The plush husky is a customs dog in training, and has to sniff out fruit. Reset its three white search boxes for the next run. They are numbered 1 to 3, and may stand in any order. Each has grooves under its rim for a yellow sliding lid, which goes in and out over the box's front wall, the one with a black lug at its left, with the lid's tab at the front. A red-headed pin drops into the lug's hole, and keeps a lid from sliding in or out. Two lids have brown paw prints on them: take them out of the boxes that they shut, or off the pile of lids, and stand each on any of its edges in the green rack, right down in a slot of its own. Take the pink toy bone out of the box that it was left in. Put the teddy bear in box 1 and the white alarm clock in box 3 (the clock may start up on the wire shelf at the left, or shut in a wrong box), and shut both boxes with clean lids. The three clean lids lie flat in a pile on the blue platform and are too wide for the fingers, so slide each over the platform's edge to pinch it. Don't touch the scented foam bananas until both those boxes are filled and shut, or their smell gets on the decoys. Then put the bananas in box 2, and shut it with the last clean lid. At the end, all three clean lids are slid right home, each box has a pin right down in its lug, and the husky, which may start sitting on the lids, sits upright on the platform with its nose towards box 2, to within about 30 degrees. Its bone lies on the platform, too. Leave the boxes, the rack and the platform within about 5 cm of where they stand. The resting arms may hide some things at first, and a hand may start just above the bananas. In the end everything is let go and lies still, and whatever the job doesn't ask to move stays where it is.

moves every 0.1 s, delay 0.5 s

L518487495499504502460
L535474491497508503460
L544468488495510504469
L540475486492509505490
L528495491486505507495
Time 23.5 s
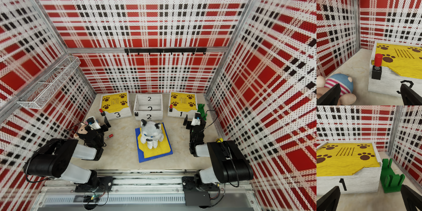C551 R565664360521511597598496479095 L395663354464504593593495536095

L527503491483505508500
L528499489484505508500
L528491487487506507500
L534482482487508508500
L539478478485510509500
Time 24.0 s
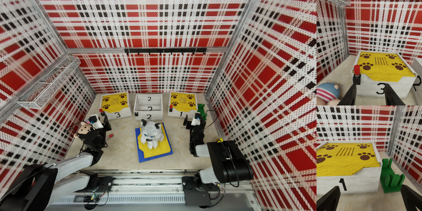C551 R565664360521511597598496479095 L410650350478500597597495522046

L545473472483512510500
L543472469482512510500
L535483470482509511500
L528492473483507512500
L524499476483506513500
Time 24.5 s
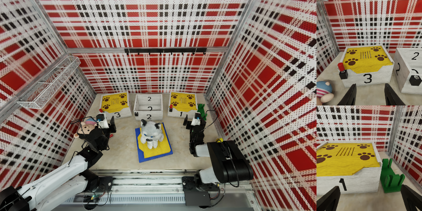C551 R565664360521511597598496479095 L425644345491512599600504509046

L512502484487503511500
L512494484490503508500
L514488482492504507500
L523480479492506506500
L517483483494504504500
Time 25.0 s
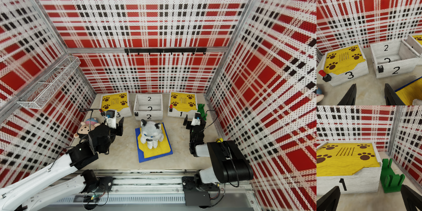C551 R565664360521511597598496479095 L446631335511528596598513485046

L516486484493503505500
L518488484493504507500
L526484482492506507500
L518487485494504505500
L518491486494504505500
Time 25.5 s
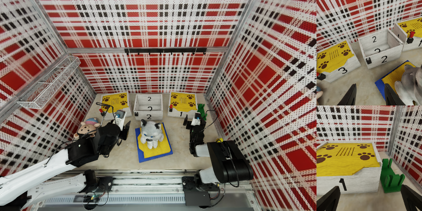C551 R565664360521511597598496479095 L458627328519540589594519472046

L522494486493504506500
L533491485492506507500
L525494488493505506500
L524498489493505506500
L524501489492505507500
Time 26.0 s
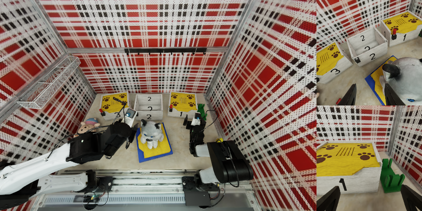C551 R565664360521511597598496479095 L469621322524549584590522461046

L530499489492506507500
L528501490493506507500
L520504492493505507500
L514504493493504507500
L511503495494504506500
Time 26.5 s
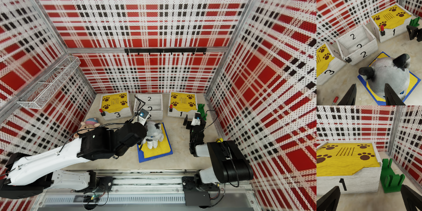C551 R565664360521511597598496479095 L482619317527558577584524452046

L509503495495504506500
L506503495496504506500
L506502496496503505500
L505501497497503505500
L506501497497503505500
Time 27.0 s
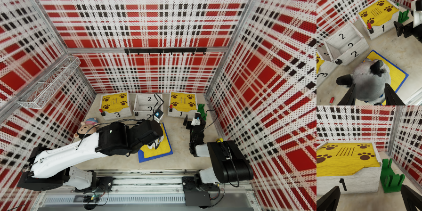C551 R565664360521511597598496479095 L494620315528566570579525444046

L505502497497503505500
L502501497498503504500
L499501498499502504500
L497500498500501503500
L498499499
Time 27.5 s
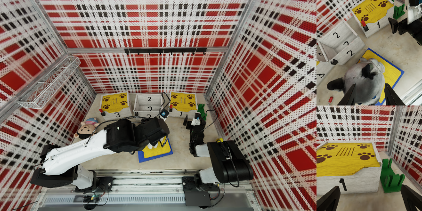C551 R565664360521511597598496479095 L498621314528571565576525440046

L498499499
L498499499
L498499500
hold
hold
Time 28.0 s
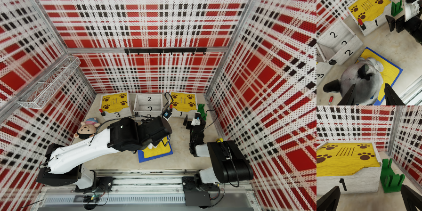C551 R565664360521511597598496479095 L500621314528573563574525438046

hold
hold
hold
hold
L501504510501499499500
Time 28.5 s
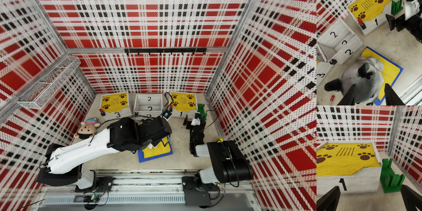C551 R565664360521511597598496479095 L499621314527573563573526437046

L502508518501499498500
L502509517
L504512517
L506511513500501497500
L508512511500501497500
L507511511
L506506508499500497500
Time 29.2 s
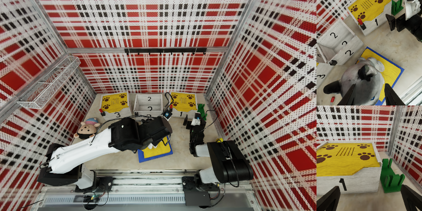C551 R565664360521511597598496479095 L500623315526573563573528438046

L505506507499500497500
L505509507
L505511507
L505513508
L506514508
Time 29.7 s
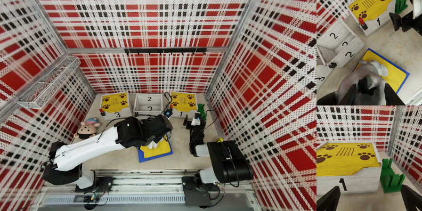C551 R565664360521511597598496479095 L501627320526572564573529438046

L505512507
L504510505
L503507503
L502506503
L502507503
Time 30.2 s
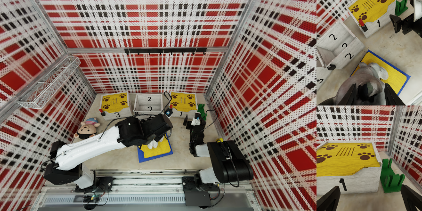C551 R565664360521511597598496479095 L502628321527572564574528438046

L502507503
L501506502
L501503501
hold
hold
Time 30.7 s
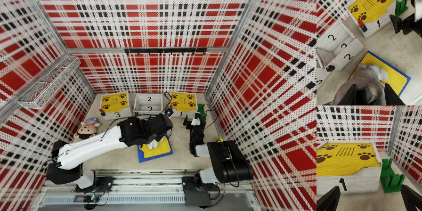C551 R565664360521511597598496479095 L503630322527572564573528438046

hold
hold
hold
L499500500500500501460
L499500500500500501460
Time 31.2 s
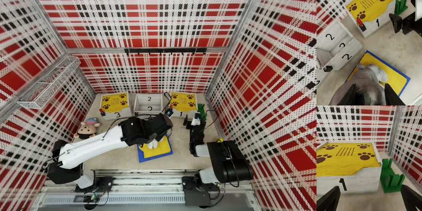C551 R565664360521511597598496479095 L503631323527572563574526438046

L499501499499500501471
L499501498499501501473
L500501498499501501474
L499501498499501501474
hold
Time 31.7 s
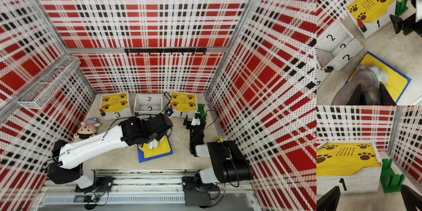C551 R565664360521511597598496479095 L503631323527572564574527438029

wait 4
L499484498
L499468498
L497456500
L494450502502498498490
L477463501501498499490
L462479500500498499490
L451490500499498500490
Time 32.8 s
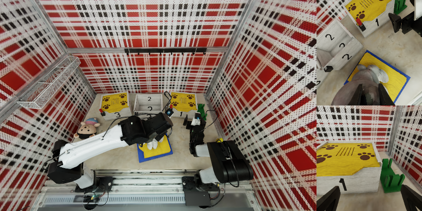C551 R565664360521511597598496479095 L503630323527574562572527436027

L457485500501498497490
L461476501503499493490
L462479501503500493490
L458486502502500495490
L469486504504499495490
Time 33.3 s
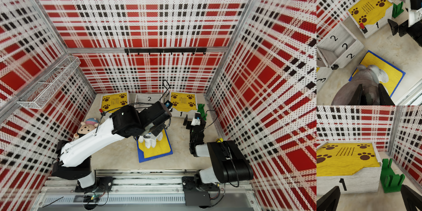C551 R565664360521511597598496479095 L498619322527577558572524435027

L470486503504500494490
L468488502504500495490
L460490503504500496490
L472486503505500495490
L472486502506500495490
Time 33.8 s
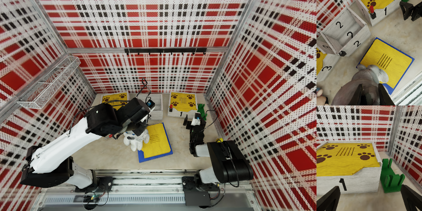C551 R565664360521511597598496479095 L480618321525580555573521435027

L470490501505501496490
L461495502504500497490
L472490503505500496490
L472490500506501497490
L471493500505501498490
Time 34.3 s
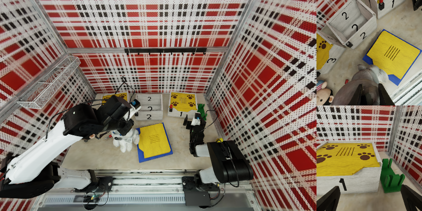C551 R565664360521511597598496479095 L466618320525581553574519436027

L461497500504500498490
L472493501505500498490
L473493498506501498490
L471496498506502499490
L462499498505500500490
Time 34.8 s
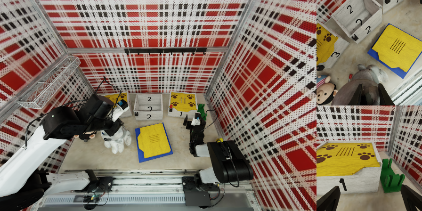C551 R565664360521511597598496479095 L452618320525582551575517437027

L472496499506501500490
L475495497507503500490
L473498497506503501490
L463501497506501501490
L460501495506501502490
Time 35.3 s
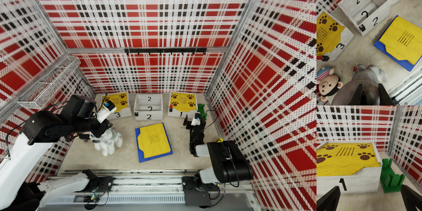C551 R565664360521511597598496479095 L437620318523583551578515440027

L463502493506503503490
L469501494507504503490
L470502494507505504490
L469503494507505504490
L473502495507505504490
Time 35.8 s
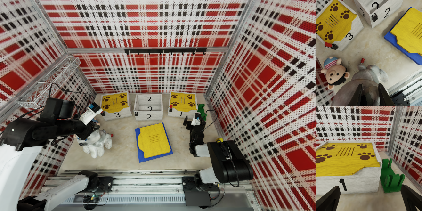C551 R565664360521511597598496479095 L421622316519583552582516445027

L473505496507506504490
L472507496506506503490
L468508497506505503490
L468509496507506503490
L467510496508506504490
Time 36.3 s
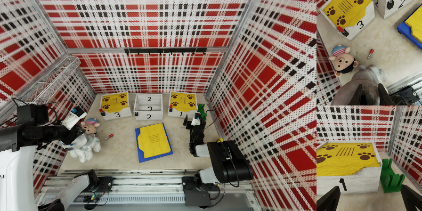C551 R565664360521511597598496479095 L404625312514583554586517452027

L468510494509506504490
L478506497508507505490
L485505499509507505490
L488505500509507504490
L487507500509505502490
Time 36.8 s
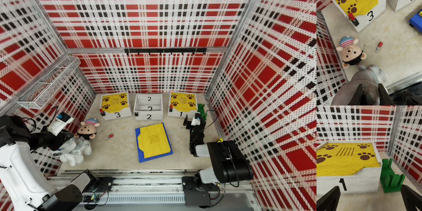C551 R565664360521511597598496479095 L389629308511582556588518457027

L486506500508504502490
L490504502508504502490
L492502502508503503490
L493501503507503503490
L493501503507502503490
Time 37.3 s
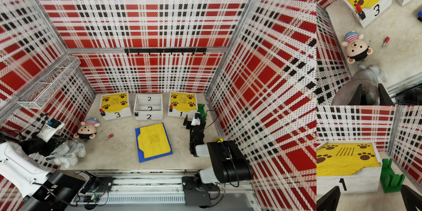C551 R565664360521511597598496479095 L379633305511579560588520457027

L492502503507502503490
L492502503507501503490
L494501503506502503490
L496499504505502503490
L498498505505502502490
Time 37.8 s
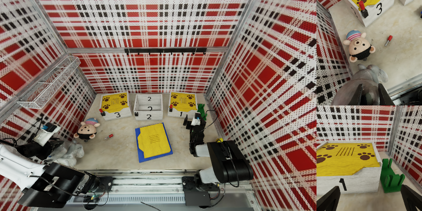C551 R565664360521511597598496479095 L375636303512577563588521457027

L499497505504501502490
L499497505504501502490
L499497505504501502490
L500498504504501502490
L500498503503501502490
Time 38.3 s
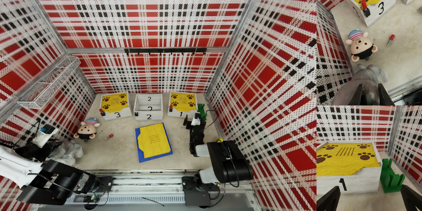C551 R565664360521511597598496479095 L373638303512575565587523457027

L501498501
L501498500
L501498500
hold
hold
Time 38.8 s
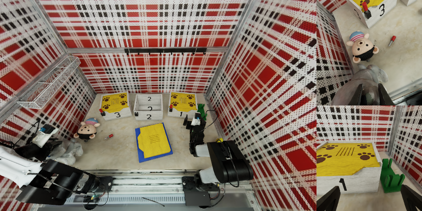C551 R565664360521511597598496479095 L373637304512574566587525457027

hold
L501510499
L502518499500500501490
L502518499
L499515500
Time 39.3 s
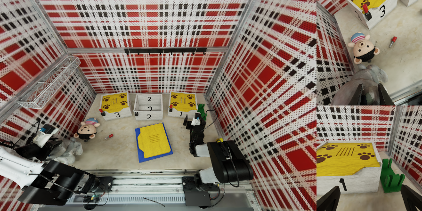C551 R565664360521511597598496479095 L373637304511573568586527457027

L496512501500500502490
L496513501
L496512501499500500490
L497508501
L498507500
L498509500
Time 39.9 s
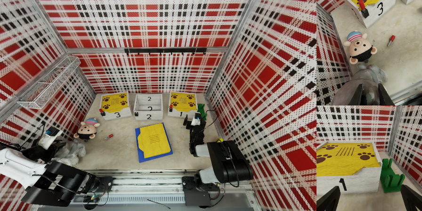C551 R565664360521511597598496479095 L374643303512573567586526457027

L499511500
L499510500
L499506500
L499503500
hold
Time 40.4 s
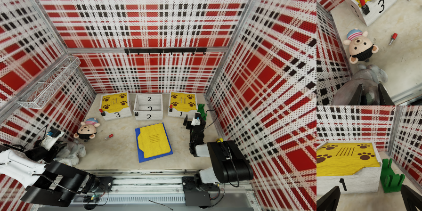C551 R565664360521511597598496479095 L373646304511573568586527457026

hold
hold
hold
hold
hold
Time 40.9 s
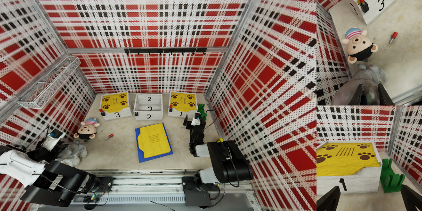C551 R565664360521511597598496479095 L373649304511573568586526457026

L500501499499500499520
L500501499499499499520
L507480500499500500518
L515460501500500501500
L519454506501497500500
L522461509501493497500
L521485518501489490500
L515500526502485488500
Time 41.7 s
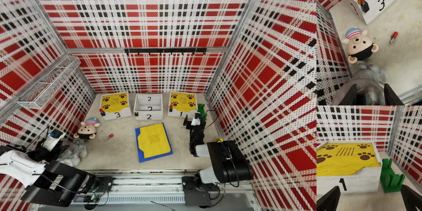C551 R565664360521511597598496479095 L373649304511573568586527457045

L508509535503482488500
L502513540504480489500
L493506532504482493500
L490504535506481494500
L491504539508480495500
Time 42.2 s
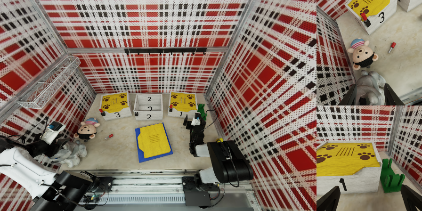C551 R565664360521511597598496479095 L381635309509571570587529460045

L496506541508482496500
L495506543508481496500
L492504545509480496500
L493506548509480496500
L492504541508482497500
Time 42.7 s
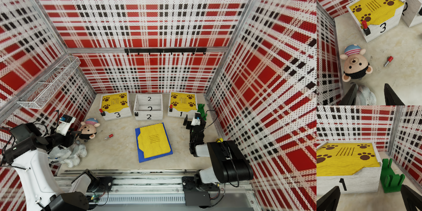C551 R565664360521511597598496479095 L387641320509568573594518472045

L492503542510481497500
L494501544512480498500
L498504548513480497500
L496500542512482498500
L492499543514480497500
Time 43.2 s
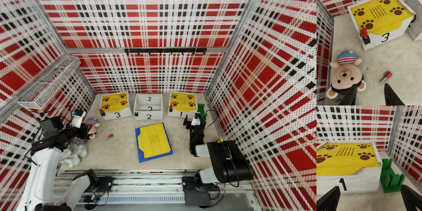C551 R565664360521511597598496479095 L393649334505566575598510485045

L491498545516479497500
L493503548516478497500
L490504546514482498500
L484499541513486500500
L482494535512490501500
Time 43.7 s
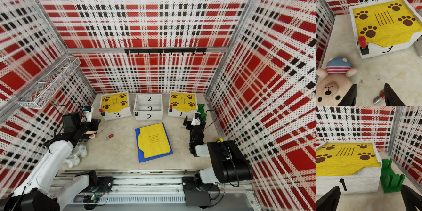C551 R565664360521511597598496479095 L398655347498562578600504500045

L483490530510492502500
L485487525510494502500
L486485523509495502500
L486484522509495502500
L487486522508495502500
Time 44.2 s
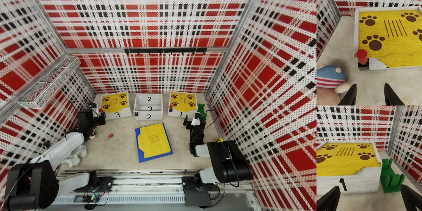C551 R565664360521511597598496479095 L399664361488558581599500515045

L488488521507496502500
L488489519507496503500
L488489519507496503500
L489488518507496503500
L489486516507496503500
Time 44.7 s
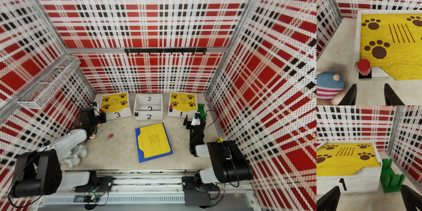C551 R565664360521511597598496479095 L397666366486556582598499517045

L489485514507496503500
L489485512506496503500
L489485511506496503500
L489486511506496502500
L489487510505496502500
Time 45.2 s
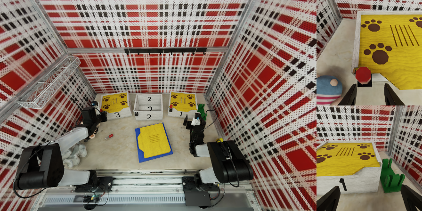C551 R565664360521511597598496479095 L396667369486556582598499518045

L491489509505497502500
L494492506503498502500
L497497503
hold
hold
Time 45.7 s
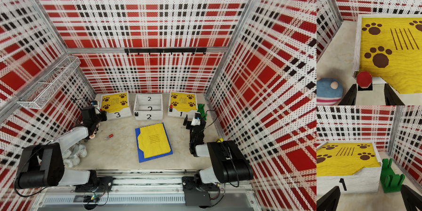C551 R565664360521511597598496479095 L395666371485554583598499519045

hold
hold
hold
L501501499500500500460
L501501499500500500460
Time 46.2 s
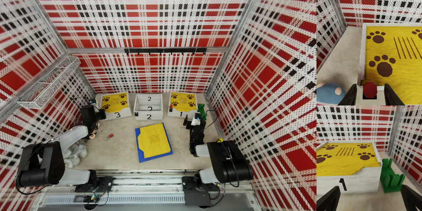C551 R565664360521511597598496479095 L393663373482550584598500521045

L501500499500500500476
L501501499500500500484
L501501499500500500484
L501501499500500500484
hold
hold
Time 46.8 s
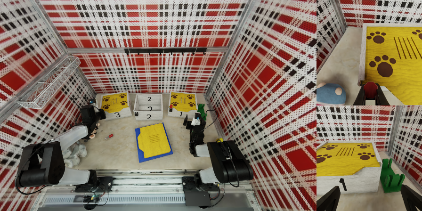C551 R565664360521511597598496479095 L393663373482550585598500521017

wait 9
L500478496506500500490
L501454493512500501490
L503449490510501500490
L506453489505501499490
L510482484491502497490
L514503480480503496490
L519517471473503495490
L521524464470503495490
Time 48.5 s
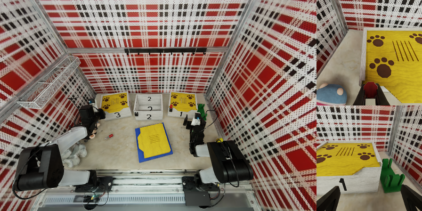C551 R565664360521511597598496479095 L393658372481545587598499521017

L522528459469502494490
L521530456469502495490
L514522465476500496490
L514522466477500496490
L515523466476500496490
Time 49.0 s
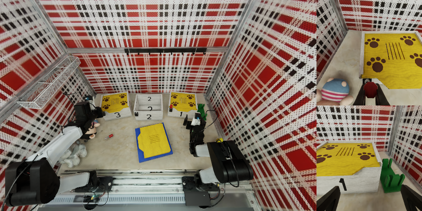C551 R565664360521511597598496479095 L397651366484554582598500519017

L513519472480500497490
L515522469478500496490
L516524464476500496490
L515518469479500496490
L517518466477501496490
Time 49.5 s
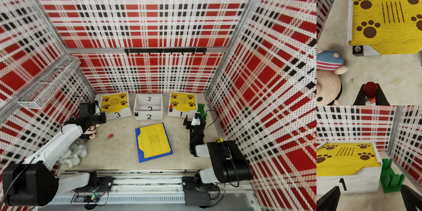C551 R565664360521511597598496479095 L404661354490577562599500516017

L518519462475501496490
L516515467479501496490
L517517463477500496490
L518517460475500496490
L516514465478500496490
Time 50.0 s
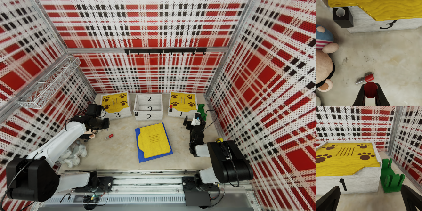C551 R565664360521511597598496479095 L410669344493590542599501514017

L517515462475500496490
L517515459473500496490
L515511466477500497490
L514512463475500497490
L514511461473499497490
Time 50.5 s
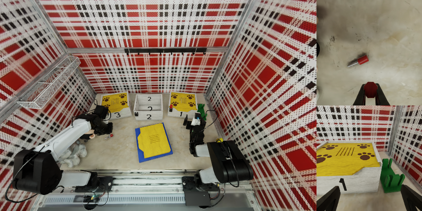C551 R565664360521511597598496479095 L416676334496598520599501512017

L515514461469500497490
L514515461466500497490
L509507469474499497490
L505506476482499498490
L503505481489499499490
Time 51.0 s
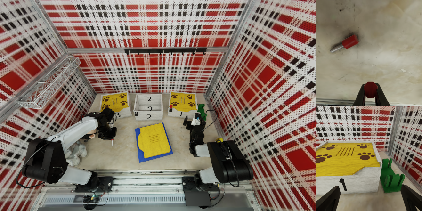C551 R565664360521511597598496479095 L421683325500600497600500509017

L501508483490499499490
L501511483490499500490
L500511484491500500490
L500507485492500500490
L500506485492500500490
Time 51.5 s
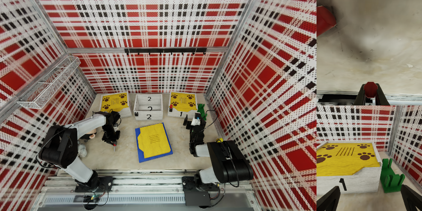C551 R565664360521511597598496479095 L425690318502596474600500509017

L500506485492499500490
L500508485491499500490
L500508484491499500490
L500505485491499500490
L499501484491500500490
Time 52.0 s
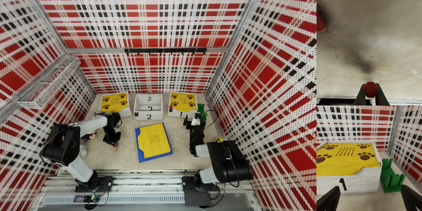C551 R565664360521511597598496479095 L425694318503596473600500509017

L499499484491500500490
L500499484492500500490
L500499484491500500490
L499499484491499500490
L499499485492499500490
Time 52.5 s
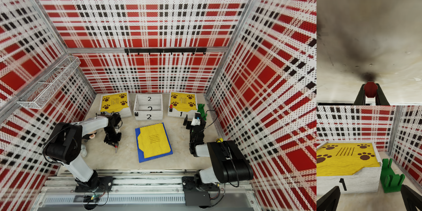C551 R565664360521511597598496479095 L425697318503596473600500509017

L499499487493500501490
L499498490495500501490
L499498494497500501490
L499498497
hold
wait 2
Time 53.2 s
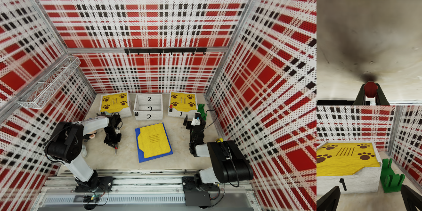C551 R565664360521511597598496479095 L426697315503594467600500509017

hold
L500500501501500500523
L500500501501500500523
L500500501501500500519
hold
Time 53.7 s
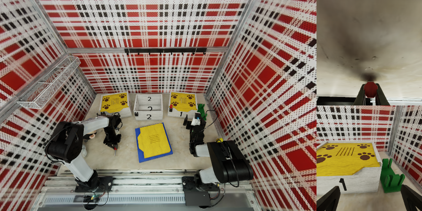C551 R565664360521511597598496479095 L425697314503594465600501510017

hold
hold
R485497501501497496500
R470495502502493491500
R465493503503492489500
R462490504505492487500 L500485507
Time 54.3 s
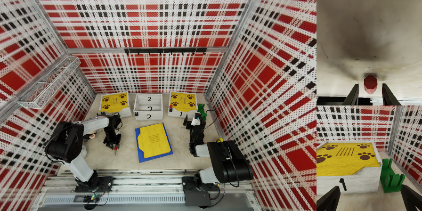C551 R565664360521511597598496479095 L425697314503594465600501510039

R463487504507493486500 L499471512503500499500
R460483505508492486500 L498459516503500499500
R459480505509492486500 L500452517507501498500
R459479505510493486500 L500451512509502498500
R459481505509493486500 L501453508510503497500
R458484504509493485460 L503453509512503496500
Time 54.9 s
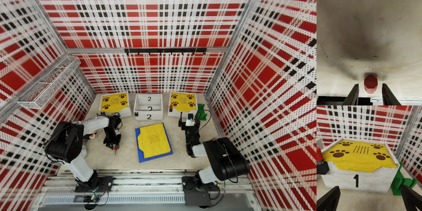C551 R553664360511510599599486490095 L425696314503594465600501509039

R459484504509493485460 L507453512514504496500
R458485503509493485464 L509453513515504495500
R457486503508492486484 L510453513516505495500
R456486502509492486491 L511453513516505495500
R455488502508492486500 L511453513517505495500
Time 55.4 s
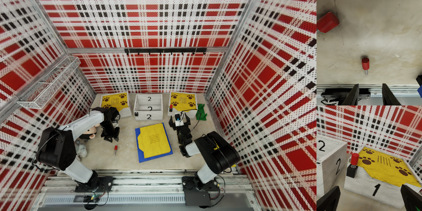C551 R534661362497502600595469504086 L427679321506597477600496507039

R468491501506495489500 L509466510512503496500
R468492501506495489500 L509466510513503496500
R465493501507494488500 L510463511513504496500
R456494502507492487500 L512455514517504495500
R466495501506494490500 L510462512515503495500
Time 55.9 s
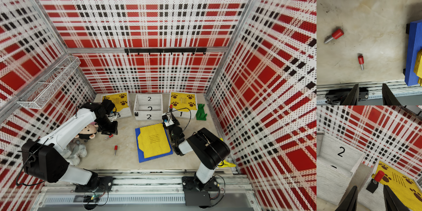C551 R516657363483496598587452513041 L430663326510599497599490501039

R465494500506493490500 L509463512515503495500
R462495500506493488500 L510464513514503496500
R453495500506491486500 L513458517516504495500
R462499499504492488500 L510465514514504496500
R462502499504492488500 L510465514515503496500
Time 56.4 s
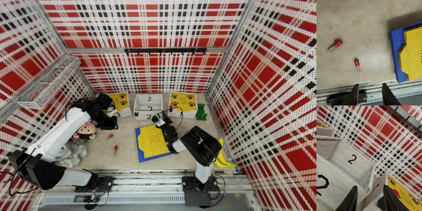C551 R502655363473492596577439517041 L434650329515598512599486495039

R460505500504492486500 L510463514515504496500
R451504500505491485500 L513455517518504495500
R461504499504492488500 L510461516516503495500
R461505499504492487500 L510462515516503495500
R460507500505492486500 L511460516517503495500
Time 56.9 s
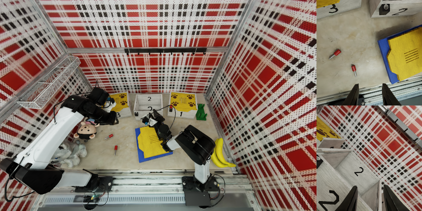C551 R488652363463488592568429519041 L437639332520595524598483489039

R451506500506491485500 L514450518521504494500
R460507498504493488500 L511458517518503495500
R461510499504492487500 L507471515514502496500
R459512501505492486500 L503482513510501498500
R452512503506491484500 L502485511508501498500
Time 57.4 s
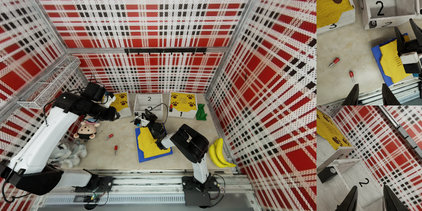C551 R474652364453489587555419520041 L441628334525590535596480483039

R462512500504493487500 L502486511508500498500
R462516498504492487500 L503485511508500498500
R460519500505492486500 L503486511508500498500
R453522503507491485500 L502487510508500498500
R464520501505492487500 L501491508506500499500
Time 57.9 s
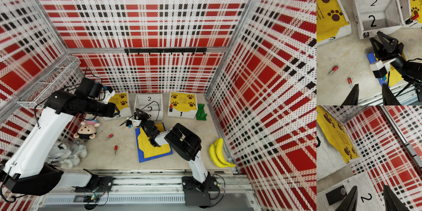C551 R459653365443490582542411518041 L443620336529585543595479478039

R464522500505492487500 L500494504503500499500
R464522501506492487500 L500496501
R460521503507491487500 L500498500
R465522500506492488500
R471521501505493488500
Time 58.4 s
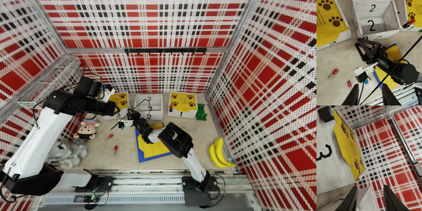C551 R445657366435493575527405514041 L444618338530583547595479476039

R475517502505494490500
R478514503505494491500
R481514503504495492500
R484515503503495493500
R487514503502496494500
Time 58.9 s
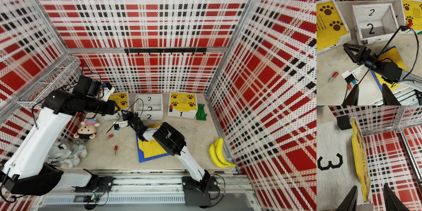C551 R433663368428496569513401508041 L444616339531581549595479476039

R488514503502497495500
R489513503502497495500
R489512504502497495500
R492511504501498496500
R494510502500498497500
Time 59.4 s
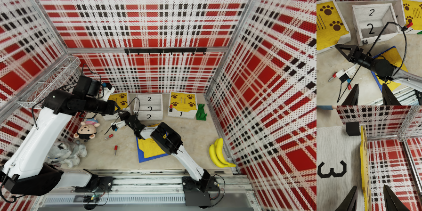C551 R426665370424498564505400503041 L444616339531581549595479476039

R496509501
R496508501
R497508501
R497507501
R498507501
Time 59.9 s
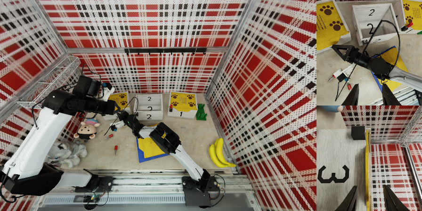C551 R423667371422499562501400500041 L444616339531581549595479476039

R498505500
R499502500
hold
R500498501
hold
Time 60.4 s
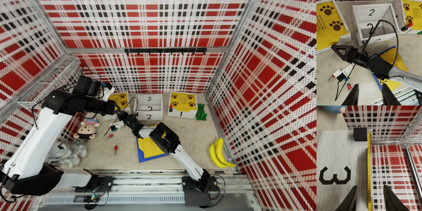C551 R422668371421500561500400501041 L444616339531581549595479476039

hold
hold
hold
hold
R494499503
R489498506
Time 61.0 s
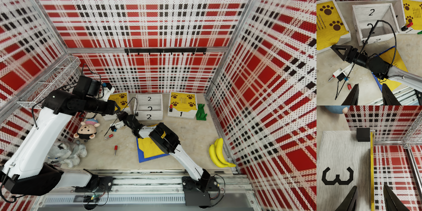C551 R422669371421501561499400501041 L444616339531581549595479476039

R487498508
R489501507
R492504506
R493505505
R493505505
R493504505500501499500
R493503505
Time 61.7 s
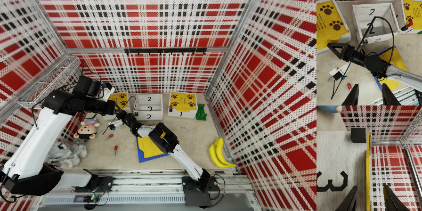C551 R419667373421499561501400500041 L444616339531582549595479476039

R495504503
R497504501
R499503500
hold
hold
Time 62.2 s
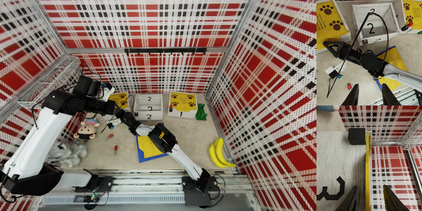C551 R416667376421499561501400500041 L444616339531582549595479476039

hold
hold
R500501500499500500460
R500501500499500500460
R500501500500500500482
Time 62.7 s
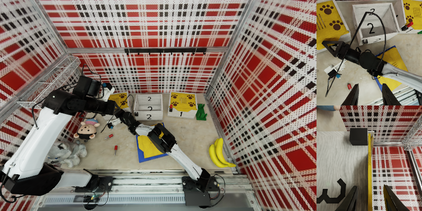C551 R415668376421500561500400500041 L444616339531582549595479476039

hold
hold
hold
hold
hold
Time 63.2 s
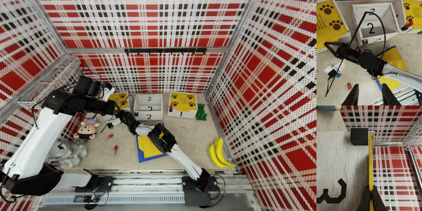C551 R415668376421500561500400500005 L444616339531582549595479476039

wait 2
R501486493501500502508
R503473486502500504500
R506475476502500504500
R507475468502500503500
R508476464501500503500
R508476463502500503500
R509476463502500503500
R509476464502499503500
R509476464502499503500
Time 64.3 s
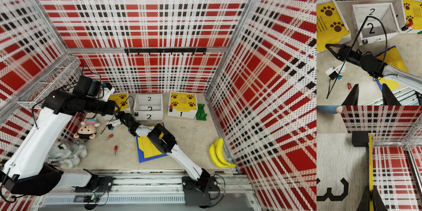C551 R416668373421500561500400500005 L444616339531582549595479476039

R509476465502499503500
R509477465502500503490
R510477464502500503496
R511476462502500503496
R511476461502500503496
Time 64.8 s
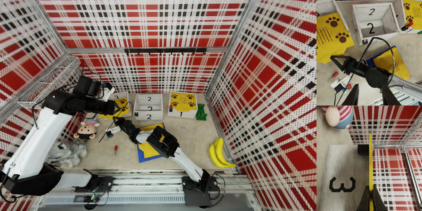C551 R418668359421500562500400501005 L444616339531582549595479476039

R511476461502500504497
R511476465502500504497
R510476472502500504497
R509480479502500503497
R508483484
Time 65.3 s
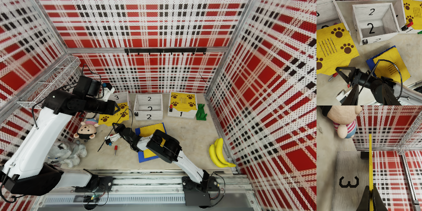C551 R421668346421501562500400501005 L444616339531582549595479476039

R508485486501500502496
R507486487
R507487488
R506489489500499501497
R506490489
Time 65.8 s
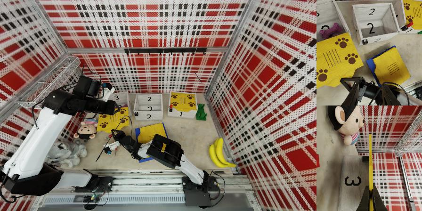C551 R423668335421501561500400500005 L444616339531582549595479476039

R506492489500499499497
R505492489
R505492491
R504491492
R504491493
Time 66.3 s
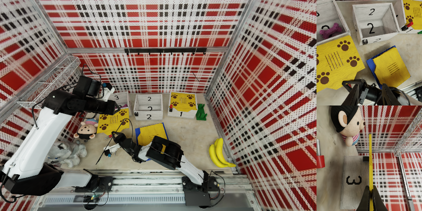C551 R424669331421500562500400500005 L444616339531582549595479476039

R504491494
R504491494
R504491494
R503492495
R501493497
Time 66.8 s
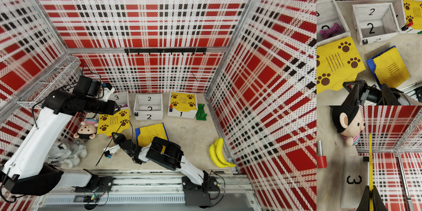C551 R424669330422499562500400499005 L444616339531582549595479476039

R500494499
R500490501501500503496
R500485502501500505497
R500484502502500506496
R500484502502500506496
R500486502501500505497
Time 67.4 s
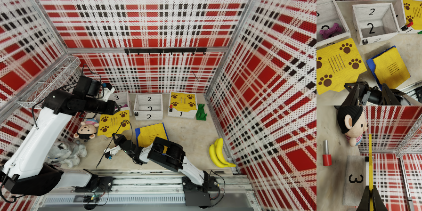C551 R425670328421504561496400501005 L444616339531582549595479476039

R500490502501500504496
R500493502
R500496501
hold
hold
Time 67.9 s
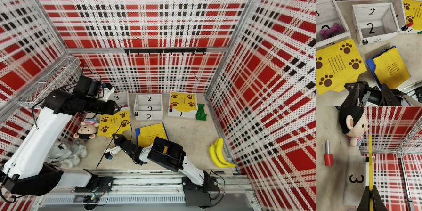C551 R425669328421504561496400501005 L444616339531582549595479476039

hold
hold
R512480508499503503497
R524460515498506505496
R540447522496509507496
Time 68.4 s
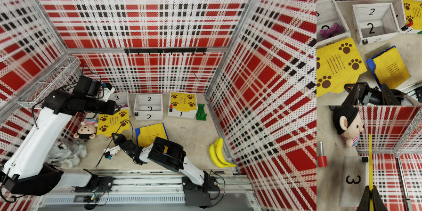C551 R425667328421501561499400500005 L444616339531582549595479476039

R552446529494512507496
R552465529492513504496
R546489525490512500497
R539507521488510497496
R528519515489508495496
R529516516489508496496
R533510518489509498496
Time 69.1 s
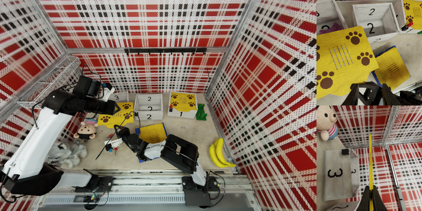C551 R436645334426491566513401501005 L444616339531582549595479476039

R540504520489510499496
R535504517490509499496
R535505516490509500496
R534510516489509499497
R538513518487509499496
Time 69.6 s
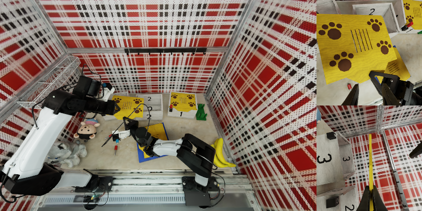C551 R450637340434493575518402507005 L444616339531582549595479476039

R533514517489509498496
R535512516489509499496
R535513515488508499496
R539513517487509500496
R534513515488508499496
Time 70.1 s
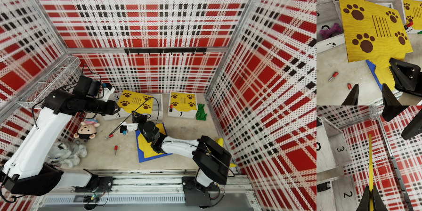C551 R464630347442495581526404513005 L444616339531582549595479476039

R533514514488507500496
R533515514487507500496
R537514516486508501496
R531514513488507500497
R531511512488507501496
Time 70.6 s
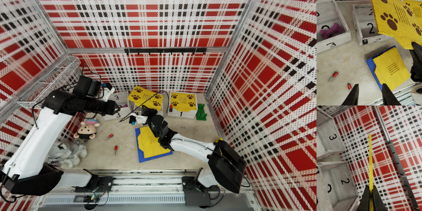C551 R479625354452499588534408517005 L444616339531582549595479476039

R531508513488507502497
R536504516488507503496
R530502514490507503496
R530500513490507503496
R530502512489506504496
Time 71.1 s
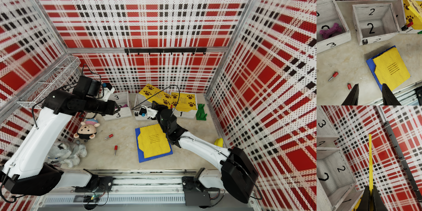C551 R494623359462505592542412521005 L444616339531582549595479476039

R535502514488507504496
R530503511490506503496
R530503511490507504496
R530504511489506505496
R536503513488507505496
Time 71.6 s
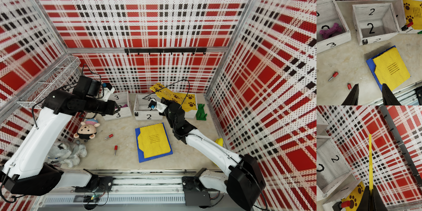C551 R508620364471511595550417524005 L444616339531582549595479476039

R530504511489506504496
R529508512488507504496
R529514514486506505496
R535516518485508506496
R529520517486507504496
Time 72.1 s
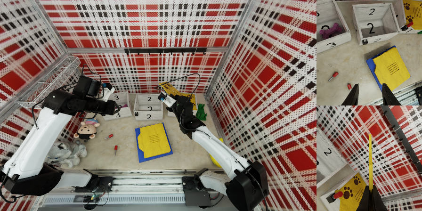C551 R521617369480517597558423526005 L444616339531582549595479476039

R529524517485507505496
R529525516484506506497
R535521517484507508497
R530518514486507507496
R530520513486507508496
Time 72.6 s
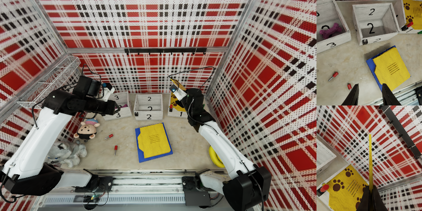C551 R537613374490523597568430523005 L444616339531582549595479476039

R530524514485507509496
R536526516484507511496
R528526513486506508496
R529527512485506509496
R529528512484506510496
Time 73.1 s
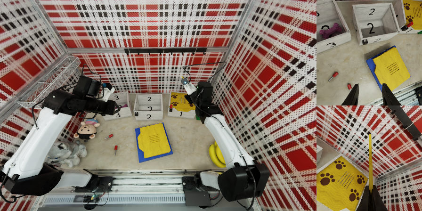C551 R552613378499532595576439521005 L444616339531582549595479476039

R533526515484507512496
R540530515483510514497
R541535513482510515496
R534537511483508515496
R533540510482509516496
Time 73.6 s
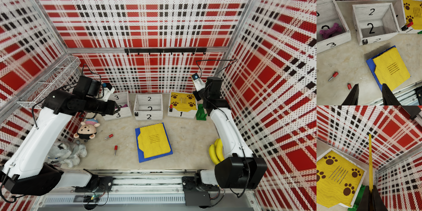C551 R565614382504540591584449519005 L444616339531582549595479476039

R533541510482509517497
R527538509483508516496
R525540506483508516496
R519540503483507516496
R516539503484506515496
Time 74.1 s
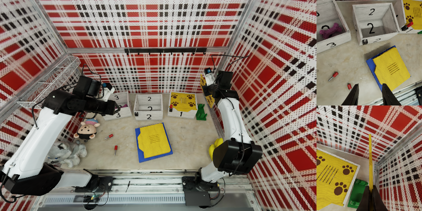C551 R581616388510551586593464511005 L444616339531582549595479476039

R514538502485506514496
R510539501485505513497
R507538500486505513496
R505536499487504512497
R505536499487504511496
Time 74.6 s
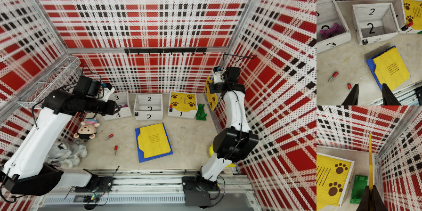C551 R593621392510560579598480503005 L444616339531582549595479476039

R506535499487504511496
R506535500487504511497
R505535499488503510496
R502533497488502508496
R500531497489501507496
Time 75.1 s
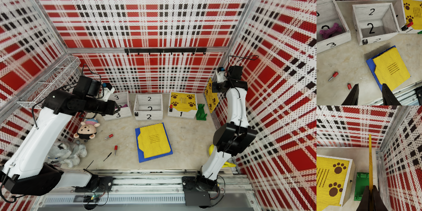C551 R597624393509567574599490497005 L444616339531582549595479476039

R499528498491500505496
R499528498491500505496
R499529498491500505497
R499527498492500504497
R500520498494500503496
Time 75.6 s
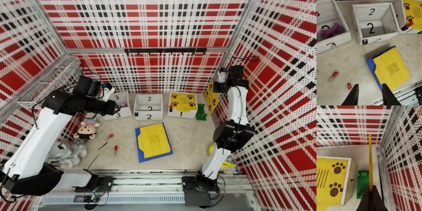C551 R600627393508570571600497493005 L444616339531582549595479476039

R500509498497500501496
R500503498
hold
hold
hold
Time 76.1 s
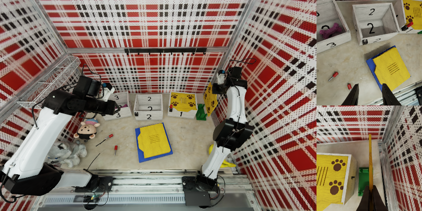C551 R599632393505574567600500493005 L444616339531582549595479476039

hold
R500497500
R500497500
R500497501
R499494500
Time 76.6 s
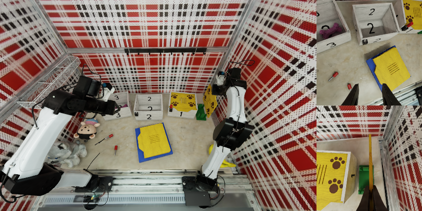C551 R599634393504576565600501493005 L444616339531582549595479476039

R498490499503500499497
R497488498504500498496
R496485497505500498496
R496485497505501498496
R496484499506501498496
R496486500506501498496
R497488500505501498496
R498490501504501498496
R499490501504501498496
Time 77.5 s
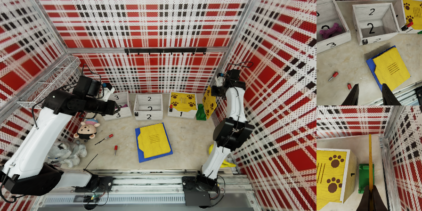C551 R599637392504577564600501493005 L444616339531582549595479476039

R499491501503501498496
R499493501503501498497
R499492501503501498496
R499494501503500498496
R499494500503500498496
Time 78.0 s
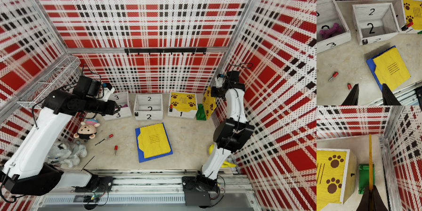C551 R599638392504576565600501492005 L444616339531582549595479476039

R499495501503500498497
R499494501503500498497
R499493501503500498496
R499493501503500498497
R499495501503500498496
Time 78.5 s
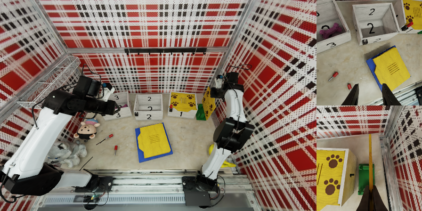C551 R599641392504576564600502492005 L444616339531582549595479476039

R498495501503500498496
R498491501503500498496
R498487501503500498497
R499485501504500497496
R499485501504500497496
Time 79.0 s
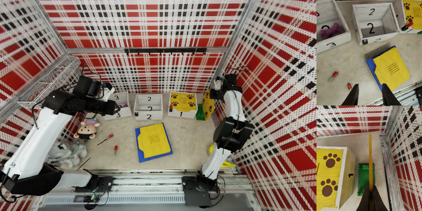C551 R599644392504577564600502492005 L444616339531582549595479476039

R498485501504500498496
R498485500503500498496
R498487499503500498496
R498489500502500498496
R498492500
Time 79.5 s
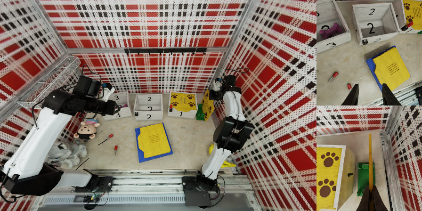C551 R599646393504578563600502491005 L444616339531582549595479476039

R499497501
hold
hold
hold
hold
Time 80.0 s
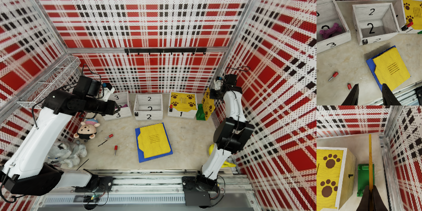C551 R599643392505576565600501491005 L444616339531582549595479476039

R501508501
R501515501
R501520501
R500522500500500500496
R500517500
R500511500
R500507500
R500506500
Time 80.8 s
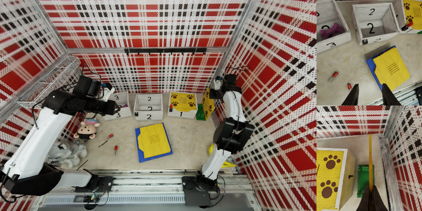C551 R599644393505575565600500491005 L444616339531582549595479476039

R500507499
R500508499
R500507499
R500505499
R500505499
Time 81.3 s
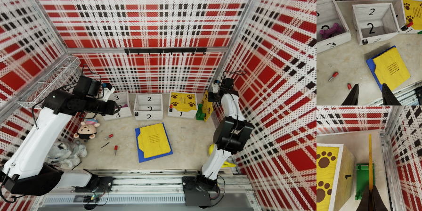C551 R599651393505576565600500491005 L444616339531582549595479476039

R500505499
R500505499
R500506498
R500506498
R500505499
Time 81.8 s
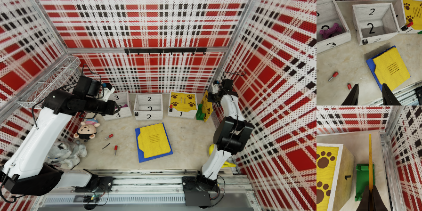C551 R599651393505575566600500491005 L444616339531582549595479476039

R500505500
R500506500
R501506500
R501505500
R500505500
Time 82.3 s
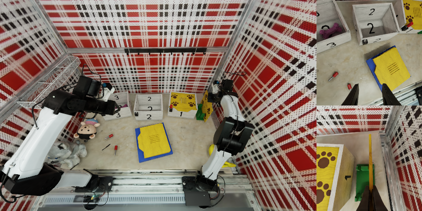C551 R599651393506574567600500492005 L444616339531582549595479476039

R500505500
R500505500
R500505500
R500505500
R500505500
R500505500
R500504500
R500504500499500501523 L494506512501504502522
R499504500499500501523 L489513525501508503522
R499503500499500501518 L485519535501511504512
R499502499 L487525542501514505500
R499502499 L490526542501517504500
R499501499 L492523540503518504500
R499488492500500500500 L491521539504518503500
R499476485502500500500 L491519540505518503500
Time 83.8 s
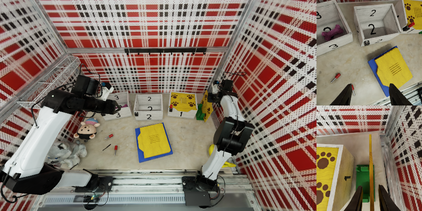C551 R599652393506574567600500492027 L441617342531582549594480474060

R499466480503500499500 L490516540506518502500
R499465479503500499500 L489517540506518502500
R498468478502500500500 L488519539506518502500
R499477479500500500500 L488519538506517502500
R500486483 L488521538506517502500
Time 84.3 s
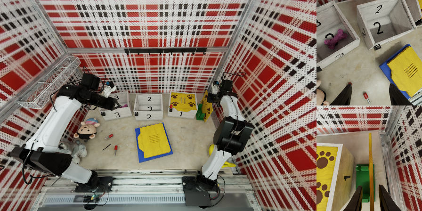C551 R599653393506575566600500492027 L435629356533585542591485461061

R500488487 L488522538506517501500
R500486490 L488523536506517501500
R500485492 L487525535506517501500
R500484492 L487527534506517501500
R500484493 L487527533506517501500
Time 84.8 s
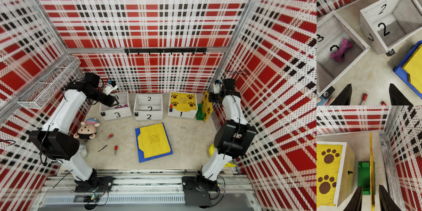C551 R598647388506575566600500491027 L428638371536584539583490445061

R500485494 L487530532506517501500
R500488496 L487532530505518501500
R499495498 L488533528505517500500
L490536524504518500500
R499503501 L491540518503518500500
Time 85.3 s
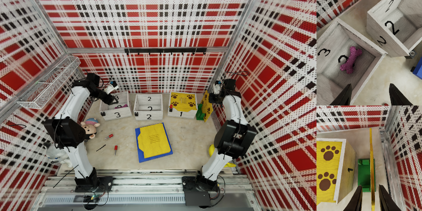C551 R598647387506576564600501491027 L422648384540584537573495431061

R500503501 L493539515502517499500
R500503501 L496531508501513499500
R500503501 L499527503500512498500
R500502501 L501524499499511498500
R500503501 L502524500499510497500
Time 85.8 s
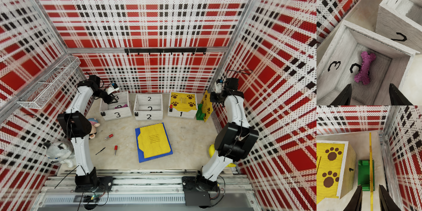C551 R598643385506574566600500491027 L416660397544582536559504419061

R500502501 L501526499498509497500
R500502501 L501524497497507497500
R500502501 L501520497498506497500
R500502501 L501517497498505497500
R500502501 L501517498498505497500
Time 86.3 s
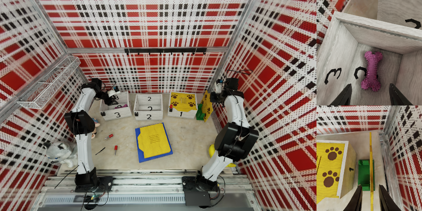C551 R598643385506575566600500491027 L414669401547582533547508412061

R500502501 L501520498497505496500
R500502501 L500521498497504496500
R500502501 L500518497497503496500
R500502501 L501512496497502496500
R501502501 L501511496497502496500
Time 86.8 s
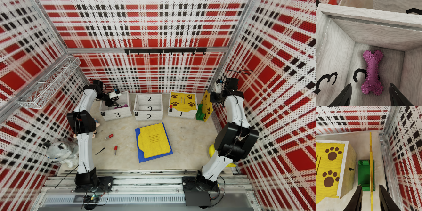C551 R598643385506575566600500491027 L414674401548582530540510409061

R501502501 L501511496497502496500
L501511496497502496500
L501511496496501496500
L501510496496501497500
L501508497497500498500
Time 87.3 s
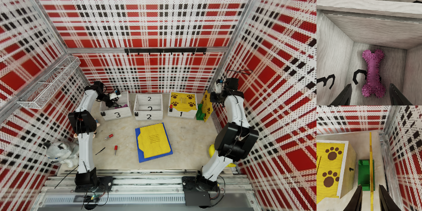C551 R598643385506575566600500491027 L414677402549582529537510408061

L501502498
L501497499
L501497499
L500497499
L500496500
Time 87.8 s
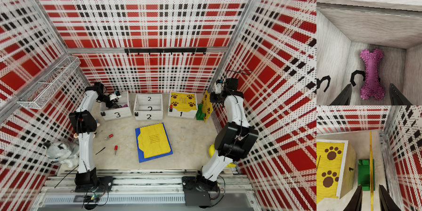C551 R598644386506575566600500491027 L414680401551582526537507407061

L500494501
L500493502
L500492502
L500492501
L500493501
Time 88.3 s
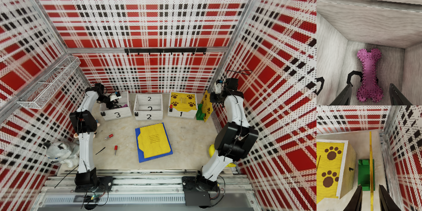C551 R598644386506575566600500491027 L414681400552582525537505407061

L500493501
L500496501
hold
hold
hold
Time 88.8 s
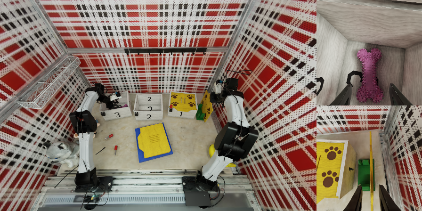C551 R598644386506575566600500491027 L414681400552582525537505407061

L504511502
L508520504499501500500
L509524504
L507526505
L508532504
L508535501497500500500
L506533502
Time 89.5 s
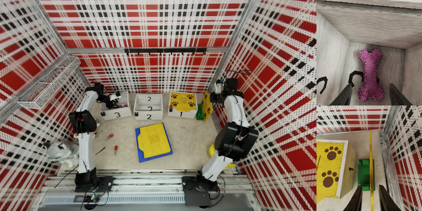C551 R598644386506575566600500491027 L414680401552581526537506407061

L505528501
L504522503
L504523501
L505525500497500500500
L506527499496500500500
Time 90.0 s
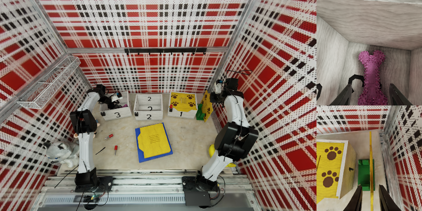C551 R598644386506575566600500491027 L415685402552581527537507407061

L506526499496500500500
L505525498496501500500
L504526497495501500500
L503526496495500500500
L503526496495500500500
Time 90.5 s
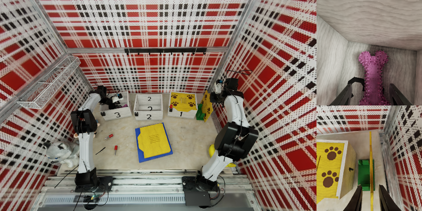C551 R598644386506575566600500491027 L416688403552581528537509408061

L503526496495500500500
L503524496495501500500
L503519496496500500500
L501511497
hold
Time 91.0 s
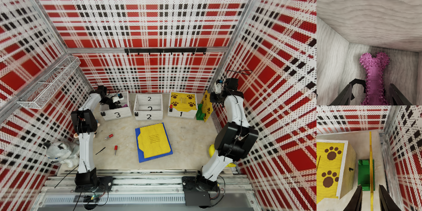C551 R598644386506575566600500491027 L416688404552580529537510408061

L499495502
L499495502
L499495501
L499495501
L499495501
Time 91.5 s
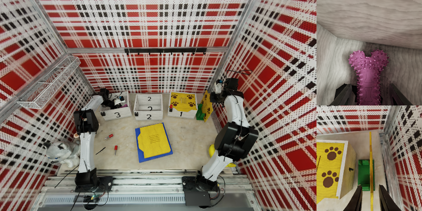C551 R598644386506575566600500491027 L417696402552581525537504407061

L499495500
L499495500
L500495500
L500495500
L500496500
L500496500
L500496500
L500495501
L500495501
L500496501
L500497501
hold
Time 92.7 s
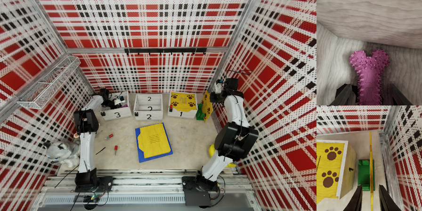C551 R598644386506575566600500491027 L417696402552582525537505407061

hold
L500500500500500500460
L500500500500500500460
L500500500500500500460
L500500500500500500476
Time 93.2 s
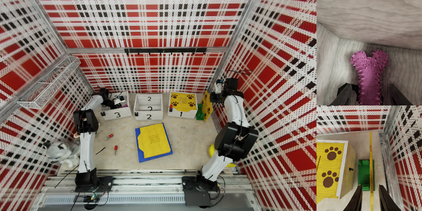C551 R598644386506575566600500491027 L417695403552581526537506407061

L500500500500501500478
L500500500500501500478
L500500500500501500478
hold
hold
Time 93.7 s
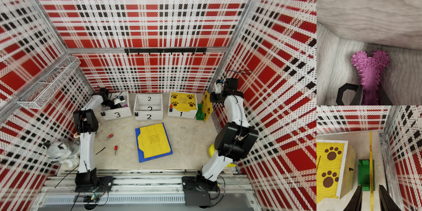C551 R598644386506575566600500491027 L417695403552581526537506407024

hold
L500502500
L500503500
L501503500
L501504500
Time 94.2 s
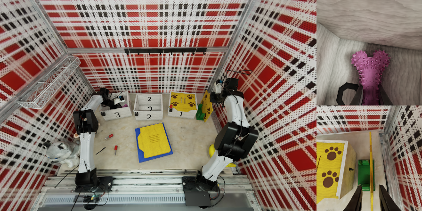C551 R598644386506575566600500491027 L417694402552582525537505407024

L501505499
L500506499
L500506499
L500505499
L501505499
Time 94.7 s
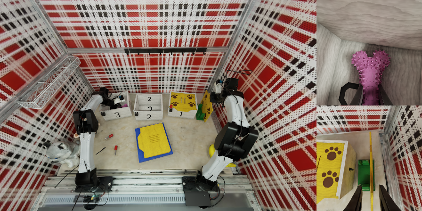C551 R598644386506575566600500491027 L417693403552581526536507407024

L501505499
L500504499
L500502499
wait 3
L500475500504499500490
L499450501509499500490
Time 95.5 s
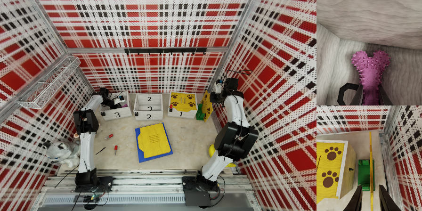C551 R598644386506575566600500491027 L417694403552582525536506407024

L499435500512499500490
L499419502516500500490
L499415502517500499490
L500421501516500499490
L500430498514500498490
L499434496512499498490
L499433495513499498490
L498429495514499498490
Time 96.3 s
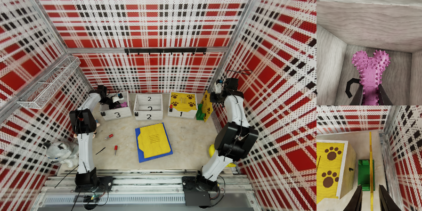C551 R598644386506575566600500491027 L417682402552580531536512408024

L498426496516499498490
L497425496518499498490
L500441483513500499490
L503457469508500499490
L504472467504500499490
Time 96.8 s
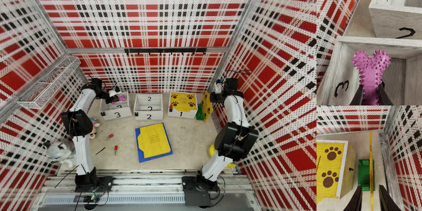C551 R598644386506575566600500491027 L418663402552575541536524410024

L505481466503501500490
L506486467503501500490
L508491461502502500490
L506486472504502500490
L505486474505501501490
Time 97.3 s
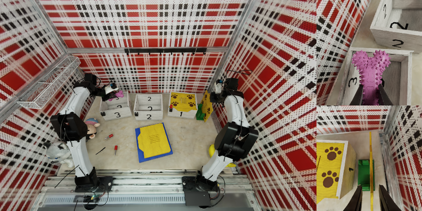C551 R598644386506575566600500491027 L419649396553571546535531412024

L506491472505501501490
L507498462502501501490
L506493473503501501490
L505497478504501501490
L504505478503501501490
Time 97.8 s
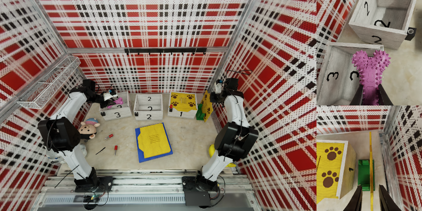C551 R598644386506575566600500491027 L421651381554574541535525410024

L505516469500501501490
L504507479
L502510488503501502490
L500516494504500502490
L500527492502499503490
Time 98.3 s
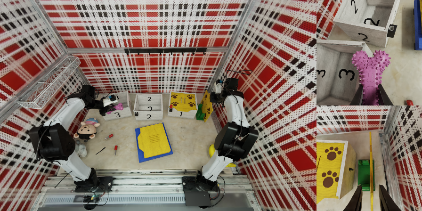C551 R598644386506575566600500491027 L423655369555575537534520408024

L499520494502499503490
L499515501503499503490
L498512507504499502490
L498517505502499502490
L498520503
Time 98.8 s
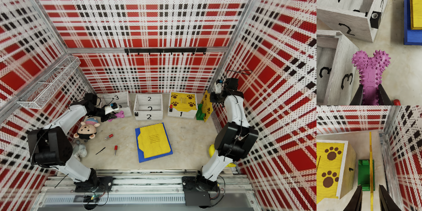C551 R598644386506575566600500491027 L424666360555577531533513407024

L498519503500498502490
L498515503
L498511504501498502490
L499510503
L499510502499498502490
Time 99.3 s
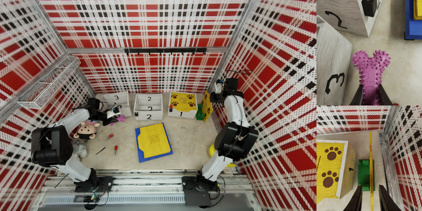C551 R598644386506575566600500491027 L424674358554578530533512407024

L499509501
L499508501
L498507501
L498506501
L499505500
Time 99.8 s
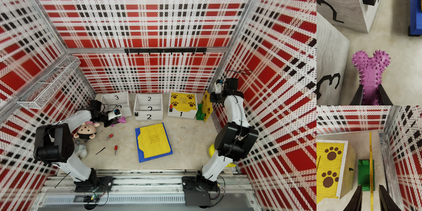C551 R598644386506575566600500491027 L424680358554579529534512407024

L499503500
L499502500
L499502500
L499502500
hold
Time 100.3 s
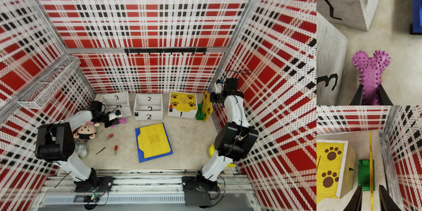C551 R598644386506575566600500491027 L424682359553580529534511407024

hold
hold
hold
hold
L500498500
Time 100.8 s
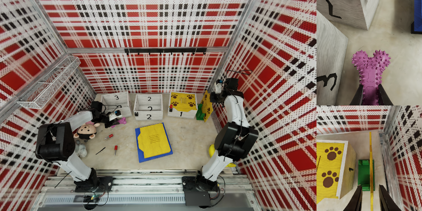C551 R598644386506575566600500491027 L424683358552580529534511407024

L500498500
hold
hold
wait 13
L500509500
L500517500
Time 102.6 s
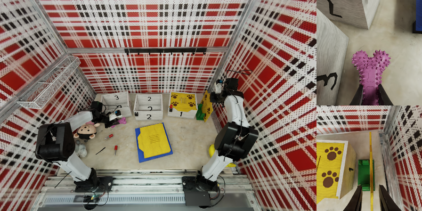C551 R598644386506575566600500491027 L424683359552580529535511407024

L500520500499500501490
L501522502
L500522504
L500524503
L500524501
L500522501
L500521502
L500522502
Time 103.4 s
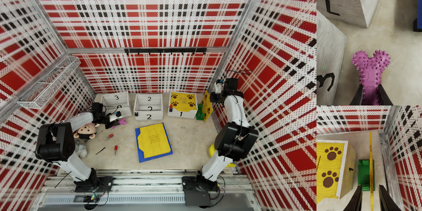C551 R598644386506575566600500491027 L424685358552580530535512407024

L499520501
L499517500
L499514500
L499513500
L499513500
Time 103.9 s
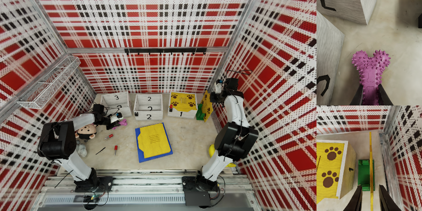C551 R598644386506575566600500491027 L424690359552580530535513407024

L500512499
L500507499
L500502500
hold
hold
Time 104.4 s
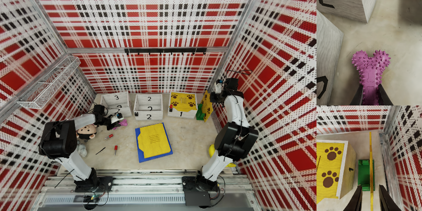C551 R598644386506575566600500491027 L424692359552580530535513407024

R488492496502498500515 L500500500500500500522
R475483492505497499515 L500500500500500500522
R465476488507496499509 L500500500500500500519
R466473488508497499500
R463474490509497499500
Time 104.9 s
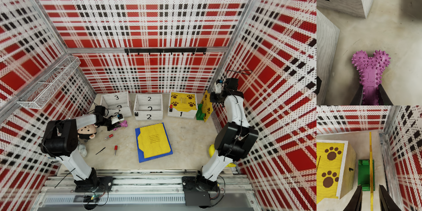C551 R598644386506575566600500491027 L424694359551581529535511407024

R463484490508498499500
R457495488506497500500
R466497490505498500500
R468496492507499500500 L494489497
R468498492508499500500 L488477495502500500500
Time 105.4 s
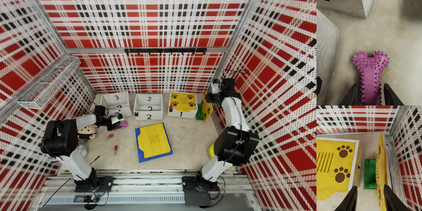C551 R590640383503572569600500496042 L424694359551581529535512407044

R463501490508499500500 L484466493
R458502491508498501500 L481461494504500500500
R459501492509498501500 L480462494503500500500
R462501492509499501500 L483469491500501499500
R462503492509499501500 L490478491
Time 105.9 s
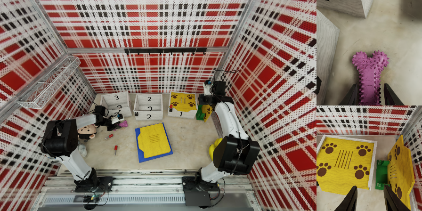C551 R575640380499568573600500502042 L424694358551581528534510407044

R462503492510499502500 L495483493
R463503492510499502500 L499485495
R463503492510499502500 L499485498502500498500
R463502493511499502500 L499485501503500498500
R464502493511499503500 L499484502504500498500
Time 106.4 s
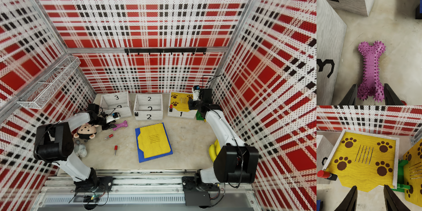C551 R557645376492565576600500510042 L417686356549582529535511407044

R466507496511499503500 L499486502504500499500
R469511500511499503500 L499491502
R471513503510499502500 L500496501
R481510505508500502500
R490510513505502501500
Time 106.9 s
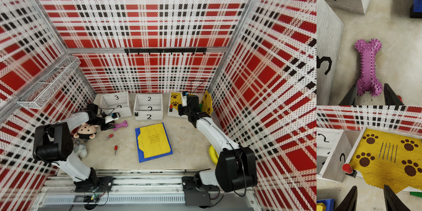C551 R540651372486560579598500517042 L416685354550582527534509407044

R498508518504503501500
R499508521503503501500
R500504520503503501500
R499496517505502502500
R499492514505502502500
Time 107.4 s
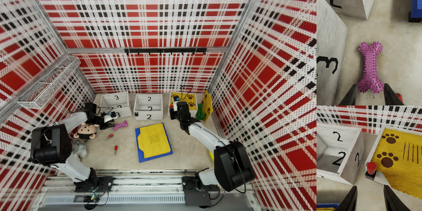C551 R527658372480553582597500523042 L416682355551581529534512407044

R500494513505502502500
R500496513503502501500
R500498512503502501500
R501498512503502501500
R501498511503502501500
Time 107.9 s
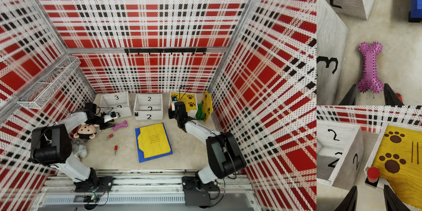C551 R526663377481554582597500523042 L416682355551581529534512407044

R502497509502502501500
R502495506
R502494504
R502495504
R502495503
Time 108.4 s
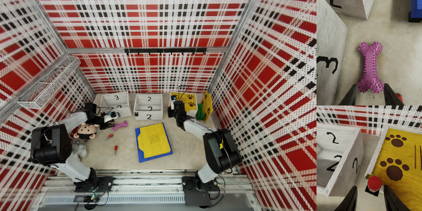C551 R525664381481552583597500523042 L416682355551581529534512407044

R502495503
R502496503
R502497502
R502498502
R501499501
hold
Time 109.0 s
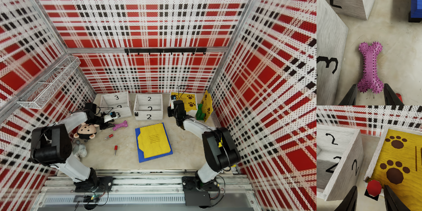C551 R524664382481552583597500522042 L416682355551581529534512407044

hold
hold
hold
R500500500500499500460
R500500500500499500460
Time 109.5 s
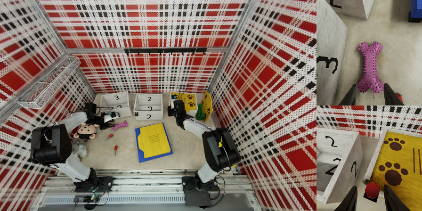C551 R525663382481551584598501521042 L416682355551581529534512407044

R500500500500499500480
R499501500500499500483
R499501500500499500483
R499501500500499500483
hold
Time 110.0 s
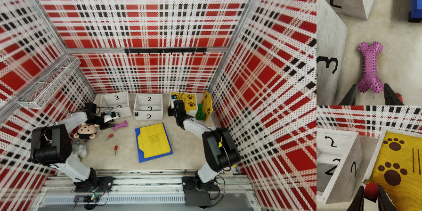C551 R525663383482551584598501521020 L416682355551581529534512407044

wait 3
R501476496506500501490
R502452493511500503490
R503446490509501504490
R503446487505501504490
R504470480493502502490
R505496473481502500490
R509518464473503498490
R511529457469503498490
R512533451468504498490
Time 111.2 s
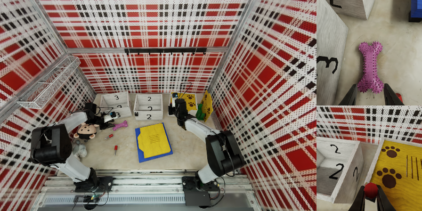C551 R525654382480544587598502521019 L416682355551581529534512407044

R513531449468504498490
R514530448469504498490
R514529448469504498490
R511521458476504499490
R511523458476504498490
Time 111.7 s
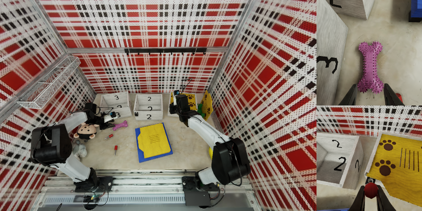C551 R527652375483560578598504518019 L416682355551581529534512407044

R510527458475504498490
R509523464479503498490
R510526460476503497490
R511526456473504497490
R509520462477503498490
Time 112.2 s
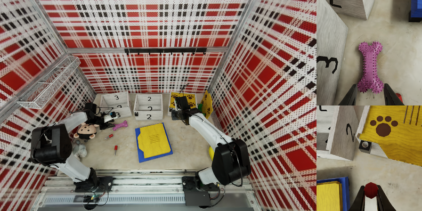C551 R531662361488583555599507512019 L416682355551581529534512407044

R511522458475504497490
R512523452473504497490
R509518460478503497490
R510519456475503497490
R510520453473504497490
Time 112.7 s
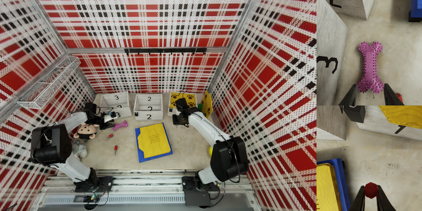C551 R534670351491594534599507508019 L416682355551581529534512407044

R512523449468505497490
R512523447466505496490
R511521451465505496490
R509518453465504496490
R507516463474503497490
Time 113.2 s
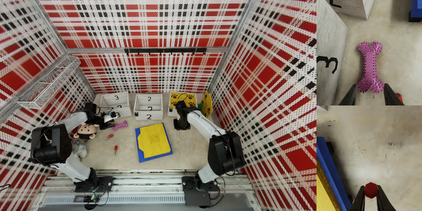C551 R537678341494599512600506503019 L416682355551581529534512407044

R505514469481502498490
R503510474487502498490
R503510476489501498490
R504512476490501498490
R504509476490501498490
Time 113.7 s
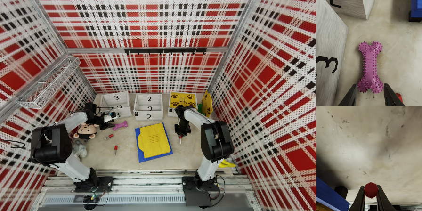C551 R540688331497598480600503497019 L416682355551581529534512407044

R504508477491501498490
R504507478491501498490
R504509478491501498490
R504509478490501498490
R504507477490501498490
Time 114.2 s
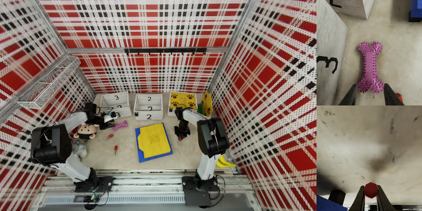C551 R540693329497597474600502496019 L416682355551581529534512407044

R504503477490501498490
R504502477490501498490
R504502477490501498490
R504502477490501498490
R504502477490501498490
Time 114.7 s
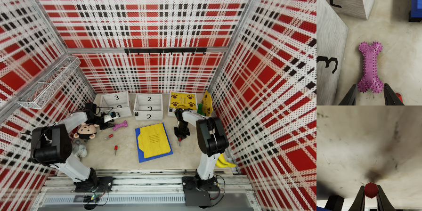C551 R540696329497597475600502496019 L416682355551581529534512407044

R504501477491501498490
R504501481492500498490
R503500488495500498490
R501499495
R501498499
R501498501
R500498501
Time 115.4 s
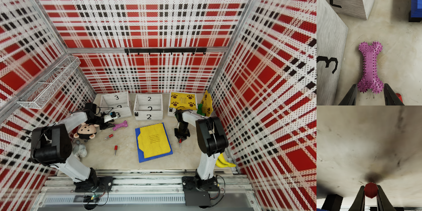C551 R540697326497595470600502495019 L416682355551581529534512407044

R500498501
R500498501
R500498502
R500498502
R500498502
R500498502
R500498502
R500498502
R500498502
R500498502
R500498502
R499498502
R499498502501500500521 L514495500504502500500
R499498502501500500521 L528489500509504501500
R499498502501500500518 L539483499513506501500
R500498502 L536480500513505501500
L535478504515504501500
L536482505515503501500
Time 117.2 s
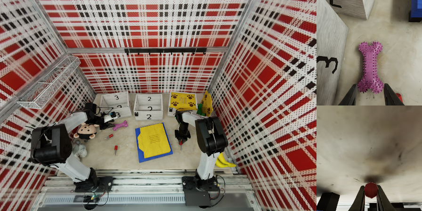C551 R541697323498594466600500495020 L416682355551581529534512407044

L540485503516504501500
L532486503513503501500
R500486505501500500500 L531483506515502500500
R500472510 L533482507516502500500
R500460514503500501500 L540481505517503500500
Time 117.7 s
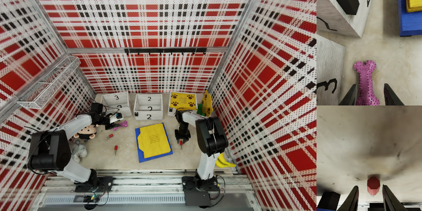C551 R541697323498594467600500495038 L429678354552578533526522406044

R501469507 L532482505515502500500
R503475502502501503500 L531482507516501499500
R505479500502503505500 L533482508517501499500
R504476506505505508500 L540481507518502499500
R501480507505504508500 L532482506515502498500
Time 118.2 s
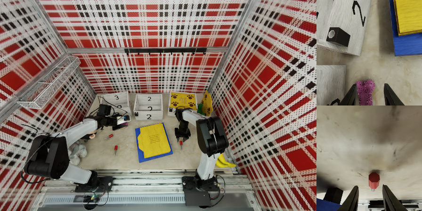C551 R540692326498595469600501495038 L443676353554575539518535408044

R499480511507503510500 L531485510515501498500
R498480512508503511500 L533489511515501499500
R499477516511505513500 L542493511516502499500
R498482513509503510500 L534496508512501499500
R497481515510503511500 L532490512514500498500
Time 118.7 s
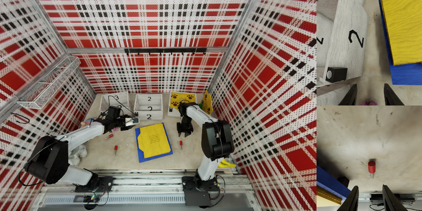C551 R542681330493597476599504490038 L458673352556570545511547413044

R497480518511503512500 L534483516517500497500
R499477521513504513500 L543480518520502497500
R499481519511503510500 L536480515517502496500
R498479520513502511500 L537477516518502496500
R498478522513502512500 L539475517520501496500
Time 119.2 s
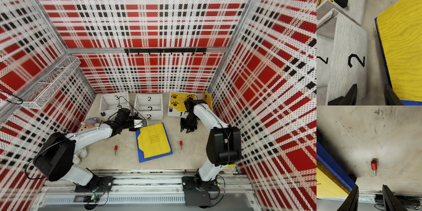C551 R544672334483598487597515483038 L472674353558565549504558418044

R500474524515504513500 L547475519522502496500
R499478522513502511500 L537477513518502496500
R498476521514502511500 L536477514519502495500
R498475523515502512500 L538475515520502495500
R500471526516504513500 L547474517522502495500
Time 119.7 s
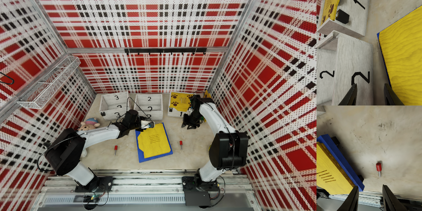C551 R545665338473596499594526478038 L484673356559559555501568426044

R499476523514502510500 L537476511518502495500
R498474523515502511500 L537476510519502495500
R499472524515503512500 L538475512520502494500
R502467527517505513500 L546475515522502494500
R503462530519506514500 L550477513523503494500
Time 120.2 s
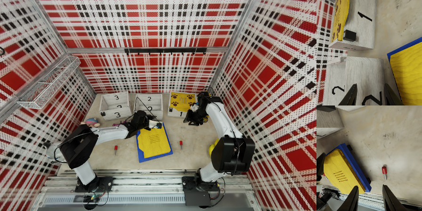C551 R547657343463592512589539475038 L498672359562550561497579438044

R503461531520506515500 L551477510524503494500
R502463530519505514500 L547476511524503493500
R504462532519505515500 L544477512524502493500
R504461532519505515500 L541478512524502493500
R504462531518504514500 L537478510523502493500
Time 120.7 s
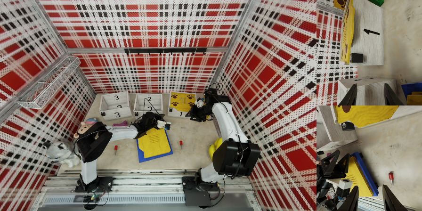C551 R550648349455585527582551475038 L513672363566539564494588453044

R501470525515502510500 L526479506518501493500
R501472523514501509500 L519479504516501493500
R501474521514501508500 L516479505514501493500
R504474521514501508500 L516480505514501492500
R503476520513501507500 L515483503512501493500
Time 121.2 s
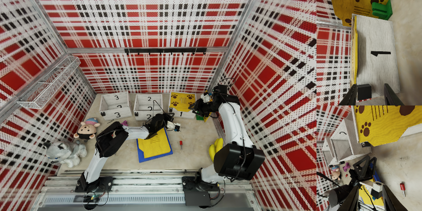C551 R553638356448573544571566475038 L531672367571523566493596474044

R502477518512500506500 L513485501511501494500
R502478516512499505500 L512484500510501494500
R502478516512499505500 L512483500510501493500
R503480516512499504500 L512484499509501493500
R502480515511499504500 L512485498509501494500
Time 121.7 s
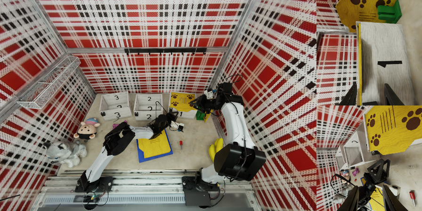C551 R554632361444564553563574477038 L538671370573513567494599488044

R501482514510499503500 L510486497507501494500
R501485512509499502500 L508485495506501494500
R500488511509498502500 L506485495505501494500
R500489510508498501500 L505485495505501494500
R500489510508498501500 L505486495504501494500
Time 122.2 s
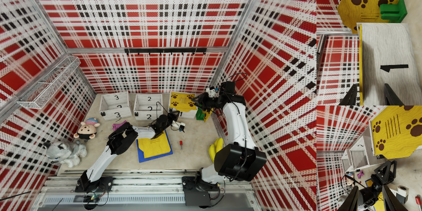C551 R555628363443559557559578479038 L540672372574507567495600495044

R501490509508498501500 L505486495504501495500
R501491509507498501500 L504488496504501495500
R501494507505499500500 L503491497503500496500
R500497505503499500500 L501494499
R500499503 L500498501
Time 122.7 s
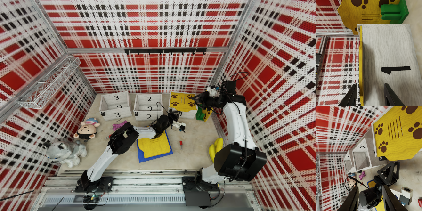C551 R555626364442557559558579481038 L541671372574505567496600497044

hold
R500502501
R500503501 L499502501
R500503501 L499502501
R500503500 L499502501
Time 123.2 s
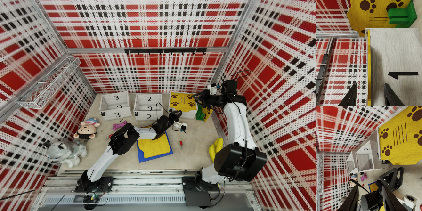C551 R556623366441552562557581487038 L543668371575499566500600501044

R500503500 L499502500
R500503500 L499502500
R500503500 L499502500
R500502500 L499502500
L499502500
L499502500
hold
L499502500
L499502500
L500502500
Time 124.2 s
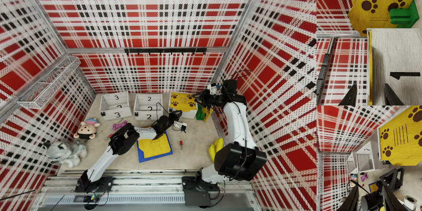C551 R556623367441552562557581487038 L543667371575498566501600501044

L504502506
L508501510
L511500513
L511499512
L509499510
L507500509
L506500509
L506500510
L506500511
L504500510
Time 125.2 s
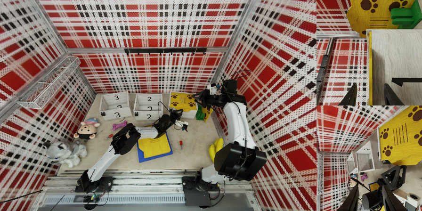C551 R556623367441552561557581487038 L546667373575499566501600501044

L501500507
L499500506
L499499505
L499498505
L499498505
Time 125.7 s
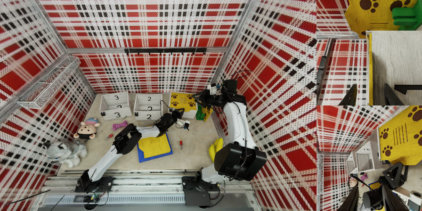C551 R556624367441552562557581486038 L549667376575499566500600501044

L499498504
L499499503
hold
hold
L502500499
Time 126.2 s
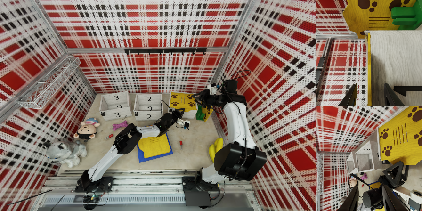C551 R556624367441552562557581486038 L549668376575500566500600501044

hold
hold
hold
hold
L500500499499500499460
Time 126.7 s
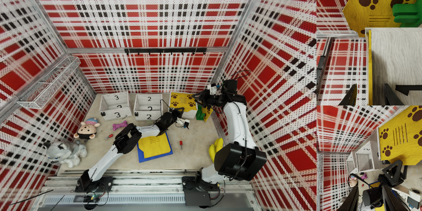C551 R556624367441552562557581486038 L549668378575499567500600501044

L500500499499500499460
L500500499499500499478
hold
hold
hold
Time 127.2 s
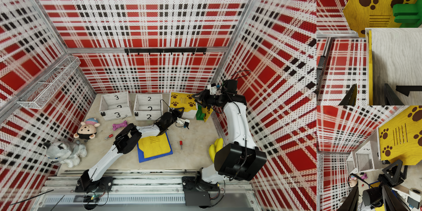C551 R556624367441552562557581486038 L549668378575499567500600501034

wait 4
L499487492501500499508
L499474483502500497500
L497475475502500497500
L496476468502500497500
L496476465502499497500
L496477464502499497500
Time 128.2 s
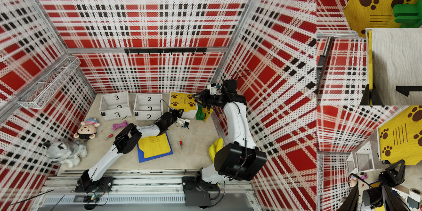C551 R556624367441552562557581487038 L549668378575499566501600500005

L496477464502499497500
L495477465503499497500
L495478466503500497500
L495478466503500497500
L495478466502500497490
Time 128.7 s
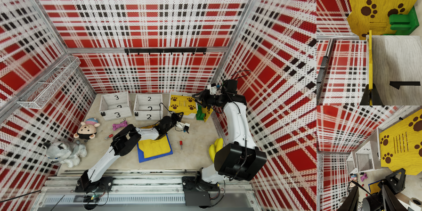C551 R556624367441552562557581487038 L547667368575500566501600500005

L495478465502499497496
L494478463502499497496
L494478461502499497496
L493478462502499497496
L494479465502499497496
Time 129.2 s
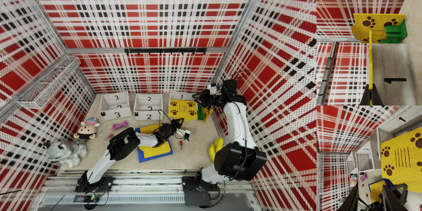C551 R556624367441552562557581487038 L546667355575499567501600500005

L495479473502500497496
L496483479502500497496
L495486484502499498496
L496488486
L497489487501500499496
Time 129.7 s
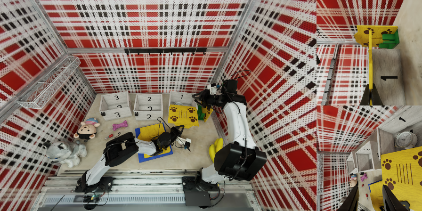C551 R556624367441552562557581487038 L544667341574500567501600499005

L497488488
L497489489
L497491488500500498496
L497492488
L497492490499500499496
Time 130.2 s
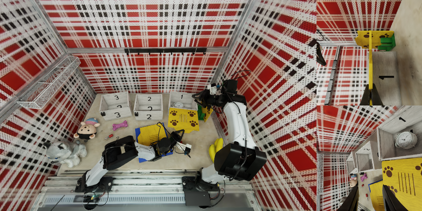C551 R556624367441552562557581487038 L544668334575500566500600501005

L498491493
L498491495
L498491495
L498490495
L498491495
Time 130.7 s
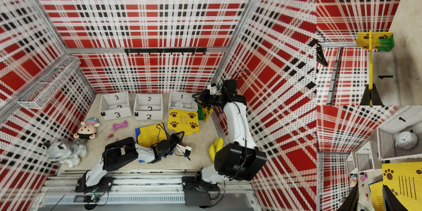C551 R556624367441552562557581487038 L543669331575500566499600502005

L499491496
L500486500
L500479503503499496496
L500478503504499495496
L500483503503499496496
L500490502503499497496
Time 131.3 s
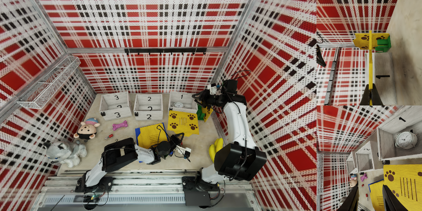C551 R556624367441552562557581487038 L543671329575503566497600498005

L501494502503500498496
L501495501
L501497501
L502499500
L502501500
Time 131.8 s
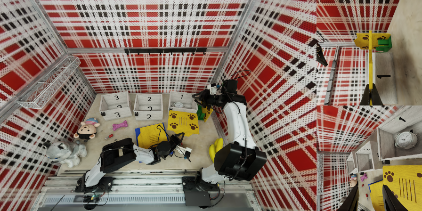C551 R556624367441552562557581487038 L542668328575502566499600498005

L502502499
L501503499
L501504500
L500505500
L500505500
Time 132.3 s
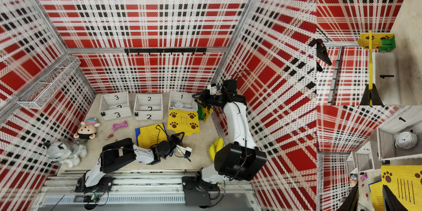C551 R556624367441552562557581487038 L542666329575499566501600501005

L500505500
L500505500
L500505500
L500505500
R508500501501500501507 L497490504499499496496
R517499501502501501507 L494476507499498491496
R523498502503501502500 L490462510499498486496
R518499501503500502500 L490460511499497485496
R518498500503499503500 L487452519498496481496
R521497500504498504500 L485445525498495478496
R521496500504498504500 L487446525498496479496
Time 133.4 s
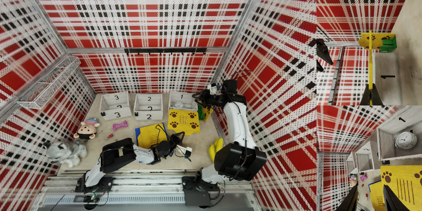C551 R557623367441552562557581487043 L543665329575498566502600501005

R513498499503498504500 L487448531497495477496
R501499498502497503500 L489452534496496476496
R495499498501497503500 L491462525496497481496
R495499498501497503500 L496470524496498483496
R496500498500497502500 L500481522495499485496
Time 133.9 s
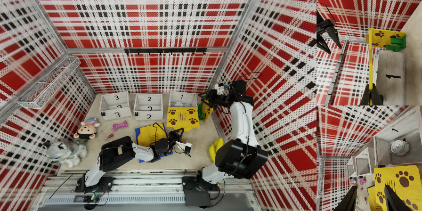C551 R567623368444549567556582488045 L541659334572490569515599498005

R496500498500498502500 L504485521494499486496
R496501498 L505491518495500489496
R498501499 L505497514495500493496
L506499510496501495496
R500502499 L506500508496501497496
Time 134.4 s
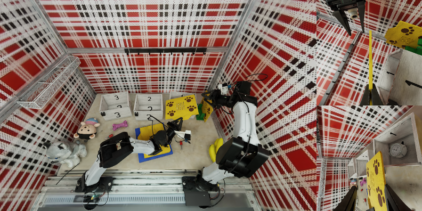C551 R570622368443547568555583490045 L539644345564476573538592497005

R499502500 L506502508496501498496
R500502500 L506504508496501499496
R500502500 L507505508496501499496
R501502500 L507506508496501500496
L505508508496500501496
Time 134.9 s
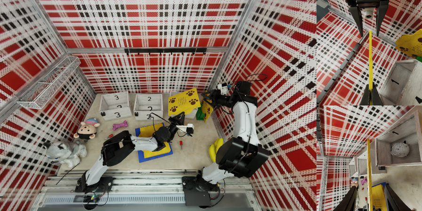C551 R569622368441545567554583491045 L541637349560468573552585495005

L504510507497500502496
L502512506497500503496
L502513506497500503496
L502512506497500503496
L501512506497500503496
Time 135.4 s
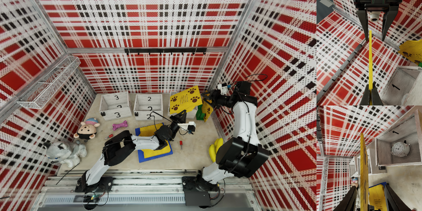C551 R569622368441545567554584491045 L543633350559465573557582493005

L501511505497500503496
L501507503
L501503501
hold
hold
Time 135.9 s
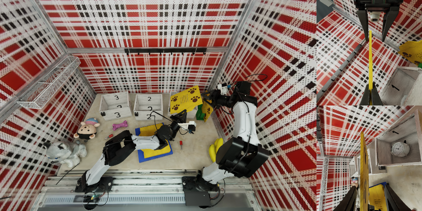C551 R569622368441546567554584491045 L543634351559466573557582492005

hold
hold
hold
hold
hold
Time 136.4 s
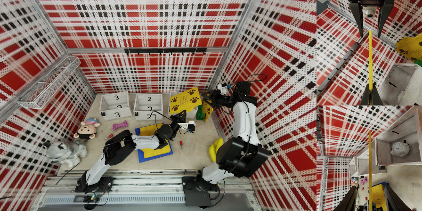C551 R569622368441546567554584491045 L543636352560469574555583490005

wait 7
R493504507
R487508512499499500500
R486508514
R487506515
R492504514
R493502514
R494501513
R495501512
R495501511
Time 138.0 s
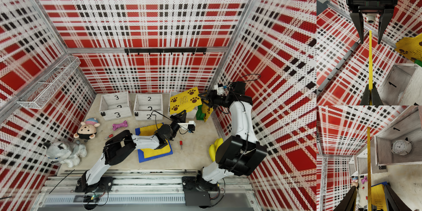C551 R566625370440547564553584489045 L543636352560469574555583490005

R495501511
R494501510
R496500509
R498499507
R499497506
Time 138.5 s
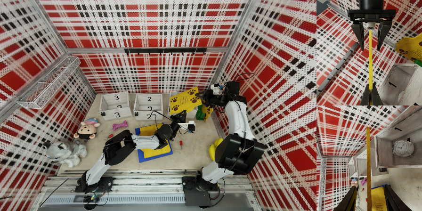C551 R563627373440547564554584489045 L543636352560469574555583490005

R499497504
R499497504
R499497504
R499497503
R499498502
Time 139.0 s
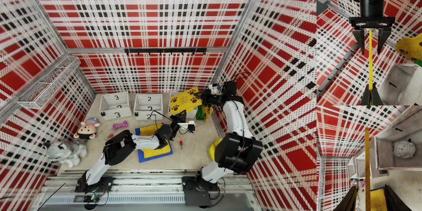C551 R561629375440547565554584488045 L543636352560469574555583490005

hold
hold
hold
hold
R500500500500500501460
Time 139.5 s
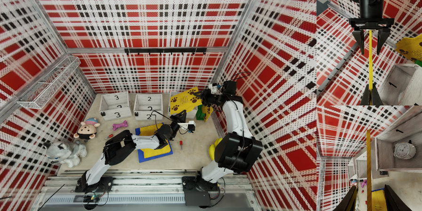C551 R561628376441547565554583489045 L543636352560469574555583491005

R500500500500500501460
R500500500500500501477
hold
hold
hold
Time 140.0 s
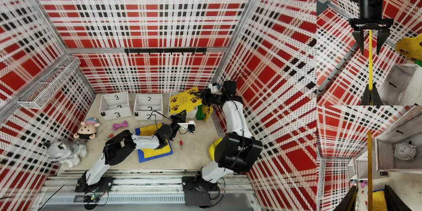C551 R561628376441547566554583490035 L543636352560469574555583491005

hold
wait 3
L500500500500500500532
L500500500500500500532
L500501500500500500523
R500496500 L501505501
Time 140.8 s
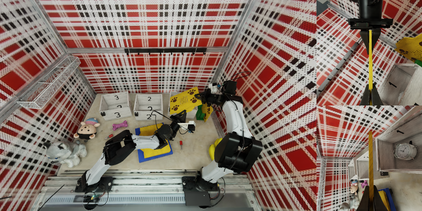C551 R561628376440546566554584490005 L543636352560469574554583491005

R500495500 L493503490499500501500
R500495500 L484499478500500500500
R500495500 L478497473
R500495500 L473485468499499494500
R500495500 L471477466497498488500
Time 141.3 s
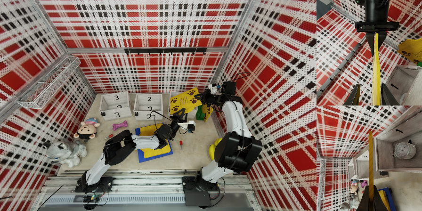C551 R561629376440547565553584489005 L543634352559466573557582492036

R500495500 L475482476497498489500
R508490502502501494496 L474479491496497488500
R517486503503502489496 L471476504495496489500
R523484505503502485496 L467474509494495489500
R527489504501503483496 L465470517494495488500
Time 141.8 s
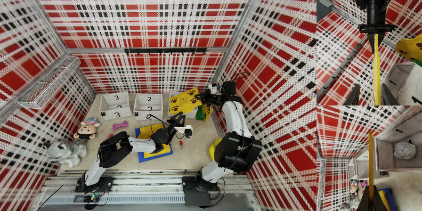C551 R561629376440547565553584489005 L537634344560467573557582491036

R529494504499504483496 L465472523494495489500
R527498502498504483496 L468479526494495491500
R529497502499504482496 L472489532492495493500
R532494503499504479496 L476496536491496495500
R527496502499503483496 L484502531492497497500
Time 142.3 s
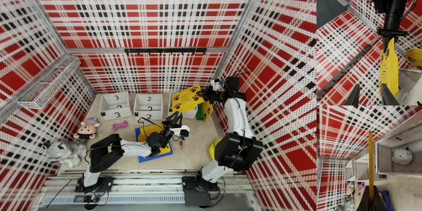C551 R564622378445548568561579493005 L529622338553459574569572490036

R529496503499503481496 L491504521493498499500
R531498503498504480496 L498504509495500500500
R535498507498504476496 L500504504496500501500
R538499508499504474496 L500503502497500502500
R534507510497504474496 L500503502497500502500
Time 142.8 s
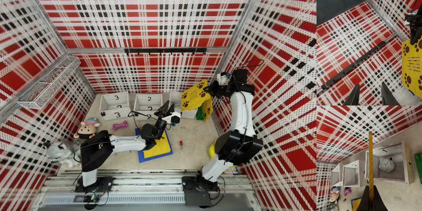C551 R574616381460556572577564493005 L517612349542455579579561493036

R530514513495503474496 L500503502497500502500
R522528518493502475496 L500502502
R517537521492502477496 L499502502
R508539521492501481496 L500502501
R506536520493501484496 L499502501
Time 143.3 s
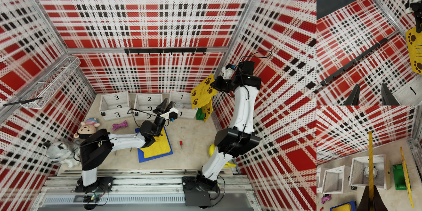C551 R585611384477562575591541493005 L516612352540457581580559492036

R508530517495502487497
R509526513496502489497
R508522511497502491496
R506519511498502493497
R504517511499501494496
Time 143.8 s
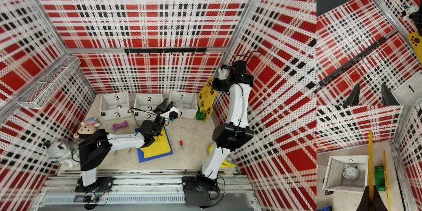C551 R590620390494572569598517491005 L516612353541459581579560490036

R504517510499501494496
R504517509498501495496
R503515509498501495496
R503513508499501495496
R503511508499501496496
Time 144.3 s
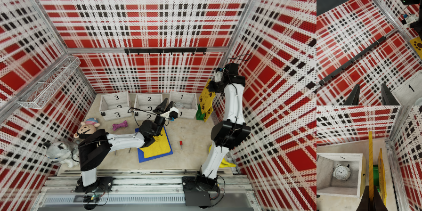C551 R591627392501575566599507491005 L516612353541459582579560490036

R503509506500502496497
R504507505500502497496
R503507505500502497497
R503505504
R502504504
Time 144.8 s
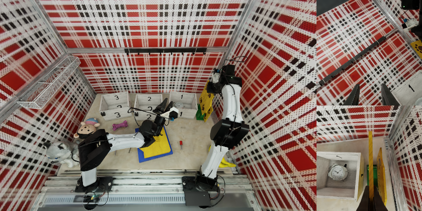C551 R591631394503577564600503491005 L516612353541459582579560490036

R502504503
R501503502
R501502502
hold
hold
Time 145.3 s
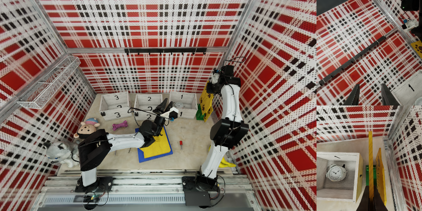C551 R591632394505577564600502490005 L516613353541460582579560490036

hold
hold
R499497498501500500497
R499494497502500500496
R499492496503500500496
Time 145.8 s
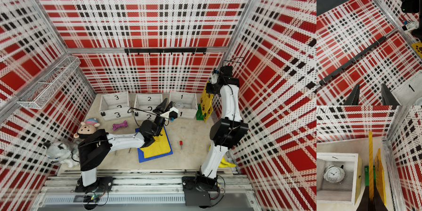C551 R591633395507577564599500490005 L516613353541459582579560490036

R499487494504500500496
R499487495504500499496
R499485495505500499496
R500487495504501499496
R500489495504501499497
R500490495503500500496
R499492496
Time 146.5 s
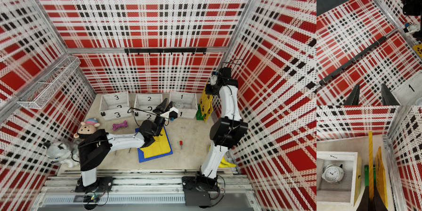C551 R592637395506578563599500490005 L516613353541459582579560490036

R499496497
R500499497501501500496
R500501498
R501504499
R501507499
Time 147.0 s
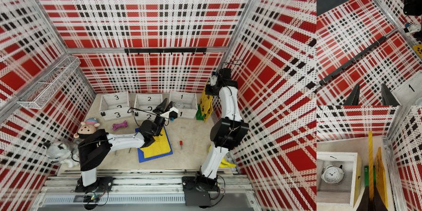C551 R592637395507577564599500490005 L516613353541459582579560490036

R500500500
hold
hold
hold
R500496500
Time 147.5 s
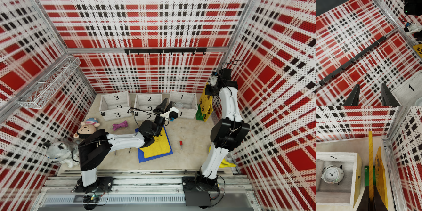C551 R591637395507576565599500490005 L516613353541459582579560490036

R500491500
R497491500499499500496
R493492499498498501497
R491495498498497501496
R493499497497497501496
R496501495497498501496
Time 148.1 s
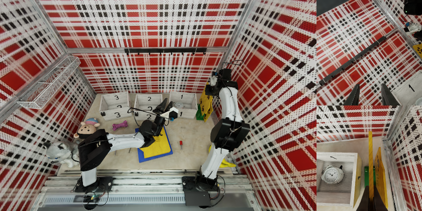C551 R591636395507576565599500489005 L516613353541459582579560490036

R498500495
R498499496
R499497497
R499497497
R499497498
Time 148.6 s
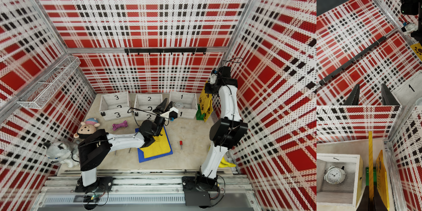C551 R590634396506576565600500491005 L516613353541459582579560490036

R499498498
R499498499
hold
hold
hold
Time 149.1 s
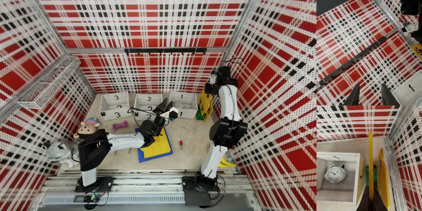C551 R590635396506577563600500491005 L516613353541459582579560490036

hold
R500497498502500500496
R500494497502501499496
R500492496503501499496
R499488495504501498497
R501490495504501499496
R501491496504501499496
R502491497504501498496
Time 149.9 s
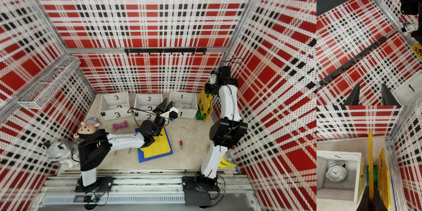C551 R589635395504577563600501492005 L516613353541459582579560490036

R501493498504501498496
R501492498504501499496
R501492497504501498496
R501493497504501499496
R500494497503501499496
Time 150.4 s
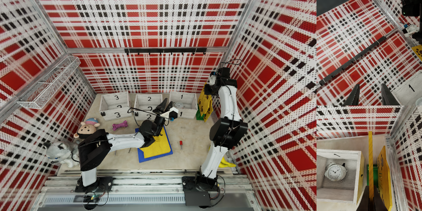C551 R589637395504578562600501492005 L516613353541459582579560490036

R501494498503501499496
R500494498503501499496
R501497498503501499497
R501499498
R501497498503501499496
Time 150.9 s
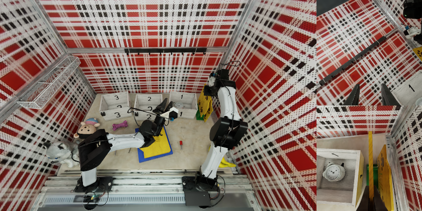C551 R589640395504578562600501492005 L516613353541459582579560490036

R500492498504501499496
R500488498504501499496
R501487498504501499496
R501487497504501499496
R501486497504501499496
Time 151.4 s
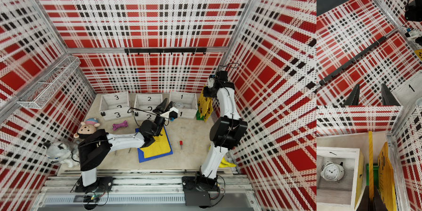C551 R589643395504579561600501492005 L516613353541459582579560490036

R500486497504501499496
R500487497503501499496
R500491498
R501496499
R501502500
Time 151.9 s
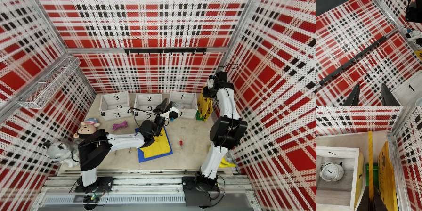C551 R589644396504579561600501492005 L516612353541459582579560490036

R501504500
R501504500
R501504500
R501504500
R501503500
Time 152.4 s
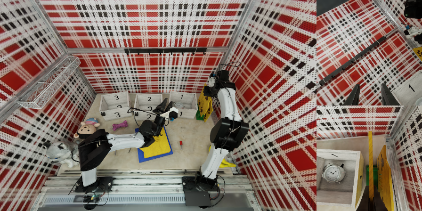C551 R589640395505576564600500492005 L516612353541459582579560490036

R501503500
R500503500
R500503500
R500503500
R500503500
R500503500
R500502500
R500502501
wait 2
R500510501
R500517501
R500521500
R501514501502500499496
R501503504505500499496
R501495505506500498496
R500496503505500499496
R500498501503500499496
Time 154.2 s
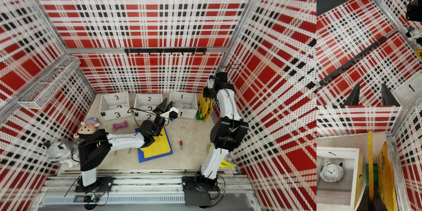C551 R589645394505579562600501492005 L516612353541459582579560490036

R499500499
R499502499
R499502498
R499501498
R499501498
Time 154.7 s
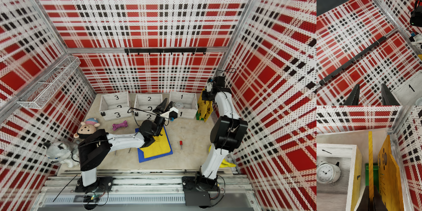C551 R590651395505578562600500491005 L516612353541459582579560490036

R499501498
R499501498
R499501498
R499501498
R499501498
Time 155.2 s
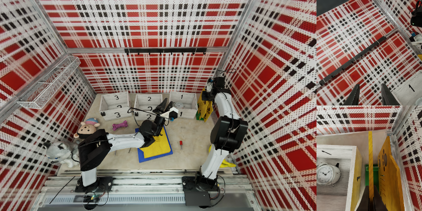C551 R590651396506577564600500491005 L516612353541459582579560490036

R499501499
R499501499
R499501499
hold
hold
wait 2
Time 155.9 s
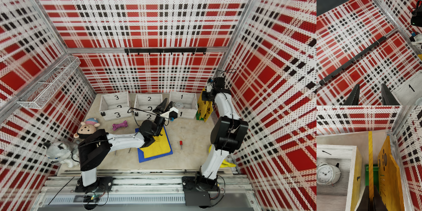C551 R590651395506577564600500491005 L516612353541459582579560490036

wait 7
R499501499500500500523 L488500508497500500500
R499502499499499500523 L475500516493500500500
R499501499499499500518 L464499523491501500500
R500498501 L471497519492501499500
R501497502 L477506518490503500500
R501496503 L482519519487504503500
R501496503 L479529524484505505500
R501496503 L483524521487504504500
R501484495503500500500 L482522520487504503500
R501471486504501500500 L483522518487504503500
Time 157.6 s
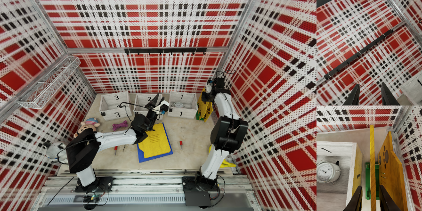C551 R589652394505578562600500491027 L503610360538463585580559490036

R501460478505501500500 L478524520485504504500
R500460478505501499500 L479520518487503503500
R495467482503496499500 L479521518487504503500
R493480487499492499500 L480523518486504503500
R491488490497488499500 L475526521484504504500
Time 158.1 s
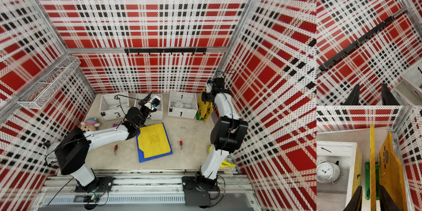C551 R589652394505578562600500492027 L493615368540477589578560480036

R492492492497490500500 L480521516487503503500
R487499497497488500500 L481518515487504502500
R482505501495486500500 L482515516487504501500
R477507506495484500500 L476514520487504501500
R481510507495486501500 L479508518489502501500
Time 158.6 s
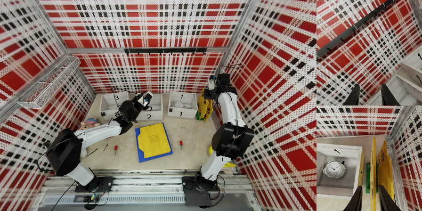C551 R587638389505574567600497496027 L482622377542492591575560471036

R475516507494485502540 L482513517489503501500
R473517506494484502540 L484520518487504502500
R470514508495483501540 L481527521485504502500
R474512507496485501524 L483527520487502502500
R470518509496482502515 L492527514489502502500
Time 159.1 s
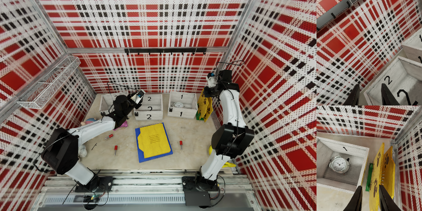C551 R583633389498574567599494510027 L469630385542510590572557460036

R466526511495479502500 L501523508491503501500
R471526510494482502500 L505515506494503500500
R468531511494481502500 L503509507496502500500
R467533511494479503500 L503506507
R471529509495481503500 L503506507
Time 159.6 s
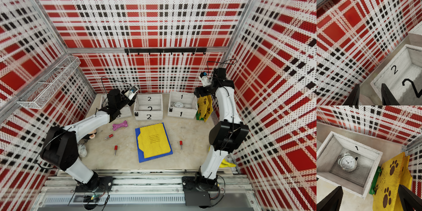C551 R574634392487576564596493528088 L459635391542522588570554453036

R469534510495480503500 L503506507
R468538508495479503500 L503507507
R470535507495481503500 L502506506
R469539507495480503500 L501503503
R469541507495480503500
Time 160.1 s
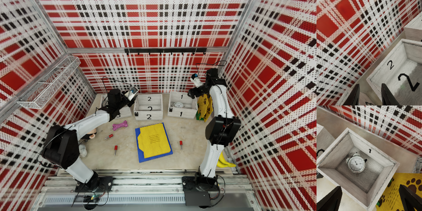C551 R564641397474578557587494549089 L459638391544527586569552449036

R471540506496480504500 L500497501
R472545505495480504500 L500498501
R475547503495480504500
R477545502496482503500
R481538498496485504500
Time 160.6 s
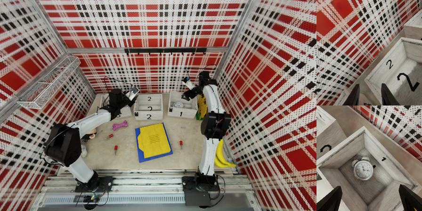C551 R554652402462579548574495567089 L460640393544529585568551447036

R485532496496487504500
R488527497497489504500
R490526497497491504500
R490528495495492504500
R491527495495493504500
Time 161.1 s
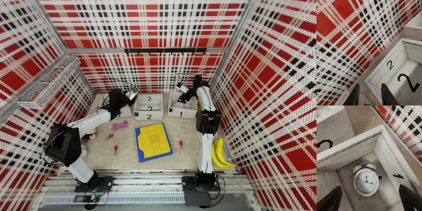C551 R546665406453580537558496582089 L460639393544529585569551448036

R491527495495494504500
R491525494495494504500
R491523494495494504500
R491525495494494504500
R492524494494495504500
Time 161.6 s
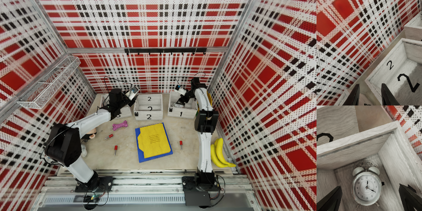C551 R544671407449579534548494587089 L460639393544529585569551448036

R492521492494497504500
R493517490493498504500
R493514491494498504500
R493506494496498504500
R493506494496498504500
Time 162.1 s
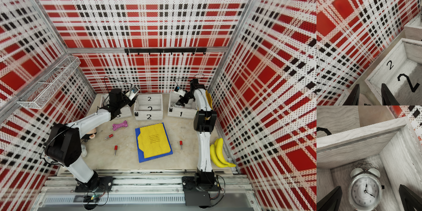C551 R543675408448579532544493590089 L460639393544529585569550447036

R494506494496499504500
R496509495496499503500
R498510496496500502500
R499511497496500501500
R500507498
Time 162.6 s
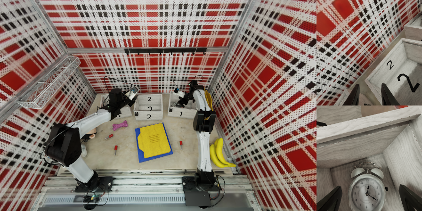C551 R543678407447579529542495591089 L460639393544529585569550447036

hold
R501495501
R501493503
R501493502
R501494502
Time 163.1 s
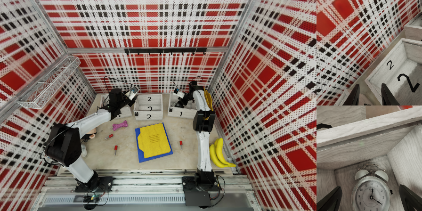C551 R541680406444579526541500591089 L460639393544529585569551448036

R501497501
R501497501
R501498500
hold
hold
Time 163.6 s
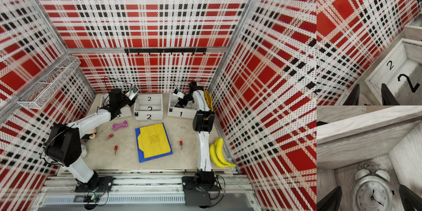C551 R541680406444579525541501591089 L460639393544528585569551448036

hold
hold
hold
R501497501
R501496501
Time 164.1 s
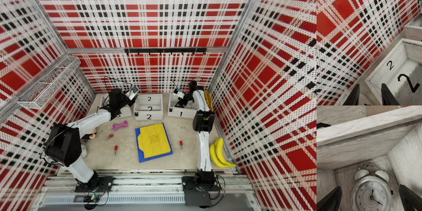C551 R541680406444579525541500591089 L460639393544528585569551448036

R501495501
R500496501
R500495501
R500495501
R501494501502501500500
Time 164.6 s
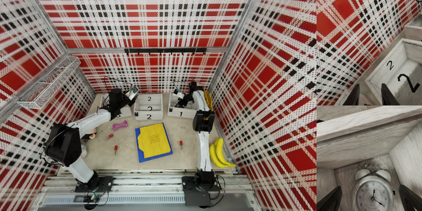C551 R541681406444579525541501591089 L460639393544528585569551448036

R501493502503501500500
R502497502503501500500
R502501503
R502507503
R501510502500501500500
R501510503
R501508502
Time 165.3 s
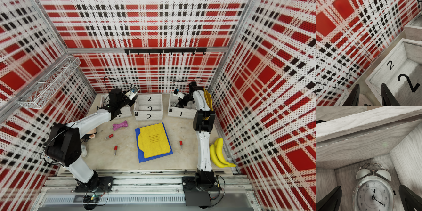C551 R541681405444579525541500591089 L460639393544528585569551448036

R502510501499502500500
R502512501
R502512501
R502508502
R502507502499502500500
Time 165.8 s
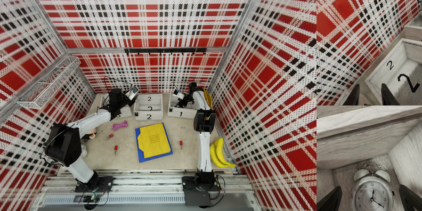C551 R541682406444578527541498591089 L460639393544528585569551448036

R503508501
R503510501
R503513500
R502514500
R502514500
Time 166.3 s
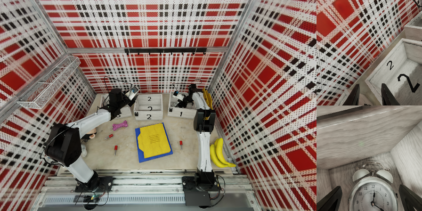C551 R541686406444578526542499591089 L460639393544528585569551448036

R502513501498502501500
R502514501
R502516500498502501500
R501516499497502501500
R501516498497502501500
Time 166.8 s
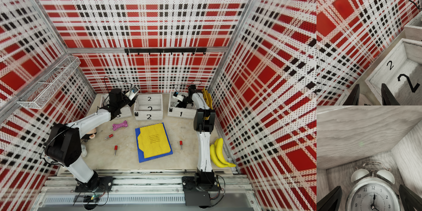C551 R541688406444578526542499591089 L460639393544528585569551448036

R501515500
R502518499497502501500
R502515499497502501500
R502513499
R502513499497501500500
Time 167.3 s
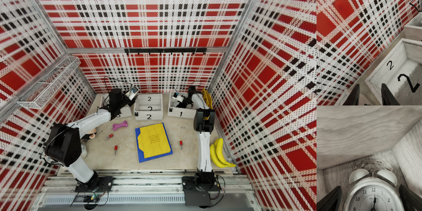C551 R541690406444578527542499591089 L460639393544528585569551448036

R501513498497501500500
R501513498497501500500
R502513498497501500500
R501513498497501500500
R501512498497501500500
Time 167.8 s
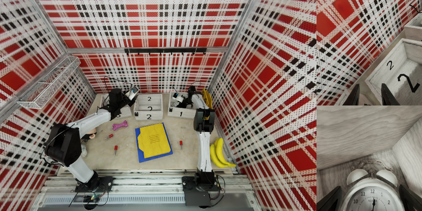C551 R541692406444578527543499590089 L460639393544528585569551448036

R502512498
R501512498
R501511498
R501507499
R501502500
hold
R501498501
R501498501
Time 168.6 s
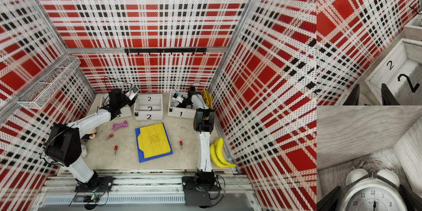C551 R541694406444578526543501590089 L460639393544528585569551448036

R501498501
R501498501
R501498501
R501498501
R501498501
R500498501
R500498500
R500498500
R500498500
R500498500
R500498500501500500460
R500498500501500500460
R500498500500500500460
R499498500500500501460
R499498500500500501460
hold
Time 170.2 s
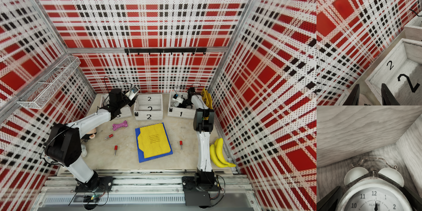C551 R542695406444579526544502590083 L460639393544528585569551448036

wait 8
R499474501505500501490
R499449502510500501490
R499433501513500501490
R499418504517499501490
R499415505518499501490
R498422503516499502490
R498432500514499502490
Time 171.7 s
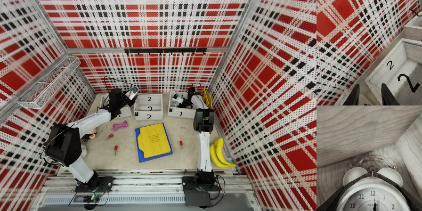C551 R542695405444579525544502590076 L460639393544529585569551448036

R497437499513499502490
R497434499514499502490
R497429499515499502490
R498426500518499502490
R498424500519499502490
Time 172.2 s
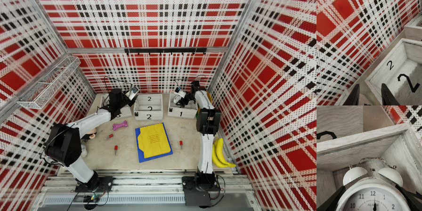C551 R542672406444574537544489589076 L460639393544529585569551448036

R488441489515494500490
R478458479511489499490
R473473474508486498490
R469486466504485497490
R464491463502484496490
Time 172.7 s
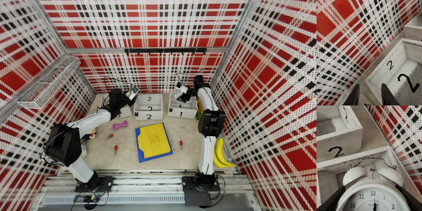C551 R542656405443569544545481587076 L460639393544529585569551448036

R462491460501484496490
R472487471503488497490
R474486470504489497490
R474488468503489497490
R471491462502487497490
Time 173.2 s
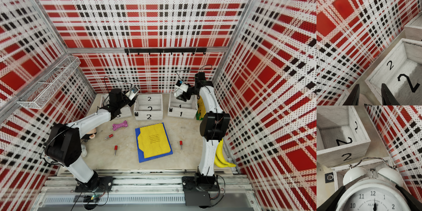C551 R537647398439567543537476590076 L460639393544529585569551448036

R475490471503489497490
R475492470503489497490
R476493468502489497490
R473496462501488497490
R477494470502490497490
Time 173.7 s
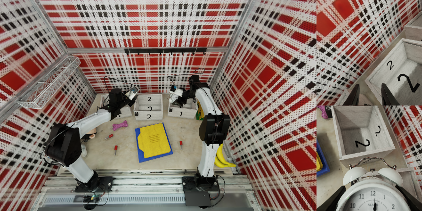C551 R527648386436571531524480595076 L460639393544529585569551448036

R477495470503490497490
R477497469502490497490
R474500464501489496490
R479497473503490497490
R479499472502490497490
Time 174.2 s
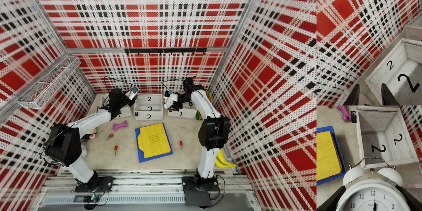C551 R517649373434573520511484598076 L460639393544529585569551448036

R480502471502490497490
R476506465501489496490
R480503472502490497490
R479503473502489497490
R480505473502489497490
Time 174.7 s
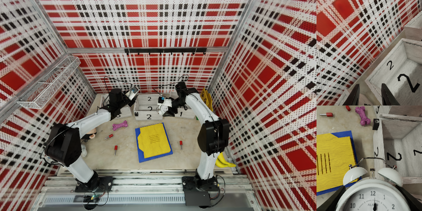C551 R508651362434574509500487599076 L460639393544529585569551448036

R477509468501488497490
R481506473502490497490
R484507479502490498490
R489507485503491498490
R490510487502491498490
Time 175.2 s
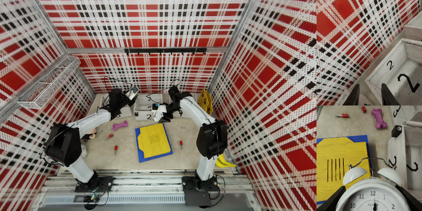C551 R500655351435576498488492599076 L460639393544529585569551448036

R490512487501492498490
R490512488501492497490
R492514490500493497490
R493514491500494497490
R495516492499494497490
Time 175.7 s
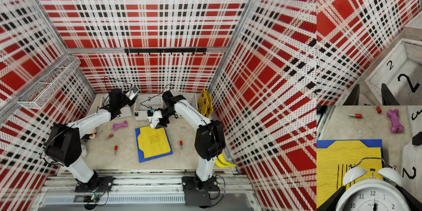C551 R493659342438577489478496597076 L460639393544529585569551448036

R495516492499494497490
R495516492499494497490
R495515492499495497490
R497512493499496497490
R498510495500496498490
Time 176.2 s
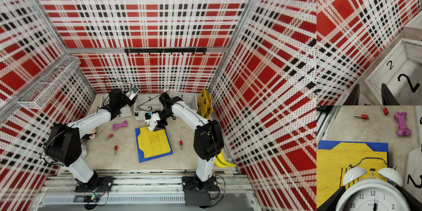C551 R490661339439578485472497596076 L460639393544529585569551448036

R498509496500497498490
R499509496500497498490
R499509496500497498490
R499508497500497498490
R499506498
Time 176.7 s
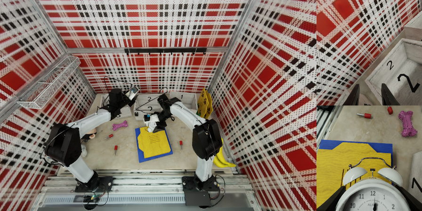C551 R489663337440578482469498595076 L460639393544529585569551448036

R500503499
hold
hold
hold
R500508500
R500516501
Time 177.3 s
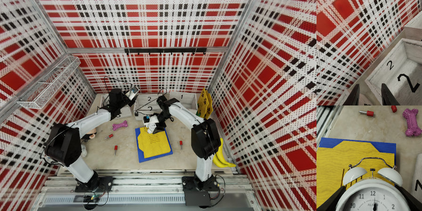C551 R489666336442579480467499594076 L460639393544529585569551448036

R499518501
R498517503
R498514504
R498512504
R498510503
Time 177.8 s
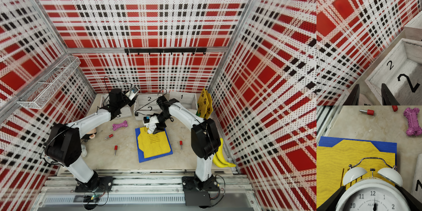C551 R489667336442579480466499594076 L460639393544529585569551448036

R498507503
R498507502
R499508502
R499510502
R499509501
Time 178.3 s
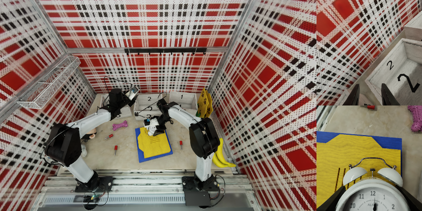C551 R489673336442579480466499594076 L460639393544529585569551448036

R499506502
R499502502
R499501502
hold
hold
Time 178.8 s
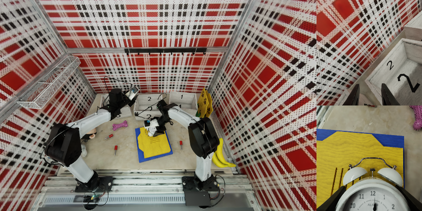C551 R489676336442579480466499594076 L460639393544529585569551448036

hold
hold
hold
hold
hold
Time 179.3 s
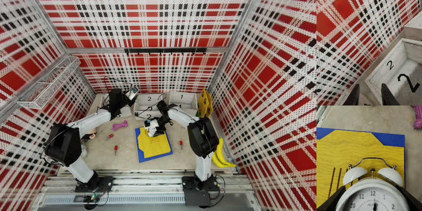C551 R489677336442579480466499594076 L460639393544529585569551448036

R500499500501500501520
R500499500501500501520
R500499500500500501518
hold
R501499498
R501499498
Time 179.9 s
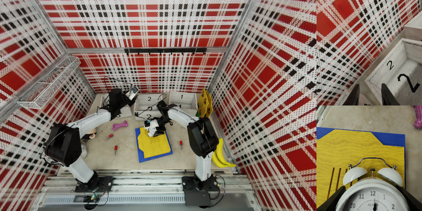C551 R489678337442579480466499594077 L460639393544529585569551448036

R501499498
R501499498
R508486501500500500500
R516474504502500501500
R521461506503500501500
R517461509505501502500
R518457509506502502500
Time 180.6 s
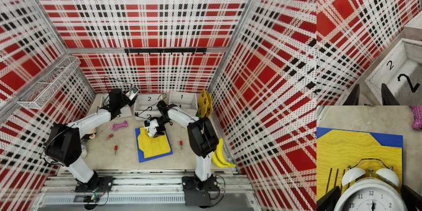C551 R488678337442579481466497594094 L460639393544529585569551448036

R520458507505504501500
R520462507505504500500
R521458512507509499500
R521455514509513498500
R518458515510514497500
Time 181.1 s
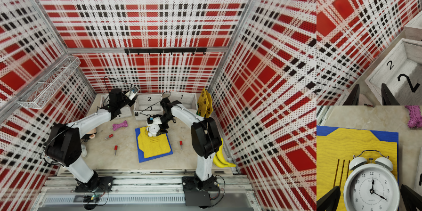C551 R494671339441579482467497594094 L460639393544529585569551448036

R518460517510516497500 L505500485498503499540
R518463519509516497500 L511500471495506499540
R519464521509517496500 L516498458493509499540
R516470519508515496500 L516487463496508498520
R516469518509515497500 L519488461495510497510
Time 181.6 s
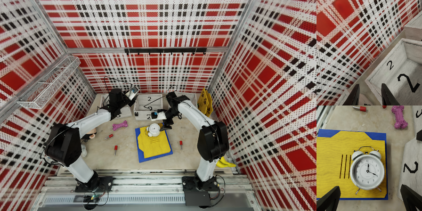C551 R500658342439579491474491596094 L460639393544529585569551448036

R517466518510516497500 L518500460492510498500
R519461522511518497500 L518513455487511499500
R516466520510515498500 L515510463489509499500
R516468520510516498500 L516508463489509499500
R517471521509517497500 L516508460489509499500
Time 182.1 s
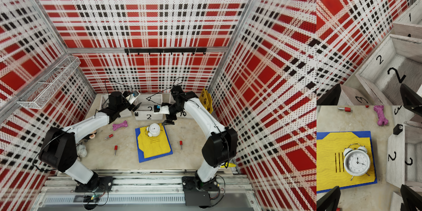C551 R505647346441580506489484598094 L462642384548534581565548441095

R518468525510519497500 L518511453487511499500
R515470522510516498500 L514507462490509498500
R516469521510516498500 L514507462490509498500
R518467522511517498500 L514509460489509499500
R520460525513519498500 L518511453487511499500
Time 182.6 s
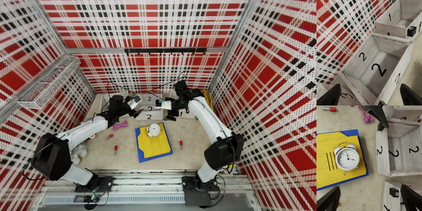C551 R509639351445581520502478597094 L467647372555543571559540430095

R517466521511516499500 L515506461489509499500
R513475515509512499500 L514507461488509499500
R510483511506509499500 L513509461488509499500
R508484509506507500500 L514511457487510499500
R507484508506506500500 L512508462488509499500
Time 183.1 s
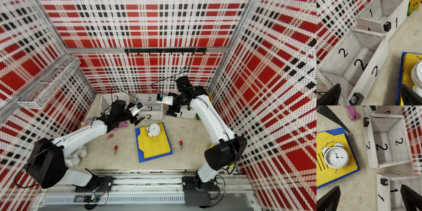C551 R513632357451581533515471594094 L473653359562552559551531420095

R507484508506505500500 L511507469489508499500
R506485507506504500500 L509506475490508499500
R504488506505503500500 L509507477490507499500
R502492503504502500500 L508508480490507499500
R500496502 L508509482491506500500
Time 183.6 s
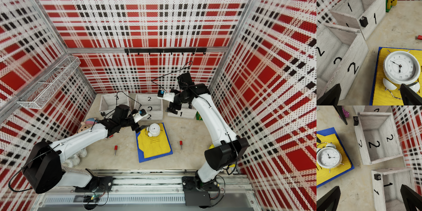C551 R515629359454580539522468592094 L478658346567559545541520411095

L508509484491505500500
R499501501 L508508484492505500500
R498503500 L508506485492505500500
R498503499 L506503488493504499500
R499503499 L506503489494504499500
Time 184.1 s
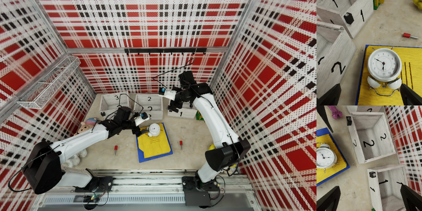C551 R517625361457578545526463589094 L480661340570563535536512407095

R500503499 L506500490495504499500
R500503499 L505499491496503499500
R499503499 L505498492496503499500
R499503499 L505497493497503499500
R500503499 L504497493497502499500
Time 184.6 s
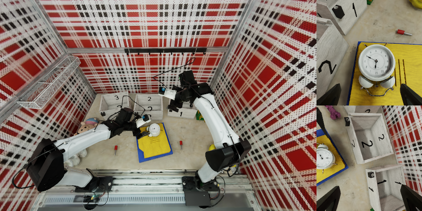C551 R517624362457577547527462588094 L482664337570566528532506406095

R500503500 L504497494497502499500
L504497495498502499500
L503496497
L502496499
L501498500
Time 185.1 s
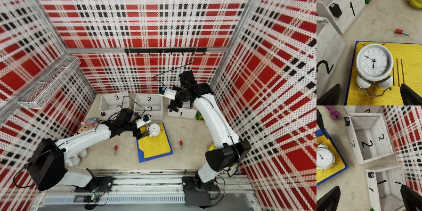C551 R517624362457577546527462588094 L482665336570566526531505405095

hold
hold
hold
L509507504498500499500
L516513506496500498500
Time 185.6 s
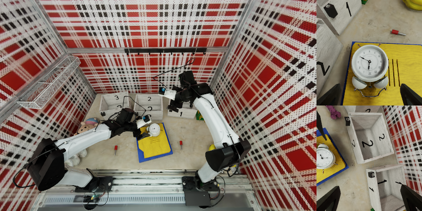C551 R517625362457577546527462589095 L483664334571566523529502404095

L517514507496500497500
L516512507499499497500
L515506508501499497500
L515504508503499497500
L513505509503499498500
L509503509503499498500
L507502509503499499500
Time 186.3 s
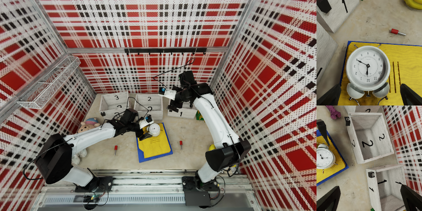C551 R517625362457577546527462589095 L486669335571567519529497404095

L507501509503498499500
L508502508503498499500
L508504508503498499500
L506504508503498500500
L503501508504498500500
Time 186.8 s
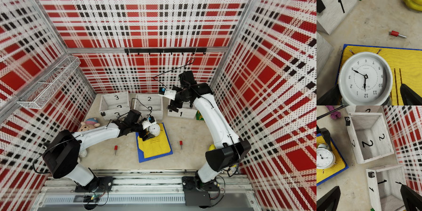C551 R517625362457577546527462589095 L491673336573566518528495404095

L502499508504498500500
L501498508504498499500
L501498507503499500500
L500499506503499500500
L500500505
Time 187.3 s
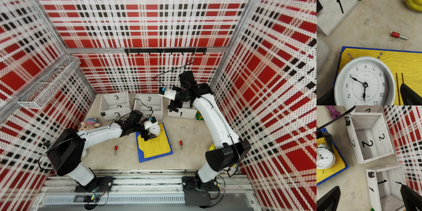C551 R517625362457577546527462589095 L493674336573566518528495404095

L499501504
L499501502
hold
hold
hold
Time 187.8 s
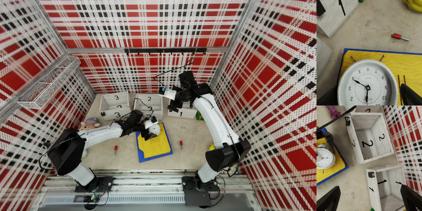C551 R517625362457577546527462589095 L494674337573565520529497404095

L499501500500500500460
L500501499500500500460
L500501499500500500460
L500501499500500500460
L499501500500500500460
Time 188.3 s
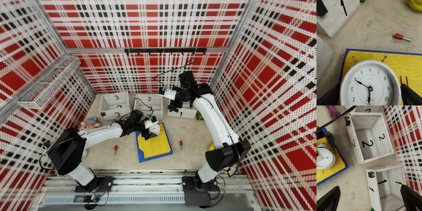C551 R517625362457578546527462589095 L494674338573565521530498405095

L499501500500500500460
hold
hold
hold
hold
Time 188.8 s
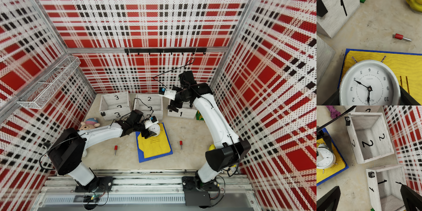C551 R517625362457578546527462589095 L494674338573565521530498405075

L500478499501500499490
L499455498503500498490
L498442498502500498490
L498430499503499497490
L487436508503492498490
L475451513500485500490
L473470510498485502490
L468475517497482502490
L466472522498482502490
L465467525500481501490
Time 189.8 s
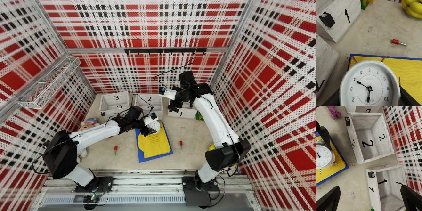C551 R517625362457578546527462589095 L494662339573565523530499405075

L463464528501481501490
L462466528501481501490
L461469528500481502490
L460474528499481502490
L461478528498482503490
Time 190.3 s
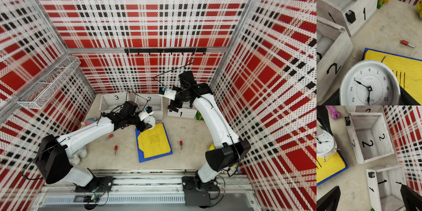C551 R517625362457578546527462589095 L484656344564569532546498411075

L461484529497482503490
L472490520497487503490
L471492519497487503490
L469489519498486503490
L463484526499483502490
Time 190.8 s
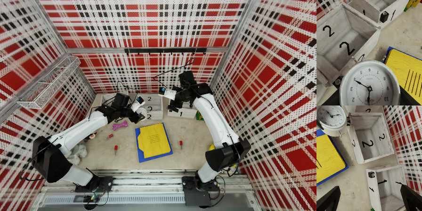C551 R517625362457578546527462589095 L470649356553572546565501424075

L470483521500486501490
L469485521500486502490
L468488520499486502490
L462489525499484503490
L468490520499486502490
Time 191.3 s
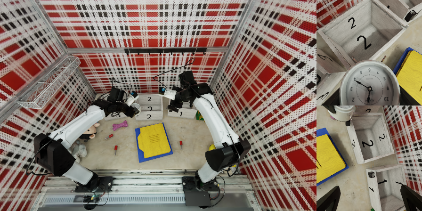C551 R517625362457578546527462589095 L459648365541576551577502436075

L467490519499486502490
L466490519499485502490
L461490524499483503490
L468491519500486502490
L467492518500486503490
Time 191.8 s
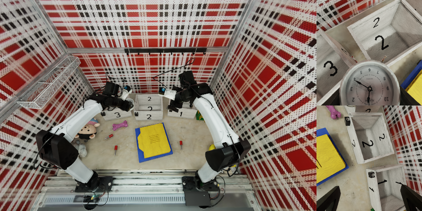C551 R517625362457578546527462589095 L447646374529578556586504449075

L465493518499485503490
L460492523500483503490
L466492518500486503490
L464495516500485503490
L464495517499484503490
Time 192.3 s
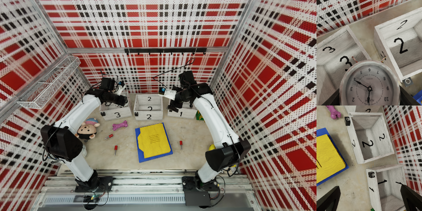C551 R517625362457578546527462589095 L435646383517579558593507464075

L459494522500481504490
L456496522500480504490
L458498516500480504490
L464497511499482504490
L470495509500485503490
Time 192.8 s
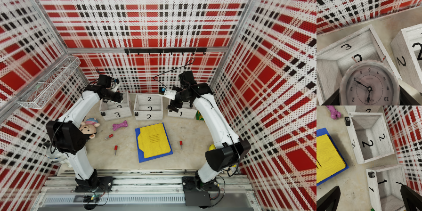C551 R517625362457578546527462589095 L424647391505581559597510477075

L478493506500488503490
L479494503500488503490
L481495502500488503490
L481495502500488502490
L481496501500488502490
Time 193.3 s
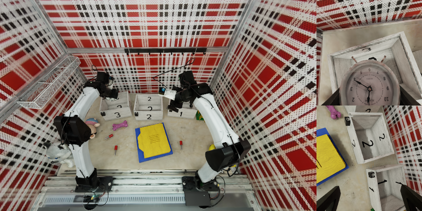C551 R517625362457578546527462589095 L412649400490581558599515496075

L481495501500488503490
L481495501500488503490
L482495501501489503490
L484495499501491502490
L486494496500493502490
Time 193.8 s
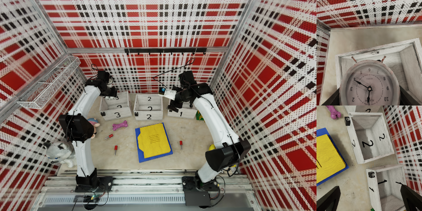C551 R517625362457578546527462589095 L407650403483581556598517506075

L488493497500494502490
L489493497500495502490
L490493497501495501490
L490494497501495501490
L491493497501496501490
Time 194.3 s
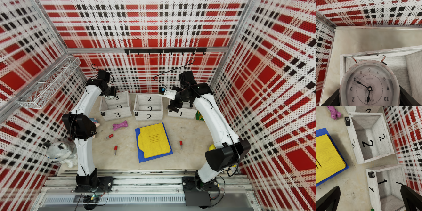C551 R517625362457578546527462589095 L405650404477581554597519513075

L494493498501497501490
L497494499
L500495500
L501498500
L502499500
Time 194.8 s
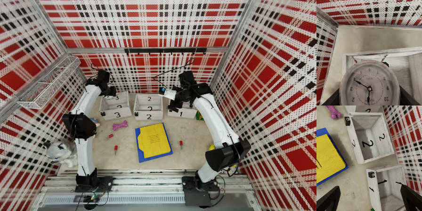C551 R517625362457578546527462589095 L403650404475581553597520516075

L502499500
hold
L502499500
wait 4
L502504499504501499490
L502509498508501498490
L502520499508501498490
L503518508511501498490
L503511516513501498490
L503517516510501498490
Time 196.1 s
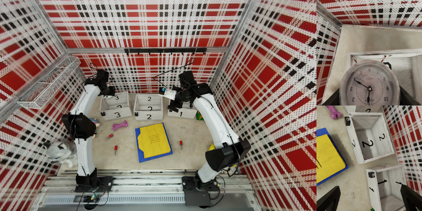C551 R517625362457578546527462589095 L401650404473580553596520518075

L503521514508501498490
L503524512507501498490
L503518510506501499490
L502519509504501499490
L502518509503501499490
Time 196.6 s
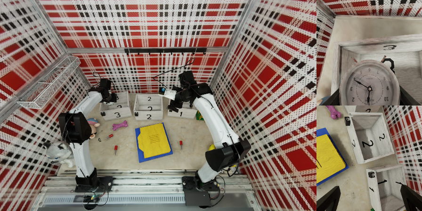C551 R517625362457578546527462589095 L401664400473581553596520518075

L502522508
L502527505
L502529504
L502528503498501499490
L502522503
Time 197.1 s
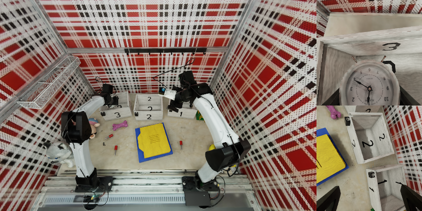C551 R517625362457578546527462589095 L402673402473578556596519519075

L502520503
L502520502
L502523502
L502526501
L502524501
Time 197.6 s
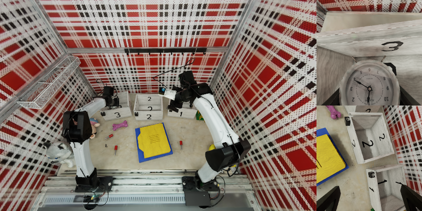C551 R517625362457578546527462589095 L402678403473577557596519519075

L502520501
L502516501
L502515501
L502515501
L502515500
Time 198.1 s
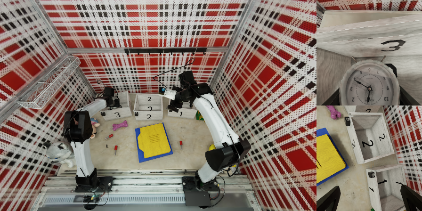C551 R517625362457578546527462589095 L402680403473577558596519519075

L501514499
L501510499
L501504500
hold
L500497501
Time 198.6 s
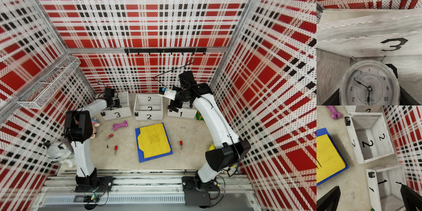C551 R517625362457578546527462589095 L402682404473577558596519519075

L499498501
L499498500
L499498500
L499498500
L499498500
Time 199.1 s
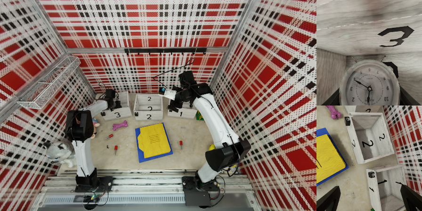C551 R517625362457578546527462589095 L402686403474579556597518518075

L499498500
L499498500
L499498500
L499498500
hold
L499498500
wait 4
L500498500500500500514
L500499500500500500513
L500498500500500500512
hold
hold
hold
L504480504
L508462509
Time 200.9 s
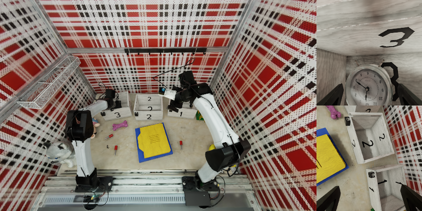C551 R517625362457578546527462589095 L402685403475578557597518518087

L509450505497502500500
L509454495492504501500
L501466466484506501500
L495473445479507501500
L491485435478508500508
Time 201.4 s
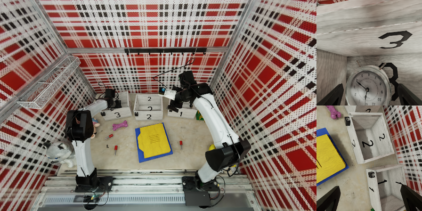C551 R517625362457578546527462589095 L402682405475578557597518519087

L486487438480507500508
L483494442481507499505
L488506452482506499500
L489515453481507498500
L488517452481507498500
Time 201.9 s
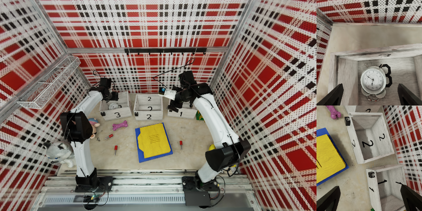C551 R517625362457578546527462589095 L402661403476580555597519514089

L485515448482507498500
L489510458486505498500
L488510459486505498500
L487514460486506497500
L482519454483506497500
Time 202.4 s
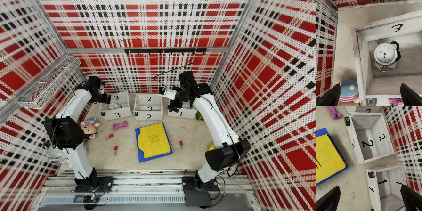C551 R517625362457578546527462589095 L394655386479587544598521506095

L487517463486505497500
L487522472486505497500
L488530477486506496500
L483540477484505496500
L485541479484504496500
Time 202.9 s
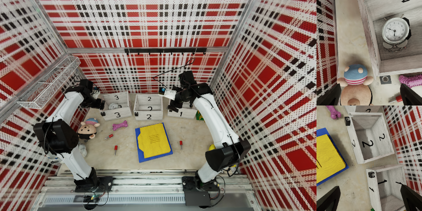C551 R517625362457578546527462589095 L386656373481593532598520499095

L485547486483504494500
L486549492484504493500
L485547494485504492500
L487539496487503493500
L494527496490503494500
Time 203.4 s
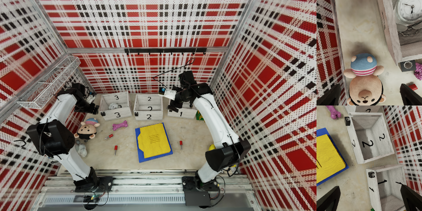C551 R517625362457578546527462589095 L377661365483596523598519494095

L499522498491503491500
L502521498491503489500
L501522498490502487500
L503524495489501487500
L506522492489501487500
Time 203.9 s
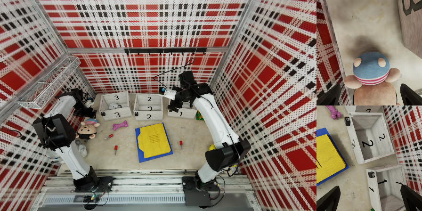C551 R517625362457578546527462589095 L368674365487599511599514490095

L508521491489502488500
L509518490490502490500
L508515490489501484500
L507512489488500477500
L507512488489500479500
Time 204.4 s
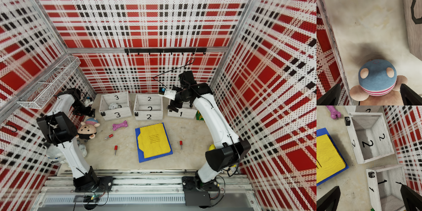C551 R517625362457578546527462589095 L364677369494599509599507489095

L500500500500500500500
L500500500500500500500
L505504491
L504498496
L506499497
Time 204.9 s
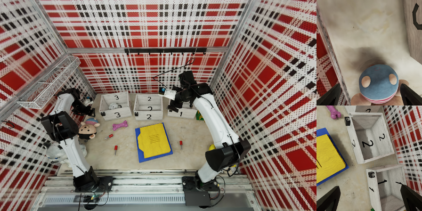C551 R517625362457578546527462589095 L363680371500600507599500487095

L508499495
L508499494497500498500
L507499494
L510495492499500498500
L514492490499500497500
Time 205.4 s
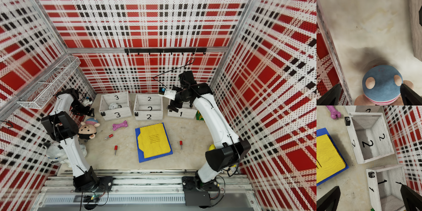C551 R517625362457578546527462589095 L360680372500600507599501487095

L516496490499500496500
L517502493499500495500
L514515492496500492500
L511525493494500491500
L509530494493500490500
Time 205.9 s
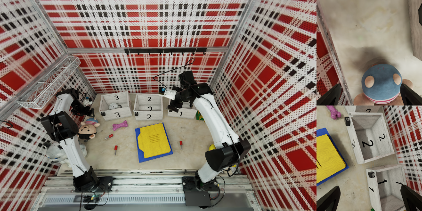C551 R517625362457578546527462589095 L361680370500600506599500488095

L509536493492500489500
L509537493491500489500
L508537493491500490500
L507533493492500491500
L505530494493500492500
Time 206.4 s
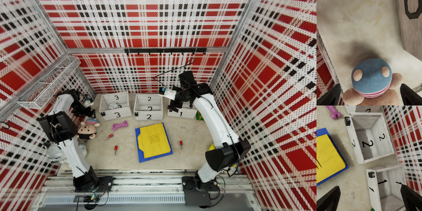C551 R517625362457578546527462589095 L366679368505600505599496487095

L504526494494500493500
L504526494494500494500
L504526494495500495500
L504528494495500495500
L505530494495500495500
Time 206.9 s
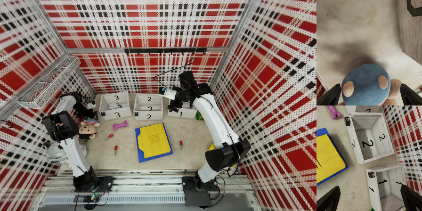C551 R517625362457578546527462589095 L368686367512599500599488488095

L504526496495500495500
L503523497496500495500
L503521497496500495500
L503520497496500496500
L503520497496500496500
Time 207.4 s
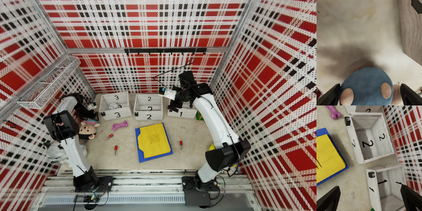C551 R517625362457578546527462589095 L369689366513599499598487488095

L502520497496500496500
L502517497497500496500
L501510497498500497500
L500502499
hold
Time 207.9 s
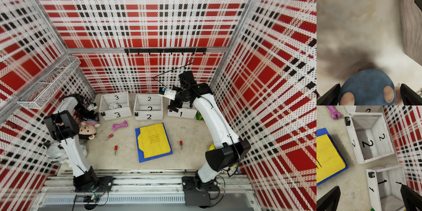C551 R517625362457578546527462589095 L369690366514599498598486488095

hold
hold
hold
L499499499500500501460
L499499499500500501460
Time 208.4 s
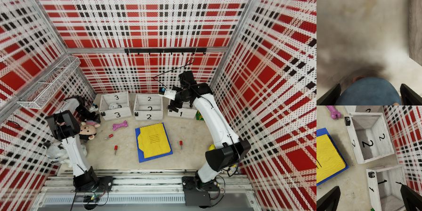C551 R517625362457578546527462589095 L370695366518598495598482489095

L500499499500500501460
L500499499500500501460
L499499499500500501460
hold
hold
L499498500
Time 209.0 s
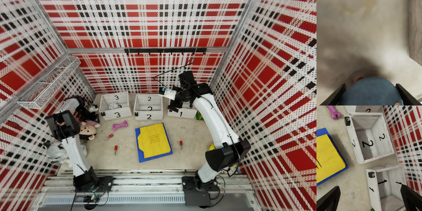C551 R517625362457578546527462589095 L370695366518598495598481489078

L499498500
L499498500
L499498500
L499498500
L500498500
L500498501
L500498501
L500498501
L500498501
L500498501
L500498501
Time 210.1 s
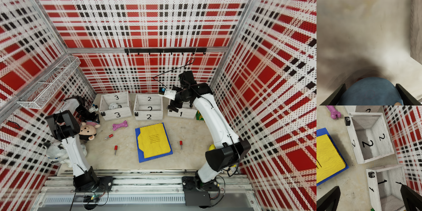C551 R517625362457578546527462589095 L370696365518598495598482489078

L500498501
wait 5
L502480500502500500490
L504461499503500501490
L510458495504497500490
L515461492504494499490
L516479487503486497490
L515498486502480495490
L519506484502475494490
L522503485503473495490
L529490487504474497490
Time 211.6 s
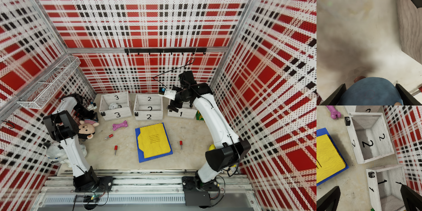C551 R517625362457578546527462589095 L370687365515599499598485489078

L532480491505476498490
L533478495505479499490
L537481495503480498490
L538485494501481497490
L541487493499481497490
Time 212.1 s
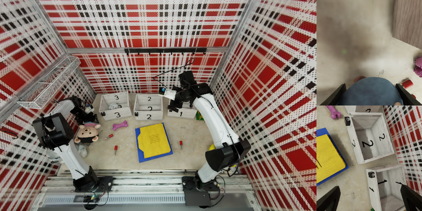C551 R517625362457578546527462589095 L376684355517598503598483513078

L530492495499485497490
L530494495498486498490
L533496494497485498490
L540496492496485499490
L533496494497488499490
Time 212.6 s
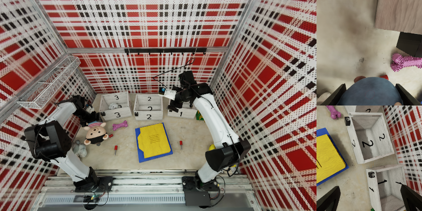C551 R517625362457578546527462589095 L390674351514598512592482534078

L532497493497487499490
L532498492496486499490
L538499490495485499490
L531499493496488499490
L531499491496487499490
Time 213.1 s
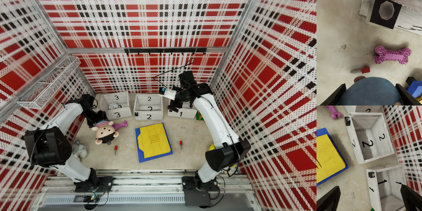C551 R517625362457578546527462589095 L405670349514598513587482546078

L532499490496486499490
L538499489495485500490
L531500490496488500490
L530501491495487500490
L531500492496485500490
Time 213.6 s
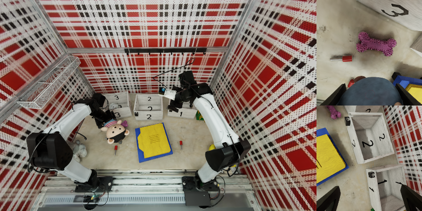C551 R517625362457578546527462589095 L419667347514598513581481556078

L537500491496484501490
L531499495497488500490
L531500496496487501490
L532502496496486501490
L539505494495485502490
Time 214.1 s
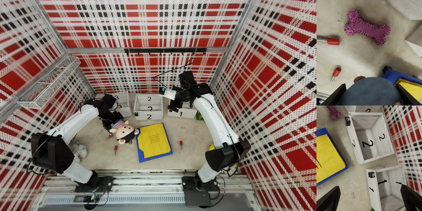C551 R517625362457578546527462589095 L432666343512599511573483566078

L531507494495488502490
L530506494495486502490
L530505494495485502490
L533503494496485503490
L531505493496487502490
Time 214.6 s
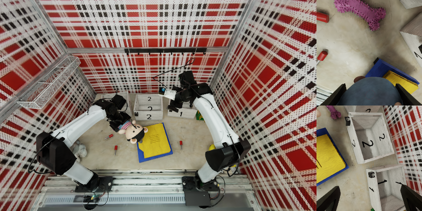C551 R517625362457578546527462589095 L446663340512599511564484575078

L524506493496487503490
L518507495496487503490
L515507497497488504490
L513508498497489504490
L512508498497491504490
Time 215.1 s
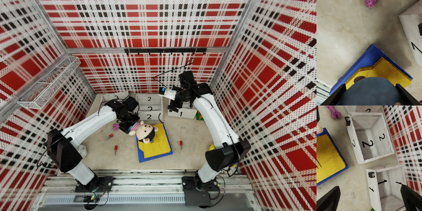C551 R517625362457578546527462589095 L461662336511599511555485582078

L510508498497492503490
L509508499497493503490
L509508498497494503490
L510508499497494503490
L507509499497496504490
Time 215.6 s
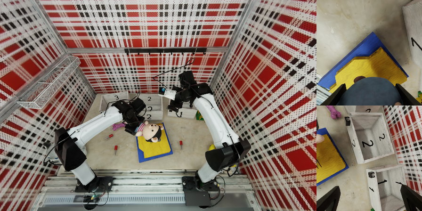C551 R517625362457578546527462589095 L468662334509599511544486589078

L504510500497497504490
L502510500497498504490
L501510500497499503490
L502509500498499503490
L502509501498499503490
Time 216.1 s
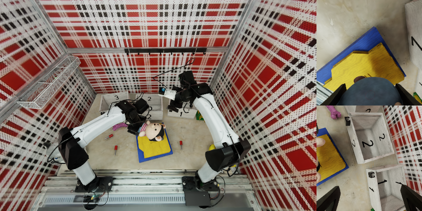C551 R517625362457578546527462589095 L471661333509599511538487592078

L502508500498500503490
L501505500
hold
hold
hold
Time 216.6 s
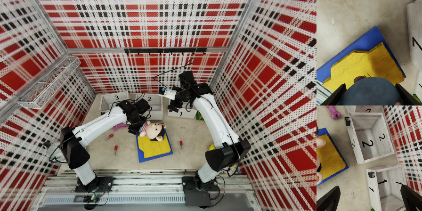C551 R517625362457578546527462589095 L472662333507599510536488592078

hold
hold
L503495499503507497490
L506489499506514494490
L509490499507520493490
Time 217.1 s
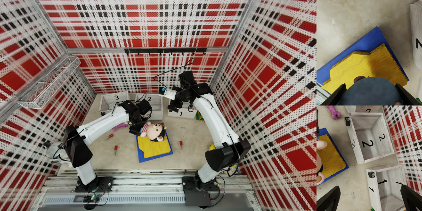C551 R517625362457578546527462589095 L472664333505600508536491593078

L510490498508523492490
L509501499506521492490
L508513500504519494490
L507520501503513495490
L507518503503508495490
L507514504503505495490
L506510504503503495490
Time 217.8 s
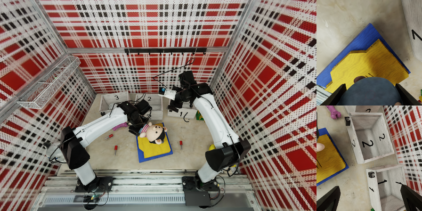C551 R517625362457578546527462589095 L473663333509599512550485585078

L505507503502502495490
L504507502501502496490
L504507502501502496490
L503508501501502497490
L502511500
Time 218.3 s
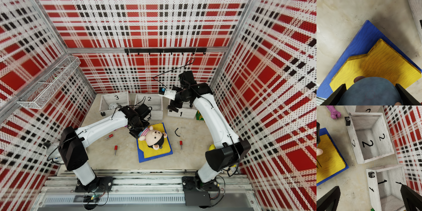C551 R517625362457578546527462589095 L474670332512599511560484579078

L502510500
L502507500
L502505501
L502504500
L501504500
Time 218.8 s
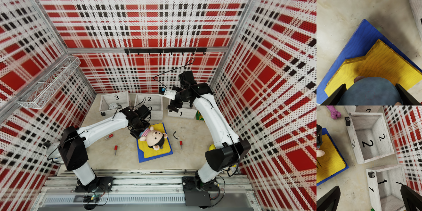C551 R517625362457578546527462589095 L475673332513598512560483578078

L501504499
L500504499
L501503499
hold
L501498501
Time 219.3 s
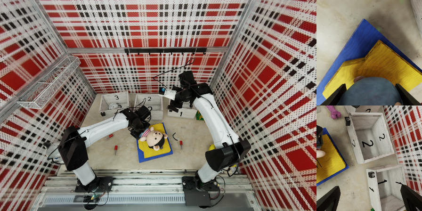C551 R517625362457578546527462589095 L475674333514598512560482578078

L500498501
L499498500
L499498500
L499498501
L499498501
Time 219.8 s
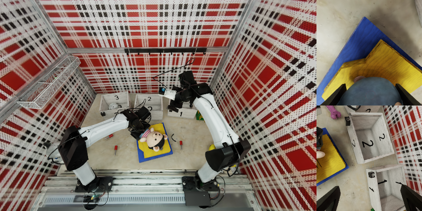C551 R517625362457578546527462589095 L475676332515598512561482577078

L499498500
L499498501
L499498500
L499498500
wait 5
L500500500500500500519
L500500500500500500519
L500500500500500500517
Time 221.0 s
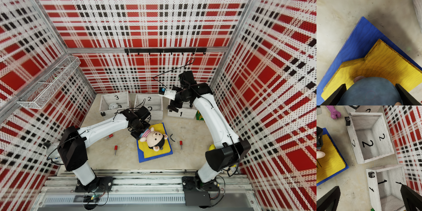C551 R517625362457578546527462589095 L476675332516598512561481577077

hold
hold
hold
hold
hold
L498486498
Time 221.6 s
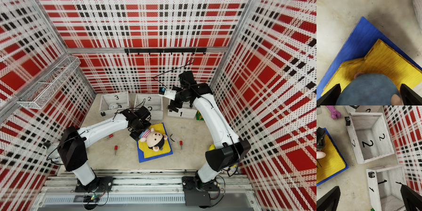C551 R517625362457578546527462589095 L476675332516598512561481577095

L496472496501500499500
L494457496
L495458497502500498500
L492463495503501496500
L488473492503503494500
L483486493505506489500
L481498496508509485500
R489507493496503499500 L484507501510510484500
R477514486493506497500 L493507507512511483500
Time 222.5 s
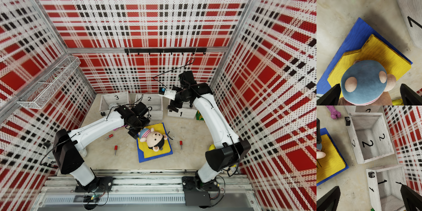C551 R517625362457578546527462589095 L475664332519597515560476576095

R469520480490509495500 L500505512514511482500
R477519484490509496500 L505501512512509486500
R483525486489513494500 L504500511512509486500
R484528486488516493500 L502500511513509485500
R479530483488517492500 L495505510513509484500
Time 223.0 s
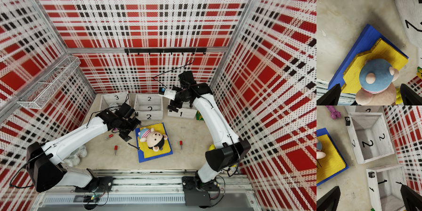C551 R516625361457578546527463589095 L464661328532593519559465573095

R483523485491513494500 L499501509511508488500
R485522486491515494500 L501499510513509487500
R485521486492516494500 L501499510514510486500
R480525483491517493500 L494504508515509484500
R483520486493513495500 L498500508512508488500
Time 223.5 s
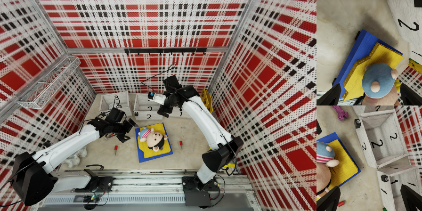C551 R503631354465585540531470590095 L459666330547584526556449565095

R484519486493514495500 L500498507514509487500
R485519485494516494500 L499496509516510486500
R479522482493517493500 L493502507516509484500
R484519485494513494500 L498499506514508488500
R486521484494514494500 L499498505514509487500
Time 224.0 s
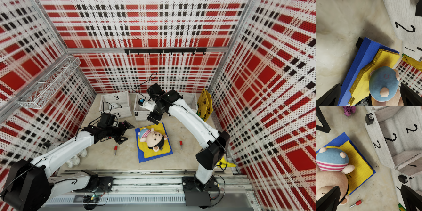C551 R493640346475591533539479589095 L454671331559574530550436558095

R489520485494516494500 L498500505515510487500
R487520485495516494500 L493506504513509487500
R486520485495514494500 L496507502511508489500
R491520487495513493500 L498502502512509489500
R496517491496512493500 L499497502513508489500
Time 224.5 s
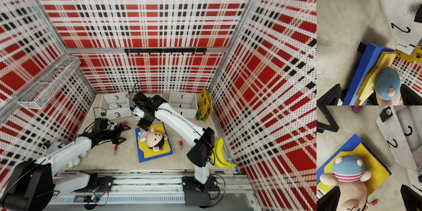C551 R483648339484595526548484586095 L449674331570562535543424549095

R499514494497511494500 L498497502513507490500
R500512495498510494500 L499497501511507492500
R500510495498508494500 L500497501510507493500
R500509496499507495500 L500497501509506494500
R501510495499506495500 L500499499508505494500
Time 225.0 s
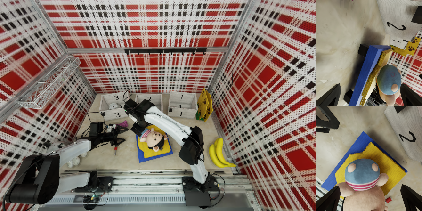C551 R477655333492597521559488580095 L445678331579550536534416541095

R502510495499506494500 L500500499508505494500
R501510496499506494500 L500500499507505494500
R502509497499504495500 L501498500507505496500
R504506498500503495500 L502497500506504497500
R505503499500503496500 L503497500505504498500
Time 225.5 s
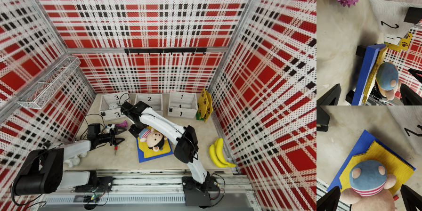C551 R474659332496598518565489575095 L443679331583541537529410534095

R505503499500502496500 L503498500504503498500
R505503499501502496500 L503498500503503498500
R504503499501502496500 L502499500503503498500
R504503500501501496500 L502499499502502498500
R503503500500501497500
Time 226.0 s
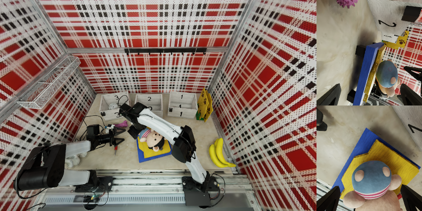C551 R473661330499599516567489573095 L442679331585536537526408530095

R502502500
hold
hold
hold
hold
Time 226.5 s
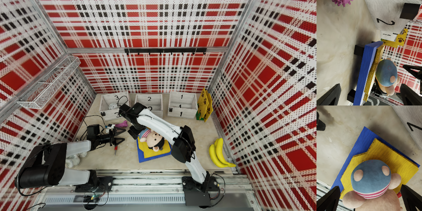C551 R474661330501599516568487572095 L442679331587534536525407527095

hold
R500510502500501501500
R501519504500501502500
R502521504
R501517506500501503500
R497509507502501505500
R498509507502501505500
R500507506501500504500
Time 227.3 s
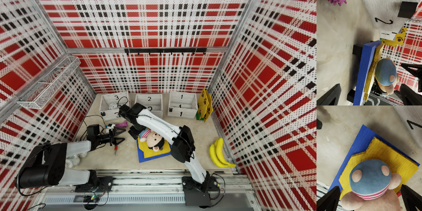C551 R475664330503599516569486572095 L442678331587533536525406526095

R500501506501500505500
R500500504501500504500
R500501503501500504500
R501502503500500503500
R501502503500500503500
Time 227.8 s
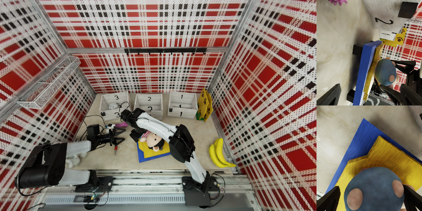C551 R475673330505599515568486572095 L442678331587533536524407526095

R501501503500500503500
R502501502
R503499502
R502498502
R502497501
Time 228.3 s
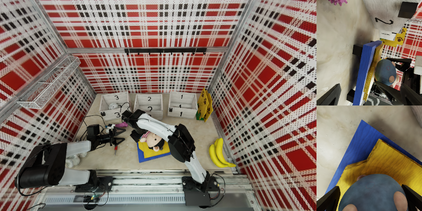C551 R475676331504599515569486571095 L442678331587533536524407526095

R503497501
R503497501
R502497501
R501495500
R499494500
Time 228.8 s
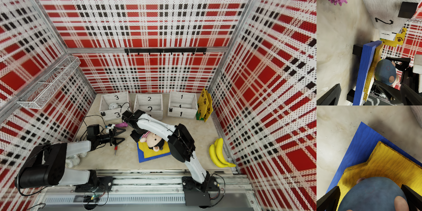C551 R474677332504599516569486571095 L442678331587533536524407526095

R499494499
R499497500
hold
hold
hold
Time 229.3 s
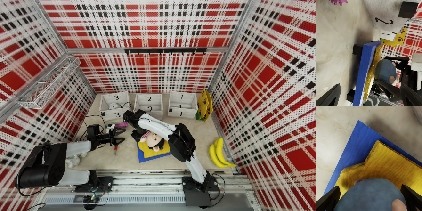C551 R475677332503599515570487570095 L442679331587533536524407526095

R500501500500500500460
R500501500500500500460
R500501500500500500460
R500501500500500500460
R500501500500500500460
R500501500500500500460
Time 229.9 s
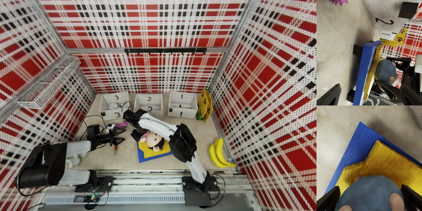C551 R475676332502599515569488571088 L442679331587533536524407526095

hold
hold
hold
hold
R500485500
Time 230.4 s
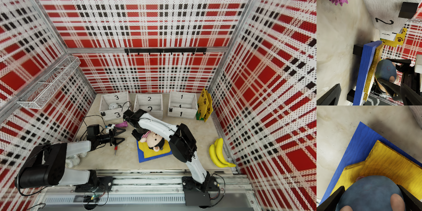C551 R475676332502599515569488571079 L442679331587533536524407526095

R501469500
R501454500
R503449500501499500490
R518451510503496501490
R532455522506492502490
R539463530507492502490
R537463533508492504490
R529469530508491504490
R517481521506491503490
R515486522506491502490
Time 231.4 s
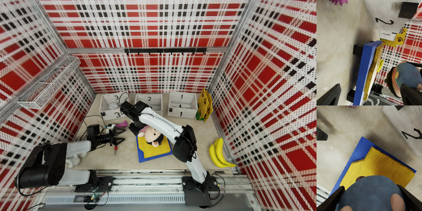C551 R474659335495598520569489572079 L442679331587533536524407526095

R516485525506491503490
R520480530508491504490
R516481524507494504490
R516478525508493505490
R515476526509492506490
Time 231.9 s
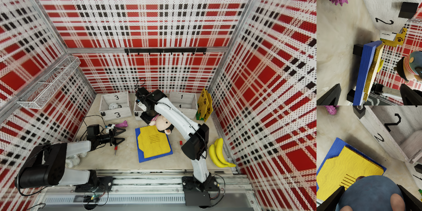C551 R489648349490595528565485574079 L442679331587533536524407526095

R518474530510491507490
R513475525509493506490
R514475527510494506490
R513477529510492506490
R516480534510491506490
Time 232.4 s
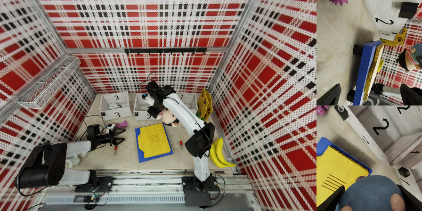C551 R497645358486594532561483577079 L442679331587533536524407526095

R520481538510491507490
R523485541510492506490
R520493542509491506490
R508500531506491504490
R507501530506491505490
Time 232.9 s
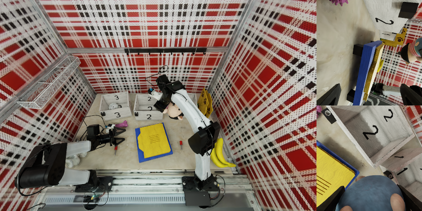C551 R506640368480591537557480580079 L442679331587533536524407526095

R511496532508491506490
R516491537510490508490
R512492532509492507490
R514495533509492507490
R511498531509490508490
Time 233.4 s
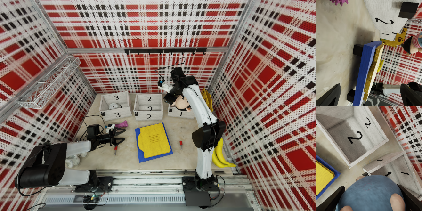C551 R519635381473585544554476580079 L442679331587533536524407526095

R511498532510490509490
R511499531509490508490
R510498528509491508490
R504497524509491508490
R500499519508491508490
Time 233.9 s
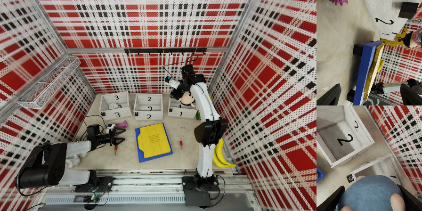C551 R528633390465580549551472581079 L442679331587533536524407526095

R498499517507492507490
R499503516506493506490
R499506516504493506490
R500506516504494506490
R501505515504494506490
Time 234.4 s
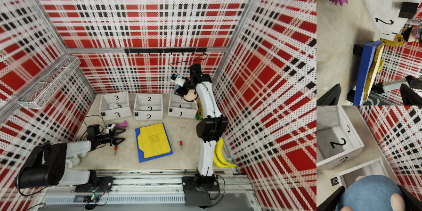C551 R535633398455572553548469582079 L442679331587533536524407526095

R500503513504495505490
R498500511504496504490
R496500510503496503490
R495500509503497503490
R495501508502497503490
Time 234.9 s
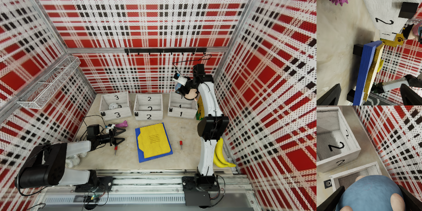C551 R536633402449567554545467583079 L442679331587533536524407526095

R496503506501498503490
R496503506501498502490
R497503506
R498503505
R499500503
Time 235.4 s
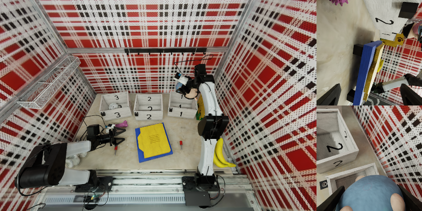C551 R537632403447565555544466583079 L442679331587533536524407526095

R499497501
R499496500
R500497500
hold
hold
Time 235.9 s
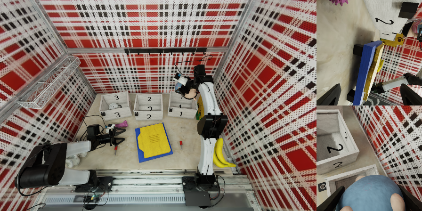C551 R536634404445564554543467584079 L442679331587533536524407526095

hold
hold
hold
R499514498497500500490
R499527498495501500490
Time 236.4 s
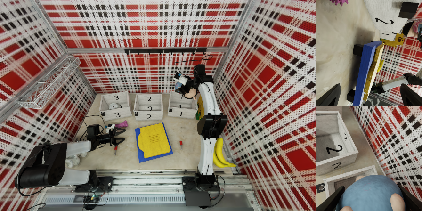C551 R536633405444563554543466584079 L442679331587533536524407526095

R499541499492500500490
R499540500492500499490
R499532504495500499490
R499529505496500499490
R500544504493501499490
R500551503491501499490
R500551502491501499490
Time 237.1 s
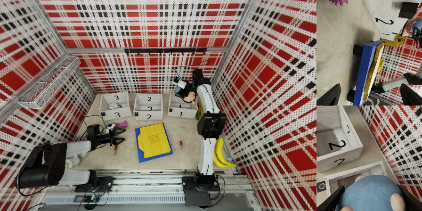C551 R536644404444567549543473586079 L442679331587533536524407526095

R500537502493501499490
R500531502493501499490
R500526501493501498490
R500526501493501498490
R500525499493500498490
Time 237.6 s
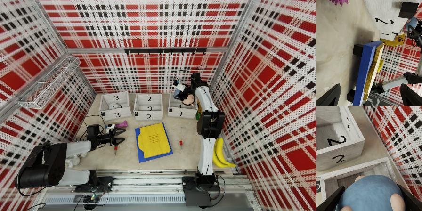C551 R536654405444569546543477587079 L442679331587533536524407526095

R500521498493501498490
R500518498494501498490
R499517497496501498490
R499518496496501498490
R499519496496500498490
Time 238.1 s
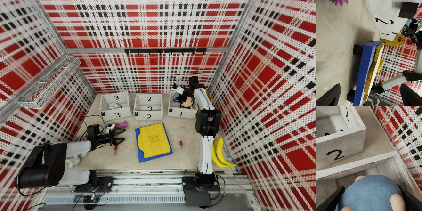C551 R537663407444572541543483589079 L442679331587533536524407526095

R499517496497500498490
R499514497497501499490
R499514497497501499490
R499511497497501499490
R499510497497500499490
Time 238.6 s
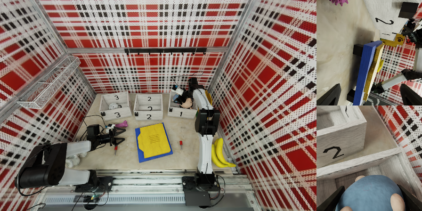C551 R537667407444573539543485589079 L442679331587533536524407526095

R499510496497500498490
R499510496497500499490
R499509496497501499490
R499506497
R499502499
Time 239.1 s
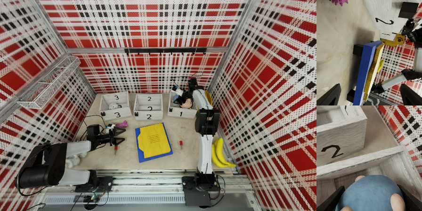C551 R537668407444573539543485589079 L442679331587533536524407526095

hold
R500498501
R501498501
R501498501
R500498500
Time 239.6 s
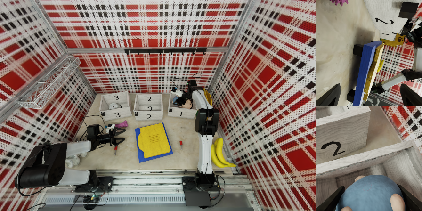C551 R536671406445575537543487589079 L442679331587533536524407526095

R501498500
hold
R500498500
R500498500
hold
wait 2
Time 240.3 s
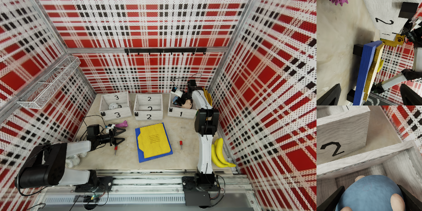C551 R536671406446575537543487589079 L442679331587533536524407526095

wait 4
R500498500500499500518 L508492490504505497485
R500498500500499500518 L516483480509510493485
R500498500500500500516 L518481479510510493491
R500498500 L520482474511514490500
L521486470510516488500
R507485496501500500500 L518491471509516488500
R513473491502500500500 L514493474508516488500
R518461487504500500500 L511493481509515489500
R517460488504499500500 L508492485509512491500
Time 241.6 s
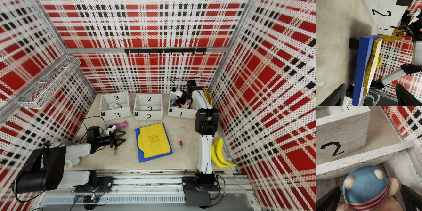C551 R536671406446575537544487589094 L445677326590528533522405521080

R519457483503502499500 L507492489507509494500
R518461477499505498500 L505491492506506496500
R505475466493510496500 L504493495504505498500
R495488459488514494500 L503495495502504498500
R489502455484518493500 L503497495501503498500
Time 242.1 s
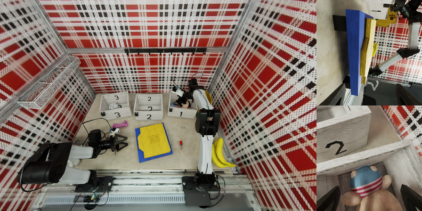C551 R539667404446575537544487589094 L450676318597515521513401511080

R484508456484518493500 L503496496502503498500
R487510463486516494500 L502497497501503499500
R491510464487517494500 L502499498
R494510464488518493500
R493511461489518493500
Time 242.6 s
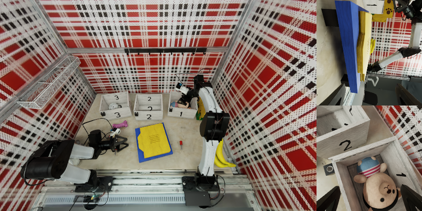C551 R543655395453578540551487585094 L450675316598511517510401506080

R490511460489517493460 L500499502
R489512460489517494460 L499499502
R491514460489518493460
R491518458489518493460
R491520458489518493460
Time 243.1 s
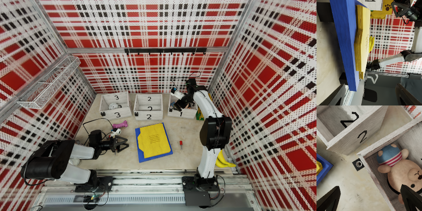C551 R535658379465588532564497577094 L451674315598510515509401506080

R492520458489518493473
R497514472492515495490
R497515471492515495500
R496518468492516494500
R493522460490516493500
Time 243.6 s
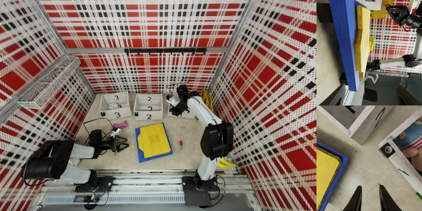C551 R528662363476594525576502566020 L451674315598510514509401505080

R490523458489517493500
R493522462490518493500
R497520466491517493500
R501516474493515493500
R503514480494513493500
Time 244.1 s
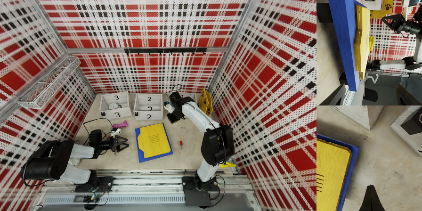C551 R523668351485598516585504553000 L451674315598510514509401505080

R504514484494511493500
R505517484494510493500
R506519485493508493500
R507520485493507493500
R507520487493506493500
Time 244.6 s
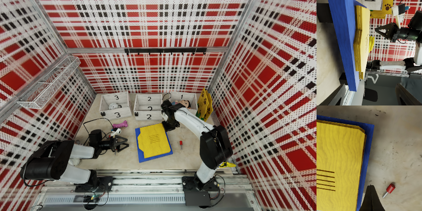C551 R518675338492599506592505539000 L451674315598510514509401505080

R506521487493505493500
R506521487493505493500
R506520487494504493500
R507517489495503493500
R507514491496502494500
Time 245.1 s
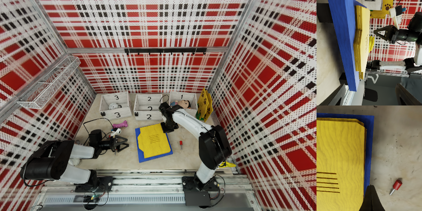C551 R517677336494600504596504529000 L451674315598510514509401505080

R508513492496501494500
R508512493496501494500
R508512493496501494500
R508512493496501494500
R507510493497500495500
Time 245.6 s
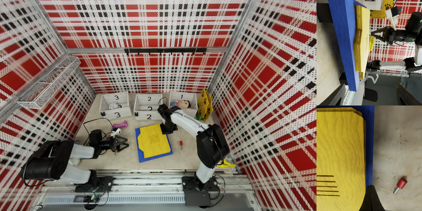C551 R516679334496600501597503525000 L451674315598510514509401505080

R506506494498500496500
R503502497
hold
hold
hold
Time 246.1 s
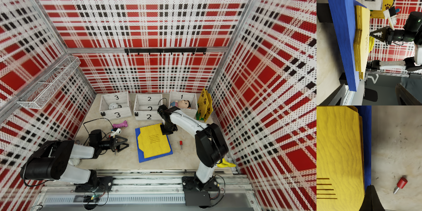C551 R517681333499600499597501524000 L451674315598510514509401505080

hold
R492500498501500501500
R485500497502500502500
R479500495502500503500
R476500496503501503500
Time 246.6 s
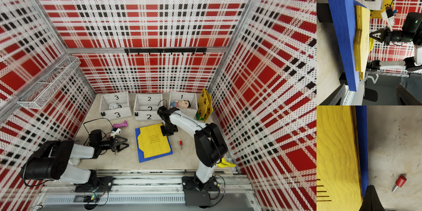C551 R518682332502600497597499524000 L451674315599510514509401505080

R477500498504501504500
R477500499504501505500
R480499501504501505500
R485500502503502504500
R487500502502501504500
R487499502502501504500
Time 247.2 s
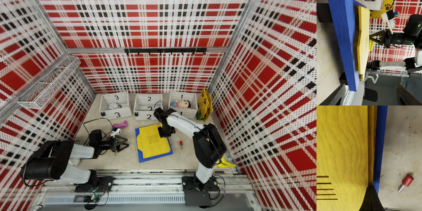C551 R513682329502600499597498525000 L451674315599510514509401505080

R485499501502501505500
R484499501502500505500
R483499501503500505500
R486499502502500505500
R489499502502500504500
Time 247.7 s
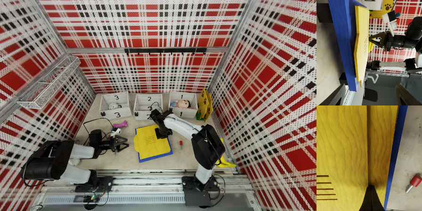C551 R509682328501600501597499524000 L451674315599510514509401505080

R491499503501500504500
R492499503501500504500
R492499503501500504500
R492499503501500504500
R493499502501500503500
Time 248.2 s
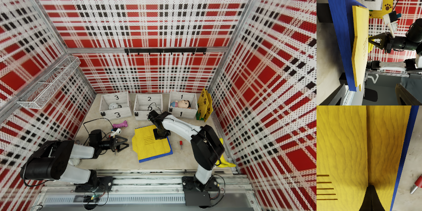C551 R506682327500600503597499524000 L451674315599510514509401505080

R495500502
R496500501
R498500500
hold
hold
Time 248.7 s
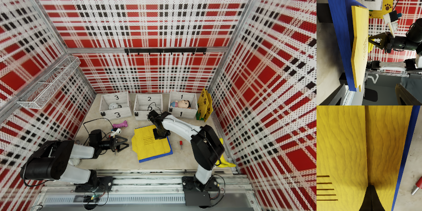C551 R505682328499600504597500524000 L451674315599510514509401505080

hold
hold
R502489500 L506501500500501501500
R502480500 L511502501500502502500
R503473501 L514503501500502503500
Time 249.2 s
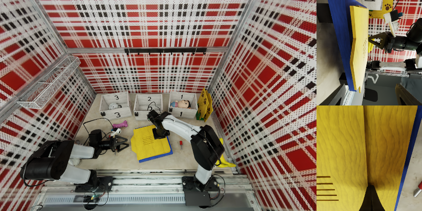C551 R504682328497600504597502524000 L451674315599510514509401505080

R503471501500500501500 L512505503500500503500
R506474500 L509506505499499503500
R508476499 L506507505499498503500
R508477500 L505506505499498503500
R507480500 L503506505499498502500
R507484500 L505506504498498502500
R507486501 L507506503498499503500
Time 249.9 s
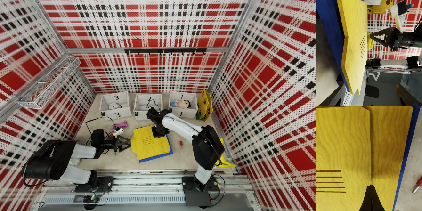C551 R502678328495600504597504524000 L455673314599510510510401503080

R506486502 L509506503499499503500
R505486502 L508506504499499503500
R505486502 L505506504499498502500
R504487503 L502506504498497502500
R504490503 L500506504498497502500
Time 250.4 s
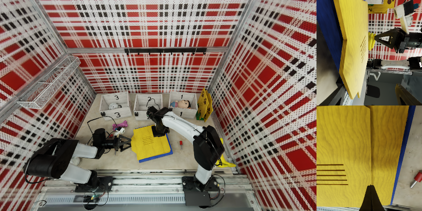C551 R503675328496600502597504524000 L457674315599512509511401502080

R503496503 L500506503499498502500
R503501501 L500506502
R502502501 L500506502
R501502501 L500506502
R501502501 L500505501
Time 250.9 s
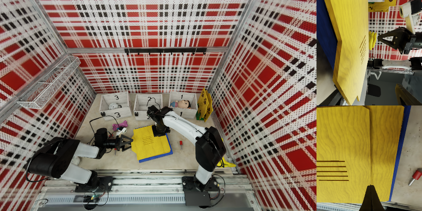C551 R503672327495600503597504524000 L460674315599513508513401502080

R501502500 L500504500
R500502500 L500502500
R500502500
hold
hold
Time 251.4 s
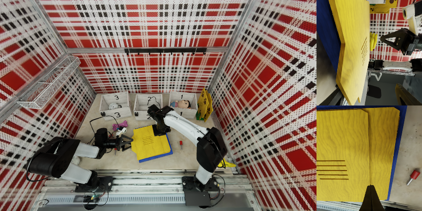C551 R504671328495600504597504525000 L460675315599514509514401503080

hold
hold
hold
hold
R500502499
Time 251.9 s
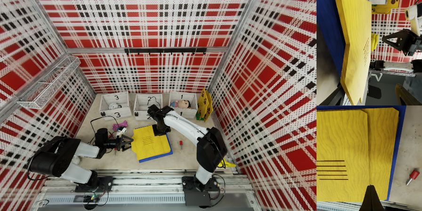C551 R504671328495600504597504525000 L460675315598515510514401503080

R500502499
hold
R500502499
hold
hold
R501502499
hold
L500499500500500500460
L500499500500500500460
L500499500500500500460
L500499500500500500460
L500499500500500500469
L500499500500500500494
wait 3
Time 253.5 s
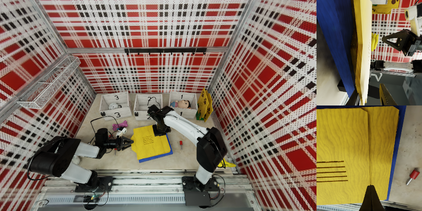C551 R504671328495600504597504525000 L460676315598515509515401504019

hold
hold
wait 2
R511491503505503501500
R523483506509506502500
R533473510514508503500
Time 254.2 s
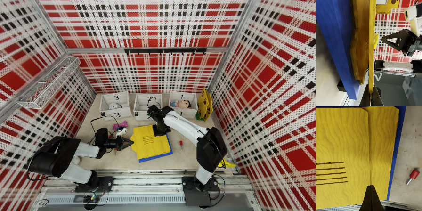C551 R504671328495600504597504525000 L460675315598515509514401504005

R525468511515506505500
R525467512517506505500 L500488500501500500496
R527472512516506504500 L500476499502500499496
R534474513516507503500 L500466500503500499496
R538471515518508503500 L507466502503497499496
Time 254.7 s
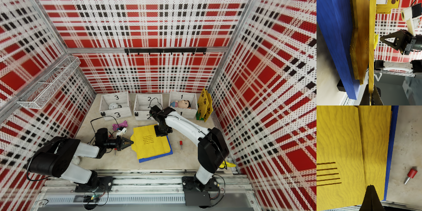C551 R509672328497600505598502521000 L460675315598515509514401504005

R537468515520507503500 L514471504501493500496
R534470514520506502500 L518478505500491500496
R534470514520506502500 L525482509500487499496
R534470514520507502500 L531484513501484498496
R532471514519507502500 L532485515502483497496
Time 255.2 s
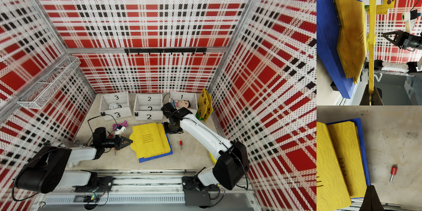C551 R522663331495598521599503510000 L460668315598514511514401500005

R532470514520506502500 L533483520504480496496
R532469514520506501500 L534482524505478495496
R530470513520506501500 L535481525505479495496
R529468513520505501500 L537475528507478493496
R528468513520505501500 L538468530509476491496
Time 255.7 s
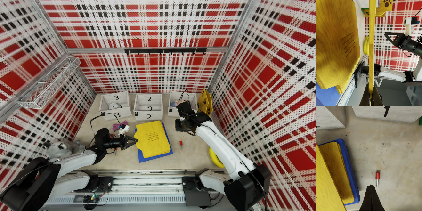C551 R537655334496592540600505498000 L470663313597517517517402502005

R529468513520506501500 L541466529509476489496
R526470514520505501500 L540467528509475489496
R525472514519504501500 L540468528508475488496
R524473515518504501500 L539469528507474488496
R516475514516502501500 L528470525506478488496
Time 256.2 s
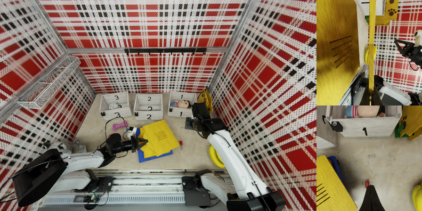C551 R552647337501583555599507487000 L486665314592522532521402506005

R506478512513499500500 L528472524506478488496
R498480510511496500500 L530475522506478488496
R496482508509496500500 L538478522505477488496
R497483506509497500500 L528479516504482488496
R497484506508497500500 L526480517504480488496
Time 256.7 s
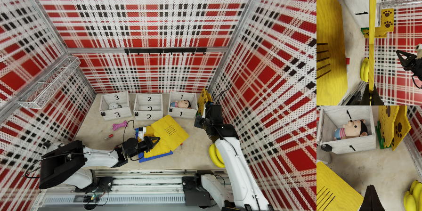C551 R565642339509574566596510475000 L504663318584520551520402505005

R497484505508498500500 L527482518503478488496
R497486505507498500500 L535484518503477488496
R498490503505499500500 L537489515503476488496
R499494503 L534494514502475490496
R499498501 L525498515501476492496
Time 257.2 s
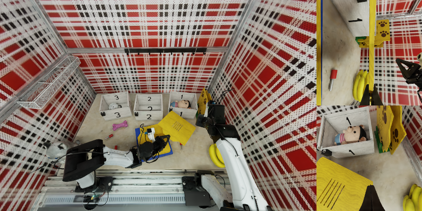C551 R566641340509572569597511476000 L519662322573515566517401504005

L518501516501475493496
L513503516501475493496
L511504515500477494496
L504508515500483496496
L498508515500489498496
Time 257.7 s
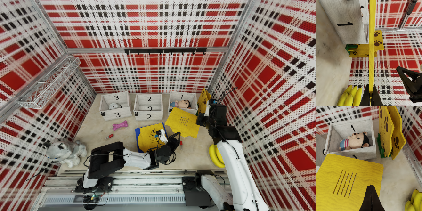C551 R566637342508567574597512478000 L536659326557506582507400502005

L496508515500493498496
L498507514500495498496
L499506515500496497496
L499506516500497497496
L499507517500497497496
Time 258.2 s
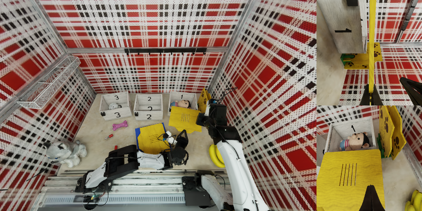C551 R566637342508567574597512478000 L543660330537502593502400501005

L500506514500497497496
L501505511500498497496
L501504508500499497496
L500503506500499497496
L500503507500499497496
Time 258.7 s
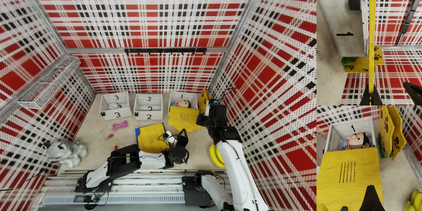C551 R566637342508567574597512478000 L543661333534502594502400501005

L500503507500498497496
L500503506
L499501504
L499498501
L500496500
L500497500
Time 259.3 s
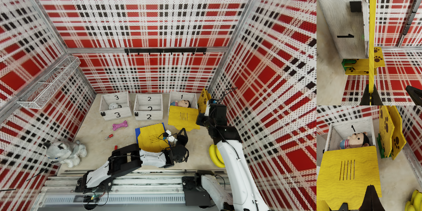C551 R566637342508567574597512478000 L543662334532502595502400501005

L500497500
hold
hold
hold
hold
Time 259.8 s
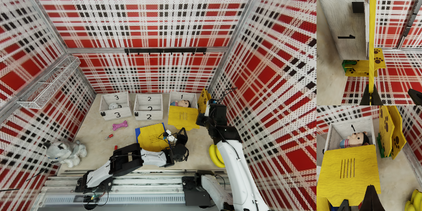C551 R566637342508567574597512478000 L543663336532502595500400502005

L500504499
L500507499
L500510499499500501496
L500512499
L500513499498499501496
L500514499
L500513498
L500510498
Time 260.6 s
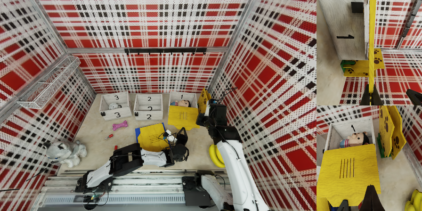C551 R566637342508567574597512478000 L543663336531501595499400501005

L500507498
L500506498
L501506498
L500506498
L500505498
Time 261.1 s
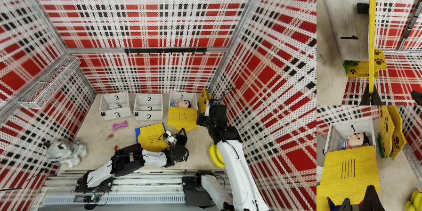C551 R566637342508567574597512478000 L543666336530502595498400502005

L500505498
L500505499
L500505499
L499505500
L499505500
L499505500
L499505500
L499505500
L499505500
L500505500
L499505500
L499504500
L499504500
L500504500
L499504500
L500504500
L500503500
L500503500
L500503500
L500504502
L500504504
L501504509500500501508
L503503512
L503503517
L503498521
L504494529
L505493535502502500500
L506493539
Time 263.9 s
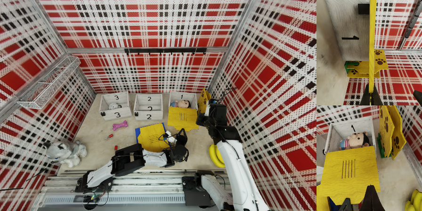C551 R566637342508567574597512478000 L543667336530502595500400502005

L505493541
L505492540
L505493541
L504494543
L504495543
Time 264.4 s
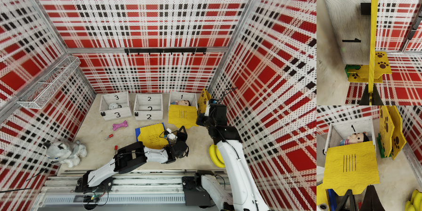C551 R566637342508567574597512478000 L544669343529503596500400503006

L504496541
L504497538
L502499529
L501499527501502501500
L502499525
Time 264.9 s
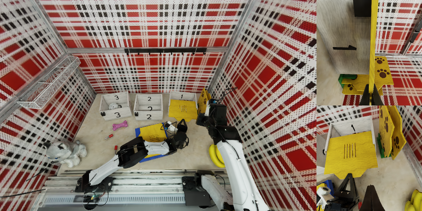C551 R566637342508567574597512478000 L547668357529502596499400502006

L503499525
L501499522
L500499520
L500499518
L500499517
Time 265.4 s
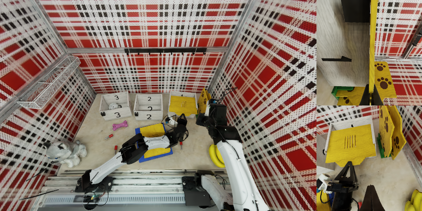C551 R566637342508567574597512478000 L548667368529501596499400502005

L500499517
L500499517
L500499517
L499499514
L499499511
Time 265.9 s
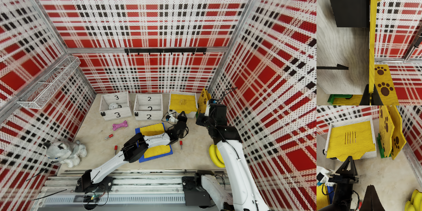C551 R566637342508567574597512478000 L549667373529501596499400501005

L499499508
L499499508
L499499508
L499499508
L499499507
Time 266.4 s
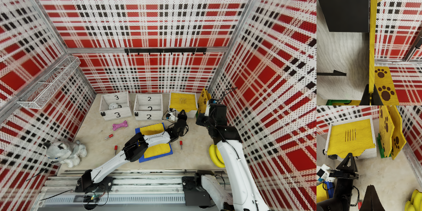C551 R566637342508567574597512478000 L549667376529501596499400501005

L499499504
hold
hold
hold
hold
L500499499501500501540
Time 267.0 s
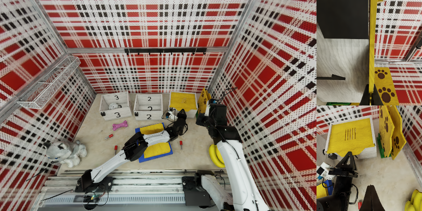C551 R566637342508567574597512478000 L549667378530501595499400502005

L500499499501500500540
L501497499501500500530
L502492496502500499508
L513490483502503498500
L522489472502505498500
L523490470502506498500
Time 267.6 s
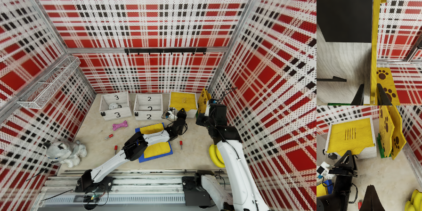C551 R566637342508567574597512478000 L549668379530502595500400502033

L524478464502508498500
L520466465502510497500
L512460475503508496500
L496445481502512496500
L482436484502515497500
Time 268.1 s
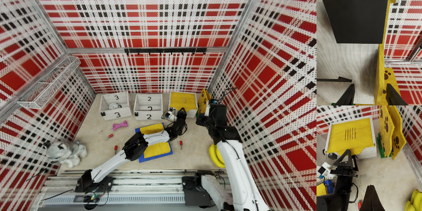C551 R566637342508567574597512478000 L550670377531503595501400503052

R495509499494499501540 L470437482501518498500
R490518497488498501540 L466435485502518496500
R488522496486497501528 L471442487502517495500
R487525493484497502500 L472451485502518497500
R488525490483498502500 L472457482502519498500
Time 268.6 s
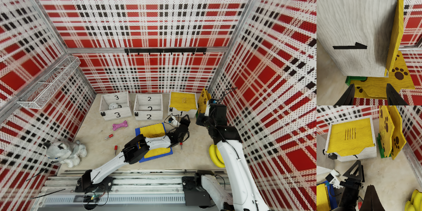C551 R566637342508567574597512478000 L554676365543511589511401508052

R488525490483498502500 L468460480502519499500
R487526489482498502500 L466458482503519498500
R487526488482498502500 L466456483504519497500
R487525488482498502500 L465458483504519497500
R490519489486499501500 L477461486504516496500
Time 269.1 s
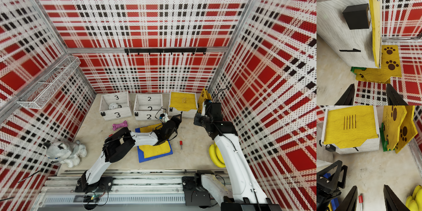C551 R563643342505576565597510480042 L539668360559521578519402512052

R490519489486499501500 L477465485504516497500
R489520488486499501500 L474470483504517499500
R488522488484498501500 L465475481503518501500
R491519489486499501500 L473473486504514499500
R491519488485499501500 L474473485504515499500
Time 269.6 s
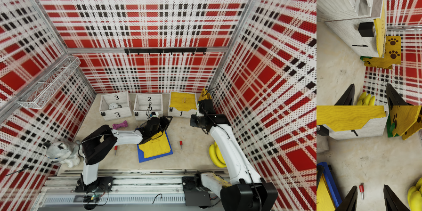C551 R558652340502588548598508482042 L522665354571528564526404513052

R490519488485499501500 L472477481504517499500
R487522487483498501500 L464481478503518501500
R490518487485499501500 L471479484504514500500
R490518486485499501500 L473479483504515499500
R490518485484499501500 L472482480504517499500
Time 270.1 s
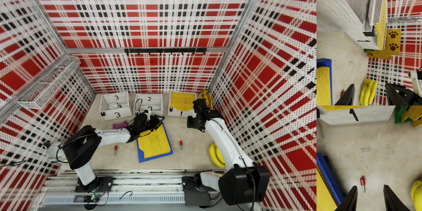C551 R555659338500594534598506483042 L509662351580532551530405512052

R488521484482498501500 L464486477503519500500
R490519485484499501500 L471485482503515499500
R491518483484499501500 L473485479504516499500
R491517483483499501500 L471489476503517498500
R489520483482498500500 L464492474503518498500
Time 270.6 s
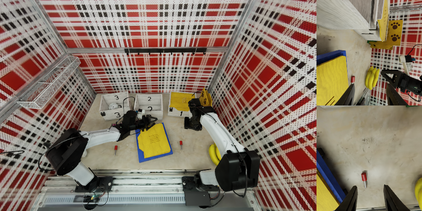C551 R551665337498598520599505484042 L495661347586535538534406509052

R491518483484498500500 L470490480503515498500
R491518481483498500500 L474495477503516497500
R492517480481498500500 L474500475501517496500
R491519479479498500500 L468504476500516496500
R493516479482498500500 L475502481501513496500
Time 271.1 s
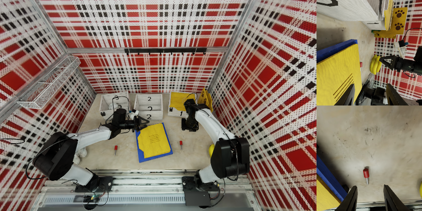C551 R548672336497600505599504486042 L481662343590537523536407507052

R494518476479498500500 L478505479500514494500
R493521474476497500500 L477505478501514492500
R494518477478497500500 L481499484502511493500
R497511477483497500500 L481500483502510492500
R499500479489498500500 L485498481503510491500
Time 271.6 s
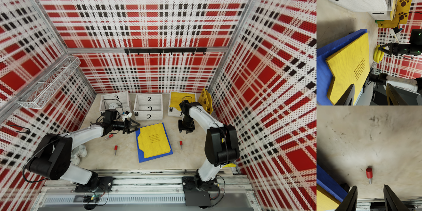C551 R544679335496599488599502488042 L467665338593536511536407506052

R500495482492498500500 L488497485503508491500
R500496483493498500500 L488497485502505491500
R500496483493498500500 L491495485502505491500
R501496485494499500500 L491494488502504491500
R501497488495499499500 L493493491501503492500
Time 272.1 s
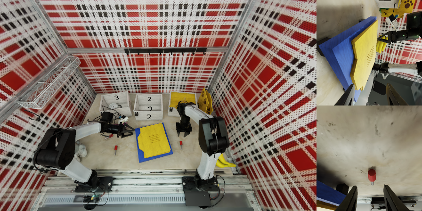C551 R542687332496596472599501489042 L457672332595532499532406506052

R501498492496500499500 L495491492501502493500
R501499495 L496490493501501493500
R501500498 L496490495501501494500
L495491495500500494500
L496492496500500494500
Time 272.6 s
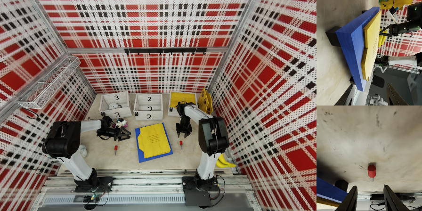C551 R542686329496595468600501490042 L452676328596526493527404505052

L496492496500500494500
L498490498500500495500
L499488500500499496500
L500487501500499496500
L501487502499499497500
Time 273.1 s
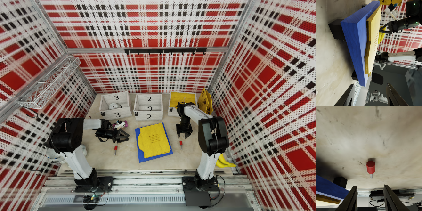C551 R542685327497594465600500491042 L450678325597523491523403504052

L501488502499498497500
L501489502498498497500
L501490502498498497500
L500492501
L500494501
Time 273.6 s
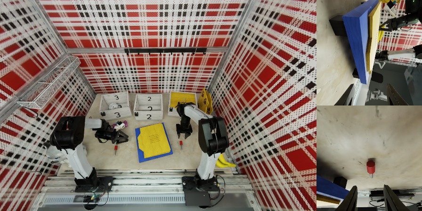C551 R542685327497594465600500491042 L449679324597521490521402503052

L500496500
L500498500
hold
hold
R500511497501499500500
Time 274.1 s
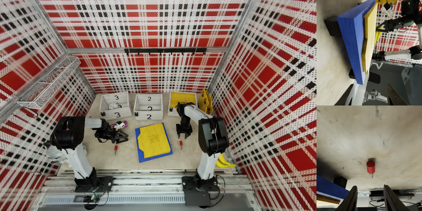C551 R542685327497594465600500491042 L449676324598518491518402506052

R500519494
R500524491500498500500
R499521494501497500500
R498515499502497501500
R498513499502498501500
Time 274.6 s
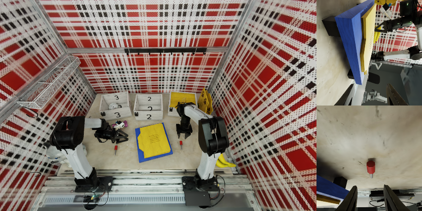C551 R542685328497594465600500491042 L449676324598517492518402506052

R498512498
R498512497
R498511497
R498511497
R498512495
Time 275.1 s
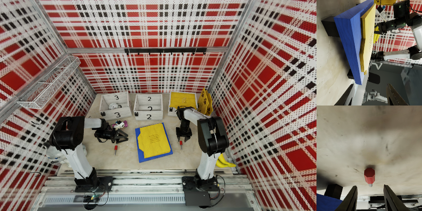C551 R542692325497594465600500491042 L449676324598517492518402506052

R498511495
R498508496
R498506498
R499505498
R499504497
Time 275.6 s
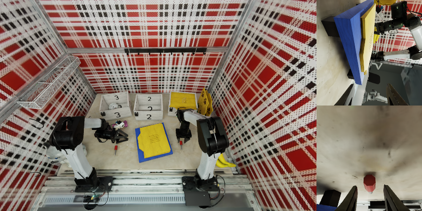C551 R542696324497594466600500491042 L449676324598517492518402506052

R499504496
R499503497
R499502497
hold
hold
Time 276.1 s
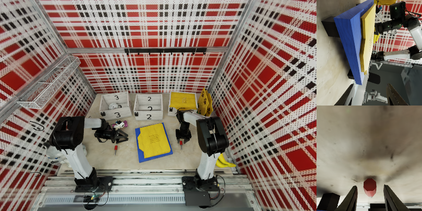C551 R542697324497594467600501491042 L449676324598517492518402505052

hold
hold
R500500500500500500460
R500500500500500500460
R500500500500500500480
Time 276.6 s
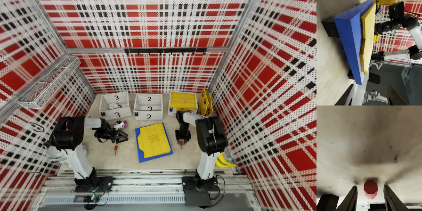C551 R542698323497594466600500492042 L449676324598517492518402505052

R500500500500500500485
R500500500500500500485
R500500500500500500485
R500481501501500500490
R500462501503500500490
R499452506509499500490
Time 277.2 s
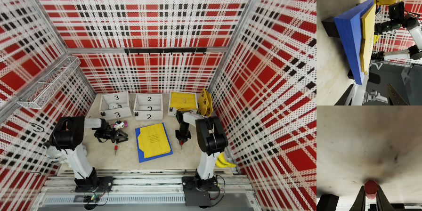C551 R542698323497594466600500492017 L449676324598517492518402505052

R498448512517499501490
R496453519523499501490
R496460525525499500490
R495464532527500499490
R493466539530501500490
R492463546532502500490
R492460550533502501490
R491458552534502501490
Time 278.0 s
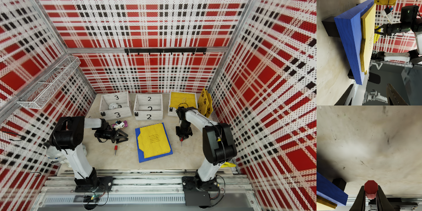C551 R541685326496598479600503495017 L449676324598517492518402505052

R491455554535502502490
R489452557537502502490
R489448558537502503490
R489446559538502503490
R489444559538502503490
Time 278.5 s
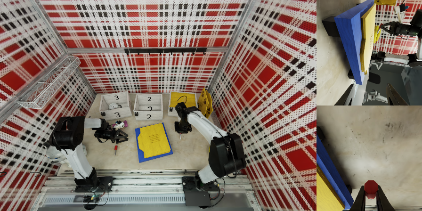C551 R538676335497600508600503500017 L449676324598517492518402505052

R488441559539502503490
R488439558540502503490
R488440557540502503490
R489443556539502503490
R490450554538502502490
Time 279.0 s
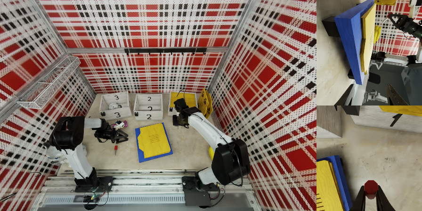C551 R534667350496592539600503502017 L449676324598517492518402505052

R490455553537501502490
R491460549537502502490
R491462545537502502490
R494472534532502502490
R496477526526502503490
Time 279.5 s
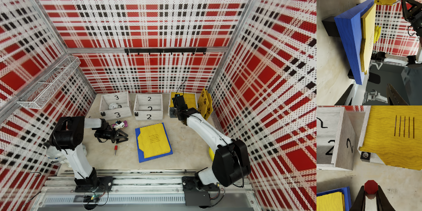C551 R530655367495573568600503505017 L449676324598517492518402505052

R498482519521502504490
R499481516518502504490
R499482513516502505490
R500482511514502505490
R500483509513502505490
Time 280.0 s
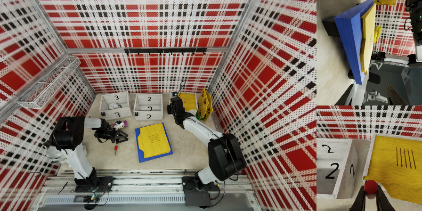C551 R526654379495551586600499507017 L449676324598517492518402505052

R500485508512502504490
R501488507511502504490
R501490507509502504490
R501492506508502503490
R501492505507502503490
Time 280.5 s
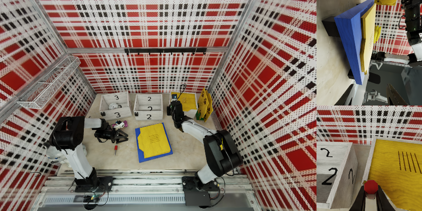C551 R526657382494543590600499507017 L449676324598517492518402505052

R501492505506502502490
R501492504505502502490
R501492504504502502490
R501492504504502502490
R501492504504502502490
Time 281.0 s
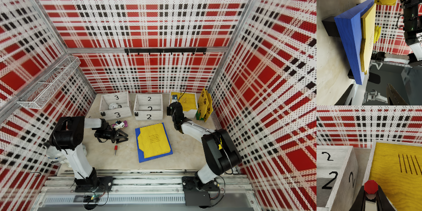C551 R526657382494537593600501506017 L449676324598517492518402505052

R501492504504501502490
R501491503504501502490
R501491502504501502490
R501492502503501501490
R501494501
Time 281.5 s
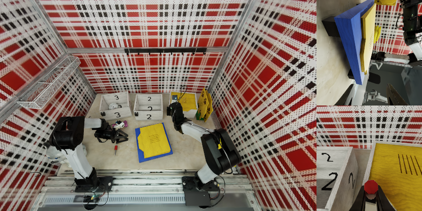C551 R526657383494536593600501506017 L449676324598517492518402505052

R500495501
R500496500
R500497500
R500497500
R500497500
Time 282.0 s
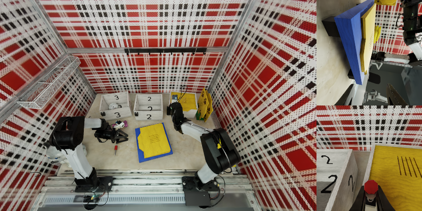C551 R526656383495534594600501505017 L449676324598517492518402505052

R500497500
R500497500
R500497500
R500497500
R500497500
R500497500
R500498500
R500497500
R500497500
R500502501
R499507501499500500490
R499512501497500499490
R499516502496500499490
R499517502496500499490
R499520502496500499490
R499523502495500498490
R499524502495500498490
R499524502495500498490
R500524502495500498490
R500524502495500498490
R500523502495500498490
R500523501494500498490
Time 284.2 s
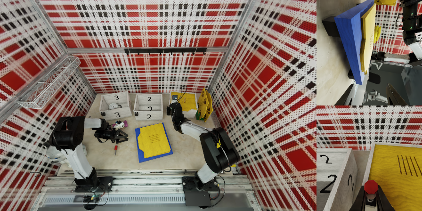C551 R526658384495535594600501505017 L449676324598517492518402505052

R500523501494500498490
R500523501494500498490
R500523501494500498490
R500520501495500498490
R501507500
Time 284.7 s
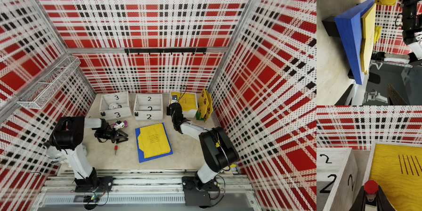C551 R526658384495535594600501505017 L449676324598517492518402505052

R501502500
hold
hold
hold
hold
hold
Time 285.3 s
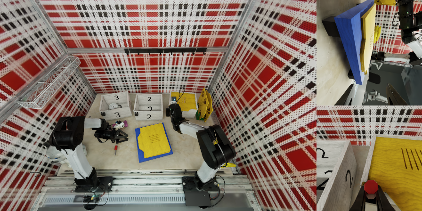C551 R526664384496539592600500505017 L449676324598517492518402505052

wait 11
R500501499500499499523 L500500500500500500528
R500501499500500499523 L500500500500500500528
R500501499500500500519 L500500500500500500515
R500495500
R500491502503500501500
R500491501503500501500
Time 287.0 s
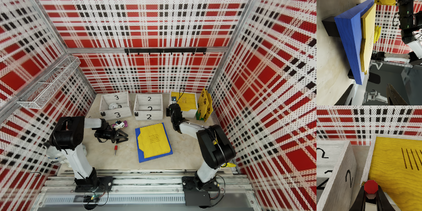C551 R526664384496539592600500505019 L449676324598517492518402505058

R500491501503500501500
R500491501503500501500
R500483489504500502500
R501476476505500502500
R503469466505500502500
R500473465498499501500
R499487467490499499500
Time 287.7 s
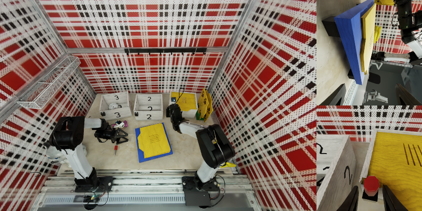C551 R526666384496542591600499505039 L449676324598517492518402505079

R499508468480499496500
R498522467473498495500
R496526466470498495500
R495526463470497495500
R494529460469496495500
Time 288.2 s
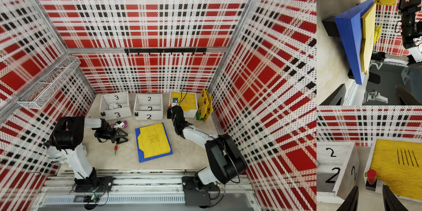C551 R526656375493537593600501507039 L449676324598517492518402505079

R495532459468496495500
R495533458468497494500
R495536457467497494500
R494537455466497493500
R496535453466497493500
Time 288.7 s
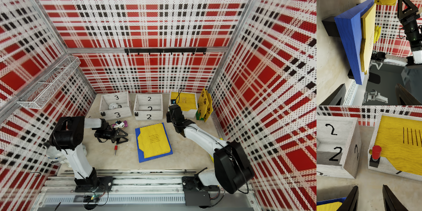C551 R524662365493562578599498511039 L449676324598517492518402505079

R496530454467497494462
R497525456469498494462
R499519464475499495483
R500517467477499495500
R501515470479499496500
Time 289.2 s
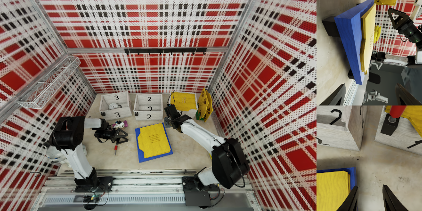C551 R521671352493585553598497518039 L449676324598517492518402505079

R500513473480499496500
R501511476482499496500
R501510478483499496500
R502509480484499496500
R502510481484499495500
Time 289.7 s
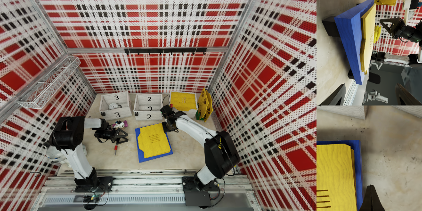C551 R519678342496596527598498522000 L449676324598517492518402505079

R503510481483499495500
R504509481484499495500
R505506483487499496500
R506503485490499497500
R505501487492500497500
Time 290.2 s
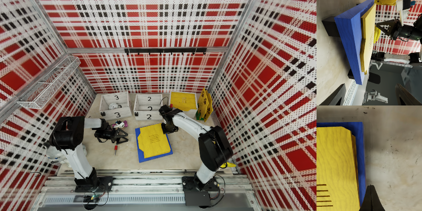C551 R518682338497599512597500523000 L449676324598517492518402505079

R504501489493500497500
R504501490494500497500
R505501490494500497500
R505501491494500497500
R504501493496500498500
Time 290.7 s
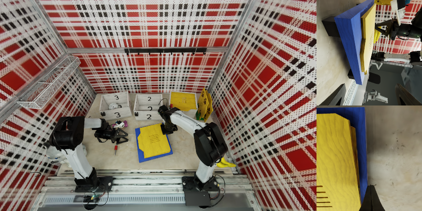C551 R517684336499600503597500524000 L449676324598517492518402505079

R502501496
R501500497
hold
hold
hold
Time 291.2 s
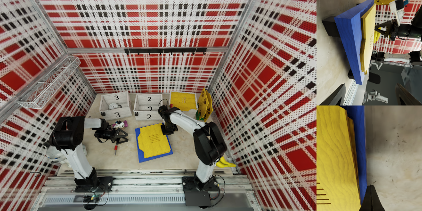C551 R518684334501600499597500524000 L449676324598517492518402505079

hold
R492500497
R483500495502499501500
R476500493503499502500
R473500493504500503500
R475500495504502503500
R477500497504503503500
R480500498504503503500
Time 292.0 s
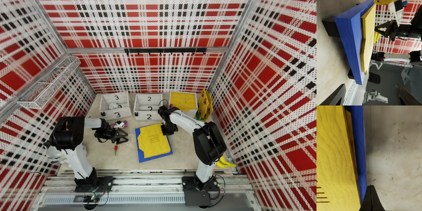C551 R518684333502600497597499524000 L449676324598517492518402505079

R485500499503502503500
R487500500503502503500
R487500500503502503500
R486500499503501503500
R485500499503501503500
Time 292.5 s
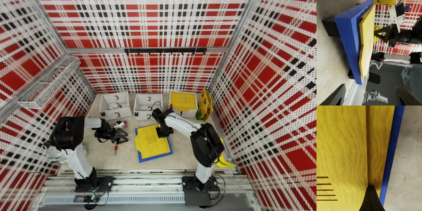C551 R510684329501600499597500526000 L449676324598517492518402505079

R485500499503501503500
R487500500502501503500
R490500500502501503500
R492500501502501502500
R493500502
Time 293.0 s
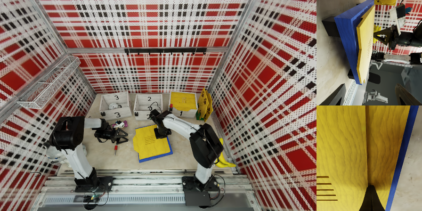C551 R507684329499600501597500525000 L449676324598517492518402505079

R493500501
R494500502
R494500502
R496500501
R498500501
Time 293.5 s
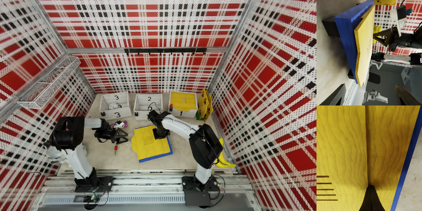C551 R505684328499600502597501525000 L449676324598517492518402505079

hold
hold
hold
hold
R503487501 L507501498501503499500
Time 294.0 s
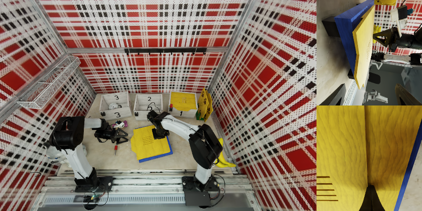C551 R503684328497600504597502525000 L449676324598517492518402505079

R505477501501500501500 L514501496501505498500
R505469502 L517501496501506498500
R507466502 L518502496501506497500
R507471500 L512502501501503497500
R509474499 L509502503500501497500
R511477499 L508502504500501497500
R511478500 L508502503500501497500
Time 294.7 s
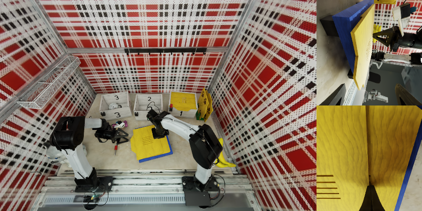C551 R502682329496600504597503524000 L450676323598517490518402505079

R510477501 L508502503499501497500
R509478501500499500500 L507502502499501497500
R509478500 L507502503499501497500
R509479501 L507502502500501497500
R509482500 L507501502
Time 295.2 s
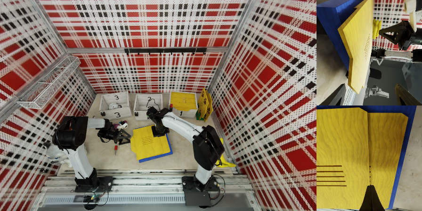C551 R503676329496600504597503524000 L454676322597517485517402503079

R509485499 L506501502
R507487500 L505501502
R507488500 L504501502
R506488501 L504502502
R506488501 L504501502
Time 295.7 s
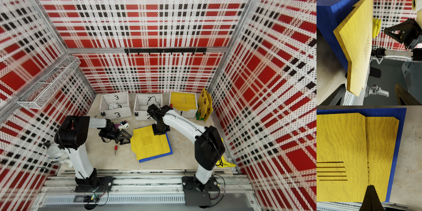C551 R503671329496600503597503524000 L455676322597516483516401502079

R506488501 L503502502
R505489501 L502502502
R503492500 L501501502
R501497500
hold
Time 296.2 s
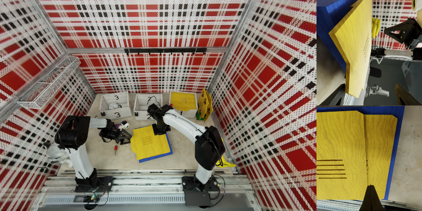C551 R504671329497600502597503524000 L456676322597515483516401501079

R500502500
R500502501
R500502501
R500502501
R500502501
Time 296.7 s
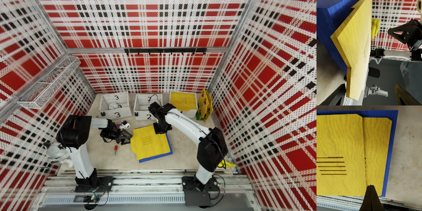C551 R505667329495600504597504525000 L457676322598513483514401503079

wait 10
L499500500500500500460
L500500500500500500460
L500500499500500500460
L499500499499500500460
L499500499499500500470
L500500499499500500494
hold
hold
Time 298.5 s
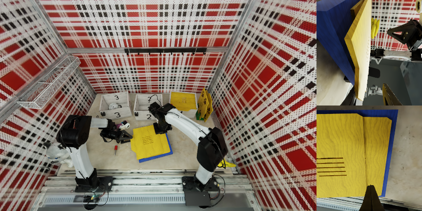C551 R505668329496600504597503525000 L457676322598514483514401502036

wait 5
L499485499501500500496
L499470499503500500496
L500465499503500500496
L491461502506496503496
L481463503506491506496
L471466505506485509496
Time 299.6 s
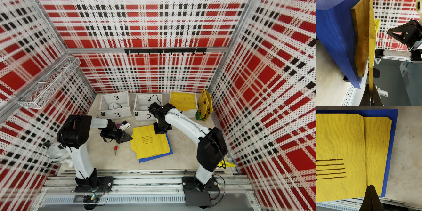C551 R505668329496600504597503525000 L457676322598513483514401503005

L465469509507480510496
L474480509505484507496
L476480513504484506496
L476478516504483504496
L477478515505484504496
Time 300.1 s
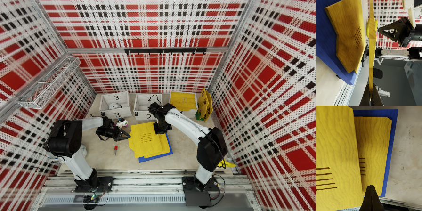C551 R505668329496600504597503525000 L454665322597519487519402498005

L476472518507483503496
L476471521507482503496
L477474521507483502496
L475470523508482502496
L474468525508480502496
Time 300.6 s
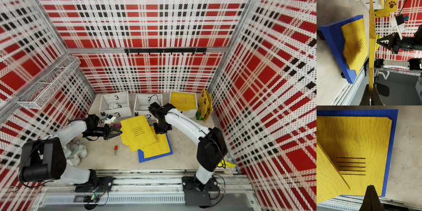C551 R505668329496600504597503525000 L443656325595529510530405497005

L475471524508482502496
R492494499506497499540 L474467526510481502496
R485487499512494499540 L472466528510480502496
R484485500514493499530 L474468527510482503496
R478481500518491500505 L472466530511481503496
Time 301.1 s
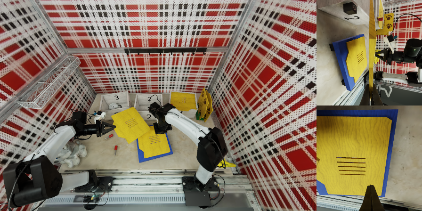C551 R506668329496600504597503525000 L434648330589533531535406500005

R477477503522491500500 L469465534511479503496
R481478504519493500500 L472466531511482503496
R479479503521492500500 L479469523512487504496
R478479505523491499500 L487471516512493504496
R473477504526489499500 L491472512513496504496
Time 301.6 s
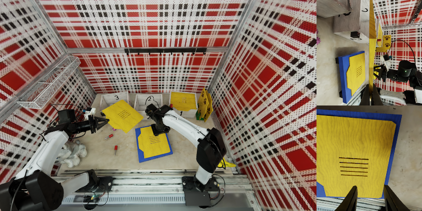C551 R502667329499599510595498531043 L425640337578535551537407507005

R471475503527488499500 L493472510514497504496
R472475505528488498500 L493473510514498504496
R472475506528488497500 L494473509514498505496
R472476506528488497500 L495476508513499504496
R470477506528488497500 L496481507511499504496
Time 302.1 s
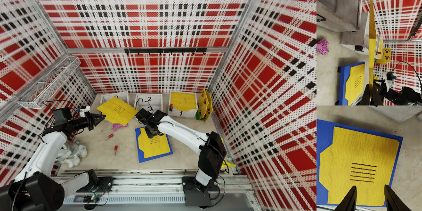C551 R494663329499595532590487542044 L419639343569537562535408515005

R469480505528488496500 L497488506507500503496
R468481505528489495500 L498494504504500502496
R466481504528489495500 L499498503
R465481503528489494500
R464480502528489494500 L500503501
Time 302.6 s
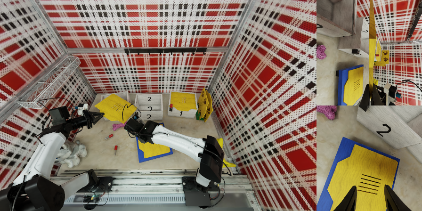C551 R482657329495582557580469551044 L418634345567534566537407510005

R463476501528490495500 L500503500
R462474500529490496500 L500504500
R461473498529490496500 L500504500
R459473497529491495500 L500504500
R457471497529491495500 L500504500
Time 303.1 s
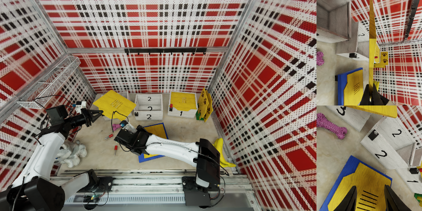C551 R469652329489562578568447552044 L417631346567531568539408504005

R456472498528492496500 L500503500
R460473499526492496500 L500503499
R470476499521495499500 L501502499
R475477500519495500500 L501502499
R479479501517495501500 L501502499
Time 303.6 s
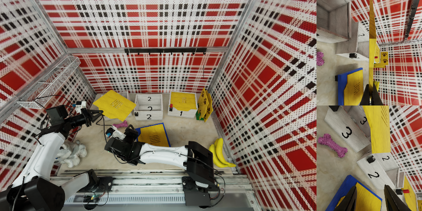C551 R455647328479536591553426542044 L417631346566531568539408504005

R480482500516495501500 L501502499
R482485500514495501500 L501502499
R485486500513495501500 L501502499
R487485501512495502500 L501502499
R487484501512495502500
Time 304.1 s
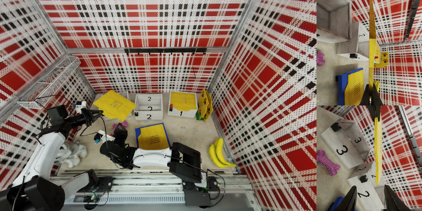C551 R441642330473514595543413525044 L417631346566531568539408504005

R487484501512494503500
R488485502512494503500
R490484502510495504500
R493483500508496505500
R494482498506496506500
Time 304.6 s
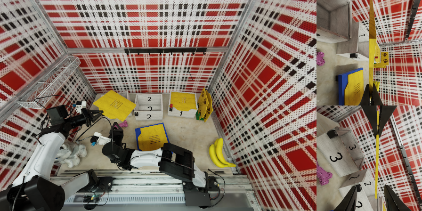C551 R436641330469502595537408514044 L417631346566532568539408505005

R495483497504497506500
R495485498503497506500
R496487498502497506500
R496488498502497506500
R497490498502497505500
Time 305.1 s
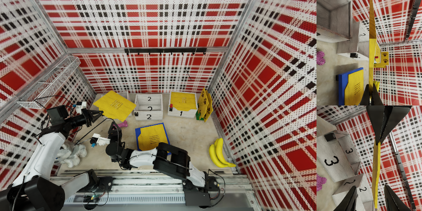C551 R433642332466495594533406506044 L417632346566532568539408505005

R498493498501498504500
R499496499
hold
hold
hold
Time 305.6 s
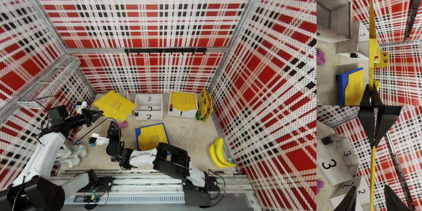C551 R433639331465492593535407505044 L417632346566532568539408505005

hold
R496499509
R493498516
R493500517499501501500
R494505517
R493509513
R492509511
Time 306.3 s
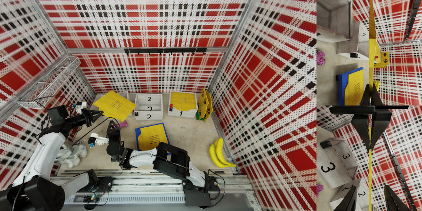C551 R432637331464490593538408505044 L417632346566532568539408505005

R493508510
R494507510
R495507510
R495507509
R495508509
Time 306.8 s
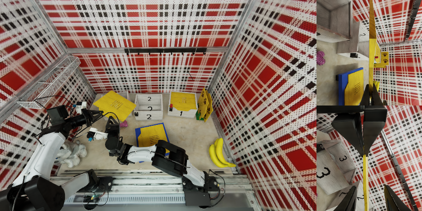C551 R430635337465488593541409504044 L417632346566532568539408505005

R496508506
R497509504
R498509502
R499508502
R499508502
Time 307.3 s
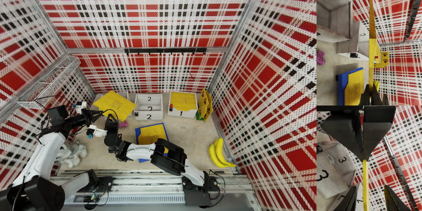C551 R428634341465488593541409504044 L417632346566532568539408505005

R499507502
R499507501
R500505501
R500502501
hold
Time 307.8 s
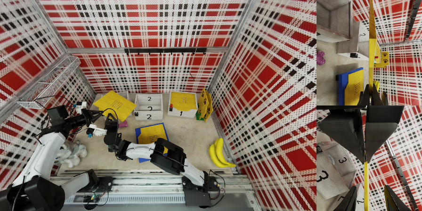C551 R427635342465489593540409504044 L417632346566532568539408505005

hold
hold
hold
R500499499500500501460
R500499499500500501460
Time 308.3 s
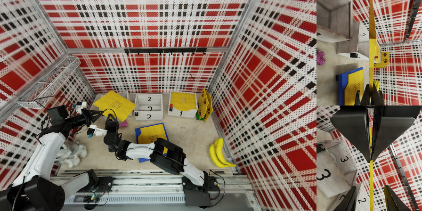C551 R427637342464490593539408505044 L417632346566532568539408505005

R500499499500500501478
hold
hold
hold
hold
hold
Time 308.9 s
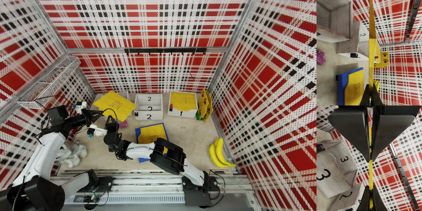C551 R427636342465490593539408505005 L417632346566532568539408505005

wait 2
L500499500500500499532
L500499500500500499532
L500500500500500500523
R501498500
R501497500 L490497489
R501497500 L481492479500500500500
R501497500 L480490477
R501497500 L480485480500499504500
R501497500 L481485482499498506500
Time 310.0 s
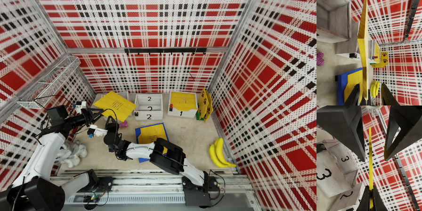C551 R427637342464491593539408506005 L417631346567531568539408504036

R501497500 L478478490497494509500
R501497500 L478474497496492511500
R501497500 L483479502495492510500
R503497496503495499496 L483479506494490510500
R506498492505490497496 L483478509492489510500
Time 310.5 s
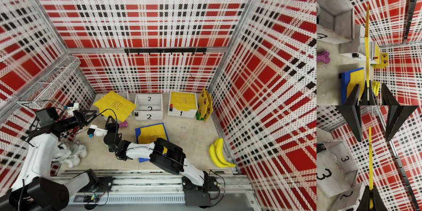C551 R427637342464491593539408506005 L410627341563531571540409504036

R507498489506487495496 L484475511493488510500
R507499487508483493496 L488486508493491507500
R506495485510480494496 L492502503492493503500
R506498483511477493496 L493511501492495500500
R504504481512475492496 L495512501493497499500
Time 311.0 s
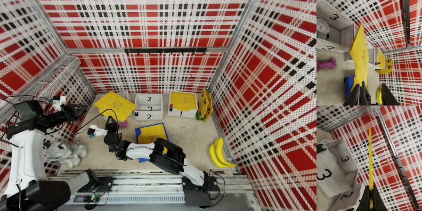C551 R427639342463491592538408506005 L403614341552537577552415506036

R503506481512474491496 L496509501495498499500
R502505480512474491496 L497507501495498499500
R501500481512473491496 L497506501496498500500
R500495483512473492496 L498503501
R498491490510480496496
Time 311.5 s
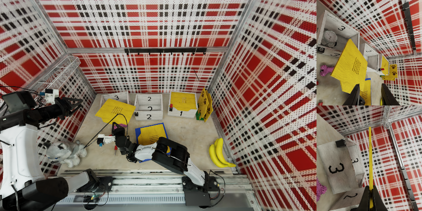C551 R430651338444494582522403508005 L400607343543543579558420511036

R496489495508486499496 L501497500
R495490498506492501496 L501498500
R496494500504494501496
R496496502504496501496
R497499505503498501496
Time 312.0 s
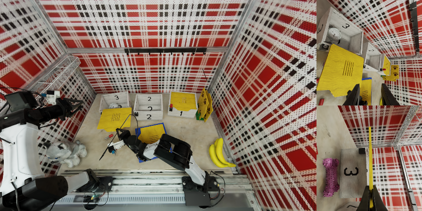C551 R432663334422502562502400506005 L399610343542546578557420517036

R497501506503499501496
R497503506
R496502506
R497499505
R498495503503499501496
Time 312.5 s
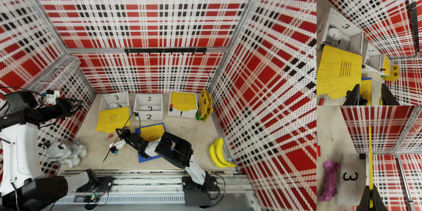C551 R432663334417502555500400503005 L399609343542546578558420517036

R498493502503499502496
R498492501503499502496
R498492502503499502496
R499492502503499502496
R499493502
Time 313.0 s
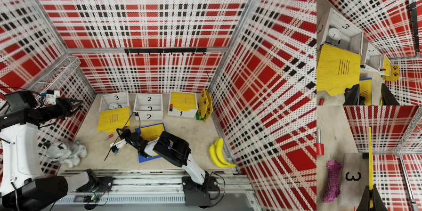C551 R431666335416503555498400503005 L399609343542546578558420517036

R500496501
hold
hold
R500502500
R500502500
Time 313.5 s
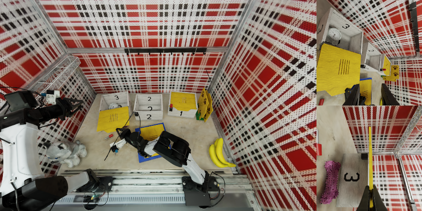C551 R431665336416502554499400502005 L399609343542546578558420517036

hold
hold
hold
R499504500499501499496
R499507501
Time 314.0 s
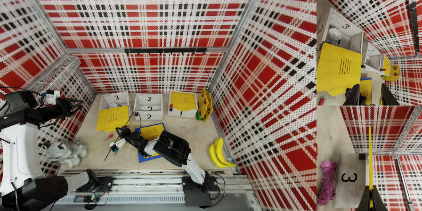C551 R431664336416500554500400500005 L399609343542546578558420517036

R499509501
R499510501498501500496
R499509501
R499506501
R500503501
R500502501
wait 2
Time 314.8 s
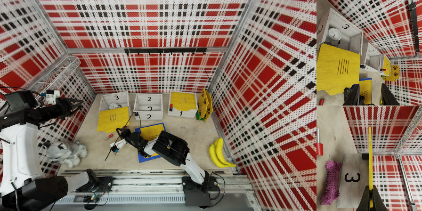C551 R430667336416501554499400501005 L399609344542546578558420516036

hold
hold
R501502501
hold
hold
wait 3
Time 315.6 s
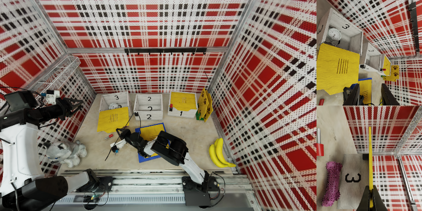C551 R430668336416501554500400501005 L399609343542546578558420516036

hold
R500502500
R500502500
R500502500
hold
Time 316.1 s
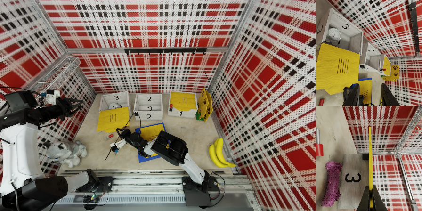C551 R430668336416500554501400501005 L399609343542546578558420516036

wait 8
R500502502
R500503504500501499496
R499503508500501499508
R498503512
R498503516
R498502519
R498502528
R497502532
R495501532501498498500
R494501533
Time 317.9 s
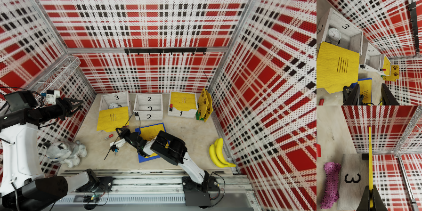C551 R429668338416499555502400501005 L399609343542546578558420516036

R494501532501498498500
R493500532500497498500
R493500531500497498500
R493500531500497498500
R493501531501497498500
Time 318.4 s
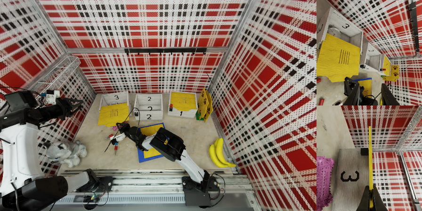C551 R427668349418499557501400501005 L399609343542546578558420516036

R493500530501497498500
R495500520501497498500
R495500516501497498500
R496500515501497498500
R495500516501497498500
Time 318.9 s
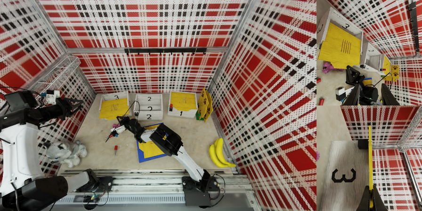C551 R424668363418499557501400501005 L399609343542546578558420516036

R497500513501496498500
R497500510500496498500
R497500508501496499500
R497500508501497499500
R497500507501497499500
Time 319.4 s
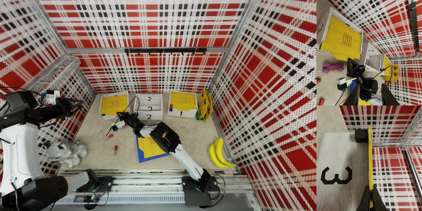C551 R422668372418499558501400500005 L399609343542546578558420516036

R497500507501497498500
R497500507501497498500
R498500504501497498500
R499500502501497498500
R500500501501497498500
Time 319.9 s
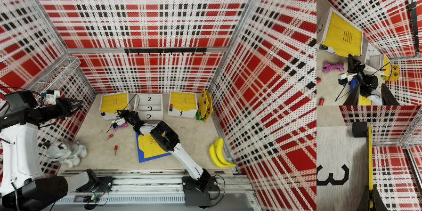C551 R422668376418499557502400500005 L399609343542546578558420516036

R499500501501497498500
R499500501501497498540
R499500501501497498540
R500502501500497498531 L504512500498506505506
R499507497500497497509 L508524500497512511506
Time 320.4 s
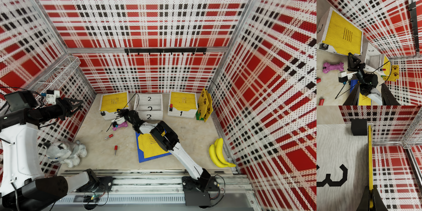C551 R421668378418499557502400501005 L399609343542546578558420516036

R488508484500495497505 L510533500495515514500
R478506471500494498500 L508539500493516516500
R477505469500494499500 L504537499493513515500
R475494463499494501500 L504536498493513515500
R477484462499495502500 L504537497493514516500
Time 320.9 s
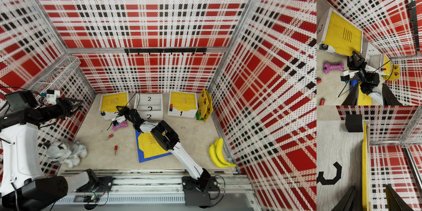C551 R422666380418498557502400500050 L400610343543547577560421514040

R484479470499497503500 L503534497493512514500
R503479480492503505500 L503538496492514516500
R521476489486509508500 L503540495491516518500
R538471495482514510500 L504541495490517518500
R545461498483516513500 L502542494490517518500
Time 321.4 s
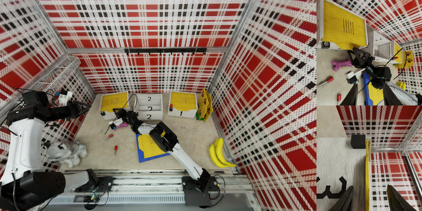C551 R415667372414499551501400500052 L404620344548557567574433504042

R540457499487515513500 L500535494492514515500
R541459499488514514500 L499532493492513515500
R544464498488514513500 L500531493492513514500
R548471496487514512500 L500532493491514514500
R549471497487514512500 L500533492491513513500
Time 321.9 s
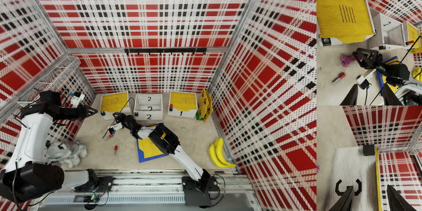C551 R419671365416508554500401514052 L408631344549569553585447491042

R551469498488514513500 L499533492491513513500
R553471498488514512500 L499532491491513513500
R541475498491511510500 L498525493492510511500
R540479497491511510500 L498525492492510511500
R542483495489511509500 L498526492492510511500
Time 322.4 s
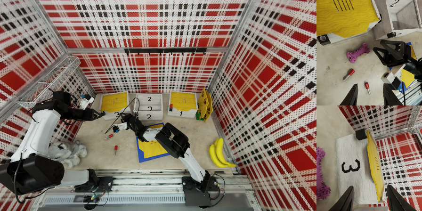C551 R434665362424513564510405531052 L409641343545579541589461478042

R550487492487512508500 L499528491491512512500
R542484495490510508500 L498525492491510510500
R542483495491511509500 L497525493491510511500
R544487493490511508500 L497525492491511511500
R550492490488512507500 L498528491491512512500
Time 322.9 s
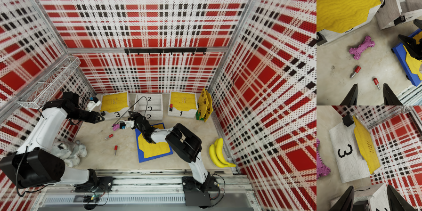C551 R449660361432516572522411541052 L410648343539586532590472466042

R542490493491510507500 L497524491491510510500
R542489493491510508500 L496524491492510511500
R544493491490511508500 L496524493492510512500
R550496489488512507500 L497526492492512513500
R541494491491510507500 L496523493492510511500
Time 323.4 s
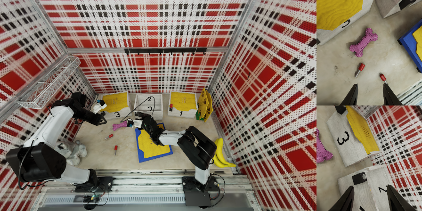C551 R465658358439522576532419549052 L412655342533592523587480455042

R541494491491510507500 L494523493492510511500
R543498489490510507500 L494523493492511511500
R549501486489511506500 L495526493492512512500
R540499488491509506500 L496523492492510511500
R538499487491509507500 L495522492492510511500
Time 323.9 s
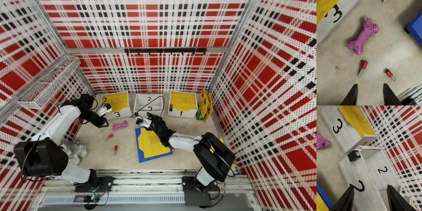C551 R481656356447528580542427554052 L413662341525596514582487444042

R540502486490510507500 L494522493492511512500
R547505484488511507500 L494525492491512513500
R538503486491509506500 L494522492492510511500
R537504485490508506500 L493522491492510512500
R539507484489508506500 L493521492492511512500
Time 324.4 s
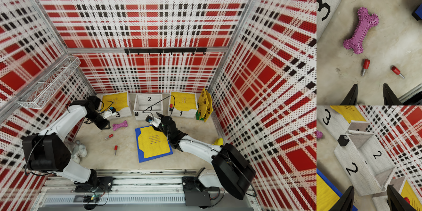C551 R496653354455532583553435554052 L413668341516598508575493434042

R546509482488510506500 L493524491491512514500
R536507483490508506500 L493521491491510512500
R533508481490507506500 L491520491491510512500
R535511480489508506500 L490519491492511513500
R543511479488510507500 L490522491491513514500
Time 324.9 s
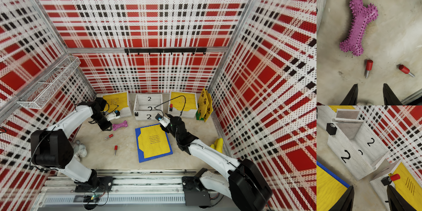C551 R511652351463538585564444553052 L414674341506600503566499425042

R534509481490508506500 L491520490491511512500
R532510480490508506500 L491514491492507509500
R532513479488508506500 L491508492494503506500
R539511477488510507500 L492505491495502505500
R531508480491508506500 L493505491494501504500
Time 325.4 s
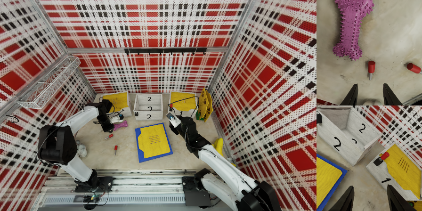C551 R527652347471544585574454549052 L414681341494600499555502417042

R528506479491507507500 L493505490494501504500
R528504479491508507500 L493504490494501504500
R534502477491510508500 L494504490494501504500
R525498482494508506500 L496503491495500503500
R523497480494507507500 L497502493496500502500
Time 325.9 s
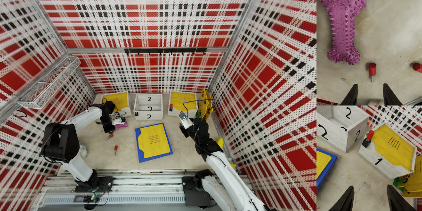C551 R543653342481551584584464541052 L413684340489599498549503413042

R525499479493507507500 L499500496
R532499476492510507500
R520498481495506505500
R516501480494504505500
R520503479492505506500
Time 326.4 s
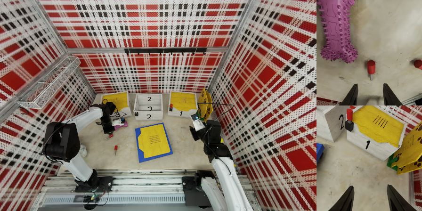C551 R558654336490559580591474531052 L412685339486599494548502412042

R527502478492508507500
R529501477492509507500
R525503475492508507500
R524502474492508507500
R514500480495504505500
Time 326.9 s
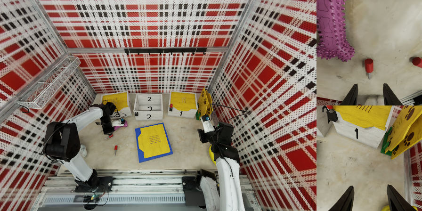C551 R570654329497566575597483519052 L411685338485599492548500412042

R509499483496502505500
R506500485497501505500
R507499486497502504500
R506499487498502504500
R503498490499501503500
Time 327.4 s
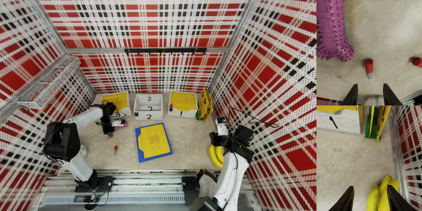C551 R587655321506574567600493500052 L411685338485599492548500412042

R501498492499500503500
R500498493499500502500
R499498494499500502500
R499498494
R499498494500500502500
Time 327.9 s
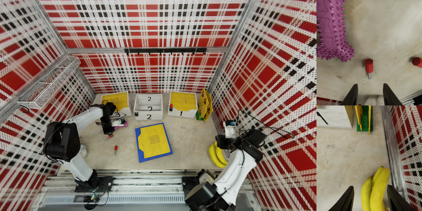C551 R594656316507577563600497492052 L411685338485599492548500412042

R498498495
R496497497
R494497498
R493497499
R493497499
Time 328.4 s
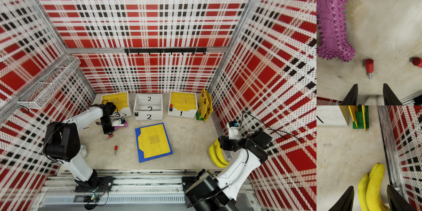C551 R597656314507579561599499489052 L411685338485599492548500412042

R493497499
R493497499
R494497499
R496497499
R498498500
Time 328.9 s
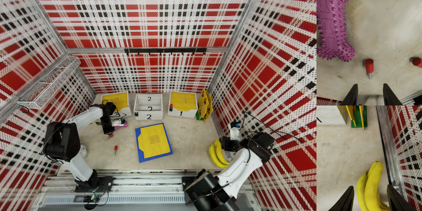C551 R598656313507579561599500488052 L411685338485599492548500412042

hold
hold
hold
L497511500500499500500
L495520499500498500500
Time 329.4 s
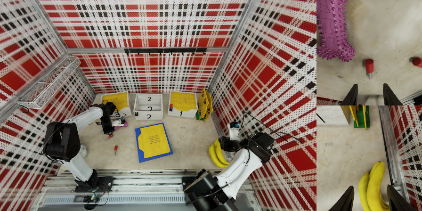C551 R596655312506579561599501490052 L411685338485599492548500412042

L493526497500497500500
L493526494
L493519496
L493515499
L494514498
L494515496
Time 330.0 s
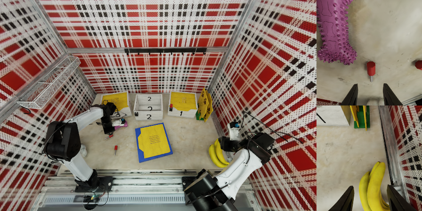C551 R596655312506579562599501490052 L412687339485599493548501412042

L494515494
L494514494
L494513494
L494512494
L495509495
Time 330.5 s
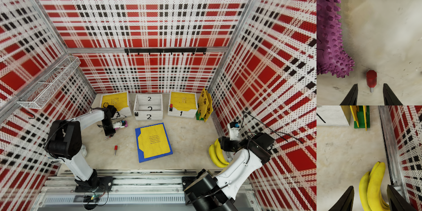C551 R596655313506579562599501490052 L411693338485599494549502413042

L495507495
L495505494
L495505494
L495505493
L495505493
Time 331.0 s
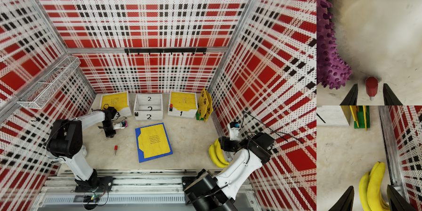C551 R596655313506579562599501490052 L410697338486599494550502413042

L496504493
L498502496
hold
hold
hold
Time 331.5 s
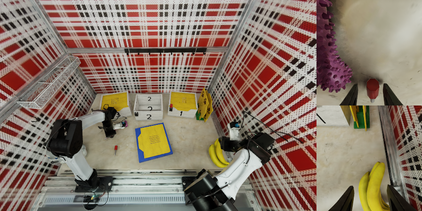C551 R596655313506578562599501490052 L410697338486599494550502413042

L500500500500500500460
L500500500500500500460
L500500500500500500481
L500499500500499500485
L500500500500499500485
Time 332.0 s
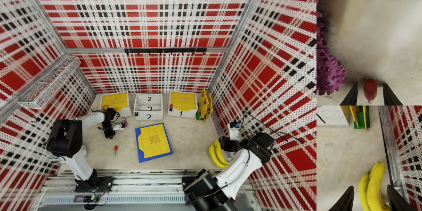C551 R596655313506578562599501490052 L409698337485599492550501413042

L500499500500500500485
L500479500501500500490
L500460500503500500490
L500451503508496498490
L500449508515492496490
L498457510518488494490
L498466511520485493490
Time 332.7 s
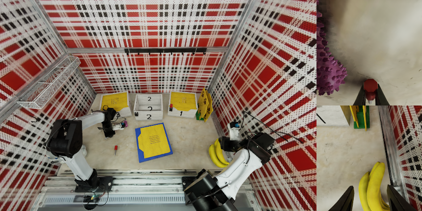C551 R596655313506578562599501490052 L409698337485599492550500413017

L499472513521484492490
L500473516522484492490
L499471522525484491490
L499469526526484491490
L498468527527484490490
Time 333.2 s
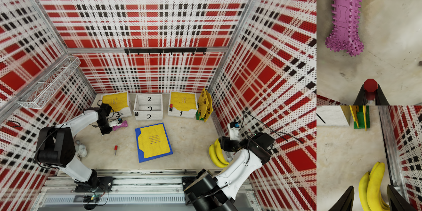C551 R596655313506578562599501490052 L408684339488599504556510418017

L498466529528484490490
L498465529528484490490
L497463530529484490490
L497462531529484490490
L495461531530484490490
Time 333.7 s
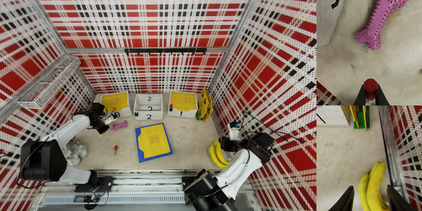C551 R596655313506578562599501490052 L405677342492597524571523434017

L495459531530484490490
L494457531531484490490
L494454532532484490490
L492453531532484491490
L491452531532484491490
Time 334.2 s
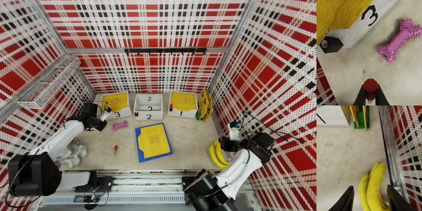C551 R596655313506578562599501490052 L403669348493588548585531456017

L490450530533483491490
L489450530533483491490
L489450529534483491490
L490454530533484491490
L490458529533484490490
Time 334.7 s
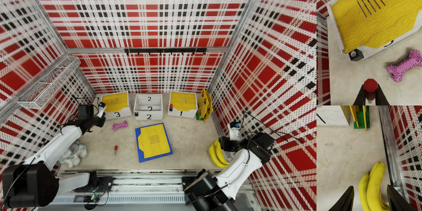C551 R596655313506578562599501490052 L401661356491573568593530481017

L490461529533484490490
L489465528532483490490
L491466525533484490490
L492464523534484490490
L494473517530487493490
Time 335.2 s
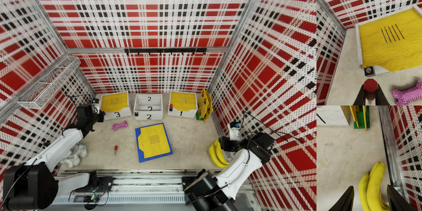C551 R596655313506578562599501490052 L397654363481554582597523507017

L497481512525491495490
L499487508520494496490
L500485507517496497490
L501483506516498498490
L502483505515499498490
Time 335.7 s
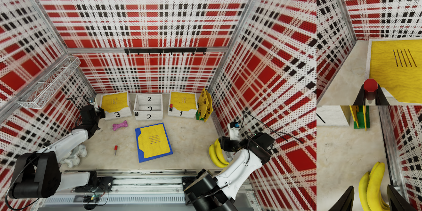C551 R596655313506578562599500490052 L393652371469535589595510530017

L503485504513499499490
L503486504512499499490
L503487503512499499490
L504490502511500499490
L504491502510500499490
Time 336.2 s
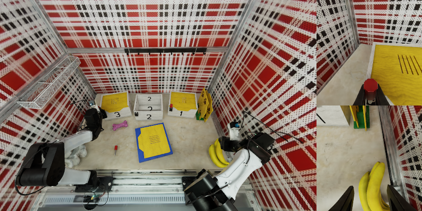C551 R596655313506579562599500490052 L392656373464526590593504536017

L504491502508500499490
L504491502506500499490
L505491502505501499490
L505491502505501499490
L505491502505501499490
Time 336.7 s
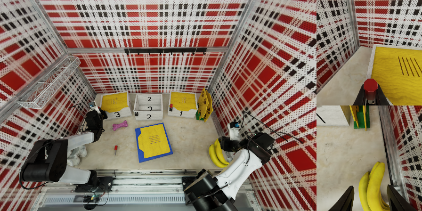C551 R596655313506579562599501490052 L392657373463521591593501537017

L504491502505500499490
L502492502505500500490
L500492501504500500490
L499494500
L499497500
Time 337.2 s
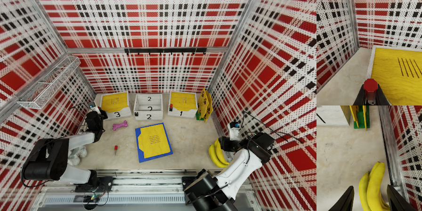C551 R596655313506579562599501490052 L392657373463519591593500537017

L499498500
hold
hold
hold
L499502500
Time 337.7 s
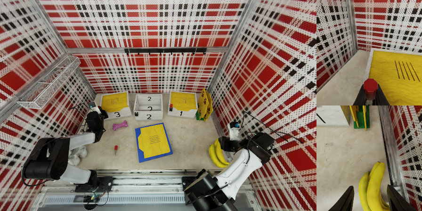C551 R596655313506579562599501490052 L393655373464515592593498537017

L497504500499499500490
L497505500
L497504500
L497504500
L497504500
L498504500
L498504500
L498504500
L498503500
L498501500
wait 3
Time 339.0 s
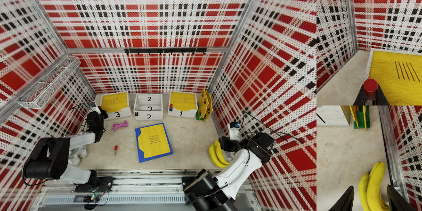C551 R596655313506579562599501490052 L393656373464515592593498537017

hold
L500503501499500500490
L500507501498500500490
L500511502497500500490
L500513502497500500490
L500511501497500500490
L500513501496500500490
L500516501495501500490
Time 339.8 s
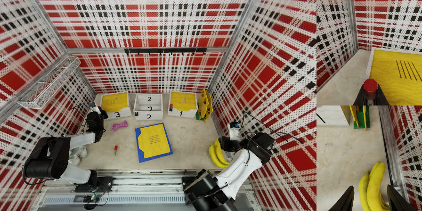C551 R596655313506579562599501490052 L392657373464516592593498537017

L500519501494501500490
L501522500493501500490
L501522500492501500490
L501522499492500500490
L501519499492501500490
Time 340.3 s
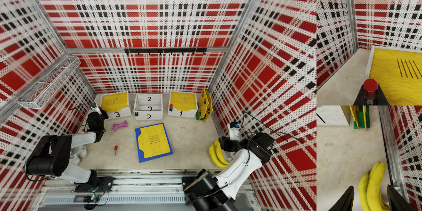C551 R596655313506579562599501490052 L392658374463516592593499537017

L501511499495501500490
L501510499495501500490
L501509499495501500490
L501509499495501500490
L501509499496501500490
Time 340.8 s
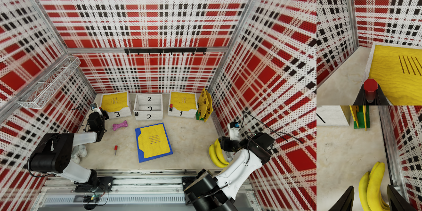C551 R596655313506579562599501490052 L392661374463518591593499538017

L501508498496500500490
L501507498497500501490
L501505499
L501504499
L501503499
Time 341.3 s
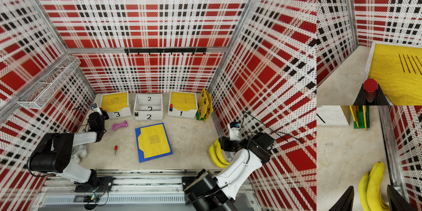C551 R596655313506579562599501490052 L392662374464519591593500537017

L500502499
L500502499
L499502499
L499502499
L499502499
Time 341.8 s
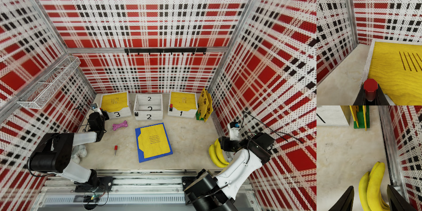C551 R596655313506579562599501490052 L392663374464521591593501537017

L499502499
L499502499
L498502499
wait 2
R502514495500504503511 L499501499500500500523
R504528490501508506511 L499501499500500500523
R505527490501508506506 L500500500500500499519
R506526493503507505500 L503489505504501499500
R508523499505506503500 L503481507507501499500
R506521500505505503500 L502481507507501499500
R504520503505503502500 L505476499508501499500
R504514507505501500500 L508472492509501498500
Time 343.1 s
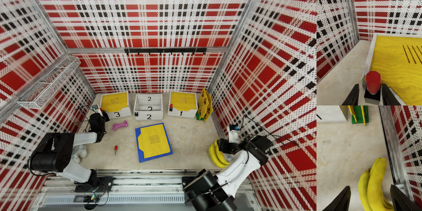C551 R596662310505580559599505485063 L392668373463526589593504538038

R504514508505501500500 L510472486509501499500
R503510508504501500500 L509480485506501499500
R503506507504501500500 L507494485
R503503507504500500500 L505502487
R502503506504500500500 L504505486499500499500
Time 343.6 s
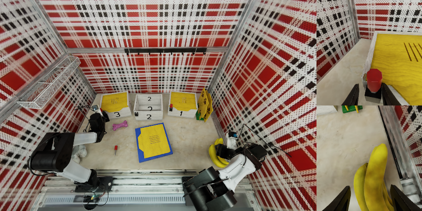C551 R597673307505581559597510478063 L392667372463526589592504538038

R501503506504500501500 L504503488
R500503505504500501500 L504500488500499499500
R500503505503500501500 L505502488
R500502505503500501500 L504504488498500499500
R499500505503500501500 L502504490
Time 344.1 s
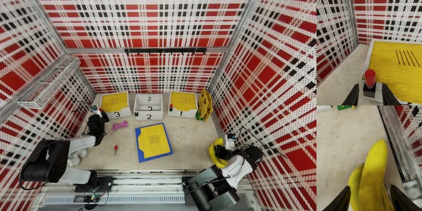C551 R598679307506580559597510476063 L395661368464521591593502537038

R499499505503500501500 L501504493
R499498504 L501504494
R498498504 L501506495
R498498504 L501505495
R498498504 L501504495
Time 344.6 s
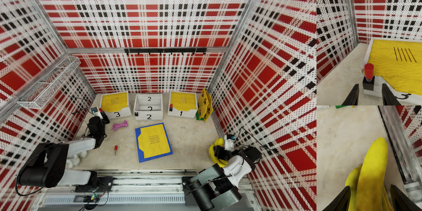C551 R599681308506580560597511476063 L396661365464521591593502537038

R498498504 L501503496
R498498503 L500501498
R499499502 L500501499
hold
hold
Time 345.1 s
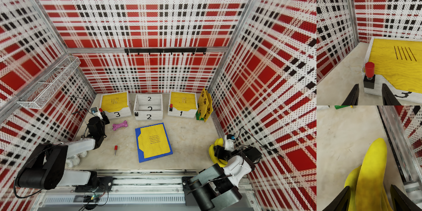C551 R599681308506579560596511476063 L396661365464522591593502537038

hold
hold
hold
R500500500500500499460
R500500500500500499460
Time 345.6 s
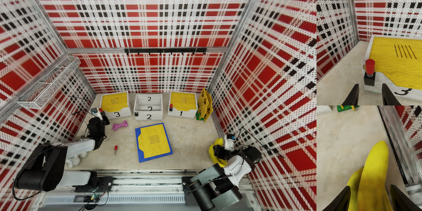C551 R598681309505578562596512476063 L396662364464523590593501537038

R500500500500500499460
R500500499500500499468
R500500499500500499469
R500500499500500500469
hold
hold
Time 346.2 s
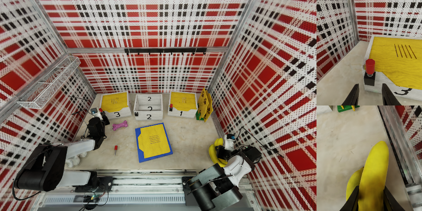C551 R598681309505578562596512477033 L396662364464523590593501537038

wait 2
R500481499500500499490
R500462499501500498490
R498447502501498497490
R498441504501497497490
R478450516500490499490
R459459527499483502490
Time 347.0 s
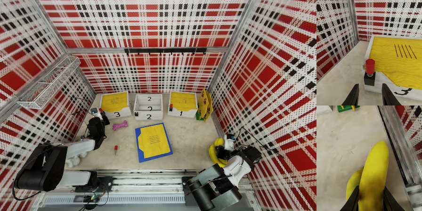C551 R598681309505578562596512477033 L396662364464523590593501537038

R453469530499482503490
R461473526499488503490
R470477522499493502490
R481482517499497501490
R482483518499497500490
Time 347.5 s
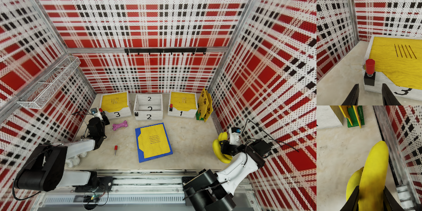C551 R596662313504576564598508484033 L396662364464523590593501537038

R481483522499496500490
R475480527500494500490
R483482522501497500490
R484481522502498499490
R482479525503497498490
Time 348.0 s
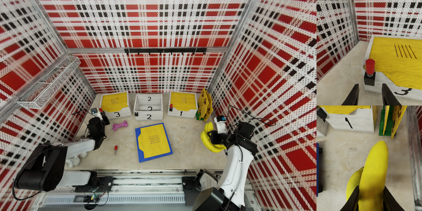C551 R579654323487577563599512506033 L396662364464523590593501537038

R475475530504495498490
R482477527505497498490
R483478527505498498490
R481478529505498498490
R474475533506496498490
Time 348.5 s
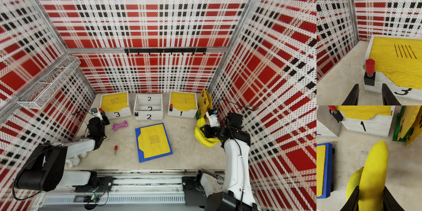C551 R568651330478578559597515517033 L396662364464523590593501537038

R481477529507497498490
R481477529507498498490
R478477530507498498490
R471475534507496498490
R478478530507497499490
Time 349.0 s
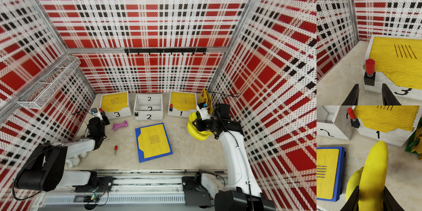C551 R556646338471578555595516528033 L396662364464523590593501537038

R479478530507498499490
R476478530507498499490
R468476533508496499490
R475479529508497499490
R476480530508498499490
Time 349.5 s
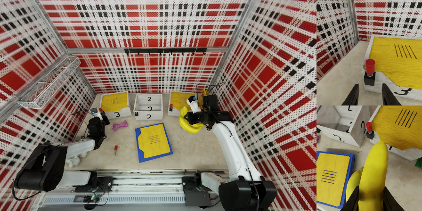C551 R544642346465577553591515538033 L396662364464523590593501537038

R474480532508498500490
R467478535509496500490
R474480530508497500490
R474481530508498500490
R472481532509498500490
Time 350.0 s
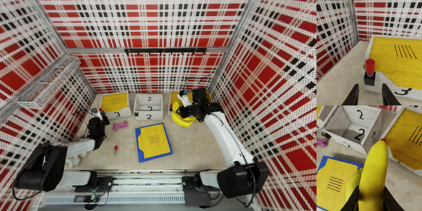C551 R532639354461576552588514546033 L396662364464523590593501537038

R465482535509496501490
R472484530508497501490
R472485530508497501490
R470484531509497501490
R463483534510496501490
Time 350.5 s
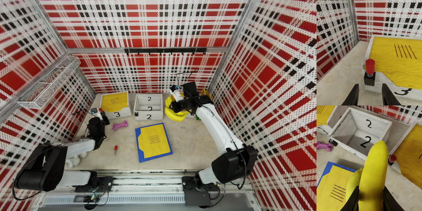C551 R521636362457575550584513553032 L396662364464522590593501537038

R469486529509497501490
R470489529509497501490
R469489530509496501490
R463488535510495502490
R468489529510496501490
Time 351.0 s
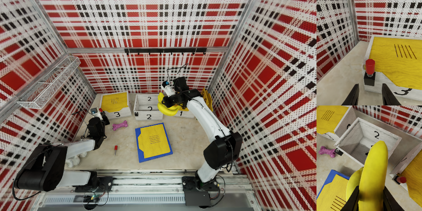C551 R508635371452573549579511560032 L396662364464522590593501537038

R468493527509495501490
R467495527510494501490
R463494531511493502490
R468497525509493502490
R472500522508493502490
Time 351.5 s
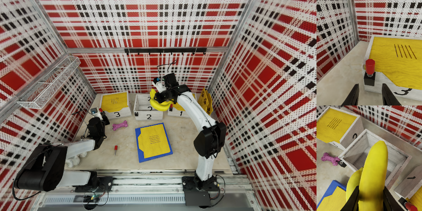C551 R495635380448570548574510566032 L396662364464522590593501537038

R476499518508493502490
R478497517509493502490
R479497515508493502490
R481496514508494502490
R483495513508495502490
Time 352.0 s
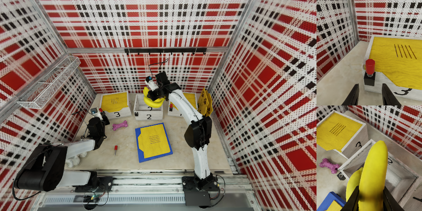C551 R484638387444568547569507572032 L396662364464522590593501537038

R485496511507495502490
R485495511507495502490
R485495512507496502490
R485496511507496502490
R487496509506497501490
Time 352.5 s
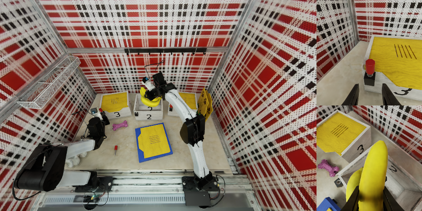C551 R479641391440566545564506577032 L396662364464522590593501537038

R490494507505497501490
R492492507505498501490
R494493505505498501490
R494495504504499501490
R494496505504499501490
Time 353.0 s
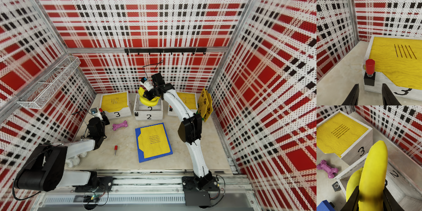C551 R476643393438565544561505579032 L396662364464522590593501537038

R495496505504499501490
R495496505504499501490
R497495504503500501490
R498496503
R499496502
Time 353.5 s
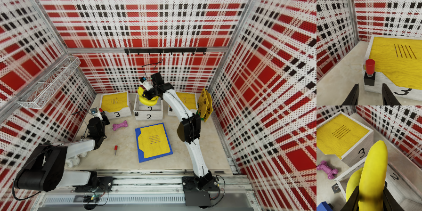C551 R475642394437565544560504580032 L396662364464522590593501537038

hold
hold
R501502500
R501502500
R501502500
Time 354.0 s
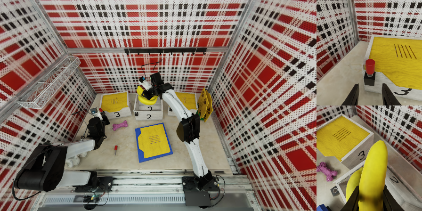C551 R473641395436563545559502581032 L396662364464522590593501537038

R501502500
R501502500
R501502500
R501502500
R501502500
R501502500
R501502500
R501502499
R501502499
R501502499
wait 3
R500497500
R500496500
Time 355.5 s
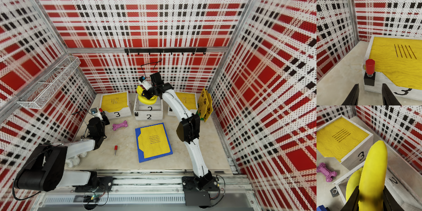C551 R473641395437562546559501581032 L396662364464522590593501537038

R500496500
R500511502498501499490
R500527504494502497490
R500534505493502496490
R499547505491502495490
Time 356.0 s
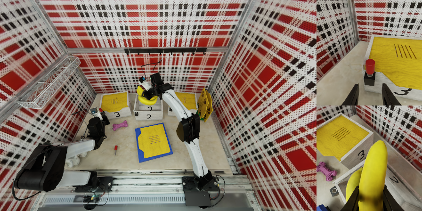C551 R473642395437563545559502580032 L396662364464522590593501537038

R499552504491501494490
R500545502492501495490
R499546501492501495490
R499548500491500495490
R498548501492500495490
R498537500493500496490
R499529500494500496490
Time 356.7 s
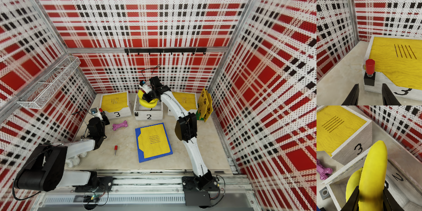C551 R473654397440569542561505579032 L396662364464522590593501537038

R498520500495500497490
R498516500495500497490
R499518498494500497490
R500520496493500496490
R502521494494500497490
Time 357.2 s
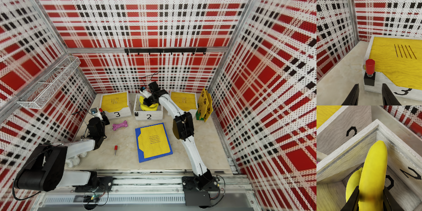C551 R473670397445575536562508578032 L396662364464522590593501537038

R502520493495500497490
R502519493495500498490
R501507496
R499501498
R499501498
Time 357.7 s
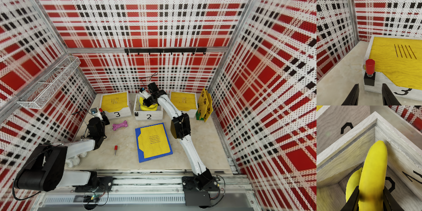C551 R472674399446577534562509578032 L396662364464522590593501537038

R499501498
R499501498
R500501497
R500501497
R500501496
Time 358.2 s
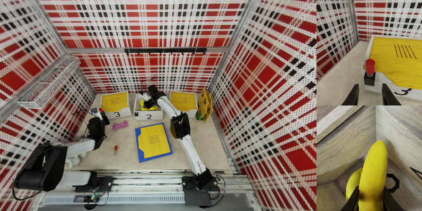C551 R473680398448579531562511577032 L396662364464522590593501537038

R500501497
R500501497
R500501497
R500501497
R500501497
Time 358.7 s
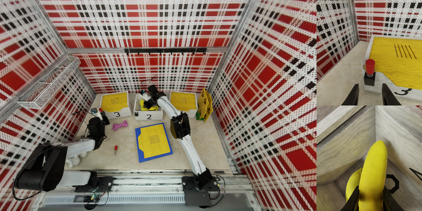C551 R473680398447579532562511577032 L396662364464522590593501537038

R500501497
R500501497
R500501497
R500501497
R500501497
R500501497
R500501497
R500501497
R500501497
R500501498
R500501497
R500501498
R500501498
R500501498
R500500498499499500522 L508500495500504494540
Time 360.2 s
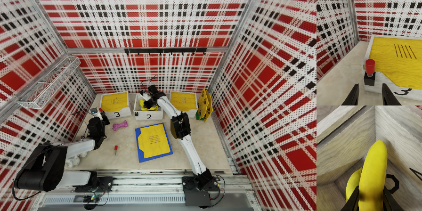C551 R473680398447579532562510577032 L396662364464522590593501537038

R500500498500499500522 L515500489500509488540
R499500499500499500520 L522505484497513483522
R499496506503500501500 L526513482494516480500
R506480506505501501500 L526521484491516482500
R512466503506501502500 L524527484490514484500
R518454501507501502500 L520526485490513485500
R519451500507501502500 L515520487492509488500
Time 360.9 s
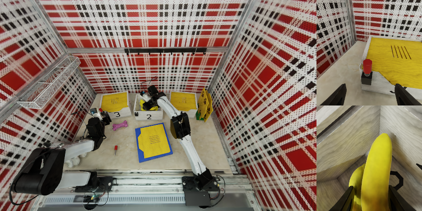C551 R473681395448581528562513578052 L399660363469523592594495533078

R520448495506502502500 L515516487493509488500
R525454492505503500500 L517515486493510488500
R531462490502505498500 L518517484492511487500
R532470484499508496500 L519517483491511486500
R531476477497511493500 L520518482491512485500
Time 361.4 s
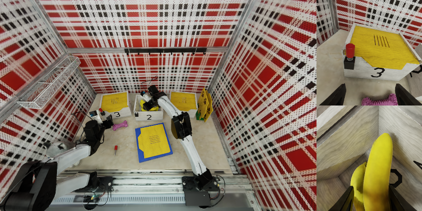C551 R474677394448581528562513577053 L407663358490531594596478517079

R530482471495513491500 L520517482491512485500
R530487470495514490500 L520517482491512485500
R529492468495514490500 L521515482491512486500
R528498465494514490500 L521514481492512486500
R522498479497511492500 L515512485493509489500
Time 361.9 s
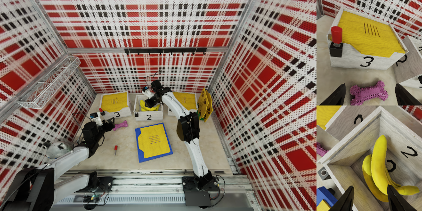C551 R481662386449581529564514576053 L413666354506537593593465507079

R522502482497511492460 L515512484493509489500
R524507481497512492460 L516511484493509488500
R529513472495513490466 L518512481492510487500
R522507480497510493487 L514510485493508490500
R521505483499510493500 L514509484493508490500
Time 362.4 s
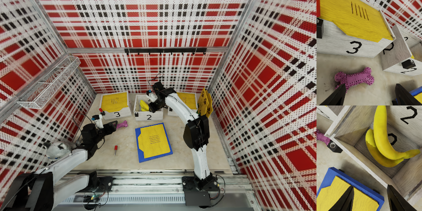C551 R490658370461589525575515565053 L420669349525541588587450498079

R523509483498510493500 L515509483493509489500
R527516476496511491500 L517511481492510487500
R521511485498509493500 L513510484493508490500
R521511485499509493500 L514510484492509489500
R523514483498510492500 L515511483491510488500
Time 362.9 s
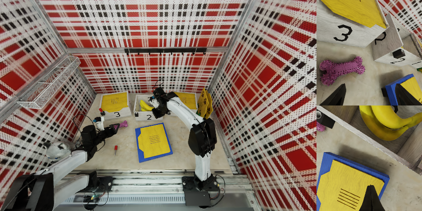C551 R497662359472594519582514555000 L426671345539542582579439493079

R527519476496511491500 L517514480489511487500
R520513486499509493500 L514513482491509490500
R520515486498509492500 L514509482492509489500
R521517485498510491500 L515508482492509488500
R525523478496511490500 L516508481491510487500
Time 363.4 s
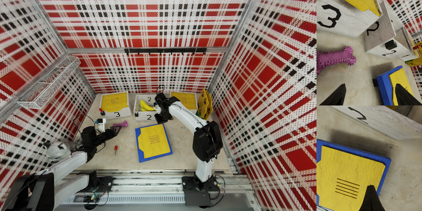C551 R504668348480597512588512546000 L430673341551541575571430490079

R521518485498509492500 L513506484493508490500
R519521489497509491500 L514502482493510488500
R518525492496510490500 L517502479493512486500
R516525493496509490500 L515503480493511487500
R513519497498507492500 L517503477491513485500
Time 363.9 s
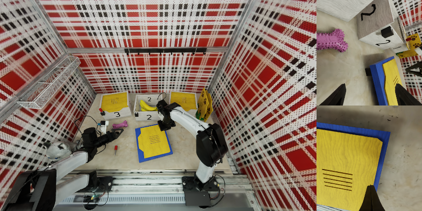C551 R511675337490599504593509535000 L436676335564540566560421490079

R509514502500504493500 L519500475491515484500
R508510504501502494500 L521499473490517482500
R508510505501501495500 L519499473490517482500
R508509504501501495500 L516497477492514485500
R508510504501500495500 L514496479493513487500
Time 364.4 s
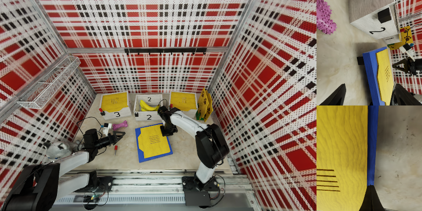C551 R516682330497600496597504525000 L441677330576536554547412491079

R507508503501500496500 L512496480494513488500
R505506503500500497500 L510498482493512489500
R503502503 L509499482493511490500
R501500502 L509497483493512489500
L509498484493513488500
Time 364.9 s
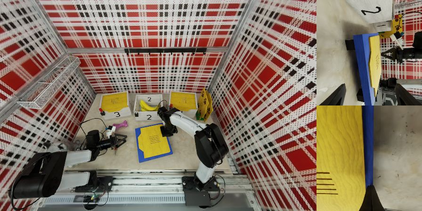C551 R517684330499600496597502523000 L446678323589526538530405496079

L509499484492515487500
L507496487495512490500
L505492491499509493500
L503491494501506496500
L503494495500504497500
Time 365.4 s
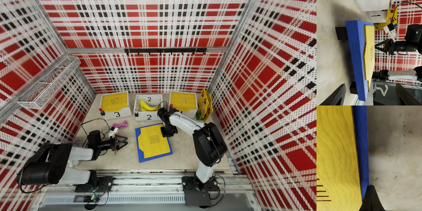C551 R518685330502600496597499523000 L449678319595518527518402501079

L502496495499503498500
L502497495499503498500
L502498495499503498500
L501499496
L501500498
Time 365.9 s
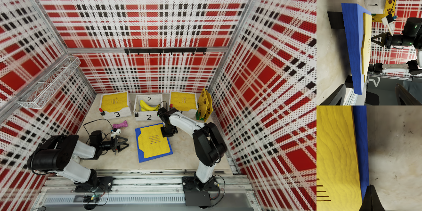C551 R518685330502600496597499523000 L450678317598511518511401505079

hold
hold
R499498500
hold
R499498500
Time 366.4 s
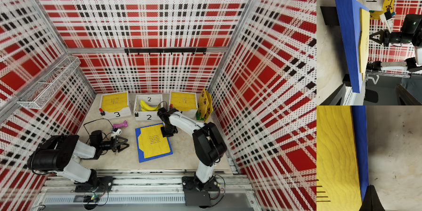C551 R518686331502600496597499523000 L451677316598509515509400505079

R499498500
hold
hold
R499498500
R499499500
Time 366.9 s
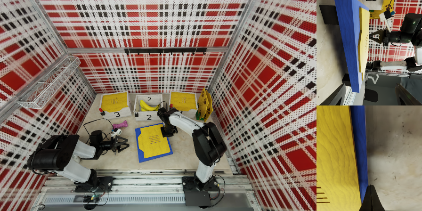C551 R518686331503600496597498523000 L451677316598509515508400505079

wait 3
R499497500
R500496501
R500496501
R501498500
R501499498
R502499498
R502499498
R502499498
R502499498
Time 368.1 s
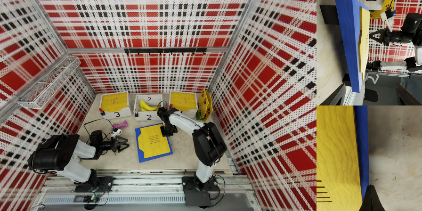C551 R518685332502600497597499523000 L451677316598509515508400505079

R501499498
hold
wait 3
R492499498502500501500
R485499496
R479500495503501502500
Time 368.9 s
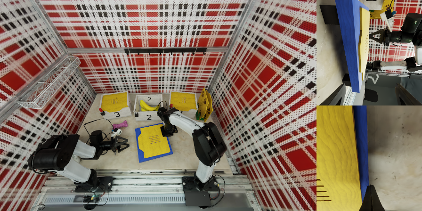C551 R518685331502600496597499523000 L451677316598509515508400505079

R475500495504501503500
R475500497505502503500
R476501498505502504500
R478501499504502504500
R484502500503502503500
R486502500503502503500
R486502500503502503500
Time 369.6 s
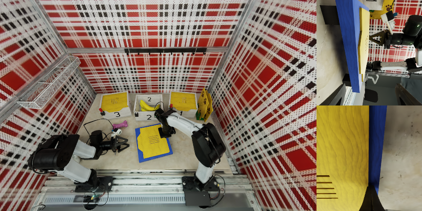C551 R514685329502600498597499524000 L451677316598509515509400505079

R484502500503501503500
R483502499503501503500
R484502499502501503500
R489502500502502502500
R492502501502502502500
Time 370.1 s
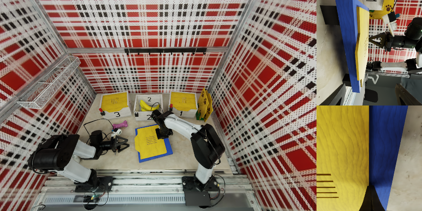C551 R509684328500600500597499524000 L451677316598509515509400505079

R494502501
R494502501
R495503500
R495503500
R497503500
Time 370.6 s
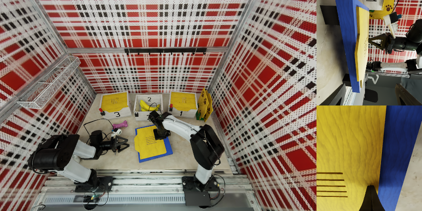C551 R505684327498600502597502524000 L451677316598509515509400505079

R499503500
R501503499
R501503498
R502503498
R502503498
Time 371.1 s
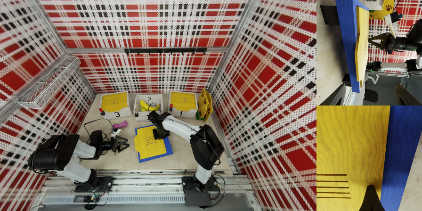C551 R504684328496600504597503523000 L451677316598509515509400505079

R502502498
R502502498
R502502498
R502502498
R502502498
R502502498
R501502499
R501502499
R501502499
R501502499
R504480500
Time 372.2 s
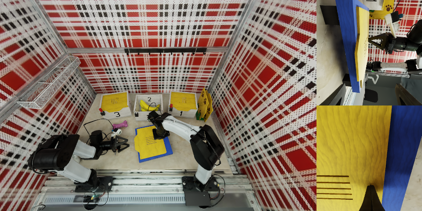C551 R503684328495600505597503522000 L451677316598509515509400505079

R507458501
R507459501
R503465505
R503479502
R502486502
R500487505
R498488507
R498490506
R499494504
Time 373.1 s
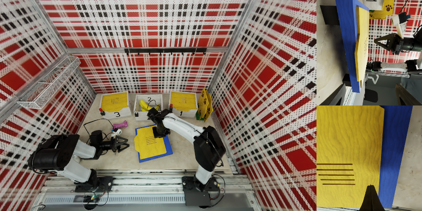C551 R504677327497600503597502522000 L451677316598509515509400505079

R500498502
hold
hold
hold
hold
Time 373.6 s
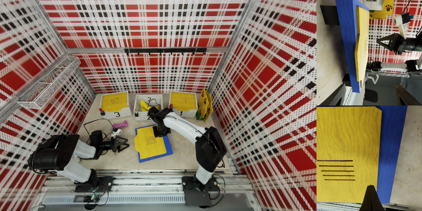C551 R505674327497600503597503523000 L451677316598509515509400505079

R506510502498500498500
R511517504497501498500
R514522504496501497500
R514526501495500496500
R509523498495499496500
R506524497495499497500
R506524497495499497500
R506525497495500496500
R506524497495500496500
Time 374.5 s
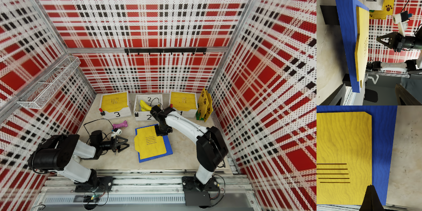C551 R508675329497600503598502521000 L451677316598509515509400505079

R505524497495500497500
R507524496495500497500
R507523496495500497500
R505520496495500497500
R503518495495499497500
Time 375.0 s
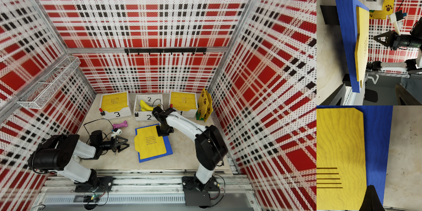C551 R510679330498600502598501522000 L451677316598509515509400505079

R502516495496499497500
R502515495496500497500
R503515495496500497500
R503515494496500497500
R503513494496500498500
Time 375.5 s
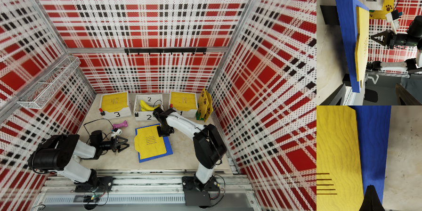C551 R511682330499600501598501521000 L451677316598509515509400505079

R502507496497500498500
R500502499
hold
hold
R492500498501500501500
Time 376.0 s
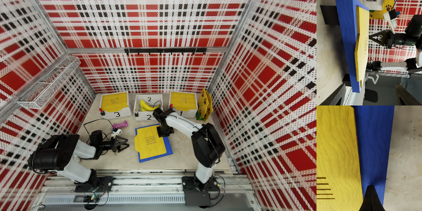C551 R512684330500600499598500522000 L451677316598509515509400505079

R487500496
R484500496502500502500
R484500496502500502500
R483500497502500503500
R485500498502501504500
R484499498502501504500
R484499497502501504500
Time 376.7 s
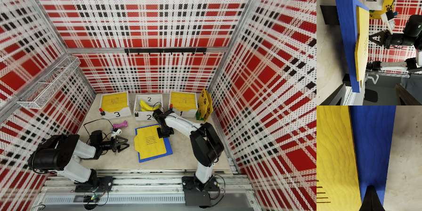C551 R512685329502600498598498522000 L451677316598509515509400505079

R484499497501501504500
R485499498501502504500
R488500498501502504500
R488499499501501503500
R489500499501501503500
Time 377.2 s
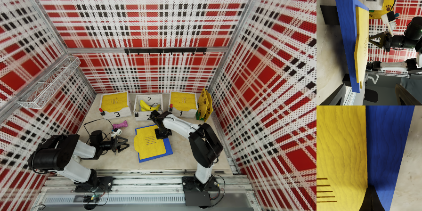C551 R508685328502600500597498523000 L451677316598509515509400505079

R490499499501500503500
R490499499500500503500
R490500499500500503500
R491499500500500503500
R493499500500500503500
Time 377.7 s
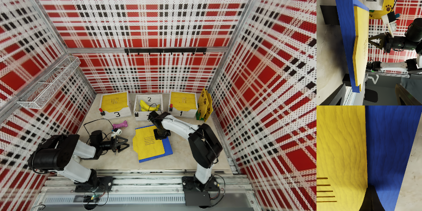C551 R506685327501600501597498522000 L451677316598509515509400505079

R495500501
R496500501
R497500501
R498499501
hold
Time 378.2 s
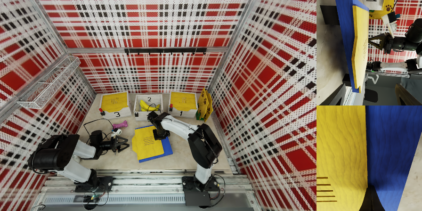C551 R505685327500600501597499522000 L451677316598509515509400505079

hold
hold
hold
hold
R504485502501501500500 L507501500500502502500
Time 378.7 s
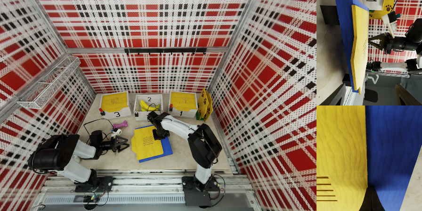C551 R504685327499600501598501522000 L451677316598509515509400505079

R507470503502501501500 L514501501500504503500
R510457504 L519502503501506504500
R514458502502501500500 L515500507503504503500
R526458499503502499500 L512500508503503503500
R539460499504503498500 L510502506502502503500
R544463499504503498500 L510501505502502503500
R549467501506504498500 L506501505
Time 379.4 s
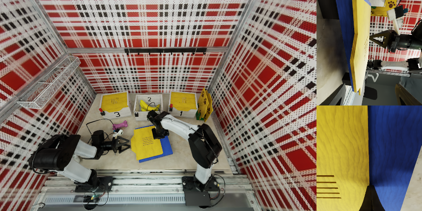C551 R502683328496600502597503522000 L454678314599511511510401507079

R552473501507504497500 L503500505
R554478501508505496500 L500500505
R556481501508505496500 L500499505
R555482501508505496500 L500498505
R552483501508504496500 L500498505
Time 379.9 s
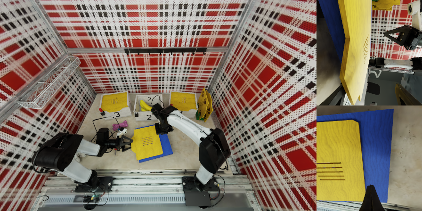C551 R508669331492599507598507518000 L459678315599514505514401504079

R540487500506503496500 L500498504
R534490499505502496500 L500499503
R531493499504501496500
R531495498504502496500
R528494498504502496500
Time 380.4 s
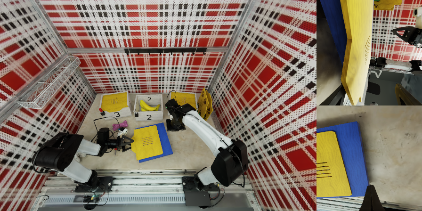C551 R524661333491598516599507510000 L459678315599515505515401505079

R524494498504501496500
R521494498503501497500
R521495497503501497500
R520495497503501497500
R519495496503501497500
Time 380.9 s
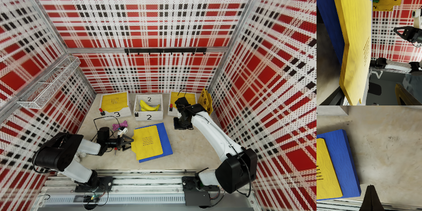C551 R534659335492597522600507506000 L459678316599515505515401503079

R517495496502501497500
R514496495502501497500
R512497494501500497500
R511497494
R511497494
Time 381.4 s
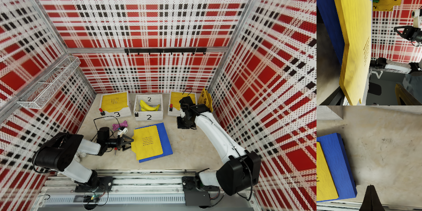C551 R539657336493597524600506504000 L459678316599515505515401503079

R511497494
R509497494
R507499495
R505501497
R503502498
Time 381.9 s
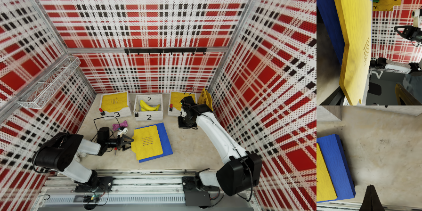C551 R540657336493597525600506504000 L459678316599515505515401503079

R501502499
hold
hold
hold
L500500500500500500460
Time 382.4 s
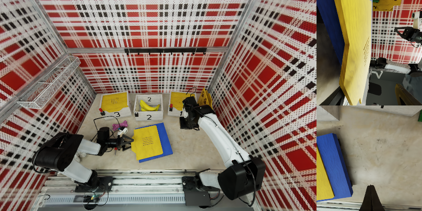C551 R542656335495596526600504504000 L459678316599515505515401503079

L500500500500500500460
L500500500500500499460
L500500499500500499460
L500499499500500499470
L500498499501501500494
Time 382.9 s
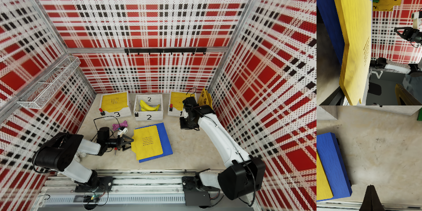C551 R543656335496597526600504504000 L459678316599515505515401503070

L500499498
hold
L500500498
hold
hold
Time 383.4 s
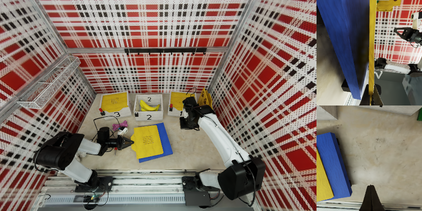C551 R543656335496597526600504504000 L460678317599514506514401503005

hold
hold
hold
hold
hold
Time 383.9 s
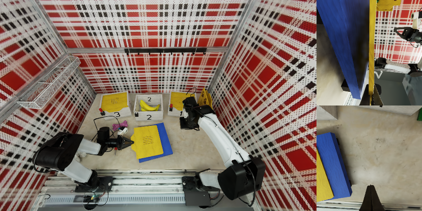C551 R543656335496597526600504504000 L460678316599515505514401503005

L500483500501499500496
L500465500502499500496
L502458501504494500496
L504460502503490500496
L510474504500483499496
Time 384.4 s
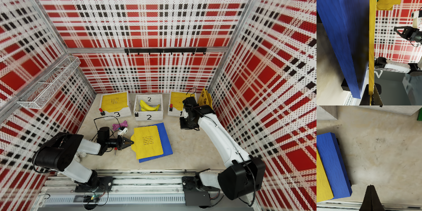C551 R543656335496597526600504504000 L460678316599515505514401503005

L514482505499478498496
L517482510501473496496
L517475518505469493496
L516473524507467491496
L514474527507465489496
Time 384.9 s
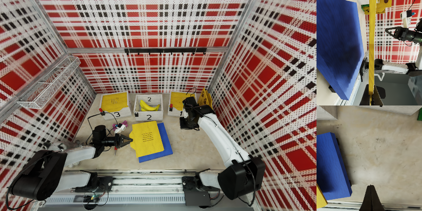C551 R543656335496597525600504504000 L460666315598515511516401496005

L512474529506463488496
L510474529506462488496
L507471530507461486496
L504468530507460485496
L503464530508459483496
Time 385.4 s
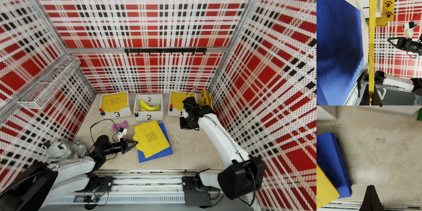C551 R543656335496597525600504504000 L469667313592519533520402501005

L504458529509459481496
L503458527509459479496
L500463524507460479496
L497468520506460479496
L495473516505461479496
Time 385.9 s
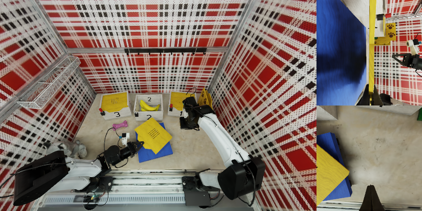C551 R543656335496597526600504504000 L478671315576522561524403505005

L493478513504462480496
L490483511503463481496
L486487513502472483496
L485492514502480485496
L486495513501488487496
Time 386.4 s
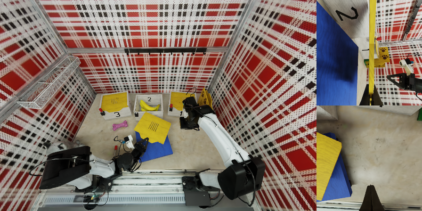C551 R543656335496597526600504504000 L485666320549511587518402502005

L491496513501492488496
L494495513501494489496
L496496512501496489496
L498497512501497489496
L499497509501498489496
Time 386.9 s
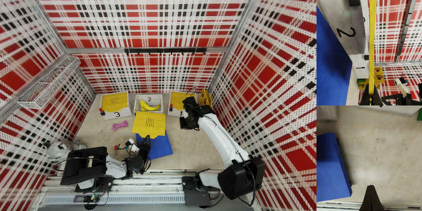C551 R543656335496597526600504504000 L485664323521503598510400501005

L500495506501498489496
L501494504501499489496
L501493503502499489496
L501493503502499490496
L501494503501499490496
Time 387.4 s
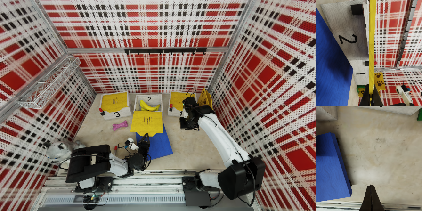C551 R543656335496597526600504504000 L482665327516503599509400502005

L500494503501499492496
L499495502501499494496
L499497501500499496496
hold
hold
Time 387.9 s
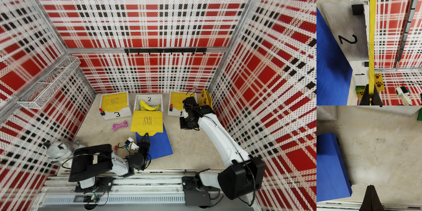C551 R543656335496597526600504504000 L483665327516502599506400501005

hold
hold
L500505500
L501508501
L501510501
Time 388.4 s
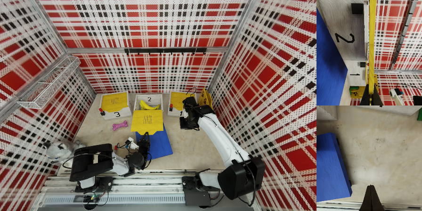C551 R543656335496597526600504504000 L483663328515500599498400501005

L501510501499500501496
L501508501
L502508501499500499496
L501506501
L500504500
L499504500
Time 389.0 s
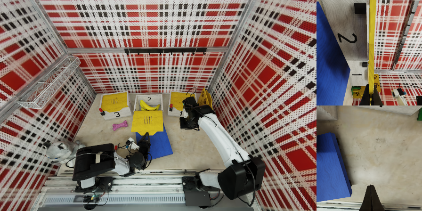C551 R543656335496597526600504504000 L483665328515501599500400501005

L499504500
L499504500
L499504500
L499504500
L499504500
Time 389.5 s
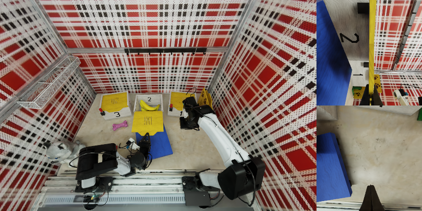C551 R543656335496597526600504504000 L483667328515502599499400502005

L499504500
L499504500
L499504500
L499504500
L499504500
L499504500
L499503500
L499503500
L499503500
L499503500
L499503500
L499503500
L499503502
L499503504
L499503508500500501508
L499503512
L500502515
L502497516
L503494522
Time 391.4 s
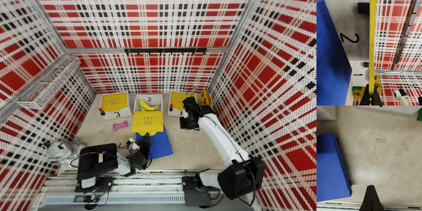C551 R543656335496597526600504504000 L483667328515502599499400502005

L503494529
L502494533502501501500
L502494534
L502494534502501502500
L503495535502501502500
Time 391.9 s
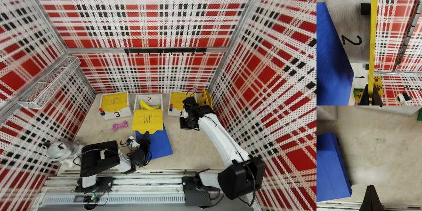C551 R543656335496597526600504504000 L483669333515503599499400503006

L503496535502501503500
L503497534502501503500
L503497534501501503500
L502498533501501503500
L502498523501501503500
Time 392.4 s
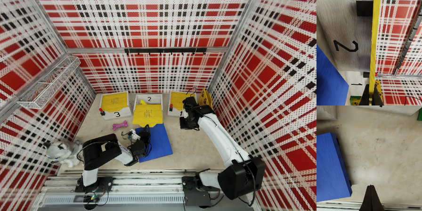C551 R543656335496597526600504504000 L482668346515502599498400502006

L502499521501501503500
L503499519
L503499521
L502499517
L502499514
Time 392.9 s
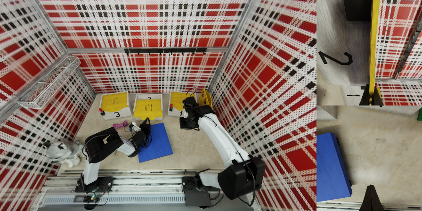C551 R543656335496597526600504504000 L482668359515500599497400501006

L502499512
L502500512
L502500512
L501500512
L501500512
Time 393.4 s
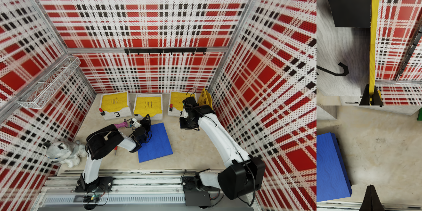C551 R543656335496597526600504504000 L482667366515500599498400500005

L501500509
L501500506
L501500504
L501500504
L501500504
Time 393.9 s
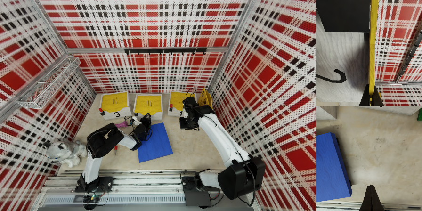C551 R543656335496597526600504504000 L482667370515500599498400500005

L501500504
L501500504
L501500504
L501500505
L501500507
L501500507
L501500506
L501500504
L501500504
L501500504
L501500504
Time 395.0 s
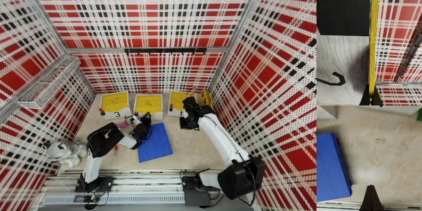C551 R543656335496597526600504504000 L482667371515500599498400500005

L501500504
L501500504
L501500504500500502540
L501500504500500502540
L502495502502500502530
L506484499505501500508
L519482490505505499500
L530484480505508499500
L531487478504508499500
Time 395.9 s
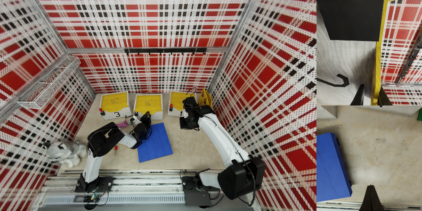C551 R543656335496597526600504504000 L481670372514503599499400503033

L535485473504509499500
L533483473504509498500
L524483479504507498500
L510478486499508501500
L495474492495510505500
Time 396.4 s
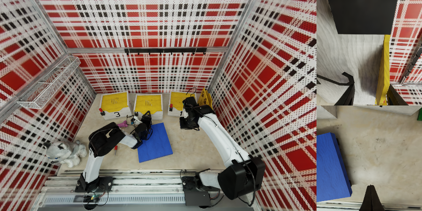C551 R543656335496597526600504504000 L485671371517504598501400504052

L484476491490512509500
L478485490487513512500
L476502486483515516500
L476516481480516519500
L473521477479517520500
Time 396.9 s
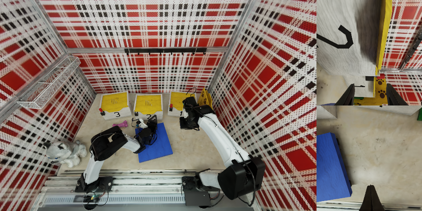C551 R543656335496597526600504504000 L496670362529505595503400505052

L472519474479517520500
L469519471480518520500
L467520469479518520500
L465521467479518520500
L464521465479518520500
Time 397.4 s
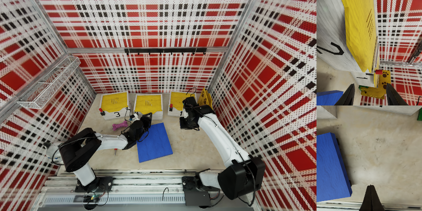C551 R543656335496597526600504504000 L487663360541524588518403518052

L464518464479519520491
L464512465480519518491
L464510465481519517494
L463511463481519517500
L463516462480520517500
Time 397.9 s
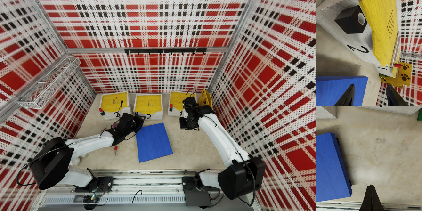C551 R543656335496597526600504504000 L473666353547553571541416536052

L464518462479519516500
L463519462479519516500
L463521461478519516500
L473517468483515512500
L472513468483516511500
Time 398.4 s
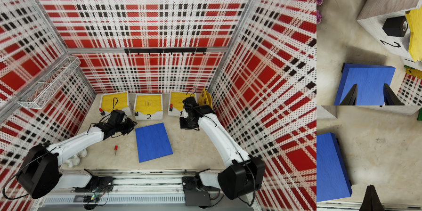C551 R543656335496597526600504504000 L458672344544578546564438545043

L469511468483517511500
L464511468481517513500
L464511467480517513500
L472508470484515511500
L475506472485514510500
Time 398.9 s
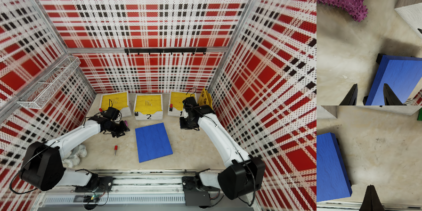C551 R543656335496597526600504504000 L445678334535592518580461544043

L477505474486512509500
L478504478487511509500
L480503480488509508500
L485501483491507507500
L487501484491507506500
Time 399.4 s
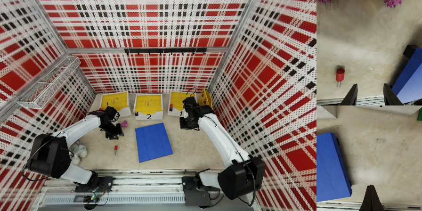C551 R543656335496597526600504504000 L435682327526596495591478536043

L488501484490507507500
L487502485489508507500
L487502484488508508500
L487501483488508507500
L489499484490507506500
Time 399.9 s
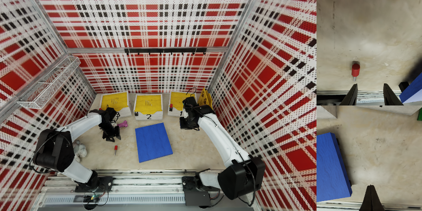C551 R543656335496597526600504504000 L429684323518597482595488529043

L491498485492505505500
L493496487494504504500
L494496488495503504500
L495497489496502503500
L495497489496502503500
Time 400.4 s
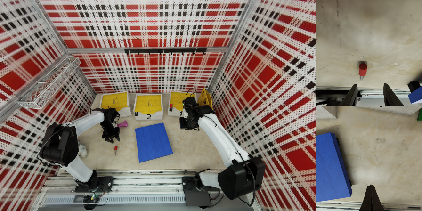C551 R543656335496597526600504504000 L427686321511595472597495522043

L496497490496501502500
L497498492497501502500
L498499495
L499499498
hold
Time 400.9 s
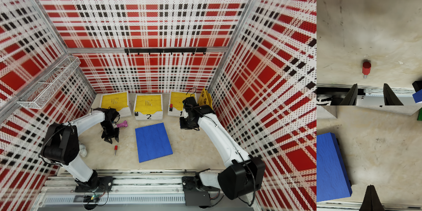C551 R543656335496597526600504504000 L426686320508595469598498520043

hold
hold
hold
L501510497
L502519494501501499500
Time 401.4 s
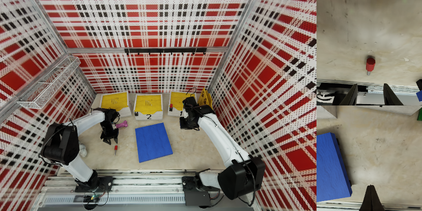C551 R543656335496597526600504504000 L424685318506594466598501519043

L502524493
L504523497
L505517503504501499500
L505515504504501499500
L504515502
L503515500
L502515500
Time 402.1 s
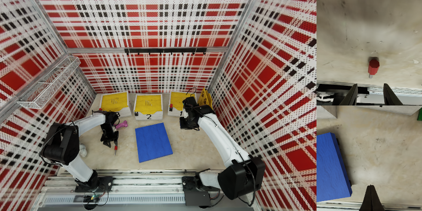C551 R543656335496597526600504504000 L424689314505593464598502519043

L503514501
L503514500
L503513500
L502510500
L502508501
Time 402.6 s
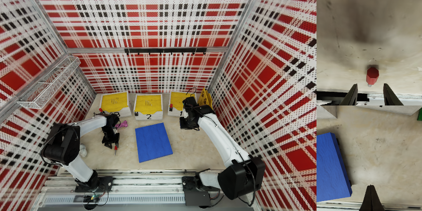C551 R543656335496597526600504504000 L425693314505594466599501517043

L502507501
L502506500
L502506500
L501505500
L501503500
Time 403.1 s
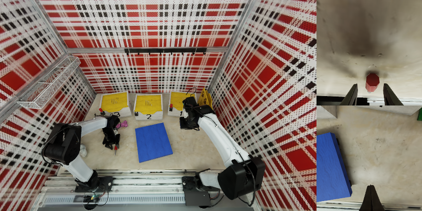C551 R543656335496597526600504504000 L425696313506594467599500517043

hold
hold
hold
hold
L500500500499500500460
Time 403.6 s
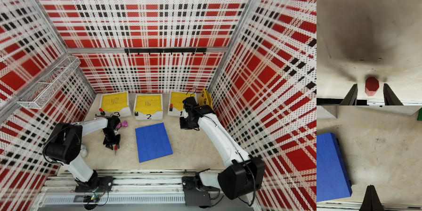C551 R543656335496597526600504504000 L425697313505594467599500517043

L500500500500500500460
L500500500500500500481
L500499500500500500484
L500500500500500500484
L500500500500500500484
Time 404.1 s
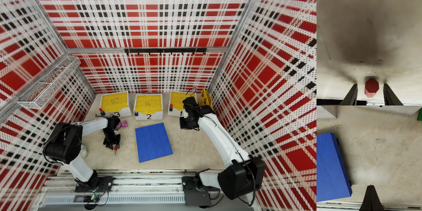C551 R543656335496597526600504504000 L425698314506594467598500517031

L500481500
L500462501502500499490
L502453505509500501490
L504450510516500502490
L508456515521500503490
L510463522523500504490
L512466531526499504490
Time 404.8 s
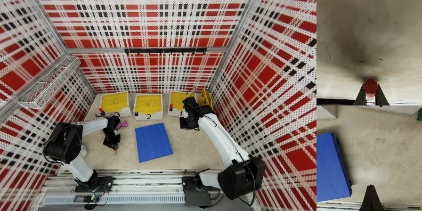C551 R543656335496597526600504504000 L425697313505594466598501517017

L514465538529498504490
L516463545531498504490
L517461549533498503490
L518459551534497503490
L518458552534497503490
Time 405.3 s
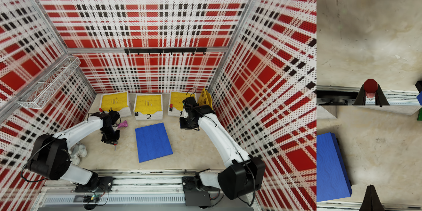C551 R543656335496597526600504504000 L429682317504599486599499515017

L519456553535497503490
L520455555535496502490
L520456555535496502490
L521457556535496503490
L515466545527496502490
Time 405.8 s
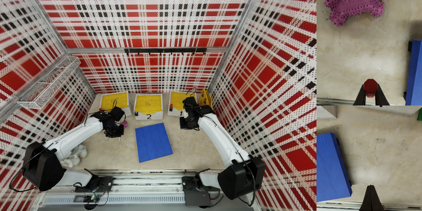C551 R543656335496597526600504504000 L436673329498599515599500513017

L515465545527496502490
L516460547529496502490
L521454551534497502490
L525449553536497501490
L523449553537496502490
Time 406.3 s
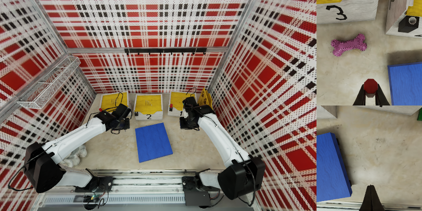C551 R543656335496597526600504504000 L444663343493589546599501512017

L522449552538496502490
L519452549538495502490
L516455545538494502490
L510473533531494501490
L504488522523495500490
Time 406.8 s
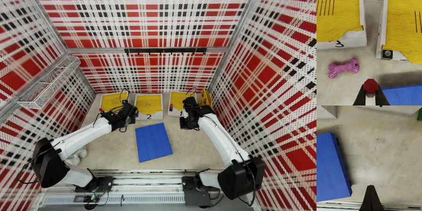C551 R543656335496597526600504504000 L451657355489573568599503513017

L501495515517496499490
L501491512514496498490
L502489510512497496490
L501490508511498496490
L500492506510498496490
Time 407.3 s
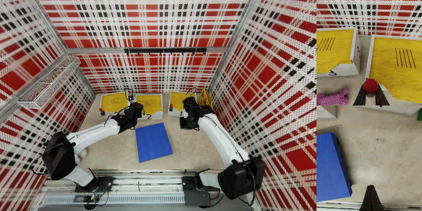C551 R543656335496597526600504504000 L458651369485546587599503516017

L500494505509498497490
L501494506508498497490
L501494505508498497490
L501493505508498497490
L500491504507498497490
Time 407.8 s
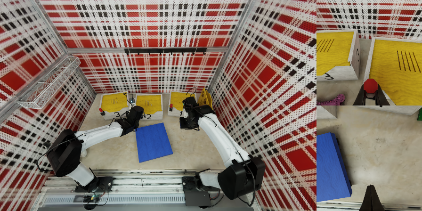C551 R543656335496597526600504504000 L458655371483539590598502517017

L500491504506499498490
L500491504505499498490
L500491504505499498490
L500491504505499498490
L500492504505499499490
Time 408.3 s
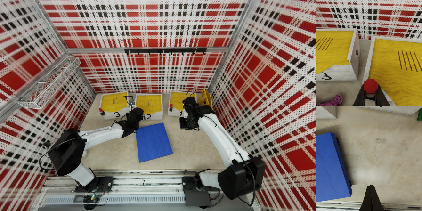C551 R543656335496597526600504504000 L458657371483537591598500518017

L500493503504499499490
L499495502
L499497501
hold
hold
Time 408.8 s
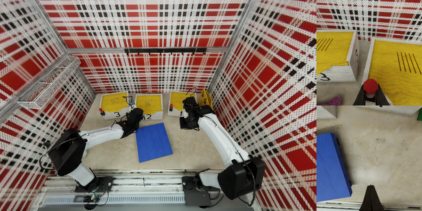C551 R543656335496597526600504504000 L458656371484535592598499518017

hold
hold
L499503499
L499506499
L499506500
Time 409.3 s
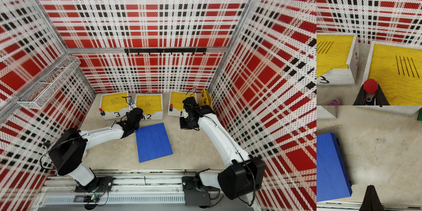C551 R543656335496597526600504504000 L458655372483532593598497519017

L500503501
L501501501
hold
L502501500
L501502500
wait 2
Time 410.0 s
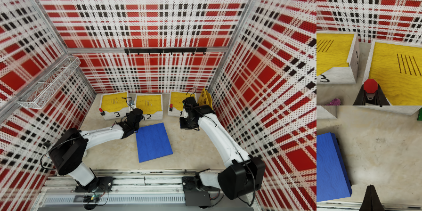C551 R543656335496597526600504504000 L458656372483532593598498519017

hold
hold
L501504501499500501490
L501508501498500502490
L501511501497500502490
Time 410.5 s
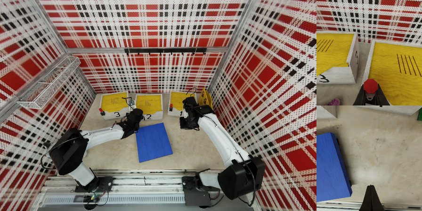C551 R543656335496597526600504504000 L458657372483532593598498519017

L501511501497500502490
L501511501497500502490
L501510501497500502490
L501508501
L501508501498500502490
L501508501
L501506501
L501503500
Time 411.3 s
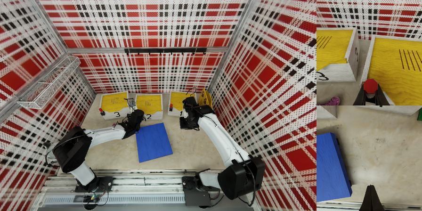C551 R543656335496597526600504504000 L458661372482534592598501519017

L501503500
L501503500
L500503500
L500503501
L500503500
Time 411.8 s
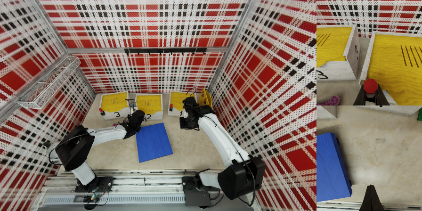C551 R543656335496597526600504504000 L459663372481535592598502519017

L501503500
L501503500
L501503500
L501503500
L501502500
L501503500
L501502500
L501502500
L501502500498501500523
L501502500498501500523
L500501500498500501519
L499493501
L498488502503498498500
L499487502504498498500
L502476483505498497500
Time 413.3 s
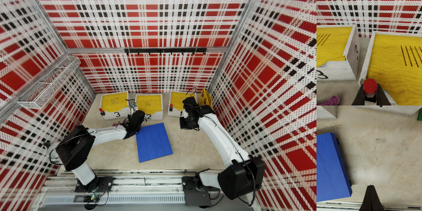C551 R543656335496597526600504504000 L459665372482536591598503518029

L505464464506498495500
L500467464501504498500
L493480471496509502500
L482501486489514508500
L478518493484518512500
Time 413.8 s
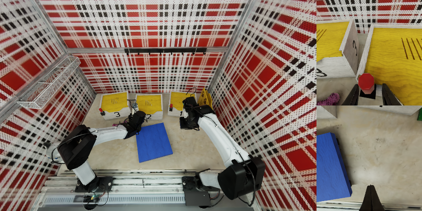C551 R543656335496597526600504504000 L459667372482539590598506517038

L479523494483522513500
L482522493483525513500
L483521492483527512500
L483521492484528512500
L482523490484529511523
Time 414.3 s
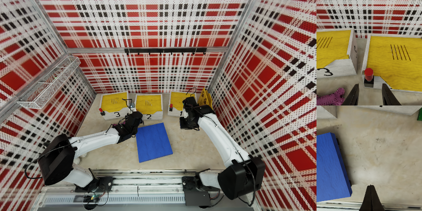C551 R543656335496597526600504504000 L459655363490539592600503509038

L482524488484530511523
L483527487483530511512
L484529486483530510500
L484529486483530509500
L484527489483531508500
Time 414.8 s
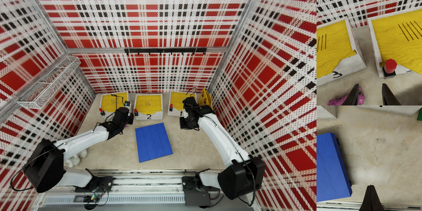C551 R543656335496597526600504504000 L447661364504556583597516484044

L483526489483531507500
L483525488484532507500
L483523485484532506500
L486521484486530505500
L491517484488525503500
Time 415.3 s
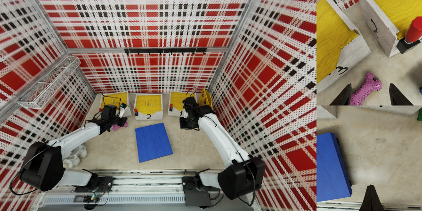C551 R543656335496597526600504504000 L435670362517573566587521454061

L495515484489523502500
L497513485490520501500
L496511488491518500500
L496510488492515499500
L499508489493512499500
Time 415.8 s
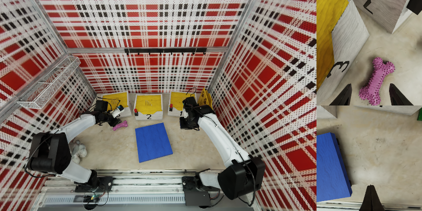C551 R543656335496597526600504504000 L424677361526585545567518428061

L500508489492513499500
L500508490491514499500
L498509490490515499500
L498509489490514499500
L501508487492510498500
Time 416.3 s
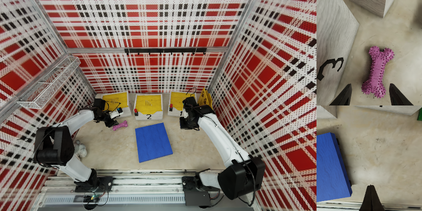C551 R543656335496597526600504504000 L420681360530590532551513415061

L504506487494507497500
L505504488495504496500
L505503490496503496500
L505503491496502496500
L505503492496502496500
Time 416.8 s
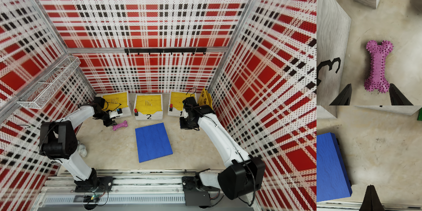C551 R543656335496597526600504504000 L417682360530593522538509408061

L504503493496501496500
L503503495497501497500
L502502497
hold
hold
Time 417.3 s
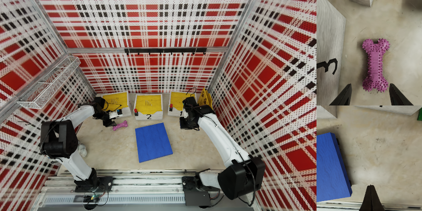C551 R543656335496597526600504504000 L418682359532593519534508406061

hold
hold
L505511503
L509520504
L511523503
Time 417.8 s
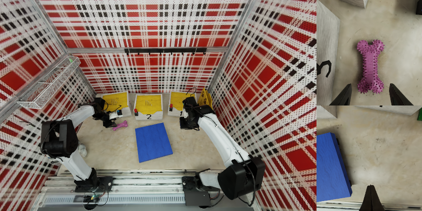C551 R543656335496597526600504504000 L419683357535592516534504406061

L511525502
L510521503
L508519505
L507517504
L506513503
L506512502
L505511501
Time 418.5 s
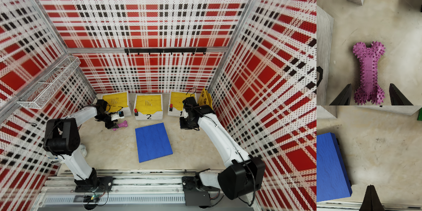C551 R543656335496597526600504504000 L421689357535592515533502406061

L505513500
L505514499
L505513500
L504510499
L502507499
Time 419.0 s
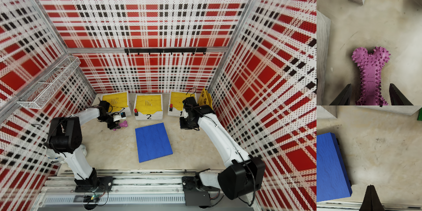C551 R543656335496597526600504504000 L422693359536592516533503406061

L502506498
L502505498
L502505497
L501505498
L499503499
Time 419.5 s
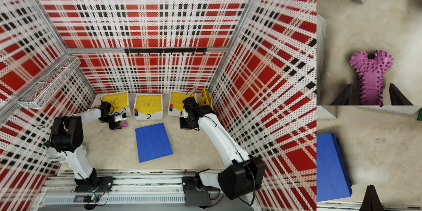C551 R543656335496597526600504504000 L423696359536592516533503406061

L498501501
L499501500
hold
hold
hold
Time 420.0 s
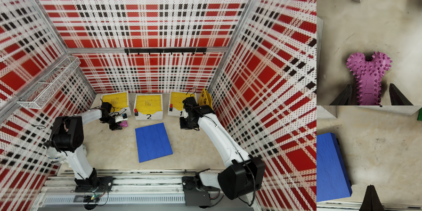C551 R543656335496597526600504504000 L424697359535592516534503406061

L500500500499500500460
L500500500499500500460
L500500500499500500460
L500499500500500500476
L500499501500501500478
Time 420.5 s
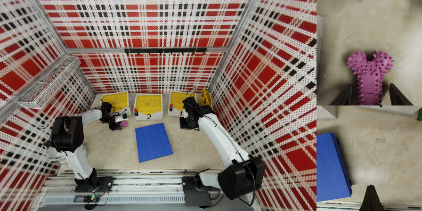C551 R543656335496597526600504504000 L424697359534593516534503406061

L500499501500501500478
L500478501502501500478
L500457502503500500490
L501443502504501500490
L502433502505501500490
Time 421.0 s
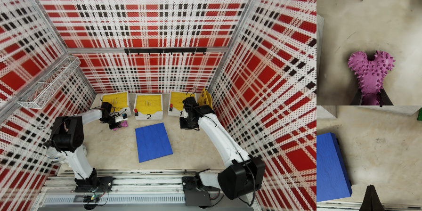C551 R543656335496597526600504504000 L424697359534593516534504406024

L516435486504503499490
L530443469501506499490
L540458462499506500490
L541469466498505500490
L537478471
L521486481498499500490
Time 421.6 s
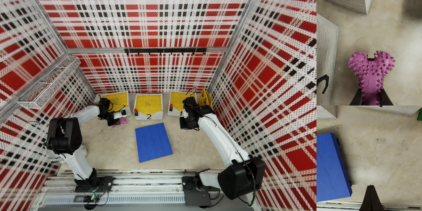C551 R543656335496597526600504504000 L424685360534592517534505406024

L523488486499499501490
L529489488499499501490
L537489490500500501490
L529488494
L529490499501498500490
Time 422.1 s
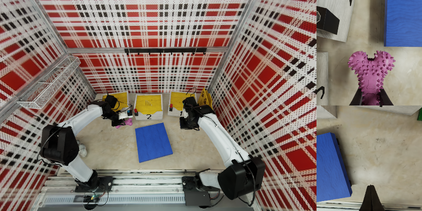C551 R543656335496597526600504504000 L440673349535593511524502403024

L530494501500498500490
L538495502
L531494500
L531492501501499500490
L534491504
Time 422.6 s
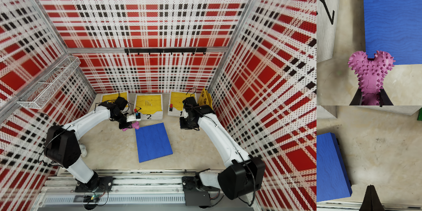C551 R543656335496597526600504504000 L453672343534594506520499402024

L538490505503498500490
L531493502
L526493501502499500490
L521492504
L519492506502498500490
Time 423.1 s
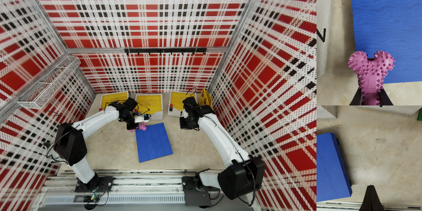C551 R543656335496597526600504504000 L466672342532595504519498402024

L517492504
L515492502502499500490
L512492502
L510493503
L509493504502499500490
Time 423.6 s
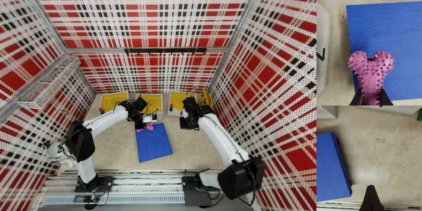C551 R543656335496597526600504504000 L478672342531595504517498402024

L510493504
L510493504
L507493503
L504493503
L502493503
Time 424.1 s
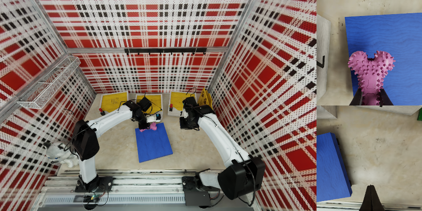C551 R543656335496597526600504504000 L484672341530595504517499402024

L502493504
L502493504
L502493504
L502493504
L502494503
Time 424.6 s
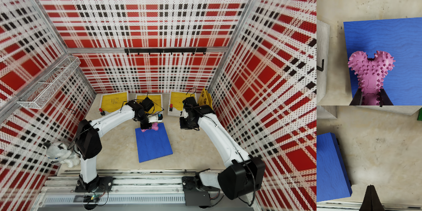C551 R543656335496597526600504504000 L486672341529596504517499402024

L502496502
L501497501
L501497501
L501497501
L501497501
L501498500
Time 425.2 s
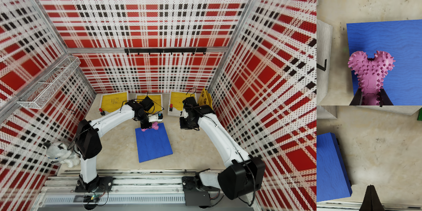C551 R543656335496597526600504504000 L486671342529595505518500402024

L501498500
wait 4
L499507501
L499514502501499498490
L498515501
L497517500
L500512501
L500512502
L499510501
L498510500
L498511499
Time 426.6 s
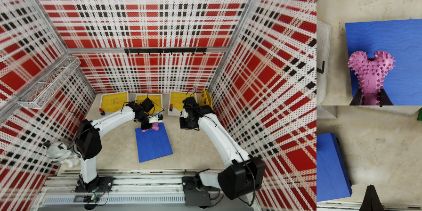C551 R543656335496597526600504504000 L487675342530595506518500402024

L497513498
L497514498
L497511499
L498509498
L497508498
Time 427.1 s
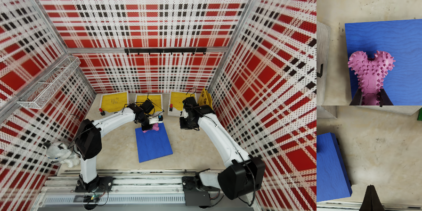C551 R543656335496597526600504504000 L487678343532595508518502402024

L497508497
L496507497
L496507497
L497506497
L498504498
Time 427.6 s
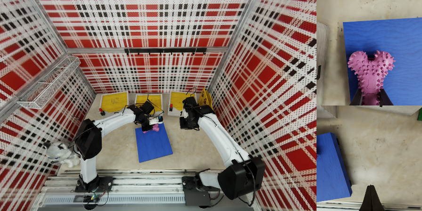C551 R543656335496597526600504504000 L488680343532594508518502402024

L499502499
hold
hold
hold
hold
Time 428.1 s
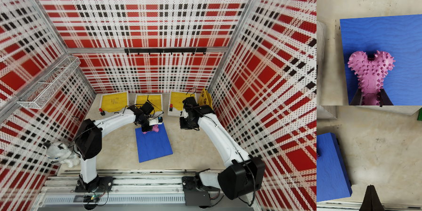C551 R543656335496597526600504504000 L487681343531595507518502402024

L499501501500500500522
L499501501500500500522
L493476499501500499519
L487453497502500499500
L482441495502496498500
L481434496503492497500
L480449493502485498500
L479467491499479499500
L476480491497475500500
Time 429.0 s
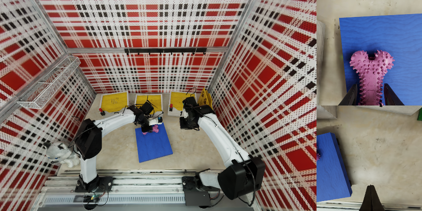C551 R543656335496597526600504504000 L486680342531595506519500402044

L472486491497472501500
L469487492498470501500
L468485493499469500500
L466485494499469500506
L466485495500468499506
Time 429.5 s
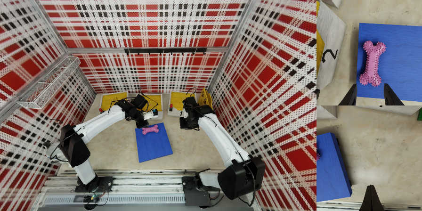C551 R543656335496597526600504504000 L481661341535592514532502405044

L464488494500468500500
L463489493500469500500
L463489493500469500500
L461489493500469500500
L461490491500468500500
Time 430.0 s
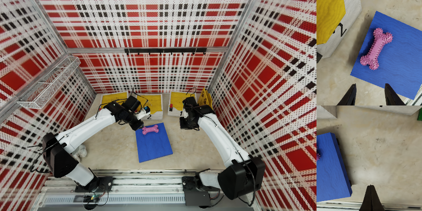C551 R543656335496597526600504504000 L471656337531592523562499422048

L460491490500468500500
L460491490500468500500
L459492490500469500500
L458492490500469501500
L458493489500469501500
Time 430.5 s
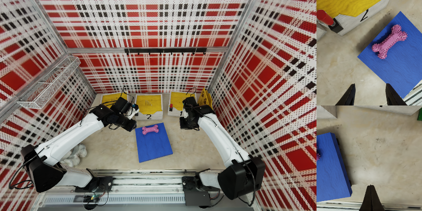C551 R543656335496597526600504504000 L459651334524592531586495448050

L457493488500469501500
L457494487500469501500
L457494486500469502500
L457495486500469502500
L457495486500469502500
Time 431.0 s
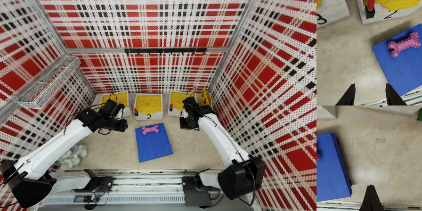C551 R543656335496597526600504504000 L446647330515591538598491482050

L456496485500468502500
L457495484501469502500
L457495483501469502500
L457495483500469503500
L457495483500469503500
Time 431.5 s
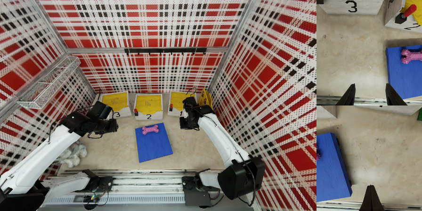C551 R543656335496597526600504504000 L433644326504591542598487518050

L458495483500469503500
L459493482501470503500
L460492481501470503500
L460492481501470503500
L461491481501470503500
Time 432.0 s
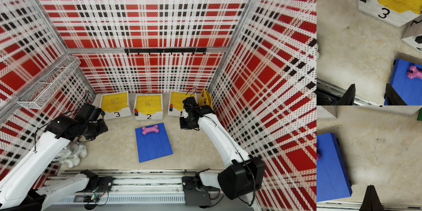C551 R543656335496597526600504504000 L420642321492590542584483552050

L462490481502470503500
L464488481502471503500
L464488481502471504500
L465488481502471504500
L466489481501471504500
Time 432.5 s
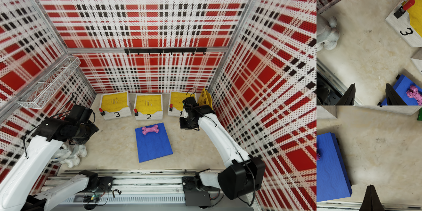C551 R543656335496597526600504504000 L407641316480591537559481579050

L468490482501471504500
L469491482500471504500
L471493483499472503500
L473494484498474503500
L479494487498480504500
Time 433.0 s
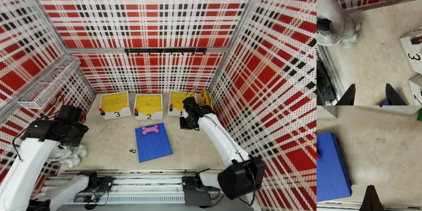C551 R543656335496597526600504504000 L396639311469591529526479594050

L482494488498482504500
L483495488498483504500
L483495488499483504500
L485495489498486504500
L486495489498485504500
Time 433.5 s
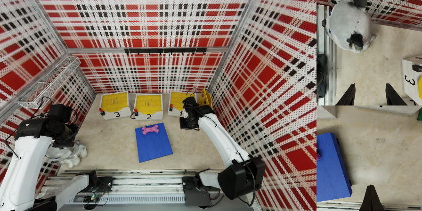C551 R543656335496597526600504504000 L387637307463591519492476597050

L485495490498483504500
L485496489498481504500
L488495490498486504500
L491495491497491504500
L492494491497495505500
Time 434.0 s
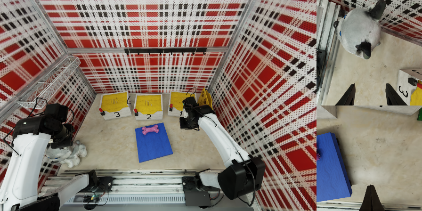C551 R543656335496597526600504504000 L383638305461591514473475593050

L493494492496497505500
L493494492496498505500
L493494492495498505500
L494495493496499504500
L496498495497499503500
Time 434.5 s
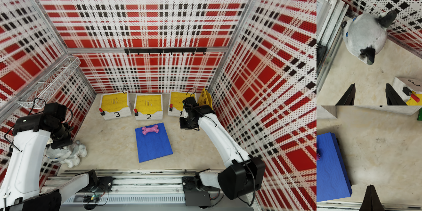C551 R543656335496597526600504504000 L380638305461592509459474587050

L498499496
hold
hold
hold
hold
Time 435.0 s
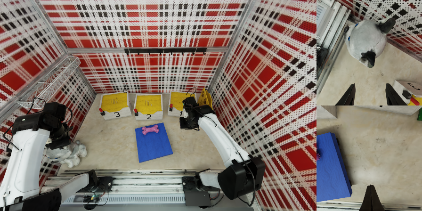C551 R543656335496597526600504504000 L379637303458590506457474587050

L495510500
L491519500502501500500
L491520500
L493519505503503500500
L493517510503504499500
L493519511502503499500
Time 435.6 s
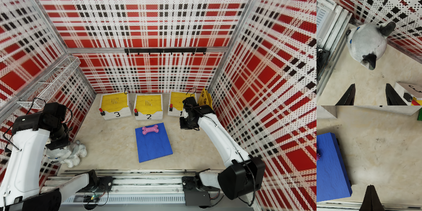C551 R543656335496597526600504504000 L378636302456590504457475587050

L495517510502503498500
L497513510502503498500
L498511509502503498500
L498512508502503498500
L498513507501503498500
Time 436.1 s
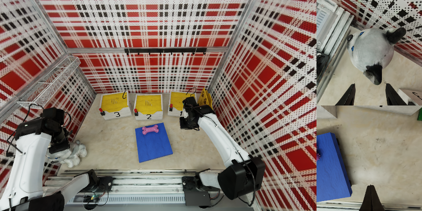C551 R543656335496597526600504504000 L374643300455589502456476586050

L498514507501503498500
L499512507502503498500
L500510507502503498500
L501507506502502498500
L501505506502502498500
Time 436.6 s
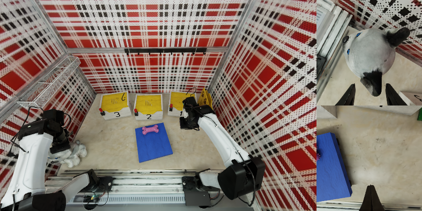C551 R543656335496597526600504504000 L372647301456590502456476587050

L502505505502502498500
L502505505502502498500
L502505505502502498500
L502504504
L501502502
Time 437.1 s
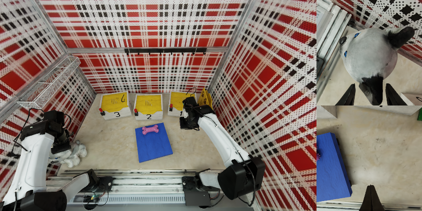C551 R543656335496597526600504504000 L372649301456590502457476587050

hold
hold
hold
hold
hold
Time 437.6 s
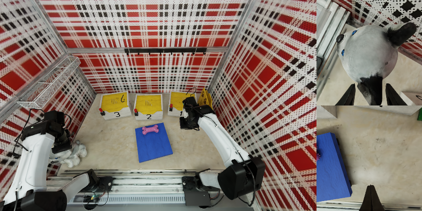C551 R543656335496597526600504504000 L372650303457590504457476587050

L500500500499500500460
L500500500499500500460
L500500500499500500468
L500500500499500500471
L500500500499500500472
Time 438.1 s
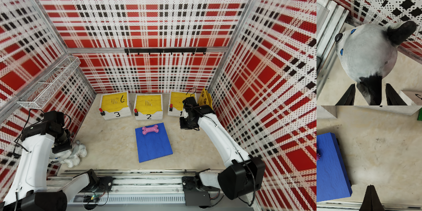C551 R543656335496597526600504504000 L372650303458590505458475587050

L500500500500500500473
L500500500500500500473
hold
hold
hold
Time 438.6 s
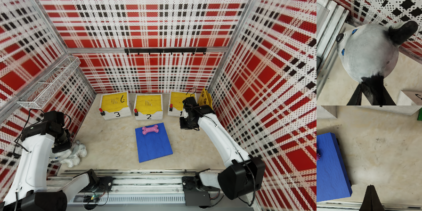C551 R543656335496597526600504504000 L372650303458590505458475587029

hold
L500484500
L500467500
L500454501
L501450499501501502490
L508464496500510502490
L514476494499518502490
L520486495499524501490
L523486500501527501490
L525485504502528502490
L527486507502528502490
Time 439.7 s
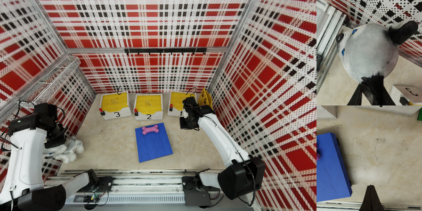C551 R543656335496597526600504504000 L371637305457590508458473587028

L528486508502528501490
L528485508503528501490
L529485508504527501490
L530485508504527500490
L531485508504527500490
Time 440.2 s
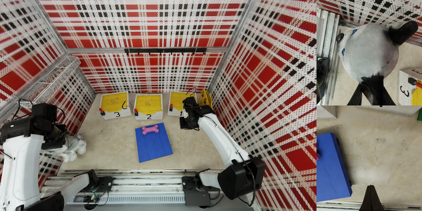C551 R543656335496597526600504504000 L380633304461590517485476596028

L532485507504527500490
L533486508504527500490
L533486507505526499490
L534486508504526499490
L535487509504526499490
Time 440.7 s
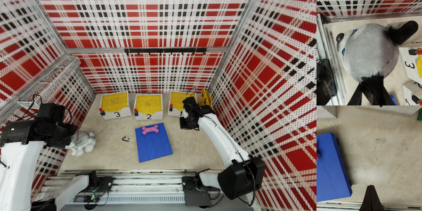C551 R543656335496597526600504504000 L391630306470591529520476595028

L536487510503526499490
L536487510503526499490
L537486509504526498490
L538485507504526498490
L539484506505527497490
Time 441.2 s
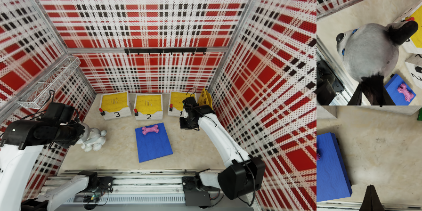C551 R543656335496597526600504504000 L405628308482591538552476582028

L540484506505527497490
L541484506505527497490
L543483506505527497490
L544483507505527497490
L544483506505527497490
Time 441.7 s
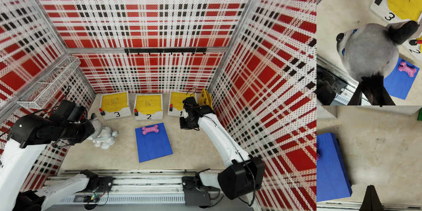C551 R543656335496597526600504504000 L419625310497591541576476560028

L544483505505527496490
L545483505505527495490
L546484504505528495490
L548484504506528495490
L549485504506529495490
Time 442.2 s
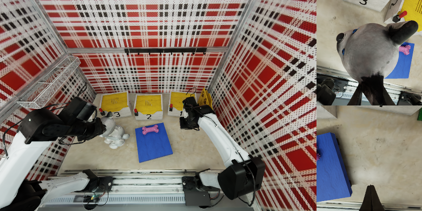C551 R543656335496597526600504504000 L434622311510592538592477531028

L549485504506529494490
L548485504505529494490
L548486503505529494490
L547489501505530494490
L546491500505530494490
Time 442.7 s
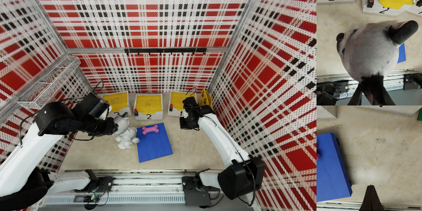C551 R543656335496597526600504504000 L449620311522592532597477499028

L544493500504530494490
L541493501504528494490
L533493501504522494490
L528494499504521494490
L524494499504519494490
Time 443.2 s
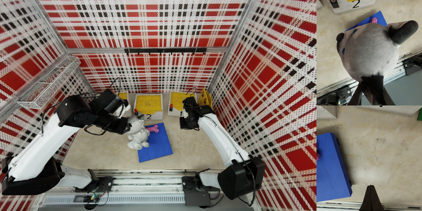C551 R543656335496597526600504504000 L464620311531592522591477466028

L524494500503518493490
L522494500503516494490
L521495500502516494490
L518495500502516494490
L517496499502516494490
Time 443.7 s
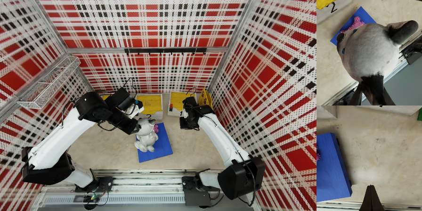C551 R543656335496597526600504504000 L474622312535593513579478443028

L515497498501516495490
L514495498501513495490
L512493498501509494490
L510492498501506494490
L509491498501504494490
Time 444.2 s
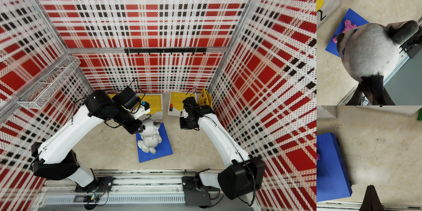C551 R543656335496597526600504504000 L478624312536593507568479430028

L508491498501503494490
L508491498501502494490
L508491499501502494490
L507492500501501495490
L505493501502501496490
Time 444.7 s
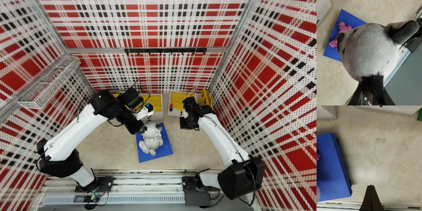C551 R543656335496597526600504504000 L480626312536593503560479423028

L503496501
hold
hold
hold
hold
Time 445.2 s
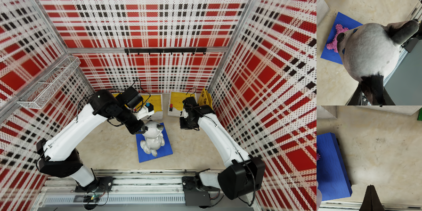C551 R543656335496597526600504504000 L481624311540592502558476422027

hold
L496506498501499498490
L494512496503499497490
L495517496503499497490
L500514500503500497490
L505512506503499497490
L506511507
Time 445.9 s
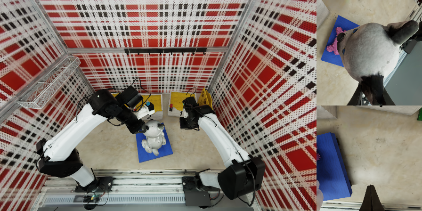C551 R543656335496597526600504504000 L482624312542591503557476421027

L505510505
L503508503500499500490
L502508502
L501509502
L500512502
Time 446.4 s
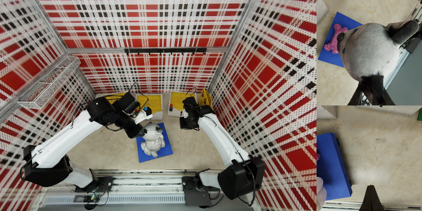C551 R543656335496597526600504504000 L480630310543590504557477421027

L500509501
L500505500
L500501500
hold
hold
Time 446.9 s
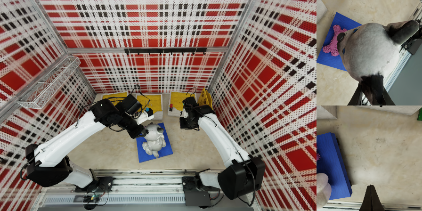C551 R543656335496597526600504504000 L481633311543590504557477421027

L498501500
hold
hold
hold
L499501500499500501522
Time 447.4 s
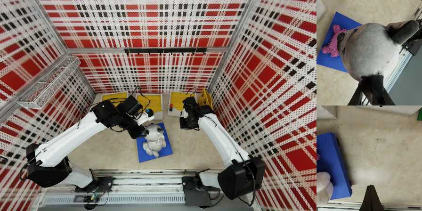C551 R543656335496597526600504504000 L482635311543590504556477421027

L499500500500500501522
L500500500500500501519
hold
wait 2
L491484499
L483469498
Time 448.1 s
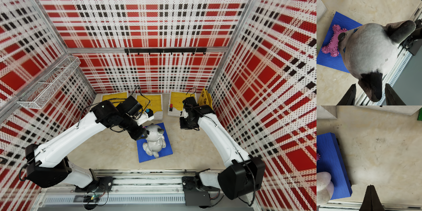C551 R543656335496597526600504504000 L482635311543590504557476421047

L477457496501500499500
L473459493501501499500
L477473490502502496500
L483479489504502492500
L490489491503502494500
L497494495502502496500
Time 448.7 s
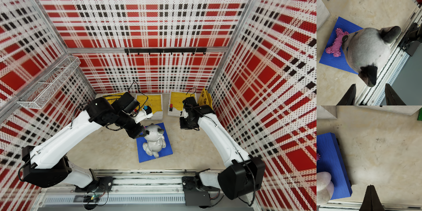C551 R543656335496597526600504504000 L480626311547588508557477421048

L503501501500503498500
L505506504
L505506504
L505507504
L505507504
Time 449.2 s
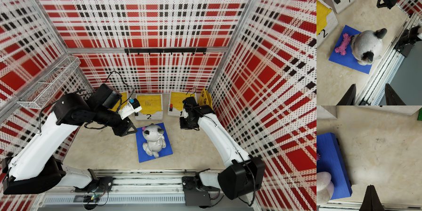C551 R543656335496597526600504504000 L472613309554583514555478420048

L503506503
L502503502
hold
hold
hold
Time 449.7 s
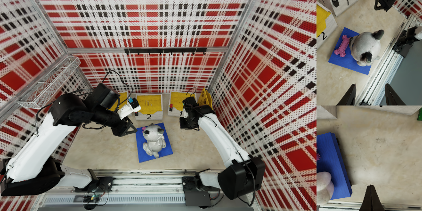C551 R543656335496597526600504504000 L473612309556582514554477419048

hold
hold
hold
hold
hold
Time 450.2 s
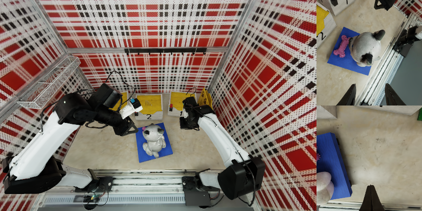C551 R543656335496597526600504504000 L474613309555582512553477418048

hold
hold
hold
hold
hold
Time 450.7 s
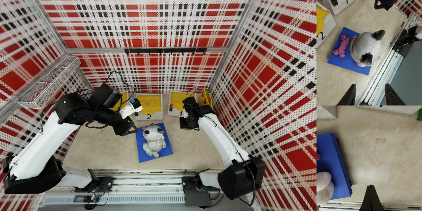C551 R543656335496597526600504504000 L474613309555582512553477418048

done
